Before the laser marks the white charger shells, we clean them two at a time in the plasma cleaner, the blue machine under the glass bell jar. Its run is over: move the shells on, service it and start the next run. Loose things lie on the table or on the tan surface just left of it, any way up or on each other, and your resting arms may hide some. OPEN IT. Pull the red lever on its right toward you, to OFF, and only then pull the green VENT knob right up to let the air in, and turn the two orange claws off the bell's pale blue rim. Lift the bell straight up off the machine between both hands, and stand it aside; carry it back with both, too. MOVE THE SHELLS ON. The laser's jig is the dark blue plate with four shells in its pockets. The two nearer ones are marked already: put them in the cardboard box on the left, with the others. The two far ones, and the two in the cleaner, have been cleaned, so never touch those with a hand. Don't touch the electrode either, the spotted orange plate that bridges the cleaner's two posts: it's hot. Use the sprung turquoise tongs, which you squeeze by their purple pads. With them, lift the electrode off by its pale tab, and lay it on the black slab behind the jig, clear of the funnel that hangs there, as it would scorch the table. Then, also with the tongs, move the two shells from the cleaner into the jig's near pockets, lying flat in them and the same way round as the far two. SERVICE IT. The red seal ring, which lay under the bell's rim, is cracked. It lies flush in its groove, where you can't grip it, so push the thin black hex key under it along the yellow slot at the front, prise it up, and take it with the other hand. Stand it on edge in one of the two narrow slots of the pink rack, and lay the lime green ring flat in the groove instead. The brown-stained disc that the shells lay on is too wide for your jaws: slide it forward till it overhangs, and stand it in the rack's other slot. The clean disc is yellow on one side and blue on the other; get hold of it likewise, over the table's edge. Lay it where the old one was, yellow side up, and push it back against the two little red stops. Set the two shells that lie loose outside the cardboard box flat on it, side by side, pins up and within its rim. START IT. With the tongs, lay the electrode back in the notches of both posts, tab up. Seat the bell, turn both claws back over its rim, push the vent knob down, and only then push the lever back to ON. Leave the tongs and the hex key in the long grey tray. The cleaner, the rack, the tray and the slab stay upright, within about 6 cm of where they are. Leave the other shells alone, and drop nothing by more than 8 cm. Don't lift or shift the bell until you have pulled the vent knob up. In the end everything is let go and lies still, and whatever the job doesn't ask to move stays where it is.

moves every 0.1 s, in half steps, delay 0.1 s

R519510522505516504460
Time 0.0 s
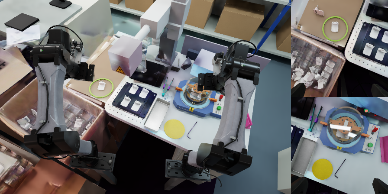C556 R573639352503589546600501491092 L437638366503588548600501492092

R537520540510532507460
R550536550510544513460
R557544550508552516460
R558544549507556518460
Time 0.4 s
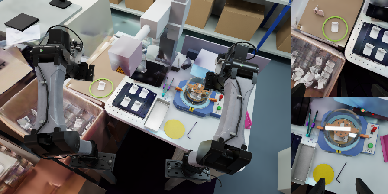C556 R576643356505588547598506479034 L437638366503588548600501492092

R558542546507558518476
R558544543507558518495
R557546540507560518500
R557546540507560518500
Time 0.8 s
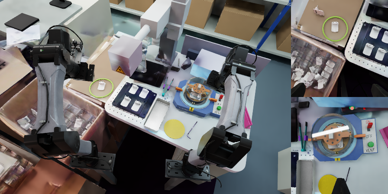C556 R583651362508589545588515455000 L437638366503588548600501492092

R559546542505560516500
R560548540504560518500
R558550539504560518500
R560548537504560518500
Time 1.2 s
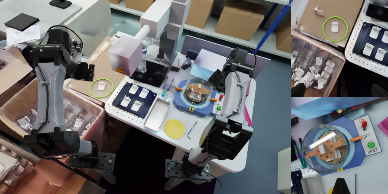C556 R590659369511589543572523434000 L437638366503588548600501492092

R560546537505560516500
R560542537505560516500
R561538538506560515500
R560538537505562516500
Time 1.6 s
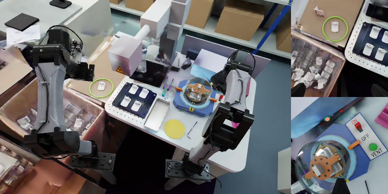C556 R597668374513591539549529418000 L437638366503588548600501492092

R561536538506562515500
R563534540506562515500
R561536538505562514500
R561538538504562515500
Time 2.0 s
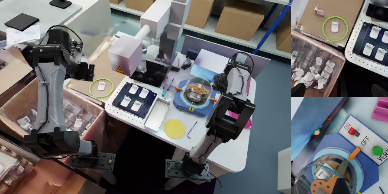C556 R604677379513593535522531408000 L437638366503588548600501492092

R559540534504560515500
R560540533501560516500
R559540532501562516500
R561540536504562515500
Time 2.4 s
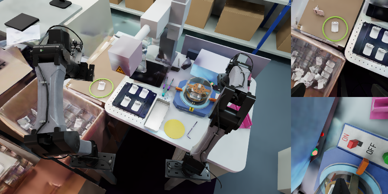C556 R611685385513594531494532405000 L437638366503588548600501492092

R559542534504560515500
R548528523503546510500
R538530519504534505500
R529530512504526501500
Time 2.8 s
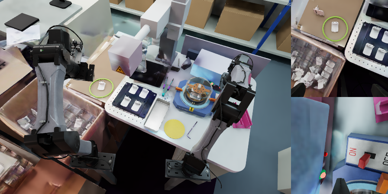C556 R617692391513595529469532410000 L437638366503588548600501492092

R529534514504520498500
R526532509501516498500
R518538496494512501500
R512540487492510501500
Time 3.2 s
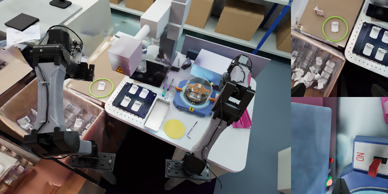C556 R619694394515594532463535414000 L437638366503588548600501492092

R508540483492508501500
R507540480492506501500
R507540480490506503500
R507536480490506503500
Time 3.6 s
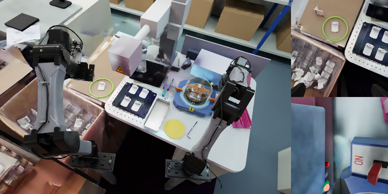C556 R619697393515594531462534414000 L437638366503588548600501492092

R507538480489506502500
R504536481489506502500
R506532482492506501500
R506528482492506501500
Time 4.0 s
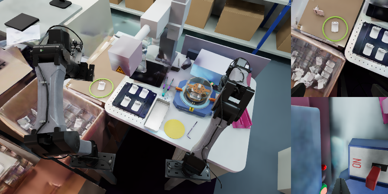C556 R619699393514594530461533414000 L437638366503588548600501492092

R508524483492506501500
R506522485493506500500
R506520485493506500500
R506520485493504500500
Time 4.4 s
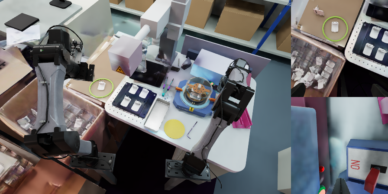C556 R619700392514595529461532414000 L437638366503588548600501492092

R506514489494504501500
R503508492
R501504496
hold
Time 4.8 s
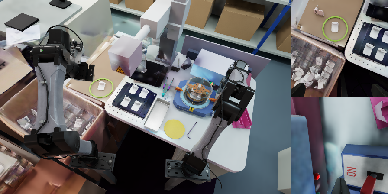C556 R620703391515595527459531414000 L437638366503588548600501492092

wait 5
R496474492505498496500
R495448486513498492500
R492456474510498493500
R493450472513500492500
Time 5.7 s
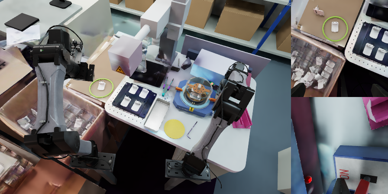C556 R619704389514596526458529414000 L437638366503588548600501492092

R491462468509498494500
R488476463505498496500
R486482459
R482486454500498500500
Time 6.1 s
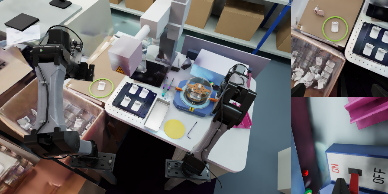C556 R618702384516595528458532415000 L437638366503588548600501492092

R483486462499496502500
R480492457491496506500
R478476463486496509500
R477458468483496512500
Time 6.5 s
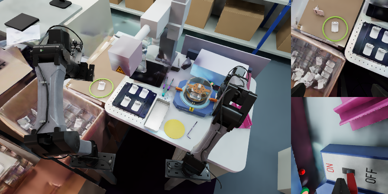C556 R617702382518594530459535416000 L437638366503588548600501492092

R470442460478494519500
R466434455479492522500
R464446448482490521500
R462460447484490521500
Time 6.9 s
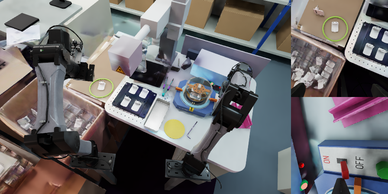C556 R616696378512597522457525413000 L437638366503588548600501492092

R462468451488488519500
R465462464496488515500
R472456474502490511500
R476454482504492508500
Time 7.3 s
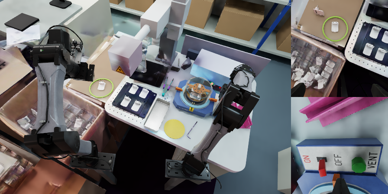C556 R612696371504599512458512410000 L437638366503588548600501492092

R479458484505492506500
R482464484505490506500
R485468484505490506500
R486472482502490507500
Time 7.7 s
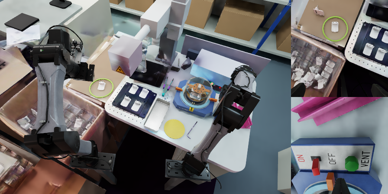C556 R612696369502599510459510409000 L437638366503588548600501492092

R484474485502492507500
R481472488505492506500
R482472491505494506500
R482472494506494505500
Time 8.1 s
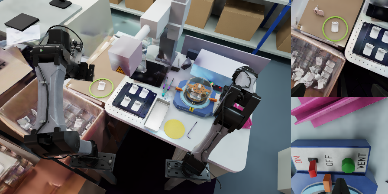C556 R612696367501600509460508409000 L437638366503588548600501492092

R482472494506494505500
R482472494506494505500
R485472496505496504500
R490480497
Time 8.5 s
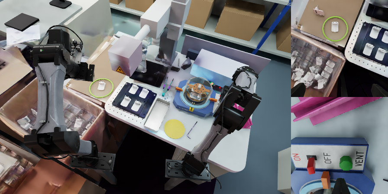C556 R611694367499600510462509408000 L437638366503588548600501492092

R494490498
hold
hold
hold
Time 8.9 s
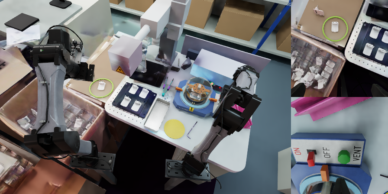C556 R610693366498599511462509408000 L437638366503588548600501492092

hold
R500500500500500500540
R498500499499500502540
R504506501498502503527
R512510501497502508500
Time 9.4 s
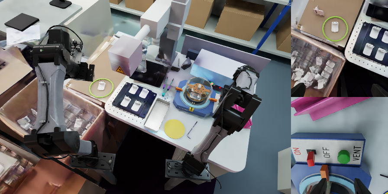C556 R609693366498599510462509408040 L437638366503588548600501492092

R518526503495502506500
R521542506495502506500
R514548505494500505500
R510554510496500505500
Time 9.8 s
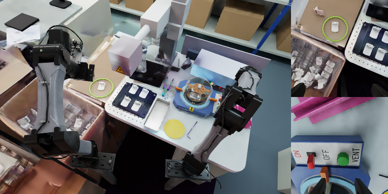C556 R611693365496599510461507408041 L437638366503588548600501492092

R509552512
R509556512
R508554509
R508552506496500502500
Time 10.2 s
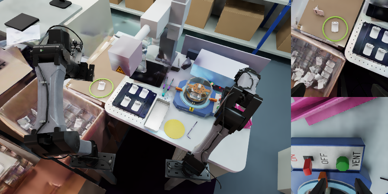C556 R611696365495599509461507408041 L437638366503588548600501492092

R506550505
R503552502495500504500
R503554500494500505500
R503554500494500505500
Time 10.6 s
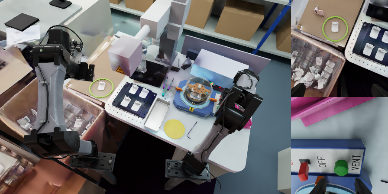C556 R611698365495599509461506408042 L437638366503588548600501492092

R503550500495500504500
R503544502
R505540504
R505536506
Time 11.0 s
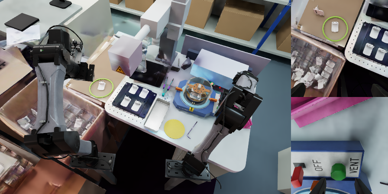C556 R610700364494600507461504408042 L437638366503588548600501492092

R506536505
R505536504
R505532504
R503520502
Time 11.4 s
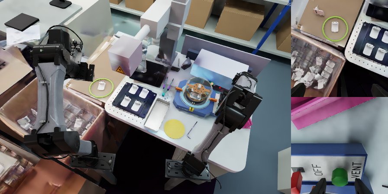C556 R611703364493600506461503408042 L437638366503588548600501492092

R503506502
hold
hold
hold
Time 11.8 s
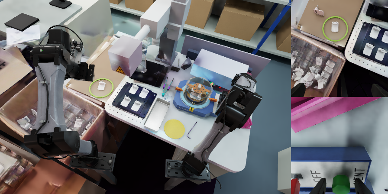C556 R611705365493600506461503408042 L437638366503588548600501492092

hold
R498500499499500502495
R498498499499500502495
R498498499499500502490
R498498499500500500490
R498500499499500502490
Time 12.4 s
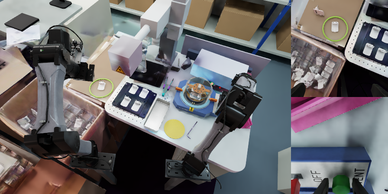C556 R611705365493600506461503408032 L437638366503588548600501492092

R498500499499500502490
R498498499500500500490
R500498500500500500490
R500498500500500500495
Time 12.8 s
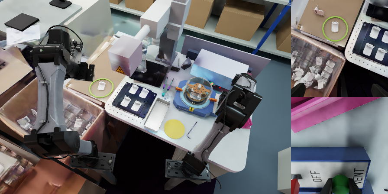C556 R611705365493600506461503408023 L437638366503588548600501492092

R500498500500500500495
R500498500500500500495
R500500500500500500505
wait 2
R504480505501500498500
R506462509505500496500
R505452506505500496500
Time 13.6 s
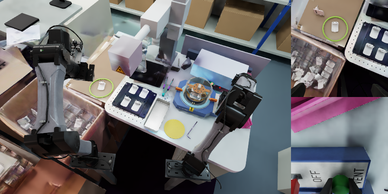C556 R611705365493600506461503408022 L437638366503588548600501492092

R502448504
R502446504506500495500
R504442505506500495500
R502452504506500495500
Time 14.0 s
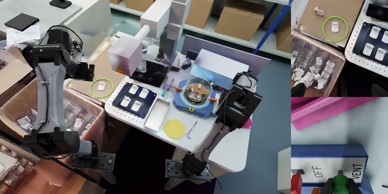C556 R611702365492600505461502408022 L437638366503588548600501492092

R502462504505502496500
R500472503
R502478501502502497500
R500484500
R500484500
R500484500
R500484500
R500484500
R499484502
R499484502
R499484502
R499486502
R499486502
R499486502
R499486502
R500488500
R500488500
R500488500
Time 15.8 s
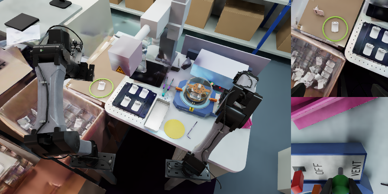C556 R611701365492600505462502408022 L437638366503588548600501492092

R500488500
R500488500
R500488500
R500488500
R500488500
R500490500
R500490500
R500490500500500500514
R500490500500500500507
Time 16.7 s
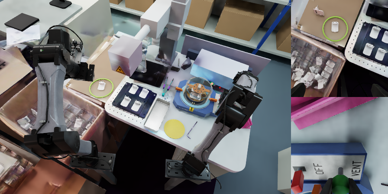C556 R611701365493600506461503408024 L437638366503588548600501492092

hold
R504546505492494507500
R500574500486494512500
R500574500486494512500
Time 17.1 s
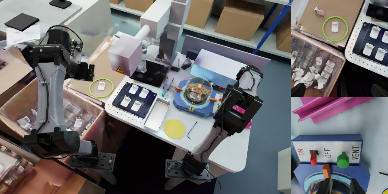C556 R611691365497599512459510409030 L437638366503588548600501492092

R500566500488494509500
R502548501491494506500
R503532502496496502500
R498504499496498502500
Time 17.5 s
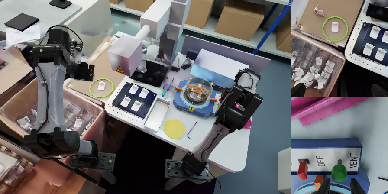C556 R611697364493600506461503408030 L437638366503588548600501492092

R493480492495500504500
R497464498499500502500
R503456502500500500500
R500466500
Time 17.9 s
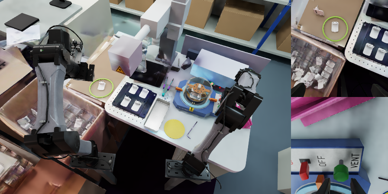C556 R611696365493600506461503408030 L437638366503588548600501492092

R496478495
R493490490
R493492490
R493492492
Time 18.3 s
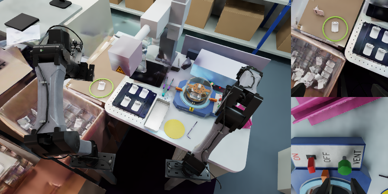C556 R612693366493600507462504408030 L437638366503588548600501492092

R495494494
R496496495
R498498496
hold
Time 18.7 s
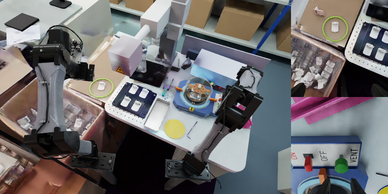C556 R611693365492600506462502408030 L437638366503588548600501492092

hold
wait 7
R493490520514498508500
R484482538527496518500
R485482536525496516500
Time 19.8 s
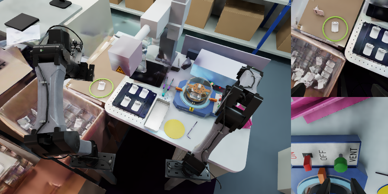C556 R610693365490599507462503408030 L437638366502588548600501492092

R489488542529494514500
R492494541530494513500
R494498545532494511500
R496502542528494509500
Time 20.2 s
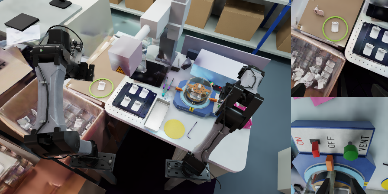C556 R608691370482597518463510408030 L437638366502588548600501492092

R494510531521494508500
R494518521517494508500
R496526512513496510500
R497532510511496508500
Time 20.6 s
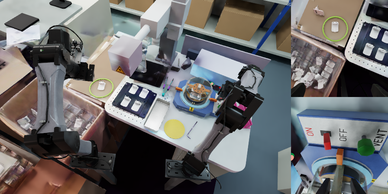C556 R607690374478594526464517408030 L437638366502588548600501492092

R500532510511496508500
R498530509510496507500
R500528507506496505500
R501526506505498504500
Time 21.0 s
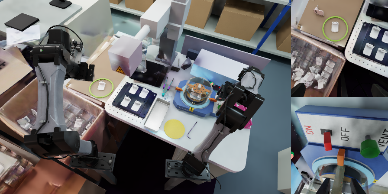C556 R606691375475592529464519409030 L437638366502588548600501492092

R502526504
R500526503
R502526501
R502522501
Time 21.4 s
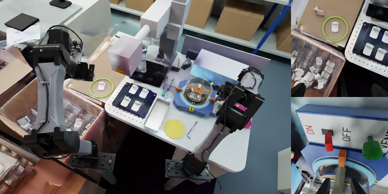C556 R606692376475592530465520409030 L437638366502588548600501492092

R503514502
R502504501
hold
hold
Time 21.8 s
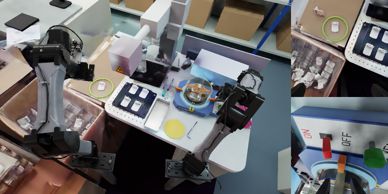C556 R606694376474591531465521409030 L437638366502588548600501492092

hold
hold
R501508506501500498500
R500518513502502497500
R500516513
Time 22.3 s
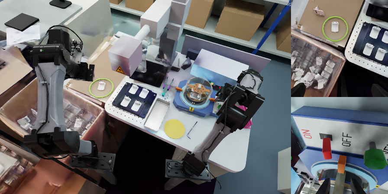C556 R606695376474591531465521409030 L437638366502588548600501492092

R499518514
R498520513
R496522512
R491522508498504503500
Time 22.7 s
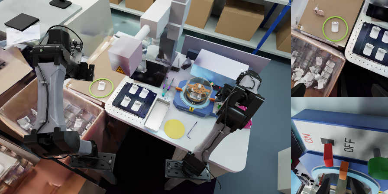C556 R607697377475591533465523409030 L437638366502588548600501492092

R490520507
R485520506495504504500
R484520505495502504500
R485514506
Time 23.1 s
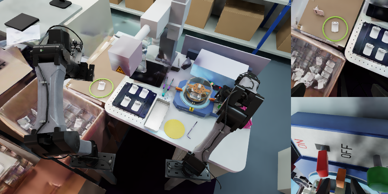C556 R606700377474591532464522409030 L437638366502588548600501492092

R488508506
R491504506
R491504506
R491504506
R491504506
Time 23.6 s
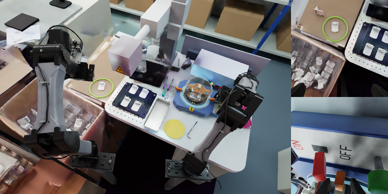C556 R606701377474591531464521409030 L437638366502588548600501492092

R494504505
R496504502
hold
hold
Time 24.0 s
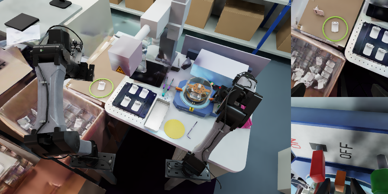C556 R605702378473591531463520409030 L437638366502588548600501492092

hold
R503498500500500500485
R501498498500500500485
R501498498500500500492
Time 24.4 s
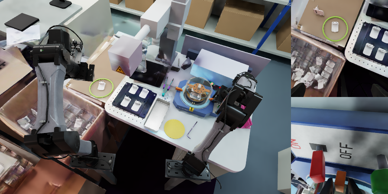C556 R605702378473591531463520409019 L437638366502588548600501492092

hold
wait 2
R501500498510468487500
R501500498518436476500
R501500498527408468500
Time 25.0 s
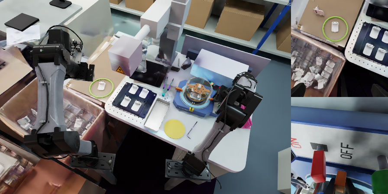C556 R605702378473591531469522408015 L437638366502588548600501492092

R501498498530392463500
R501498498533384460500
R501498498534380458500
R501498498535378456500
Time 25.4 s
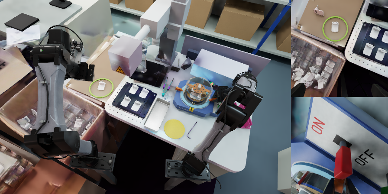C556 R605702378473591531517536409016 L437638366502588548600501492092

R501500498535378456500
R501500496534376455500
R501500496534376455500
R502500494524410465500
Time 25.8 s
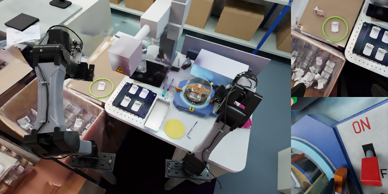C556 R605702378472591532569542441016 L437638366502588548600501492092

R502500494514442478500
R502502494506468485500
R502500494503482490500
R503502492500488493500
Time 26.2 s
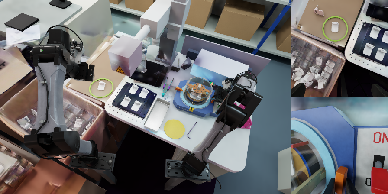C556 R604702378472591532586539466016 L437638366502588548600501492092

R503502492499490494500
R502502494499494494500
R502500494
R502500494
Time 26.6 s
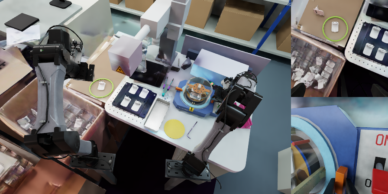C556 R604702378472591532588538470016 L437638366502588548600501492092

R502500494
R502500494
R502500494
R502500494
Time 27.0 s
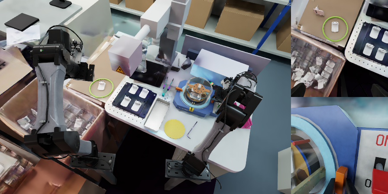C556 R604702378472591532588537471016 L437638366502588548600501492092

R501500496
R501500496
R501500496497502500511
R501500496497502500511
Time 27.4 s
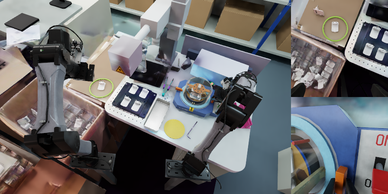C556 R605702377473591531589536471018 L437638366502588548600501492092

R499496502499502502507
R497490508
R496490509
R497490508
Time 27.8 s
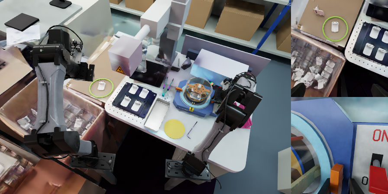C556 R605703376474592529589534470026 L437638366502588548600501492092

R498490509
R500490510
R505462506507500500500
R512434501512498497500
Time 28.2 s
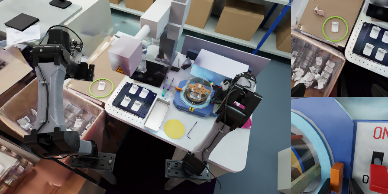C556 R605703376474592528589534469026 L437638366502588548600501492092

R517408498515498494500
R515412496515498494500
R503420472512486494500
R488438446508474493500
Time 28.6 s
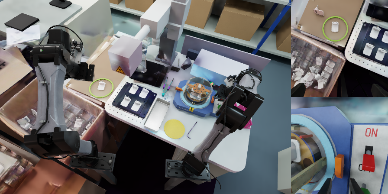C556 R607694375476592531589533469026 L437638366502588548600501492092

R480452430504468495500
R474454421502464497500
R468456416500460497500
R466458412500458497500
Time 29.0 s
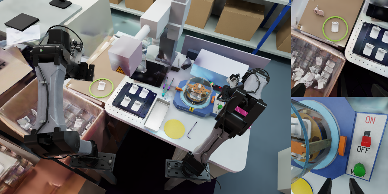C556 R606686366476592529593531481026 L437638366502588548600501492092

R467454410502456494500 L501496506503500500500
R471450408504454491500 L502494511506502499500
R476454419503458490500 L502492514508502499500
R476454419502456487500 L527496508519510494500
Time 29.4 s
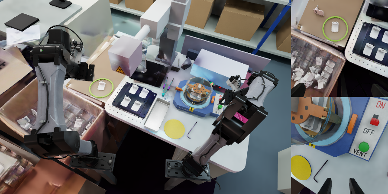C556 R603677355474593527596528498026 L437638366502588548600501492092

R476454419502452484500 L552500497529520492500
R479466432501460486500 L554500491527520490500
R474470438500460483500 L568498486531524488500
R469476444499462482500 L573506490531526486500
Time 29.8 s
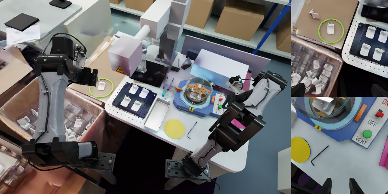C556 R601669346477594525597519516026 L441640364506584554599501486092

R467478448499462482500 L579524484526528485500
R462482457496464479500 L582522481528528483500
R457490468494466475500 L583518482529526484500
R455496474491468476500 L580516483528526483500
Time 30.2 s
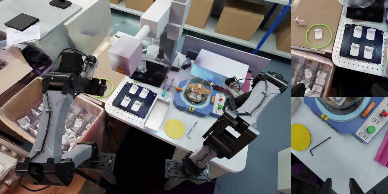C556 R597664340483596523595509531026 L451647359518579559596499473092

R450506487492470471500 L582514484529526482500
R451512498490474467500 L582514487528524479500
R457518508491480466500 L580510490527522480500
R472520521494490465500 L571498498527520480500
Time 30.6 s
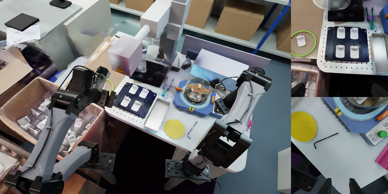C556 R586664338492598515588500548026 L464654353532572562590497457092

R483522530496498465500 L562490507526516482500
R482524537499500464500 L561490508524514481500
R482524541500502463500 L561490506523516482500
R482524544502504464500 L560486507523516482500
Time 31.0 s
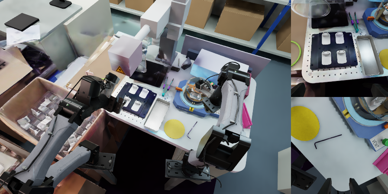C556 R578667341503599509583492555026 L474657351545565562584494446092

R481524548502506464500 L560484510523516482500
R482528551500506463500 L560482510523516482500
R479536554499506464500 L560482510523518482500
R474540561497506460500 L564484511524520481500
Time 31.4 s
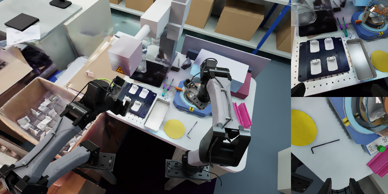C556 R571669347518598508579481559026 L483659351554559560577494437092

R471540566498506459500 L570488513524522481500
R464538571501504456500 L579490512526528479500
R483520560508506466500 L561482508522522481500
R482512564510506467500 L564484508522526481500
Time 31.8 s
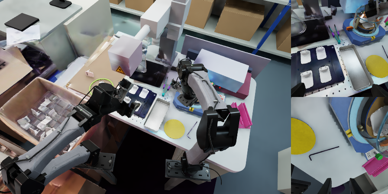C556 R562677354533594502572473563026 L491661352562551559571495430092

R475512566509504464500 L568486506524530481500
R462522574503500460500 L578492503526536482500
R471522548500498467500 L564488501522530484500
R484520548497496470500 L564486501523532482500
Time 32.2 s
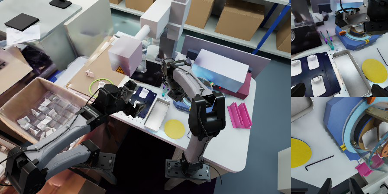C556 R555680364545589505567462564026 L499664354570545555564495423092

R492518554493494472500 L564488501524534481500
R483526572492488471500 L570494503528538479500
R486528555489488474500 L558494499523532482500
R492532551485482484500 L560492500527534480500
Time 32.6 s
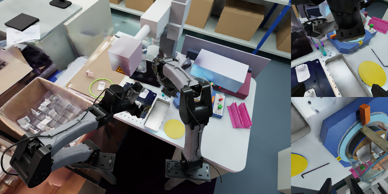C556 R550684373553585504562458567026 L506669356578541548554496416092

R500530557483476492500 L564490501530536477500
R500536570481472498500 L569500502528538479500
R512538564477470500500 L558520499519536484500
R522538554476470505500 L547520498514530488500
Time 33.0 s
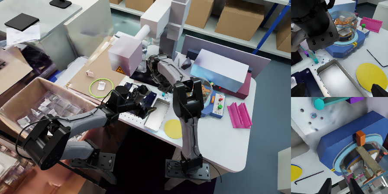C556 R547688383553584505554461574026 L514675357585535539543498410092

R524532541478472506500 L536522495510526493500
R518528536480474507500 L528520493508522496500
R507526530485480506500 L522508494508518496500
R510530527486480505500 L518494493509514494500
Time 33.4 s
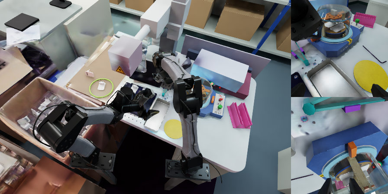C556 R551690389550586504547469583026 L519683357588536531534497406092

R513530522485482504500 L514482495509510492500
R518528526486484502500 L512478497510508490500
R517526528488486503500 L511480498509508492500
R517526520488486503500 L511484496508508493500
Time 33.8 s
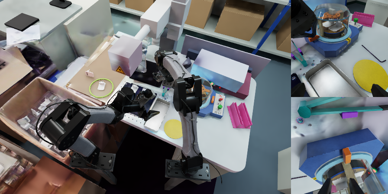C556 R552691392548588503542474587026 L519683357589535530533498406092

R515526516486486502500 L509488494506508495500
R515526514486488502500 L508488496505506496500
R513526512487488500500 L504490498505504496500
R512526504487492500500 L503494500
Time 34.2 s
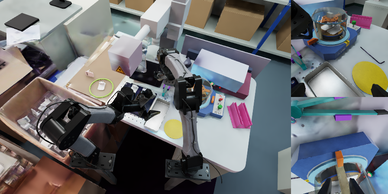C556 R554692396546589504538476589026 L520682357590533528530499405092

R508524499488494499500
R506522499490496500500
R507522498491496498500
R507522498491496498500
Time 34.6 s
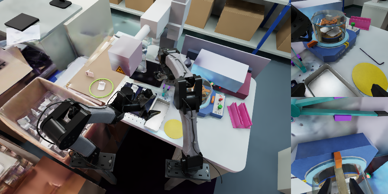C556 R554692396546589504537478590026 L521681357591531528529500404092

R507522498491498498500
R507520498491498498500
R504514498
R503504500
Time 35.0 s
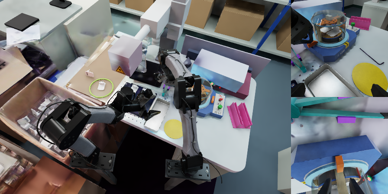C556 R555695396546589501535481591026 L521681357591531528529500404092

hold
R500496500
hold
hold
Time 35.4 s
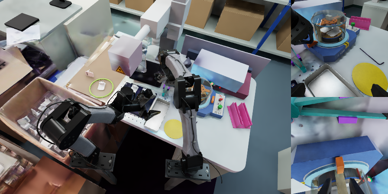C556 R555695396546589500535481592026 L521681357591531528529500404092

hold
R502498507507500500500
R506496515513500502500
R511502516513500502500
R514502515515500504500
R510502513513500502500
R507500510512498501500
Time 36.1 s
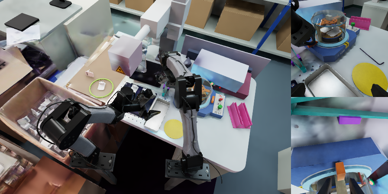C556 R557699396546589499535482592026 L521681357591531528529500404092

R503496510512498501500
R501494508509498502500
R502494507509500502500
R502494507507500500500
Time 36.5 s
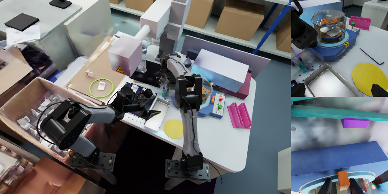C556 R558702395546589498535484592026 L521681357591531528529500404092

R504500505507500500500
R502502504
R502502504
R502496507507500500500
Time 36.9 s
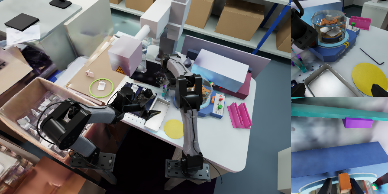C556 R559703395546589498535484592026 L521681357591531528529500404092

R501492508507500500500
R501492508507500500500
R501492508507500500500
R500492507507500500500
R500492507507500500500
R501492506507500500500
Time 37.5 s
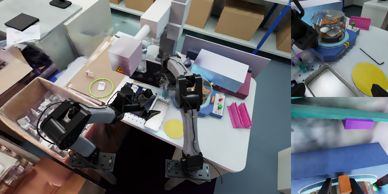C556 R559703395546589498535484592026 L521681357591531528529500404092

R500490503
R499490504
R499490504
R500490503
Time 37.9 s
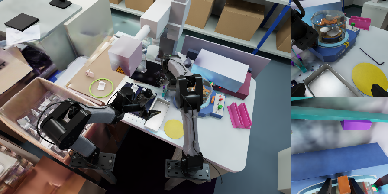C556 R559703395546589500535482592026 L521681357591531528529500404092

R502490501
R500492500
hold
hold
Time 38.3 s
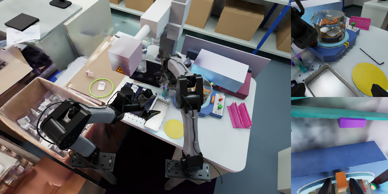C556 R559702396546589501535481592026 L521681357591531528529500404092

hold
hold
R501502498498500499488
R501502498498500499488
R501502498498500499493
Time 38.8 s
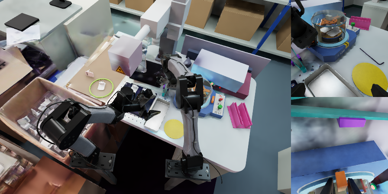C556 R559702396546589501535481592018 L521681357591531528529500404092

hold
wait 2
R501502498514530501500
R501502498532562501500
R501502498544588501500
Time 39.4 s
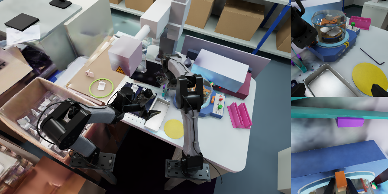C556 R559702396546589501540478589015 L521681357591531528530500404092

R501502498553604502500
R500502500556612502500
R500502500559616502500
R500502500560618503500
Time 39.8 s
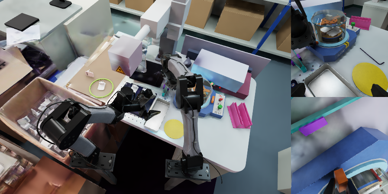C556 R558702395546589501574461556016 L521681357591531528530500404092

R500502500560618503500
R502502501560618503500
R502502501560620503500
R502502501546588502500
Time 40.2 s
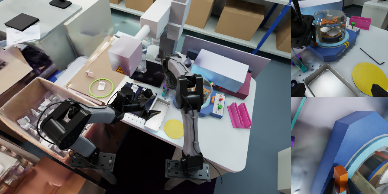C556 R558702395545589501589455499016 L521681357591531528530500404092

R502502501529558502500
R502502501516532499500
R502502501508520499500
R502502501506512499500
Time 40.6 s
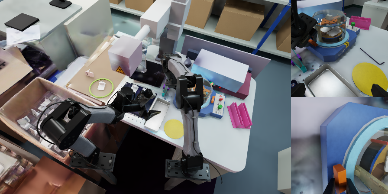C556 R558702395545589501585457468016 L521681357591531528530500404092

R502502501503508500500
hold
hold
hold
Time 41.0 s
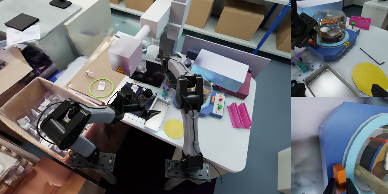C556 R558702395545589501583458464016 L521681357591531528530500404092

hold
hold
hold
hold
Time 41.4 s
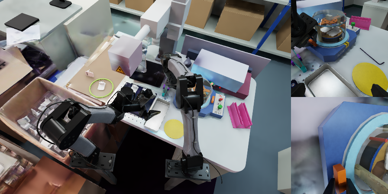C556 R558702395545589501583458463016 L521681357591531528530500404092

hold
hold
R502502501500498500511
R502502501500498500511
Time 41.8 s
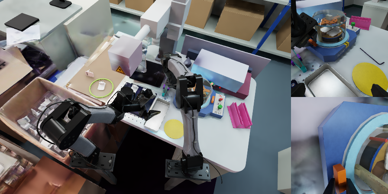C556 R558702395545589501583458463018 L521681357591531528530500404092

R500504500498498499506
R500504500
R500504500
R498504499
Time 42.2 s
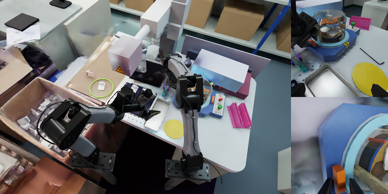C556 R558702396545589501583458463026 L521681357591531528530500404092

R500504490496500499500
R500504483491500498500
R489476484493500500500
R475450486496498499500
R472446491
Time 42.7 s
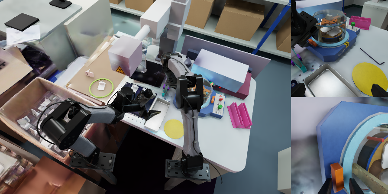C556 R558700395546589500583458464026 L521681357591531528530500404092

R463446472499490502500
R454446451496482502500
R453436440498476503500
R451414436502472504500
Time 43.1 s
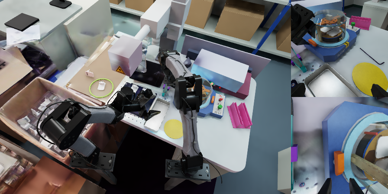C556 R554695393546589501585457469026 L521681357591531528530500404092

R452406437504470505500
R455412434500468507500
R466438445498476506500
R480442437497472508500
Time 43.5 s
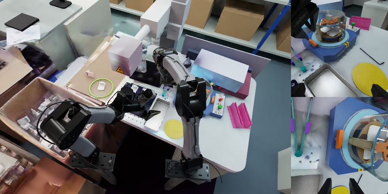C556 R547682386544589510589458481026 L521681357591531528530500404092

R488440429496466509500
R490436430496464512500
R507432440502462517500 L503488502505502496500
R526444445500462520500 L506474505510502493500
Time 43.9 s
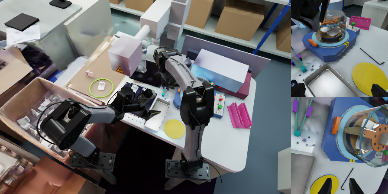C556 R547674377542590515591459495026 L521681357591531528530500404092

R537460448500462520500 L510464507514502488500
R550468463500466520500 L528458519517504478500
R553476470503466520500 L546454532520506470500
R555480474503466520500 L559452542519508464500
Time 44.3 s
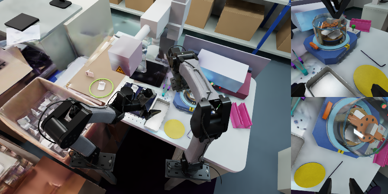C556 R557667368535592516592463510026 L522681358591528529530502405092

R532486484504472518500 L553438532518508466500
R530484487506468519500 L562430534519510464500
R534484488507466520500 L571438536516512465500
R547482480509464522500 L583458542512512467500
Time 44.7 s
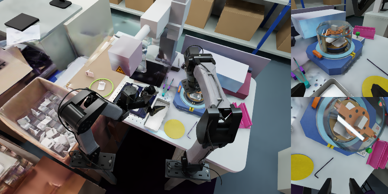C556 R568665364529594516593468520026 L528680366593518530530502405092

R555482486512462524500 L586472539508512473500
R550488497516456525500 L585472536508512476500
R545496506518450526500 L585470536508512479500
R518498513519458522500 L562470521508510483500
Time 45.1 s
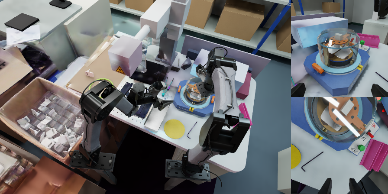C556 R582664359520596517592475530026 L540682375595510528528501404092

R509498524522458521500 L560486517502512491500
R505504534522458524500 L564498521496514495500
R517508538522458524500 L580512530493516500500
R524526545521456528500 L581504528492518504500
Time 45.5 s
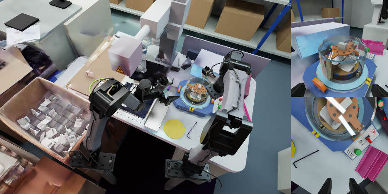C556 R589665358509597522588482543026 L549681381596506527527502404092

R520538557522452531500 L578490523494518508500
R507524558524460528500 L559480512495516506500
R500524560526460529500 L538490496496514505500
R493522560526462529500 L520512483495512506500
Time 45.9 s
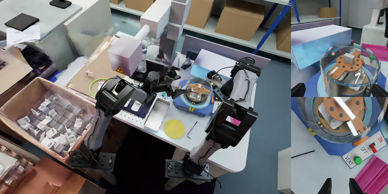C556 R596673361494598521582493556026 L559677388597507523523501403092

R494524558524466528500 L516520479495512506500
R496526549521472526500 L516512482499510504500
R495516544520478520500 L516506482502510501500
R493508540520482517500 L516504482502510501500
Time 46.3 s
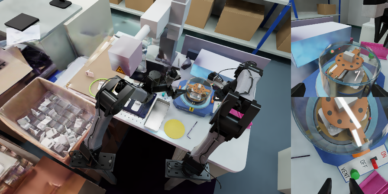C556 R598680365481596521574500567026 L559679388597510522522498402092

R491502536519486514500 L514500485503508500500
R490502533518488513500 L509496492503506500500
R492502531515490514500 L504494498
R494502531515492514500
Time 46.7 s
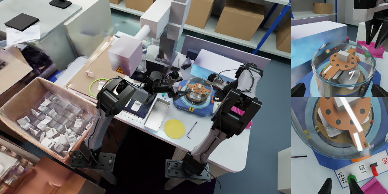C556 R599683367477595521570501571026 L561680386598510518518499402092

R493504530515492514500
R489500524515494514500
R486494525515494514500
R486490525514496511500
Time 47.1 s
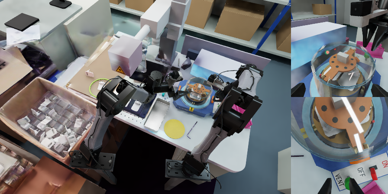C556 R600686368476595520568502574026 L561679386598510517518500402092

R486490525514498511500
R484490521513498512500
R484490521513498512500
R486490519512500511500
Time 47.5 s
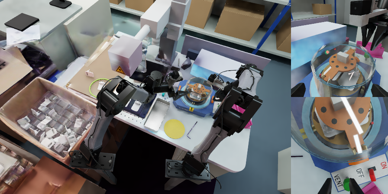C556 R600685369475594521567501574026 L561679386598510517518500402092

R488492516510500510500
R493494512508500506500
R497496508505500504500
R499498504
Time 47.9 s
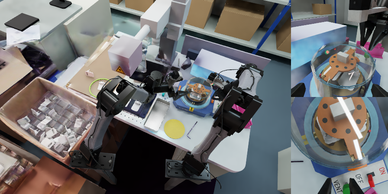C556 R598684371471592525567501575026 L561679386598510517518500402092

hold
hold
hold
hold
R501502498498500499540
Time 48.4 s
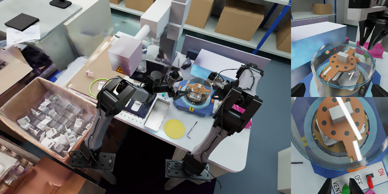C556 R598684371470592526567501575026 L561679386598510517518500402092

R501502498498500499540
R501502498498500499540
R501502498498500499527
R501500498498500499518
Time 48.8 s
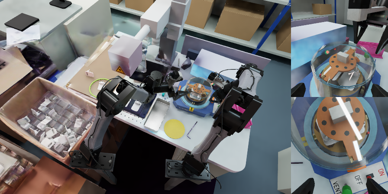C556 R598684371470592526567501575081 L561679386598510517518500402092

R501500498498500499505
hold
hold
hold
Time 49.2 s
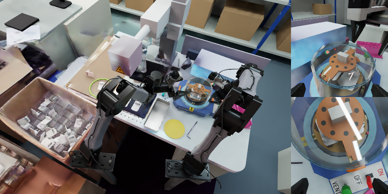C556 R598684371470592526567501575092 L561679386598510517518500402092

R505502504502500497500 L499496502501498498500
R508502509504500495500 L499492504504498495500
R502522524508500493500 L504510495504498495500
R492544534508500493500 L510528487506498495500
R488564523502502497500 L512538487505498494500
R484576508 L515542486505500494500
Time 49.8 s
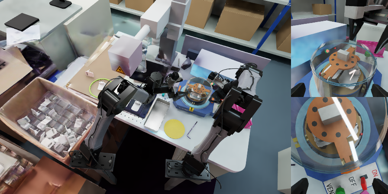C556 R599686374473592529566496575092 L562682386598510517517500402092

R487568498496502502500 L516524489504500491500
R489558494493502502500 L515504494504498488500
R489538494493502502500 L514488495504498488500
R488528493493502502500 L515482496503498490500
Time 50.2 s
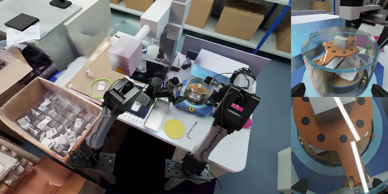C556 R598695375471592528566498575092 L563690384598510516517499401092

R484518491493502502500 L514452498506498489500
R483514492495502504500 L513432500508498489500
R483514492495502504500 L511426498510498487500
R485512494 L511436498507498490500
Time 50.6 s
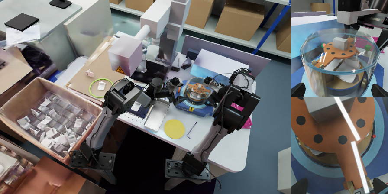C556 R597696375471592528566498575092 L564690384598509516516499401092

R482510497 L511444498506498492500
R481508498496502502500 L511454498504498495500
R482508501 L514464498501498498500
R483506502 L514474498500498500500
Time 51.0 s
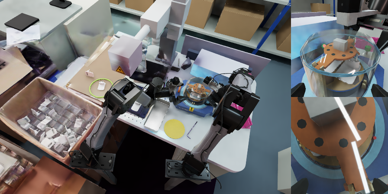C556 R597696375471592527566499575092 L564690384598509516516499401092

R485504504 L517478498499498502500
R488504503 L514476498
R484506501 L517478498
R484510501 L518480499503498500500
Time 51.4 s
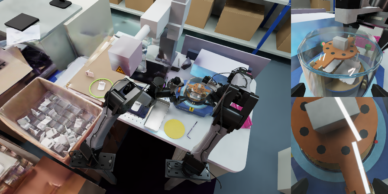C556 R595696376471592527567499575092 L565691384598511516516497401092

R478508499498500503500 L519480494
R473506500 L518484489503502500500
R469506502498498506500 L515490484
R470506500498498506500 L512488487
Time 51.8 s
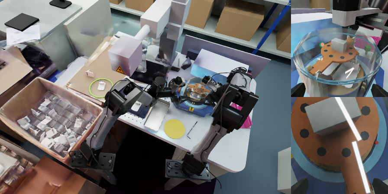C556 R595696376471592527566499575092 L567690384598512516516497401092

R473506500500498507500 L513486490
R474506501500500507500 L513486490
R474506501500500507500 L511486488
R474506501500500507500 L511486488
R474506501500500507500 L511486488
R477504500500500507500 L511486488
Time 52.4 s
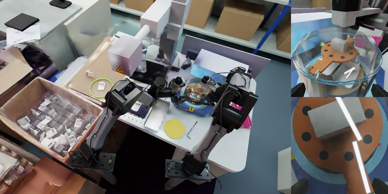C556 R594696376471592526566500575092 L567690384598512517517497401092

R484500501501500506500 L508486489
R484500501 L508486489
R484498501 L508486489
R486498502 L508486489
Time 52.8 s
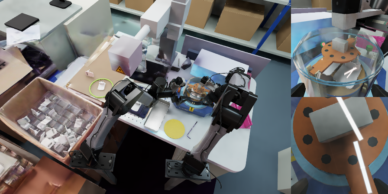C556 R593697376470592525567501574092 L567690384598512518518498402092

R487496500 L507488490
R486496502 L507488490
R486496502 L507488490
R486496502 L507488490
R486496502 L507488490
R486496502 L507488490
R486496502 L506488492
R486496502 L507488490
R486496502 L506488492
R462466504508492509495 L512464471506512492495
R440436507515488514495 L518442453510520487495
R434428508515486516495 L520430447511522486495
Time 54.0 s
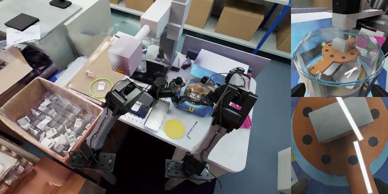C556 R593697376471592525567501574092 L567690384598513518518498402091

R430422507514484518500 L522420444512522484507
R428416506513484520500 L521412446512522484500
R428410503513484520500 L522406447513522482500
R428400503512484521507 L522394447512522481500
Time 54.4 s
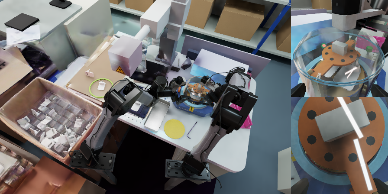C556 R593695375471592526568500573091 L567688384598513518518499402091

R427392500512484521500 L522386447512522481500
R428388499510484520500 L523380450512522481500
R431386498511484518500 L520376453512520481500
R432384497511486518500 L522376454512520481500
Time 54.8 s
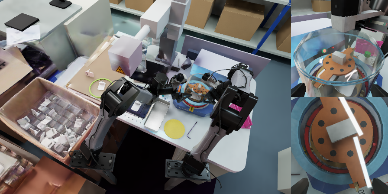C556 R593689375471592525568501573091 L567681384598513518518500402091

R432382497511486518500 L522374454512520481500
R432384497510486520500 L523376452510520483500
R431388496509486522500 L523376450510522483500
R430400497506484522500 L522382447509522484500
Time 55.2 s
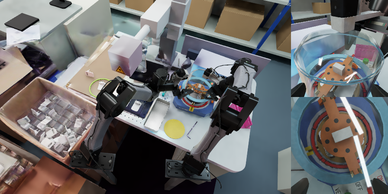C556 R593680375471592525568501574091 L566673384598512518518500402091

R428414499504484525500 L524388445506522485500
R429420502504486525500 L522398444505524486500
R430426503504486525500 L522408444504524488500
R430422500509486522500 L518422439502526491500
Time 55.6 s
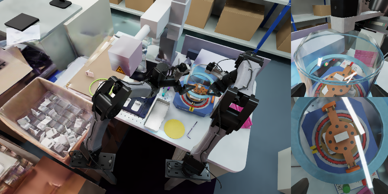C556 R593671375471592526568500574091 L566664384598511518518501402091

R428416496514488518500 L514432435502528491500
R438422476518492516500 L518444413502532491500
R451424458522498514500 L525452394503538490500
R459428434522504514500 L532456374505544486500
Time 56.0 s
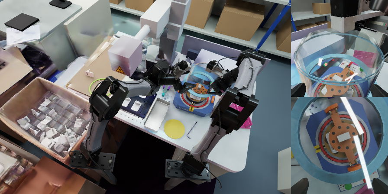C556 R592668373471592525568502573091 L566661383598514517517500402091

R467434420524506515500 L536460362504546485500
R462442447522500514500 L530468380502540487500
R463448450522500514500 L532484384501540488500
R464450448524500515500 L535498384500540490500
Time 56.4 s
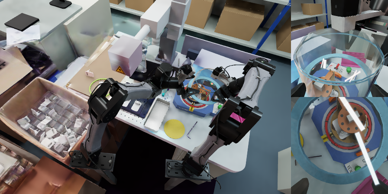C556 R595666361474592528575501566090 L569659372599513508508500400091

R464452445524500515500 L536502382500540490500
R467448440525502514500 L541510376499542492500
R466450439525504514500 L541522376498544493500
R461452446526502515500 L539530382495542496500
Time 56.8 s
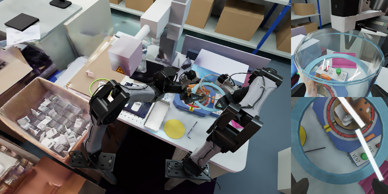C556 R598667349477592530581501559090 L573659363599513499499499400091

R465458444525502514500 L543528380496542495500
R468464443525502514500 L545528376496544495500
R467466450525500514500 L544528381498542493500
R470474453526502512500 L546532379498542493500
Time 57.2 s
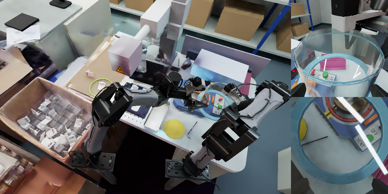C556 R601668337480592533586500551090 L578661353599513490490500401090

R472482454527504510500 L544538378498544493500
R472486457527504510500 L542538381499544494500
R476494462527504508500 L539544382501542496500
R477500468527502508500 L538548383501542496500
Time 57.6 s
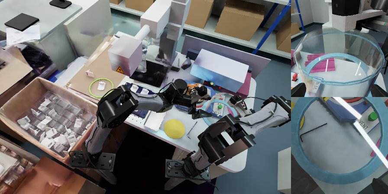C556 R604673324484593534590500543090 L583666343597514481481499402090

R476502472527502508500 L534550388501542496500
R478510476527502508500 L532560391500540500500
R479516482525504506500 L528568393499540504500
R477516488524502508500 L522570397499540504500
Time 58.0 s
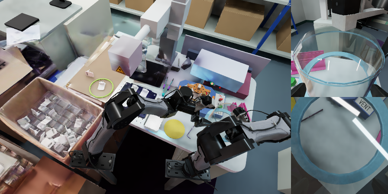C556 R607681315487592536594500535090 L587674334595517474473499404090

R476524495524502511500 L519574402498538506500
R474534498522502514500 L514580405497538508500
R472538501522502517500 L510582407496536509500
R470548507523502520500 L509586412496536509500
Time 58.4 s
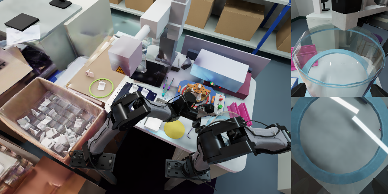C556 R609690309490592537595498530090 L590683329593521469468500405090

R466554509522502521500 L509590414497536510500
R462548517523502520500 L506584422497534508500
R458538523523500520500 L504572428496532505500
R454524525522498521500 L503552432495530496500
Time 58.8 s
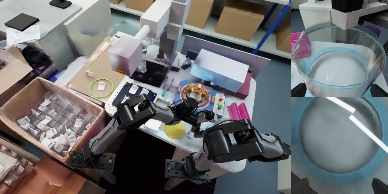C556 R610703306490592537597500526090 L592695327590528466465499406090

R451516526520496523500 L504536435496528492500
R457504520516496519500 L505520446496524489500
R462498514512496517500 L505506456497520488500
R469498512509496514500 L504506465498516489500
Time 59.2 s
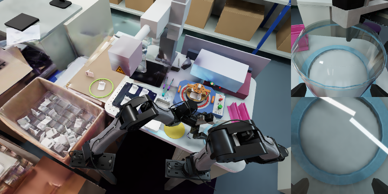C556 R610707306490592538597500525090 L592700327589530466465498407089

R473498510509496512500 L503504472498514489500
R477498508507496510500 L503506480497512490500
R482498507504496508500 L502506484499510492500
R486498505502496507500 L503506490499508492500
R490498503502496504500 L502506497499506492500
R494500501 L502506501499504492500
R497500500500496503500 L502506501500504493500
R497498500 L502506501499504492500
R496498502 L502506501499504492500
R496500502 L502506501500504493500
R496498502 L502506501500504493500
R494498501 L502506501499504492500
R496500502 L502506501499504492500
R494498501 L502504501499504494500
R493498500
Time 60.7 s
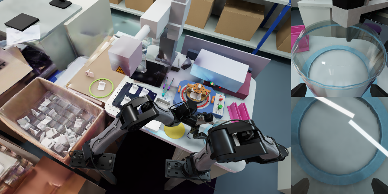C556 R610707306491592538597499526089 L592700328590528466465500406089

R491498498501496506500
R491498498501496506500
R490498500501496506500
R490498500 L497502498
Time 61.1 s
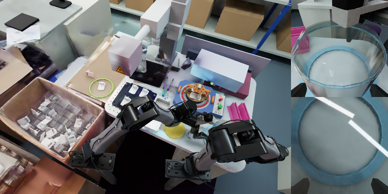C556 R611707306491592538597499526089 L592700328590527465464500407089

R488498499 L497502498
R488498499
R488498499
R488498499
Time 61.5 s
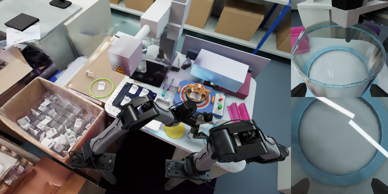C556 R611707306491592538596499527088 L592700328590527465463500407089

R488498499
R502498491500500503514 L492500507500500500514
R514498481500500500500 L486498515500502500500
R514500478 L480496523
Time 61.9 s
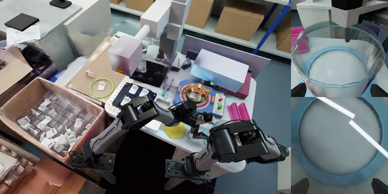C556 R610707306489592538596500528091 L592700328589526463462499407091

R516500479 L474494531502496501500
R513496482495504496500 L474490535503494500500
R514490485494504495500 L476488539504490501500
R514474485495504494500 L480476540505490496500
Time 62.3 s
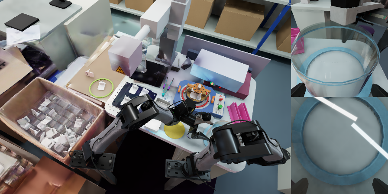C556 R609707305486591540595502530092 L590700327588525459458498409092

R514462485494504491500 L484466541506488492500
R512448484493506492500 L488452539505486484500
R512438484493506492500 L492438537505486476500
R519442484494506488500 L494440535503484480500
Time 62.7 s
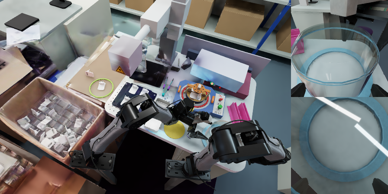C556 R608703305482590539595506530092 L589699327588522457456499410092

R525454486495506486500 L495444536499484484500
R528466486494506485500 L495454536498484489500
R532468487495506484500 L495458536499484492500
R537468488494506481500 L495464536498484493500
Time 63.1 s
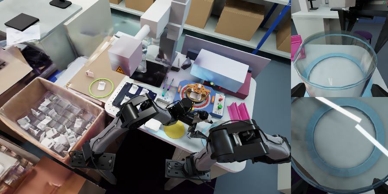C556 R608698305481590539595507530092 L589696327588517457456500410092

R540470487494506481500 L495468536496482495500
R538474486494506481500 L495470536498482496500
R539480484494506478500 L495476536500484497500
R538486483494508478500 L495480536500484500500
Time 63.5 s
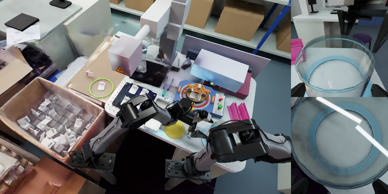C556 R608695305480589540595507531092 L589695327589514457456500410092

R538486483493508480500 L495482536499484502500
R538486483493508480500 L498484529499484502500
R538486483493508480500 L500492527499486502500
R536490485493506480500 L501502526500488503500
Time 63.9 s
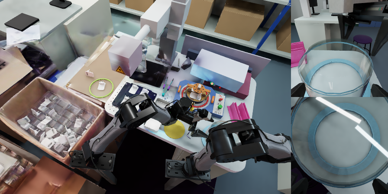C556 R608694305481590540595506531092 L589691327590513458458500409092

R531496486492506484500 L500508520500492503500
R526504489494504488500 L500510510499494504500
R522506491493504492500 L499510502
R516506492495502494500 L500508497
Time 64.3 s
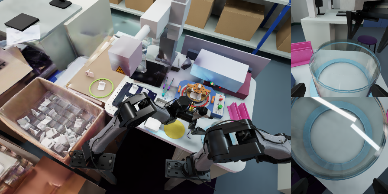C556 R611693304487591540596501529092 L589691331592513463462501407092

R509504494495500496500 L501504496
R504502498 L501504496
L501504496
L501502496
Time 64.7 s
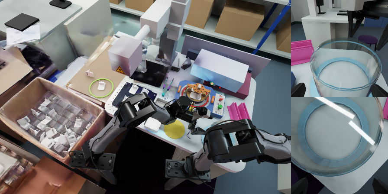C556 R613693303490592538596499528092 L588692331592514463463500407092

hold
hold
hold
hold
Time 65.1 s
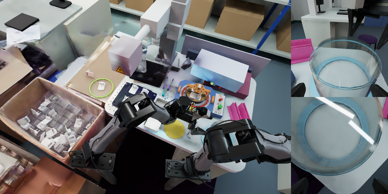C556 R613693303490592538596499528092 L588692331592515463463499407092

hold
R480476503510506503460 L480484513501488498475
R464452505520512503460 L458472526502476501475
R453438510525514504478 L450464530502470501487
R441424516531518506500 L446464539502468501500
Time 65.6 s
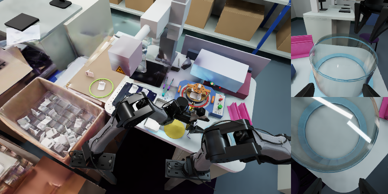C556 R612690302493591540597496525053 L584692331593518467467497406067

R432420521536516509500 L442478544499464504500
R430416523538518509500 L433498542497464508500
R426416532541518508500 L432506541497464510500
R425416544542514507500 L433504540497464510500
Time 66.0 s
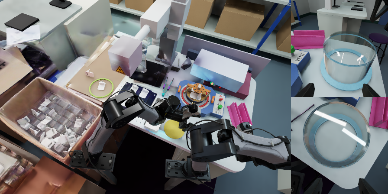C556 R606679302500586551599492514052 L574689335596522482483495402067

R423416550542514507500 L433502540497464510500
R440438543537510508500 L453502532497472508500
R449446554536506502500 L446510535494470511500
R460448567538504493500 L434518538492468514500
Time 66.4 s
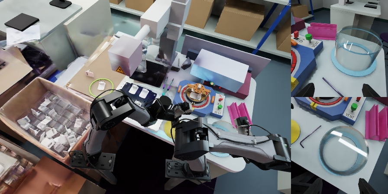C556 R597669306505578562599488506052 L564688339596527496498494400067

R464452571536504489500 L426522535490468517500
R468466583532502487500 L423518540491464518500
R480480593528502486500 L423518540491462518500
R494488588525504486500 L425522534491466518500
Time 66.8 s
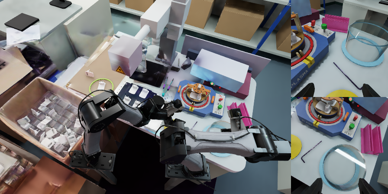C556 R591662316511571570597478506052 L553689344594534510513491401067

R501486586526512492500 L426526535490466520500
R509490584525520496500 L428526536490466520500
R507492590524522498500 L425528534490466520500
R517490570521524498500 L440526527492474517500
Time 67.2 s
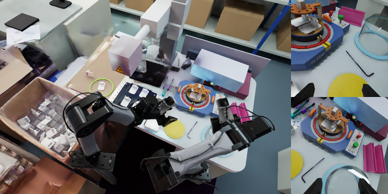C556 R584661330511563577596474508052 L542690348588541523529490405067

R520484567523528500500 L444526525491476516500
R514484568526526502500 L445526524491476516500
R496486579528518503500 L439526524490474517500
R493484582529518504500 L436524525492472517500
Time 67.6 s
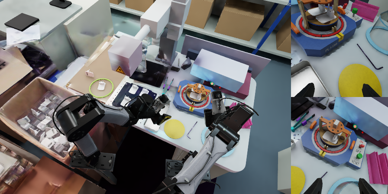C556 R580662340511559580597476503052 L534691352582548531541489409067

R496482582529522504500 L438524526491472518500
R497484580529524504500 L436528525491472518500
R497490580525524506500 L435528526491472518500
R499494582524524508500 L435528524491472518500
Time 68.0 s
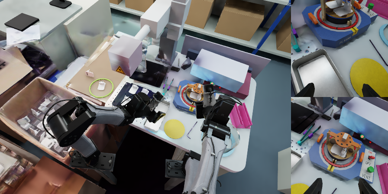C556 R572662351509553584598481501052 L526691355575553540552490415067

R494498585524526508500 L432528524490470520500
R488502589522528507500 L431528526490470520500
R484502591522528507500 L427530528489468522500
R498494573524526505500 L440528523490474517500
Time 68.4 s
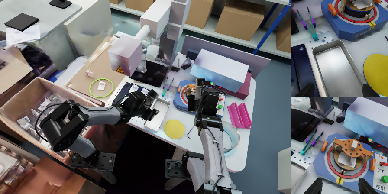C556 R566667362510553584599487496052 L517692359565560547563492423067

R500496570522528507500 L443524522490474517500
R494494575522528507500 L444520525491472518500
R482508584518528509500 L440514533491468518500
R488494573520524507500 L453506530494474515500
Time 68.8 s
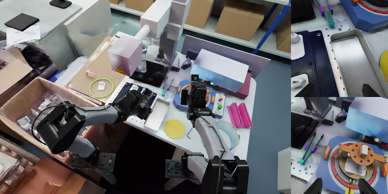C556 R562674371515556582599490488052 L508696361553568551573494432067

R491476578525526506500 L456498535498474513500
R488470586528528506500 L455496534498472513500
R478484596524526508500 L448496539498470513500
R485488576522524507500 L458494533499474512500
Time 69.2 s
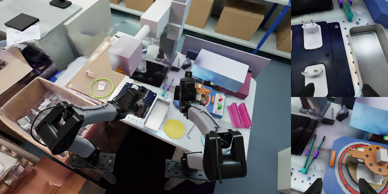C556 R557679381520557580598493481052 L501697365542573554581498441067

R486490575521524508500 L466494532500476507500
R484490578520526507500 L472492531499478504500
R474500591518524509500 L472490537500478503500
R482498574518522506500 L479490534502482501500
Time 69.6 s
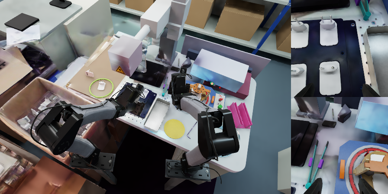C556 R553683391524558578596496473052 L495697368533575557586500450067

R483504570515522506500 L488494526502488501500
R482506574515524506500 L494500515500492503500
R474514585512524507500 L498500513500494503500
R481516566509520504500 L498500513500494503500
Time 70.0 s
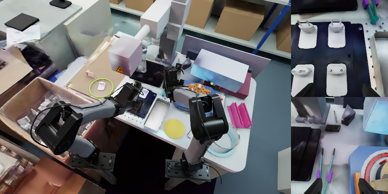C556 R548687402528558577594500466052 L493696370531575559589500454067

R484530535498514503500 L499498514
R487540510489510502500 L499500512
R486548502483506502500 L498506506
R491542498487504500500 L496510502
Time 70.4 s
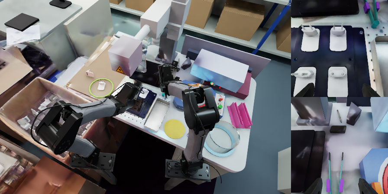C556 R544690408529560574592502462052 L493694372530574561589501455067

R492540497487502500500 L497508500
R490536500487500500500
R485534504489500502500
R483534502489498502500
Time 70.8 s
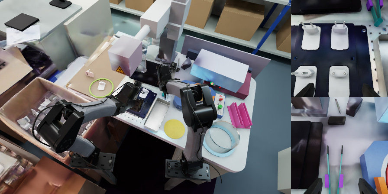C556 R543695407530566569592500460052 L493696372528575560590502456067

R483534500490498503500
R484534501490498503500
R485532504490498503500
R484530505492498501500
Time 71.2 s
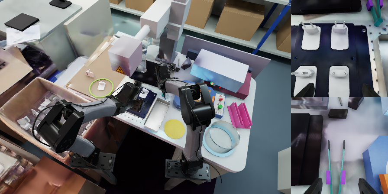C556 R542698406529570566592499461052 L493696372528575560590502456067

R486526505494498501500
R490522503
R492518504
R494516505
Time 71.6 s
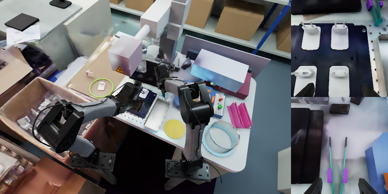C556 R541699406528572564592498462052 L493696372528575560590502456067

R494514505
R494514505
R494512505
R495504506
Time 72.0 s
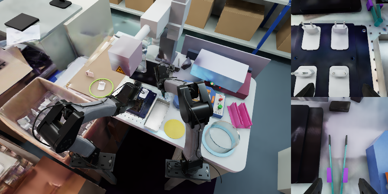C556 R541701406528573563592497462052 L493696372528575560590502456067

R497498508
R498494509
R498494509
R498494506
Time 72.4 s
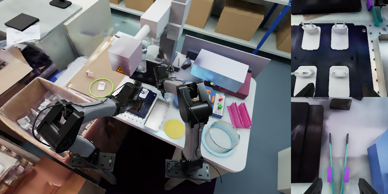C556 R540702406528573563592497462052 L493696372528575560590502456067

R499496504
hold
hold
hold
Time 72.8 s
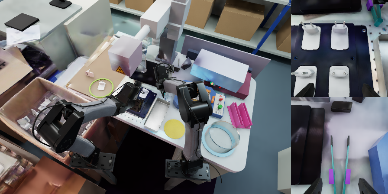C556 R540701407528572564592498462052 L493696372528575560590502456067

hold
L504518508501498498500
L508534516
L510536517
L508532516504496495500
L509522514505496494500
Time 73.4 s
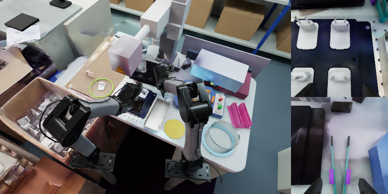C556 R540701407528572564592498462052 L494701373527576559590502456067

L506524512504496495500
L501524508
L498522506
L499520504
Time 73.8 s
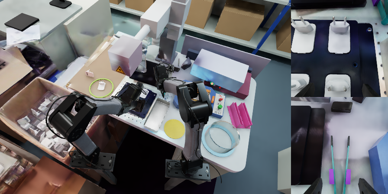C556 R540701407528572564592498462052 L495704375527576559590501457067

L499522504
L499524502
L497522500
L497518498
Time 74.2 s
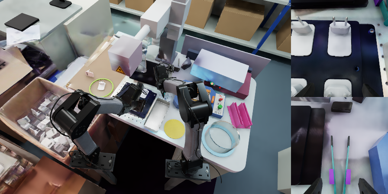C556 R540701407528572564592498462052 L496706377527575560590501457067

L495514496
L494512495
L493512492
L493512492
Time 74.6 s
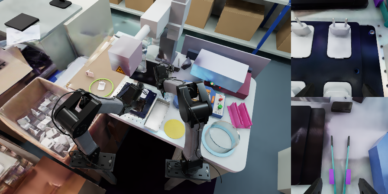C556 R540701407528572564592498462052 L496706377528575560591501458067

L493512492
L493512492
L495508494
L497504498
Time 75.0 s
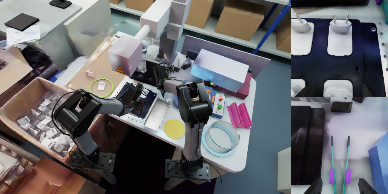C556 R540701407528572564592498462052 L495707377528575560591501458067

hold
hold
hold
hold
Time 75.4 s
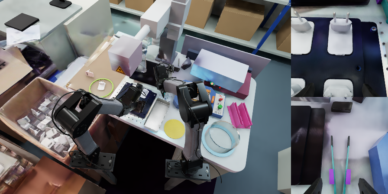C556 R540701407528572564592498462052 L495708376528575560591501458067

L498502499499500502495
L498502499499500502495
L500500500499500502490
L500502500499500502490
L500500500499500502490
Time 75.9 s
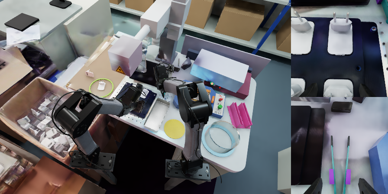C556 R540701407528572564592498462052 L495708376528575560591501458057

L500500500500500500490
L500498500500500500490
L500498500500500500490
L500498500500500500490
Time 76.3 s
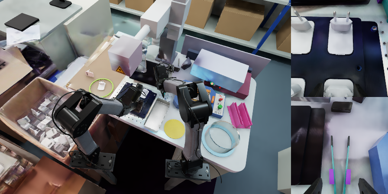C556 R540701407528572564592498462052 L495708376527575560591501458041

L500498500500500500490
L500498500500500500490
L500498500500500500495
L500498500500500500495
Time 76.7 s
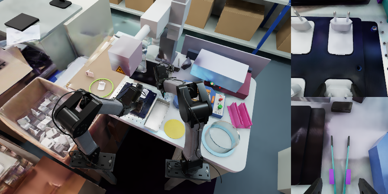C556 R540701407528572564592498462052 L495708376527575560591501458035

L495506494498500503495
L490512487492500507505
L493466490496500505500
L493420492500500500500
L470422477499498502500
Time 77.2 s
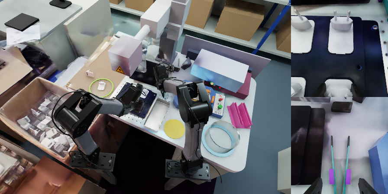C556 R540701407528572564592498462052 L495707376526576559591501458036

L450436467500496500500
L431472456498496503500
L419506442491496508500
L418520433488498509500
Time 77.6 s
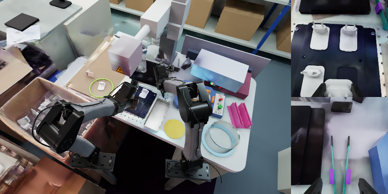C556 R540701407528572564592498462052 L487697373525575562593501462036

L422514434490500507500
L447506450494504505500
L451504448492506504500
L450510443490508503500
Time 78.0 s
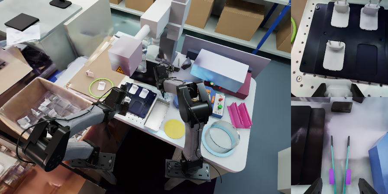C556 R540701407528572564592498462052 L475698365518577561595503468036

L436512432489506502500
L456512442490508500500
L461510438488510499500
L460512433488512496500
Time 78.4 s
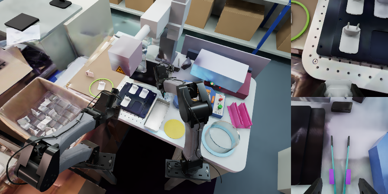C556 R540701407528572564592498462052 L464697359515578560596503471036

L453512430488512493500
L450502430492514487500
L453496432497518480500
L478500443498522483500
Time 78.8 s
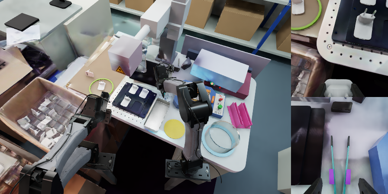C556 R540701407528572564592498462052 L452696352515578561597500477036

L484498461504524485500
L484496475506526485500
L457486488515516484500
L482484494515522486500
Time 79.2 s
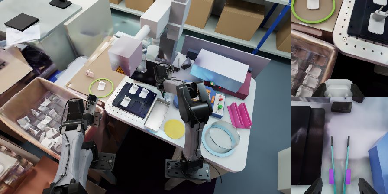C556 R540701407528572564592498462052 L441694348515576563598495482036

L494484501516528485500
L491482508519528484500
L466480512519518484500
L458474519524516485500
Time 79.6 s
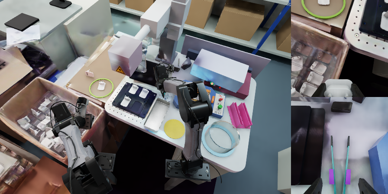C556 R540701407528572564592498462052 L432697346518575564598489485036

L457476528524516488500
L448484533523514490500
L440490540522512491500
L451484538522512497500
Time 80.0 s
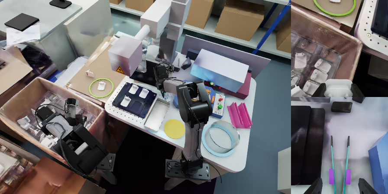C556 R540701407528572564592498462052 L422699346524574563597479488036

L453494542519510502500
L454504548513508502500
L444522551507504500500
L458514543507504500500
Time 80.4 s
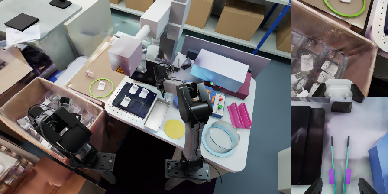C556 R540701407528572564592498462052 L414704350526574562596476488036

L459520544502502507500
L460532547496500509500
L453548552490498510500
L466536545491498508500
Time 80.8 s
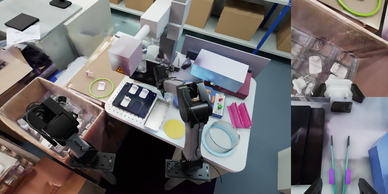C556 R540701407528572564592498462052 L406710355524577559597478490036

L464536548490496510500
L460540550490496510500
L455554556486496509500
L468542543490496507500
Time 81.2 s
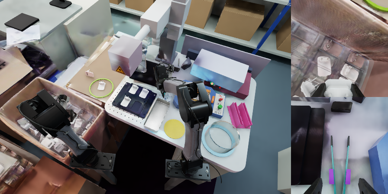C556 R540701407528572564592498462052 L400718361519583552598481494036

L466542542490496510500
L462546544488494513500
L456558549485494514500
L466546539489496512500
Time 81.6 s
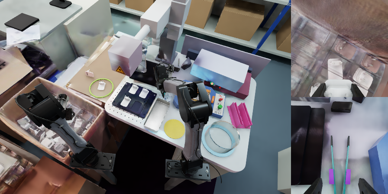C556 R540701407528572564592498462052 L394727365513588545599486498036

L464546528491496516500
L464546521494496518500
L464552521494496518500
L469546522495498516500
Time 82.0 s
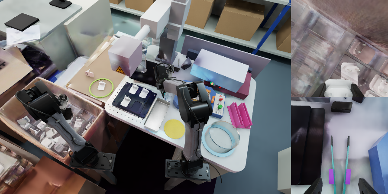C556 R540701407528572564592498462052 L387735367505592538600494503036

L480536517498500513500
L491528516498500509500
L500524513
L507524510
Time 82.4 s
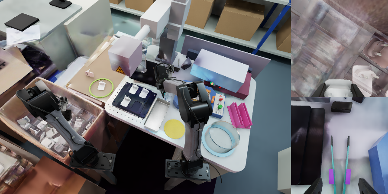C556 R540701407528572564592498462052 L384741367498594535600501505036

L508524509501504498500
L511522508500504497500
L514524505
L511522506
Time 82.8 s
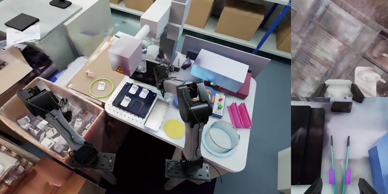C556 R540701407528572564592498462052 L383744367497594533600501506036

L511516508501504498500
L510510510
L510508510
L511508508
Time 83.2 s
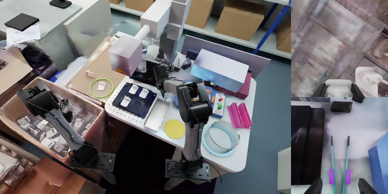C556 R540701407528572564592498462052 L383746367497594533600501506036

L511508508
L511508508
L511508508
L511508506
L510508503
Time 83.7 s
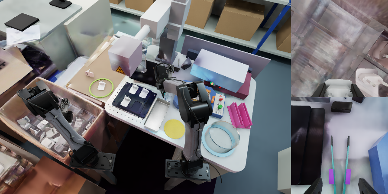C556 R540701407528572564592498462052 L383746368496594534600502505036

L510508500
L511508498
L510508497
L510508497
L510508497
L510508497
L510508497
L510508497
L510508497
L510508497498502496531
L510508497498502496531
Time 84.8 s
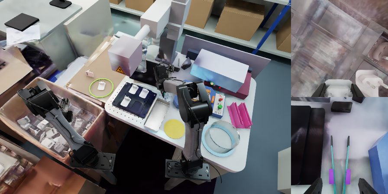C556 R540701407528572564592498462052 L383746368496594534600502505042

L508502499498500496519
L500490503
L498488503
L498488503
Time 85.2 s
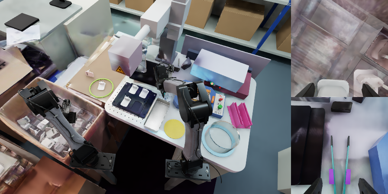C556 R540701407528572564592498462052 L385748367498595532600500504066

L498488503
L498488503
L494444508506500502500
L492400511508500503500
L518372499509506494500
L551374478508512483500
L596398455504520468500
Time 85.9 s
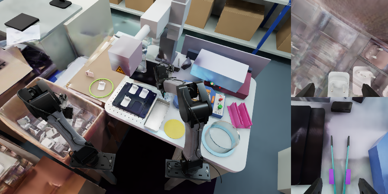C556 R540701407528572564592498462052 L384733370496593537600503504066

L629424432499526454500
L641440438501528458500
L638442459505526466500
L630440497512520481500
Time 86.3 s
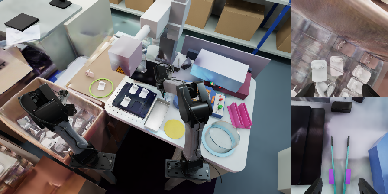C556 R540701407528572564592498462052 L397718365511591541599490496066

L622440527516516492500
L608450536517508498500
L592460534514500498500
L574470531512494497500
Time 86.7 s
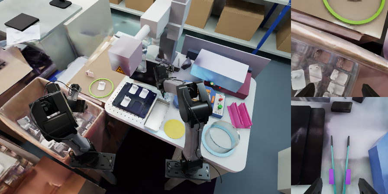C556 R540701407528572564592498462052 L416707369519587546598488483066

L568472533514494501500
L564476531515494506500
L564476531516496509500
L536484525514494508500
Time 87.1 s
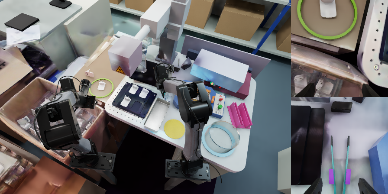C556 R540701407528572564592498462052 L431702374521584550597488479066

L534486525514494508500
L542490524516496509500
L564486525517502510500
L543486522517500510500
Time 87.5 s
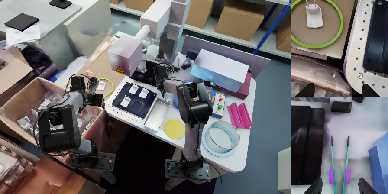C556 R540701407528572564592498462052 L441699376522582553597490476066

L539486522517498510500
L546488522519500512500
L566488522520504510500
L543488522518500509500
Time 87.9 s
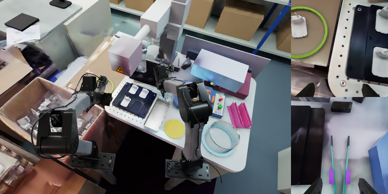C556 R540701407528572564592498462052 L453698378523580555595494470066

L539484524520498507500
L542482527521500508500
L558480526522504507500
L554480528521504506500
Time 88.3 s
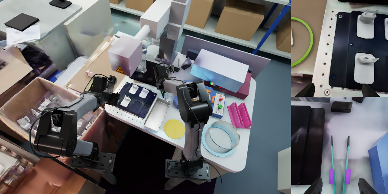C556 R540701407528572564592498462052 L463696378525578557593497464066

L526484529518498503500
L518490526515496504500
L518494523510498503500
L523498520510500503500
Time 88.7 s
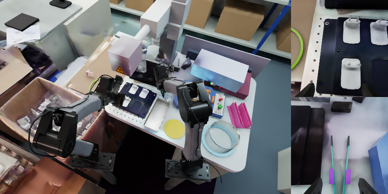C556 R540701407528572564592498462052 L470695378527577559592499460066

L521498518509500502500
L519494522512500501500
L516494522512500501500
L515494524510500503500
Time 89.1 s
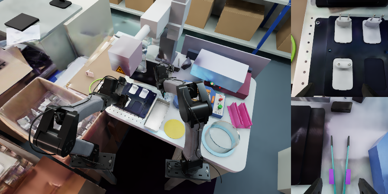C556 R540701407528572564592498462052 L474696377529577557590498457066

L515494524509498502500
L515494524509498502500
L509490524512498501500
L504490525512496501500
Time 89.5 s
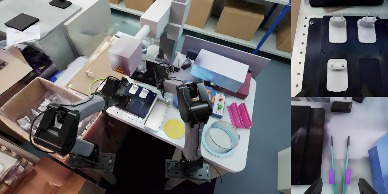C556 R540701407528572564592498462052 L476697376530578556589498455066

L500490527512496501500
L500490527512496501500
L500490527512496501500
L500490527512496501500
L499490524512496501500
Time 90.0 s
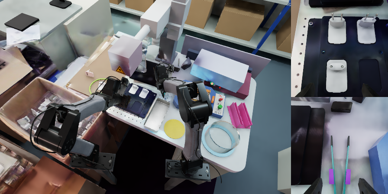C556 R540701407528572564592498462052 L477697377530577556589498455066

L500490520509498502500
L502490514507498500500
L502494507
hold
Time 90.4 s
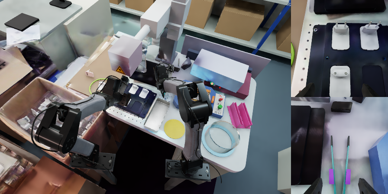C556 R540701407528572564592498462052 L476696380528575560590501457066

hold
L500502497
L500502497
L500502497
L500502497
L500502497
L500504497
L500502497
L500502497
L505522504
L510536510
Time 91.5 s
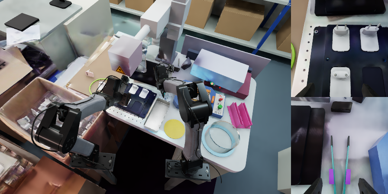C556 R540701407528572564592498462052 L477696380528574561590501457066

L510540513
L510536513
L508528513
L506528512
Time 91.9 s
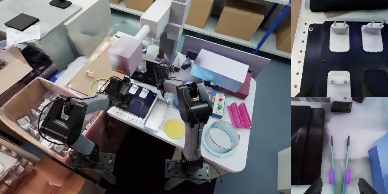C556 R540701407528572564592498462052 L478701382528576559590501456066

L502526507
L500524503
L499524502
L498528499
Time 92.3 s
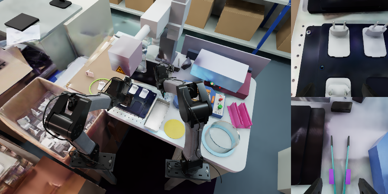C556 R540701407528572564592498462052 L480703384529574560590501456066

L497532498
L496530495
L495524494
L496518492
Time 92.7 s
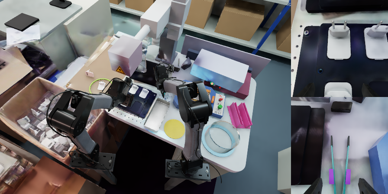C556 R540701407528572564592498462052 L480706385529574560590501456066

L494516491
L493518490
L493518490
L491518488
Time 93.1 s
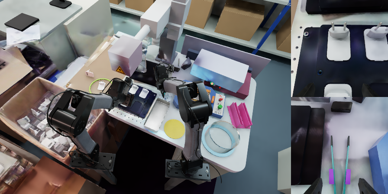C556 R540701407528572564592498462052 L480705386529574561590501456066

L493516490
L496510495
hold
hold
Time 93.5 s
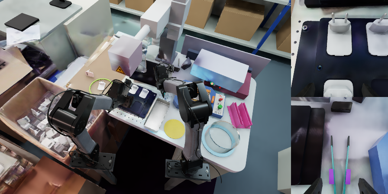C556 R540701407528572564592498462052 L480708384528575560590501457066

hold
hold
hold
L498500499500500500495
L500500500500500500495
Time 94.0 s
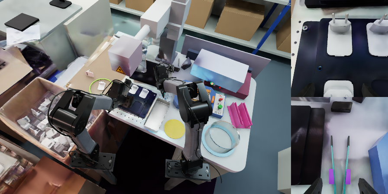C556 R540701407528572564592498462052 L480708384528575560590501457065

L500500500500500500490
L500498500500500500490
L500498500500500500490
L500498500500500500490
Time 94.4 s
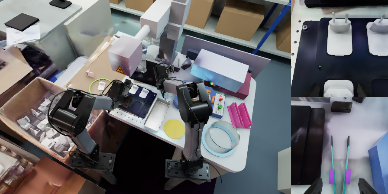C556 R540701407528572564592498462052 L479708384528575560590501457052

L500498500500500500490
L500498500500500500490
L500498500500500500490
L500498500500500500490
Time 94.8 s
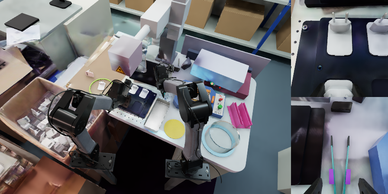C556 R540701407528572564592498462052 L479708384528575560590501457038

L500498500500500500490
L500498500500500500495
L500498500500500500495
L498506493494500501495
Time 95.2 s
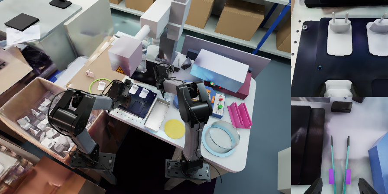C556 R540701407528572564592498462052 L479708384528575560590501457035

L494514485489500504505
L497464488494500501500
L502416491498502496500
L474420478496500495500
L452442471498498493500
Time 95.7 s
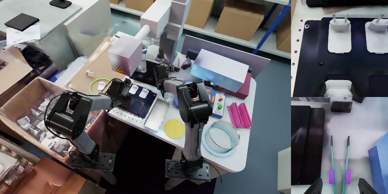C556 R540701407528572564592498462052 L479703383528575560590501457036

L436482459492498494500
L421514448486498495500
L423522442486502495500
L426514445489504494500
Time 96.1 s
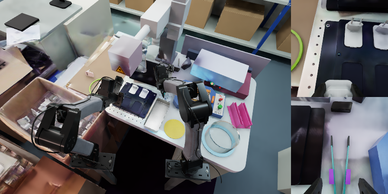C556 R540701407528572564592498462052 L468698379526575561593498464036

L457502460494508495500
L460502463495510494500
L452504461496508492500
L434508455494504491500
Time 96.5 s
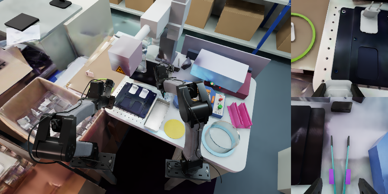C556 R540701407528572564592498462052 L457700375524576560594496467036

L427508460495504494500
L432508467496508495500
L434512471496508495500
L459510474498512493500
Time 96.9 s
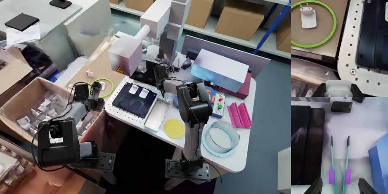C556 R540701407528572564592498462052 L441701371520577560597494475036

L463516480496512495500
L455520484495512494500
L438522489495508494500
L451510496499508494500
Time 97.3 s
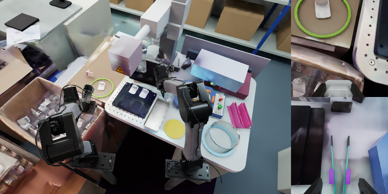C556 R540701407528572564592498462052 L431705368519579558597493478036

L454506505501512496500
L450510510501512496500
L434518511499510494500
L451514506499510494500
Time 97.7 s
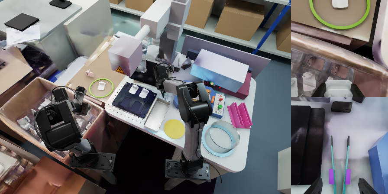C556 R540701407528572564592498462052 L420709368517581556598493480036

L454514508499510494500
L451518508499510494500
L438528509496506492500
L452522504496506492500
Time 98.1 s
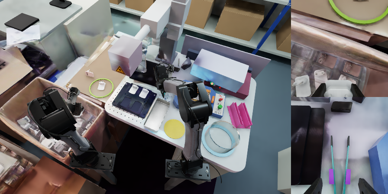C556 R540701407528572564592498462052 L409713369516583553598493482036

L454522505495506494500
L449524504494506495500
L435534504491502496500
L448530499491502496500
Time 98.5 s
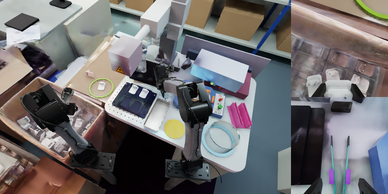C556 R540701407528572564592498462052 L398718371515585551598493483036

L448532496488500499500
L444536495484498501500
L430544497483496502500
L443538492484496501500
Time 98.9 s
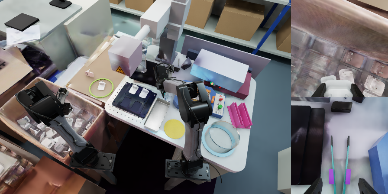C556 R540701407528572564592498462052 L388723374511587547599495486036

L443538490483496502500
L442540491480496503500
L429548494478494506500
L444542488480494503500
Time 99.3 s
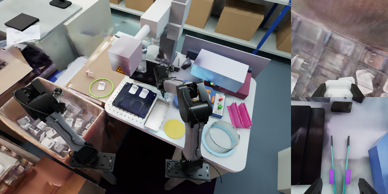C556 R540701407528572564592498462052 L377728376505591542600499490036

L455550486485496504500
L465554486489498502500
L466558492493498502500
L469550494
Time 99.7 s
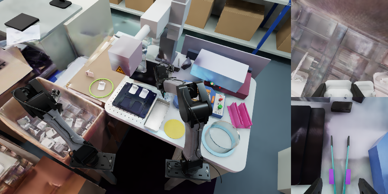C556 R540701407528572564592498462052 L370735376500593536600502493036

L476538495
L484530495500500500500
L491528496
L496530492498502496500
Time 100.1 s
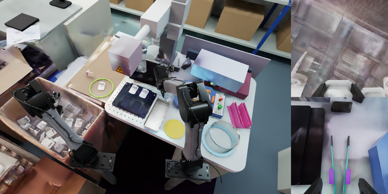C556 R540701407528572564592498462052 L368741376499594535600503494036

L499530492496502495500
L500528490498502493500
L499526492499502494500
L499526492499502494500
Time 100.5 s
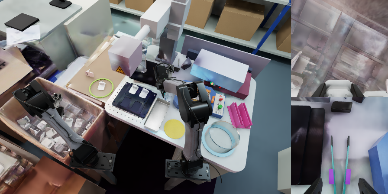C556 R540701407528572564592498462052 L369744375500594534600502494036

L498520493
L498516493
L496512495
L496510495
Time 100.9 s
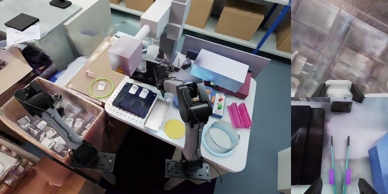C556 R540701407528572564592498462052 L369746375500594533600502494036

L496510495
L499508494
L504506495
L507502498
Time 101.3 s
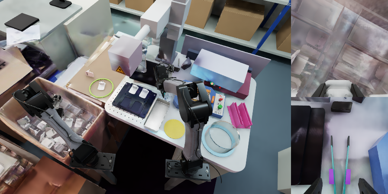C556 R540701407528572564592498462052 L368747374500594533600502495036

L507500500
L507500500
L507500500
L506500499
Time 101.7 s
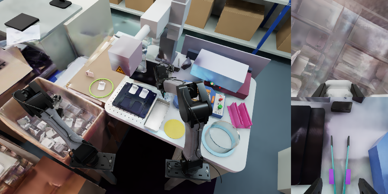C556 R540701407528572564592498462052 L368747374501594534600502493036

L506500499
L504502498
L504502498
hold
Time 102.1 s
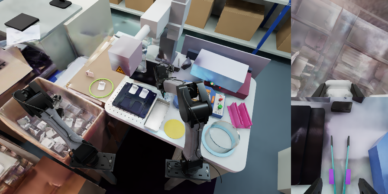C556 R540701407528572564592498462052 L368747374502594534600501493036

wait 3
R502520507
R503536512
R504542515
R504544518502502501500
R503534520
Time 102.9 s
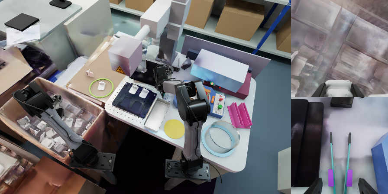C556 R540706407528573562592497462052 L369747374502594534600501493036

R504526521506500502500
R506518519506500502500
R507514518506500502500
R508516516
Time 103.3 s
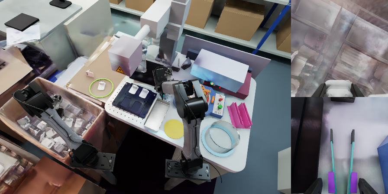C556 R540710408528573562592497462052 L369747374502594534600501493036

R508520516
R509524514
R509522514
R508516513
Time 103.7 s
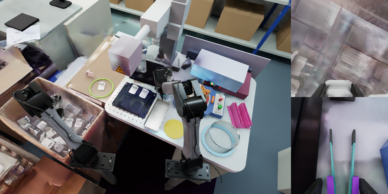C556 R540712409529573563592497461052 L369747374502594534600501493036

R504510511
R503506510
R503506510
R504506508
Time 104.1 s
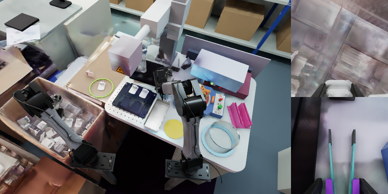C556 R541713410529572563592497461052 L369747374502594534600501493036

R504506508
R502506507
R499506504
R498504503
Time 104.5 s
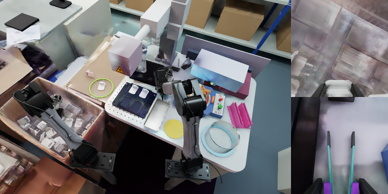C556 R541714411529572564592498461052 L369747374502594534600501493036

hold
hold
hold
hold
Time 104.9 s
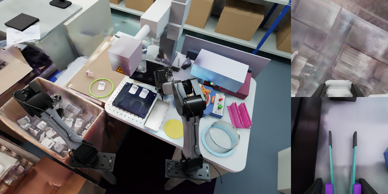C556 R541714411528572564592498462052 L369747374502594534600501493036

hold
R501500498500502500485 L498500499500500500519
R501500498500502500485 L500500500500500500519
R501500498499500502492 L500500500500500500513
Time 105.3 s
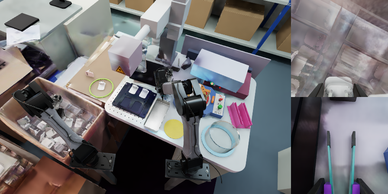C556 R541714411528572564592498462042 L369747374502594534600501493048

hold
hold
hold
R502504494496502499500
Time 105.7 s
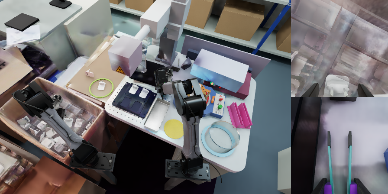C556 R541714411527572564592499462039 L369747374502594534600501493055

R503506490494502498500
R501462486496500499500 L498450503503500502500
R500418483 L494402508505500506500
R509398464490498503500 L523370502510504503500
R516378452488496509500 L549344502518508503500
R522378451492496511500 L572368494518510499500
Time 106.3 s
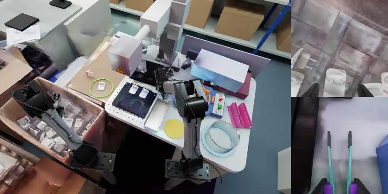C556 R542709407527575560593496463039 L370738373502594535600501493055

R527394448490496510500 L586406489516512495500
R525414444487496508500 L596436489515514494500
R512440454488494506500 L574454495511512496500
R514436455491494506500 L567446498512512497500
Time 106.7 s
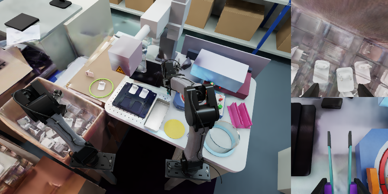C556 R547696401523579557593500462039 L382726370506592539599499489055

R517426458494494505500 L563438500516510499500
R524410455495496506500 L579432492516512499500
R520414463498496506500 L565440496514510498500
R522414461498496506500 L567440498514510498500
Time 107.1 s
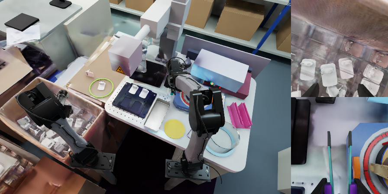C556 R550691396521583552593500463039 L392720367509590542599497485055

R524420455496496505500 L572444491512508497500
R531420448494496505500 L589442482512510494500
R525424456496496505500 L571446488511508496500
R528426453496494505500 L568446489512508494500
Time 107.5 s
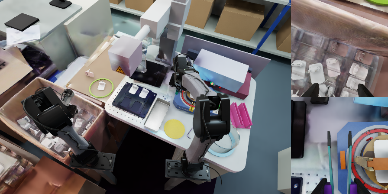C556 R555683391519585549593502462039 L402714365512589545598497480055

R530432447495494504500 L574448485512508494500
R538430439494494505500 L587444478510508493500
R529436452496494505500 L569452484509508494500
R530438450496492502500 L569452484509506494500
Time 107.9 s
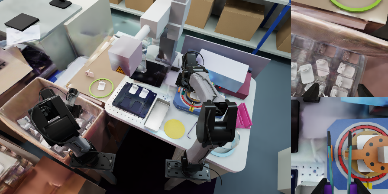C556 R562677385517587546592502461039 L412707362515587547597496476055

R534446445493490502500 L573454480509506494500
R544448435492490501500 L586448475511508496500
R531450448496492502500 L566456482510506497500
R524450461500492500500 L563458482508506496500
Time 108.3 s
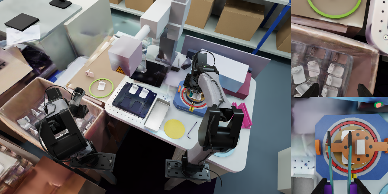C556 R570674378516590541592501461039 L422700359518585550596497472055

R524452471502492497500 L567458478508504496500
R535454474504492495500 L576452475510506497500
R527454478505494494500 L578442476513506500500
R508456483506494495500 L571444478513502502500
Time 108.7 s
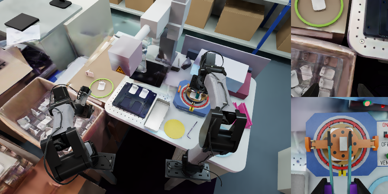C556 R576672375517591539592499462038 L432693357521582553594497467055

R494458488507492498500 L561452478509500504500
R493460490507494498500 L556450482511496506500
R490460490508494499500 L550446487514494505500
R490460490508496499500 L545440494518494506500
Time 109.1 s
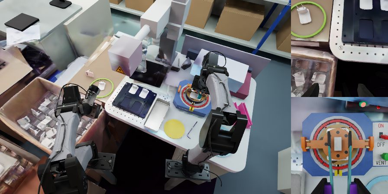C556 R577672374517591539593498463038 L445686354525579556592499460055

R493464492507496500500 L529438502521490506500
R495480496 L522444507519492502500
R497498498 L518450509517492500500
R497508498 L520454507517494498500
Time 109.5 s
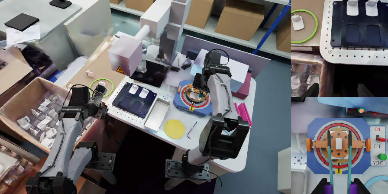C556 R577666373517589543593499464038 L453681352526577558591500458055

R498508499 L517454508517496498500
R500506500 L513454510518496499500
R500506500 L509454512518496499500
R500506500 L510456510518498499500
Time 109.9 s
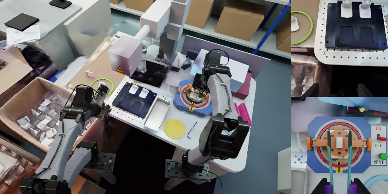C556 R576666373516589543594500465038 L457680351529577557590498457055

R500506500 L509454512520498497500
R500506500 L512454511521498498500
R500506500 L509456512520498500500
R500506500 L504458515520496500500
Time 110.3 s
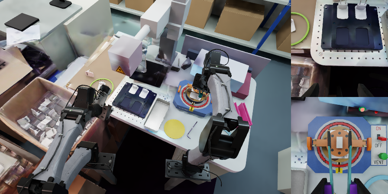C556 R576666373516589543594500465038 L459679350531576557590497456055

R500506500 L497460518520494500500
R502506501 L495460516520494500500
R502506501 L495460516519496502500
R500506500 L495460516519496502500
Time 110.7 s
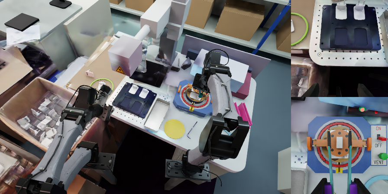C556 R576666373516589543594500465038 L460679350531576557590497456055

R499506502 L498464516517496500500
R500506500 L498476513513498500500
R502504501 L500486510508498499500
R502504501 L500490510
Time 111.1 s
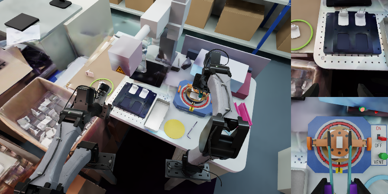C556 R576666373516589542594500465038 L459675351530573562590500457055

L500492507
L501494506
L500496503
hold
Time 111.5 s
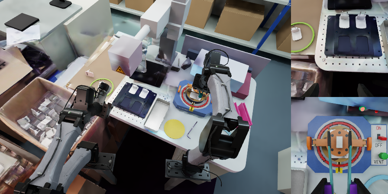C556 R576667373516589542594500465038 L459674352529571564591501458055

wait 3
R499516504497502500500
R500532507494504501500
R501532508494504501500
R500530510496504502500
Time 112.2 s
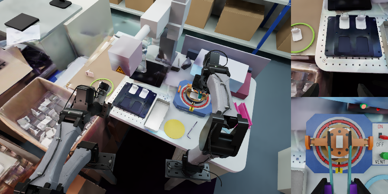C556 R576670373516591539593499464038 L459674353529571564591501458055

R499522512
R499522512502504501500
R498516509
R498512506
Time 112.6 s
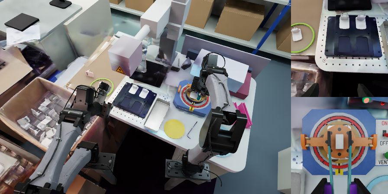C556 R576675373515592537593499463038 L459674353529571564591501458055

R498510503500502500500
R497512500
R498514499
R497518498497502500500
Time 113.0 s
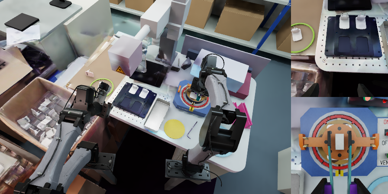C556 R576677373515592536593499463038 L459674353529571564591501458055

R497512498
R499504502
hold
hold
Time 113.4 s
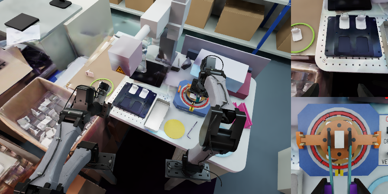C556 R576679373515592535593499463038 L459674353529571564591501458055

hold
R499500502501502498486
R499500502501502498486
R500500500501502498492
R501500498501502498495
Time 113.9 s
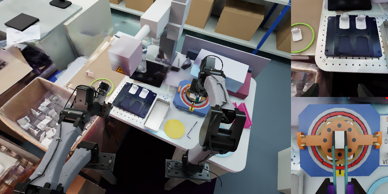C556 R576679373515592536593499463030 L459674353529571564591501458055

R501500498500500500495
R501498498500500500495
R502502491496500499505
R499504484493500500500
R499476482493500500500
R499448482492500501500
R477426508492488497500
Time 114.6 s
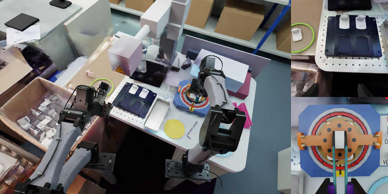C556 R576678373515592535593499462030 L459674353529571564591501458055

R454414535495476496500
R439442554496468495500
R440470553496468492500
R446484549494468491500
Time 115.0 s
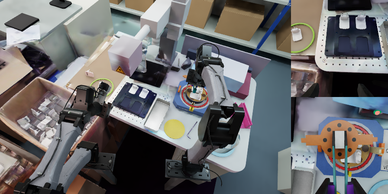C556 R568668381512591539596499472030 L459674353529571564591501458055

R462482537497476490500
R467492540501476488500
R466508542505476486500
R458522556508472486500
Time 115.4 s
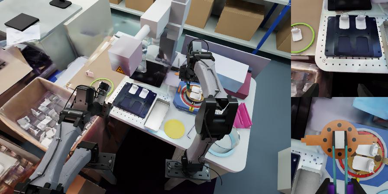C556 R560669387510592538599496485030 L459674353529571564591501458055

R465516556510478487500
R465524554510478487500
R464532551510478487500
R455544554508474489500
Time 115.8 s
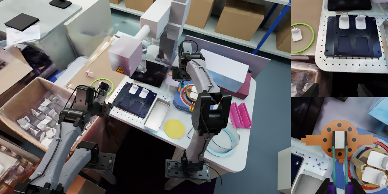C556 R553674393509591541600492496030 L459674352530571564591501458055

R465538544507478490500
R461538546505476494500
R455534546504474495500
R452532547502474497500
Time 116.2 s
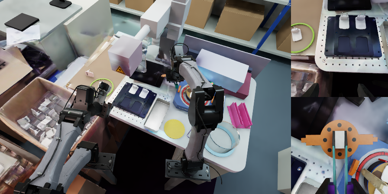C556 R546682398507591542599489507030 L459674352530571564591501458055

R443534550499470504500
R436526555499466512500
R435518564501466518500
R433516562500466520500
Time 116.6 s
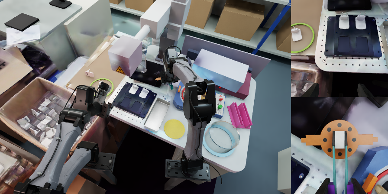C556 R539691403502593537597489520030 L459674352530571564591501458055

R438514563502468521500
R443510560504470518500
R456504542502476514500
R468504536504482511500
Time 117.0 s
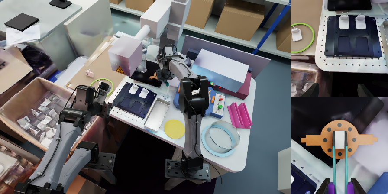C556 R532697412492593536595497531030 L459674352530571564591500458055

R476506532505486506500
R479508532505488506500
R480502530506490505500
R482498527506492505500
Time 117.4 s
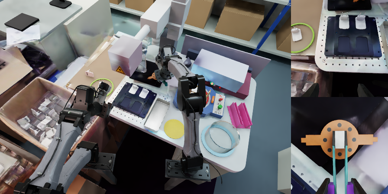C556 R531700414490593535594498534030 L459674352530571564591500458055

R483496522506492505500
R483498522506492505500
R485502524505492506500
R484506521504494505500
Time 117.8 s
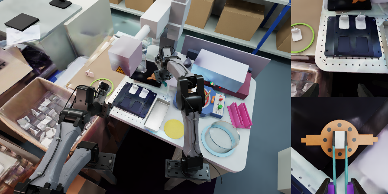C556 R530702415489593535594498534030 L459674352530571564591500458055

R486506519504494505500
R488506516502494504500
R488504513502494504500
R489504512500494503500
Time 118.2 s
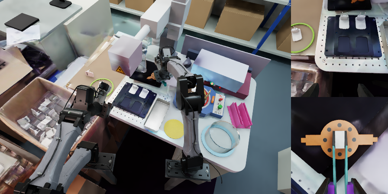C556 R530702416489593536594498535030 L459674352530571564591500458055

R489504512500494503500
R489504512500494503500
R490504507500494503500
R492502501
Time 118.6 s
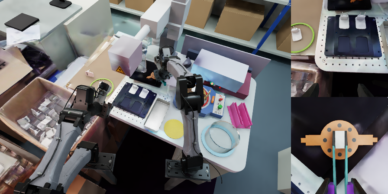C556 R529703417488592537594498535030 L459674352530571564591500458055

R494502498
R495502496
R497502498
hold
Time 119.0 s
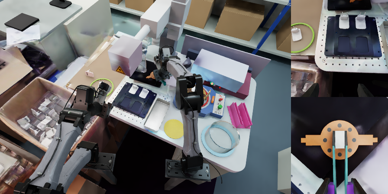C556 R529703418487592537593498537030 L459674352530571564591500458055

hold
hold
hold
R500502497497500500514
R500502497497500500507
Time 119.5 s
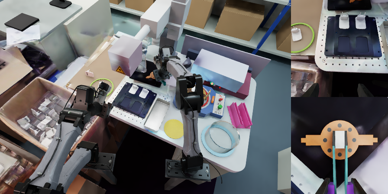C556 R528703418486592537593499537033 L459674352530571564591500458055

hold
R502492497
R506490499
R504490501
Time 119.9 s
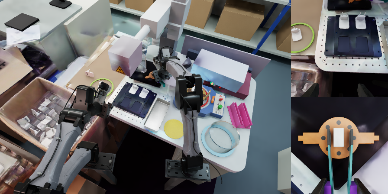C556 R528704417486592535593500538039 L459674352530571564591500458055

R504492501
R506496495498502499500
R507500488497502498500
R506458482
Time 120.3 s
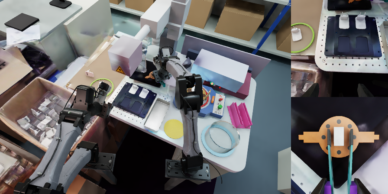C556 R528704417486593534593500538039 L459674352530571564591500458055

R505416476497500500500
R516376459495510506500
R521346448496520512500
R519370452499520512500
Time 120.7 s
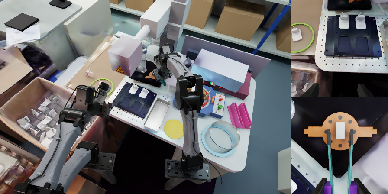C556 R528698414486594530593502537039 L459674352530571564591500458055

R528370453501530516500
R542378454498538519500
R561376446508546516500
R572364441520550513500
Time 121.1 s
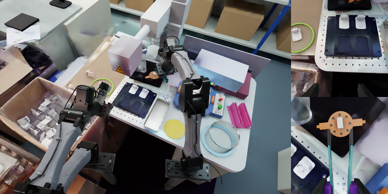C556 R531682408484594530596508526039 L459674352530571564591500458055

R568380429531544506500
R564406431537538498500
R562438441536534492500
R566456452541532486500
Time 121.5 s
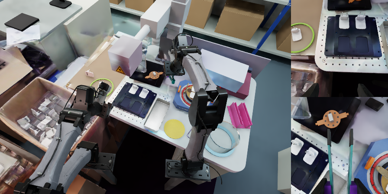C556 R538667394486590541599510511039 L459674352530571564591500458055

R572460457546532482500
R568460466546528482500
R573458472549530482500
R581464476552532481500
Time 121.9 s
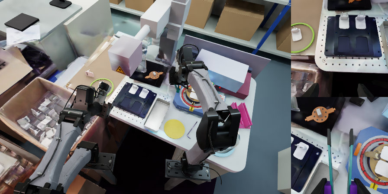C556 R545666383497585552600503503039 L459674352530571564591500458055

R583476472548532483500
R583486472537532488500
R581496476530532493500
R580510473524530495500
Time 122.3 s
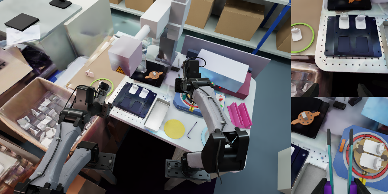C556 R554667375507578562600497492039 L459674352530571564591500458055

R564508478520526497500
R562512484516526499500
R563516490513526502500
R567528488509528504500
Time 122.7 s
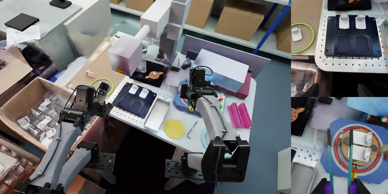C556 R563673370514578561598496483039 L459674352530571564591500458055

R560526487506524505500
R537510498510516503500
R530506500510514503500
R527508500509514502500
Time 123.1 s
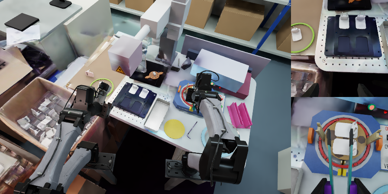C556 R571678367519580557596497473039 L459674352530571564591500458055

R531514496508516503500
R530514497506514502500
R527514498506512502500
R523512500506512502500
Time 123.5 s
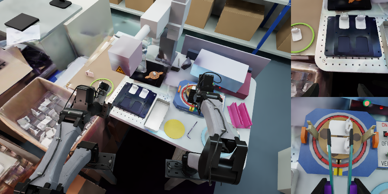C556 R574680365521580556595497469039 L459674352530571564591500458055

R523516500504512501500
R521518498504512501500
R523518500504512501500
R520512500507510500500
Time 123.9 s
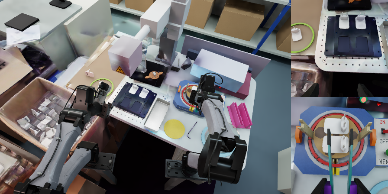C556 R576682365521582554594497466039 L459674352530571564591500458055

R515506504507508500500
R512504504507506500500
R511502506507506500500
R511502506508506499500
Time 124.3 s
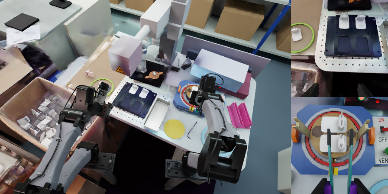C556 R577682364522582553594498465039 L459674352530571564591500458055

R511502506508506499500
R509502504507506500500
R508498503506506499500
R505494504506504499500
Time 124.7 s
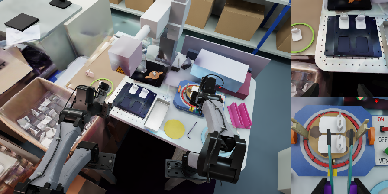C556 R577683364522581554593498464039 L459674352530571564591500458055

R502496501
hold
R501496498
R500494500
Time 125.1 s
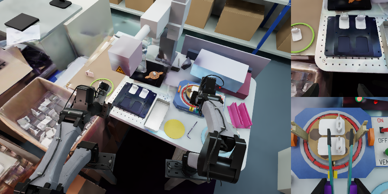C556 R578683365523580555593499463039 L459674352530571564591500458055

R501494498
R501494498
R500494500
R500496500
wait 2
R501510506495498504500
R500524513491498506500
R500536513488498506500
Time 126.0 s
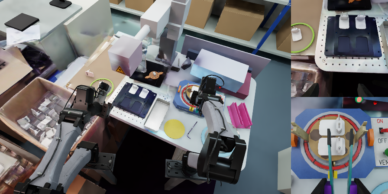C556 R578683365523580555593499463039 L459674352530571564591500458055

R499544514488498506500
R499536514491498506500
R499526514495498504500
R500526510495498504500
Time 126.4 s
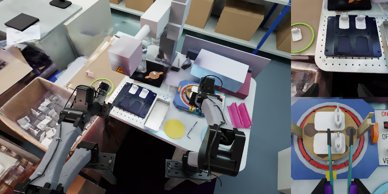C556 R578689365522584550593498462039 L459674352530571564591500458055

R500524507
R498528503495498504500
R497534500494498505500
R496540495492498504500
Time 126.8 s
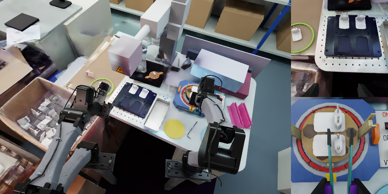C556 R578689366522584550593499462039 L459674352530571564591500458055

R496540495492498504500
R495534496492498504500
R496526499495498504500
R496524499495498504500
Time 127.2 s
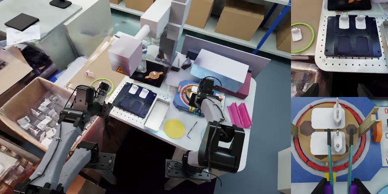C556 R578692366522584550593498462039 L459674352530571564591500458055

R496524499495498504500
R497522498492498504500
R497520498493498502500
R497512498
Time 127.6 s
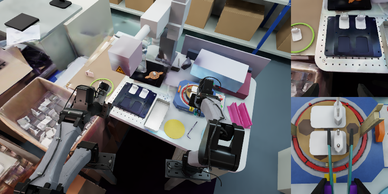C556 R578693366521585548593499462039 L459674352530571564591500458055

R498504499
hold
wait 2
R500502497499500502486
R498502499500500500486
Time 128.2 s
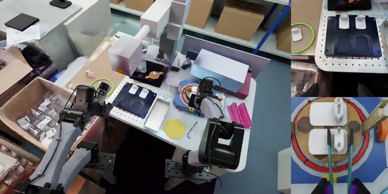C556 R578694366520586548593499463036 L459674352530571564591500458055

R498502499500500500492
R501502498500500500495
R500502497500500500495
R500502497500500500495
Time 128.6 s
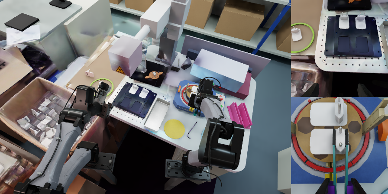C556 R578694366520585548593499463030 L459674352530571564591500458055

R498506489494500501505
R498510483490500503500
R495468484496498502500
R491426486500498503500
R481426458501494506500
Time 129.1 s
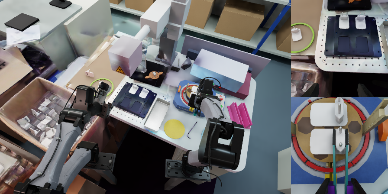C556 R578694365519586547593499463030 L459674352530571564591500458055

R476432439505490506500
R470456423504486508500
R466480409501484508500
R460494403498480509500
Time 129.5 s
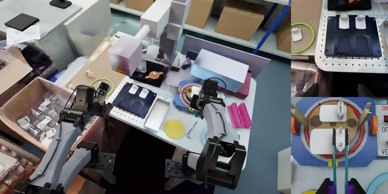C556 R575685358516584551594503466030 L459674352530571564591500458055

R459492402500478507500
R466488429501482506500
R450486443503474502500
R432484451504466498500
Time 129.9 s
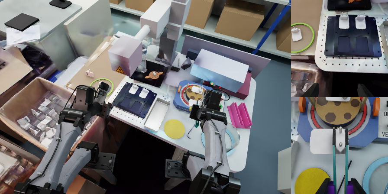C556 R571683345510584554596506473030 L459674352530571564591500458055

R437486458504468498500
R427480478507466498500
R422480494506464499500
R427482500506468499500
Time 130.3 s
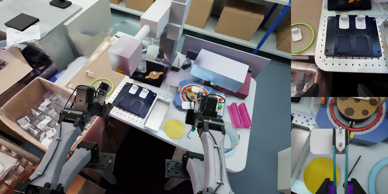C556 R561681341502581558599505490030 L459674352530571564591500458055

R429480504506470499500
R430478507507472500500
R432476511509474502500
R430478523509472502500
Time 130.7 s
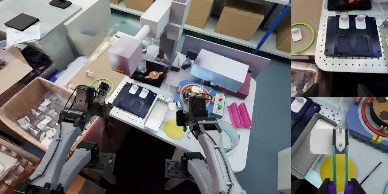C556 R548681340488581557599506513030 L459674352530571564591500458055

R429480534510472500500
R436478539512474501500
R434474551516472502500
R432470561520470503500
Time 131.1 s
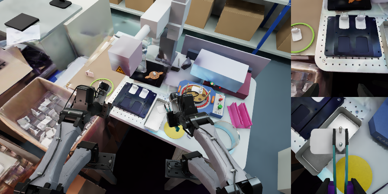C556 R537685341479584550596506529030 L459674352530571564591500458055

R433468562520470503500
R427470568520464503500
R424472575521460506500
R425474574521462506500
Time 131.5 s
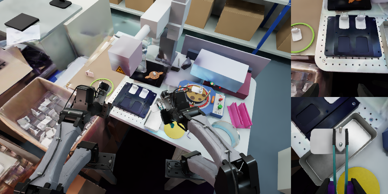C556 R529688347474585546591504542030 L459674352530571564591500458055

R422478574520458507500
R418480576520456507500
R421480576518456506500
R418486573516454505500
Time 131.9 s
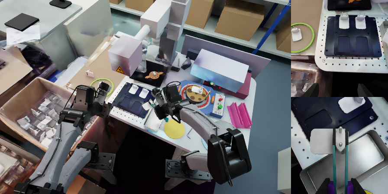C556 R521693355467585540582504558030 L459674352530571564591500458055

R416490572515452506500
R424488565514456505500
R426494559511456506500
R429494554509458504500
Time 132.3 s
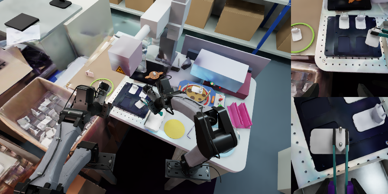C556 R513698363461586533569504572030 L459674352530571564591500458055

R433496550506460505500
R442494537506468505500
R453492530506472505500
R459490524506476502500
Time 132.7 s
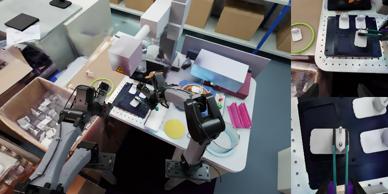C556 R506701370457586527557503582030 L459674352530571564591500458055

R461490526506480502500
R464490521503482502500
R468490516503484502500
R469490514500484503500
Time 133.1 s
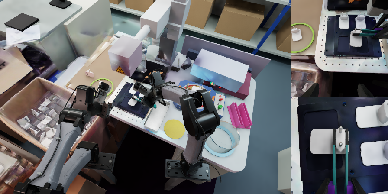C556 R503702374456586526551500586030 L459674352530571564591500458055

R470492513500486503500
R470492513499486502500
R475490504499488502500
R477488500498490503500
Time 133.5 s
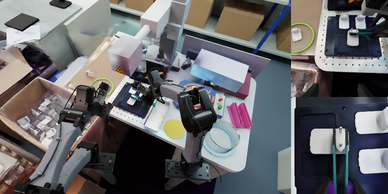C556 R502703376456586525548499588030 L459674352530571564591500458055

R481486496498492503500
R481486498498492503500
R481486498498494503500
R481486498499494504500
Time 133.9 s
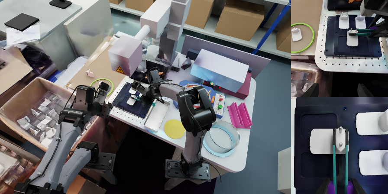C556 R501703376456586524546499589030 L459674352530571564591500458055

R482488497499494504500
R489496494
R496498499
R500500500
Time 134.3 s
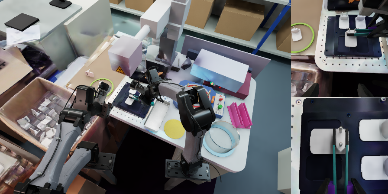C556 R499702376454586523544500590030 L459674352530571564591500458055

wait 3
R488502503499500502500
R474502505
R466502505499500504500
R469500504
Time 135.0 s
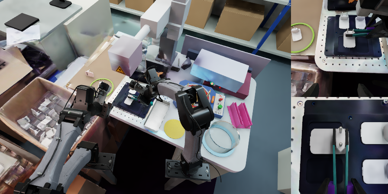C556 R497702376453586521542501591030 L459674352530571564591500458055

R479504504
R483506510502504504500
R484504511502504504500
R484504511504504505500
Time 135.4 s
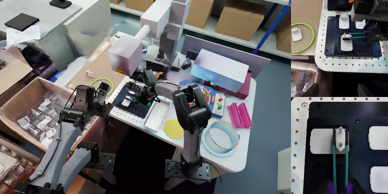C556 R494704375453586519541502591030 L459674352530571564591500458055

R486502512504504505500
R486502512504504505500
R490506510502504504500
R491504508503504502500
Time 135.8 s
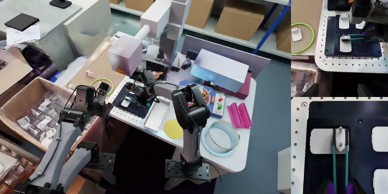C556 R493705375453586519541503591030 L459674352530571564591500458055

R494502508503504502500
R494502508503504502500
R496502509503506502500
R496502509503506502500
R496502509503504502500
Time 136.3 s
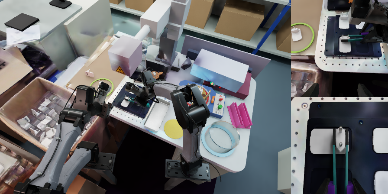C556 R493706375452586519541503591030 L459674352530571564591500458055

R497502508
R500502503
hold
R501504498
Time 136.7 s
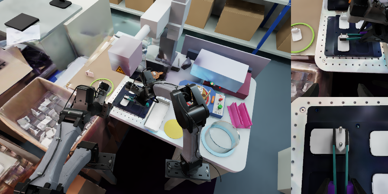C556 R492705377451585521542503591030 L459674352530571564591500458055

R502504497
R504504495
R505506496
R505504496
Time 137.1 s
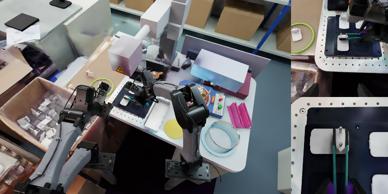C556 R492705377451585521543502590030 L459674352530571564591500458055

R504502498
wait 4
R504492501503502500500
R504484501504500501500
R504488501503500500500
R503492502
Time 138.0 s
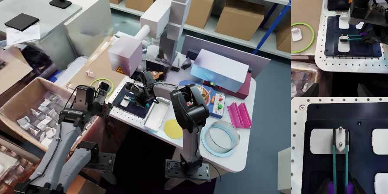C556 R492706376452585520543503590030 L459674352530571564591500458055

R504496501500500500500
R504496501
R503494500
R501494498
R501496498
R503496500
R501496498
R501496498
R501496498
R501496498
R501496498
R501496498
R500496500
R501496498
R501496498500500500514
R501496498500500500507
R500496500
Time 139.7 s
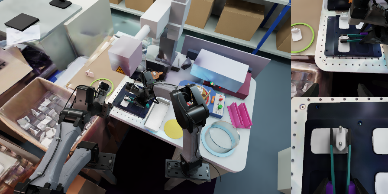C556 R492707375452585520542503590038 L459674352530571564591500458055

R498494503
R498494503
R498494503
R498494503
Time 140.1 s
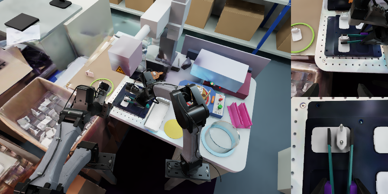C556 R493707375452586519542504590039 L459674352530571564591500458055

R500496500500500500500
R502500494498500499500
R514470485
R525440476
R545418484499504502500
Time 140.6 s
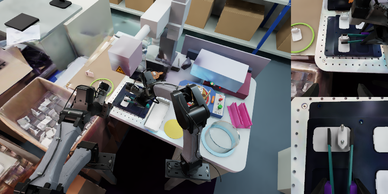C556 R493704374452586519542503591039 L459674352530571564591500458055

R560416493497508500500
R573442510493516500500
R574460521490518500500
R571466528490520503500
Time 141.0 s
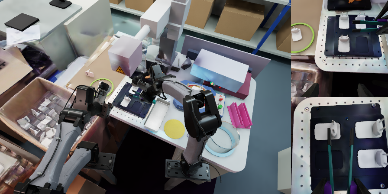C556 R503692375454586523548502588039 L459674352530571564591500458055

R572466531490522503500
R568460533492522504500
R565460534492522504500
R565460534491522506500
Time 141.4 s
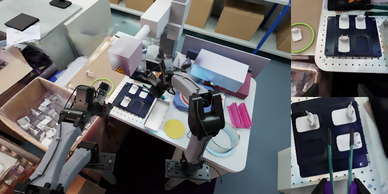C556 R516688380458587527560504580039 L459674352530571564591500458055

R565462534491524506500
R565466534491524506500
R540484520490516507500
R540490523488518506500
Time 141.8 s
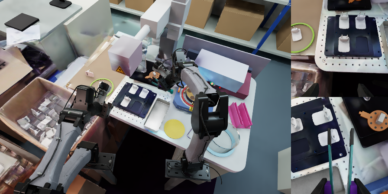C556 R528679387461586533569503572039 L459674352530571564591500458055

R545490526488520506500
R558482539491524506500
R549494534491522506500
R559492524496528502500
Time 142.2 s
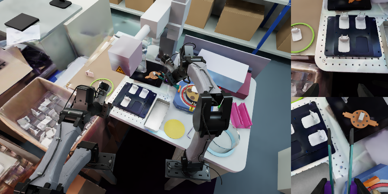C556 R536673391464585537576503565039 L459674352530571564591500458055

R571486516501536498500
R584476505510544493500
R586464495521548488500
R578458483529548484500
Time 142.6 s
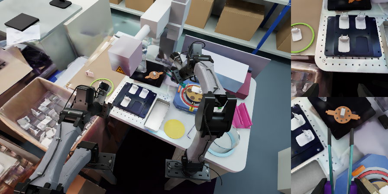C556 R547671391471586543585502553039 L459674352530571564591500458055

R572458487533548482500
R576468492532552484500
R585478494529556484500
R591492496520562487500
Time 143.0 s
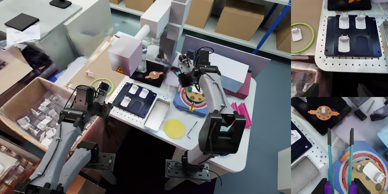C556 R555665384488581557593490535039 L459674352530571564591500458055

R594500495514564491500
R585518496501562498500
R574534491491558508500
R568540493485554514500
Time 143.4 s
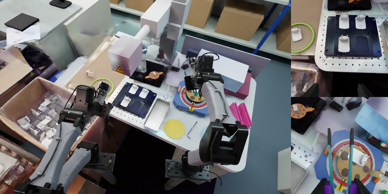C556 R566666380506580560599486509039 L459674352530571564591500458055

R562550491480552517500
R556560489474548518500
R548552493475544516500
R542542497480538513500
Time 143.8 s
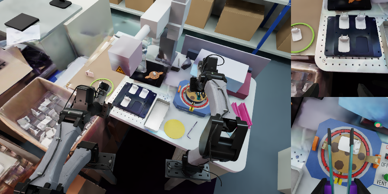C556 R574672377511586550599494488039 L459674352530571564591500458055

R532530501487530508500
R530528503488526506500
R530524507489522504500
R531524508490522503500
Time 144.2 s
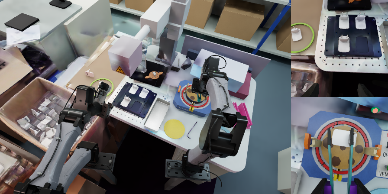C556 R577676375511589544597499477038 L459674352530571564591500458055

R531526508490520503500
R530526507490520503500
R528524509490520503500
R527524510492518501500
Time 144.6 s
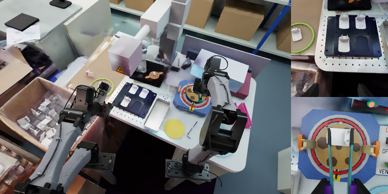C556 R579678375512591540596500471038 L459674352530571564591500458055

R523518510493514500500
R521516508494512498500
R518512509496510499500
R518512509496510499500
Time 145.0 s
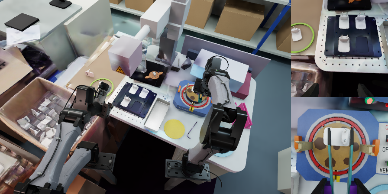C556 R580679375512592539595501468038 L459674352530571564591500458055

R518512509494508498500
R516512509494508498500
R512512507497506498500
R509508502497506498500
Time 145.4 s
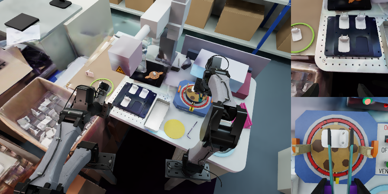C556 R581680376513592537594501466038 L459674352530571564591500458055

R507504500
R504502501
hold
hold
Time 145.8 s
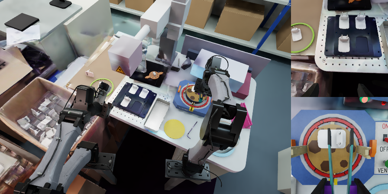C556 R582681376514592536593499464038 L459674352530571564591500458055

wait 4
R500516507
R502530514
R502532514
R502536514502500501500
R501536508
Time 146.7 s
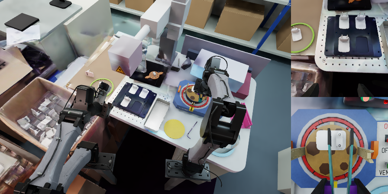C556 R582683377514593534593499464038 L459674352530571564591500458055

R501540506
R498542499499500502500
R497538498
R496534495498498503500
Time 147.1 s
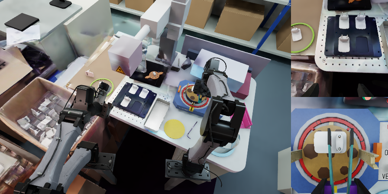C556 R583687378514593534593499464038 L459674352530571564591500458055

R495534494
R496534492
R493534492498498503500
R494528495
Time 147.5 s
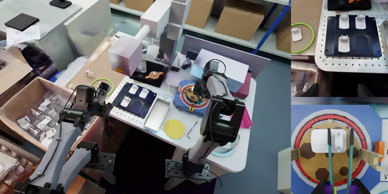C556 R583689377514593533593499463038 L459674352530571564591500458055

R494520498
R494518498
R494518498
R494516498
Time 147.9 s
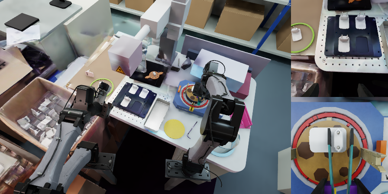C556 R583691377514593533593499463038 L459674352530571564591500458055

R496510499
R496504502
hold
hold
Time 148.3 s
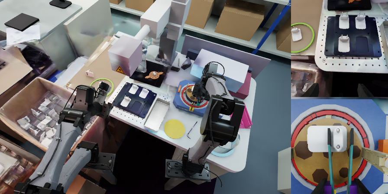C556 R583692377514593533593499463038 L459674352530571564591500458055

hold
hold
hold
hold
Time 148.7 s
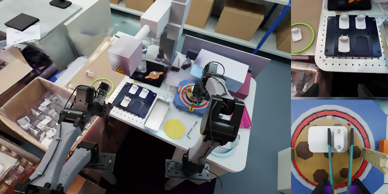C556 R583692377514593533593499463038 L459674352530571564591500458055

hold
R500500497500500500486
R500500497500500500486
R501500498500500500492
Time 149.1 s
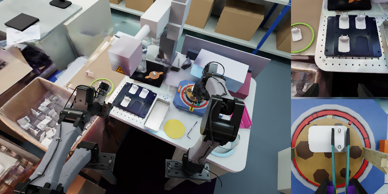C556 R582692377513593533593500464031 L459674352530571564591500458055

R500500497498500499495
R500500497498500499495
R500500497498500499495
R499502492496500499505
R496506485492500501500
R494462481496500502500
R493418480499500502500
R490386470500488500500
R490362463502478497500
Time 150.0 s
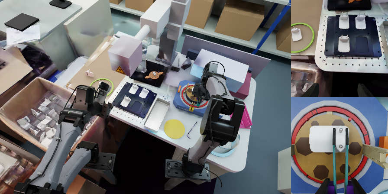C556 R582690375512595530593499464030 L459674352530571564591500458055

R491346458509464494500
R490346453509456492500
R487354458511450488500
R481362466512446487500
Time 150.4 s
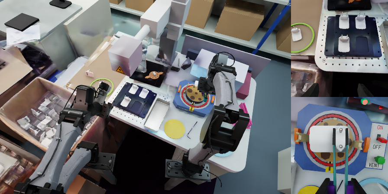C556 R583671371511593536598497478030 L459674352530571564591500458055

R468390476515444486500
R459412484516442485500
R440452500519442484500
R424478518522442484500
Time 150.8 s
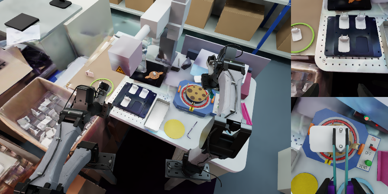C556 R580658369507590542600491503030 L459674352530571564591500458055

R414506525521448486500
R417520530520454490500
R428522533520462493500
R452498531524474495500
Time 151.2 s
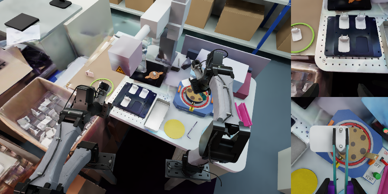C556 R568665370500590543595487528030 L459674352530571564591500458055

R448496529522476497500
R444500528521476498500
R429514524518470499500
R442508521516476499500
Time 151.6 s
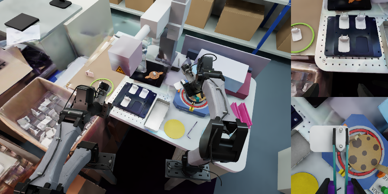C556 R561672372496590544590485540030 L459674352530571564591500458055

R440508520514474501500
R434512521513474502500
R422528517509468504500
R434522515508474503500
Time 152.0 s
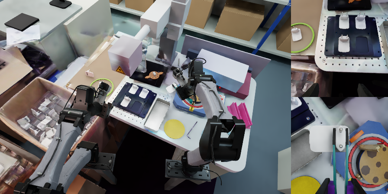C556 R552678372491589544584484551030 L459674352530571564591500458055

R432526514504472505500
R428528513502470504500
R416536509499466504500
R434524508501474506500
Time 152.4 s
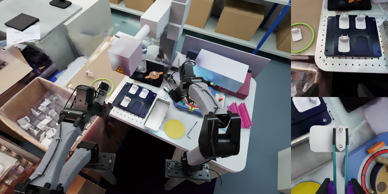C556 R542685372485591540576486563030 L459674352530571564591500458055

R432520504500472507500
R425516504498470509500
R417518500496468509500
R410520497493464510500
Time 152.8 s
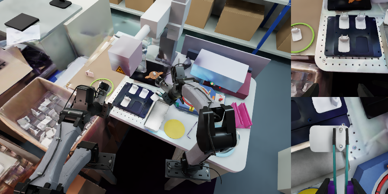C556 R533691371479592533567490573030 L459674352530571564591500458055

R418510499493468510500
R426500505496472509500
R435494506497476510500
R454486505498482509500
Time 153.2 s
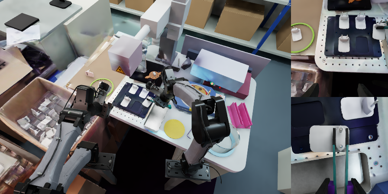C556 R523697369473594523556496583030 L459674352530571564591500458055

R460488503498484509500
R460490503498486506500
R460492500496486505500
R460492500496486505500
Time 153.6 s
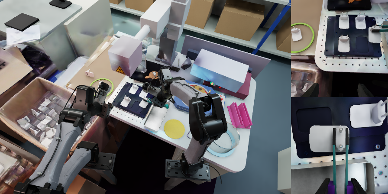C556 R519698369471594520550498586030 L459674352530571564591500458055

R466490499496488505500
R467490500496488505500
R466492499496488505500
R468490499496488505500
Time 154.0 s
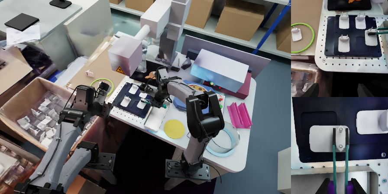C556 R516700369470594517546498589030 L459674352530571564591500458055

R474486498498492506500
R478484499499494504500
R480482500499496504500
R480482500499496504500
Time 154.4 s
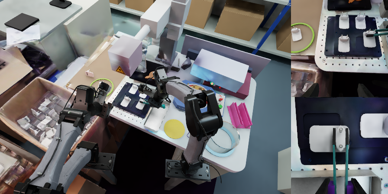C556 R515701369470594516544499590030 L459674352530571564591500458055

R483482500499496504500
R486486499499496504500
R491492498
R495498496
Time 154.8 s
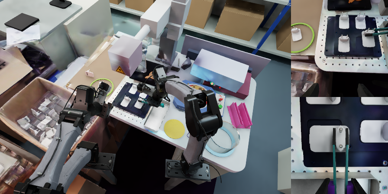C556 R513699369468593516543499590030 L459674352530571564591500458055

hold
hold
hold
hold
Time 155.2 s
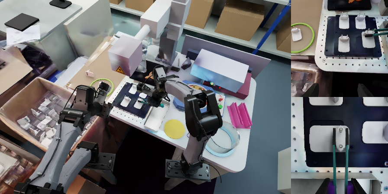C556 R513698369467593515542500591030 L459674352530571564591500458055

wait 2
R492506504500500503500
R485512504
R482514504501500506500
R482514504
R485512506502504504500
R488514506
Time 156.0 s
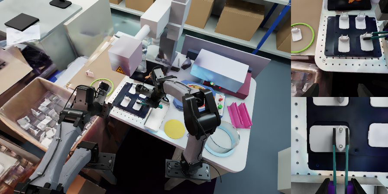C556 R511700368467593513540502591030 L459674352530571564591500458055

R488516503
R490516503
R496516502
R500520500500506500500
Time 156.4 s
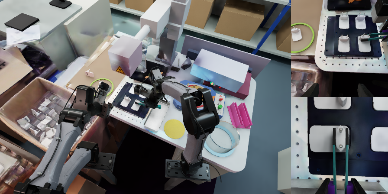C556 R509701368466593512540502592030 L459674352530571564591500458055

R501520498
R504520495
R502516497
R504514498
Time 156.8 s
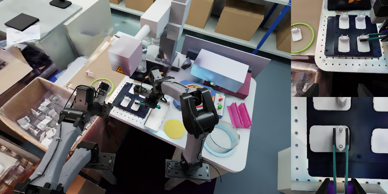C556 R508702368466593512540503591030 L459674352530571564591500458055

R504514498
R504514498
R504512498
R503508500
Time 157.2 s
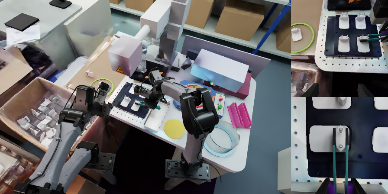C556 R508703368466593512541503591030 L459674352530571564591500458055

R502504501
hold
hold
hold
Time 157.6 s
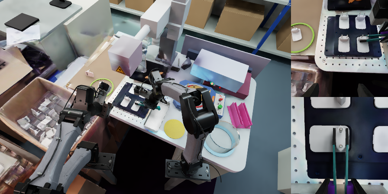C556 R508704368466593513543503590030 L459674352530571564591500458055

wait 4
R504498505
R503496510
R502498507
R503500502
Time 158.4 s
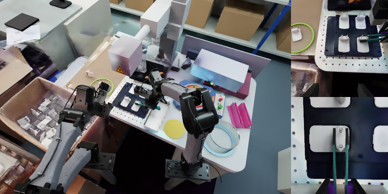C556 R508704368466593513543503590030 L459674352530571564591500458055

R504496505
R504496505
R504496505
R502496504
R502496504
R502496504
R502496504
R500496503
R500496503
R500496503
R500496503
R500496503
R500496503
R500496503
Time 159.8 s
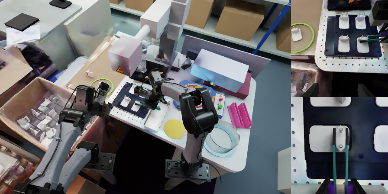C556 R508704368466593513542503591030 L459674352530571564591500458055

hold
hold
hold
hold
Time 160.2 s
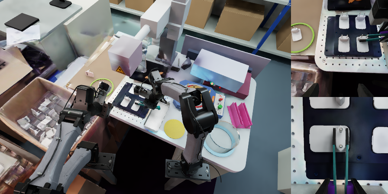C556 R508704368466593513542502591030 L459674352530571564591500458055

hold
R500500500500500500514
R500500500500500500507
hold
hold
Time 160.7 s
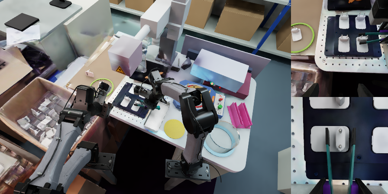C556 R508704368466593513542502591040 L459674352530571564591500458055

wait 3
R502502494497500500500
R504504488496500499500
R513466482497500500500
R525428476502500501500
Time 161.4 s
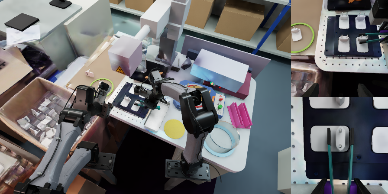C556 R509704368466593513542503591039 L459674352530571564591500458055

R538408479500506503500
R544396485502512504500
R539424504495526504500
R533458512486536502500
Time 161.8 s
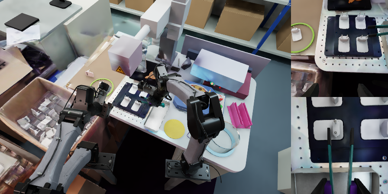C556 R514693368467593515546502589039 L459674352530571564591500458055

R529472522485544504500
R530474530485550504500
R532482541490556503500
R536486549498558503500
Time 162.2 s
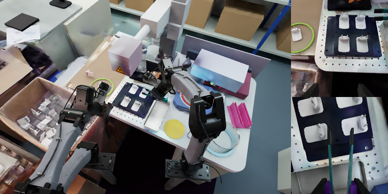C556 R519686374468593519562505578039 L459674352530571564591500458055

R538496553504560501500
R538504559510560500500
R537508570518560499500
R538514576524560498500
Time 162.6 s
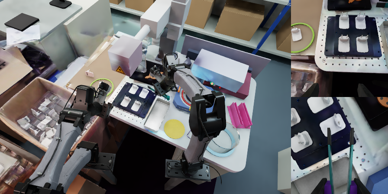C556 R525685380475593527581505559039 L459674352530571564591500458055

R542524574524560498500
R544534568522560497500
R545540564521560496500
R545540564520560497500
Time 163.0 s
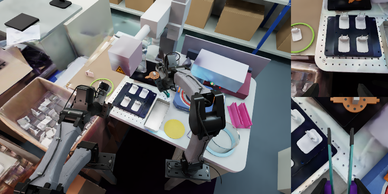C556 R530687388485590540593499537039 L459674352530571564591500458055

R542540564521560498500
R542538564520562500500
R543540562517562500500
R542540561517562500500
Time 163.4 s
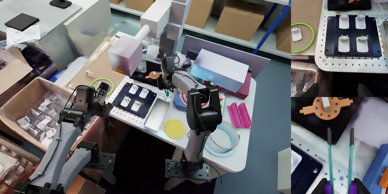C556 R535693396498588547599496512039 L459674352530571564591500458055

R542538564517562500500
R540528570520562500500
R535524574520560503500
R532524571522556504500
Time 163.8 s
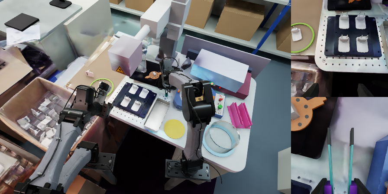C556 R539702402511588546599495486039 L459674352530571564591500458055

R525518556519546504500
R516520539518532503500
R508518529515522504500
R506518525515516504500
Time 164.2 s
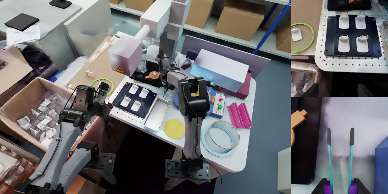C556 R542707408518587546595497468039 L459674352530571564591500458055

R504516521513512502500
R506516515510510500500
R507520508507508498500
R508526503504508498500
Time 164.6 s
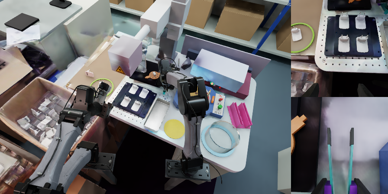C556 R541709410518586548594500466039 L459674352530571564591500458055

R510530500502506497500
R510532497502506497500
R510530497502506497500
R511528496502506497500
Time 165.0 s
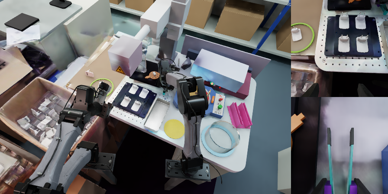C556 R541710410518586548594500466039 L459674352530571564591500458055

R510524497502506497500
R510520497502506497500
R510518497502506497500
R510518497502506497500
R510518497502506497500
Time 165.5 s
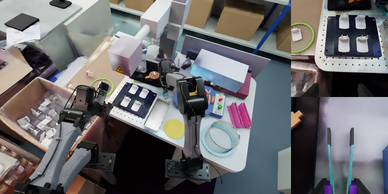C556 R541711410518586548594500466039 L459674352530571564591500458055

R508516499502506497500
R507510500502506497500
R503502502
hold
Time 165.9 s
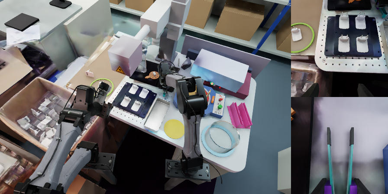C556 R542714409520585548593499463038 L459674352530571564591500458055

hold
hold
hold
hold
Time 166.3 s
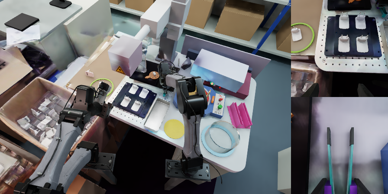C556 R543713410521585548593498462038 L459674352530571564591500458055

hold
R498500499499498502516 L500500500500500500479
R500500497499498502516 L500500500500500500479
R498500499499498502509 L500500500500500500489
hold
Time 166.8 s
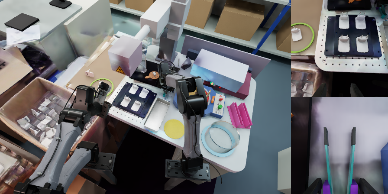C556 R543714410521585548593498462053 L459674352530571564591500458034

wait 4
R494470498503498502500
R492440497506498502500
R491414496508498503500
R490388487508500503500 L492500504501496506500
R489370482508500503500 L481500508503492510500
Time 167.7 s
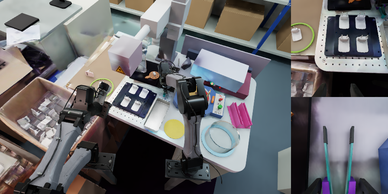C556 R543711409521585548593498462054 L459674352530571564591500458034

R498386459504510508500 L500502510505490514500
R508410436500520513500 L523504510504490515500
R514436431498524513500 L533504510505490514500
R521456426496526515500 L542506511501488508500
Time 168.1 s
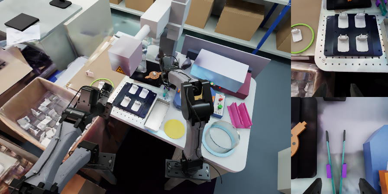C556 R543698404521585549591502458054 L463674352527572564589505456034

R520464430497528518500 L550508513500486507500
R523462430498530519500 L567508510499490504500
R520458447501526516500 L552498514502488501500
R521454448502526517500 L552488517504488498500
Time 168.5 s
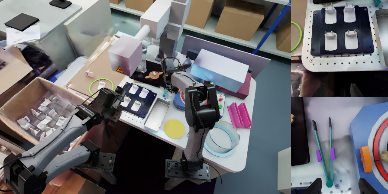C556 R546695395521587544585506448054 L473679350525578558587508452034

R522456444501526518500 L562488514505490496500
R526458432500528520500 L581490508502494497500
R522462444500524517500 L563492510502494497500
R521460448500524520500 L561494508500492497500
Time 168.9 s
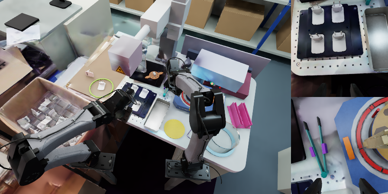C556 R549691388520588543578512438054 L484682348525580554586507450034

R522462447499524522500 L566496502500494497500
R528460439496526525500 L585500496497500498500
R522462447499522522500 L568502499497498498500
R528456453499520524500 L566504499496498499500
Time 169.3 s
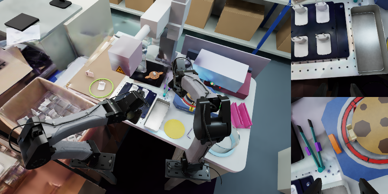C556 R553687383516590541569519430054 L495684347525583549585505448034

R534456455498520526500 L572506494494498501500
R546448455498522529500 L587512488490502503500
R530452463500516523500 L564510491493500502500
R533446472502514527500 L562512491492498504500
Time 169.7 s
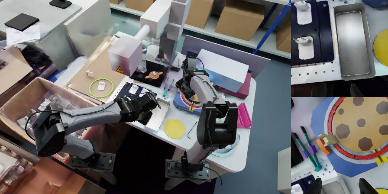C556 R560683378511592538558525422054 L506686345525586544583504445034

R542438481504514531500 L567514488491500506500
R554430485506516535500 L580518483488502509500
R560432487509516534500 L580526477486504512500
R551442486509512534500 L575530474484504515500
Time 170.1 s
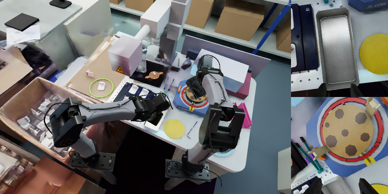C556 R571678376504592538544532416054 L518688344525588541582503443034

R542454487508508533500 L568532473484504515500
R542464487506510532500 L566534469482504517500
R542476487504512531500 L564536468481504518500
R538486486503512530500 L560536467483504520500
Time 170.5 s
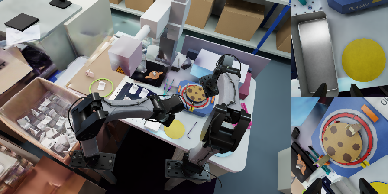C556 R582673374496591542529541414054 L532691342523591535580503441034

R539494482503514530500 L561538466482504521500
R539494482504516531500 L558542463481504526500
R534494485504514528500 L551540466481504526500
R534498485504516528500 L549542464481504526500
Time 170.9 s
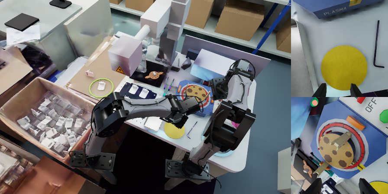C556 R591675371489590543514544411054 L547694340520594528578502438034

R531500486504518531500 L545542464482504527500
R530500483503518530500 L544542465482504527500
R530502483503520530500 L547540470487504520500
R526500485503518530500 L540536477489502514500
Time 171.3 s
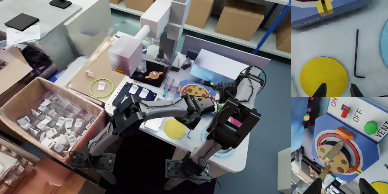C556 R599678368484588545499546411054 L561697338518596523576501436034

R520496487504518528500 L534532481492500511500
R516494489504516525500 L528530483496500509500
R504488495503510520500 L510530483496500512500
R505490494502508517500 L493532480495500514500
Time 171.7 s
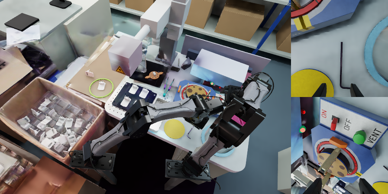C556 R605681366481586547487545412054 L570697339521595522576498435034

R508490493501508516500 L483532480495500516500
R512492491501510516500 L480532483495500516500
R509492492501510516500 L483530482495500514500
R506492492501510516500 L485532484495500514500
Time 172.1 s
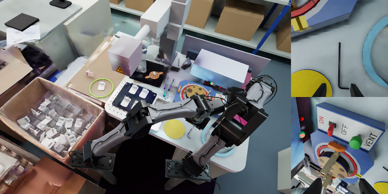C556 R608682364480586548481544412054 L570697338520596521576499435034

R505490494501508516500 L486528485496500512500
R505490494500508513500 L490520487498500509500
R505490494500508513500 L495506494
R501488496500506513500
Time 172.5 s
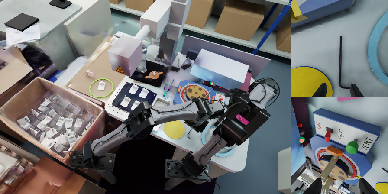C556 R611683363479585548477543413054 L569702336515597519576502435034

R497488498502504511500 L499496504
R493486500502502511500 L499496504
R490484500503502510500 L499496504
R490484500503502510500 L500496503
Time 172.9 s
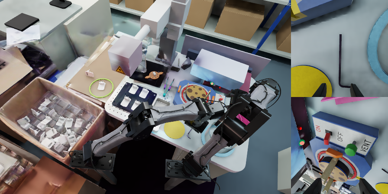C556 R612684363479585548475543413054 L568702336514597519576502435034

R490484500503502510500 L500496503
R490486500501502508500 L500496503
R493490500501502506500 L500496503
R496494499 L500496503
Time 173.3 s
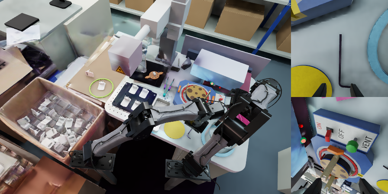C556 R611682363477584549473543414054 L568702336514597519576502435034

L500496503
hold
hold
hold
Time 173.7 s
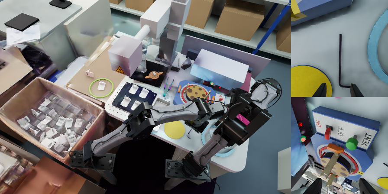C556 R610682363476584549472542414054 L568702336514597519576502435034

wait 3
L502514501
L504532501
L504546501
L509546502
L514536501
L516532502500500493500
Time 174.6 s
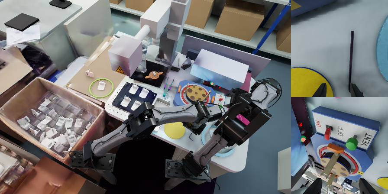C556 R610682363476584549472542414054 L567708335511598519576504435034

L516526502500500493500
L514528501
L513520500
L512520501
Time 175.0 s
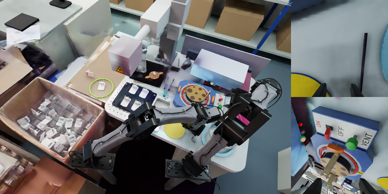C556 R610682363476584549472542414054 L567711335513597519576503435034

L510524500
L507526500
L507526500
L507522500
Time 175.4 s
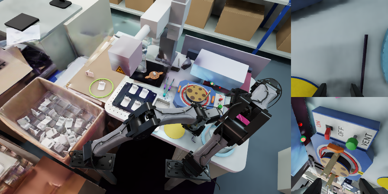C556 R610682363476584549472542414054 L568713335513597519576502435034

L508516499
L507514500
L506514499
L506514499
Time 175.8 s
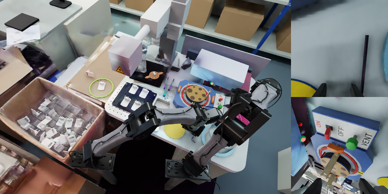C556 R610682363476584549472542414054 L568714336514597519576502435034

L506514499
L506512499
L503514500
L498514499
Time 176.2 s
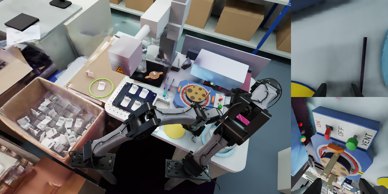C556 R610682363476584549472542414054 L569714336515597519576501435034

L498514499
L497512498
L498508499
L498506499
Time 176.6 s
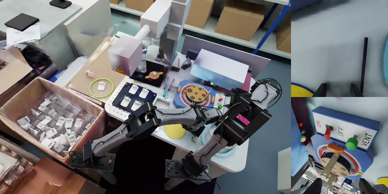C556 R610682363476584549472542414054 L569715336515597519576501435034

L498504499
L498504499
L498504499
L498504499
L498504499
L498504499
L498504499
L498504499
L498504499
L509460502501500496487
L518418503504500488487
L526414492505500484493
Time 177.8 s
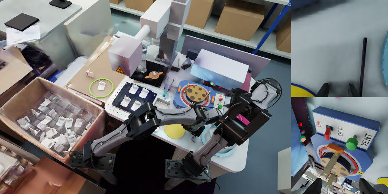C556 R610682363476584549472542414054 L569714336516597519576501435025

L530418483507500478500
L533438470505500476500
L539444462506500475500
L536452472505500476500
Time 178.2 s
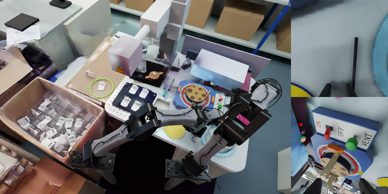C556 R610682363476584549472542414054 L571714333517597519576499435022

L532456487504500478500
L522466494503500482500
L518474496502500487500
L518480496501502488500
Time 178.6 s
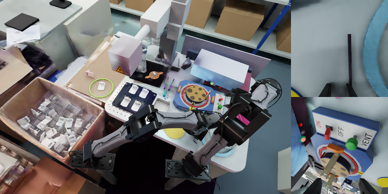C556 R610682363476584549472542414054 L573715331520596521576498435022

L516482495503502490500
L515488494502502491500
L514494495502502491500
L512500494502502491500
L512506494502502491500
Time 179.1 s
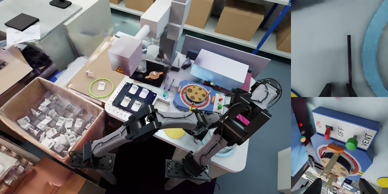C556 R610682363476584549472542414054 L573715331521595521576497435022

L512506494502502494500
L512506494502502494500
L512506494
L512506494
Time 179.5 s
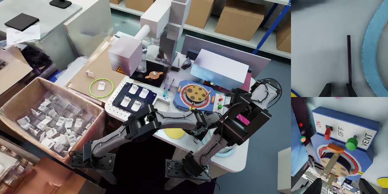C556 R610682363476584549472542414054 L573714331522595521576496435022

L509506494
L509506494
L509506494
L509506494
L508506493
L508506493
L508506493
L508506493
L508506493
L508506493
L514470498502502491500
L519432502502500487500
L516422502501500488500
L513410502503500490500
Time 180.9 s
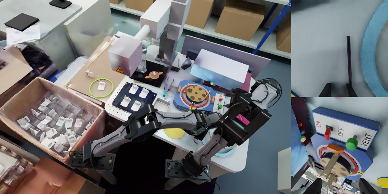C556 R610682363476584549472542414054 L574714331523595521576496435022

L510428497503498492500
L505452494
L500464493502498497500
L504470488502498497500
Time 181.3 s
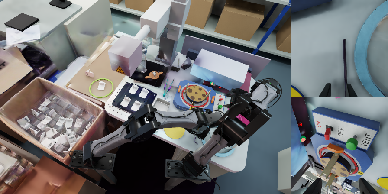C556 R610682363476584549472542414054 L575711331524595521577495436022

L504474485502498497500
L505478484501496498500
L503482482
L502484487
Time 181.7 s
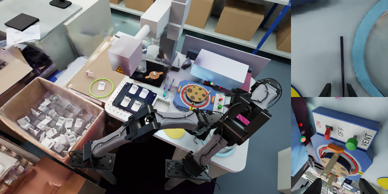C556 R610682363476584549472542414054 L575711330524595521578494437022

L504482488
L502482487503498500500
L500482490
L500482493
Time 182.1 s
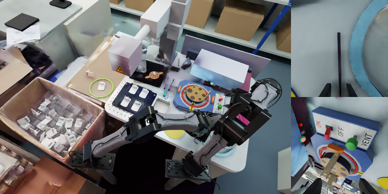C556 R610682363476584549472542414054 L575712328524595520578494438022

L502476497
L501474498
L503474500
L503472500
L503474500
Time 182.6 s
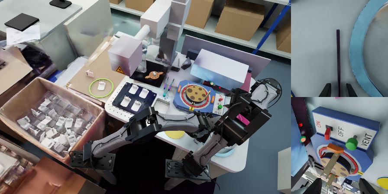C556 R610682363476584549472542414054 L575713327523595520579494438022

L504474501505500496500
L505478504505498496500
L504478505
L505478506
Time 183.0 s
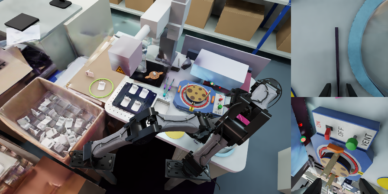C556 R610682363476584549472542414054 L575712326522595521579495438022

L504482505
L503484502
L502486501
L502488501
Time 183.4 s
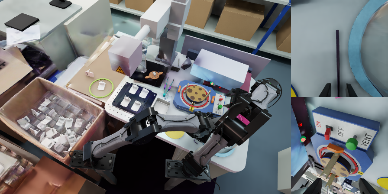C556 R610682363476584549472542414054 L575711327522595522579496439022

L502488501
L502488501
L502490501
L500494500
hold
L497504500
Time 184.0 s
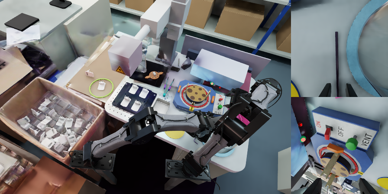C556 R610682363476584549472542414054 L576709327524594523579495439022

L497506500
L497506500
L497506500
L497506500
L497506500
L497506500
L497506500
L498514499
L499522502
L499528502
L502530501
L504530501
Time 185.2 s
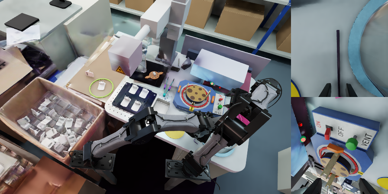C556 R610682363476584549472542414054 L575710327523595522579496439022

L508532503
L508536503
L510536503
L510530503
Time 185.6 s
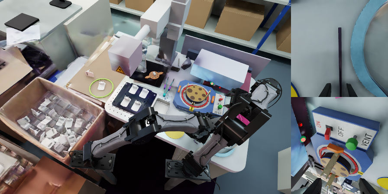C556 R610682363476584549472542414054 L574712327522595522579496439022

L510528503
L508528503
L506528502
L506528502
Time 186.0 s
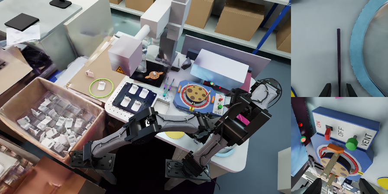C556 R610682363476584549472542414054 L575713327523595522579495439022

L506528502
L503526502
L502526501
L499524502
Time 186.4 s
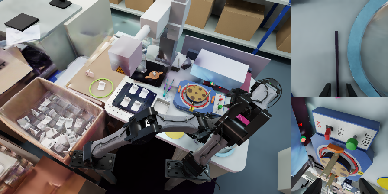C556 R610682363476584549472542414054 L576713327525594523579494439022

L497520500
L497514500
L497510500
L497510500
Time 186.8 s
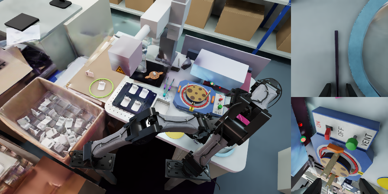C556 R610682363476584549472542414054 L576714327524594523579494439022

L497510500
L497510500
L497510500
L497510500
L497510500
L497510500
L497510500
L498510499
L498510499499500502478
L498510499499500502478
L498508496499500502494
L498508496
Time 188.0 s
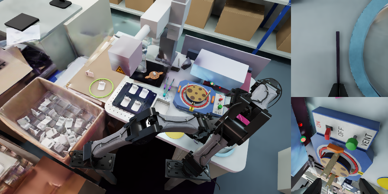C556 R610682363476584549472542414054 L576715328524594523579495439004

L498508496
L497508498
L497508498
L497508498
L497508498
L497508498
L497508498
L497508498
L497508498
L497508498
L497508498
L496508499
L497508498
L497508498
L497508498
R500500500500500500469 L496478502498500499497
R500500503500500500469 L496448505498500496497
R502500504501500498483 L498418506499500492497
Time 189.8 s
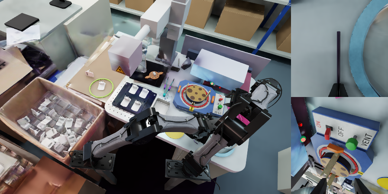C556 R610682363476584549472542414032 L576715328524594523579495439004

L499418502499502492497
R474492508505490494500 L494402511497502488497
R445484514509482492500 L488386519494504481497
R443484512509482492500 L487384520494504481497
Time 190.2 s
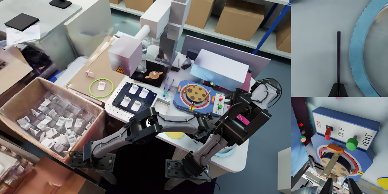C556 R610681363476584549473543414023 L575714328524594522579494439003

R426494515508476493500 L488382523490500473497
R422512514504474495500 L497382520488500463497
R409528514501470498500 L500386517485498456497
R430522510501476498500 L515386514490500457497
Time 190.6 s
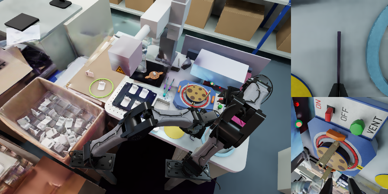C556 R599681365473584548483544412023 L569712331525595516581488442003

R436524505499478502500 L522384514488498453497
R435528504498478503500 L520386513483496450497
R438528499496480505500 L514392511485494454497
R451522498498484503500 L510384517481492448497
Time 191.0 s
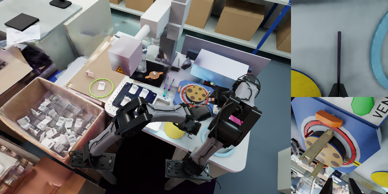C556 R590685367467584542491542410023 L566711333533594508581476446003

R475512496500492500500 L511376518479490444497
R485508496 L508372523477490440497
R488506496 L513368532477486438497
R488504496 L524376541478484436497
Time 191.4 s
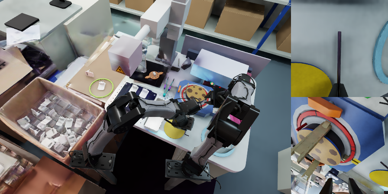C556 R586687367465584541494541409023 L562709336545589500581460457004

R489506494 L530384543480482437497
R488502496 L536390529488488446497
R491498498 L530398523494492455497
R494496501 L528400516498494463497
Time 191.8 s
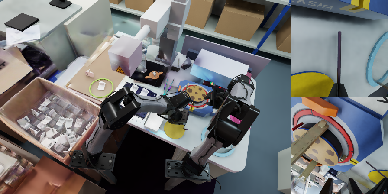C556 R585688366464584540494541409023 L561708342557582495578444473004

L522406517498494469497
L516412519500492473497
L513416520501492476497
L510420517501494476497
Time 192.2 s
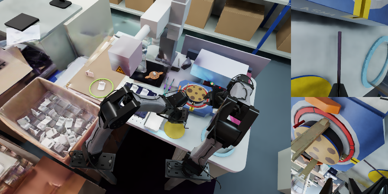C556 R585687366464584540495542409023 L561708343561579495577439479004

L512422517501494476497
L511424518501494476497
L514420515502496477497
L517418510505500476497
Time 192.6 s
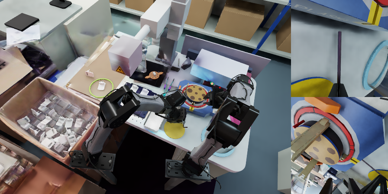C556 R585687366464584540496542409023 L560709345562579495577438484004

L520416507507502478497
L520418507507502478497
L518418506508502479497
L518418506508502479497
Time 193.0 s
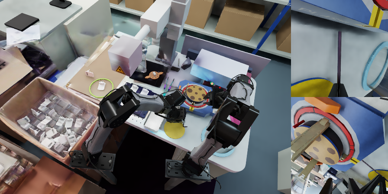C556 R585687366464584540496542409023 L560709345562578495577438486004

L517420508507502480497
L515428506508502483497
L511446506505500486497
L506468505503500492497
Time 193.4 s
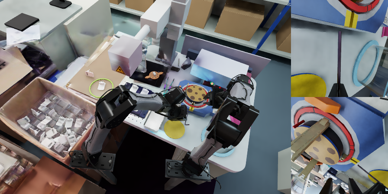C556 R585687366464584540496542409023 L562702346567574496572433484003

L503490502
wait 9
L504510508
L508518516
L510528517
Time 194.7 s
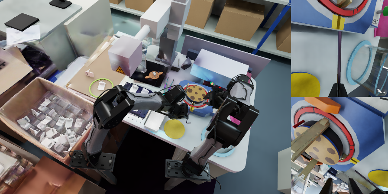C556 R585687366464584540496542409023 L563698347570572497570431483003

L509540514
L506544505
L508540503
L510530503
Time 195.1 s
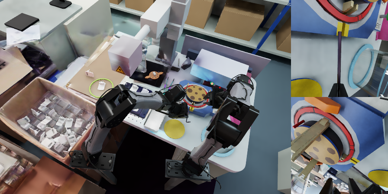C556 R585687366464584540496542409023 L563701348569573497571432484003

L513526502
L513524502
L513524500
L514522498
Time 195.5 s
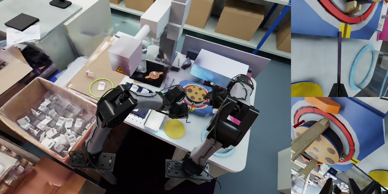C556 R585687366464584540496542409023 L563702349569572497571432484003

L515524496
L517526498
L517528498
L514530498
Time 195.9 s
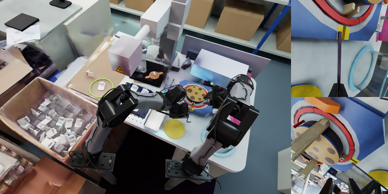C556 R585687366464584540496542409023 L564702349570572498571431484003

L511530496
L508530496
L508528496
L506530495
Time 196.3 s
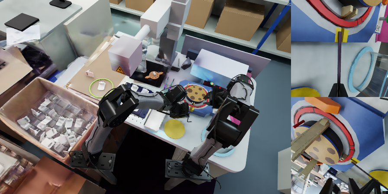C556 R585687366464584540496542409023 L565702350570571498570431484003

L506528495
L502528494
L497526490498502506497
L493524490497502508497
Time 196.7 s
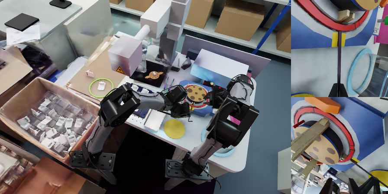C556 R585687366464584540496542409023 L567703351571570499569429483003

L491520488497500508497
L492506494
L492500497
L492500497
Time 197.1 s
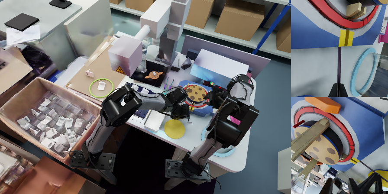C556 R585687366464584540496542409023 L567706350570571497570431483003

L492500497
L492500497
L492500497
L492500497
L492500497
L494500498
L494500498
L496500499
L496500499
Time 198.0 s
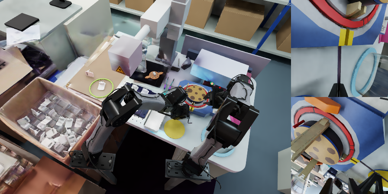C556 R585687366464584540496542409023 L567706349570571498570431483003

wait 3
L500500507
L500502513
L503502522
L505500526
L508500529
L512500531
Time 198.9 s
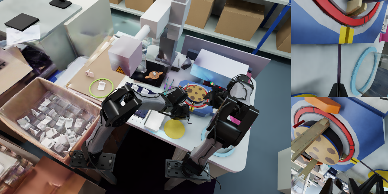C556 R585687366464584540496542409023 L566705349569572497571432483003

L515502536
L516504542
L518502549504500495497
L518504546505500494497
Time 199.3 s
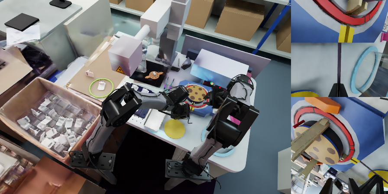C556 R585687366464584540496542409023 L566705349567574495573433484003

L518504543506500492497
L516504539506500492497
L516504539506500492497
L516504539506500492497
L516504539506500492497
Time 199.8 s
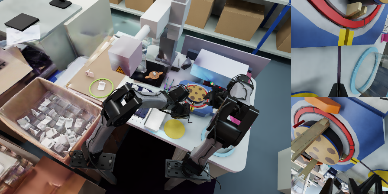C556 R585687366464584540496542409023 L567705350567574495573433484003

L513502532506500492497
L510502523505500494497
L506502515
L506500509
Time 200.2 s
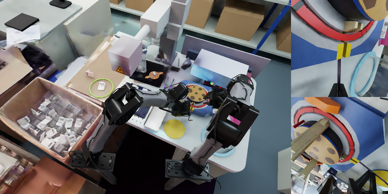C556 R585687366464584540496542409023 L568705354569573495571432483003

L504500505
hold
hold
hold
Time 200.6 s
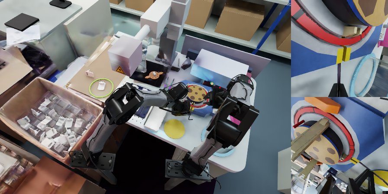C556 R585687366464584540496542409023 L568706355569572496570431483003

hold
L501492498
L501486498
L501478498
L501472498
L501462498
L501454498
L501444498
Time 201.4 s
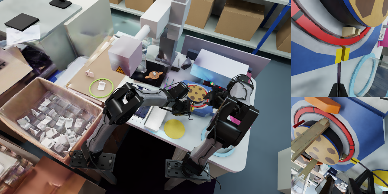C556 R585687366464584540496542409023 L568705355569573496571432483003

L501436498
L500426500
L502420501
L504414505504500495497
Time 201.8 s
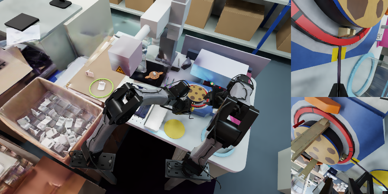C556 R585687366464584540496542409023 L569703355567574495572433484003

L504410508505500494497
L502418504505500494497
L500432500505500494497
L498440496503502492497
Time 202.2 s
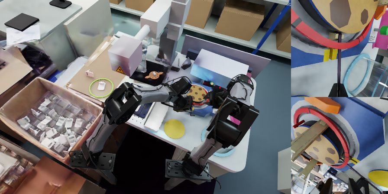C556 R585687366464584540496542409023 L569699357567574495573433485003

L498440496503502492497
L499440494503502492497
L500440497505502494497
L500442497505502494497
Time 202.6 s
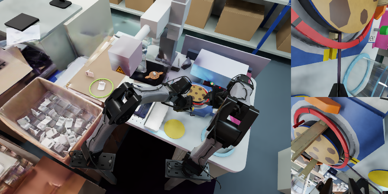C556 R585687366464584540496542409023 L569698357566575495573434485003

L504448498506502492497
L509466494506502492497
L509488492
L506506492
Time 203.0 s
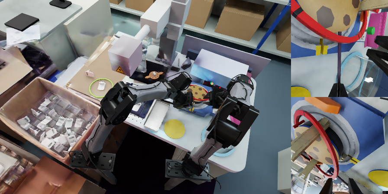C556 R585687366464584540496542409023 L568690357569573497571432484003

L505510496
L504510498
L504510498
L503510500
L503510500
L501512498
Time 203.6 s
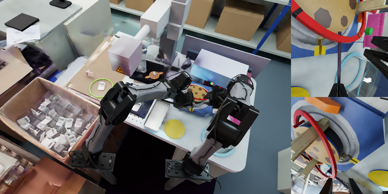C556 R585687366464584540496542409023 L569689358569572498571431484003

L500512497
L498514496
L498512496
L498510496
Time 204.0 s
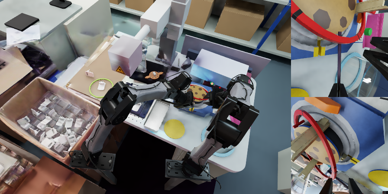C556 R585687366464584540496542409023 L569690358570572498570431483003

L500508497
L500508497
L500506497
L500506497
L500506497
L501506498
L501504498
L501504498
L500504500
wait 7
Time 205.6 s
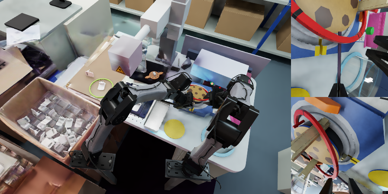C556 R585687366464584540496542409023 L569690357569572498571431483003

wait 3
R498506513502500501500
R496510525
R497512528
R496516525500500503500
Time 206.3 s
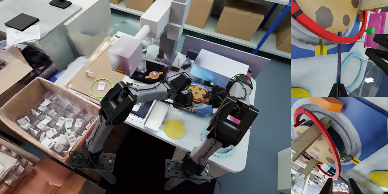C556 R584688368464584540496542409023 L569691357569572498571431483003

R500514520
R501514518
R501512516502502501500
R497516510498502503500
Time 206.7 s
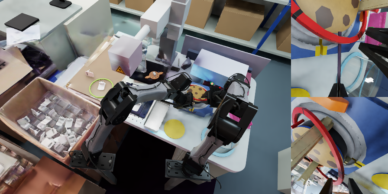C556 R583690370463584540496542409023 L569691357569572498571431483003

R494520505
R490522503495500504500
R492520501
R494516501
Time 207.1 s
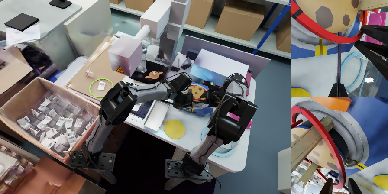C556 R582691371462584540496541409023 L569691357569572498571431483003

R498514499
R500512500
R500512500
R500510500
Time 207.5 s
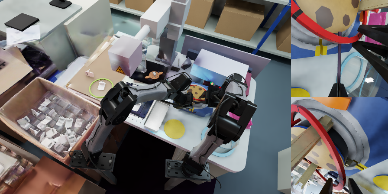C556 R582692371462584539496541409023 L569691357569572498571431483003

R500510500
R500506500
hold
hold
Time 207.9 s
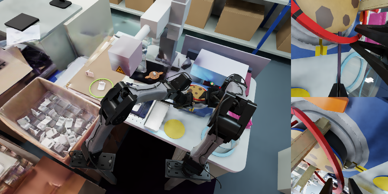C556 R582693371462584539495540408023 L569691357569572498571431483003

hold
hold
R500500500500500500478
R500500500500500500478
R500500500500500500492
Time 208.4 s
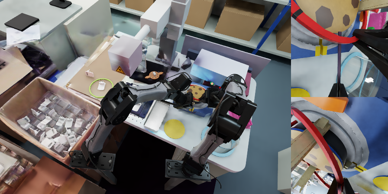C556 R582693371462584539495540408008 L569691357569572498571431483003

R500500500500500500493
R500500500500500500493
R502498504503500500493
R506496509504500498493
R502468507519500492493
R502440504533500482493
R495414494540500480493 L501498498498502499497
R494390488543500480493 L502496497
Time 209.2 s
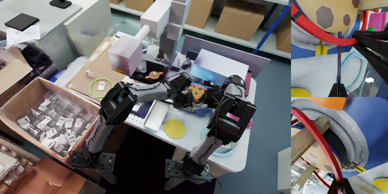C556 R581692370464583543496544410008 L569691357569572498571432483003

R506384479534500478493 L477488498
R517392470522500477493 L451478496
R522414467513500480493 L440474493
R535418456505498476493 L424466491499500504497
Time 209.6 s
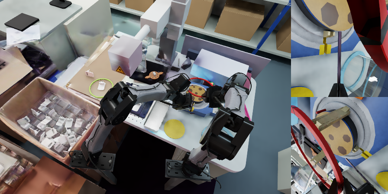C556 R581679367472579554500556417008 L566693356568574497572433483003

R548416449501496468493 L416456495502500507497
R563416440497496460493 L406458492504500511497
R548434449496496465493 L422464491503500510497
R547436448496494462493 L427478490508500516497
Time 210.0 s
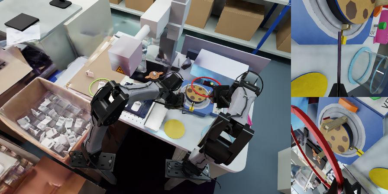C556 R587671362479582554505556417008 L555691356565576498575436483003

R552432447497492460493 L426490489512502524497
R566418445499492454493 L415498486516502532497
R576418445502488444493 L408500486521504538497
R574428445501484438493 L402500487526504542497
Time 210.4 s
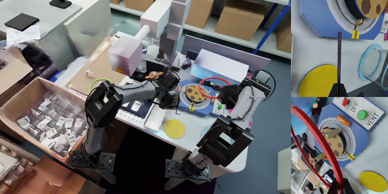C556 R595664356489585552515553416008 L547692356556583501581445478003

R571446446501480436493 L398504489531504546497
R570454450502478434493 L398506489533504550497
R568464459503476432493 L402506484534506551497
R571474466504474431493 L403504482533508550497
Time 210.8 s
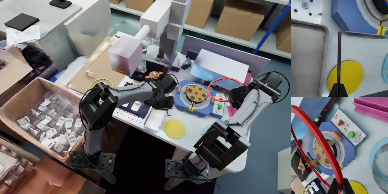C556 R604660349504585552533548419008 L535694356539591512589465470003

R573484472506474429493 L400502483533506550497
R577484478507474428493 L401500486533506550497
R582480481506476425493 L401500486533506550497
R588472483508478423493 L401500486532506551497
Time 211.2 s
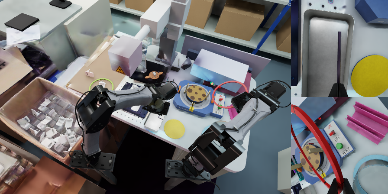C556 R611664345516583553552539424008 L525697354520595524592490462003

R595472484504480421493 L410502477526506545497
R598470483503484420493 L420502470520508540497
R605470484500488417493 L438494476512504527497
R609468484497494418493 L452486487510502517497
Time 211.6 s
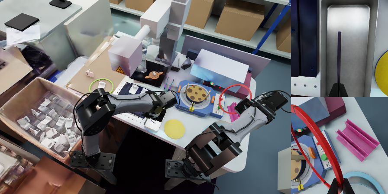C556 R621669342530577556568524430008 L517701350504594533590511458003

R618464483494500415493 L464480495507498510497
R618460483492506417493 L466480495507498508497
R601456486496508432493 L468480493507498508497
R594458485496510439493 L468480493504498508497
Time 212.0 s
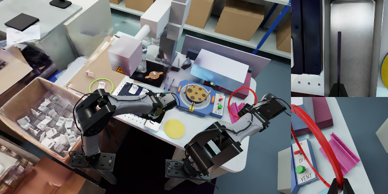C556 R632673340548568555574502432008 L515701350501594535589515457003

R589460484495510444493 L475482494504498505497
R582466484494510448493 L484492495
R575466484495510454493 L489500494
R562460484497510460493 L495504496
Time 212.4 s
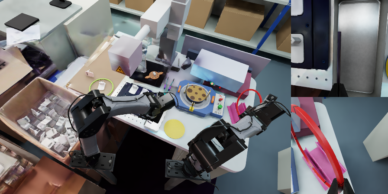C556 R640675339560561552572488432008 L512698350499593537589517458003

R551460488502508464493
R542464491504506468493
R538472493503506472493
R536476495505506474493
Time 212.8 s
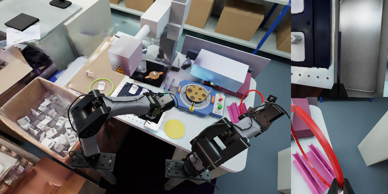C556 R644676339564557551571482432008 L511698349498593537589518458003

R537474498505504474493
R534474498505504474493
R532466497505504476493
R530460493505506476493
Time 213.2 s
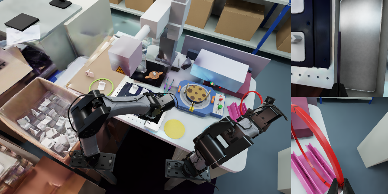C556 R645679339565555552571480432008 L511698349498593537589518458003

R529456492504506478493
R526458492503506480493
R524462491503506482493
R524462491503506482493
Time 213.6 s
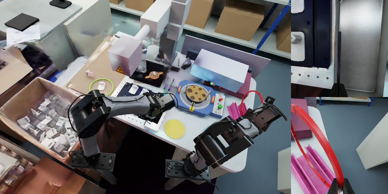C556 R646678340567553552570479432008 L511698349498593537589518458003

R522464491502506484493
R516470495502504487493
R511476496502502491493
R507482498502502494493
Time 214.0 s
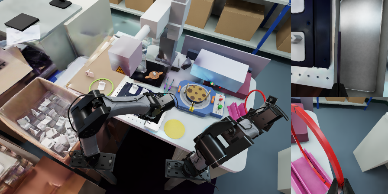C556 R648676339570549552568476431008 L511698349498593537589518458003

R504486498
R502488501
R499490502
R499490502
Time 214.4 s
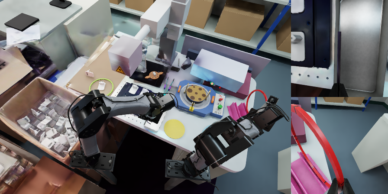C556 R649675338571548551567475430008 L511698349498593537589518458003

R499490502
R500492503
R500496503
hold
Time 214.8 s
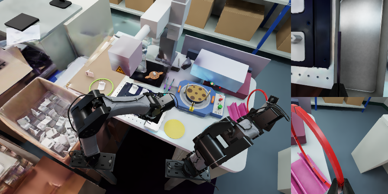C556 R649674338571548551567475430008 L511698349498593537589518458003

hold
R502500504501500498493
R505502504502500497493
R505508504
R503516502
R500528503
R497538500
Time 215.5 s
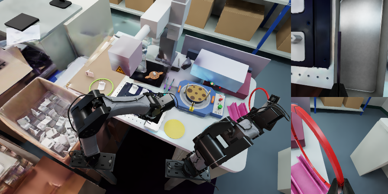C556 R650672339573544552566474430008 L511698349498593537589518458003

R497554500499498504493
R496566499498496506493
R494576501496496509493
R493570502496494509493
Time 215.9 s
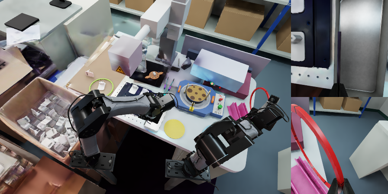C556 R650673339574542553565473429008 L511698349498593537589518458003

R494562501496494509493
R492556501497494508493
R490558500496494509493
R487560498496494512493
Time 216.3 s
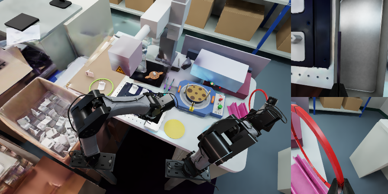C556 R651676340574542552565472430008 L511698349498593537589518458003

R487564498495496514493
R485564496495496514493
R484560498495494514493
R484556498495494514493
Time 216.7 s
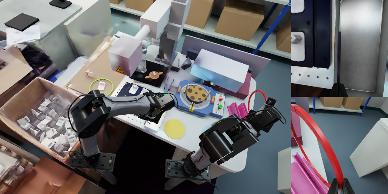C556 R651678339574543552566473430008 L511698349498593537589518458003

R486550499496494512493
R486550499496494512493
R486550499496494512493
R486550499496494512493
R487544498497496510493
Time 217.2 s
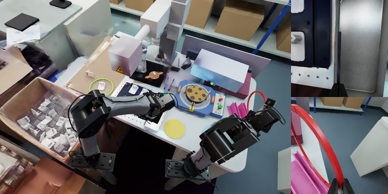C556 R651680339573544552566473430008 L511698349498593537589518458003

R488528499497496508493
R488520503498496506493
R488518503498496506493
R489518502500498507493
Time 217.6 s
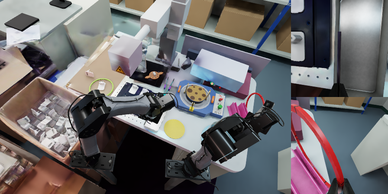C556 R651683339572545552567473431008 L511698349498593537589518458003

R490518503500498507493
R490516503498498509493
R490516503498498509493
R492514501500498507493
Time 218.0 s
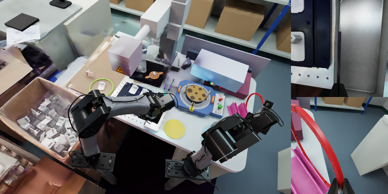C556 R651683339572545552567473431008 L511698349498593537589518458003

R493514500500500507493
R493514500498500506493
R493512500498500506493
R493512500498500506493
R493512500498500506493
R494510501
R496508499
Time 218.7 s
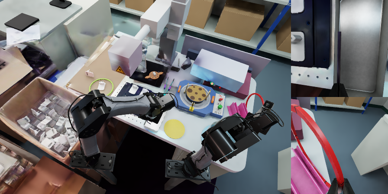C556 R650683339572546552567473431008 L511698349498593537589518458003

R497504500
hold
hold
hold
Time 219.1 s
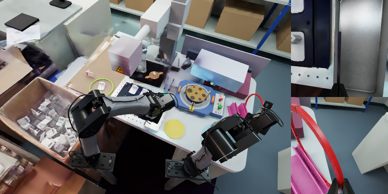C556 R650684338571547552568474431008 L511698349498593537589518458003

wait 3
R503466502504500495493
R505432504506500489493
R505430504506500489493
R505428504506500489493
R511428506504500488493
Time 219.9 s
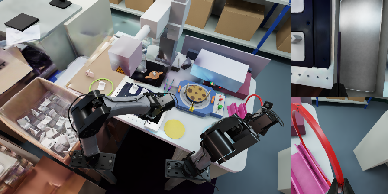C556 R648685338569551551569476431008 L511698349498593537589518458003

R514426508505498486493
R514420508506498485493
R514416508506498482494
R517410508507500480494
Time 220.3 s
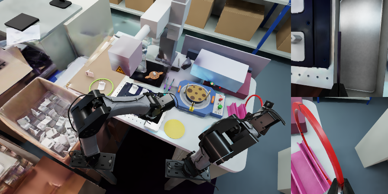C556 R647684337567555550570478432008 L511698349498593537589518458003

R518404509507500480494
R523402510508500479494
R524400511510500477494
R524402511509500474494
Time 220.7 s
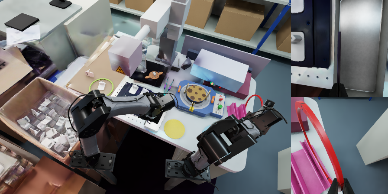C556 R646683337565558550571479432008 L511698349498593537589518458003

R526406509510500473494
R527408510512500471494
R527408510512500471494
R527408510512500471494
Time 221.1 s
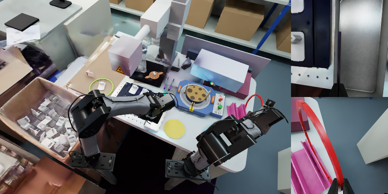C556 R646683337564559550571480432008 L511698349498593537589518458003

R527408510512500471494
R527414510510500473494
R528434503508502476494
R524460498503504482494
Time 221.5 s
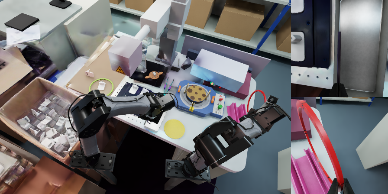C556 R647675339566553553571478433008 L511698349498593537589518458003

R518480496502504487494
R516484495501504488494
R514488495500504493494
R509496494498504496494
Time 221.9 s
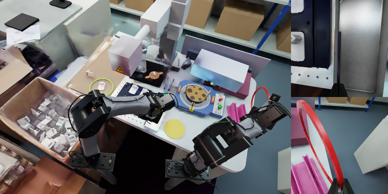C556 R648672340569549554570476432008 L511698349498593537589518458003

R506502495
R504502495
R502504497
R502504497
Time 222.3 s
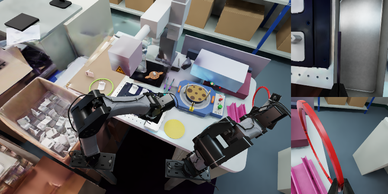C556 R649671340570548554569475432008 L511698349498593537589518458003

R501504498
R501504498
hold
hold
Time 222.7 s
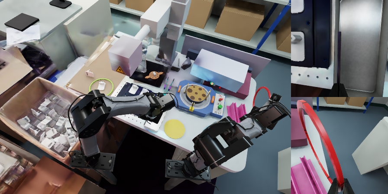C556 R649671339570548553569475432008 L511698349498593537589518458003

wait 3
R500504500
R500504500
R491506498501498506494
R482508494501498508494
R476510492502498511494
R468510489502498514494
R464506488502498517494
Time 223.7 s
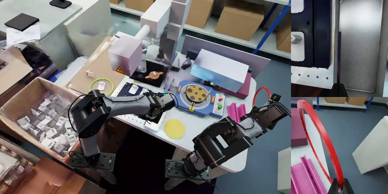C556 R649671339570549553569475432008 L511698349498593537589518458003

R460506487504498518494
R464508491505496516494
R472508494505496514494
R477510498506496512494
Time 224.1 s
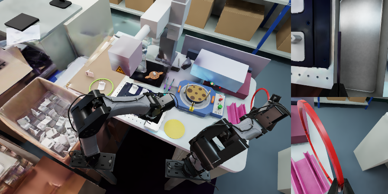C556 R646671337568552552570477432008 L511698349498593537589518458003

R480514500506496509494
R480518500506496509494
R480520500504498508494
R483526500504498508494
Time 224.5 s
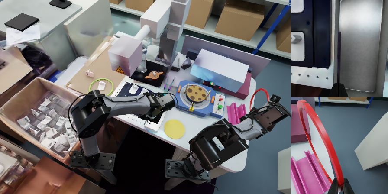C556 R646671337567552552570478432008 L511698349498593537589518458003

R481532498504498508494
R481534498504498508494
R483530500505498506494
R486522502505498506494
R486520502506498505494
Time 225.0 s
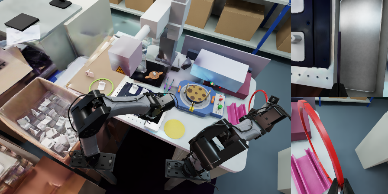C556 R645673337567553552570479432008 L511698349498593537589518458003

R486520502505498506494
R486520502505498506494
R489516502505496506494
R493508502505498504494
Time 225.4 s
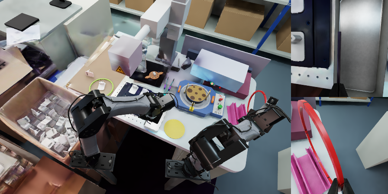C556 R644675337566553553571481432008 L511698349498593537589518458003

R496502502
hold
hold
hold
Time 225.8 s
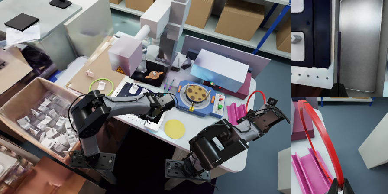C556 R644676337565553554571483432008 L511698349498593537589518458003

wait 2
R500500500
R502502501500500497494
R502506501
R503510500
R504512501500500497494
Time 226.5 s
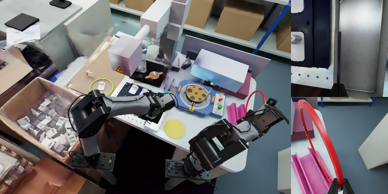C556 R643676337565553555571483432008 L511698349498593537589518458003

R506514502501500496494
R508520503
R508528503500498497494
R506534505
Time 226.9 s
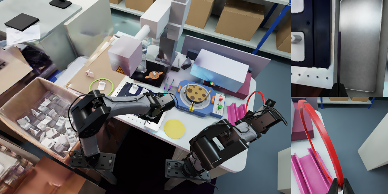C556 R644678337566551555571482432008 L511698349498593537589518458003

R505534504
R502538501
R500538497496500505494
R495542496494500508494
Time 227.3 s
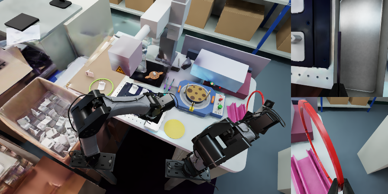C556 R645679338568547557570481432008 L511698349498593537589518458003

R494540495493500510494
R492544494492500511494
R491548496492500514494
R491546496492500514494
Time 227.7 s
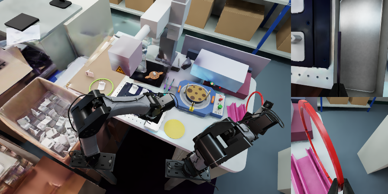C556 R645680338568547556570481432008 L511698349498593537589518458003

R489544494492500511494
R489540494492500511494
R489540494492500511494
R491538496492500511494
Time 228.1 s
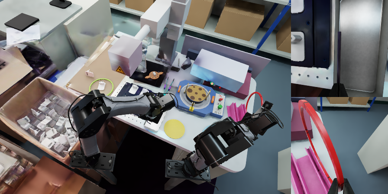C556 R645681338568547556570481432008 L511698349498593537589518458003

R491538496492500511494
R489536494492500511494
R489528494494500511494
R489524494496498509494
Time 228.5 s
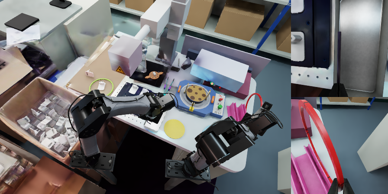C556 R645683338567549555570481431008 L511698349498593537589518458003

R491522496496498509494
R490520497496498509494
R490516500497498508494
R490512500498498506494
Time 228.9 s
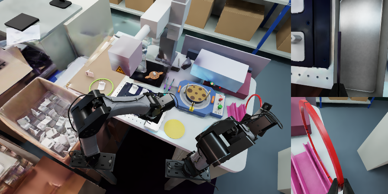C556 R645685337567551554570481431008 L511698349498593537589518458003

R493508502
R494506501
R496504502
R496504502
R496502502
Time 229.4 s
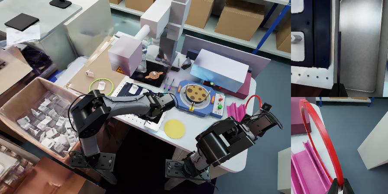C556 R645685337567552554570481431008 L511698349498593537589518458003

R496502502
R498502503
hold
R499498504
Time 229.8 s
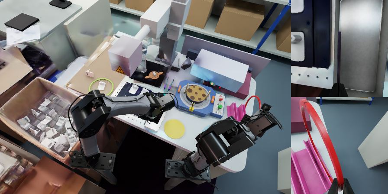C556 R644686336566553554571482432008 L511698349498593537589518458003

R499498504
R499496504
R499496504
R500496503
R500496503
R502464504505500494494
R505434506508500489494
R504432505506500492494
R505432506506500492494
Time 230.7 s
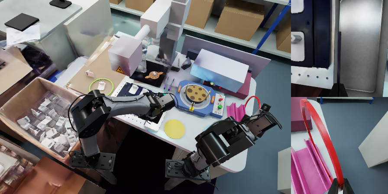C556 R643686336565554553571482432008 L511698349498593537589518458003

R510430507504500491494
R514426508506500489494
R514422508507500488494
R514418508508500486494
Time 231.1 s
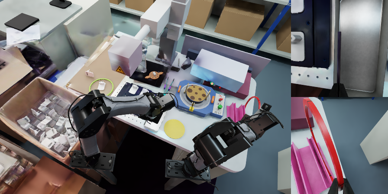C556 R642685335562558553572484432007 L511698349498593537589518458003

R516414509506500485494
R518408509508500483494
R522406511509500482494
R523404510509500482494
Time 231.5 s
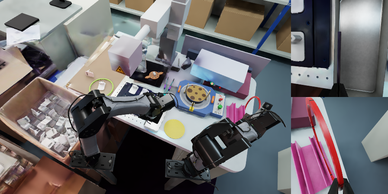C556 R641684335560561552573486433007 L511698349498593537589518458003

R524408511508500479494
R524412511510500477494
R524416511511502476494
R524416511511502476494
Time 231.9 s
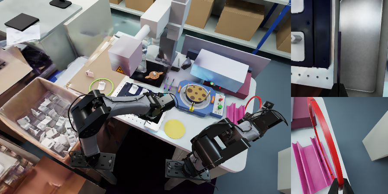C556 R641683335559562552573487433007 L511698349498593537589518458003

R526416509511502476494
R526416509511502476494
R526424509510502477494
R525444504506504482494
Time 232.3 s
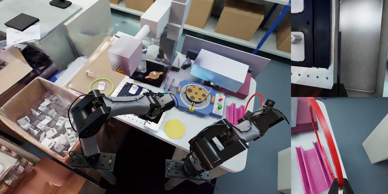C556 R641678337560558555574486434007 L511698349498593537589518458003

R521472496502506487494
R518488493500506490494
R515490494499506492494
R513494492499506494494
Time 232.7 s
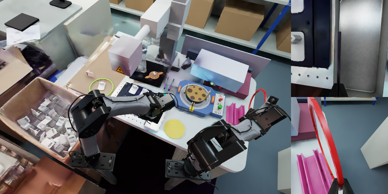C556 R642673338562554556573485434007 L511698349498593537589518458003

R509498492498504496495
R508500493
R504502495
R502504497
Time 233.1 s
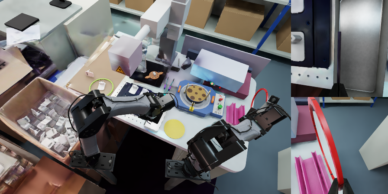C556 R643672338564553556572483433007 L511698349498593537589518458003

R500504497
R498504499
R498504499
R498504499
R498504499
R498504499
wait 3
R492504497500500503495
R485504496502498507495
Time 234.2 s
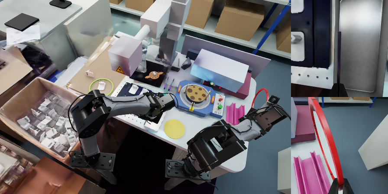C556 R643672338565553555572483433007 L511698349498593537589518458003

R478504493503498510495
R473506490502498511495
R466510492503496512495
R462514494504494515495
R465520496502494517495
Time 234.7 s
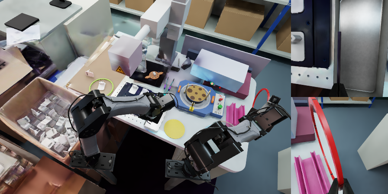C556 R642670336565552555571483432007 L511698349498593537589518458003

R470524497502496517495
R476532499501496516495
R477536500502496514495
R477538500503496512495
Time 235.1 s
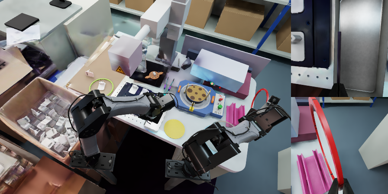C556 R641670336564553555572484433007 L511698349498593537589518458003

R480538500503496512495
R485532504504496508495
R489524504505496506495
R491520506505496506495
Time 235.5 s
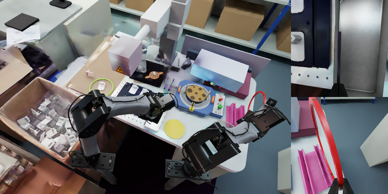C556 R639674335562556555573485433007 L511698349498593537589518458003

R492516507505496506495
R492516507505498506495
R491516508505498506495
R491518506505498506495
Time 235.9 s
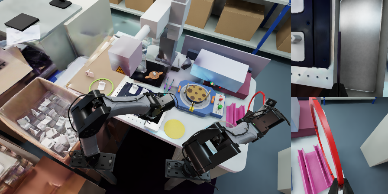C556 R639674335562555555573485433007 L511698349498593537589518458003

R491518506504498508495
R491516506502496507495
R495510506504498505495
R496510505
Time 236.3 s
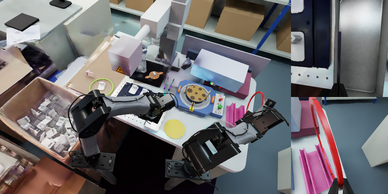C556 R639675335561555556573487433007 L511698349498593537589518458003

R498508503
R499504502
hold
hold
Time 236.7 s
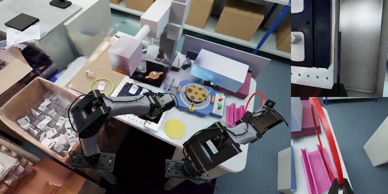C556 R638676336560556557573489433007 L511698349498593537589518458003

R502502501500500497495
R503502502
R504508501
R504510498
R504512498501500496495
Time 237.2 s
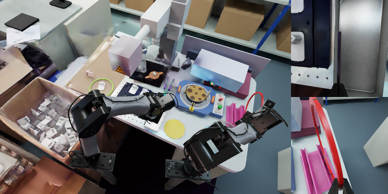C556 R638677336561555557573489433007 L511698349498593537589518458003

R504512501
R505514504
R506516502501500496495
R502526501
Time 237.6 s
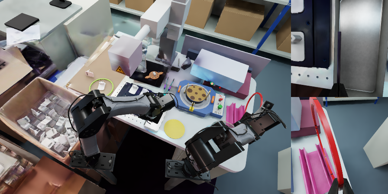C556 R639679336561554558573488433007 L511698349498593537589518458003

R498532499
R495536496
R496526495
R494522495496500505495
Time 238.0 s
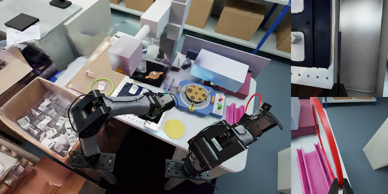C556 R639682336563552558573488433007 L511698349498593537589518458003

R494524495495500506495
R491528496495498506495
R489532494494498508495
R486528495494498508495
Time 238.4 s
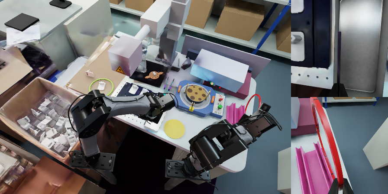C556 R640683336563552558573488433007 L511698349498593537589518458003

R486524495494498508495
R486524495494498508495
R486522495494498508495
R486522495494498508495
R488522496494498508495
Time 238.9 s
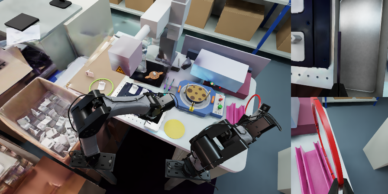C556 R640684336562552558573487433007 L511698349498593537589518458003

R488522496496500509495
R488520496496500509495
R489520494496500509495
R491518496497500508495
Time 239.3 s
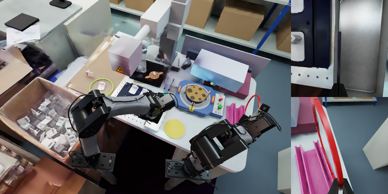C556 R639684336562553558573487433007 L511698349498593537589518458003

R492514497498500506495
R493512500
R493510500
R494508501
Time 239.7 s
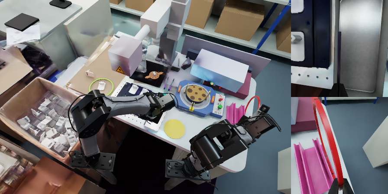C556 R639685335562554557573487433007 L511698349498593537589518458003

R494506501
R496504502
R496504502
R496504502
R496504502
R496502502
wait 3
R500470503502500497495
R504440505506500492495
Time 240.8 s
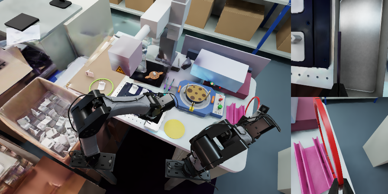C556 R639686335562554557573487433007 L511698349498593537589518458003

R504438505505500494495
R508432506506500492495
R512430507506500489495
R516428509507500488495
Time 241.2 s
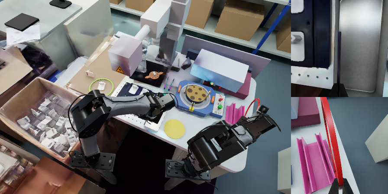C556 R636686334558559556574490433006 L511698349498593537589518458003

R516422509506500485495
R517418510508500483495
R520412510509500482496
R523406512510500480496
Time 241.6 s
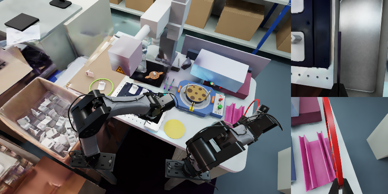C556 R635686334556563555574492433006 L511698349498593537589518458003

R528402513508500479496
R529400514510500477496
R532404514512500474496
R532406514512500471496
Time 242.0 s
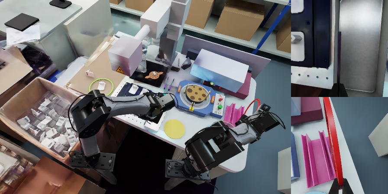C556 R634684334553566554574495433006 L511698349498593537589518458003

R532408514513500470496
R532408514513500470496
R534410515513500470496
R534410515513500470496
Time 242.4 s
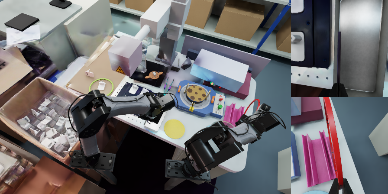C556 R634684334553566554575495434006 L511698349498593537589518458003

R535416514512500471496
R532436507508502476496
R526460502503504482496
R521478498502504487496
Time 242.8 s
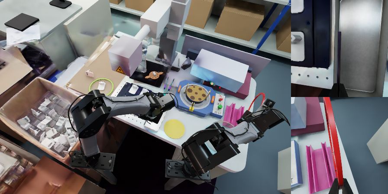C556 R636675336556559558575492434006 L511698349498593537589518458003

R517484498501504488496
R515488496502504491496
R511494496499504494496
R506500495
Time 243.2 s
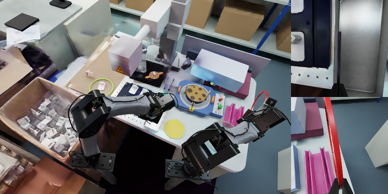C556 R637673336559555559575490434006 L511698349498593537589518458003

R504504495
R501504496
R501504496
R500504497
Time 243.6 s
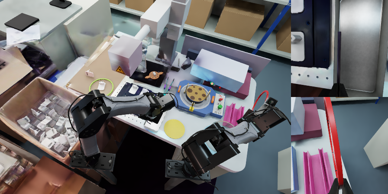C556 R638673336560555558574489434006 L511698349498593537589518458003

R498504499
R497504500
R497504500
R498504499
R498504499
R498504499
R487506500501494506496
R476508499503488510496
R468512499504484511496
R463514500505482514496
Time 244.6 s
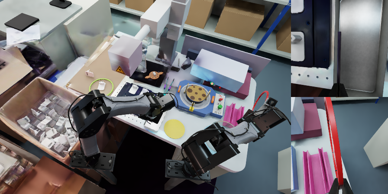C556 R638673336560555558574489434006 L511698349498593537589518458003

R463518502505484514496
R466526505503486512496
R470534503503488512496
R473534502502490511496
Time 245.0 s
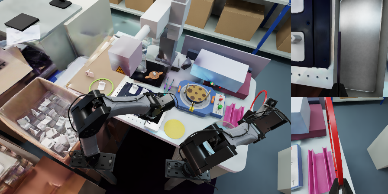C556 R636672336556555562577492437006 L511698349498593537589518458003

R477536500502492511496
R480536503501492508496
R482534501502494507496
R486528502502494507496
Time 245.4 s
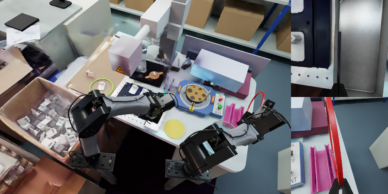C556 R634675336554556563578494438006 L511698349498593537589518458003

R488520503504494505496
R492514504502494504496
R490516503502494504496
R490516503502494504496
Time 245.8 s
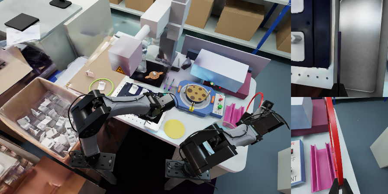C556 R634676335553557563579494438006 L511698349498593537589518458003

R490516503502496504496
R493514502
R496508502
R499504502
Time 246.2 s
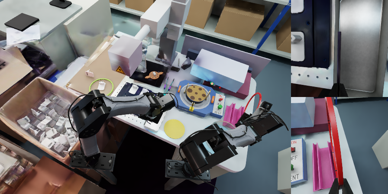C556 R633677336552557564580495440006 L511698349498593537589518458003

R500504500
R500506500
R500506500
R500504500
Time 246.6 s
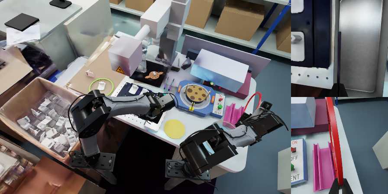C556 R633677336551556565580496440006 L511698349498593537589518458003

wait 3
R500502500502500501496
R499504502
R499506502500498503496
R499508502
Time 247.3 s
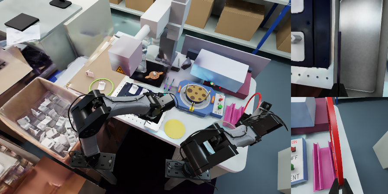C556 R633678336551557564580496440006 L511698349498593537589518458003

R499508502499498504496
R499510502
R500510500499500504496
R500512500499500504496
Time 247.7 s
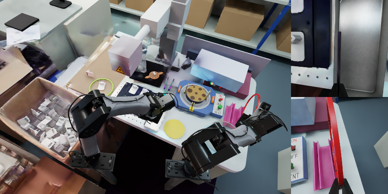C556 R633680336550558564580497440006 L511698349498593537589518458003

R500516500496498505496
R500518500493496502496
R500514500494496501496
R498512499493496500496
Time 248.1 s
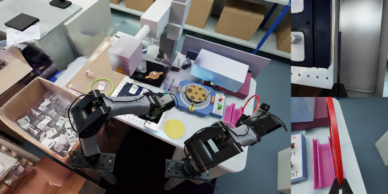C556 R633682336548560563581498441005 L511698349498593537589518458003

R498512499493496500496
R498514499492496501496
R497518498489496502496
R498518496489496502496
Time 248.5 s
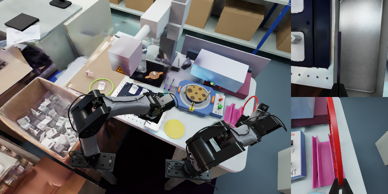C556 R633684336547562563582497442005 L511698349498593537589518458003

R498514496490498500496
R499510494492500501496
R499506494493500500496
R499506494494502501496
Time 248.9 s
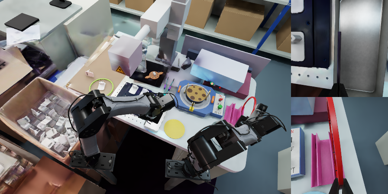C556 R633686336546563563583496444005 L511698349498593537589518458003

R499506494494502501496
R499506494493502502496
R499506494494502501496
R498504496
hold
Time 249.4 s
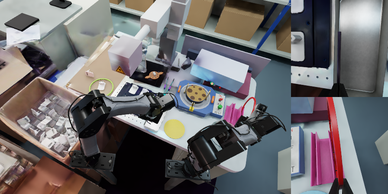C556 R632686336546564562582495444005 L511698349498593537589518458003

hold
hold
hold
R502496501
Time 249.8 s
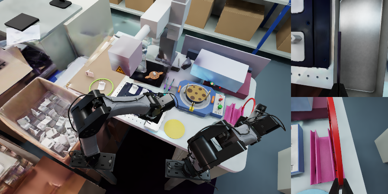C556 R632687335546565561582495443005 L511698349498593537589518458003

R502496501
R502496501
R502496501
R502496501
R503496500500500500522
R503496500500500500522
R502496501500500500516
R502496501
R502496501
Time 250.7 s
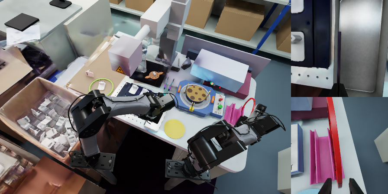C556 R632687335546565560582494443026 L511698349498593537589518458003

hold
L505500504501500498497
L511498506504500495497
R492480491501500498500 L518518509504502495497
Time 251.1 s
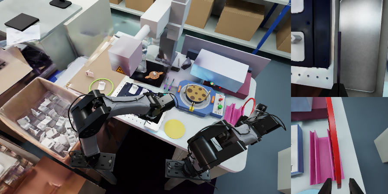C556 R632686335546565560582494443026 L511698349498593537589518458003

R485466484504498495500 L523536512505502494497
R480454480505498494500 L523546512505502494497
R481460478504498495500 L512552507502502497497
R480478480503498502500 L506544502
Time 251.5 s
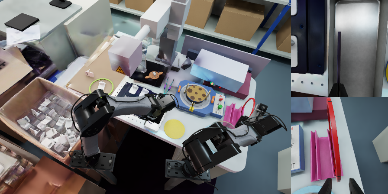C556 R631683333548564560582492443026 L514702350500593538589517458003

R478494483501496506500 L504538501500502500497
R481496488502496507500 L503528502
R485492496503494502500 L500526500
R489490502504494501500 L495526496500502503497
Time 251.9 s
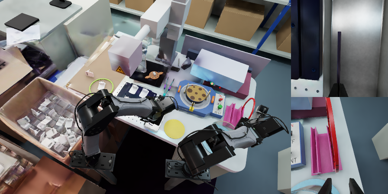C556 R629682330547566558581493442026 L514706351501593538589517458003

R492488504506496499500 L491528496499502504497
R494486505507496498500 L489530494498502506497
R495484504507496498500 L489530494498502506497
R495486504506496499500 L492524494
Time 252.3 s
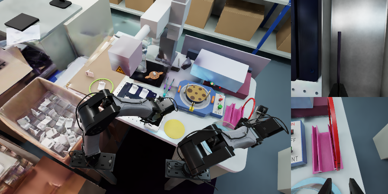C556 R629682330546566559582494443026 L513709350499593537589517458003

R496494502 L495518496
R498498503 L497514498
L497514498
L497514498
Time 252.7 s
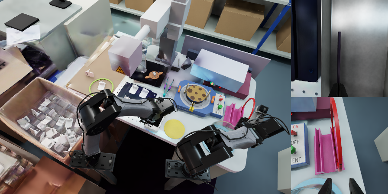C556 R628681330545565561583495444026 L513710350499593537589518458003

L497514498
L497512498
L497508498
hold
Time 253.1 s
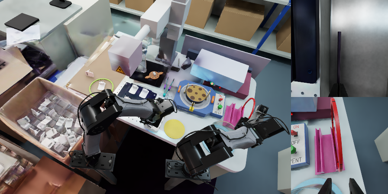C556 R628681331545565561583495444026 L512711350498593536589518458003

hold
hold
hold
R501502498500502500475 L500498500500500500514
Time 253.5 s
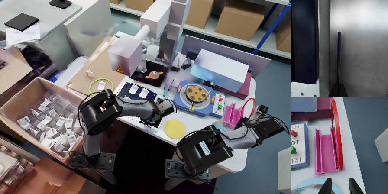C556 R628681331545565561583495444026 L512712350498593537589518457003

R501502498500502500475 L500498500500500500511
R501502498500502500491 L500498500500500500508
hold
hold
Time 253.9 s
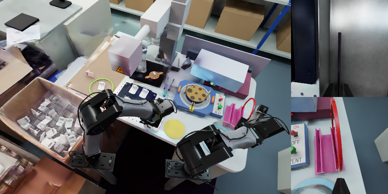C556 R628681331545565561583495444000 L512712350498593537589518457014

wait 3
R490498500497492500500 L503468502502500497500
R479496502493482502500 L509440504503500492500
R469492502491472506500 L514410508506500489500
R469488504494472505500 L517406508507500488500
R458492509492464507500 L486414502504498488500
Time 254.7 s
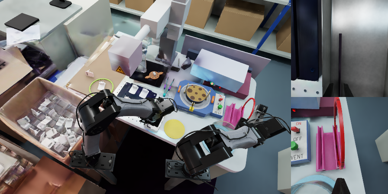C556 R627679330542567562586493449000 L513707350500593537589517457014

R445500514489456512500 L446436492499494494500
R449502514490460513500 L437456488498494499500
R448506519489458514500 L418470489496492495500
R445514524488456519500 L411480496498490489500
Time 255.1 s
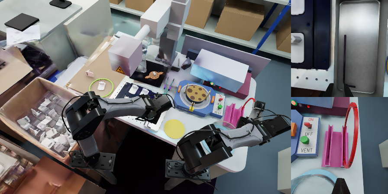C556 R623676331533570564592491463000 L510698349504592540590514458014

R445514524488458519500 L413482500499488484500
R448512533488456519500 L427474518505494476500
R450514540487456518500 L442470537511500468500
R455514544487458518500 L448472543514502468500
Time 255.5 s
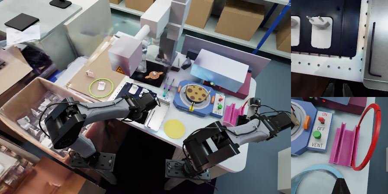C556 R620676334519575564598493479000 L493697349504592540592512464014

R456514545490460517500 L460470557520510470500
R461514546490460517500 L472470567524518471500
R464514548491460516500 L474470578529522472500
R465514536492468514500 L488470563526520475500
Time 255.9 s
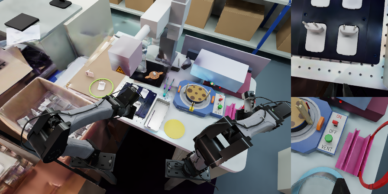C556 R617676341505578562600495498000 L482696357512588546593506465014

R463514532491468516500 L491466568529524474500
R460512533492466517500 L489464574532528474500
R460512540490462517500 L479464584535530474500
R461514528492470517500 L492462567532526477500
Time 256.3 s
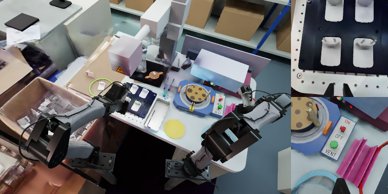C556 R616676348496580559599495512000 L474697366520583552592503460014

R456514525491468518500 L494464565533528480500
R458514523491466518500 L485472566530528483500
R456512532491462518500 L466480575528526483500
R456514522491468518500 L476480559524522485500
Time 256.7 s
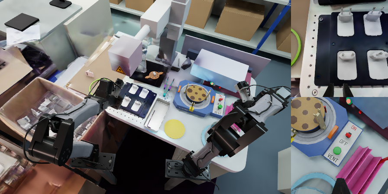C556 R615676353488582556597496526000 L468696375528576558589502454014

R459514522494470515500 L485476556526524485500
R466512525496470512500 L487468560528526486500
R472512534497468510500 L478470569528524486500
R474512538498466509500 L468466579528522486500
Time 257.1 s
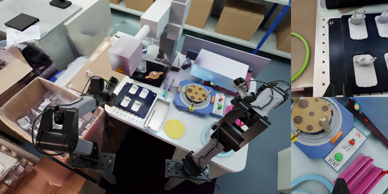C556 R615675358482583553592496538000 L461699381534573559586501449014

R472514524496474512500 L466464585526522485500
R468516509496482515500 L461468586522522487500
R467516498495488516500 L453480580517522488500
R467516498495492516500 L468480559516520489500
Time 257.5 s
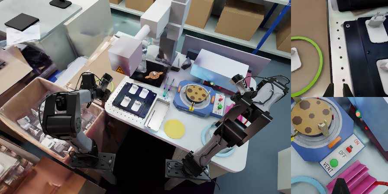C556 R615675362480583552588493547000 L453701391538571559584500446014

R468516499494492518500 L470488553511520488500
R470516497494494518500 L467496550505520486500
R474514498495494516500 L457504560501520486500
R480508497497496510500 L447508560498520486500
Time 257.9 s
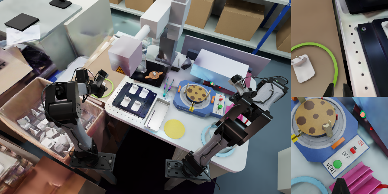C556 R613676362475583550587497549000 L445704400543569558581500441014

R488502499500498507500 L451510556496522485500
R494500501 L457510550495522484500
L458508549496522485500
L458508549498522483500
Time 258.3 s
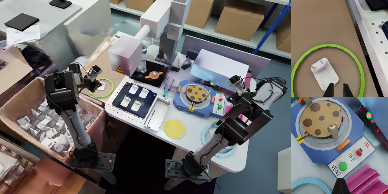C556 R611677361471582549587501550000 L435708411547571553577497436014

L460506547498520483500
L470500530498516483500
L478496523501512486500
L483492520504512488500
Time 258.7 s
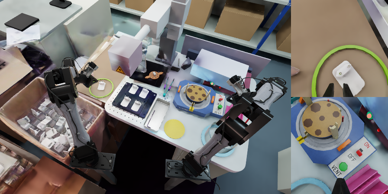C556 R611677361471582549587501550000 L427711420551571549572496431014

L482490527508510489500
L482490524508508489500
L483490520508506489500
L485488516507504488500
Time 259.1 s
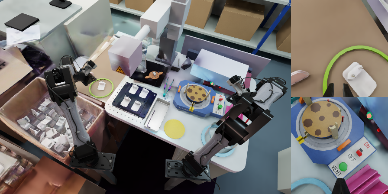C556 R611677362471582549587501550000 L424712425551571549570499428014

L488488516507504488500
L489488514506504489500
L488488513506504489500
L488490513506504489500
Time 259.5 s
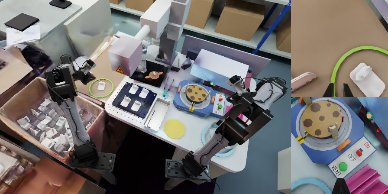C556 R611677362471582549587501550000 L422712427551570550569502427014

L488490509506502489500
L492490504504502488500
L494490501502502487500
L497490500502502487500
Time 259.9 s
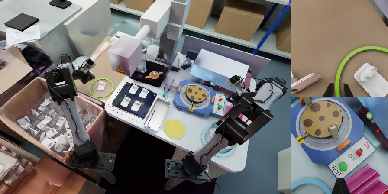C556 R611677362471582549587501550000 L421712429551570550568503427014

L497490500502502487500
L497490500502502487500
L498490499502502487500
L501492498503502490500
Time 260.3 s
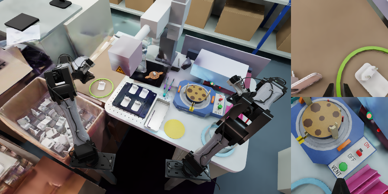C556 R611677362471582549587501550000 L421711429552569551568502427014

L506494499502502494500
L507496500
L504498501
hold
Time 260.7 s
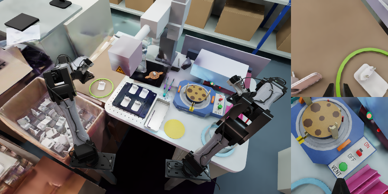C556 R611677362471582549587501550000 L421711429555566551568500426014

hold
hold
L499522502500500500510
L496538502500500500510
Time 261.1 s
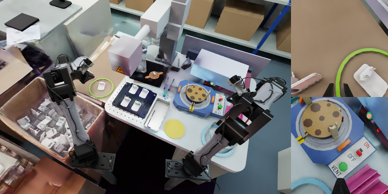C556 R611677362471582549587501550000 L421711429555566551568500426016

L496544502500500500505
L498544503
L497534508
L497528508506500505500
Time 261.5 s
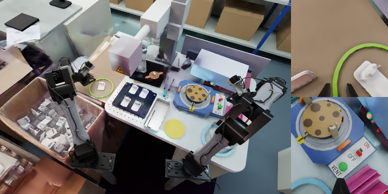C556 R611677362471582549587501550000 L421717428556567549568497426023

L496526505
L499528502
L498530499
L500534497
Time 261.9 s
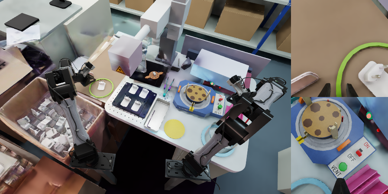C556 R611677362471582549587501550000 L421718429556566550567499426023

L498536496
L499532494
L499526494
L501520496
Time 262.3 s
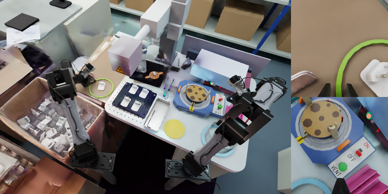C556 R611677362471582549587501550000 L421721429556566550567499426023

L500516497
L500516497
L498516496
L499516494
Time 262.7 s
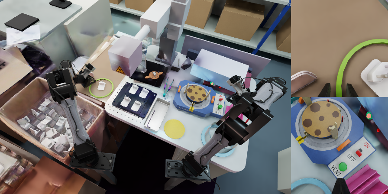C556 R611677362471582549587501550000 L421722429556566551567500426023

L499516494
L500512497
L497504500
L497506500
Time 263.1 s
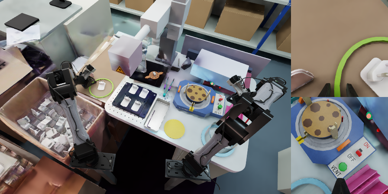C556 R611677362471582549587501550000 L421723429556566551567500426023

L498504499
L498504499
L498504499
L498504499
L498504499
L497504498
L498504499
L498504499
L498504499497498500476
L498504499497498500476
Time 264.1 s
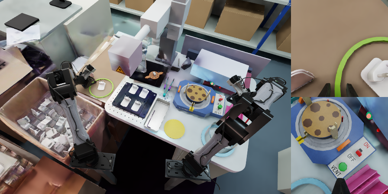C556 R611677362471582549587501550000 L421723429556566551567500426016

L498504499497498500492
L498504499497500500494
L497504498497498500494
L498504499497498500494
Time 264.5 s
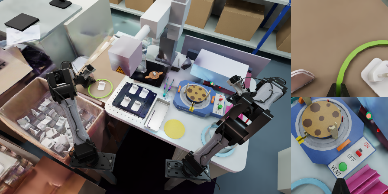C556 R611677362471582549587501550000 L421723429556566551567500426007

L498504499
L498504499
L497504498
L500504497
L496462505503500502494
L492422514509500504494
L493410510509500504494
L495398506508500503494
L499380504509500502494
L502364504510502500494
L504362505512504497494
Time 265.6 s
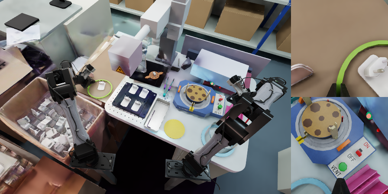C556 R611677362471582549587501550000 L420722427554569548569497427007

L506370505512504497494
L507386508514504495494
L506402509515504496494
L505406514518504496494
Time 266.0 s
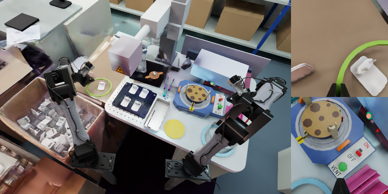C556 R611677362471582549587501550000 L421716425554571546569494428007

L501406518521504498494
L503404520521504498494
L502404521521504498494
L502410521521504498494
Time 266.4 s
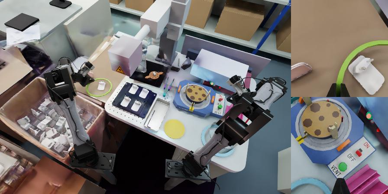C556 R611677362471582549587501550000 L421715425554571545569494428007

L502426517518504499494
L506454509512504497494
L504482501505502496494
L504502498
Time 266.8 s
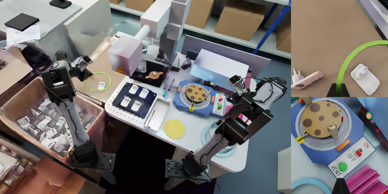C556 R611677362471582549587501550000 L421704428554567551568501427007

L501508498
L500510497
L500510497
L500510497
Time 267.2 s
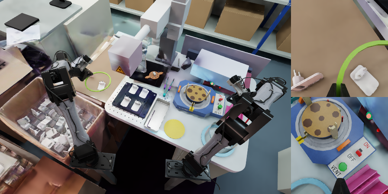C556 R611677362471582549587501550000 L421703428555566551568501426007

L501510498
L501510498
L502510497
L501510496
L501510496
L510494477508502503494
L517478458520502507494
L526464439523502510494
L522432451532502511494
L517422460535502514494
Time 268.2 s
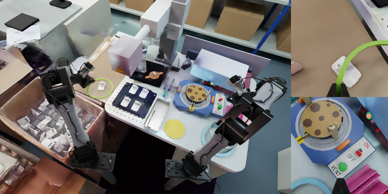C556 R611677362471582549587501550000 L425706416556567549568498426007

L512438474529502512494
L515454466523502510494
L518460459521502508494
L526462442520502507494
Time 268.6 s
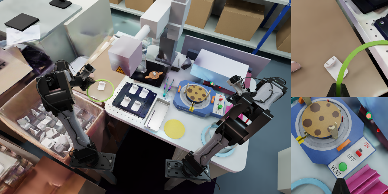C556 R611677362471582549587501550000 L429699407554564554567507426007

L520458460520502507494
L520454463520502507494
L524458458520500507494
L532462441516500505494
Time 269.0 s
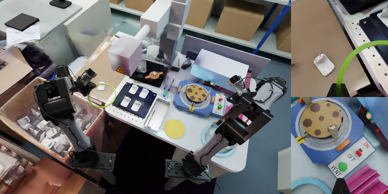C556 R611677362471582549587501550000 L433696397553563557567510426007

L525464456516500505494
L524462461515496504494
L530464457513494502494
L540464443512492501494
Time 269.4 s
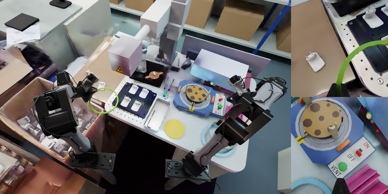C556 R611677362471582549587501550000 L437692386551562560567515427007

L531466466510492503494
L532468467508488503494
L533474462503482502494
L538476449502478501494
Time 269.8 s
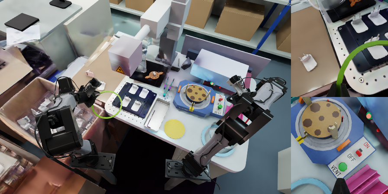C556 R611677362471582549587501550000 L444687377551559563569517429007

L537470448503466502494
L532470447500456503494
L521480458496456502494
L525470464501448496494
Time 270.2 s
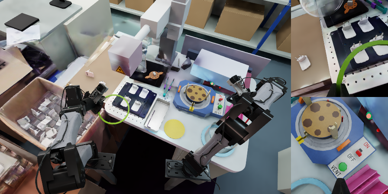C556 R611677362471582549587501550000 L454681366545555570573522436007

L532462467504438491494
L559446464510436483494
L564428478516430475494
L545440504514426475494
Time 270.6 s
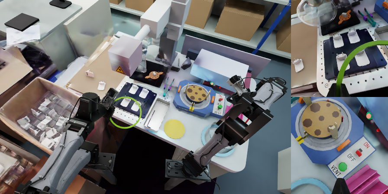C556 R611677362471582549587501550000 L470674356542551575579522442007

L527438528515422476494
L526424542522426474494
L516420542526438475494
L531416546530446470494
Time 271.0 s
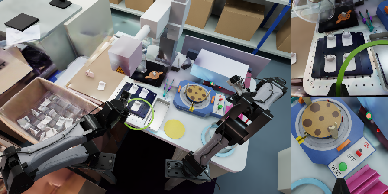C556 R611677362471582549587501550000 L481675353528554580588520456007

L547418550528452469494
L572418551528458466494
L559428544524466468494
L558434546523468470494
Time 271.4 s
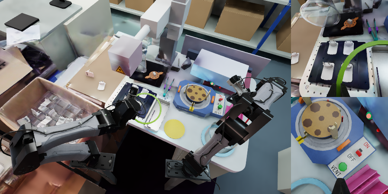C556 R611677362471582549587501550000 L489673357517550585593519470007

L562434551523468470494
L581440556520470473494
L565446544519476474494
L563448542519476474494
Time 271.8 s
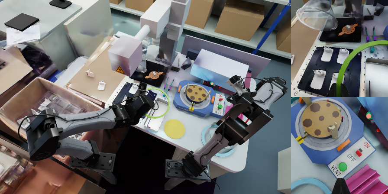C556 R611677362471582549587501550000 L499671363512549586596516477007

L566448545519474474494
L583454552518474476494
L564458541517478480494
L560460540517478480494
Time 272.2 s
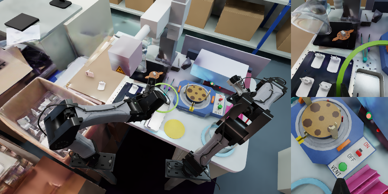C556 R611677362471582549587501550000 L510671368510549587598511483007

L563460542516476482494
L578464549515474484494
L558472536514478488494
L553482532512478491494
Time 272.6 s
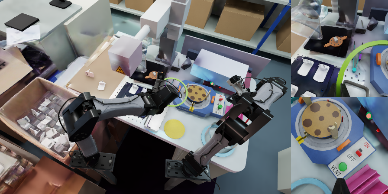C556 R611677362471582549587501550000 L522669375508548588599505488007

L557486530510480493494
L576486539509480492494
L558488529508482493494
L556496525504482495494
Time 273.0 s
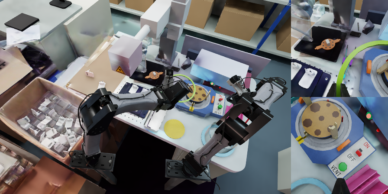C556 R611677362471582549587501550000 L533670380506549587600502492007

L560502523501484498494
L575510526497486498494
L557514518497488500494
L556520512494490501494
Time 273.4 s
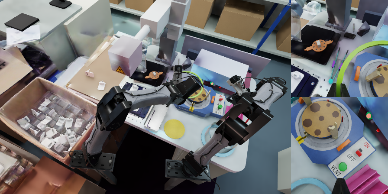C556 R611677362471582549587501550000 L543671385504552585600500496007

L554520511493490500494
L560518513494490498494
L550522507496492499494
L536522502496492502494
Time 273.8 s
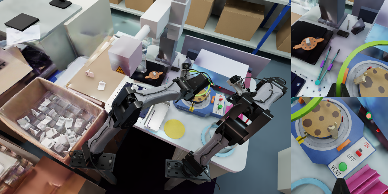C556 R611677362471582549587501550000 L553672388503557582600498497007

L521518498499492502494
L521514498501494498494
L518516499504494498494
L523514502506494495494
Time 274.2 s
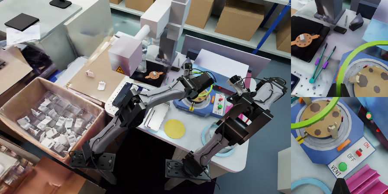C556 R611677362471582549587501550000 L556675389503560580600498498007

L525514504508494493494
L526512502508494493494
L528510503509494492494
L529506504509494492494
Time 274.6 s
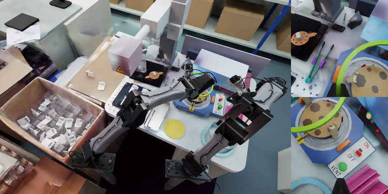C556 R611677362471582549587501550000 L558677389504561579600497498007

L523506502508494493494
L519504502509494494494
L513504500508494496494
L510504500510494497494
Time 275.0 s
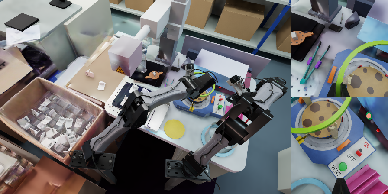C556 R611677362471582549587501550000 L560677390506561579600494498007

L510504500510494497494
L510504500510494497494
L510504500510494497494
L506502502508494499494
L502498507508494499494
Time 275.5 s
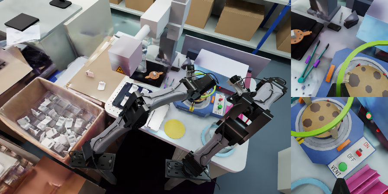C556 R611677362471582549587501550000 L562678389506561579600493498007

L498492509506496499494
L498486509505498496494
L499484504
L499488504
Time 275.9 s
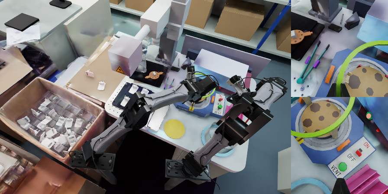C556 R611677362471582549587501550000 L562679389504558581600494500007

L496492502
L494494501
L494494501
L496494499
L496494499
L496494499
L496492499
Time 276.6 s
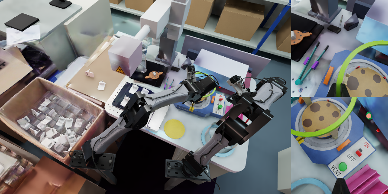C556 R611677362471582549587501550000 L562679389504558581600493500007

L497490500
L498488499
L498488499
L501486498
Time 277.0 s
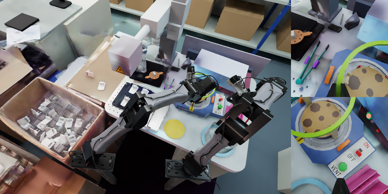C556 R611677362471582549587501550000 L562680389504558581600494500007

L501488498
L503494500
L503496500
hold
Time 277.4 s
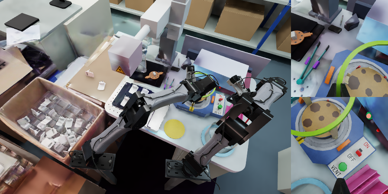C556 R611677362471582549587501550000 L562678389504558581600493500007

hold
L501506498499500502494
L502514497498500503494
L502530497497500508494
L501544498494500511494
L501568498492500514494
L498594499491500518494
L500618497489500522494
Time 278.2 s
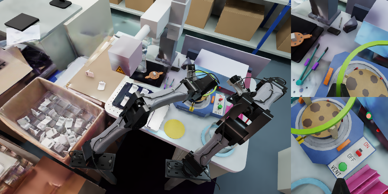C556 R611677362471582549587501550000 L562676389505557582600491500007

L497632498489500524494
L497624498488500523494
L497614498490500520494
L498604496491500518494
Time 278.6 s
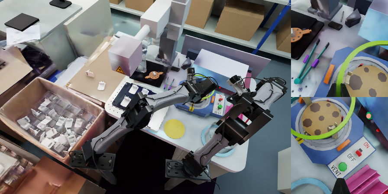C556 R611677362471582549587501550000 L562684389503559581600496500007

L498596496492500517494
L498594496492500517494
L497592498492500517494
L497590498494500515494
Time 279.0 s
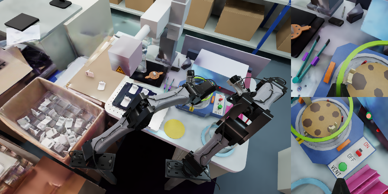C556 R611677362471582549587501550000 L562688389501560580600499500007

L498588496494500515494
L498584496493500512494
L498582496493500512494
L497578498493500512494
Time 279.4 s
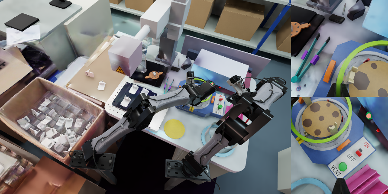C556 R611677362471582549587501550000 L562690389500561579600500500007

L498576496493500512494
L498578496493500512494
L498576496493500512494
L500572497494500511494
L500562497496500509494
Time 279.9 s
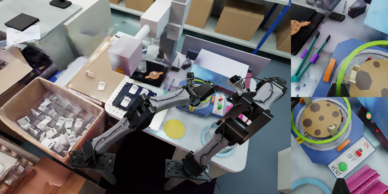C556 R611677362471582549587501550000 L562694389499562579600502500007

L500540497498500506494
L501514498
hold
hold
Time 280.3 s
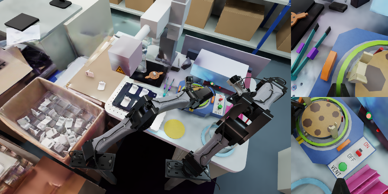C556 R611677362471582549587501550000 L562701389496563578600506500007

hold
hold
hold
hold
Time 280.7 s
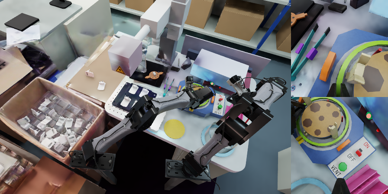C556 R611677362471582549587501550000 L562700389497563578600505500007

L500504497
L498508496499500502494
L498512496
L498518496498500503494
L497520498
L498522496
L498522496
L498522496
L498522496
L497522498498500506494
L498522496
L497520498
L498510496
hold
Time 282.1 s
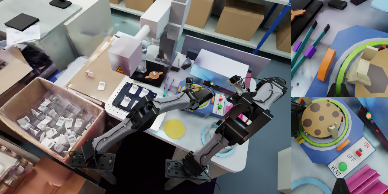C556 R611677362471582549587501550000 L562703389496563577600506500007

hold
hold
hold
L497500498
hold
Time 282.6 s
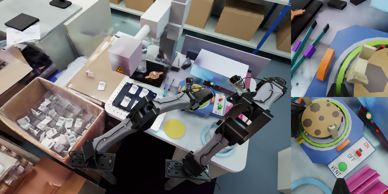C556 R611677362471582549587501550000 L562703389496563577600506500007

hold
L495500504
L494500505
L494502505
L492504504
L492506504
L492506504
L492504504
L492504504
L492504504
L493504502
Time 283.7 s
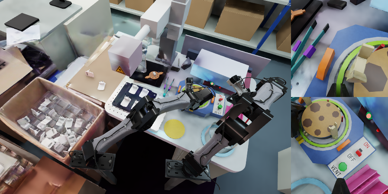C556 R611677362471582549587501550000 L562703389496563577600506500007

L492504501
L492502501
L493500502
L493498502
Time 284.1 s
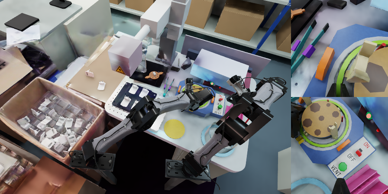C556 R611677362471582549587501550000 L562704389496563578600506500007

L494498501
hold
hold
hold
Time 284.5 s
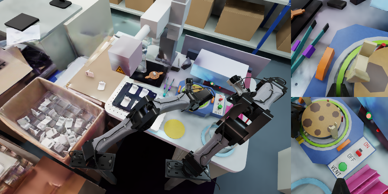C556 R611677362471582549587501550000 L562704389497563578600506500007

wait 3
L498498499500500503514
L498498499499500502506
hold
L506500499
L508498499
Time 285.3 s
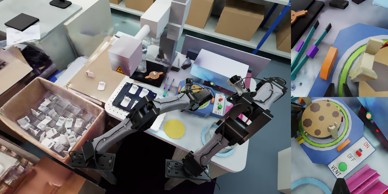C556 R611677362471582549587501550000 L561704389494562578600510499013

L510498500
L509498502
L509498502
L510498500
L510468497502500491500
L508438496504498491500
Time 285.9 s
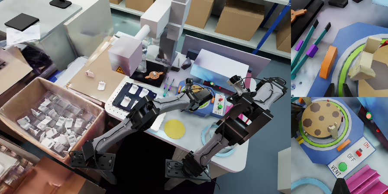C556 R611677362471582549587501550000 L561704388495563577600510499012

L506432499506498489500
R506502499499500494500 L510410487509496484500
R513504500499500492500 L513396472512496481500
R513504500499500492500 L516396472512496481500
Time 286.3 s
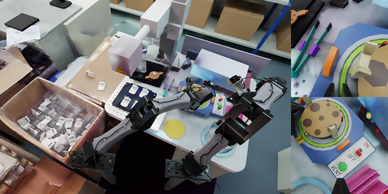C556 R611677362471582549587501550000 L560701387494565576599510499012

R502486527500502477500 L528386463517506470500
R492468554499504464500 L534384458519512462500
R482474577494506458500 L513396462523522462500
R484478585492510457500 L511402476526530462500
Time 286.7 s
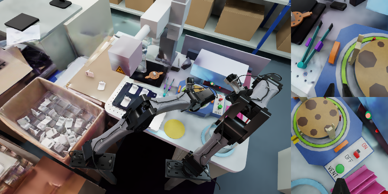C556 R610678366477586545586496552000 L560694380500564577600506496012

R498484576490514460500 L505418486525532466500
R510484580494516461500 L511422496527534468500
R514488585496518462500 L508424496527536468500
R509502592495516464500 L501424496527538470500
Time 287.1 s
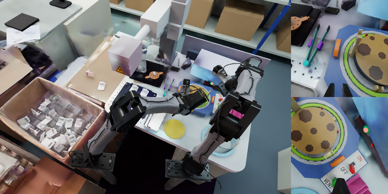C556 R603676378492591540584485553000 L555690375515561578598499481012

R502516591497512468500 L499416494528538469500
R497520590502510471500 L500410500528536469500
R495524586503508472500 L494412501528536469500
R506512569507508478500 L504418505526528472500
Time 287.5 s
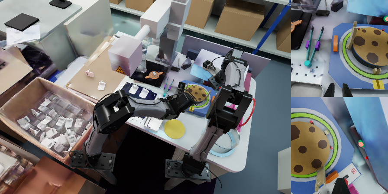C556 R599680390503594535581477554000 L550688371532556576593496463012

R500518567508506479500 L500420500526528472500
R494524565508504479500 L497422498526530472500
R483536572508500479500 L483424492528534473500
R487528560508500483500 L493422500525526474500
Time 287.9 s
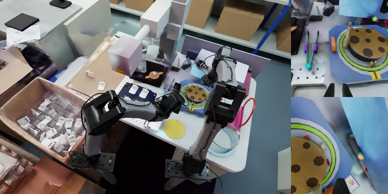C556 R595686397509594534579472555000 L546686369545552573587495451012

R482530554504498488500 L491416496528532473500
R478532549502498491500 L484414485532540471500
R488524543503500492500 L482424487528534476500
R495512534506502492500 L481418486530538473500
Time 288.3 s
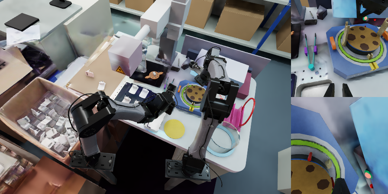C556 R589693403510594532575472559000 L540685367556547568579495439012

R505496526508504493500 L482412481534546471500
R514488525510506493500 L463418472536552472500
R513490522509506492500 L460416470539556472500
R513490522509504492500 L466412465540560473500
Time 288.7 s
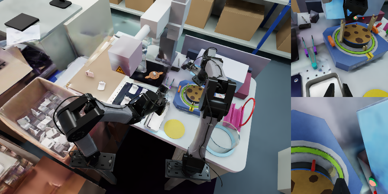C556 R587695404510594531575472560000 L532683365570541559566495425012

R510490520508504493500 L467416458542564474500
R506494515505502496500 L476436459533556480500
R501500508 L484458461525546484500
R499504502 L495472464518536489500
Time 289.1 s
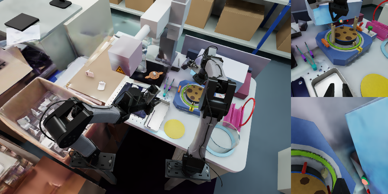C556 R589693406514593534575468558000 L524680362583534543547497412012

R498504499 L498472473518526489500
L497472480517520490500
L494476485514516491500
L491480488513512492500
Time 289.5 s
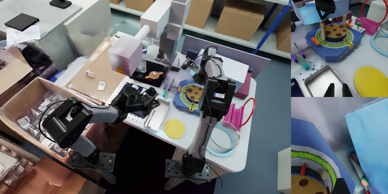C556 R589693407514593534575467557000 L524681359588534533536497407012

L488484489512512494500
L488486489511512496500
L488488489511510496500
L490490487509510494500
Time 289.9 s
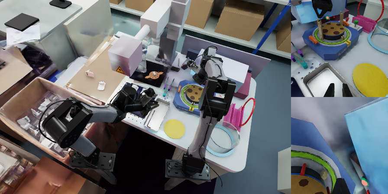C556 R589693407514593534575467557000 L522683358589535530533496406012

L493486490509508494500
L496482492512506494500
L498478496513506492500
L498476496513504492500
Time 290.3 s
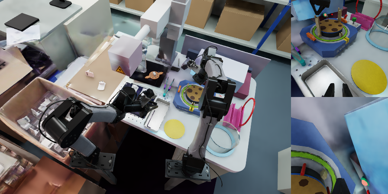C556 R589693407514593534575467557000 L521684357589536527531495405012

L498476496513504492500
L500478497513504492500
L500476500513504492500
L502474501512502491500
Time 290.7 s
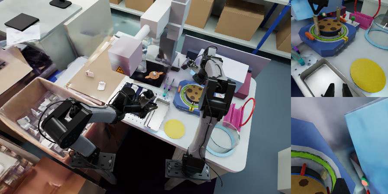C556 R589693407514593534575467557000 L521684356589536526530496405012

L502476504510502493500
L503484502506500495500
L503494502
hold
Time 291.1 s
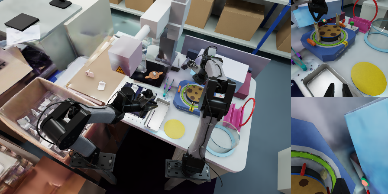C556 R589693407514593534575467557000 L521681356591532527529500404012

hold
L500504500
L500506500
L500506500
L500506500
L499504502
L499504502
L499504502
L499504502
R499504494 L499504502
R497506490 L499504502
R497514490 L499504502
R497518490 L499504502
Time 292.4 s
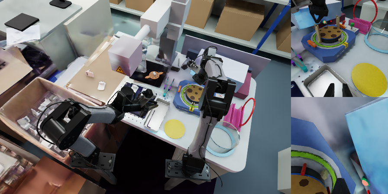C556 R589694406514593534575468558000 L521680356591531527529501404012

R500514497 L500504500
R500510503506502499500 L500504500
R499510504507502498500 L499504502
R499512504507502498500 L499504502
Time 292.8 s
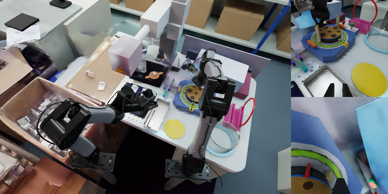C556 R589698404513594532575470558000 L521680356591531527529501404012

R501506506507500498500
R500496507507500498500
R501492508507500498500
R501492506506500499500
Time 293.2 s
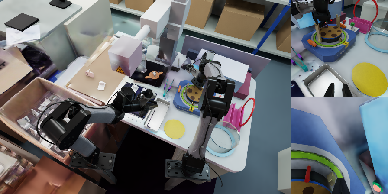C556 R588700404513594532575470558000 L521681357591531528529500404012

R501494506506500499500
R501494506506500499500
R499494504
R500492503
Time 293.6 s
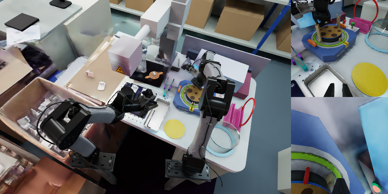C556 R589700404513594533575469558000 L521681357591531528529500404012

R500490503
R500490503
R500490500
R500490500
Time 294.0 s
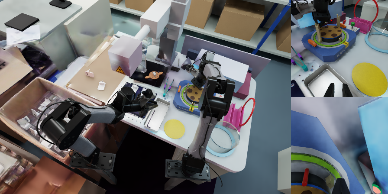C556 R589700405513593533575469558000 L521681357591531528529500404012

R500490500
R500488500
R500490500
R500492500
R500496500
R500504497
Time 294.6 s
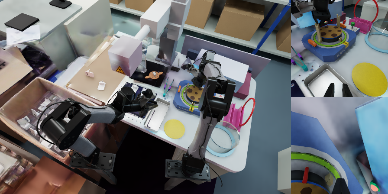C556 R589699405514593534575468558000 L521681357591531528529500404012

R498508496
R496512492
R496510489
R494504488
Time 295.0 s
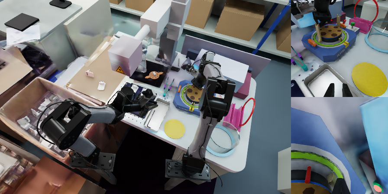C556 R588700403513593533575469558000 L521681357591532528529500404012

R494498488
R491498486
R490502483
R488506479
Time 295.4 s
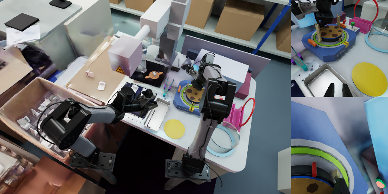C556 R588700401514593535575467557000 L521681357591532528529500404012

R486512475
R487514480
R487514480
R489512482
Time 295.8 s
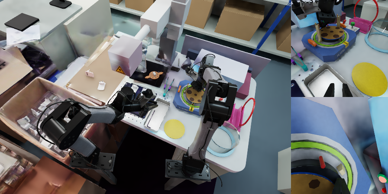C556 R587699399514592536575466557000 L521681357591532528529500404012

R488512479
R487512478
R487512478
R487510480
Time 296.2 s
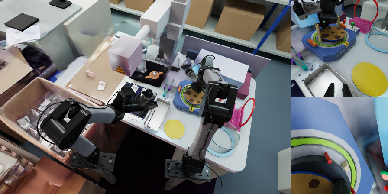C556 R586699396514592536575466557000 L521681357591532528529500404012

R491510486
R493510492
R495510494
R495510494
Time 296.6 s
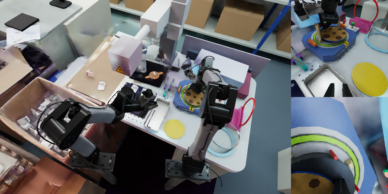C556 R585699395514592536574467558000 L521681357591532528529500404012

R495510494
R495510494
R496510495
R496510495
R496510495
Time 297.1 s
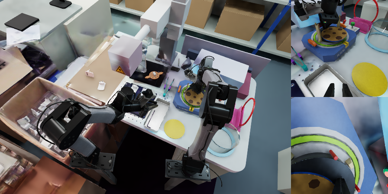C556 R585699395514592536575466557000 L521681357591532528529500404012

R496510495
R496510495
R498510493
R499510494
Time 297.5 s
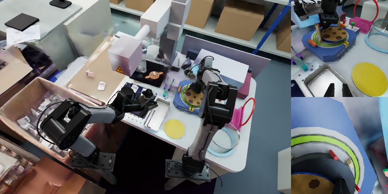C556 R585699395515592536575466557000 L521681357591532528529500404012

R498510493
R499508494
R499508494
R499508494
R498508496
R498508496
R500508497
R498506499
R498506499
R500506497
R500506497
R498506499
R498506499
R498506499
R498506499
R501496508500500500500 L473512500494494505540
R506484519503502500500 L443526500486486512540
R508478526 L431532496484482515524
R509460524 L421522496484478515500
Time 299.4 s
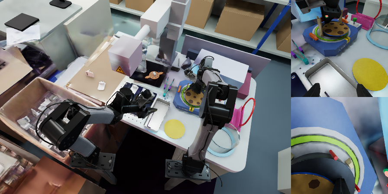C556 R585699395515593535575467557000 L517684357588536530533497406053

R508442523506502499500 L417518498484476515500
R507426520510502497500 L408522499481474516500
R509424524512502497500 L428522496485480514500
R517410508515508486500 L432522497486482512500
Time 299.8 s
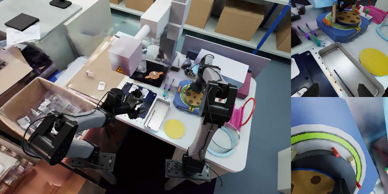C556 R585698394513594530576471559000 L504686357582543538545492411055

R524394488517514478500 L429520502486480512500
R532376471521518468500 L416516509488476513500
R530380477522516471500 L439508502493484510500
R532376474526518469500 L444504511496486509500
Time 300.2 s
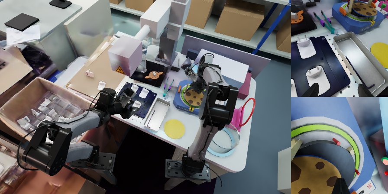C556 R585693390519594529576467556000 L492689360574550545557488419055

R532380474527520468500 L441498526497484510500
R530378463526522465500 L427490540502478511500
R528384479526518469500 L449480534504486508500
R523398480530516467500 L454478541506486509500
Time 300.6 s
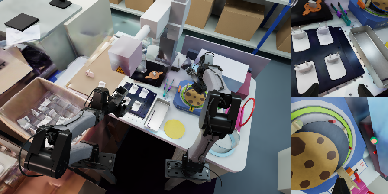C556 R586683383531590530575457551000 L482691363566555551567487427055

R515416476529514464500 L448484549503484512500
R507422470532514461500 L433492560500476513500
R512412494536512465500 L447494548500482513500
R508422509544512465500 L450498547498482513500
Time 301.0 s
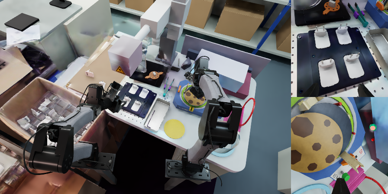C556 R584682375542586529570449550000 L473691370558558557576488436055

R503442512546510462500 L446498555496482515500
R491460508546508459500 L432500567495476516500
R498446519545508466500 L446498552498482513500
R498440529551510466500 L448502549495482514500
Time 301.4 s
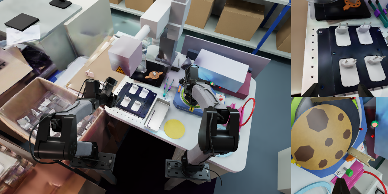C556 R580686370552579533561439550000 L465693378548564560583490445055

R493440532556510465500 L446506555492480514500
R480456523557508460500 L435510566490476517500
R490444527552510471500 L450504550493482512500
R491436528554514471500 L450506547490480513500
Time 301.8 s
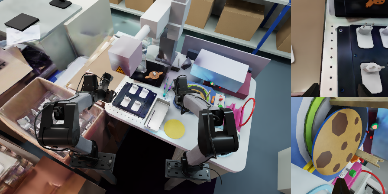C556 R574692367561568540549427548000 L457696386537570561589492455055

R487434528557518468500 L447512550486478512500
R475452514552516464500 L440516563482474514500
R464468508546514465500 L435522566479472514500
R463472510547516468500 L436526565478470516500
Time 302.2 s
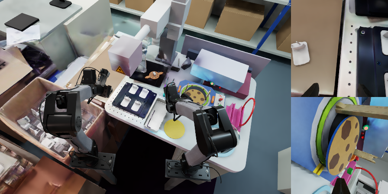C556 R569694366570554547537417541000 L450699395527576559593495465055

R462470511548516473500 L438526559476470515500
R470476520548514486500 L440528557478470513500
R481482526547514498500 L442524554479472512500
R486484532545512504500 L447522550480474510500
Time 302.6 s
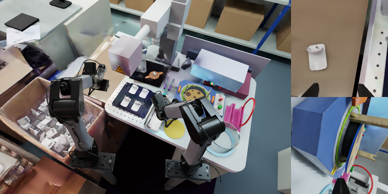C556 R562699365575542551527410535000 L442704405514583554597498477055

R486480532541510506500 L457516538483480510500
R494474531533508502500 L467510530488484506500
R504466528527508500500 L475504524490488503500
R511464526524508498500 L479502524493490502500
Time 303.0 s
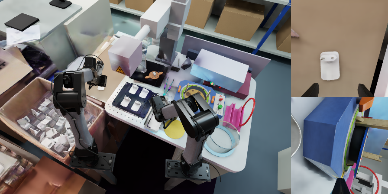C556 R560703366575541552529409530000 L437707413507586550599501485055

R512466524521508496500 L482500524494490501500
R512466524518508496500 L484500521496492502500
R513466522516508495500 L485500516496492502500
R513466522516506495500 L485500516497492500500
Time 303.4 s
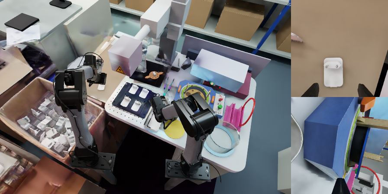C556 R561704366575541552529409529000 L436707417506586550599500488055

R512466524516506495500 L484500518497494500500
R512466524516506495500 L485498516497494500500
R511464526518506496500 L486498512497494500500
R509464524520506497500 L490498507496496502500
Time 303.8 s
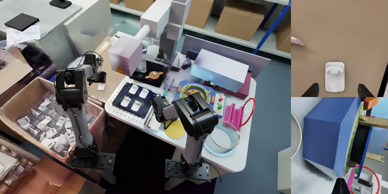C556 R562704366576540552528409531000 L435707419505586550599500490055

R508464523518506499500 L490498503
R505462524518506499500 L490498503
R505462524518506499500 L492498501
R505462524518506499500 L492498501
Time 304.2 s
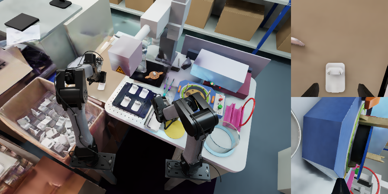C556 R562704366576540552527409531000 L435707419505587550599500490055

R505462524518506499500 L492498501
R505464524520506500500 L493500500
R503464522520506500500 L496502499
R502466521519506502500
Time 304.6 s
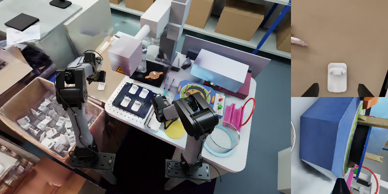C556 R563703366577539552527408529000 L434707420504587549600501491055

R495476514512502501500
R494484508
R496492502
R496498499
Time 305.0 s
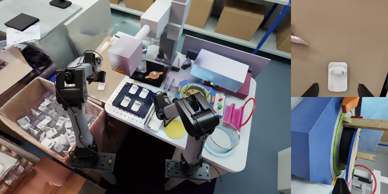C556 R563700369578535552527406522000 L433707419504587548600501491055

R496500499
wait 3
R500504497
R500504497
R500504497
hold
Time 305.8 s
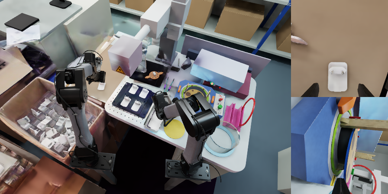C556 R563699369578535552528406521000 L433707419504587548600501491055

R501502508503498502526
R506500519508498506526
R513500522508498506518
R518504523505498504500
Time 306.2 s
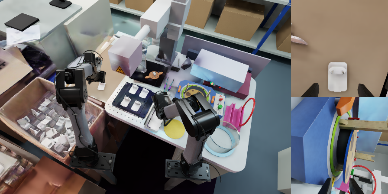C556 R563699370577534553528406520026 L433707419504587548600501491055

R521508518
R518512516498494503500
R516516512496494502500
R516520505492494501500
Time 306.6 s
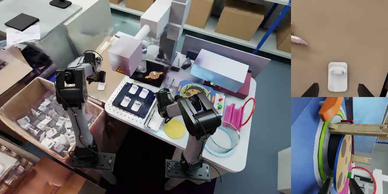C556 R566697373578533553529406516026 L433707419504587548600501491055

R517522500490494500500
R518524499488496499500
R520524497488496499500
R514522498490496500500
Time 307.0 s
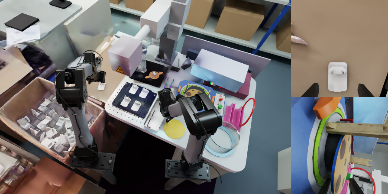C556 R569697374578533552528406518026 L433707419504587548600501491055

R507522498493494500500
R502522497494494501500
R502522497494496501500
R502522497494496501500
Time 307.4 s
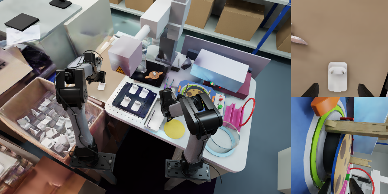C556 R570697374579533552527406520026 L433707419504587548600501491055

R502522497496496502500
R502522497496496502500
R502518497
R500514500
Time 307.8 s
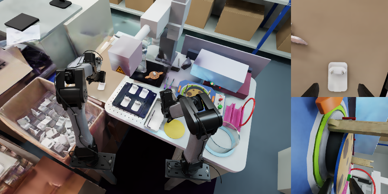C556 R570698374578534553527406521026 L433707419504587548600501491055

R500508500
R500504500
hold
hold
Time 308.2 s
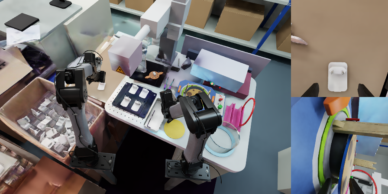C556 R570700374577535553528406522026 L433707419504587548600501491055

hold
R501492498500502500475
R500484500502500501475
R501480498500500500490
R498482496496498502494
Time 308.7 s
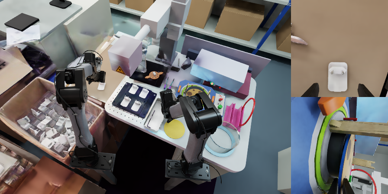C556 R570699374578534553527406520008 L433707419504587548600501491055

R501462498494498501494
R503442500492498501494
R505436496486498499494
R506438492481496498495
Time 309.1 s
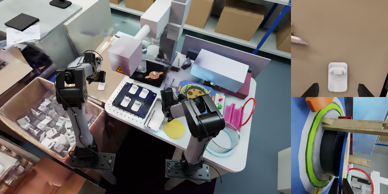C556 R571694374578534553527406521006 L433707420504587549600501491055

R503448462475496506500
R500452437472496514500
R499462444479498514500
R495460436490502520500
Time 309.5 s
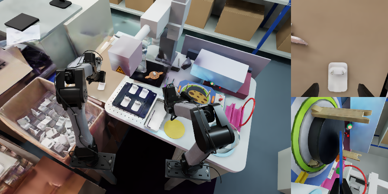C556 R572688369576542551530409530004 L433707420504587549600501491055

R491460428497504528498
R487454420502506531498
R486438409510508540498
R482434401514508545498
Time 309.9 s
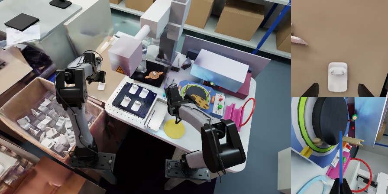C556 R571683359571552548541415532004 L433707420504587549600501491055

R489434404514512551498
R499436412513516552498
R508456436509516544498
R514472455505516536498
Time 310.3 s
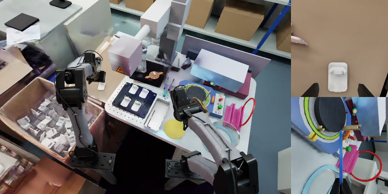C556 R570674347559563551562424522004 L433707420504587549600501491055

R514480471506514532498
R512474481509510532498
R514466495514510531498
R516462505516510529498
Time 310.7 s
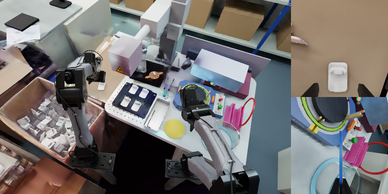C556 R574674343553571546574435515004 L433707420504587549600501491055

R515464514516510529498
R514464518517508528498
R515466526518508526498
R520470533518508526498
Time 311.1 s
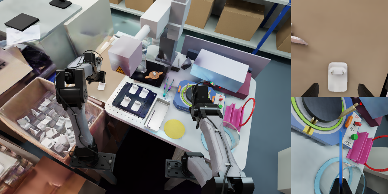C556 R579673343548576544584445505004 L433707420504587549600501491055

R523468540521508526498
R524462545524508525498
R525460546525506524498
R528460543526506522498
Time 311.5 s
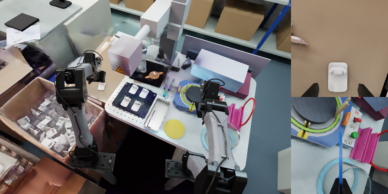C556 R584674345541581541590457495004 L433707420504587549600501491055

R530464540526506522498
R532464541526506522498
R536464539526506522498
R538464536526506522498
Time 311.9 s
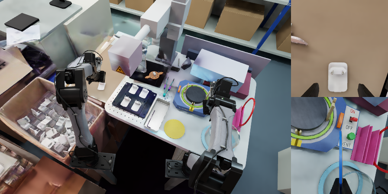C556 R591675347535584541594468484004 L433707420504587549600501491055

R540466533526506522498
R540466533527506520498
R554466535530506520498
R567464538536506519498
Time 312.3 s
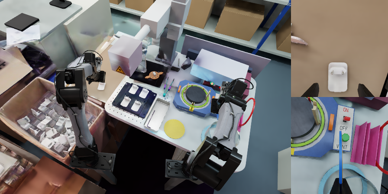C556 R599676348528586542595482474004 L433707420504587549600501491055

R578462539538504519498
R580464537536502515498
R571462536534500511498
R559460534531498506498
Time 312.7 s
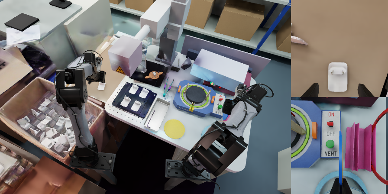C556 R612678348522585548593497462004 L433707420504587549600501491055

R549458532528496503498
R540458530524496501498
R531464528521496496498
R524468525517496490498
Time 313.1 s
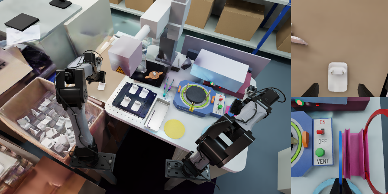C556 R620679349520583552591504459004 L433707420504587549600501491055

R520470523514496488498
R520476520513496490498
R518484516510498490498
R518490513509498492498
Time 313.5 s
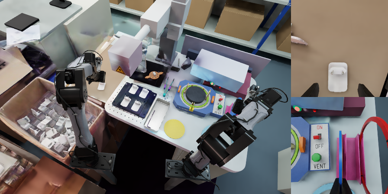C556 R623678350523581555591503458004 L433707420504587549600501491055

R516492512507498490498
R513492510506498492498
R508490509505498494498
R506488509505498494498
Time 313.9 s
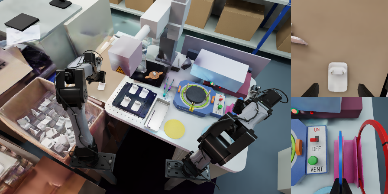C556 R625679350524580555591501458004 L433707420504587549600501491055

R504488508504498495498
R505488506504498495498
R502488507504498495498
R502488507
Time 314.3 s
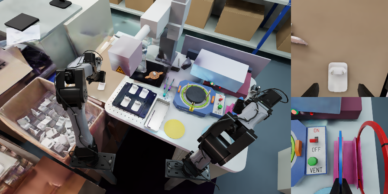C556 R625679351525579556591501458004 L433707420504587549600501491055

R504490505
R499492504
R500492503
R499494502
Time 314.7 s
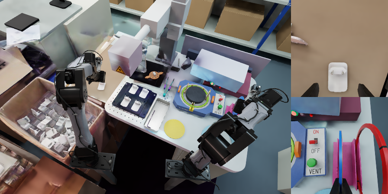C556 R626678351526578556591500458004 L433707420504587549600501491055

R499494502
R499494502
R499494502
R499494502
R499494502
R499494502
R499494502
R499494502
R499496502
R500500500
R500504500500500503498
R499508502
R499512502499498504498
R499518502498498506498
R500522503497500508498
R499532502491500508498
R499542502488500509498
R500540500488500509498
R501540498488502506498
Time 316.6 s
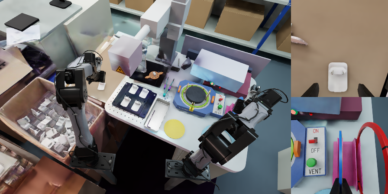C556 R626680351525579556591501459004 L433707420504587549600501491055

R502538497488502506498
R501540496485502506498
R502540494485502506498
R501540496485502504498
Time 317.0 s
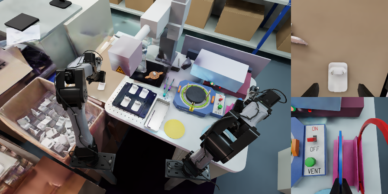C556 R625682351523581554591501459004 L433707420504587549600501491055

R500540493485502504498
R500540493484502505498
R500538493486502505498
R500534493486502505498
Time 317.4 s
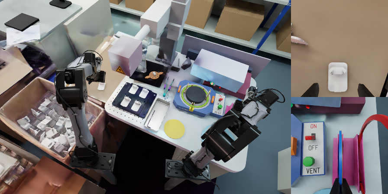C556 R625684351523582552591501459004 L433707420504587549600501491055

R500526493489502504498
R500526493489502504498
R500526493489502504498
R500526493489502504498
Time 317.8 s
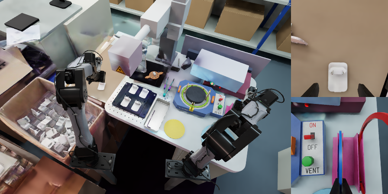C556 R626685351523583551591500458004 L433707420504587549600501491055

R499522494492502504498
R498512496
R498504496
R498504496
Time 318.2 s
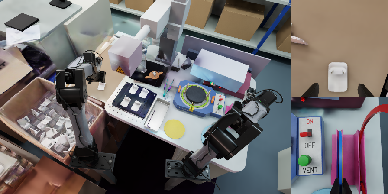C556 R626688351522585548591500458004 L433707420504587549600501491055

R500504497
R500502497
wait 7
R497502498499500502514
R497502498499500502514
R498502499499500502511
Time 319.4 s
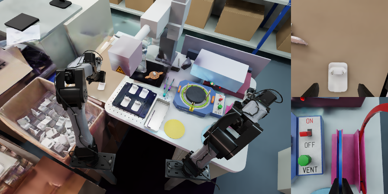C556 R625688351522585548591500458011 L433707420504587549600501491055

hold
R502496504
R504494505
R505494504
R505494504
R500456493506500492500
R494416481507500488500
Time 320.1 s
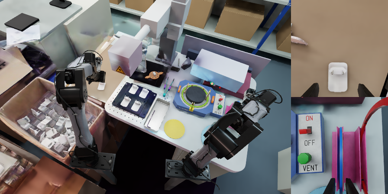C556 R625689350521586547591501458016 L433707420504587549600501491055

R464424478496500495500
R435444476484502501500
R434482478480502507500
R417518480472504514500
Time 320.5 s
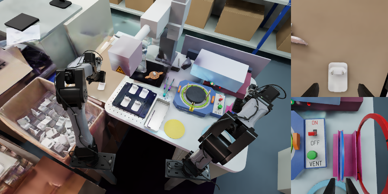C556 R621679349523586546591497459016 L433707420504587549600501491055

R417526478469508514500
R409526482468510513500
R430520480476512509500
R434522478478514509500
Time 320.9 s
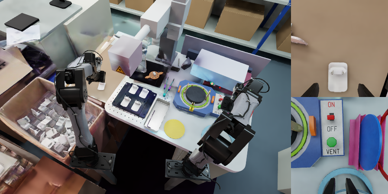C556 R608683350516593534592498461016 L433707420504587549600501491055

R428526479480516507500
R414532481477516510500
R426530479480512510500
R429532474482514511500
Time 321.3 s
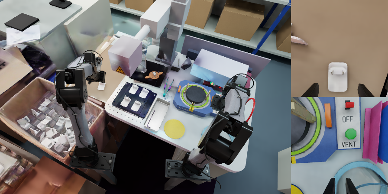C556 R597685352514596526591498459016 L433707420504587549600501491055

R426538475480514510500
R411544478478512513500
R426540479480510510500
R431544476479512512500
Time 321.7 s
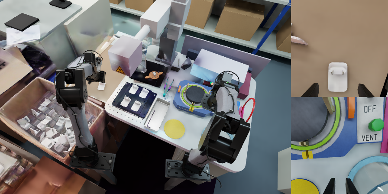C556 R586688354511597522591500458016 L433707420504587549600501491055

R428548473477510510500
R415552474474508511500
R430544473477506510500
R433546470476506509500
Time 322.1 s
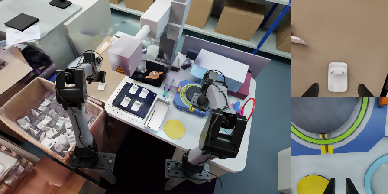C556 R574692356506598517591502458016 L433707420504587549600501491055

R437544468477506508500
R431546468476504509500
R437542468477502508500
R456536465480506507500
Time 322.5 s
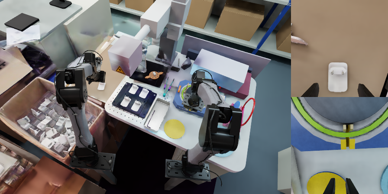C556 R564696357503599511591502458016 L433707420504587549600501491055

R464530465481504506500
R466528465482504507500
R465528466481502506500
R470526467484502505500
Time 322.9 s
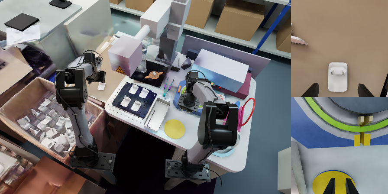C556 R559698357502600508591501458016 L433707420504587549600501491055

R474524468484502505500
R476522469485502504500
R476522469484502505500
R476522469485502504500
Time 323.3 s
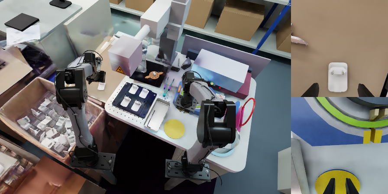C556 R556700356502600506591501459016 L433707420504587549600501491055

R482518471486502505500
R486514472488502503500
R490514473488502503500
R490512473488502503500
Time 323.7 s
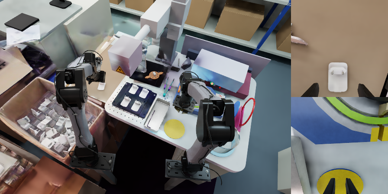C556 R555701356501600504591500459016 L433707420504587549600501491055

R493512472488502503500
R493510472489502504500
R493510472489502504500
R495510476490502503500
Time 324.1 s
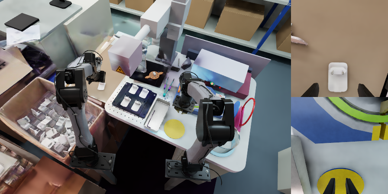C556 R554701355501600503591501458016 L433707420504587549600501491055

R497508480492500501500
R498506486
R499504492
R501502496
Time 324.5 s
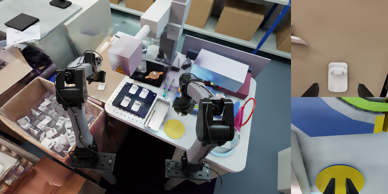C556 R554702353500600499591500458016 L433707420504587549600501491055

hold
hold
hold
R500518503501500498539
R499534502501500498539
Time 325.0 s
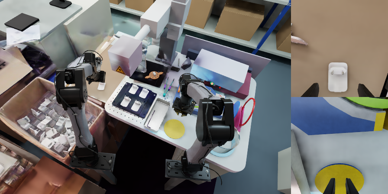C556 R554703352500600499591500458025 L433707420504587549600501491055

R499548504503500500521
R499552514507500500500
R501550526510500500500
R500550530513500500500
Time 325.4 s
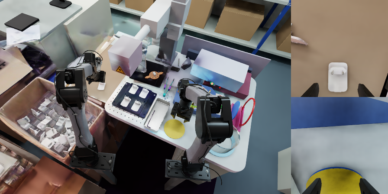C556 R553710348500600493591497458055 L433707420504587549600501491055

R499532532513500500500
R500516530514500501500
R496512515513500500500
R491512506513502500500
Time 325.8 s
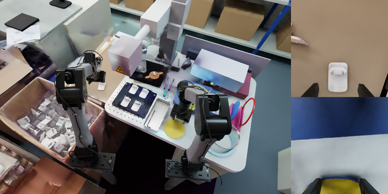C556 R553714349500600493591497458055 L433707420504587549600501491055

R486512495513502500500
R482512487510502500500
R477512478
R476512469
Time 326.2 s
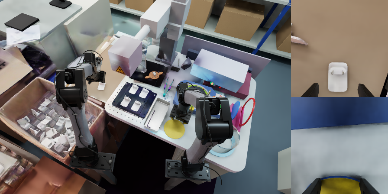C556 R552714348500600499590499457055 L433707420504587549600501491055

R479512464
R482510461
R484510461493502502500
R484510458492502501500
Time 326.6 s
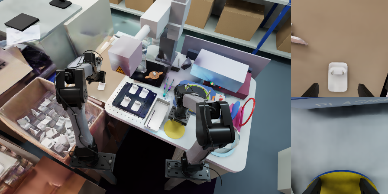C556 R550714346501600503590500457055 L433707420504587549600501491055

R487510458490502503500
R486512455490502503500
R486510455490502503500
R488510459490502503500
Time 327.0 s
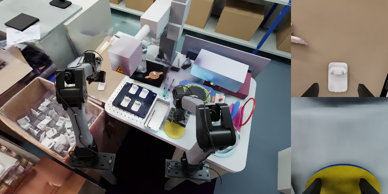C556 R549714344501600504590500457055 L433707420504587549600501491055

R492510464490502503500
R495510466490500503500
R496510469490500503500
R494510468490500503500
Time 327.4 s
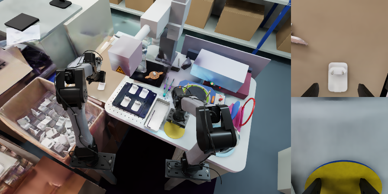C556 R548714343501600504590501456055 L433707420503587549600501491055

R496510469489500504500
R496510469489500504500
R496510469490500503500
R496510469490500503500
R496510469490500503500
R496510469489500504500
R496510469489500504500
R496510469490500503500
R498496479490498503500
R502480491490496503500
R512480511490496503500
R519480534493496502500
R525482556
R524488555
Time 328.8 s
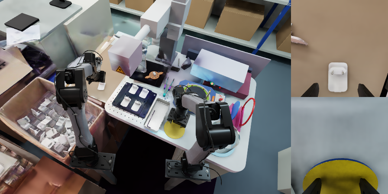C556 R549713344500600498590499457055 L433707420503587549600501491055

R520492547
R517496540
R516494539
R512492537507498500500
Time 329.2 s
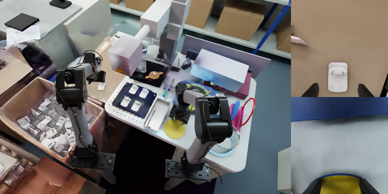C556 R552714348500600496590499457055 L433707420503587549600501491055

R510498533507498500500
R507504528507498500500
R508508526507498500500
R508512526508498499500
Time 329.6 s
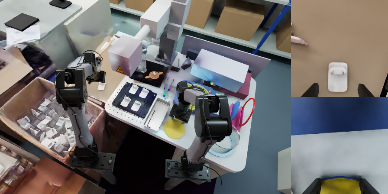C556 R552714349499600496590499457055 L433707420503587549600501491055

R508512526508498499500
R508512526507498498500
R506512525507498498500
R506512525507498498500
R506512525507498498500
R506512525507498498500
R506512525507498498500
R506512525507498498500
R506512525507498498500
R506512525507498498500
R506512525507498498500
R506512525507498498500
R506512525507498498500
R506492525507498498500
R506472522507498498500
R506474522507498498500
R506478522507498498500
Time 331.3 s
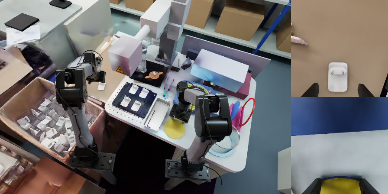C556 R552713349499600496590500457055 L433707420503587549600501491055

R506488522508498499500
R506494522508498499500
R504500521508498499500
R504506521508498499500
R504510521508498499500
R504514521508498499500
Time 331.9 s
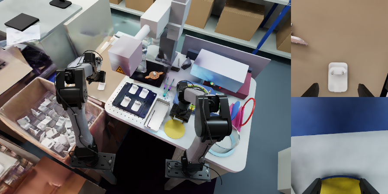C556 R552713349499600496590499457055 L433707420503587549600501491055

R506514519508498499500
R506512519508498499500
R506512519508498499500
R505512516507498498500
R505512516507498498500
R505512516507498498500
R505512516507500498500
R505512516507498498500
R505512516507498498500
R505512516507498498500
R505512516507498498500
R505512516507498498500
R505512516507498498500
R505512516507500498500
R505512516507500498521
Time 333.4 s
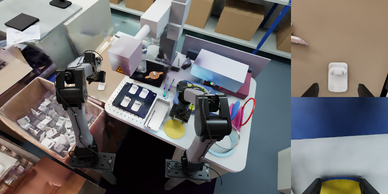C556 R552714349499600496591499458055 L433707420503587549600501491055

R505512516507500498521
R501512518508498499512
R498508519507498500500
R498506513
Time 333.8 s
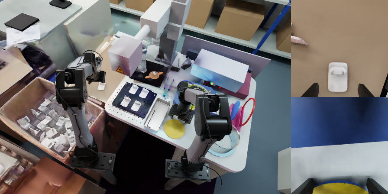C556 R553715349500600496590499457075 L433707420503587549600501491055

R498506513506498499500
R498506513506498499500
R498506513506498499500
R498506513504498501500
R498506513504498501500
R498506513504498501500
R498506513506498499500
R498506513506498499500
R498506513
R498506513
R496506515506498502500
R496506515506498502500
R498506513
R498506513506498499500
R499506514506498499500
R499506514
R493504502
R487504490
R483504480
R479504472
R476502462
R474502451
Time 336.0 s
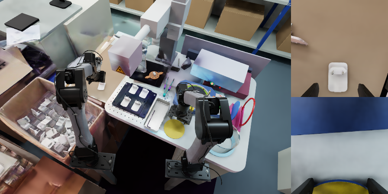C556 R552715349501600501591500457075 L433707420503587549600501491055

R480502453494500501500
R483502450492502501500
R484502448490502503500
R483502442488502503500
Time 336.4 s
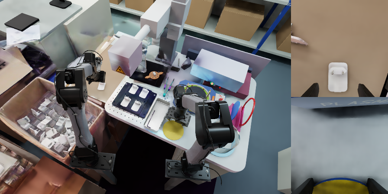C556 R549715347502600505591500459076 L433707420503587549600501491055

R485502446488502503500
R487502448486504505500
R488502446486504505500
R488502443486504505500
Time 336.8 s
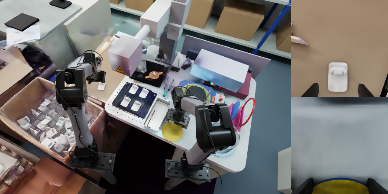C556 R548715344502600506591500459076 L433707420503587549600501491055

R486502442486504505500
R488502446486504505500
R492502451485504504500
R492502457485504504500
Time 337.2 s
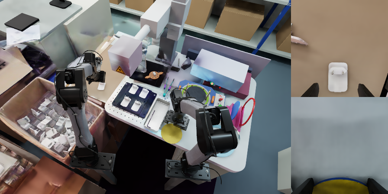C556 R547715342502600506591501460076 L433707420503587549600501491055

R494502458485504504500
R494502458485504504500
R494502458485504504500
R496502459485504504500
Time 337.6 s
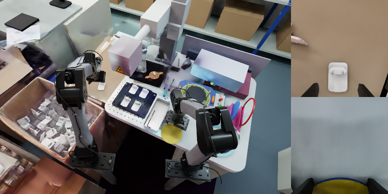C556 R547715342502600506591501459076 L433707420503587549600501491055

R496502459485504504500
R496502459485504504500
R496502459485502504500
R496502459485502504500
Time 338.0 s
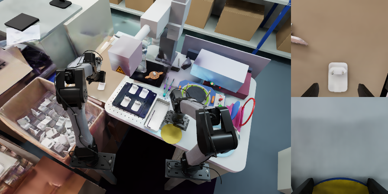C556 R547715342502600506591501459076 L433707420503587549600501491055

R496502459485502504500
R496502459485502504500
R496502459485502504500
R496502459485502504500
R496502459485502504500
R494498458485502504500
R494496455485502504500
R494494458485502504500
R497494460488502503500
R498494466488502503500
R498494469489502502500
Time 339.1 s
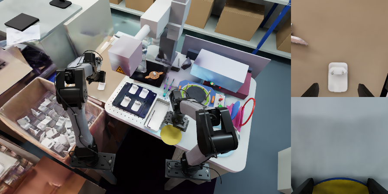C556 R546715340501600504591501458076 L433707420503587549600501491055

R500494470489502502500
R500494473489502502500
R502494477492502501500
R503494490
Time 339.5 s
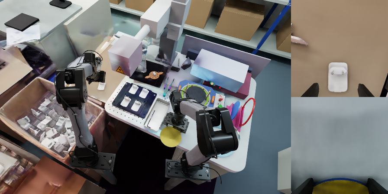C556 R545715337499600500591500458076 L433707420503587549600501491055

R503494500
R504494508
R503494512507500498500
R501496516508498499500
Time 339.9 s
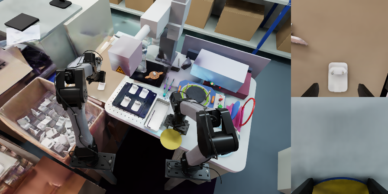C556 R545714334499600496590499457076 L433707420503587549600501491055

R501496516507498500500
R501498516506500499500
R499498514
R499498514
R500498513
R498490529510500500500
R495484544514500501500
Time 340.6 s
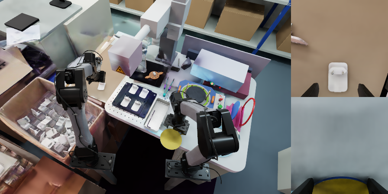C556 R545714335499600497590500457076 L433707420503587549600501491055

R493466550516500502500
R493450552519500502500
R514438518501500496500
R535430476481498488500
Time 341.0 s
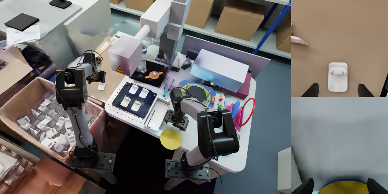C556 R544710341498600504590504457076 L433707420503587549600501491055

R532434447482490474500
R523442430490480463500
R512456431497476460500
R509470442499480464500
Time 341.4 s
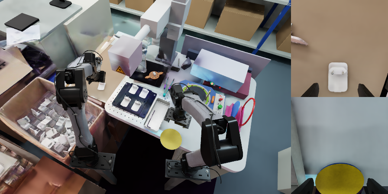C556 R545700337506600504593496464076 L433707420503587549600501491055

R518486446498488466500
R518490449500490467500
R516488455501488468500
R514488461504490468500
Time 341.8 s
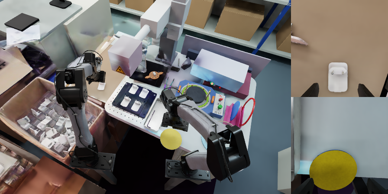C556 R544697331517598509596485475076 L433707420503587549600501491055

R515490464504490468500
R516492465504490468500
R512492464506486462500
R508492463511480456500
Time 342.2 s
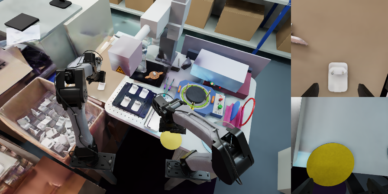C556 R541695327526595515596476483076 L433707420503587549600501491055

R502496461512476451500
R505498464511478448500
R504500468510480447500
R500496473511480448500
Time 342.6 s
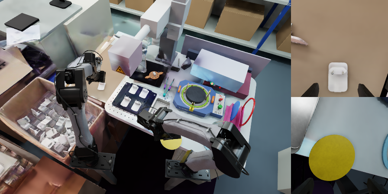C556 R536695321538589525592461499076 L433707420503587549600501491055

R499498474511480448500
R497496478511478448500
R494498481514478448500
R493500482514476448500
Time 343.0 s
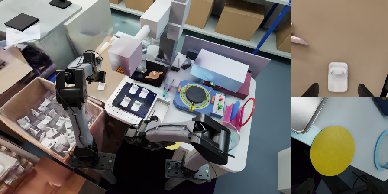C556 R532699315551579534581442511076 L433707420503587549600501491055

R494504485514476445500
R492506487512476444500
R492508491510476443500
R490510493510476440500
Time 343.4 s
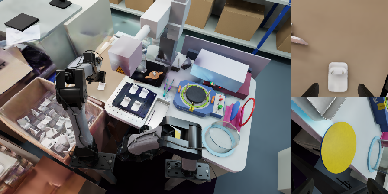C556 R528704311562565544564426519076 L433707420503587549600501491055

R488514493510476440500
R486518492510476440500
R497502498509482454500
R505500504509486464500
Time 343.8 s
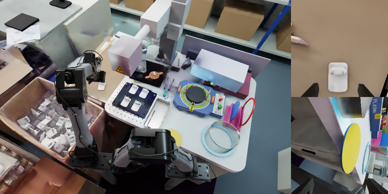C556 R523712308569550553544414524076 L433707420503587549600501491055

R508498509509490472500
R507504508507490470500
R507508508508490473500
R505502506507490478500
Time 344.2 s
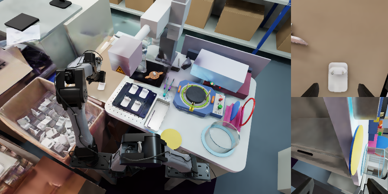C556 R523715308570544555537410524076 L433707420503587549600501491055

R510496510507492480500
R516492512506494482500
R522490514504494481500
R528490516504496481500
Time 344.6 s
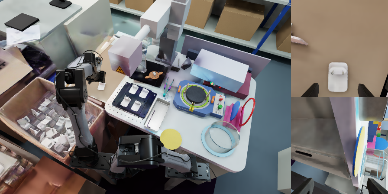C556 R522717308570542557535410524076 L433707420503587549600501491055

R534490515504496478500
R532488514504496478500
R528486513504496478500
R523486512504496478500
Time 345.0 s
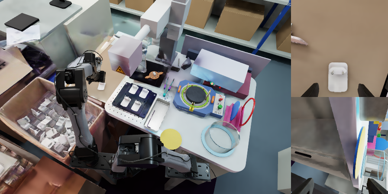C556 R524717309570542557535409524076 L433707420503587549600501491055

R523486512504496478500
R523486510501496478500
R523484510503496480500
R521484508502496481500
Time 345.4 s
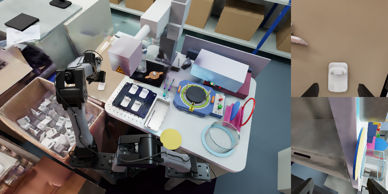C556 R524717310571541558533409523076 L433707420503587549600501491055

R515484506502498484500
R510484503500498487500
R507486500500500490500
R503490500
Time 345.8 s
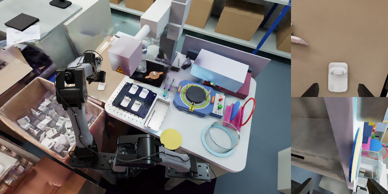C556 R526716311572536559527407523076 L433707420503587549600501491055

R501496498
hold
hold
hold
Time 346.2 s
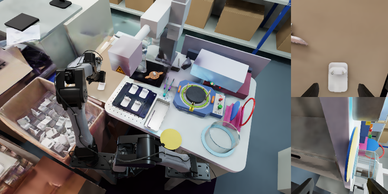C556 R527715311573534559525406523076 L433707420503587549600501491055

hold
R497502498
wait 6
R500502500500500503460
R497504500500500503460
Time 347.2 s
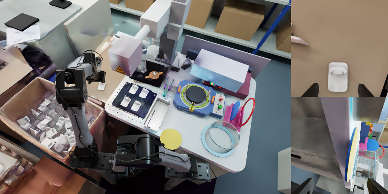C556 R527715311573534559525406523067 L433707420503587549600501491055

R497500508501500508471
R498498513500498513492
R501498518502498514500
R503496522502496514500
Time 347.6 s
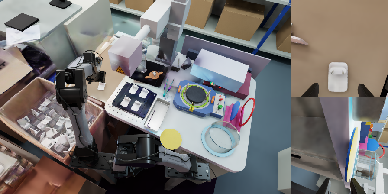C556 R527715311573534559525406523029 L433707420503587549600501491055

R505500526502496514500
R508502526502494511500
R505504524502494511500
R504504518500494510500
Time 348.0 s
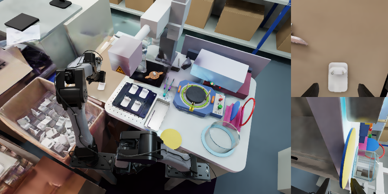C556 R530714313574533558525406522029 L433707420503587549600501491055

R502504514501496508500
R505504514500496507500
R506504515501496506500
R509504514501496506500
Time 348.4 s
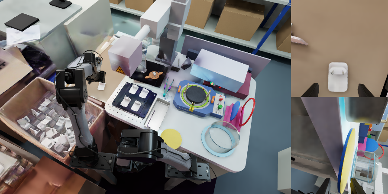C556 R532715314575533558524406523029 L433707420503587549600501491055

R506504512501496506500
R500504510501496508500
R496504509501496508500
R494504508501496508500
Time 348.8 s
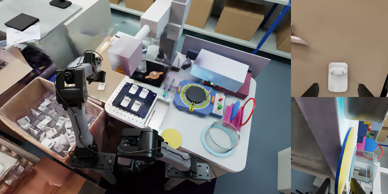C556 R534714315575532558522405523029 L433707420503587549600501491055

R494504508501496508500
R494504508501496508500
R494504508501496508500
R494502505501498508500
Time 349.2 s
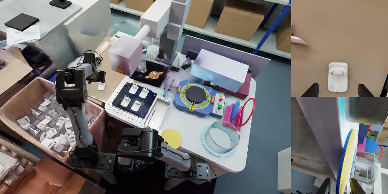C556 R533715315574533558523406523029 L433707420503587549600501491055

R495500504501498506500
R499500502
hold
hold
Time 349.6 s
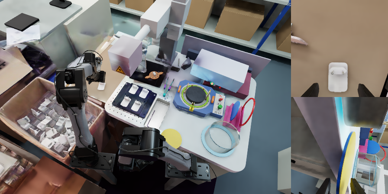C556 R533715316573535559526406523029 L433707420503587549600501491055

hold
hold
hold
hold
R500496500500500500471
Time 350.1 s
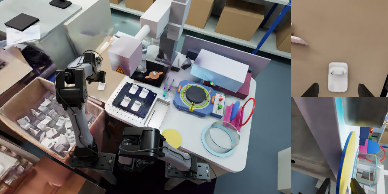C556 R533715316573534559526406523029 L433707420503587549600501491055

R500494500500500500471
R503488500500500497490
R501494498498502499493
R504474498500502497494
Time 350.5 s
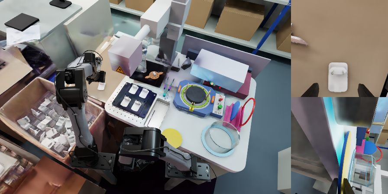C556 R533712316573532560522405523008 L433707420503587549600501491055

R506454499500502497494
R501442506500500503495
R494444511503498510500
R502446534508484509500
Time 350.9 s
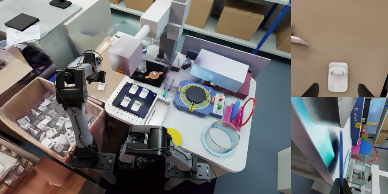C556 R533706317572534561525406523004 L433707420503587549600501491055

R516444555515470504500
R536448569520462497498
R538458576523460500498
R526470572523460502498
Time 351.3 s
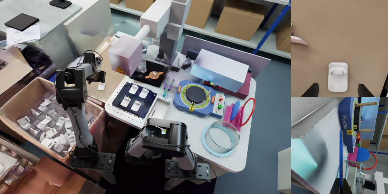C556 R539698324564533569527406519004 L433707420503587549600501491055

R526450579531464506498
R530428587538466509498
R522396591540478517498
R505370594540484520498
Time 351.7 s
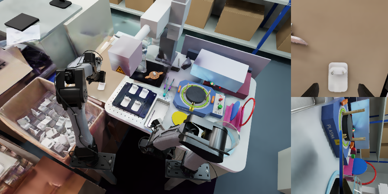C556 R550692333553530579533406513004 L433707420503587549600501491055

R505368594534492508498
R520368593528498499498
R530368590526502492498
R531374588524500488498
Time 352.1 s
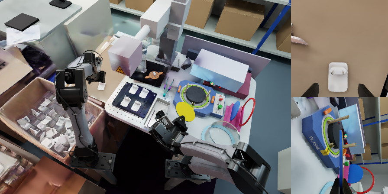C556 R554683342552525582537407505004 L433707420503587549600501491055

R521412596512494487498
R505450604502486487498
R493478610497482490498
R479482594501480496498
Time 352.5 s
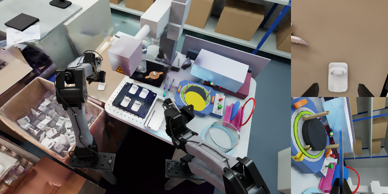C556 R564676352560522577527404506004 L433707420503587549600501491055

R486474592509484502498
R493464592516492505498
R506472592515498504498
R500472580518496503498
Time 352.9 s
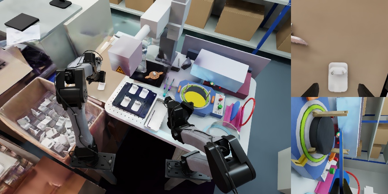C556 R567683360562528573519404521004 L433707420503587549600501491055

R497472568519494504498
R493470560521494506498
R494472555519496504498
R490472553520496507498
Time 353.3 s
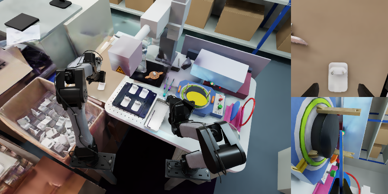C556 R571687364565530570515405527004 L433707420503587549600501491055

R490470550520494507498
R490470550520494507498
R491472548520494507498
R490474550521496506498
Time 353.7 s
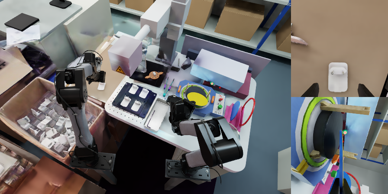C556 R572689365566532568514406530004 L433707420503587549600501491055

R488472549521496506498
R487466548524494508498
R485460546526494509498
R485460544526494509498
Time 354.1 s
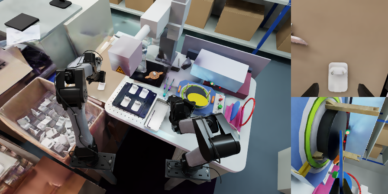C556 R573691365567533567513406533004 L433707420503587549600501491055

R482460544526494509498
R482460544526494509498
R482460544526494509498
R484464538524494508498
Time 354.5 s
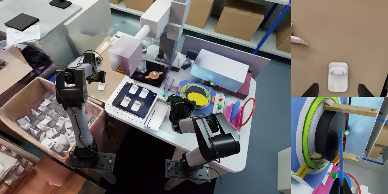C556 R573690367567532567513406531004 L433707420503587549600501491055

R490472527520496507498
R492480517516498505498
R496482512512498504498
R497488508509500502498
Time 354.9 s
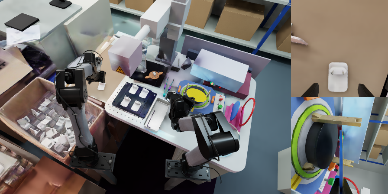C556 R572687370564529571515405526004 L433707420503587549600501491055

R499492504506500502498
R499496502
hold
hold
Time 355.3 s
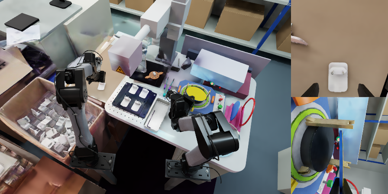C556 R571686371564527572516404522004 L433707420503587549600501491055

hold
R503502510504498501498
R507504520510498503498
R510510523508498503498
R512512517
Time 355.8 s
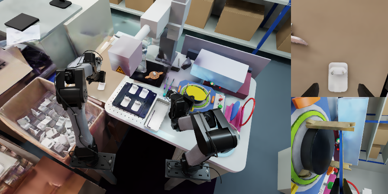C556 R572687373564527572517404521004 L433707420503587549600501491055

R509504512
R505506506503498500498
R503510502500500497498
R504516498497500498498
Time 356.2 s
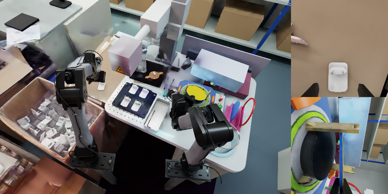C556 R573689374563526573518403519004 L433707420503587549600501491055

R504518495494500498498
R503518492494500498498
R503516492
R505514494
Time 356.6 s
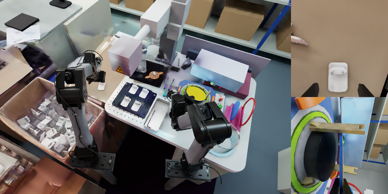C556 R573691374564527572517404520004 L433707420503587549600501491055

R503510492
R503508492
R503508492
R504508491
R503508492
R503508492
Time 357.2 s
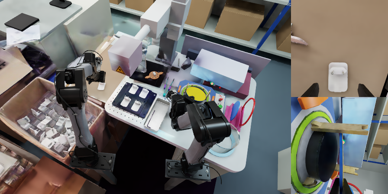C556 R573691374564527572517404521004 L433707420503587549600501491055

R503508492
R503508492
R501506496
R501504498
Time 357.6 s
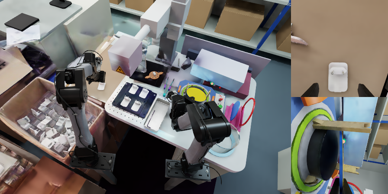C556 R573692374564527572516404522004 L433707420503587549600501491055

hold
hold
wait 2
R499502502504500501523
R498506506510500503523
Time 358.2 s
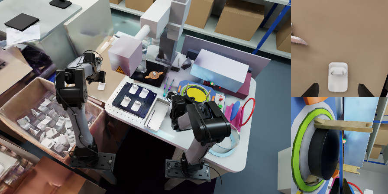C556 R573692374564527572516404522006 L433707420503587549600501491055

R498518503509500502517
R499526502504500501500
R497524498503500500500
R496520495500502500500
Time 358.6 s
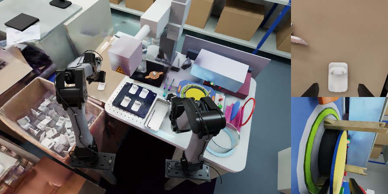C556 R574697373564527572516404522026 L433707420503587549600501491055

R497504490501504498500
R496500482497506498500
R490502463492508494500
R481506446488508493500
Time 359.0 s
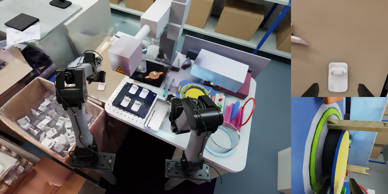C556 R573698373564526572516404521026 L433707420503587549600501491055

R476516429478508493500
R480524423469508494500
R493516432470518510500
R506510439472526524500
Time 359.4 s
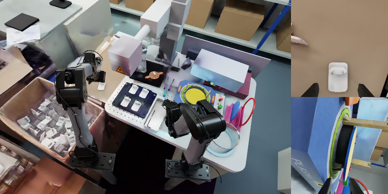C556 R568700365563532571515406530026 L433707420503587549600501491055

R515494446478534533500
R517484448482538537500
R517492440482538541500
R519496434482540541500
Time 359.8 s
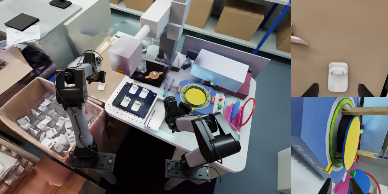C556 R568697362565546561535411530026 L433707420503587549600501491055

R518498436483540542500
R512496441486540545500
R508496446488540546500
R504496448491540546500
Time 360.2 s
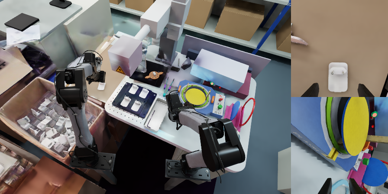C556 R570696356562563547558423525026 L433707420503587549600501491055

R502496451492540547500
R498498453494540545500
R496494459494536541500
R494494465495530534500
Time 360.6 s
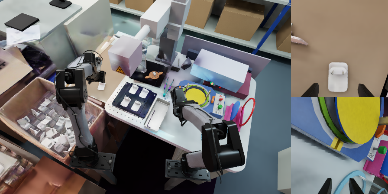C556 R570698352554577535578439513026 L433707420503587549600501491055

R494492468494524528500
R494490471495522526500
R495488474495522524500
R495488476495522524500
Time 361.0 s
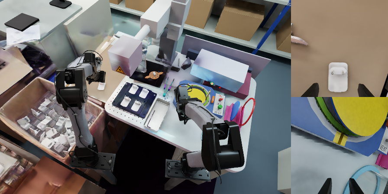C556 R570699350546584529587451504026 L433707420503587549600501491055

R494486478495522524500
R494488475495522524500
R494492475494520525500
R492494474494520525500
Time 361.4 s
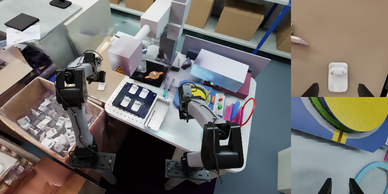C556 R569699350539589525592462494026 L433707420503587549600501491055

R491492476494520525500
R490490477494520525500
R488490479492520524500
R488490479491520526500
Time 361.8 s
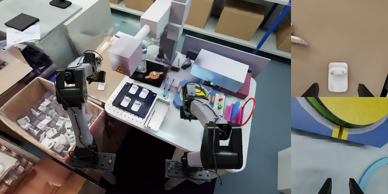C556 R569700349530593522595473486026 L433707420503587549600501491055

R487494478491520526500
R489498474488520526500
R490498493498518523500
R494494511503516520500
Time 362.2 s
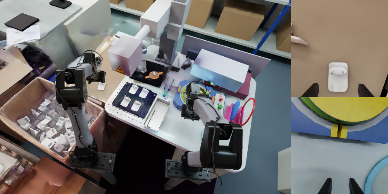C556 R568700348521596521596484477026 L433707420503587549600501491055

R496490522508514516500
R496488519508510513500
R498484523510510510500
R498484523511508508500
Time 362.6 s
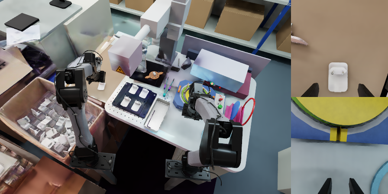C556 R568701350516596522595491471026 L433707420503587549600501491055

R499484524510508507500
R499486524510508507500
R499488522508508509500
R500486523510508507500
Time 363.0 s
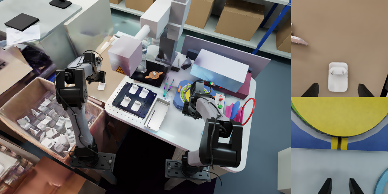C556 R569701353514595527595495468026 L433707420503587549600501491055

R500486520508506506500
R499488514504506505500
R497490508502504504500
R496490505
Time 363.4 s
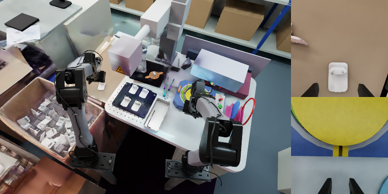C556 R569701356513594530594498466026 L433707420503587549600501491055

R498488503
R497488500
R497488500
R497488500
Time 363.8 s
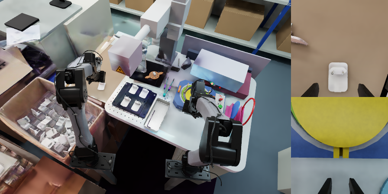C556 R569701356513594531594498465026 L433707420503587549600501491055

R498492496
R497498490
R497502488
R499500492
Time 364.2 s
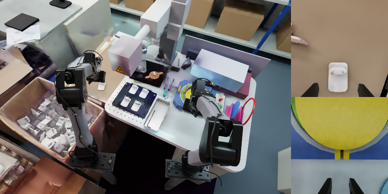C556 R569700357513594531593499464026 L433707420503587549600501491055

hold
hold
hold
hold
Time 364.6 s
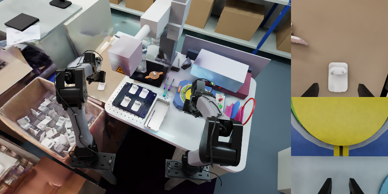C556 R569700356512595530593499464026 L433707420503587549600501491055

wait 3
R507500518
R512502531
R519506542
R520514543
R519514542
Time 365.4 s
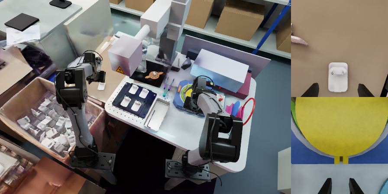C556 R570699360512595530593499463026 L433707420503587549600501491055

R518510543
R516508542
R516508542
R514508541
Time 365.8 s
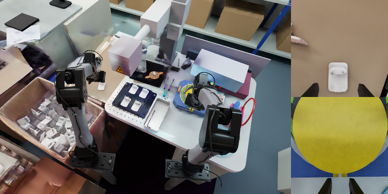C556 R573699365512595529593499463026 L433707420503587549600501491055

R514510538
R512510531
R509512522
R508514519
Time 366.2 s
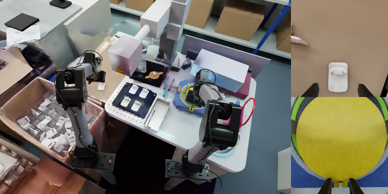C556 R574699370512595530593499463026 L433707420503587549600501491055

R509514522
R509514524
R509514524
R508516516
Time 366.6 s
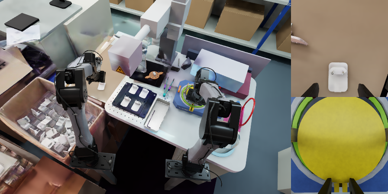C556 R575698372513594531593500463026 L433707420503587549600501491055

R506516512
R505516506
R504516505
R504518505
R504518505
R504516505
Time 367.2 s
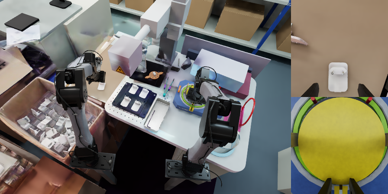C556 R576698373512594531593500464026 L433707420503587549600501491055

R503516502
R502516501
R500516497
R499516494
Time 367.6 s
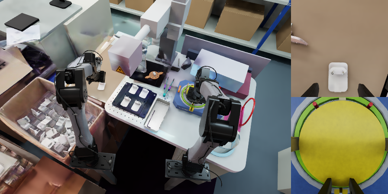C556 R576698375512594532593500465026 L433707420503587549600501491055

R500516493
R499516492
R500494490
R500472490
R494474475
R488476459
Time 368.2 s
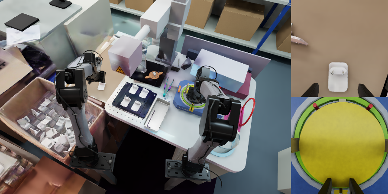C556 R576698375512594532594500465026 L433707420503587549600501491055

R481490446
R477498438
R480510450
R489518472
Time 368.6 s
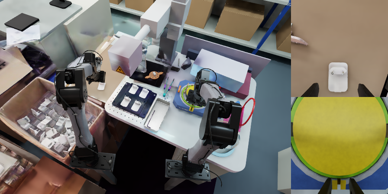C556 R575700369512595528594499465026 L433707420503587549600501491055

R494512495506502499500
R497502508508502499500
R500498517508502499500
R501500518
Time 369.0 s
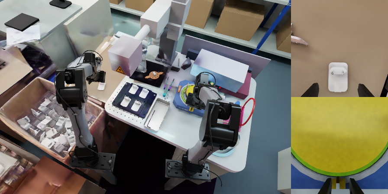C556 R575702368512595529594499465026 L433707420503587549600501491055

R500500513
R501492516
R503482522
R502482527506500499500
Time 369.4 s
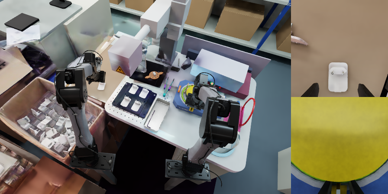C556 R575705368511595528594499465026 L433707420503587549600501491055

R504482528506500499500
R505482526
R504482521
R505482516506502499500
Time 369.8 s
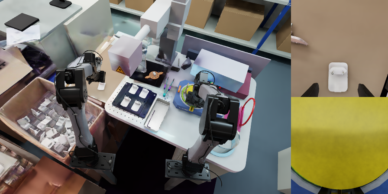C556 R575705371511596527594499465026 L433707420503587549600501491055

R504482518508502499500
R505482516508502499500
R505482516508502499500
R505482516508502499500
R505482516508502499500
R505482516508502499500
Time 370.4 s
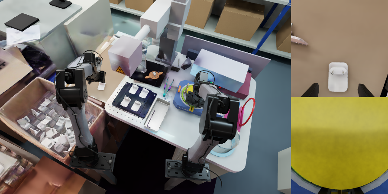C556 R575705371511596527594499465026 L433707420503587549600501491055

R505482516508500499500
R502484517508500499500
R502484517508500499500
R504486515508500496500
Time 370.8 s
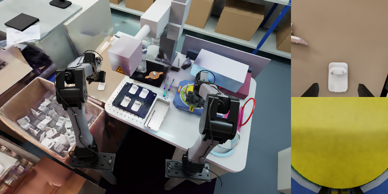C556 R575704371510596526594500465026 L433707420503587549600501491055

R504486515508500496500
R504488515508500496500
R504488515508500496500
R504488515507500498500
R504488515507500498500
R504488515507500498500
R504488515507500498500
R504488515507500498500
R504488515507500498500
R504490515507500498500
R504490515507500498500
R504490515507500498500
R504490515507500498500
R502472511512500497500 L500518507
R501454508518500496500 L499536514
R499458502515500496500 L498550519501498498500
R496470495512500497500 L499562522
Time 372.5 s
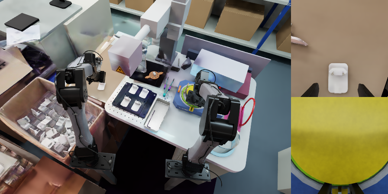C556 R575701371511595529594500465026 L433709420503587548600501491055

R492490481504500498500 L499554522
R489502472497500500500 L500546520
R488490466 L500540520
R484482461494502501500 L500540517
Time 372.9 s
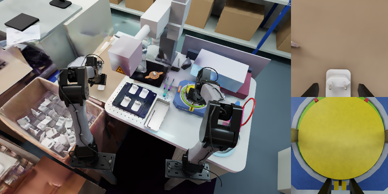C556 R575695372512593535593501464026 L433717422504588548600501491055

R484492458492500501500 L499532514
R488496456489498502500 L500524510
R492508444482496501500 L500514507
R494518438476494502500 L500510507
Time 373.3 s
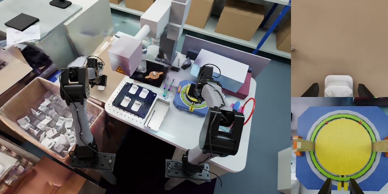C556 R576687375514588546593503464026 L433720423504587548600501491055

R494522435476492502500 L499512504
R492532434473492502500 L499512504
R496538435473492502500 L500512503
R497542438473490502500 L500510500
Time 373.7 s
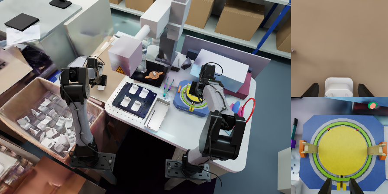C556 R576682376516585550594502466026 L433721424503587549600501492055

R500544440475488504500 L500504500
R498544443478488503500
R493548442476488505500
R484554441474490508500
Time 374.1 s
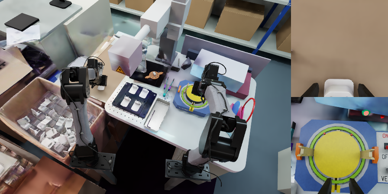C556 R580679377518583553595500468026 L433721424503587549600500492055

R480562437470490510500
R476568435469492512500
R475568434467494510500
R475568434466494512500
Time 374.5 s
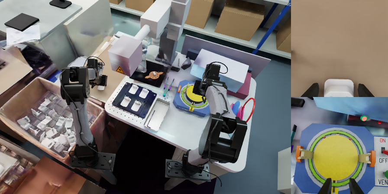C556 R581678377519581555595499470026 L433721424503587549600500492055

R476570432466494512500
R476566435469494512500
R480556440470496510500
R483538452477498508500
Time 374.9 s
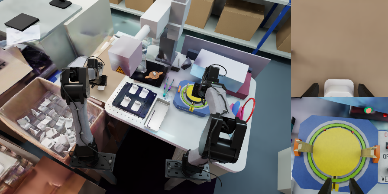C556 R579683374516585551596499472026 L433721424503587549600500492055

R489522464484500505500
R493516472486500505500
R494512481490500503500
R498508489493500502500
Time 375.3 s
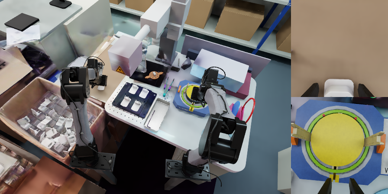C556 R578686370513588545596500473026 L433721424503587549600500492055

R501504496
hold
hold
R502500504
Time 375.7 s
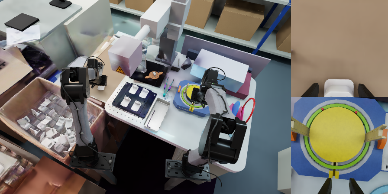C556 R578687368512589543596500473026 L433721424503587549600500492055

R502500504
R500498503
R499498504
R500498503
R500498503
R499498504
R499498504501500498510 L500500500499500502495
R500498503501500498510 L500500500499500502495
R500498503501500498506 L500500500500500500490
R500498503 L500500500500500500490
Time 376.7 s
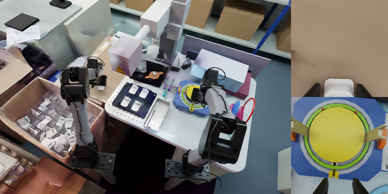C556 R578687368512589543596500473035 L433722424503587549600500493049

L500500500500500500490
L500500500500500500490
L500500500500500500490
L500500500500500500490
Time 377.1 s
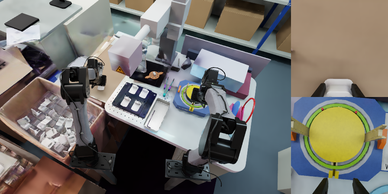C556 R578687368512589543596500473036 L433722424503587549600500493036

L500500500500500500495
L500500500500500500495
L500500500500500500495
L500500500500500500505
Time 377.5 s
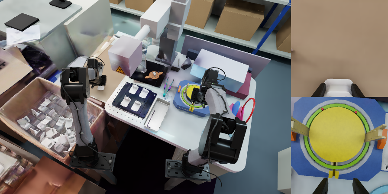C556 R578686368512589543596500473036 L433722424503587549600500493036

R516476489508506496500 L501502496497500500500
R531454476516510495500 L501506488493500500500
R531452476516510495500 L501506488493500500500
R544436458522514491500 L500460493497500500500
R549432444524514491500 L501416496500500500500
R553432440523514490500 L514386478507508500500
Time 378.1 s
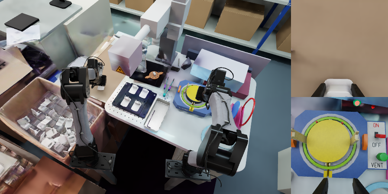C556 R584677365519583552594500466036 L433722423503588548600500493036

R549434444523512490500 L524360468516516499500
R521468466511504496500 L532370454522524501500
R502498481 L542404437516530502500
R490516490495496504500 L553442422509536502500
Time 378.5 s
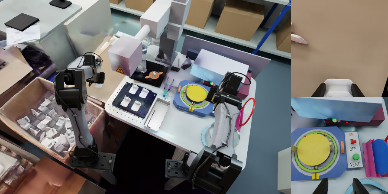C556 R592665359530574561590498457036 L434707417503586551599502490036

R489518492494496505500 L549462444507532500500
R492518491494496505500 L551454448511532498500
R490518493495496504500 L551444448514532498500
R493516492495496504500 L555436436516536499500
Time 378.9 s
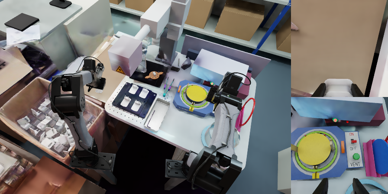C556 R592665358529574561591499458036 L438705405507587549598504479036

R495514494 L550438453516532499500
R498506496 L552440451516532499500
L553448440511534498500
L556450422508536499500
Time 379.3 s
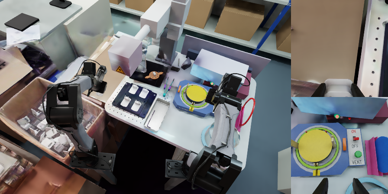C556 R591667358527576560591499460036 L442700396511585552595507469036

L550452437510532497500
L550454437510532497500
L550458430508532499500
L555458416506536499500
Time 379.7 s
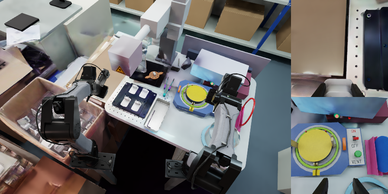C556 R591667357527576559591499459036 L447695386516583553591509459036

L549460432507532498500
L547468430503530500500
L550478420499532502500
L555482406498534503500
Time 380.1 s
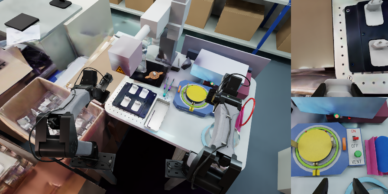C556 R591667357527576559591499459036 L452690376520583553585512449036

L544482425499528502500
L551476436505526504500
L560472440511528506500
L564470441514528505500
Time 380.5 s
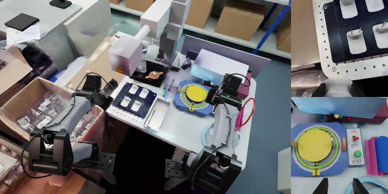C556 R591667357527576559591499459036 L459688366525583550577514438036

L566466452518524503500
L568470463518518503500
L575474466517518500500
L550476480514508498500
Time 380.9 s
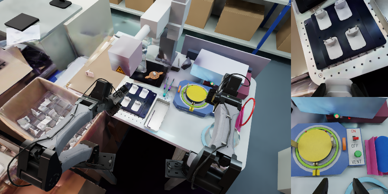C556 R591667357527576559591499459036 L472684358531580551564521427036

L552476487514506495500
L563476490515506494500
L584476485516514492500
L569478494514508491500
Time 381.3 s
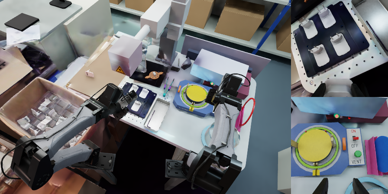C556 R591667357527576559591499459036 L482684353535579550557524422036

L570482500514508491500
L579480502513510490500
L596480499513516490500
L582474504512512487500
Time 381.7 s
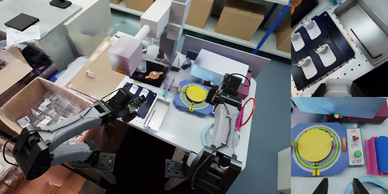C556 R591667357527576559591499459036 L492686350538579547549526417036

L587466510514514485500
L596460515512518484500
L613466512511524486500
L596466512511520486500
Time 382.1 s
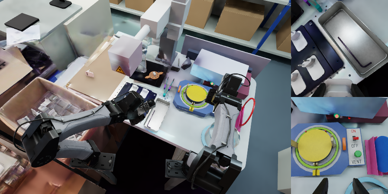C556 R591667357527576559591499459036 L502689349541580544541526413036

L596470509508526486500
L601474508504532488500
L617478508503538490500
L623486502497546490500
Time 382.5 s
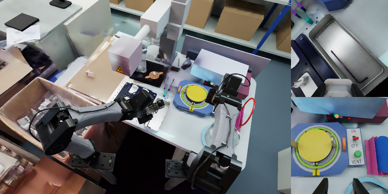C556 R591667357527576559591499459036 L513692350543582539533526409036

L623492500494548491500
L608490499494546491500
L605496496493548492500
L604500495489550494500
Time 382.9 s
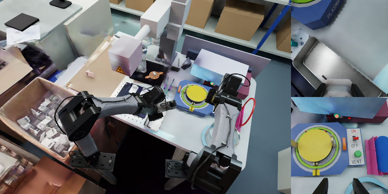C556 R591667357527576559591499459036 L527696353547584528517522404036

L590500493491546496500
L586508489486548499500
L581514486483550502500
L575512486483546502500
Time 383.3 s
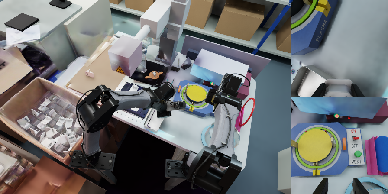C556 R591667357527576559591499459036 L541699355549586515498518402036

L569518484482544504500
L560518480482544507500
L560516483482542504500
L540510477485534504500
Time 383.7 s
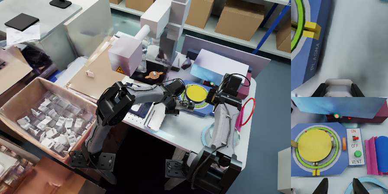C556 R591667357527576559591499459036 L553704357548588502481513403036

L520512463483528500500
L512512457480522497500
L517512458479520492500
L519506464482516491500
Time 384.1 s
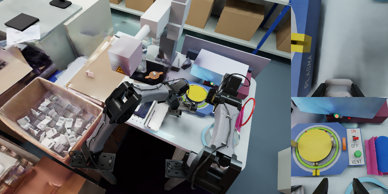C556 R591667357527576559591499459036 L556708356546589493471507404036

L517502470485514494500
L514500475489512494500
L511502478491510496500
L510506477491510496500
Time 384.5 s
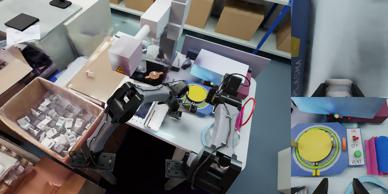C556 R591667357527576559591499459036 L556711354545588489469504405036

L508508476491510496500
L508510476491510496500
L507506478491508496500
L508506479491508496500
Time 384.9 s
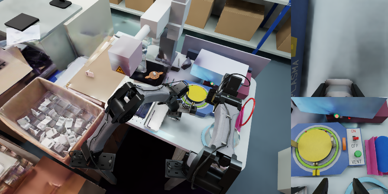C556 R591667357527576559591499459036 L556712354545589488469503405036

L508504479491508496500
L510504477491508496500
L508502479492508494500
L508500479492508494500
L507500480494508495500
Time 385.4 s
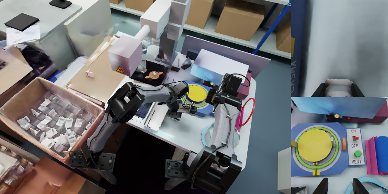C556 R591667357527576559591499459036 L556712353545588487468502405036

L506502485495506496500
L504502488
L503502492
L501500496
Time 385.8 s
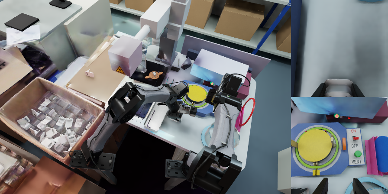C556 R591667357527576559591499459036 L557712351546587483466500406036

hold
hold
hold
L499500502502500501514
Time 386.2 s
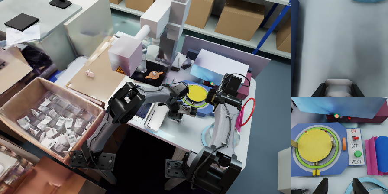C556 R591667357527576559591499459036 L557712351546587483465500406036

L499500502502500501514
L499500502502500501509
hold
hold
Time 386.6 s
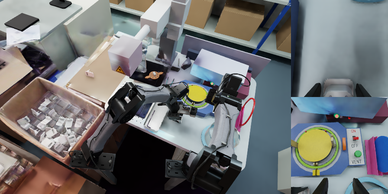C556 R591667357527576559591499459036 L557712351546587483465500406049

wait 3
L498470506501500498500
L497440510504500495500
L496412512505498494500
L498408513506498492500
L495382524510496487500
L490366530512496487500
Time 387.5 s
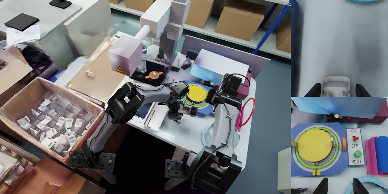C556 R591667357527576559591499459036 L556710350546587482464499407049

R503496502501502498500 L462380534516480485500
R508494503502502497500 L435404534516464485500
R508494503 L434434531514464488500
R490508500505502494500 L437456538513458490500
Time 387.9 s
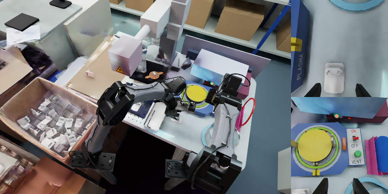C556 R591667357527576559591499459036 L550699349549586487469504405049

R474522495507504490500 L441468538513454490500
R472524491507506490500 L438472533510454490500
R462520491513506490500 L436462535511452488500
R462518491516508489500 L441452538512452487500
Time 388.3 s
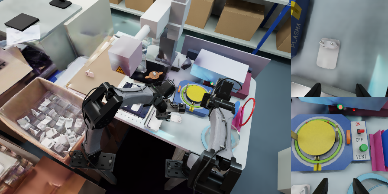C556 R586673355527577558592497461036 L538701349549587496484504401049

R451528488516506489500 L433456532513450490500
R451530488514508491500 L432458531513450490500
R453530490516510492500 L428464529512450491500
R454530491518510493500 L426466529510450490500
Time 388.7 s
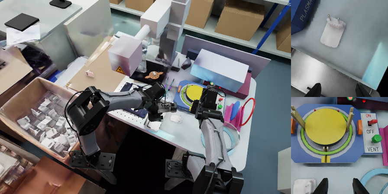C556 R576682352528575560593495463036 L527700348549587507502507400049

R452530491519510494500 L429466532510450490500
R450528493518510496500 L430466530512450491500
R449528494518510499500 L432466531512452491500
R468514499518512499500 L447468530512460491500
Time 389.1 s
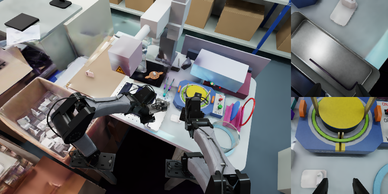C556 R564691349527573563594494466036 L515699348546587516520507402049

R471518496513510502500 L445470534512458491500
R465524494509506504500 L439472532512456491500
R452536487502502507500 L427472530512454491500
R468528489 L418470533512448491500
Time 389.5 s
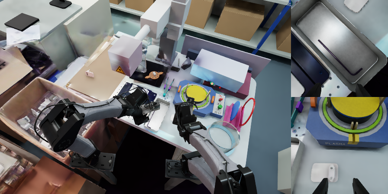C556 R556696347524573564595497468036 L506699348543587524534508406049

R492510497506508502500 L411470536512444491500
R508494503508510499500 L426474532510452493500
R509492504508508499500 L420478533509450494500
R509492504507508498500 L413482532509448494500
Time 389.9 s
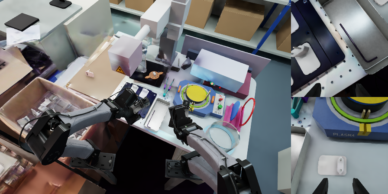C556 R553700346522574564595499469036 L495697351540585535552510415049

R508492503507506498500 L421484528508454496500
R506494502504506498500 L419482532508452496500
R504496501 L415480536508450496500
R502496501 L424484531506456495500
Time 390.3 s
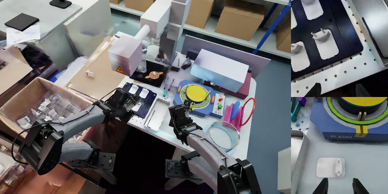C556 R554699346524572565594499466036 L484697354534584543567510427049

L419484534508454496500
L417482538511452496500
L424482535511456496500
L422480541512454497500
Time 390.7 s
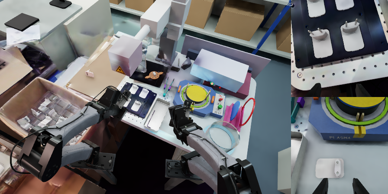C556 R554699346525572565594499465036 L473697358526583549580510441049

L420476550514452495500
L426476549515454496500
L426472559518454496500
L427468568521454496500
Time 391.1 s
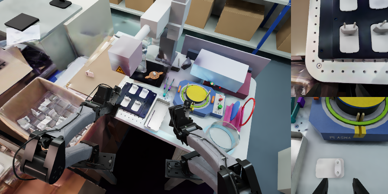C556 R554699346525572565594499465036 L463696362517582554590510457049

L428468569521454496500
L425466576521452496500
L425460584522450497500
L430456583524452498500
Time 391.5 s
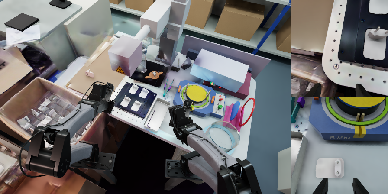C556 R554699346525572565594499465036 L453698368507582557596510474049

L430454590526450499500
L426458595526448499500
L430462587523450500500
L427464590523448500500
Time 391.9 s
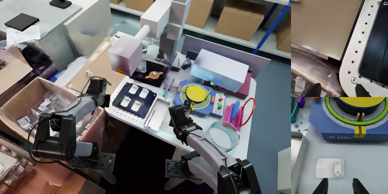C556 R554699346525572565594499465036 L445699377496582558599510492049

L429466594522446501500
L433466590522450501500
L433470592519448502500
L434472595519446502500
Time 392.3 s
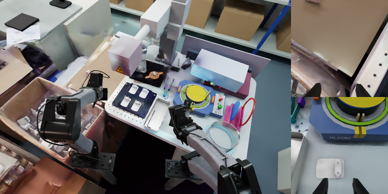C556 R554699346525572565594499465036 L439701386485581556599511510049

L437474590519448502500
L437480588516448502500
L434482588513446502500
L436480585513448502500
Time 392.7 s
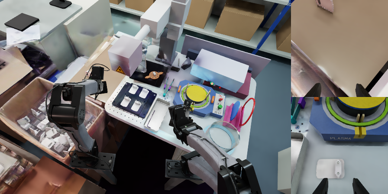C556 R554699346525572565594499465036 L434703398476581554596510528049

L436486579509446504500
L434494571505444504500
L438496563502448504500
L434496561502448504500
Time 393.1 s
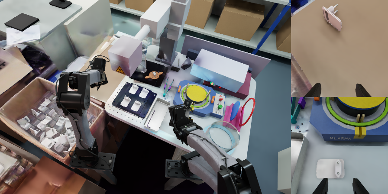C556 R554699347525572565594499465036 L430705413467580550589509545049

L435496556502448504500
L436494559504448505500
L445492534502458507500
L450488523504466505500
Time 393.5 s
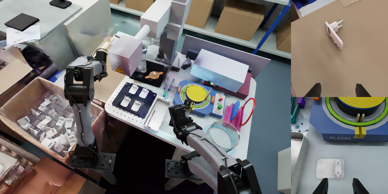C556 R554699346525572565594499465036 L426707425460581544580507560049

L454484518506470505500
L457478530512472504500
L457480530512474504500
L459482524509476504500
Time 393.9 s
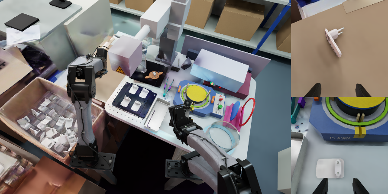C556 R554699346525572565594499465036 L424707429458580542575505566049

L457482520508478506500
L458482516508478506500
L459482514508478506500
L458480516508478506500
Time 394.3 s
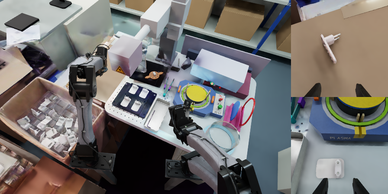C556 R554699346525572565594499465036 L424707433457580542573503568049

L458480516508480506500
L460482510507482508500
L460484503505482506500
L461484498504484508500
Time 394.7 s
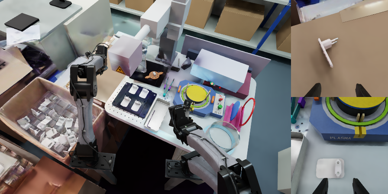C556 R554699346525572565594499465036 L424707436457579543572501570049

L462482501504484508500
L462482501504484508500
L462482501504484508500
L466484499505486506500
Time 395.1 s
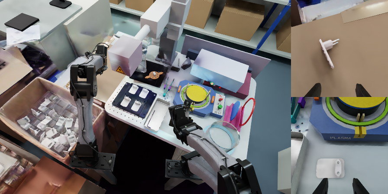C556 R554699346525572565594499465036 L423706436456579542570501571049

L475490496504490505500
L490496497
hold
L504498501
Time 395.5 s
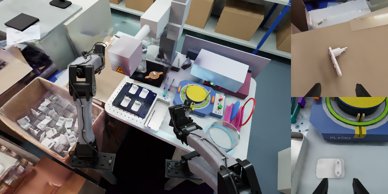C556 R554699346525572565594499465036 L418705436451577541566502575049

L506500499
L504500501
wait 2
R500516510 L500508503498494499495
R500530520503498500500 L496516505498488499495
R502542527 L492522507498482499490
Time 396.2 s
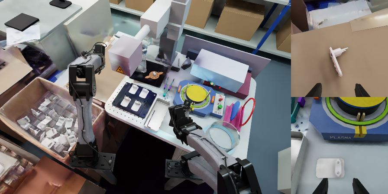C556 R554699347525573564594498466036 L418705436450577540565502576046

R504546528506498502500 L489528504497478500491
R506542525507500500500 L489530502497476500495
R505534524509500502500 L487530500497474500500
R504532521509500502500 L487532500497476500500
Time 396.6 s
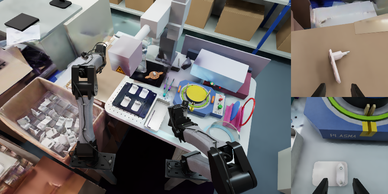C556 R554707350525574563594497466036 L417709438447577536557501582036

R508532516509500502500 L488532499497478500500
R509524512507500500500 L492526494496484502500
R508512506507500500500 L492524494496488502500
R505504504507500500500 L491522496496492502500
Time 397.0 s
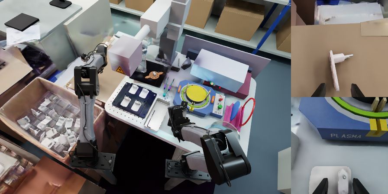C556 R554711352524573563594498466036 L415713439444577531549501587036

R507506498 L493520500
R506508495 L491522498
R509510492 L492524497
R508508493 L491522498
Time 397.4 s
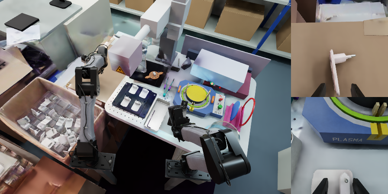C556 R554711353524572565594499467036 L415716439444577529547501588036

R505504496 L494520501
L494516501
L495512504
L495508504
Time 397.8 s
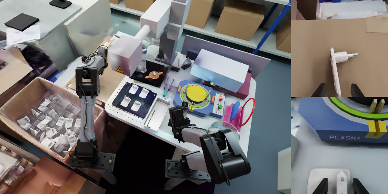C556 R555711352524572565594499466036 L415717438444578528547502588036

L495508504
L495508504
L495506504
L496502505
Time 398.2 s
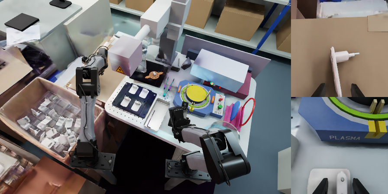C556 R555711352524572565594499466036 L415719438443578528547503588036

L496496505
L496494505
L498496503
L499496502
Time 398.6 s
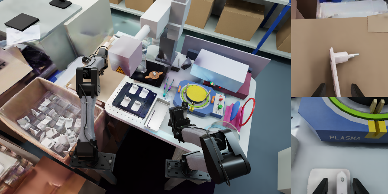C556 R555711352524572565594499466036 L415719439443577528547503588036

hold
hold
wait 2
R500502500499500502495
R500500500500500500495
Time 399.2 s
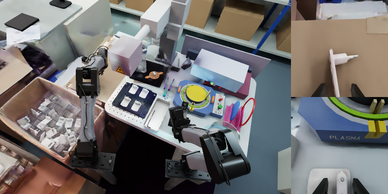C556 R555712352524572565594499466035 L414718439443577529547502588036

R500500500500500500490
R500500500500500500490
R500500500500500500490
R500500500500500500490
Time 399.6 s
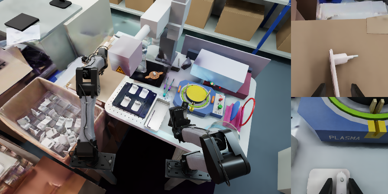C556 R555712352524572565594499466022 L414718439443577529547502588036

R500500500500500500490
R500500500500500500492
R500500500500500500494
R500500500500500500495
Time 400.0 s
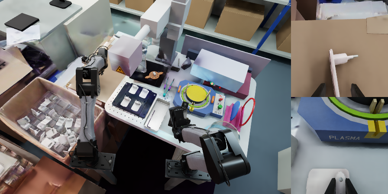C556 R555712352524572565594499466013 L414718439443577529547502588036

R500500500500500500495
R504510488492500497505
R507518478486500495500
R510478477488500493500
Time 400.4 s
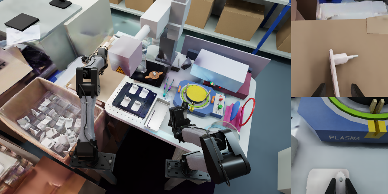C556 R555712352524572565594499466013 L414718439443577529547502588036

R513440480490502493500
R532406497497514490500
R551392518502526487500
R573418530495532486500
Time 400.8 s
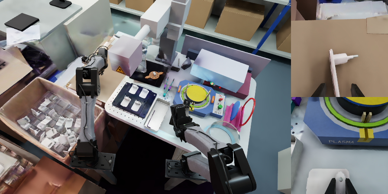C556 R556703352526571565594498465013 L414718439443577529547502588036

R582442534490534487500
R578458536486532489500
R571464546486528492500
R566460555490526493500
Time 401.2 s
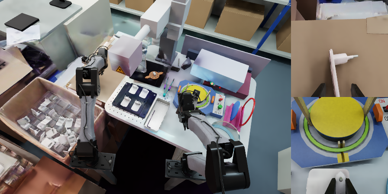C556 R567694358538573557586495450013 L414718439443577529547502588036

R567460560492528494500
R552468547495520494500
R550474550499522494500
R548480553502526497500
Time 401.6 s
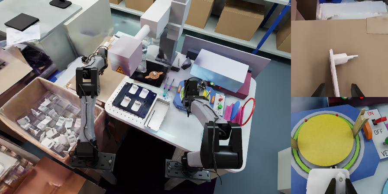C556 R575690367544575550580492441013 L414718439443577529547502588036

R548480563505530496500
R546478559510528497500
R536478539508522496500
R532480531508522496500
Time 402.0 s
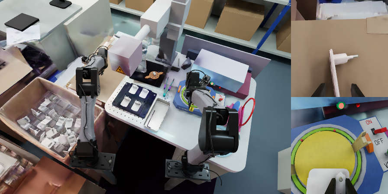C556 R581690376548575546574493433013 L414718439443577528547502588036

R528482533510520497500
R526484535508520499500
R527484530507518498500
R525482526508516496500
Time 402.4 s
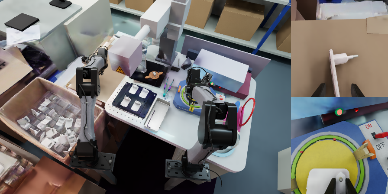C556 R583690380550574545570496429013 L414718439443577528547502588036

R523484522506516495500
R523486522505516496500
R524484525505516496500
R523484522505514496500
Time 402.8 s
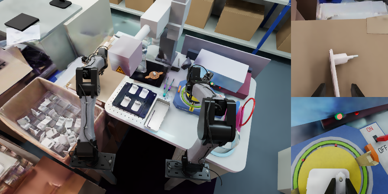C556 R584690383551574544568498426013 L414718439443577528547502588036

R520486513504512495500
R517488508502510494500
R515488506502510494500
R515488506502508494500
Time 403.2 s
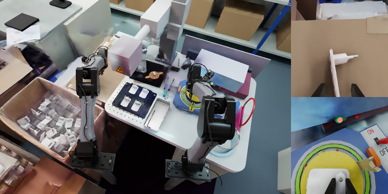C556 R585689385551574544566499425013 L414718439443577528547502588036

R515488506502508494500
R515488506502508494500
R514490505501508496500
R509492502501506498500
R506498499
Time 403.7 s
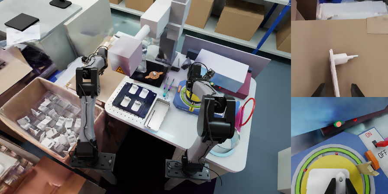C556 R586688386554572544564499423013 L414718439443577528547502588036

R502502497
hold
hold
hold
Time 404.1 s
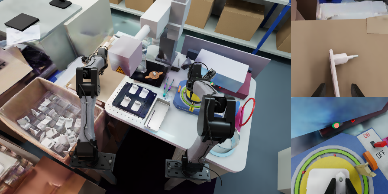C556 R587688386555572543563499422013 L414718439443577528547502588036

hold
R504510505503500500500
R507518510506500502500
R510524510507500500500
R509526512509498502500
R503524510506498502500
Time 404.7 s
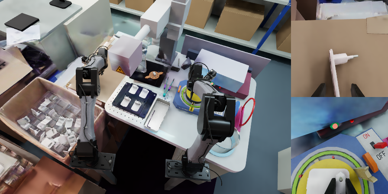C556 R589689386555572542562499421013 L414718439443577528547502588036

R500526507506496502500
R497528508503496502500
R496526505503496502500
R496526505502494501500
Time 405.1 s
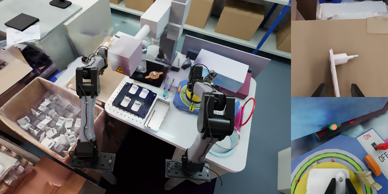C556 R590692387556571543561500421013 L414718439443577528547502588036

R496526502503494502500
R494524501502494501500
R494520501500494503500
R492516501500494503500
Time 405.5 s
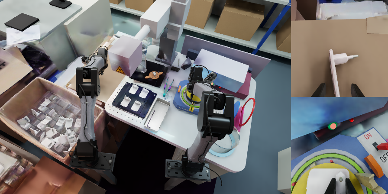C556 R590693387556571543560500420013 L414718439443577528547502588036

R492514501500494503500
R492514501500494503500
R492514501500494503500
R492514501500494503500
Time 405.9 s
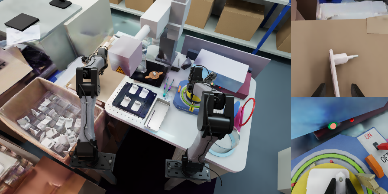C556 R590694387556571543560501420013 L414718439443577528547502588036

R493510502500494503500
R495504504
R496502502
hold
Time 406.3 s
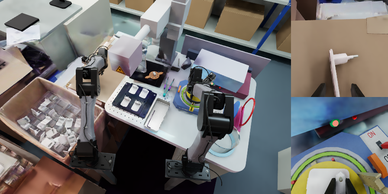C556 R590695388554571545562501422013 L414718439443577528547502588036

hold
hold
hold
hold
R500502497500500500515 L500500500500500500495
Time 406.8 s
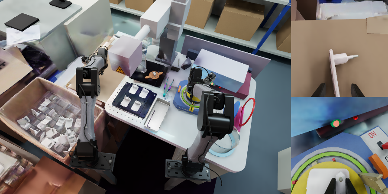C556 R589695388554571545563502422013 L414718439443577528547502588036

R500502497500500500515 L500500500500500500495
R500500497500500500510 L500500500500500500490
R502492504 L500500500500500500490
R502492504 L500500500500500500490
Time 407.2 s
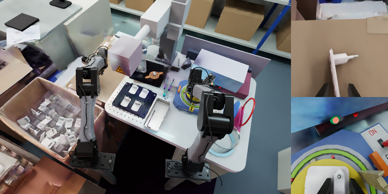C556 R589696387553572545563501422027 L414718439443577528547502588026

R503492502 L500500500500500500490
R503492502 L500500500500500500490
R503492502 L500500500500500500492
R502492504 L500500500500500500494
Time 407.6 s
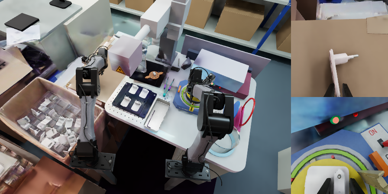C556 R589696387553572545563501422027 L414718439443577528547502588011

R503492502 L500500500500500500495
R503492502 L500500500500500500495
R502492504
R502492504
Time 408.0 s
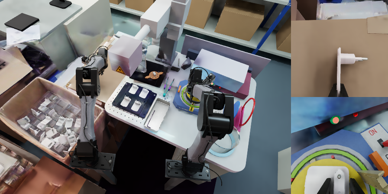C556 R589696387553572545563501422027 L414718439443577528547503588004

R502492504
R502492504 L500500500501500498505
R502492504
R499462502507502498500 L500500503
R496432502511502498500
R494434501511502498500
R492444494507502498500 L507470508508506499500
R490472483 L512442511512510497500
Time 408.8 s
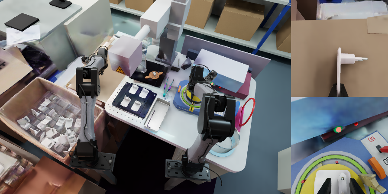C556 R589689389554569549563505422027 L414718439443577528547502588004

R488490476492502501500 L516414515518512496500
R488494479492502501500 L516410519518512496500
R476482462488502499500 L523400522522526497500
R465470444487504498500 L530400517524540498500
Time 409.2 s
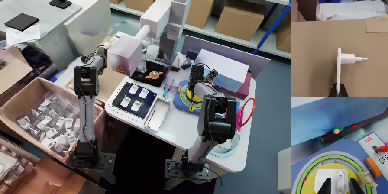C556 R589688387555569547562504422027 L415714437444577531550501587004

R456472435490504497500 L529424502516542499500
R456484432492504497500 L522440504510540500500
R459506432490504497500 L518456506506534502500
R464526428487506498500 L517470500502530504500
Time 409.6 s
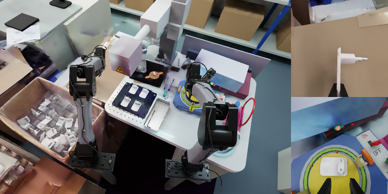C556 R583681382555568548563503422027 L418710433450578538563501578004

R472528437486506499500 L513470502503524502500
R475524446490506500500 L510460513507518500500
R479518454493504500500 L510448523513512500500
R477518458494502501500 L508444526516510499500
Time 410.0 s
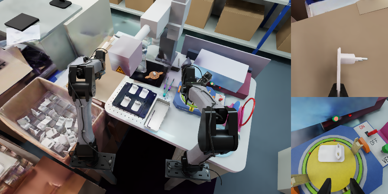C556 R578683377555569546563502422027 L419713429453580537569507572004

R480518460494502501500 L506446525517508498500
R482518461493502502500 L506446525517506498500
R482518464492502501500 L505448524517506498500
R480518463492502501500 L504456521516504499500
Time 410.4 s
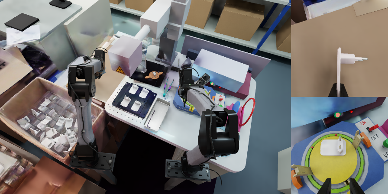C556 R575683376554569547563504422027 L419711431454579540571506570004

R485520464493502500500 L502472514510502500500
R492518464491502498500 L501494506
R498516466491504498500 L501508498
R500514470491502498500 L501510498
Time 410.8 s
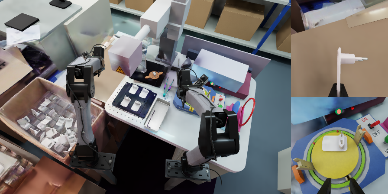C556 R573684375553570548563505423027 L420705433455577545572501570004

R499514472491502498500 L501510498
R499514472491502498500 L500510497
R498514476492502497500 L500510497
R499510482494502498500 L501510498
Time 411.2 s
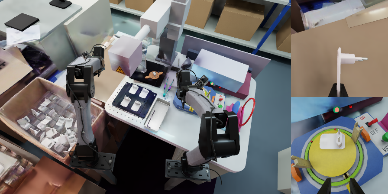C556 R573684373554571546563503422027 L420705433455577545572501570004

R500506490 L500508497
R502502497 L500508497
L500508497
L501508498
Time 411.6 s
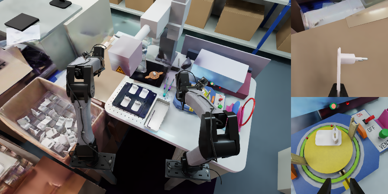C556 R573685371555571544562501422027 L420705433455577545572501570004

L501508498
L500508497
R496500495500484503500 L515500474504510488500
R491502488504468505500 L530492450508522476500
R484500491504456508500 L538476429511528468500
R481496506509452512500 L539432444522530467500
R476494519509452512500 L536410469533528470500
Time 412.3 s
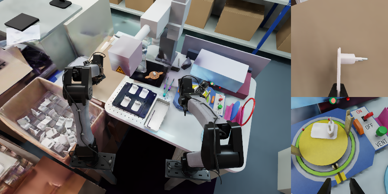C556 R573686365550572548570500428027 L423712420466584543577498564004

R473498520509452512500 L538420466532530471500
R470496520509450512500 L539438454524532471500
R471494518509452512500 L540450447520532470500
R470492517510450513500 L542448447520532470500
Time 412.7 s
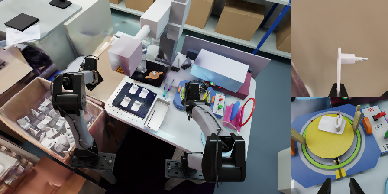C556 R572687363537574556581503441027 L427705409484584552582482555004

R467490518510448513500 L545444446522532471500
R468490516512448511500 L545444446522532471500
R465488516513448512500 L549446444518534469500
R465488516513446512500 L552450441516534469500
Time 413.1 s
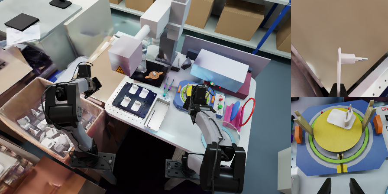C556 R571688361524575561590507456027 L432702397502583556584468544004

R465486516514448511500 L554454441513534470500
R464484515516446512500 L560460433508534469500
R460484513516444512500 L564466425505536466500
R463482512516446512500 L562472424501534468500
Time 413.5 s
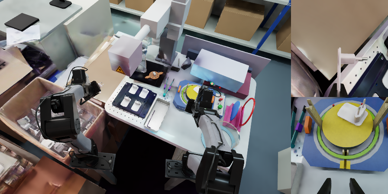C556 R570689360510576565595512472027 L438697388520579559583455532004

R463484510516444512500 L566474422498534466500
R461486506514444511500 L570476420495534466500
R459490502512444511500 L570478420495532466500
R457492498510444513500 L574480415491532466500
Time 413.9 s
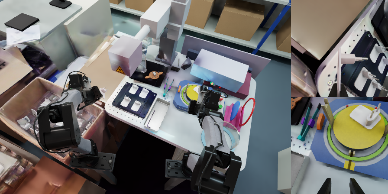C556 R569688359495573568598515490027 L445695378538576553580445522004

R458494496509442514500 L575480414486532465500
R461494496509446514500 L570480417487530468500
R461488496511442516500 L577478420488532466500
R460478497515436516500 L587476420492536464500
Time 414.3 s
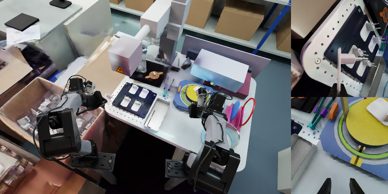C556 R566691356480574564598519509027 L453694368552573544575436517004

R466472505516448515500 L571476438496530469500
R462472501517446518500 L582474444500534470500
R458472496516442522500 L592472451503536470500
R466474499514452521500 L581472458504532475500
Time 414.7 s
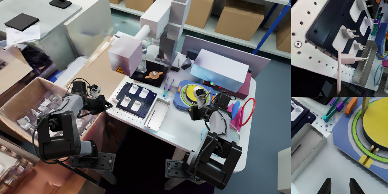C556 R564691354464572559593522529027 L462694360565568534569429510004

R468474499516452519500 L584472468505530474500
R468474496516452519500 L588470479509528474500
R474474498516454519500 L596472479509528474500
R477476500516466519500 L600472487508524473500
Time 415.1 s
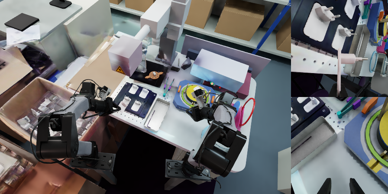C556 R563691353451571551585525547027 L474693355574563523565424499004

R476474502514478518500 L599472494505520474500
R480472507514486518500 L603472500504520475500
R483472512512492517500 L577478500501514478500
R485472514512494517500 L576478505497512480500
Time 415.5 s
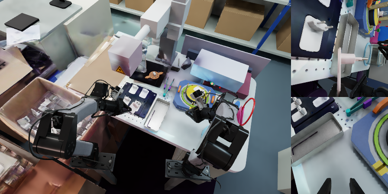C556 R561691351446570547580524555027 L488692354581557515559420490004

R486472515511494518500 L582476507497512480500
R488476513510496517500 L600476507497516480500
R488480509509496514500 L583470512499514482500
R489486504506498512500 L584466518500512483500
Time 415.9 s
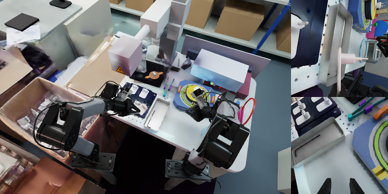C556 R561689353443567548578526558027 L500694353584554507555417489004

R493490502504498508500 L590468517498512483500
R496496502 L602478507495516484500
L578480506495512486500
L577478508497512488500
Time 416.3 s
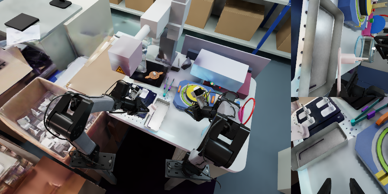C556 R560688353439563549576528559027 L512694353586551499551415489004

L583478510495512486500
L600482507494516488500
L602486504492518487500
L595484504494516488500
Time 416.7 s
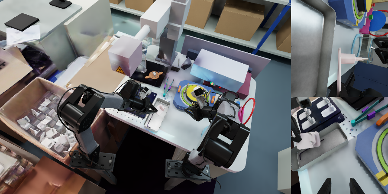C556 R559688353439563549576528559027 L523696354586550492549413490004

L585482504494516488500
L573480500494514488500
L554480498496512489500
L546480495496510489500
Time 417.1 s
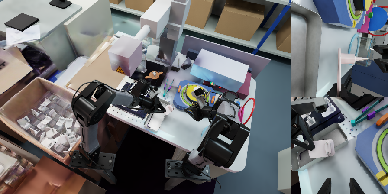C556 R559688353439563549576528559027 L534697355586548486547412490004

L543482492496512489500
L545482494496512489500
L542482494497512490500
L539480492497510490500
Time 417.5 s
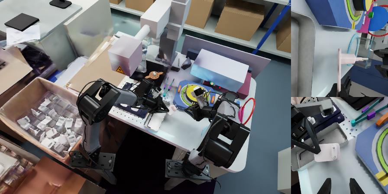C556 R559688353439563549576528559027 L538698355586548484547412491004

L537480490497510490500
L537482490496510492500
L533484492496510492500
L528482493497510490500
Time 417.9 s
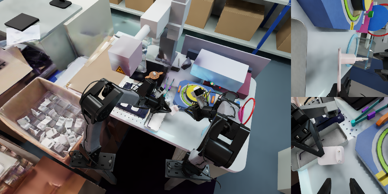C556 R559688353439563549576528559027 L541698355586547482546412490004

L520482490496508492500
L518482489496508492500
L518482489496508492500
L518482489496508492500
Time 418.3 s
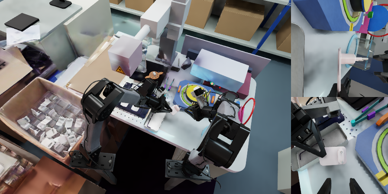C556 R559688353439563549576528559027 L542698356586547482546412491004

L516484492498508493500
L509488494499506494500
L504494498
hold
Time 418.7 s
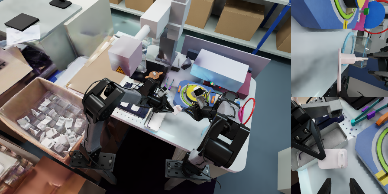C556 R560688353439563548576528559027 L544696354587544478543410490004

hold
hold
hold
R495510524508500496500
R492518544514498491500
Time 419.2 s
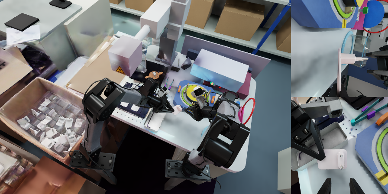C556 R560688353439563549576528559027 L544696354587544478543410490004

R491520546516498492500
R484524538511498496500
R484524531507500498500
R479524524
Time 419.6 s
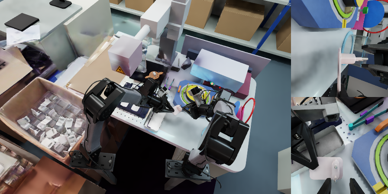C556 R557691358440562550575523562027 L544696354587544478543410490004

R484520518
R487516510499502502500
R488514506
R484516501495502504500
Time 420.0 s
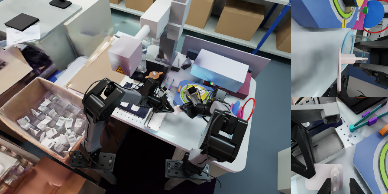C556 R555693361440562550575523562027 L544696354587544478543410490004

R482518497494500505500
R480518493492500504500
R482518494492500504500
R488512496
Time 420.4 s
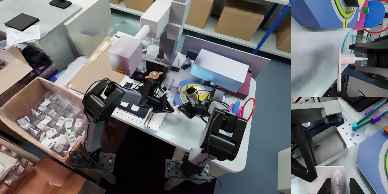C556 R553695360438562548575527561027 L544696354587544477543410490004

R493508500
R496508499
R496506499
R496506499
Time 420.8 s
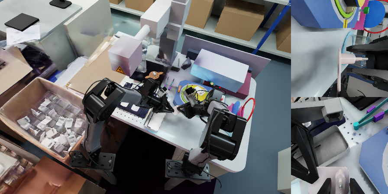C556 R552696360438563547575528560027 L544696354587544477543410490004

R494506498
R496506499
hold
hold
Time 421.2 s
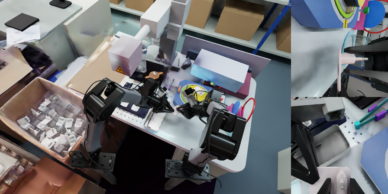C556 R551696360438563547574528560027 L544696354587544477543410490004

hold
hold
hold
hold
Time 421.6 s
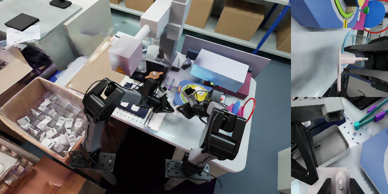C556 R552696360438563547575528560027 L544696354587544477543410490004

R500500497500500500495
R501500498500500500495
R501500498500500500490
R500498500502500501490
R500498500502500501491
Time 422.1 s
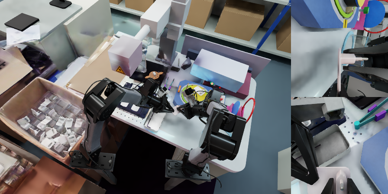C556 R551697360438563547575528560017 L544696354587544477543410490004

R500498500502500501493
R498498499500500503494
R498498499500500503495
R498498499500500503495
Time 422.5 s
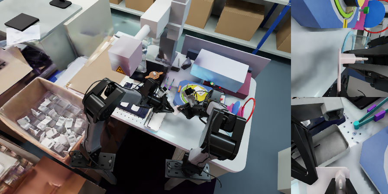C556 R552697360439563548575528560013 L544696354587544477543410490004

R498498499500498503505
R497498498
R496498499
R496498499
R496498499
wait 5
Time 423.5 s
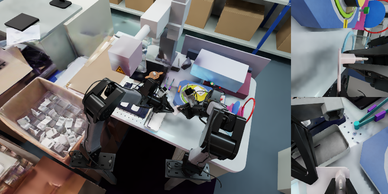C556 R552697360438563547574528561013 L544696354587544478543410490004

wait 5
L501498498500500500517
L501498498500500500517
L501498498500500500511
R504502501
R507504500499502494500
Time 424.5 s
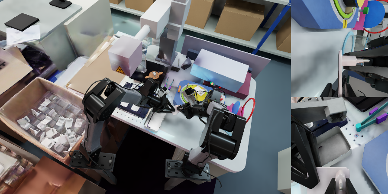C556 R551696360436561548573529562013 L544696354587544478543410490020

R507502500499502494500
R507502500
R506502499
R509504502499502492500 L485474504502500497500
R512506504500504490500 L468450509506500492500
R514506505500504490500 L460440510506500492500
R520496503498520486500 L441448498515496486500
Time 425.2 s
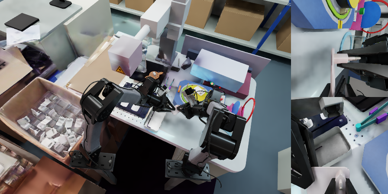C556 R551696360436560548573529561013 L543693355588544479542410488020

R528490499494536481500 L429450492527492478500
R529488494490542480500 L424464471526488475500
R524486495491542486500 L433486460521486478500
R524492498491540488500 L440506453515484484500
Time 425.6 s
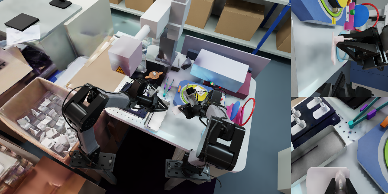C556 R553694359447566553582526551013 L532687351591538488536409482020

R521500498493534492500 L457508470508484489500
R521498498493534492500 L454496481514484495500
R521494498494538491500 L445490486518484503500
R522490497494540491500 L430494477520484510500
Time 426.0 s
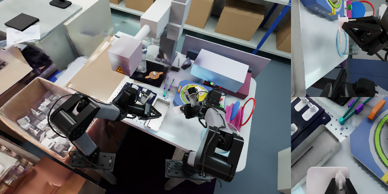C556 R555693358457571556589526536013 L524687342594534494532408479020

R526484495493546490500 L419502484522490524500
R533484492488552489500 L410516493520494540500
R537484488484558488500 L401538496514498555500
R542484484482560487500 L396548489508502563500
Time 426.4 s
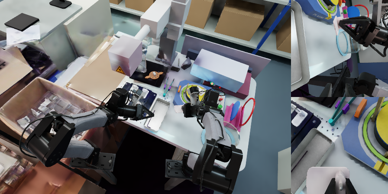C556 R556690356470575559595524518013 L513680340592538504537414466020

R540484490488550489500 L418552486500502553500
R543476492491550486500 L416550492507502548500
R545468494491552486500 L414542505518500543500
R546460495490556483500 L408524526533496540500
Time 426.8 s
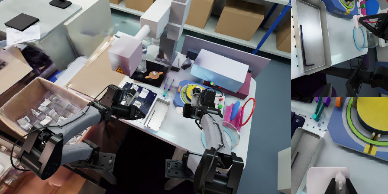C556 R559690353485582555598520495013 L502683340582556507554426460020

R552456497492558481500 L409514534542498537500
R556458502494560481500 L411512538544498535500
R558460509497562480500 L412514541544498535500
R560468527500562480500 L418512539543498532500
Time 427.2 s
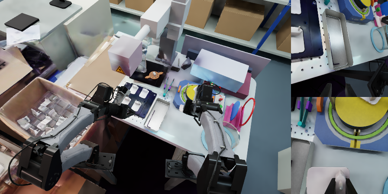C556 R563685352502586551595514473013 L489683346573564524565444448020

R560474543500562480500 L424508535540500530500
R562488564502562481500 L446514519525502524500
R564494578502562481500 L466522505510502517500
R552494564506548485500 L482526494499502512500
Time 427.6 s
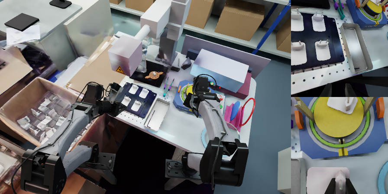C556 R569684358519588543587506450013 L480681353566563540571464439020

R550494563508546483500 L486526492494500508500
R546492559509542482500 L486526492491500508500
R544492565508540483500 L486528492491498508500
R537492548506532485500 L488526493491498506500
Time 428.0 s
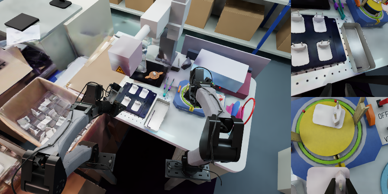C556 R573687367529589535576500435013 L479681353566564540571467437020

R531490538508526486500 L492522494492498504500
R528490533508522489500 L495516496493498502500
R523492532507520490500 L500508497
R520494530506518489500
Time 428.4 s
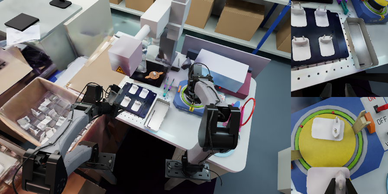C556 R575688372533589532570500428013 L478684352564567539572467439020

R520494527506518489500
R519494524504516491500
R520494523504516491500
R520494523503516490500
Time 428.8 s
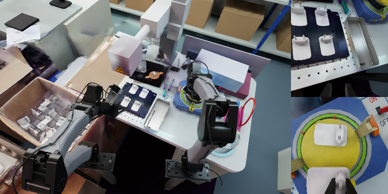C556 R576689376534589531566501425013 L477684352563567538572467439020

R520494517503514490500
R519494512503512490500
R518492506504510488500
R518492506504508488500
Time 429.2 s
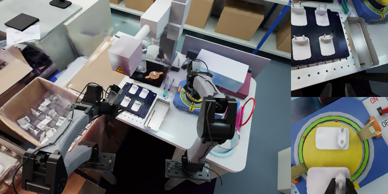C556 R576689377535589530564501423013 L477684352563567538572467439020

R518492506504508488500
R516492505504508488500
R515492506503506490500
R511494506503504492500
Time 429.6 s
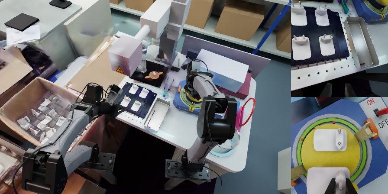C556 R577689377538588529562499422013 L477684352563567538572467439020

R507494508
R505496506
R501496506
R500498507
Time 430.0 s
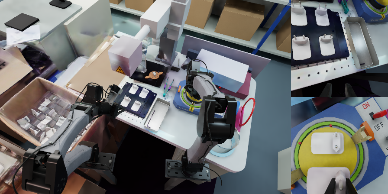C556 R578688377541587529561498421013 L477684352563567538572467439020

R498498506
R499498504
hold
hold
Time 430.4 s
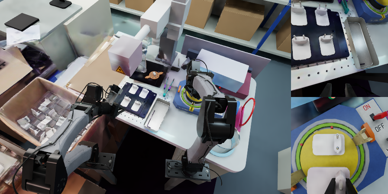C556 R578688378541586530561499421013 L477684352563567538572466440020

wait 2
R499512502
R496524505503498502500
R499532504
R500538500
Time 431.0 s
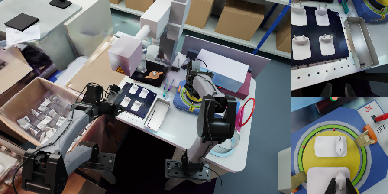C556 R578688379541586532561500421014 L477684352563567538572466440020

R500540493
R502538491495496504500
R504536491495496504500
R504534491493496502500
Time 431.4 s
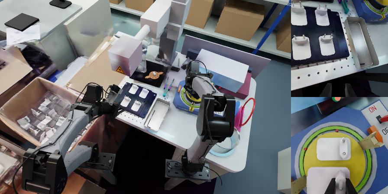C556 R578691381541585534561502421014 L477684352563567538572466440020

R507536490493496502500
R508538489492496504500
R507534488492496504500
R504530485492496504500
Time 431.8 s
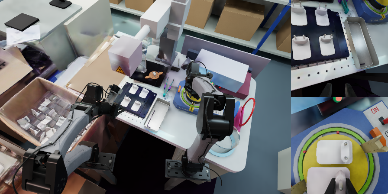C556 R580692382541584534561502421014 L477684352563567538572466440020

R498526483492496504500
R498524483492496504500
R499524482492498504500
R499526482492498504500
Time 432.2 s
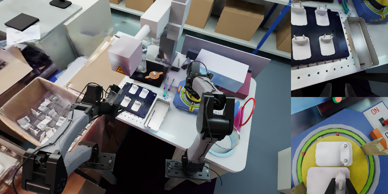C556 R580693382541584534562501421014 L477684352563567538572466440020

R498522483494498505500
R498514489495498504500
R498506496
hold
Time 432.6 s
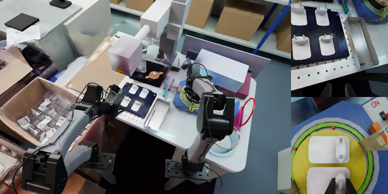C556 R580696380540586532562500422014 L477684352563567538572466440020

hold
hold
hold
R501500498500500500540
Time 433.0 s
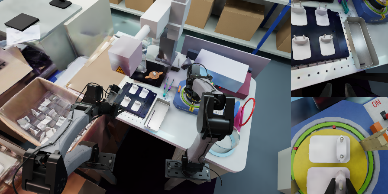C556 R580696380539586532563500422014 L477684352563567538572466440020

R501500498500500500540
R500500500500500500531
R501500498500500500508
hold
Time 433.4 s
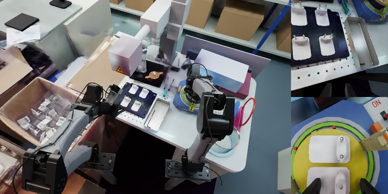C556 R580696380539586532563500422058 L477684352563567539572466440020

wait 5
R496464505507500500500
R495430506514500498500
R492428501511500498500
R489426494508500499500
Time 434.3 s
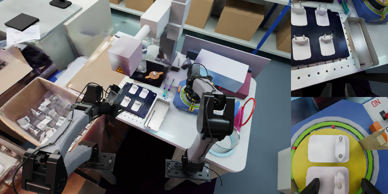C556 R580695380539586532563500422060 L477684352563567539572466440020

R476426482507498498500
R463428470505494496500
R440436457514486495500
R428450449519482494500
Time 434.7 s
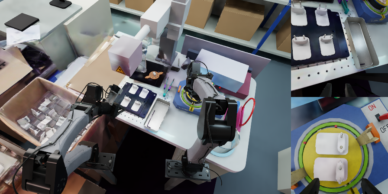C556 R576688378538585536565502424060 L477684352563567539572466440020

R429470444520480493500
R429478464523478492500
R429480482526474492500
R433478492526476492500
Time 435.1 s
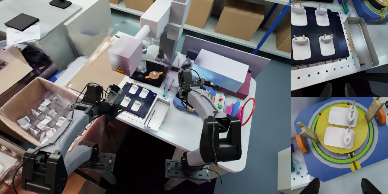C556 R563687368533583545576505435060 L477684352563567539572466440020

R432480511526474492500
R430482530527470490500
R438484536526472492500
R446484555524476491500
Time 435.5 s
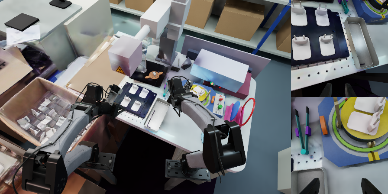C556 R551689367525579555586508450060 L477684352563567539572466440020

R452486574523480490500
R450492590521480488500
R463482572519486492500
R474472585520494493500
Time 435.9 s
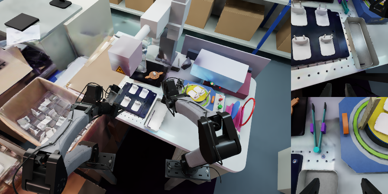C556 R544694373521577560592505461060 L477684352563567539572466440020

R484474598519498494500
R488488606514500491500
R492498604513502490500
R497492598514504491500
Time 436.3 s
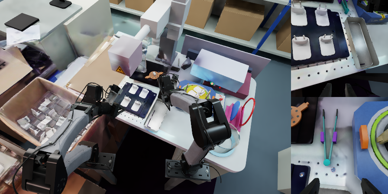C556 R541697384521576562593503464060 L477684352563567539572466440020

R500486593513504492500
R502482581513504492500
R503476562514504495500
R503480552512504494500
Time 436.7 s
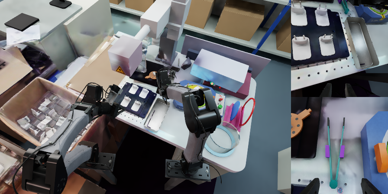C556 R540700395523575562594501465060 L477684352563567539572466440020

R502482547510504493500
R501484548509504494500
R504484545509504494500
R504482541511504496500
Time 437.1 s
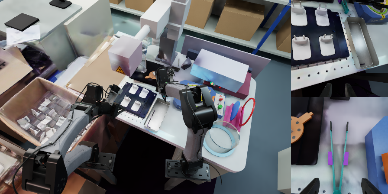C556 R539702399523575562594500465060 L477684352563567539572466440020

R506482539509506494500
R503484540509504494500
R503482540509504494500
R504480531508504496500
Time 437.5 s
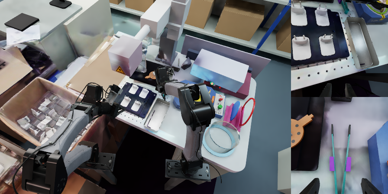C556 R539703402524575561594499465060 L477684352563567539572466440020

R505478526510506497500
R505476524510506497500
R505478524510506497500
R505478524510506497500
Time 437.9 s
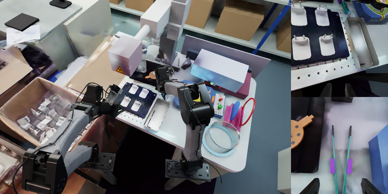C556 R539703403524575562594499465060 L477684352563567539572466440020

R504480518508504496500
R503488512507504498500
R501494506
R499498504
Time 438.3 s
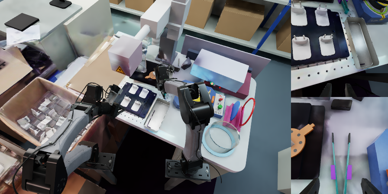C556 R540701405527573563593498463060 L477684352563567539572466440020

hold
hold
hold
hold
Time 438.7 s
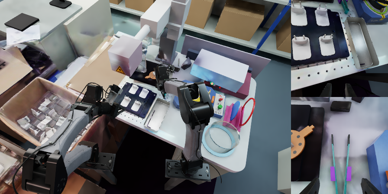C556 R540701405527572564593498463060 L477684352563567539572466440020

R502516507
R506532515
R510544517
R512544517
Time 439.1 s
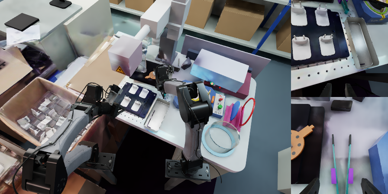C556 R541704406527572564593498462060 L477684352563567539572466440020

R509526514
R505520514
R502516514
R502520511
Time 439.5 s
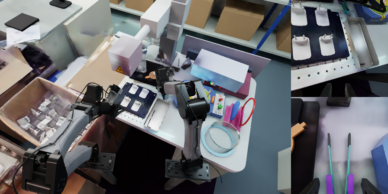C556 R542709408529572564592498461060 L477684352563567539572466440020

R501516508499494502500
R501514506499494502500
R500514507499494502500
R498520506498494503500
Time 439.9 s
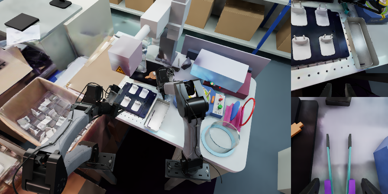C556 R543711410529571564592498461060 L477684352563567539572466440020

R499522504496494502500
R498514503498494503500
R495508504498494503500
R495504504499494504500
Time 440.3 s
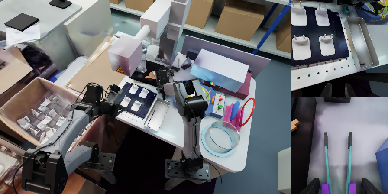C556 R544713410529571564592497461060 L477684352563567539572466440020

R496504502498494503500
R496506499498494503500
R496506499498494503500
R496506499498496503500
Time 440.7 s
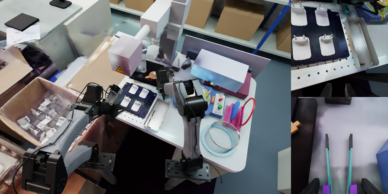C556 R543713410529571564592498461060 L477684352563567539572466440020

R497506498
R497504498
R500504497
R500504497
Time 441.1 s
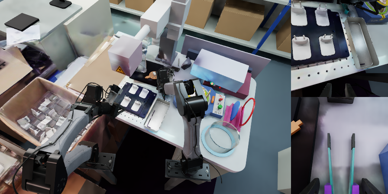C556 R543713411527572564593499463060 L477684352563567539572466440020

R501502498
R502504497
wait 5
R501502498498500499477
R500502497498500499477
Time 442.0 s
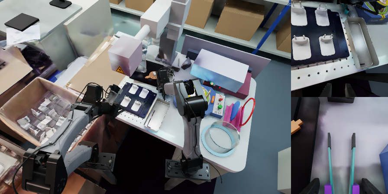C556 R543713411527572564593499463055 L477684352563567539572466440020

R501502498498500499488
hold
hold
hold
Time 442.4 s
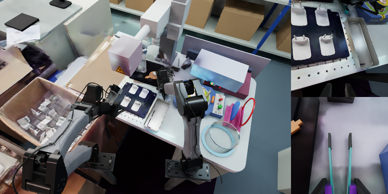C556 R543713411527572564593499463038 L477684352563567539572466440020

R500506493496500499500
R502510487493500500500
R498464489496498502500
R491420488498494506500
R479406492494480508500
R467392500493466512500
R462396514493456512500
R462414511490452510500
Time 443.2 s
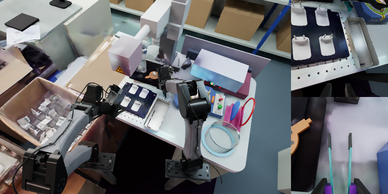C556 R541707410519576562596499471038 L477684352563567539572466440020

R464442501481450506500
R464460491475450504500
R464458491474450501500
R466464489474450501500
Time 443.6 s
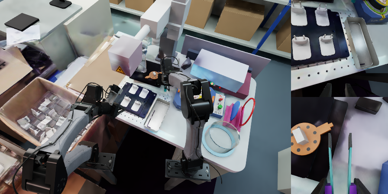C556 R537700412505582557600500492038 L477684352563567539572466440020

R463474490473450500500
R463486490472450501500
R462492494476452502500
R464494495480456503500
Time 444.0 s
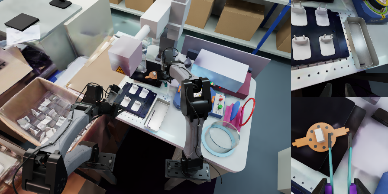C556 R533695414494587549599498514038 L477684352563567539572466440020

R469494494485464504500
R474496498490472503500
R480496500495478504500
R482496504498482503500
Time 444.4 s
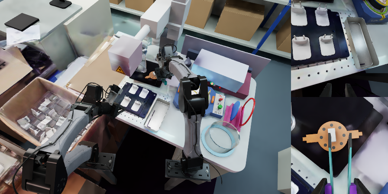C556 R530695415488590542596499529038 L477684352563567539572466440020

R483494510500484503500
R483492512502486504500
R482490514502488504500
R486490509502490504500
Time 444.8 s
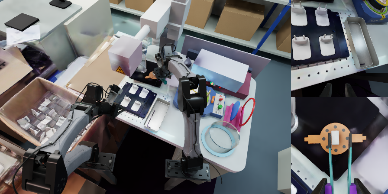C556 R529696417486590542594498535038 L477684352563567539572466440020

R486488505501492506500
R488488499501494506500
R488488499501496506500
R490488500501496506500
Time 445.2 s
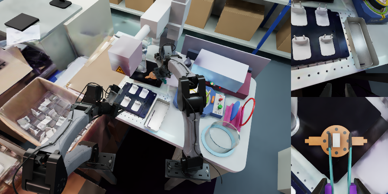C556 R529697418485590542593498537038 L477684352563567539572466440020

R490488500501496506500
R490488500
R493490500
R497492500
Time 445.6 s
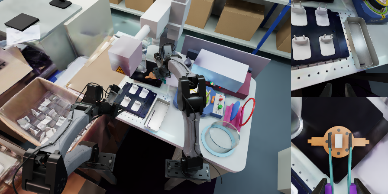C556 R528696418483589542592499539038 L477684352563567539572466440020

R498494499
R500494500
R502494501
R502494501
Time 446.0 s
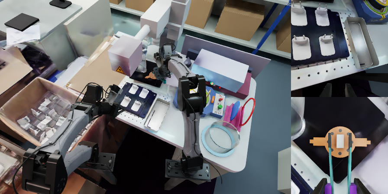C556 R527696418482589541592500539038 L477684352563567539572466440020

R502494501
R502496501
R502496501
hold
R500496500
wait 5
R499508504500504497500
R497518508
R496524512500506497500
R496526509500506497500
R497532508497506498500
R498540506497506498500
R499544504495504496500
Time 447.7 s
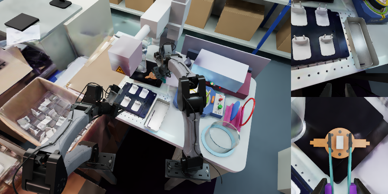C556 R527695418482589542592500539038 L477684352563567539572466440020

R498548503495504496500
R497552500495504496500
R499548502497504498500
R499546502497504498500
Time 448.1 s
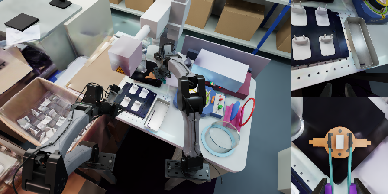C556 R527696418482589541592500539038 L477684352563567539572466440020

R498548499495504496500
R498548499495504496500
R500548497494504498500
R500548497494504498500
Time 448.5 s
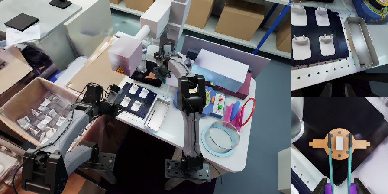C556 R527697419482589542592500538038 L477684352563567539572466440020

R499544494492504497500
R500528497495502496500
R497508500
R497496500
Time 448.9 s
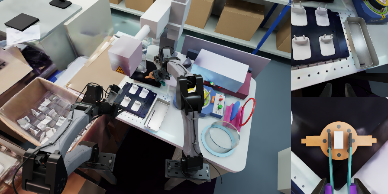C556 R527703418484591539593501537038 L477684352563567539572466440020

R497494500
R500496500
hold
R500496500
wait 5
R500496500500500500486
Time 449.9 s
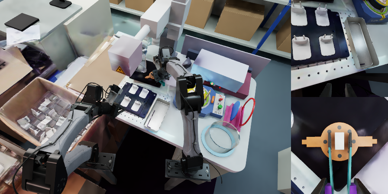C556 R527703418484591539593500537038 L477684352563567539572466440020

R500496500500500500486
R500496500500500500492
R500496500500500500495
R500496500500500500495
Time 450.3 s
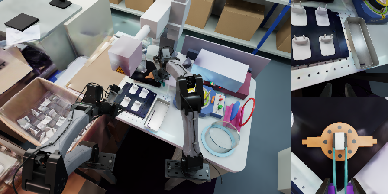C556 R527703418484591539593500537030 L477684352563567539572466440020

R500496500500500500495
R500498497500500500505
R501498496
R509454482504502501500
R514408468509502502500
R526400442506510502500
R533396430503516502500
R533418430500520503500
R536444425496524502500
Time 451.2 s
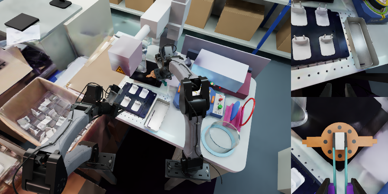C556 R529691411485590541594500534030 L477684352563567539572466440020

R544460418490528503500
R548460413489530502500
R560436410493534502500
R570420403497538500500
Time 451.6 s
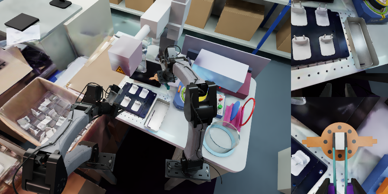C556 R533686399489592538597502524030 L477684352563567539572466440020

R586410409501540496500
R597406420505540494500
R605420436506540492500
R610434443507540490500
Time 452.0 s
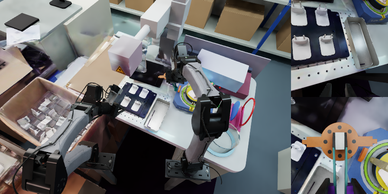C556 R544672389496591542600501506030 L477684352563567539572466440020

R607460448505540494500
R601478448504538495500
R592498451501538498500
R586508455500536500500
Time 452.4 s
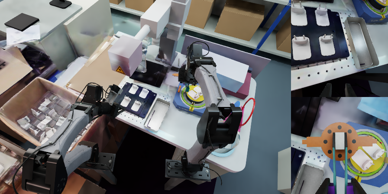C556 R560666383507589545599499487030 L477684352563567539572466440020

R558504466502526501500
R553504472503524500500
R547500478506522499500
R550500477507522500500
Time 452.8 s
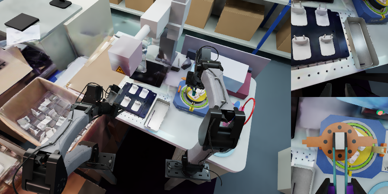C556 R569669378512591540596499474030 L477684352563567539572466440020

R541494486508518499500
R530496493511512498500
R521500498511510498500
R520504500511508498500
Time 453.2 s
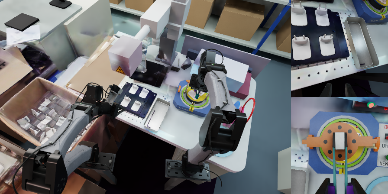C556 R574671375514591538594499467030 L477684352563567539572466440020

R517502500510508497500
R513498500510506497500
R511500498508504499500
R511500496507504498500
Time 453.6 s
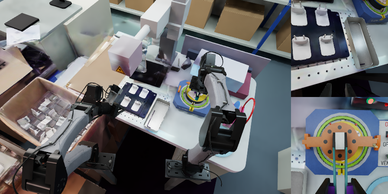C556 R574674374514592537594499465030 L477684352563567539572466440020

R511498496507504498500
R510494497510504497500
R510490500510504497500
R510486500510504497500
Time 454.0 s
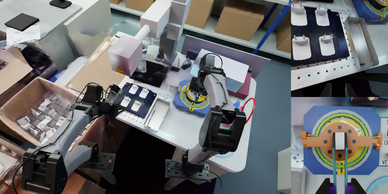C556 R574676374514592536594499465030 L477684352563567539572466440020

R510486500510504497500
R510486500510504497500
R510486500510504497500
R510486500507504498500
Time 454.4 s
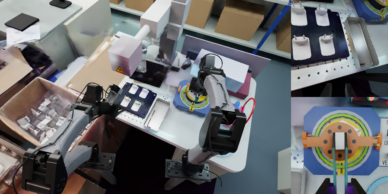C556 R574676373515592537594499465030 L477684352563567539572466440020

R509490502504504498500
R506496502
hold
hold
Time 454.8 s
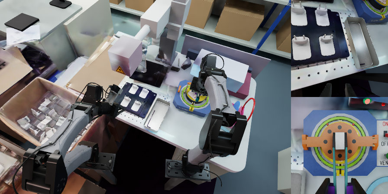C556 R576674373516591539593499464030 L477684352563567539572466440020

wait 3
R499496504
R501492506497502500500
R501500506
R499506504
R497516500494500501500
R497518500494498501500
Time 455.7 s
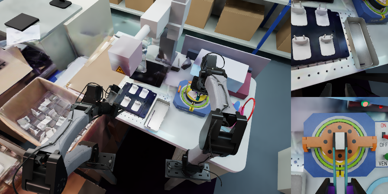C556 R576673374517590540593499462030 L477684352563567539572466440020

R496522499494498501500
R496526499494498501500
R497528500494498501500
R495532496492498501500
R496532495492498501500
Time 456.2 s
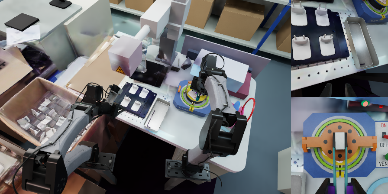C556 R576674374517590540593499462030 L477684352563567539572466440020

R496532495492498501500
R495530496492498501500
R497524498492498501500
R497524498493498502500
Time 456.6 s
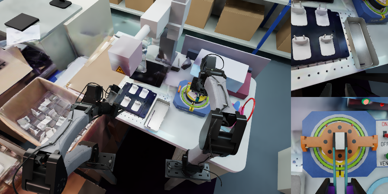C556 R576675374517590540593499462030 L477684352563567539572466440020

R497524498493498502500
R497524498493498502500
R497522498493498502500
R496518499
R497510500
R497504500
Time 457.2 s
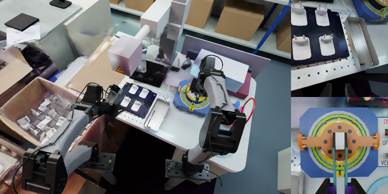C556 R576678373517591537593499462030 L477684352563567539572466440020

hold
hold
R497500500500498500514
R497500500500498500507
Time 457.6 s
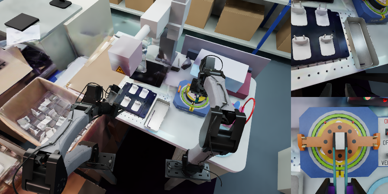C556 R576678374516591537593499462033 L477684352563567539572466440020

hold
hold
hold
hold
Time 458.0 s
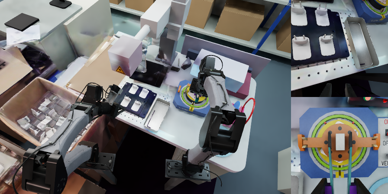C556 R576678374517591537593499463039 L477684352563567539572466440020

hold
R496504492496500502500
R496506485492500501500
R499480474488502499500
R501452466482504497500
R477428470483512490500
R456410482486520482500
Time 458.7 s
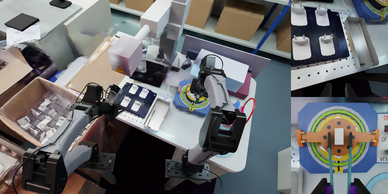C556 R575675372516593534593497463039 L477684352563567539572466440020

R432434481496522482500
R431458476506522485500
R446474472514524485500
R451484476522520487500
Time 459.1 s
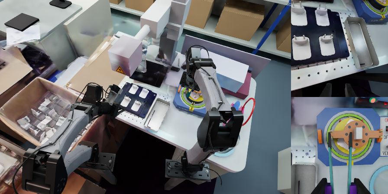C556 R562667373522591534592493461039 L477684352563567539572466440020

R446492482531514488500
R443496492540510490500
R445504496536510495500
R451508496531510498500
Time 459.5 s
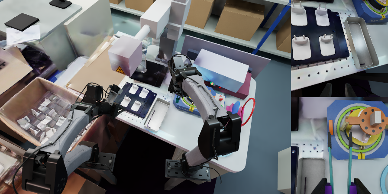C556 R549672369525588541592491462039 L477684352563567539572466440020

R453512492526512499500
R468504493522512501500
R466508492518512503500
R466518492514512505500
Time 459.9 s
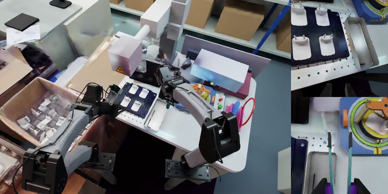C556 R539678366524586545593494463039 L477684352563567539572466440020

R461532486511510506500
R470524490508510503500
R470532490505510504500
R469536492504510505500
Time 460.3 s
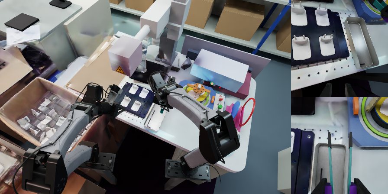C556 R532684363521586546593498462039 L477684352563567539572466440020

R465546486501508506500
R470540487499508504500
R478526493502510504500
R483520492500508503500
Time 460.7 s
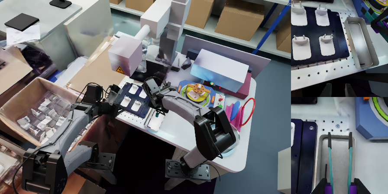C556 R527691361519587545592499462039 L477684352563567539572466440020

R488520489499508502500
R492520487497506500500
R494520485496506499500
R494516485496506499500
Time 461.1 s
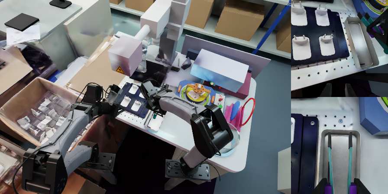C556 R525694360519588544592500460039 L477684352563567539572466440020

R495516486497506498500
R496516485
R498516486497504498500
R501510488
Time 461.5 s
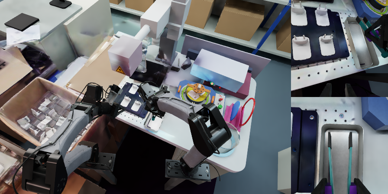C556 R523697358519589542592500460039 L477684352563567539572466440020

R502504494
R502502494
R502502494
R502502494
R502502494
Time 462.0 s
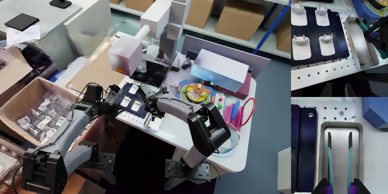C556 R523697358519589542592499460039 L477684352563567539572466440020

R504502495
R506500495
R508500496
R507500498
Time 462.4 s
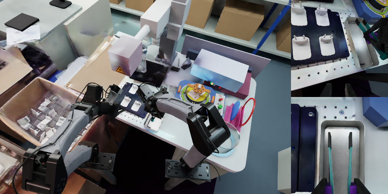C556 R522698358519589541591500459039 L477684352563567539572466440020

R507500498
R506498499
R506498499
R504500498
R504500498
R504500498
hold
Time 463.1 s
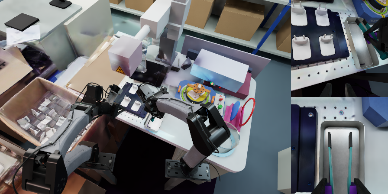C556 R523698358519589542591500458039 L477684352563567539572466440020

hold
hold
hold
hold
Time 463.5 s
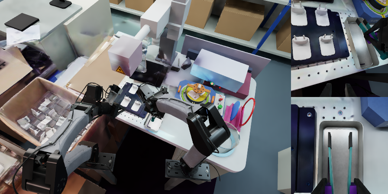C556 R523698357520589541591499458039 L477684352563567539572466440020

hold
R496516509505502504500
R491530518508502506500
R490530520510502507500
R486528525510502507500
R486522525510502507500
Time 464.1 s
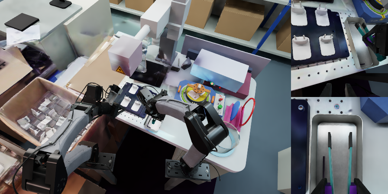C556 R524703356521589540591497458039 L477684352563567539572466440020

R490522523508502506500
R493516520508502506500
R494512515506502505500
R495508514506500505500
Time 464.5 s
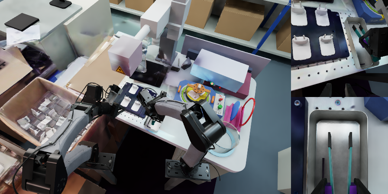C556 R524706357521589540591497458039 L477684352563567539572466440020

R496512512505500504500
R498514509503502502500
R498514509502500501500
R497510510
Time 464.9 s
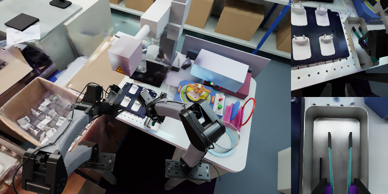C556 R524708356522589540591497458039 L477684352563567539572466440020

R496506512
R495504514
R495504514
R495502514
R493502512505500504500
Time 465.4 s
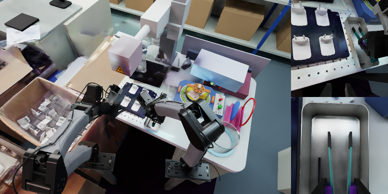C556 R524709356522589539591496458039 L477684352563567539572466440020

R494500511
R496500509
R498498506
hold
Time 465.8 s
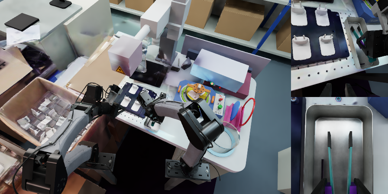C556 R524709357521589541591498458039 L477684352563567539572466440020

hold
hold
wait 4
R500500500499500502508 L500500500500500500540
R500500500499500502508 L500500500500500500540
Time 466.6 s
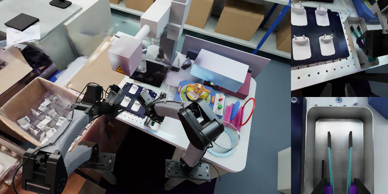C556 R524709357521589541591498458040 L477684352563567539572466440030

R498500499499500502505 L500500500500500500540
L500500500500500500532
L500500500500500500523
L500500500500500500507
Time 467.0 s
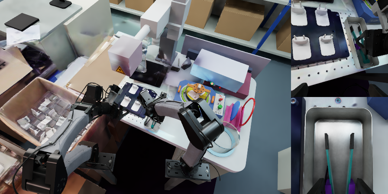C556 R524709357521589541591498458046 L477684352563567539572466440088

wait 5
R493470500503500502500
R490440500506500505500
R486412505510500507500
R504408485506502509500 L500494507504500501500
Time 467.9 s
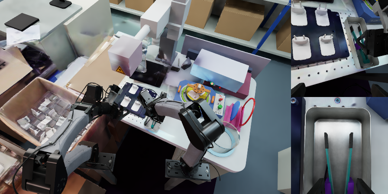C556 R524707357520589541591499458046 L477684352563567539572466440091

R527424460497502508500 L501490516508500499500
R538456449490502503500 L501488516508500499500
R551476438488502503500 L524484518516506495500
R564490431485502504500 L545480516522512491500
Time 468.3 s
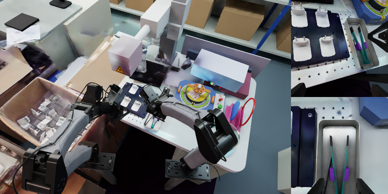C556 R525695355515588544591505458046 L478683353564566540572467439091

R576490422484502505500 L562476517527516488500
R557488440488500506500 L553484512520512490500
R551490438487498508500 L560488507517512488500
R552496431483496510500 L569490502518514486500
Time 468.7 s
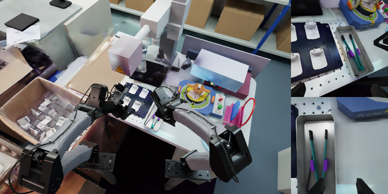C556 R535693346513591540589507455046 L486681354570559540565470430091

R563496420480496510500 L582494494518518483500
R549496432484496508500 L564492501515514486500
R543496430484494511500 L568486503516512485500
R541496426482492514500 L576482502520514483500
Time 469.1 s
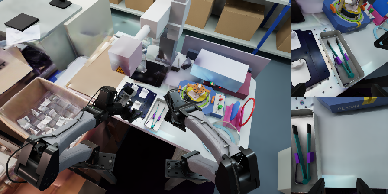C556 R544691338509593535588509453046 L497681351578553534554470422091

R550492417481494518500 L590484493522520481500
R530496433485490514500 L564486501518512483500
R526494439488486513500 L563480502519512482500
R526490442492482514500 L571476498520514480500
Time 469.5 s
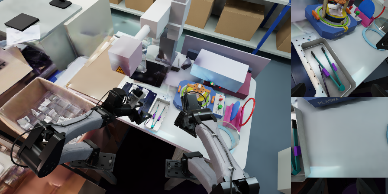C556 R552688329503595531586513451046 L508681349585546527543471415091

R540478443498486516500 L590480487520522480500
R522480454500484513500 L568480493516516482500
R521480458504474508500 L570474497517516480500
R527476460508468503500 L579468494518518479500
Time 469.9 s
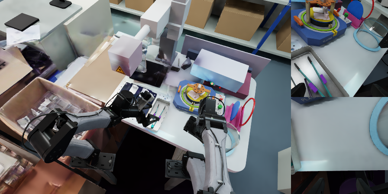C556 R560686322499596529585516449046 L519683346589540520533472410091

R549468462513472500500 L596472485518524479500
R552466461516462492500 L599472482518526479500
R549468462515452486500 L595470484517526478500
R549470464516448482500 L592474481517526478500
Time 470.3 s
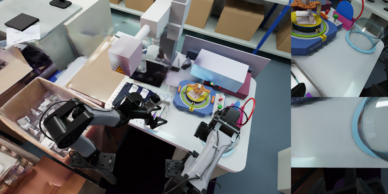C556 R572684315500595532586516451046 L531685343593536511521475406091

R530476480514450485500 L570474483514522481500
R533478480513446482500 L573478480514524481500
R539478474514444478500 L580482477514528481500
R544476471514452478500 L582486477514528481500
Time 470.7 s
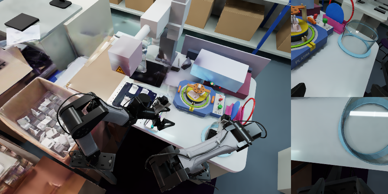C556 R581682308503594534593510465046 L541686341595532503511476403091

R549478472515446474500 L584492471516530482500
R549478472514442471500 L586490469519532482500
R541478478514450475500 L575488474518528483500
R549486482512448474500 L575488474518528483500
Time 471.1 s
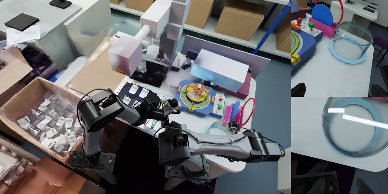C556 R590682299506593536598501481046 L553688338596528491497479402091

R558494486511446476500 L573492472516528482500
R557496488511456478500 L566494475515524484500
R568508496507458480500 L562498474514524485500
R572522507503460482500 L558496473515524486500
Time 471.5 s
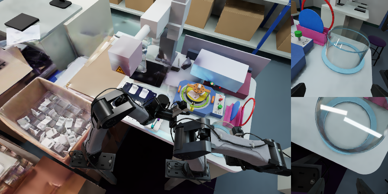C556 R597684295502592539600497502046 L563689336596523482486483402091

R579532512501462486500 L562494477514524485500
R563522512501472488500 L547496478512520487500
R548522519500478497500 L548502476511520488500
R532522527499482504500 L549504474513522490500
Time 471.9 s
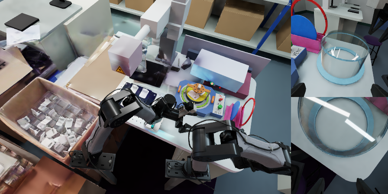C556 R606690296497592539598495519046 L571689334595520475478487403091

R523528530499484512500 L556504475514522488500
R516522522498490509500 L544506475510518490500
R512508511 L535510476508516493500
R511496506 L530512480508512496500
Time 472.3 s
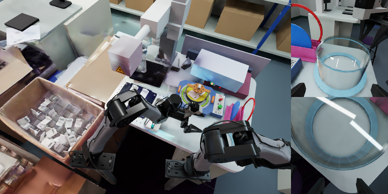C556 R609695299489592538596500528046 L578688333594517469470492405091

R508492503 L532508484509512494500
R505492504 L529508484508510496500
R505494504 L526514485507510498500
R504494505 L524518485506510499500
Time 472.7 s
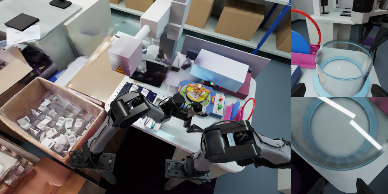C556 R610695299489592538596499528046 L582687333593514467467496406091

R502494504 L525518484506510499500
R498496503 L520518483504508498500
R496498502 L516518482503508500500
R496500502 L510518483502506501500
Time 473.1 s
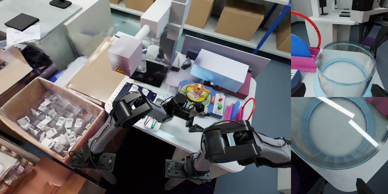C556 R611694300490592537596499528046 L584688333593514466466498406091

R496500502 L509514484503506500500
R496500502 L508512486503506500500
R496498502 L508512486503506500500
R496498502 L507510488
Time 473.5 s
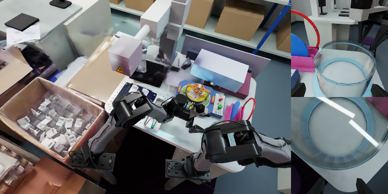C556 R611694300490592537596499527046 L585688332593514465465498406091

R494498501 L504508491
R494498501 L502504497
R496498502 L500502500
R497498500
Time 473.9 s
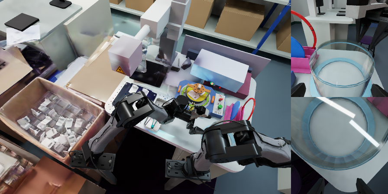C556 R610694300490592537596500527046 L586689331592514463463499407091

hold
hold
hold
hold
R502500501500500500540
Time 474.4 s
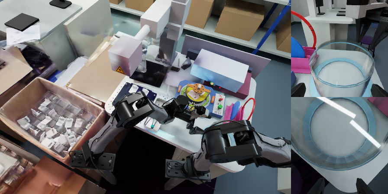C556 R610694300489592537596500527046 L586689331592514463463500407091

R502500501500500500540
R502500501500500500528
R500500500500500500507
hold
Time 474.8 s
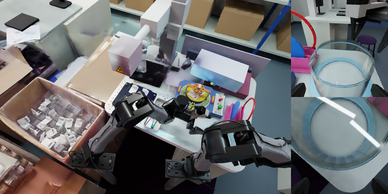C556 R610694300489592537596500527090 L586689331592514463463499407091

hold
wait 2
R509502502501500496500 L499506502499498504500
R517502500500500493500 L498512503498498506500
R519526512501500488500 L498528496500496513500
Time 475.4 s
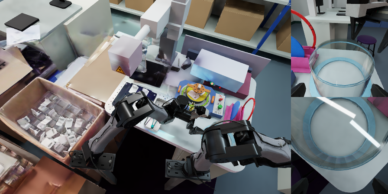C556 R610694300489592537596500527092 L586690331592515463463499407091

R519552522501500486500 L497540490504496518500
R510570520500500490500 L503544490508498516500
R502576511501502496500 L507542490509498512500
R505564504501504498500 L512530497509496504500
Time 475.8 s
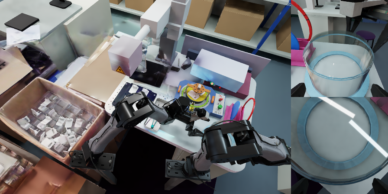C556 R610700302490592537596499529092 L585695329590521462462496408091

R500554503501504498500 L518520503509496502500
R498538503500502500500 L519504504507494498500
R495526504502502501500 L520492503505494494500
R498516506 L516490502504494495500
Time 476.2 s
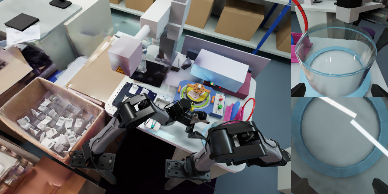C556 R609706302489592537596500528092 L586699328589523461461497408091

R497510508502502497500 L512490504502494497500
R498506509 L512480507505494496500
R498504509 L514470508505494496500
R500500510502502494500 L515476506504494498500
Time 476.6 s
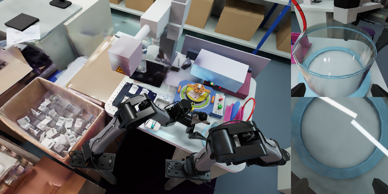C556 R609706303488592537596501528092 L586699327589524461461497408091

R500498513502502491500 L514482505504494501500
R500498513502502491500 L515488504505494504500
R500500513503502492500 L513494502504494505500
R497508510502502497500 L516492502505494504500
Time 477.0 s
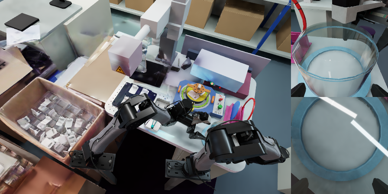C556 R608705304488592537596501529092 L587699327589525461461496408091

R494514511502502501500 L517494500506494502500
R494514511 L516492502507496500500
R490512510 L514492498506498499500
R486512509505502504500 L510494493
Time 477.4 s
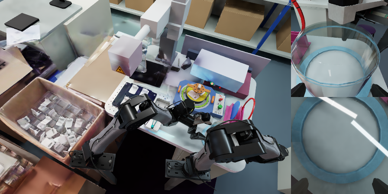C556 R608705305488592537596501528092 L589699326588527461461496408091

R482510511506500505500 L510496487504500498500
R482510511506500505500 L510496487
R482510511506500505500 L510496487
R482510511506500505500 L510496487
R483510510505500504500 L510494487
R483510510505500504500 L508494489
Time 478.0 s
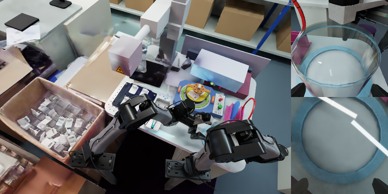C556 R608705306488592537596501528092 L589699327588528462462496408091

R483510510505500504500 L507494488
R481506508504498505500 L505494486
R482504507504498505500 L504494485
R484500505502498507500 L502494484498506499500
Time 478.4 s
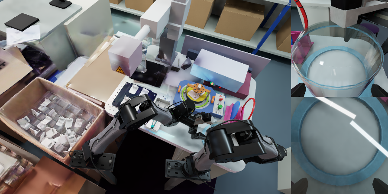C556 R608707306489592538596500527092 L590700327589529465464498407091

R484500505502498507500 L501494486498506499500
R484500505502498507500 L501494486498506499500
R484500505502498507500 L502494487498506499500
R484500505502498507500 L502494487498506499500
R484500505502498507500 L502494487
R484500505502498507500 L500494487500506497500
R484500505502498507500 L500494487500506497500
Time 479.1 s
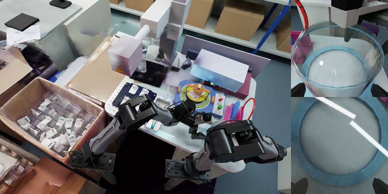C556 R608707306489592538596500527092 L590699327589529465464497407092

R484500505502498507500 L500494487500506497500
R484500505502498507500 L500494487
R484500505502498507500 L500496487
R484500505502498507500 L500496487
R484500505502498507500 L501496488
R484500505502498507500 L500496490
R484500505502498507500 L500496490
R472482514508496509495 L503466470502512491495
R462464524513494512495 L507436450503518482495
R455456526514494515495 L505430446503520482500
R448450529516494519507 L506424442503522482500
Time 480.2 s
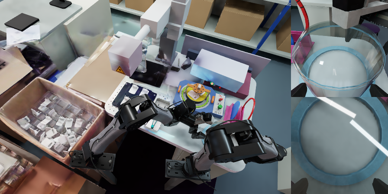C556 R608707306490592537596500527092 L590699327589529465464497407088

R446438529517494520500 L503412442503520480500
R444428531519492524500 L502402444502518477500
R439414532519492524500 L499388444501516476500
R435408534518490526500 L495382446500514473500
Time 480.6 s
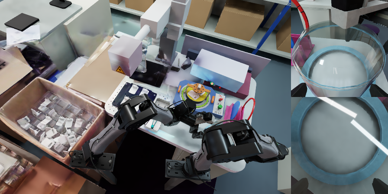C556 R608704305491593536596499527092 L590697327589528465464498407088

R428400536519488524500 L487378450499512474500
R422396537520486527500 L482376454498508476500
R417394540520484527500 L475376464498506476500
R414392545520482527500 L468376473497502478500
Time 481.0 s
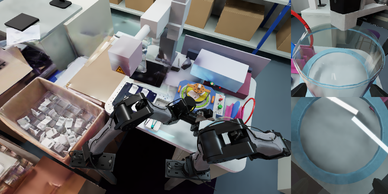C556 R608695306490593535596499529092 L589687327591523467466500406088

R409392554520480527500 L460378487497498478500
R406390559521480526500 L453378500498496476500
R402392567521480526500 L448382506500494477500
R401394568520480523500 L447384510500494477500
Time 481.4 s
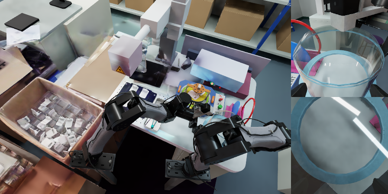C556 R604685310487593534593500536092 L584678330594519473473499404088

R402398577520478523500 L446390515501492478500
R404400578520478523500 L446394519501490478500
R405410584521478526500 L443402522503490480500
R405418584520478527500 L442408524503490480500
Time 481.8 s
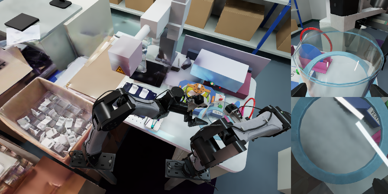C556 R599676319484593532589500545092 L577669337597516483483499401088

R407428588518476529500 L444414525504490481500
R410436590516476532500 L444418525504490481500
R414440595517474530500 L444424528504490481500
R415442596518474526500 L446428529503490482500
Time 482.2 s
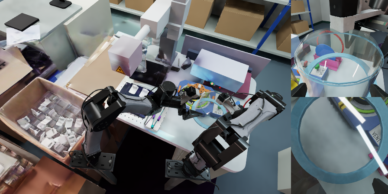C556 R593672330478593529584503555092 L569664345599515494494499400088

R420440603522474521500 L450438533505492484500
R425440606524474518500 L456448535505492484500
R430446607524474518500 L466466539504492488500
R432452607524472518500 L473484542500494493500
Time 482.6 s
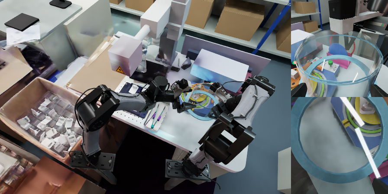C556 R587670342474593525578505563091 L562662355599514504504498400088

R435452606524474518500 L480488543499496494500
R438452609524474518500 L486492545498496496500
R447452608524476518500 L498492543
R451452606527476518500 L505494544497502498500
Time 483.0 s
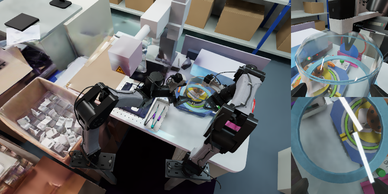C556 R584670354471593521572507569091 L558662365598513511512498401088

R454452598524478518500 L512492537497506498500
R455452594523480520500 L516492535497508498500
R457452588523480520500 L522492531498510496500
R459456582523482520500 L525494524498512496500
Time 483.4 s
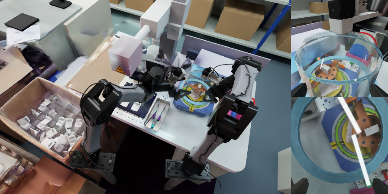C556 R585670365470593520569507572091 L559662375598513516516498401088

R463462572521484518500 L526496515498512496500
R467466568522486517500 L526498509498514496500
R462470564520484507500 L519496502496514492500
R457474560517484498500 L515492496495514486500
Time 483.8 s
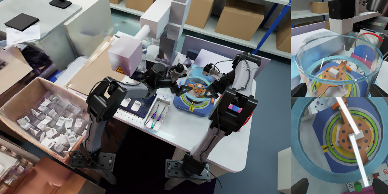C556 R589672371470593519569508572091 L562664381598513516516497401088

R450472553518482496500 L506496489496514485500
R446472549522482497500 L502494487500514483500
R443472542521482498500 L499492484503514482500
R442476537521480498500 L496494482503512482500
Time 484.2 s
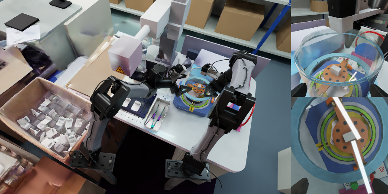C556 R590674373477596516570505571091 L563668383598513515516493401088

R449474532520482497500 L495490484502510484500
R456470529518484499500 L494482488504508485500
R461472528517484500500 L495480494504506488500
R464474528516484502500 L495480494503504490500
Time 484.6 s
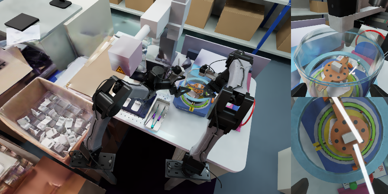C556 R589675373482597515570502572091 L562671383598512514515492402088

R467476528516486502500 L494480495503502490500
R472478527514486501500 L493482500502500491500
R478482526514488498500 L493484502502500491500
R478480526514488498500 L493482502502500491500
R478480526513488500500 L493482502502500491500
R476480525514488501500 L493482502502500491500
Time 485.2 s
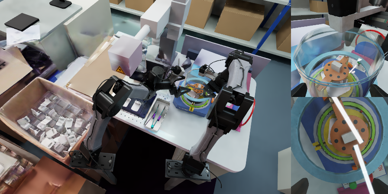C556 R589675373483597515570501572091 L562672383598512514515491402088

R476480525514488501500 L493482502502500491500
R475480526514488501500 L493482502502500491500
R476480525514488501500 L493482502502500491500
R476480525514488501500 L493482502502500491500
R475480526514488501500 L493482502502500491500
R475480526514488501500 L493482502502500491500
R475480526514488501500 L493482502502500491500
R476480525514488501500 L493482502502500491500
R476480525514488501500 L493482502502500491500
R476480525514488501500 L493482502502500491500
R461478536514484511500 L502482501508504489500
R446476545514480521500 L510482500512510487500
R445476546511478518500 L516478495512514484500
R441474546508476516500 L524468488509516482500
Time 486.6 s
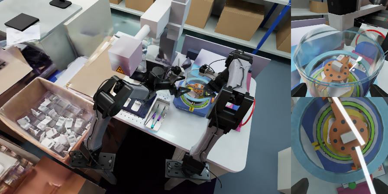C556 R590675374483597515570501572091 L563673384598511514515491402088

R446480535511480518507 L530462473510516483500
R452484527513482522500 L537460460512516484500
R453488522520484527500 L539462454515516484500
R456492522525484534500 L542468454516514485500
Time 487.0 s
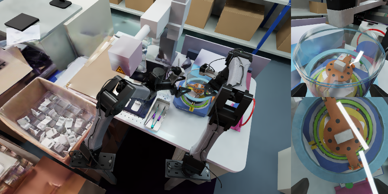C556 R592676375484598512569502572090 L564675385599510513514491401088

R452500527528484539500 L536480455518512489500
R446494539534484541500 L530484460520510490500
R442494544536482535500 L522500464518510493500
R438494546538482533500 L515516466515508494500
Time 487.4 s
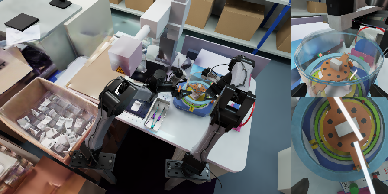C556 R593682372476596513570508571089 L566678383599510512512493401088

R437502550536482529500 L510524470514508491500
R433506552534482528500 L506524472514508491500
R428510556531480526500 L502528477512506491500
R424522555525480524500 L497538480505508494500
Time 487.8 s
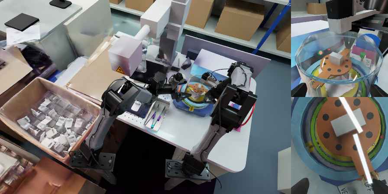C556 R593690372473595515570509571089 L566683383599509512512497401088

R427516558525480524500 L500526483507508490500
R427518558523480522500 L502524487505508494500
R428522556520480523500 L505526486502508494500
R429520552519480524500 L508514489503510492500
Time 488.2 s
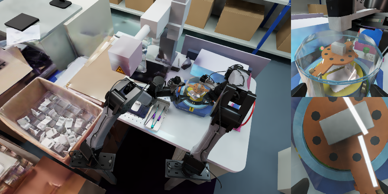C556 R593695374474595518570506572089 L566689384599508513513500401088

R441514548517484520500 L504506498502506494500
R454510548518486516500 L498510506498502499500
R454508545518484516500 L496508505
R460506540518486513500 L496508505495498504500
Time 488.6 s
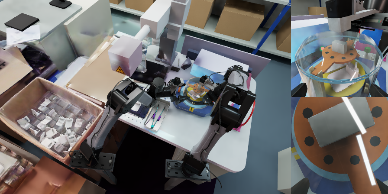C556 R593696374474595519570505571089 L567690385599505513513502401088

R466504535517488510500 L496508505494496505500
R469504532517488510500 L495506506494494505500
R474502528517488510500 L495506506492494507500
R478500523516490509500 L495506506492492507500
R483498520515490506500 L494506508491490508500
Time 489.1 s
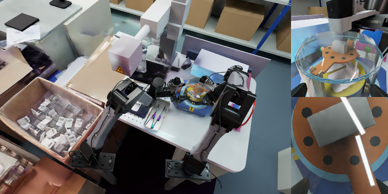C556 R593696374474595520570504571088 L567690385599505513513502401088

R488496516514492505500 L494506508491488508500
R486494515512492504500 L494506508491488508500
R486494515512492504500 L494506508491488508500
R486494515509492504500 L494506508491488508500
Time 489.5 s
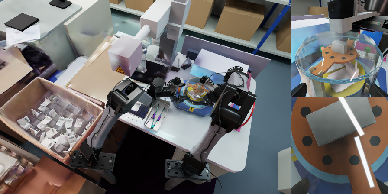C556 R593697375474594522570502571088 L567690385599505513513502401088

R486492515509492504500 L494506508491488508500
R486492515509490504500 L494506508491488508500
R486492515509490504500 L494506508491488508500
R486492515509492504500 L494506508491488508500
R486492515509492504500 L494506508491488508500
R486492515509490504500 L494506508491488508500
R486492515509490504500 L494506508491488508500
R486492515509492504500 L494506508491488508500
R486492515509492504500 L494506508491488508500
R486492515509490504500 L494506508491488508500
R486492515509490504500 L494506508491488508500
R504492508506494502514 L486496499498494503504
R523490502504498498500 L478484489504502495500
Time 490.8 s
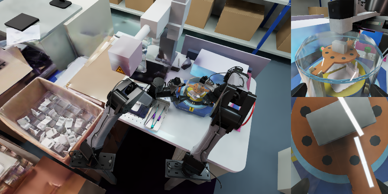C556 R593697375474594523570502571089 L567690385599505513513502401088

R524490501 L467486490502496497500
R526492502 L455486494500490500500
R525490504 L447480498499484502500
R523488502504498498500 L444468505500478500500
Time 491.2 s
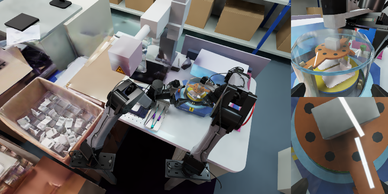C556 R593697374473594522569503572092 L565692381599505511511502401092

R523476500 L439460514501472498500
R520464497 L437452528504466495500
R518450493500500497500 L434448541505462494500
R519440492 L438448553505458494500
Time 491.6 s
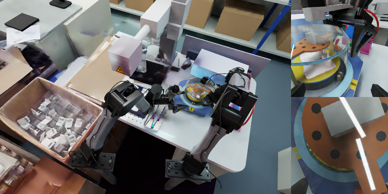C556 R593696373471593522569505573092 L563692371599508508508500400092

R517436490498500496500 L440452563505456494500
R518440493 L444458565504458495500
R522442501505500494500 L446462565504460495500
R524448508509500492500 L448464563502462497500
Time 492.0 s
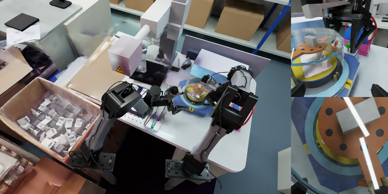C556 R592692371469593518569509572092 L561689369599508511511501401092

R528448513510500490500 L449466562501464496500
R528448519513500490500 L450464560502466494500
R530448523514500488500 L449466562501466496500
R534450525514500488500 L449468562501466496500
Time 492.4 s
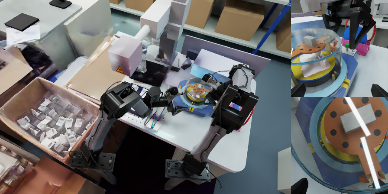C556 R592689371468593517569510572092 L560689367599508512512501401092

R532456524514500488500 L452466564502466497500
R533462522514500488500 L452466567502466497500
R533470520512500487500 L453470570501464496500
R533472520512500487500 L453472570501464496500
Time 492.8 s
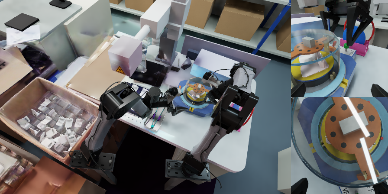C556 R592686371468593518569509572092 L560688366599508511511501401092

R533472520512500487500 L451474568501464496500
R533472520512500487500 L459474564501468496500
R530476517511502488500 L468478559501474496500
R523486510507502490500 L478490546500480497500
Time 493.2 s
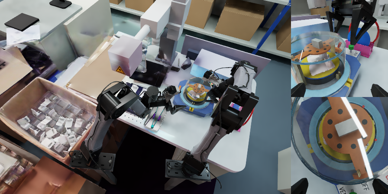C556 R593684373470593521568506573092 L557685370598507519519502402092

R518494503503502492500 L489502524500486500500
R518494503503502492500 L497504508499494502500
R516494505503502492500 L500504500
R513496502502502494500
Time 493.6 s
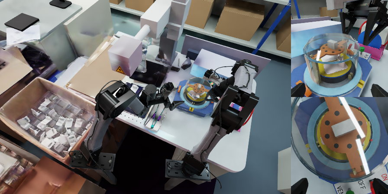C556 R594683374470593522568505573092 L554684375596506526526502404092

R510498503502502494500 L501502496
R509498502 L501502496
R507498500
R503498500 L501502496
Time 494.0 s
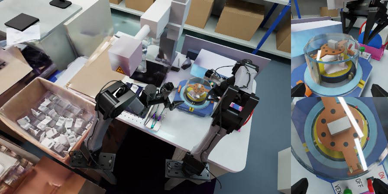C556 R595683374472593523568503573092 L554684375596506527527502404092

hold
hold
hold
R497502498
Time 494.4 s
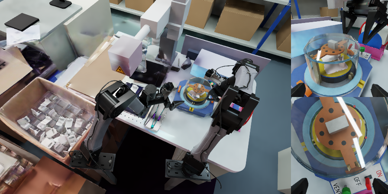C556 R596683374474594523569501573092 L554684375596506527527502404092

R498504499
R497504498
R498504499
R498504499
R497502498
R497504498
R498502499
hold
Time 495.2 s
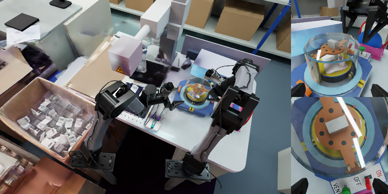C556 R596683374474594523569501573092 L554685375596507527527501404092

R498502499
R486476505495510504460 L474494488500494500500
R476448512492522507460 L449490474499488502500
R478446513492522507460 L451486478499488502500
R468438513490524507473 L451472478501488498500
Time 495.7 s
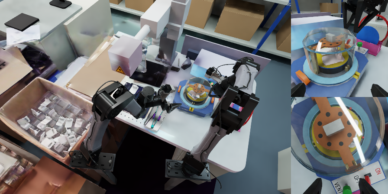C556 R596679376475593525573501568049 L549686371596510527528499404092

R461444506486528509483 L448470473501488498500
R457438508484532511500 L434480461499490502500
R466458502486524509500 L455482476500492500500
R463466500484526508500 L453484480500488500500
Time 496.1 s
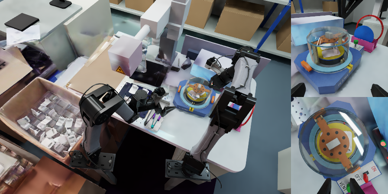C556 R591668379476593528581503559027 L540682364595512530530499405092

R460472500482530507500 L445492476495486504500
R454462505484534505500 L428498466492484507500
R446466509488536499500 L424496471490480507500
R442478507489538494500 L421506476484478508500
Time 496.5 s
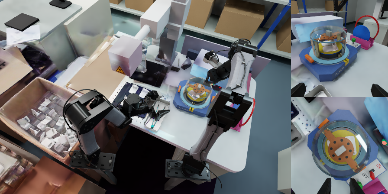C556 R585662381478594527588507547027 L531679357593513534534499406092

R442484504492538491500 L418520479479476512500
R462488501496530489500 L440526490479480512500
R462506504502530484500 L439528494476478512500
R457524510507530478500 L429532494470474513500
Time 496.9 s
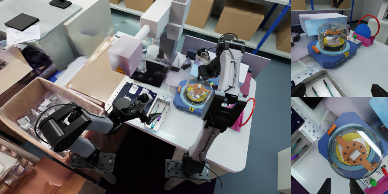C556 R574660380484596524594507534027 L519677352590517540541495409092

R449534514508530473500 L414534491468472513500
R447536528517526468500 L413534492464470511500
R456542532523528462500 L416542495460468513500
R469542532525526464500 L424554495456472515500
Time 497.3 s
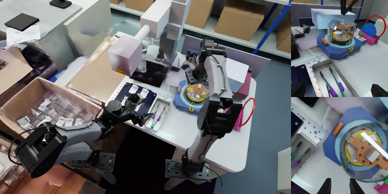C556 R563667378496597524597497526027 L507676349585522548552488415092

R472542534526526462500 L425556494455474516500
R474542535526526462500 L425556494452474517500
R474542528525524464500 L430552490452478517500
R473548522516526465500 L438544486451486516500
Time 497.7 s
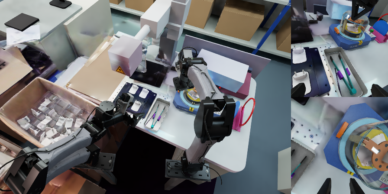C556 R554677377514595527596480519027 L495679349576533556564478426092

R477552518511530468500 L448534483451494516500
R480556517504530471500 L460518480453502512500
R490566523495538474500 L465512476453510512500
R500566527490544477500 L465510476452516514500
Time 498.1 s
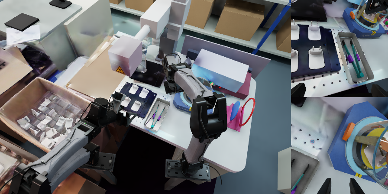C556 R548684378528592528594468508027 L485684349568550554572468439092

R515546536490552480500 L464504501464518521500
R526530535489552482500 L468502523475520524500
R527518518490540483500 L482500517487520518500
R534518511485540484500 L496496505496518509500
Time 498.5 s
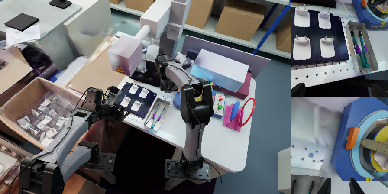C556 R546691385537591518593464489027 L477684352562565544575466444092

R549518512480544483500 L507496490499516502500
R547518528485540484500 L509492494498512499500
R542522521488532486500 L510488497500510497500
R533520510490524487500 L510488500500508497500
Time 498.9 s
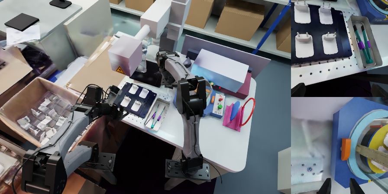C556 R550692391540591508589463472027 L477685352561568540574467441092

R524514508492516487500 L509490502500506497500
R523516510494514488500 L506494502
R524520508491512488500
R523522510491510488500
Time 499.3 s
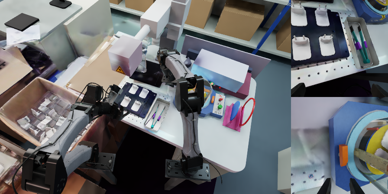C556 R551692394541591506586464464027 L478684352563567539572467439092

R523522510491510488500
R522522507491510488500
R520522503491506488500
R520522497491504488500
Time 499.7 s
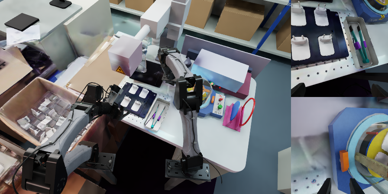C556 R552692397541591506584465459027 L478684352564567538572466439092

R519522494488502489500
R519520494488502489500
R519520494488502489500
R519522494488502489500
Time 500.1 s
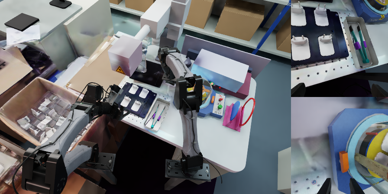C556 R552692397541591505584464458027 L478684352564567538572466439092

R515520494490500490500
R512510494493500492500
R507500498
R503496500
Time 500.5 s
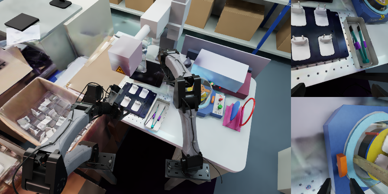C556 R554695396545589501582459460027 L478684352564567538572466439092

hold
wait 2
R503494510508500503500
R507490518515498504500
R511496518515498504500
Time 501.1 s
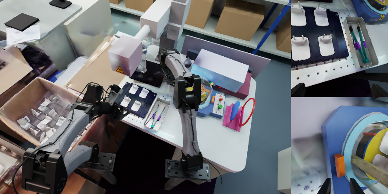C556 R555695396546589501581458460027 L478684352564567538572466439092

R514500515513496502500
R509498512510494503500
R506498509509492502500
R504496508506492502500
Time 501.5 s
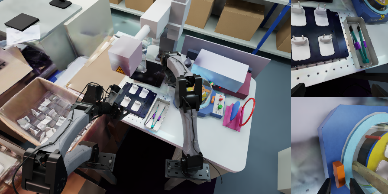C556 R557700396546589500581458459027 L478684352564567538572466439092

R502494507506494502500
R502492507506494502500
R502498504504494501500
R503502502502494501500
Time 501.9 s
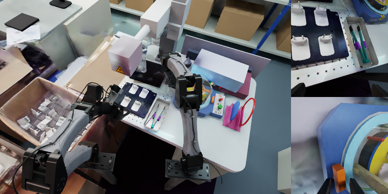C556 R558701395546589499581457461027 L478684352564567538572466439092

R503504502
R502502504
hold
R498496506504496501500
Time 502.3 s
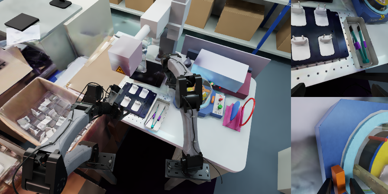C556 R559702395546589498582457462027 L478684352564567538572466439092

R498496506504496501500
R498496506504496501500
R499496504
R498494503
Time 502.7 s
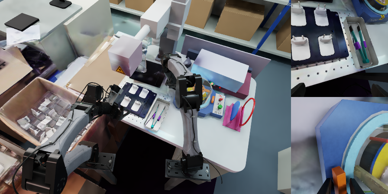C556 R559703395546589499582457462027 L478684352564567538572466439092

R498494503
R498494503
R498494503
R498494503
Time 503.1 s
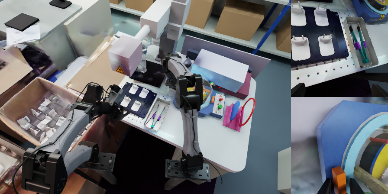C556 R559703395546589499582457463027 L478684352564567538572466439092

R498494503
R499494502
R498494499
R498494499
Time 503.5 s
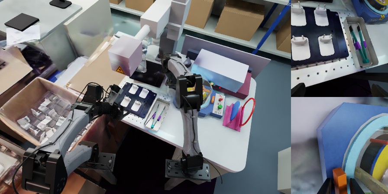C556 R559703396546589500582457463027 L478684352564567538572466439092

R498494499
R498496499499500502487
R498498499499500502487
R498498499499500502493
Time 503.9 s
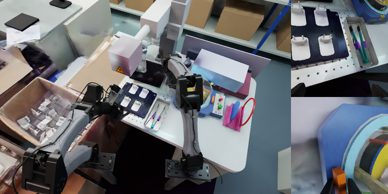C556 R558702396546589501582458462019 L478684352564567538572466439092

R500496497
R500498497
hold
R500498497483468500500
R500498497466436499500
R500498497452410497500
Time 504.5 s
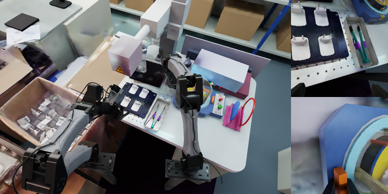C556 R558703396546589501585457469017 L478684352564567538572466439092

R502498497445396496500
R502498497442390497500
R502498497440386497500
R502498497438384496500
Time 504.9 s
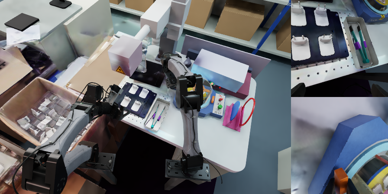C556 R558702396545589501587456520016 L478684352564567538572466439092

R504498495438382496500
R505500496438382496500
R505500496439382494500
R504502498454414495500
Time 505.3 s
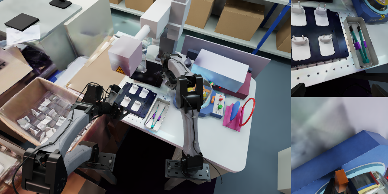C556 R558702396545589501560469574016 L478684352564567538572466439092

R504504498471446496500
R504504498484472495500
R504504498491484496500
R504504498495492496500
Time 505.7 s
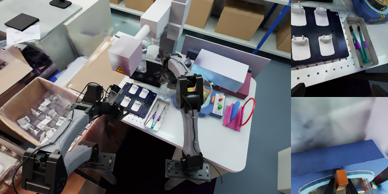C556 R558701396545589501537480591015 L478684352564567538572466439092

R504504498497494498500
R504504498
R504504498
R504504498
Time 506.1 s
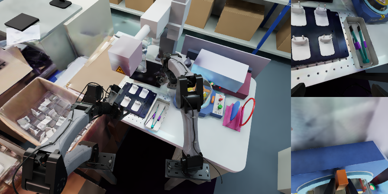C556 R558701396545589501534482592015 L478684352564567538572466439092

R504504498
R503504500
hold
hold
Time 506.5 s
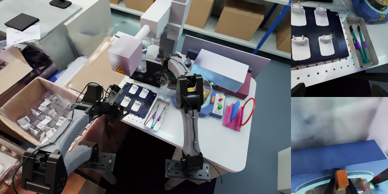C556 R559702396547588501533482593015 L478684352564567538572466439092

hold
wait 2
R499500492496502502512
R499500484492502501512
R484472481490502503507
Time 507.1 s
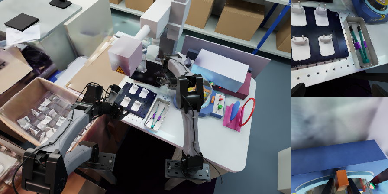C556 R559702396547588501533482593023 L478684352564567538572466439092

R470442477489504504500
R461420476500518510500
R456416472508532516500
R454428461510540520500
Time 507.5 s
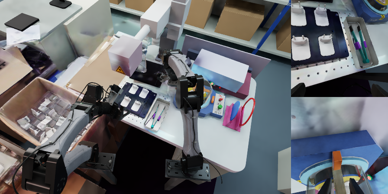C556 R558693395546589500537480591026 L478684352564567538572466439092

R456426462515546524500
R465426464518550526500
R470430463520550527500
R487438460521550528500
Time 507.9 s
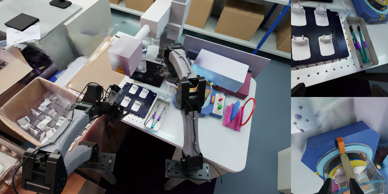C556 R554683392538592500556477579026 L478684352564567538572466439092

R498446459523550530500
R519456454520552530500
R530466463523552530500
R535474474524550531500
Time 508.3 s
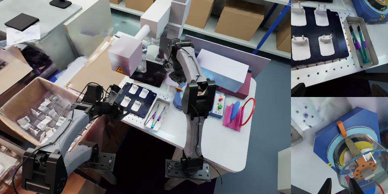C556 R557674384529596503575476561026 L478684352564567538572466439092

R533476480529548532500
R534478485530548530500
R536478489530548530500
R540484493530546530500
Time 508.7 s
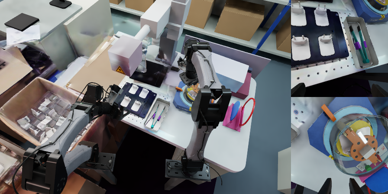C556 R567669377520598507590479538026 L478684352564567538572466439092

R544490495530546530500
R548496499530544530500
R549498504533542530500
R554504511534542528500
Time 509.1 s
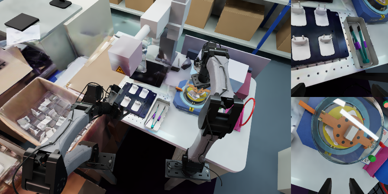C556 R577668371513598513598486512026 L478684352564567538572466439092

R556510515534542528500
R562512521537542528500
R565516524538540526500
R563518530539540524500
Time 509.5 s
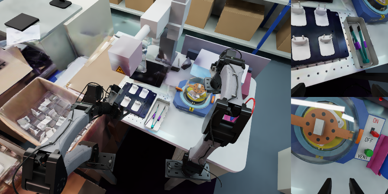C556 R589671367507597521599496486026 L478684352564567538572466439092

R564520535540540523500
R561524546542538521500
R559528552543540520500
R551534558541538518500
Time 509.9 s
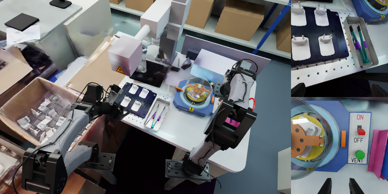C556 R601678365505595531593507464026 L478684352564567538572466439092

R542536561540536517500
R533530560535528514500
R522532551526522515500
R513532542519518514500
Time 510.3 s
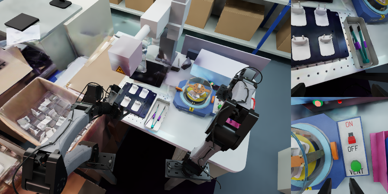C556 R606684368506591541584517449026 L478684352564567538572466439092

R505536534514514515500
R501538528508510516500
R501536526506508515500
R502534524505508514500
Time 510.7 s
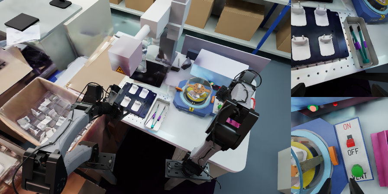C556 R607687369506590543579522443026 L478684352564567538572466439092

R499534522506508512500
R499536522505506514500
R500534520505506514500
R502526524506504512500
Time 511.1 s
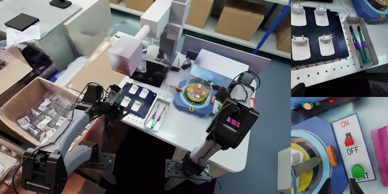C556 R607690368506590542576524439026 L478684352564567538572466439092

R500522523507502510500
R499520524507500508500
R499520524507500508500
R499518524507498508500
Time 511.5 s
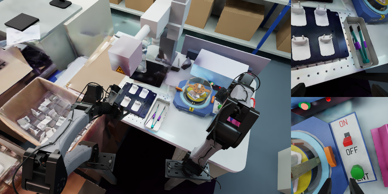C556 R607691368505591542575524438026 L478684352564567538572466439092

R499516524507498508500
R498514519505498506500
R499506514505500504500
R500498510
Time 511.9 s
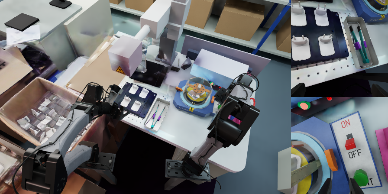C556 R607693370503590543574527439026 L478684352564567538572466439092

R501498506
hold
hold
hold
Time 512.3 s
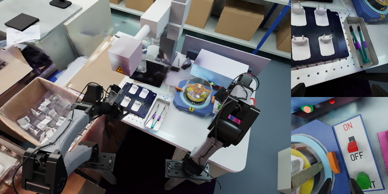C556 R607693371502589545574529439026 L478684352564567538572466439092

hold
R500508503500500500474
R502516507500500500474
R503524510500500500491
R501524508
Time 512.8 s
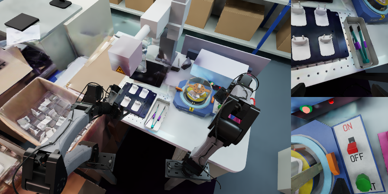C556 R607694372502589545574529439000 L478684352564567538572466439092

R500522507
R499520504
R499522504
R498522503
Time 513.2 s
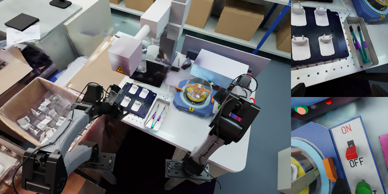C556 R608697373502589545574529439000 L478684352564567538572466439092

R498520503
R496514502
R496510502
R496508499
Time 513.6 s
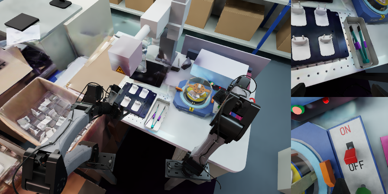C556 R609699373503589545573529439000 L478684352564567538572466439092

R494506498
R494506498
R494508498
R494506498
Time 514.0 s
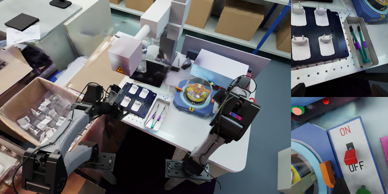C556 R609699373503589546573529439000 L478684352564567538572466439092

R496504499
hold
hold
hold
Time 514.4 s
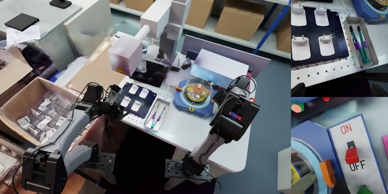C556 R608700373502589545574529439000 L478684352564567538572466439092

hold
R493500502
R485500504
R480500503500498503500
R481498498502496504500
R479494494506494505500
R472494494508494509500
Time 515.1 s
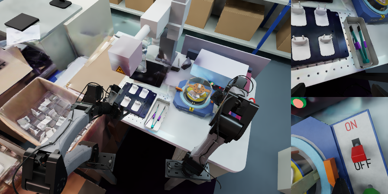C556 R606701374501589545574530439000 L478684352564567538572466439092

R474488495508494509500
R480474507512492507500
R484468515514492505500
R483466520515490506500
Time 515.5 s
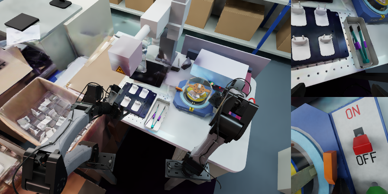C556 R603704372497590544573532440000 L478684352564567538572466439092

R482468521517490508500
R482468524518488509500
R482468527518488509500
R484468528518488509500
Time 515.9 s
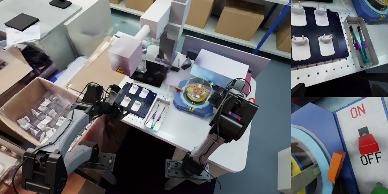C556 R602704373494589545573535441000 L478684352564567538572466439092

R487470528517488508500
R491472526516490505500
R495472524513490502500
R496474522513492502500
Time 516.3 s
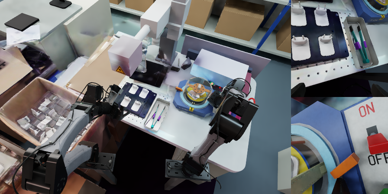C556 R600703374491588547573538443000 L478684352564567538572466439092

R499474522512492501500
R500474520512492501500
R504476518511494498500
R506484512507498498500
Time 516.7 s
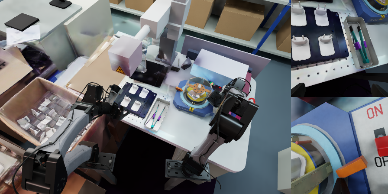C556 R599701375488586550573542447000 L478684352564567538572466439092

R507490508
R506494502
R504498498
R502500497
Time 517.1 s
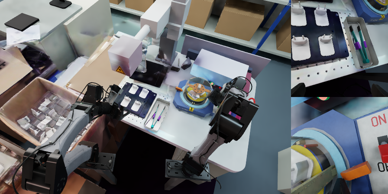C556 R599700377488584552574543449000 L478684352564567538572466439092

R502500497
R502500497
R502500497
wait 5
R504500498
R506502499
R506502502
R506502505
R505502506
R504504505
R502508501
R501512498
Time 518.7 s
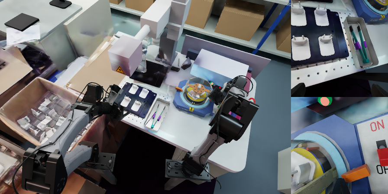C556 R600699378489584553575542449000 L478684352564567538572466439092

R500512497
R500512497
R498512499
R498512499
R497510498
R500504497
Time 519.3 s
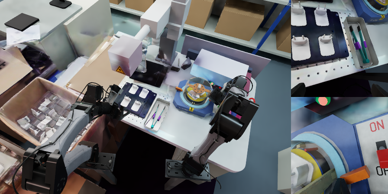C556 R601700378489584553575542448000 L478684352564567538572466439092

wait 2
R500500487
R501500478
R501498478
R500500473
R501502468
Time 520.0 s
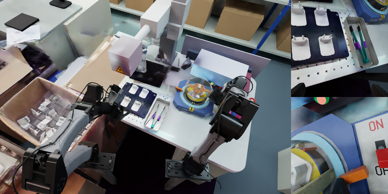C556 R601700378488584552575542449000 L478684352564567538572466439092

R501506468
R500510470
R498510476
R499508482
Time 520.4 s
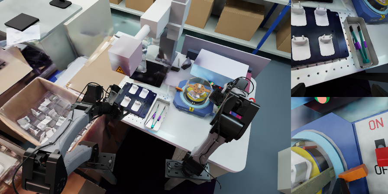C556 R601700377487584553575544450000 L478684352564567538572466439092

R498508483
R497508488
R496508489
R494508491
R496508492
R496508492
R497508490
R499508492
R499508492
R497508490
R499508492
R499508492
R499506492
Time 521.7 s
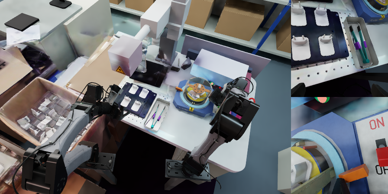C556 R600700377487584553575544450000 L478684352564567538572466439092

R499506492
R500504493
R500504493
R500504493
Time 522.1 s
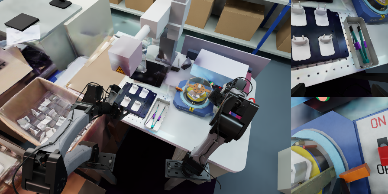C556 R600700377488584553575543450000 L478684352564567538572466439092

R500502493
R499502494
R502502494
R501502496
R501502496
R501502496
R502502497
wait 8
R503500490
R505498484
R505498484
R506496482
R508498483
R506496485
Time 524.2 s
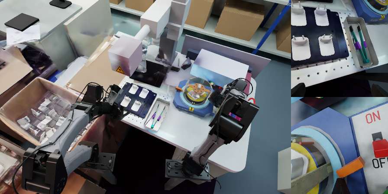C556 R601702373490586550574540446000 L478684352564567538572466439092

R496482509510492503500
R488472529517488500500
R488474533519488502500
R486476535520488503500
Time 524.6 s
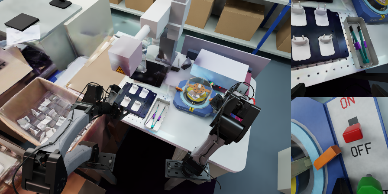C556 R603704368492589545572536441000 L478684352564567538572466439092

R486480535520488503500
R486482535520488503500
R486482535520488503500
R486482535520488503500
R486482535519488504500
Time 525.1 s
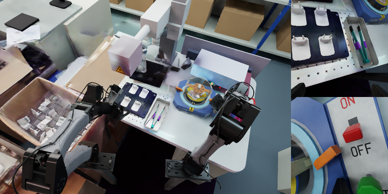C556 R603704368492589545572536441000 L478684352564567538572466439092

R486482535519488504500
R488482533518488503500
R486482532516490505500
R488484526515492506500
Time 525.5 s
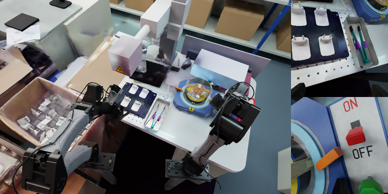C556 R603704369492588547574537444000 L478684352564567538572466439092

R490488520511494506500
R492492514506496505500
R494496508
R498498506
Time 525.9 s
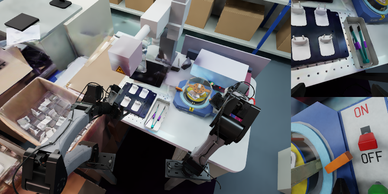C556 R602703371489585551574541448000 L478684352564567538572466439092

R500498503
hold
R503498502
hold
hold
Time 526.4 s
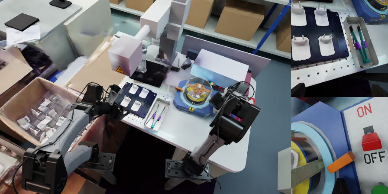C556 R601702372488585552574542448000 L478684352564567538572466439092

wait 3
R500502497
R500502497
R499504502
R499504504
R498504506
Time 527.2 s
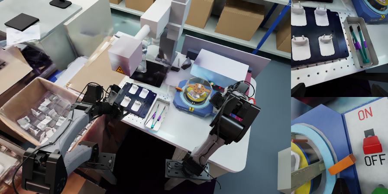C556 R601702373488585552575542449000 L478684352564567538572466439092

R498502509
R501502508
R503502510
R503500510
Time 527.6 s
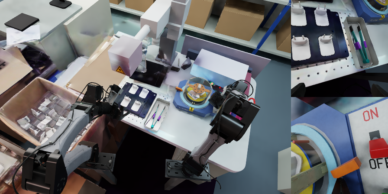C556 R601703374487585552575542449000 L478684352564567538572466439092

R503498512
R503498512
R504498511
R506498509
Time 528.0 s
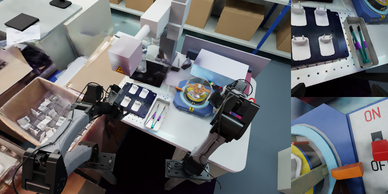C556 R600703375487585551575542449000 L478684352564567538572466439092

R507496508
R507496508
R507496508
R507496508
R507496508
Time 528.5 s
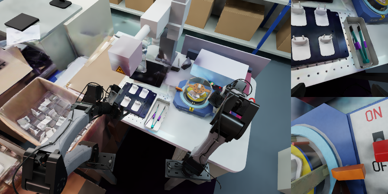C556 R600703375487585551574542448000 L478684352564567538572466439092

R506496505
R506496505
R506496505
R506496505
R506496505
R506496505
R506496505
R506496505
R506496505
R505496504
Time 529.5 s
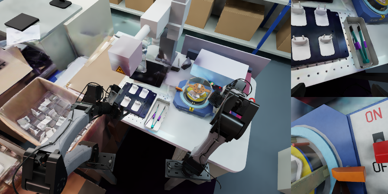C556 R600703375487585551574542448000 L478684352564567538572466439092

R505498504
R503498502
hold
hold
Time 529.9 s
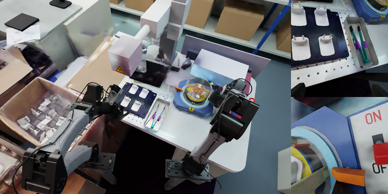C556 R601703376488585551574542448000 L478684352564567538572466439092

hold
R503466492502500494500
R504432485500500490500
R505434476486498489500
R506440469470496490500
R510456457460496490500
R492490424442494497500
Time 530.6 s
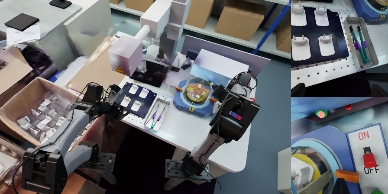C556 R606692379497586551577534447000 L478684352564567538572466439092

R473526412442496507500
R472544407442496511500
R473546410443494512500
R480538417447494510500
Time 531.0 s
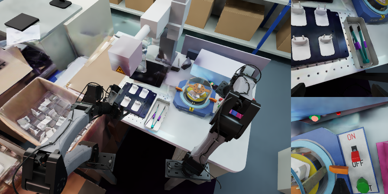C556 R610688375502592539578522442000 L478684352564567538572466439092

R479532424453494510500
R480528427457494510500
R480528433460494510500
R482526437462494511500
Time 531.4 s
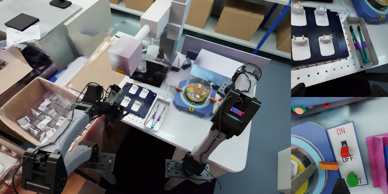C556 R612689372505596528579514440000 L478684352564567538572466439092

R481526438463494510500
R481524438464494511500
R474526438468496513500
R470524443469496514500
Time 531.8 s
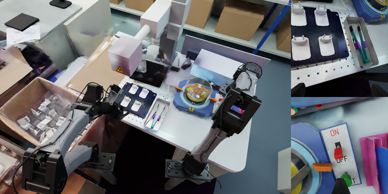C556 R615689372508597523580508440000 L478684352564567538572466439092

R466526445471496516500
R467524448474496515500
R467524448475496516500
R465524446475496516500
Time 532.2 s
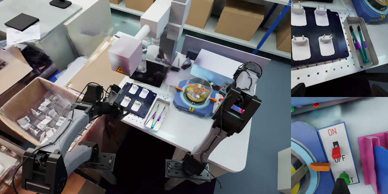C556 R615689371508597521580507440000 L478684352564567538572466439092

R467524450476496515500
R471520456480498513500
R475516464484498511500
R479514472487500510500
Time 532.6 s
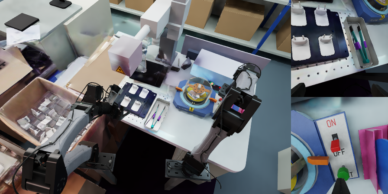C556 R613691368504599516581506441000 L478684352564567538572466439092

R484510478490500507500
R491508488495500504500
R496504495
hold
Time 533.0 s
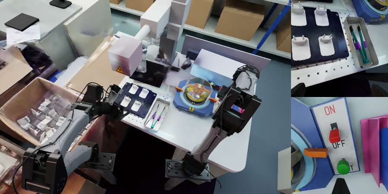C556 R610692365501599511581506441000 L478684352564567538572466439092

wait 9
R501508496492500504500
R501518488484500508500
R506528495484500508500
R512532501488500506500
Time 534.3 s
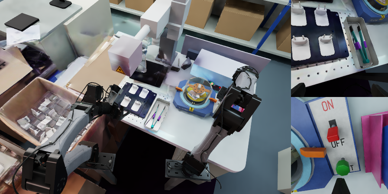C556 R610695364499600507581505441000 L478684352564567538572466439092

R512532507494500501500
R514532511501500498500
R514536511
R513548510
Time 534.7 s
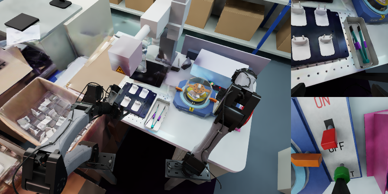C556 R611699364496600503581505441000 L478684352564567538572466439092

R508560503500500500500
R506562499
R500556493496500502500
R496554485492500504500
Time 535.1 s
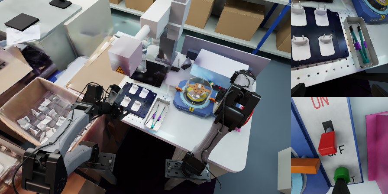C556 R611701364497600503581505441000 L478684352564567538572466439092

R497516488495500504500
R500478490498500499500
R498468489497500500500
R498458489496500502500
R502460494
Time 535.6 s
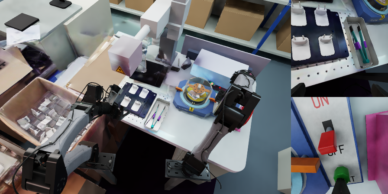C556 R610701364497600503581504441000 L478684352564567538572466439092

R506464502
R506476499
R502486497
R501490496
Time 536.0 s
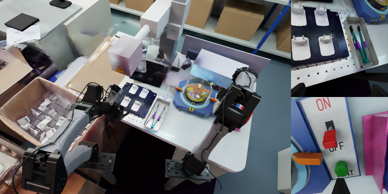C556 R611697364497600503581504441000 L478684352564567538572466439092

R501492496
R502492497
R502492497
R504492498
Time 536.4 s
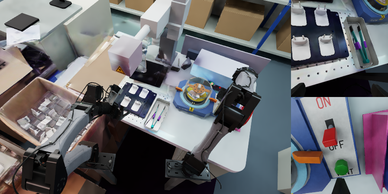C556 R611697364497600502581504441000 L478684352564567538572466439092

R502496497
hold
hold
hold
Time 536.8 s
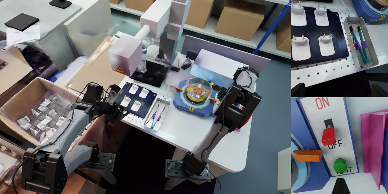C556 R611696364497600502581504441000 L478684352564567538572466439092

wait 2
R497502510508502499500
R494502518518502496500
R490504523525504494500
R485498526533504492500
R488480536541504488500
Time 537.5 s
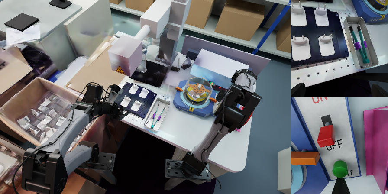C556 R610700362496600502581504441000 L478684352564567538572466439092

R490468547547506488500
R489468552548506489500
R487472550547506490500
R486476549546504492500
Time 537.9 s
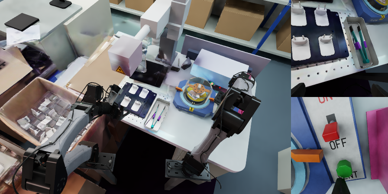C556 R608700363500599513580508440000 L478684352564567538572466439092

R486476552547504490500
R486480552544504491500
R489482552540502493500
R493480550538502493500
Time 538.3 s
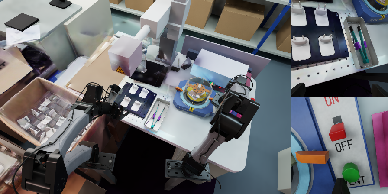C556 R607703364503597524579512440000 L478684352564567538572466439092

R494480545534500495500
R491480538531500496500
R491480536528500496500
R490478533525500496500
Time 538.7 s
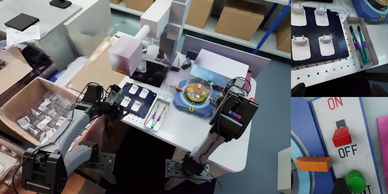C556 R606705366505595529578515440000 L478684352564567538572466439092

R492472534525500496500
R493468532522500497500
R492468531522500497500
R490468530521498498500
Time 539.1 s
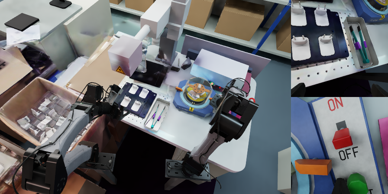C556 R606706367505595531578516440000 L478684352564567538572466439092

R490470527521498498500
R492472527518498499500
R496482519514500498500
R499492512507500498500
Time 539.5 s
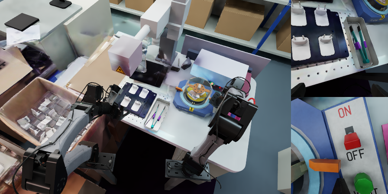C556 R605703369506592538579519441000 L478684352564567538572466439092

hold
hold
hold
hold
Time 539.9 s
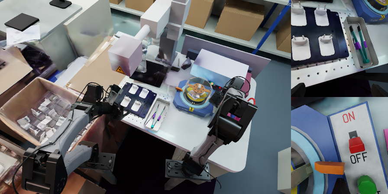C556 R605702371506591540579520442000 L478684352564567538572466439092

hold
R503502500
R505502504
R505502506
R508502509
R509502512
R510500513
R512500514
R512502514
R510504513
R509506512
R509508512
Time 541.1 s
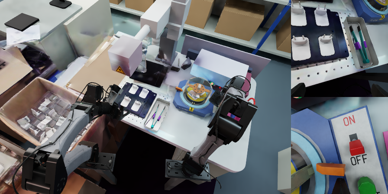C556 R606701371507591541579520442000 L478684352564567538572466439092

R509508512
R508510509
R506510505
R503510502
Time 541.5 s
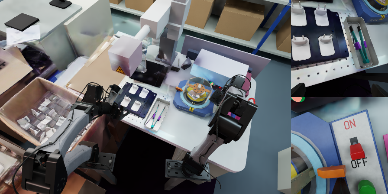C556 R606701373507591541579520442000 L478684352564567538572466439092

R504508501
hold
R504496501
R503496500
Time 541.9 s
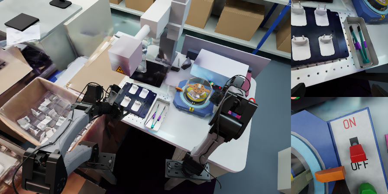C556 R606703373506592540579520442000 L478684352564567538572466439092

R503496500
R503496500
R502496501
R502496501
R502496501
R502496501
R502496501
R512470497504502491500
R522444491509502482500
R536444492510504473500
R545448494513504470500
R544482495506502475500
R538514489500502480500
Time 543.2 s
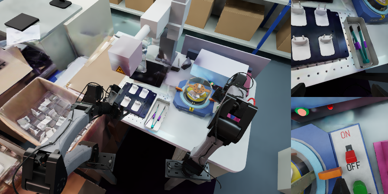C556 R610696374515588544580516442000 L478684352564567538572466439092

R528536486496500489500
R518552489492500497500
R513550492490500500500
R510544493492500501500
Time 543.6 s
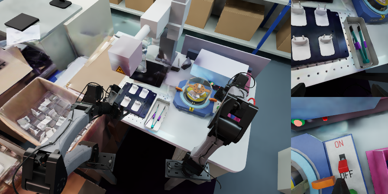C556 R614697375520587545580512442000 L478684352564567538572466439092

R513526502493500500500
R518516513
R520514523
R518520523493500500500
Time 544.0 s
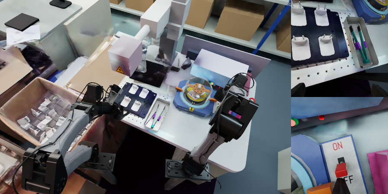C556 R615699377519588544580512441000 L478684352564567538572466439092

R516522522493500500500
R513524520492500501500
R504526508492500501500
R500526500493500502500
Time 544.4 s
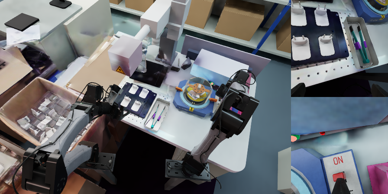C556 R619698382520587545580511442000 L478684352564567538572466439092

R490506480497500500500
R482484461498500499500
R476482449
R474478445496500502500
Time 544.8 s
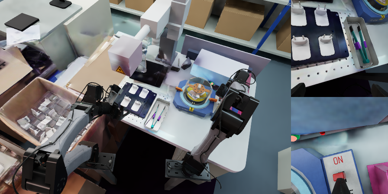C556 R618698381520587544580511441000 L478684352564567538572466439092

R477482450
R478496453492500504500
R477508450488500506500
R482500451489500504500
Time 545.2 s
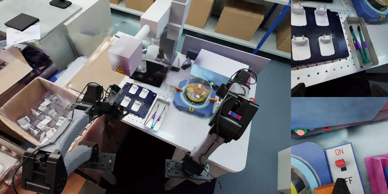C556 R616693378521587545580511442000 L478684352564567538572466439092

R486490452492500504500
R490490457493500502500
R489496462493500502500
R488506469493498502500
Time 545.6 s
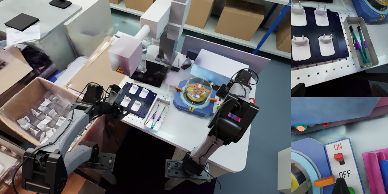C556 R615691375521587545580511441000 L478684352564567538572466439092

R487508470493498502500
R489508472493498502500
R489508472493498502500
R491506476495500504500
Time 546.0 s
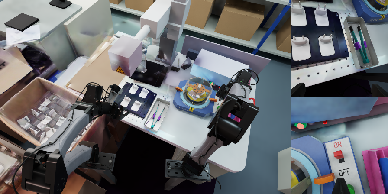C556 R615691374520588544580511441000 L478684352564567538572466439092

R495504484
R496504492
R498504496
R500502500
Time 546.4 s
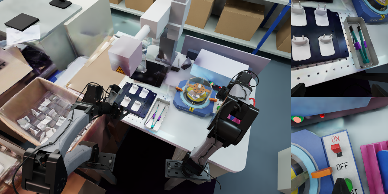C556 R614692372519589542580510441000 L478684352564567538572466439092

hold
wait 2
R487488478504498495540
R472476454506496492540
R475476456506496492540
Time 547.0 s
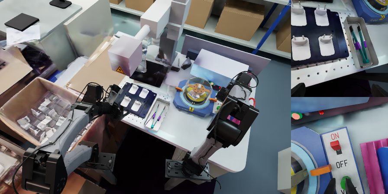C556 R612692369519589541580510441027 L478684352564567538572466439092

R477462460508494489521
R474468458508494489513
R462472444507492490500
R444450445508484486500
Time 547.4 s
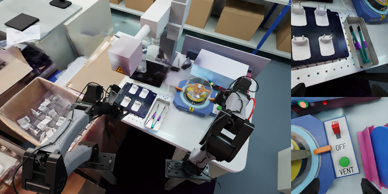C556 R607686360522586545582508444060 L478684352564567538572466439092

R427434450508474483500
R422434464502472484500
R424442475495474486500
R450476487492482494500
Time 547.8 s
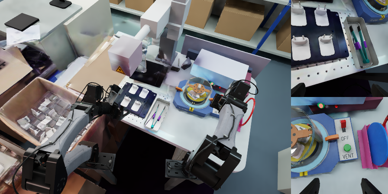C556 R597674352526580554588503453060 L478684352564567538572466439092

R478494493491492498500
R500494500495498496500
R505490506
R507488508
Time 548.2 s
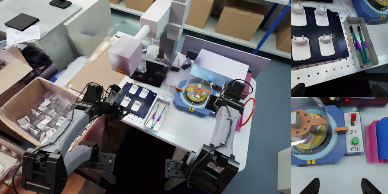C556 R592673350522583552591502458060 L478684352564567538572466439092

R507486510
R507486510
R506490509
R502498507
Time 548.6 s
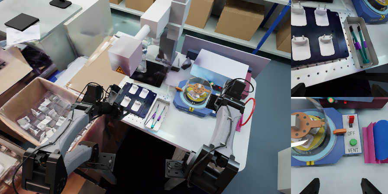C556 R593671350525582552591500458060 L478684352564567538572466439092

R499506504
R499504504
hold
hold
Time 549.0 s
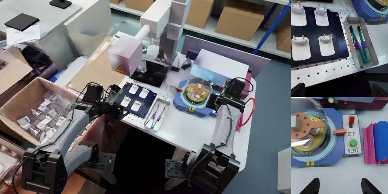C556 R593672351524582552591500458060 L478684352564567538572466439092

hold
hold
hold
hold
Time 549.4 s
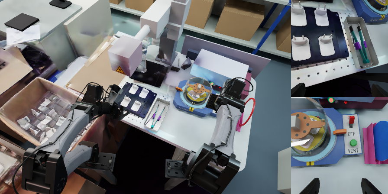C556 R593672351524582552591500458060 L478684352564567538572466439092

hold
hold
hold
hold
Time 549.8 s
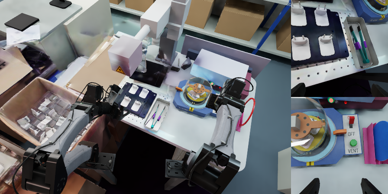C556 R593672351524582552591500458060 L478684352564567538572466439092

hold
hold
hold
hold
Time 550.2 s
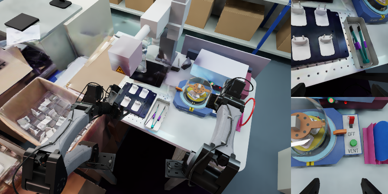C556 R593672351524582552591500458060 L478684352564567538572466439092

done
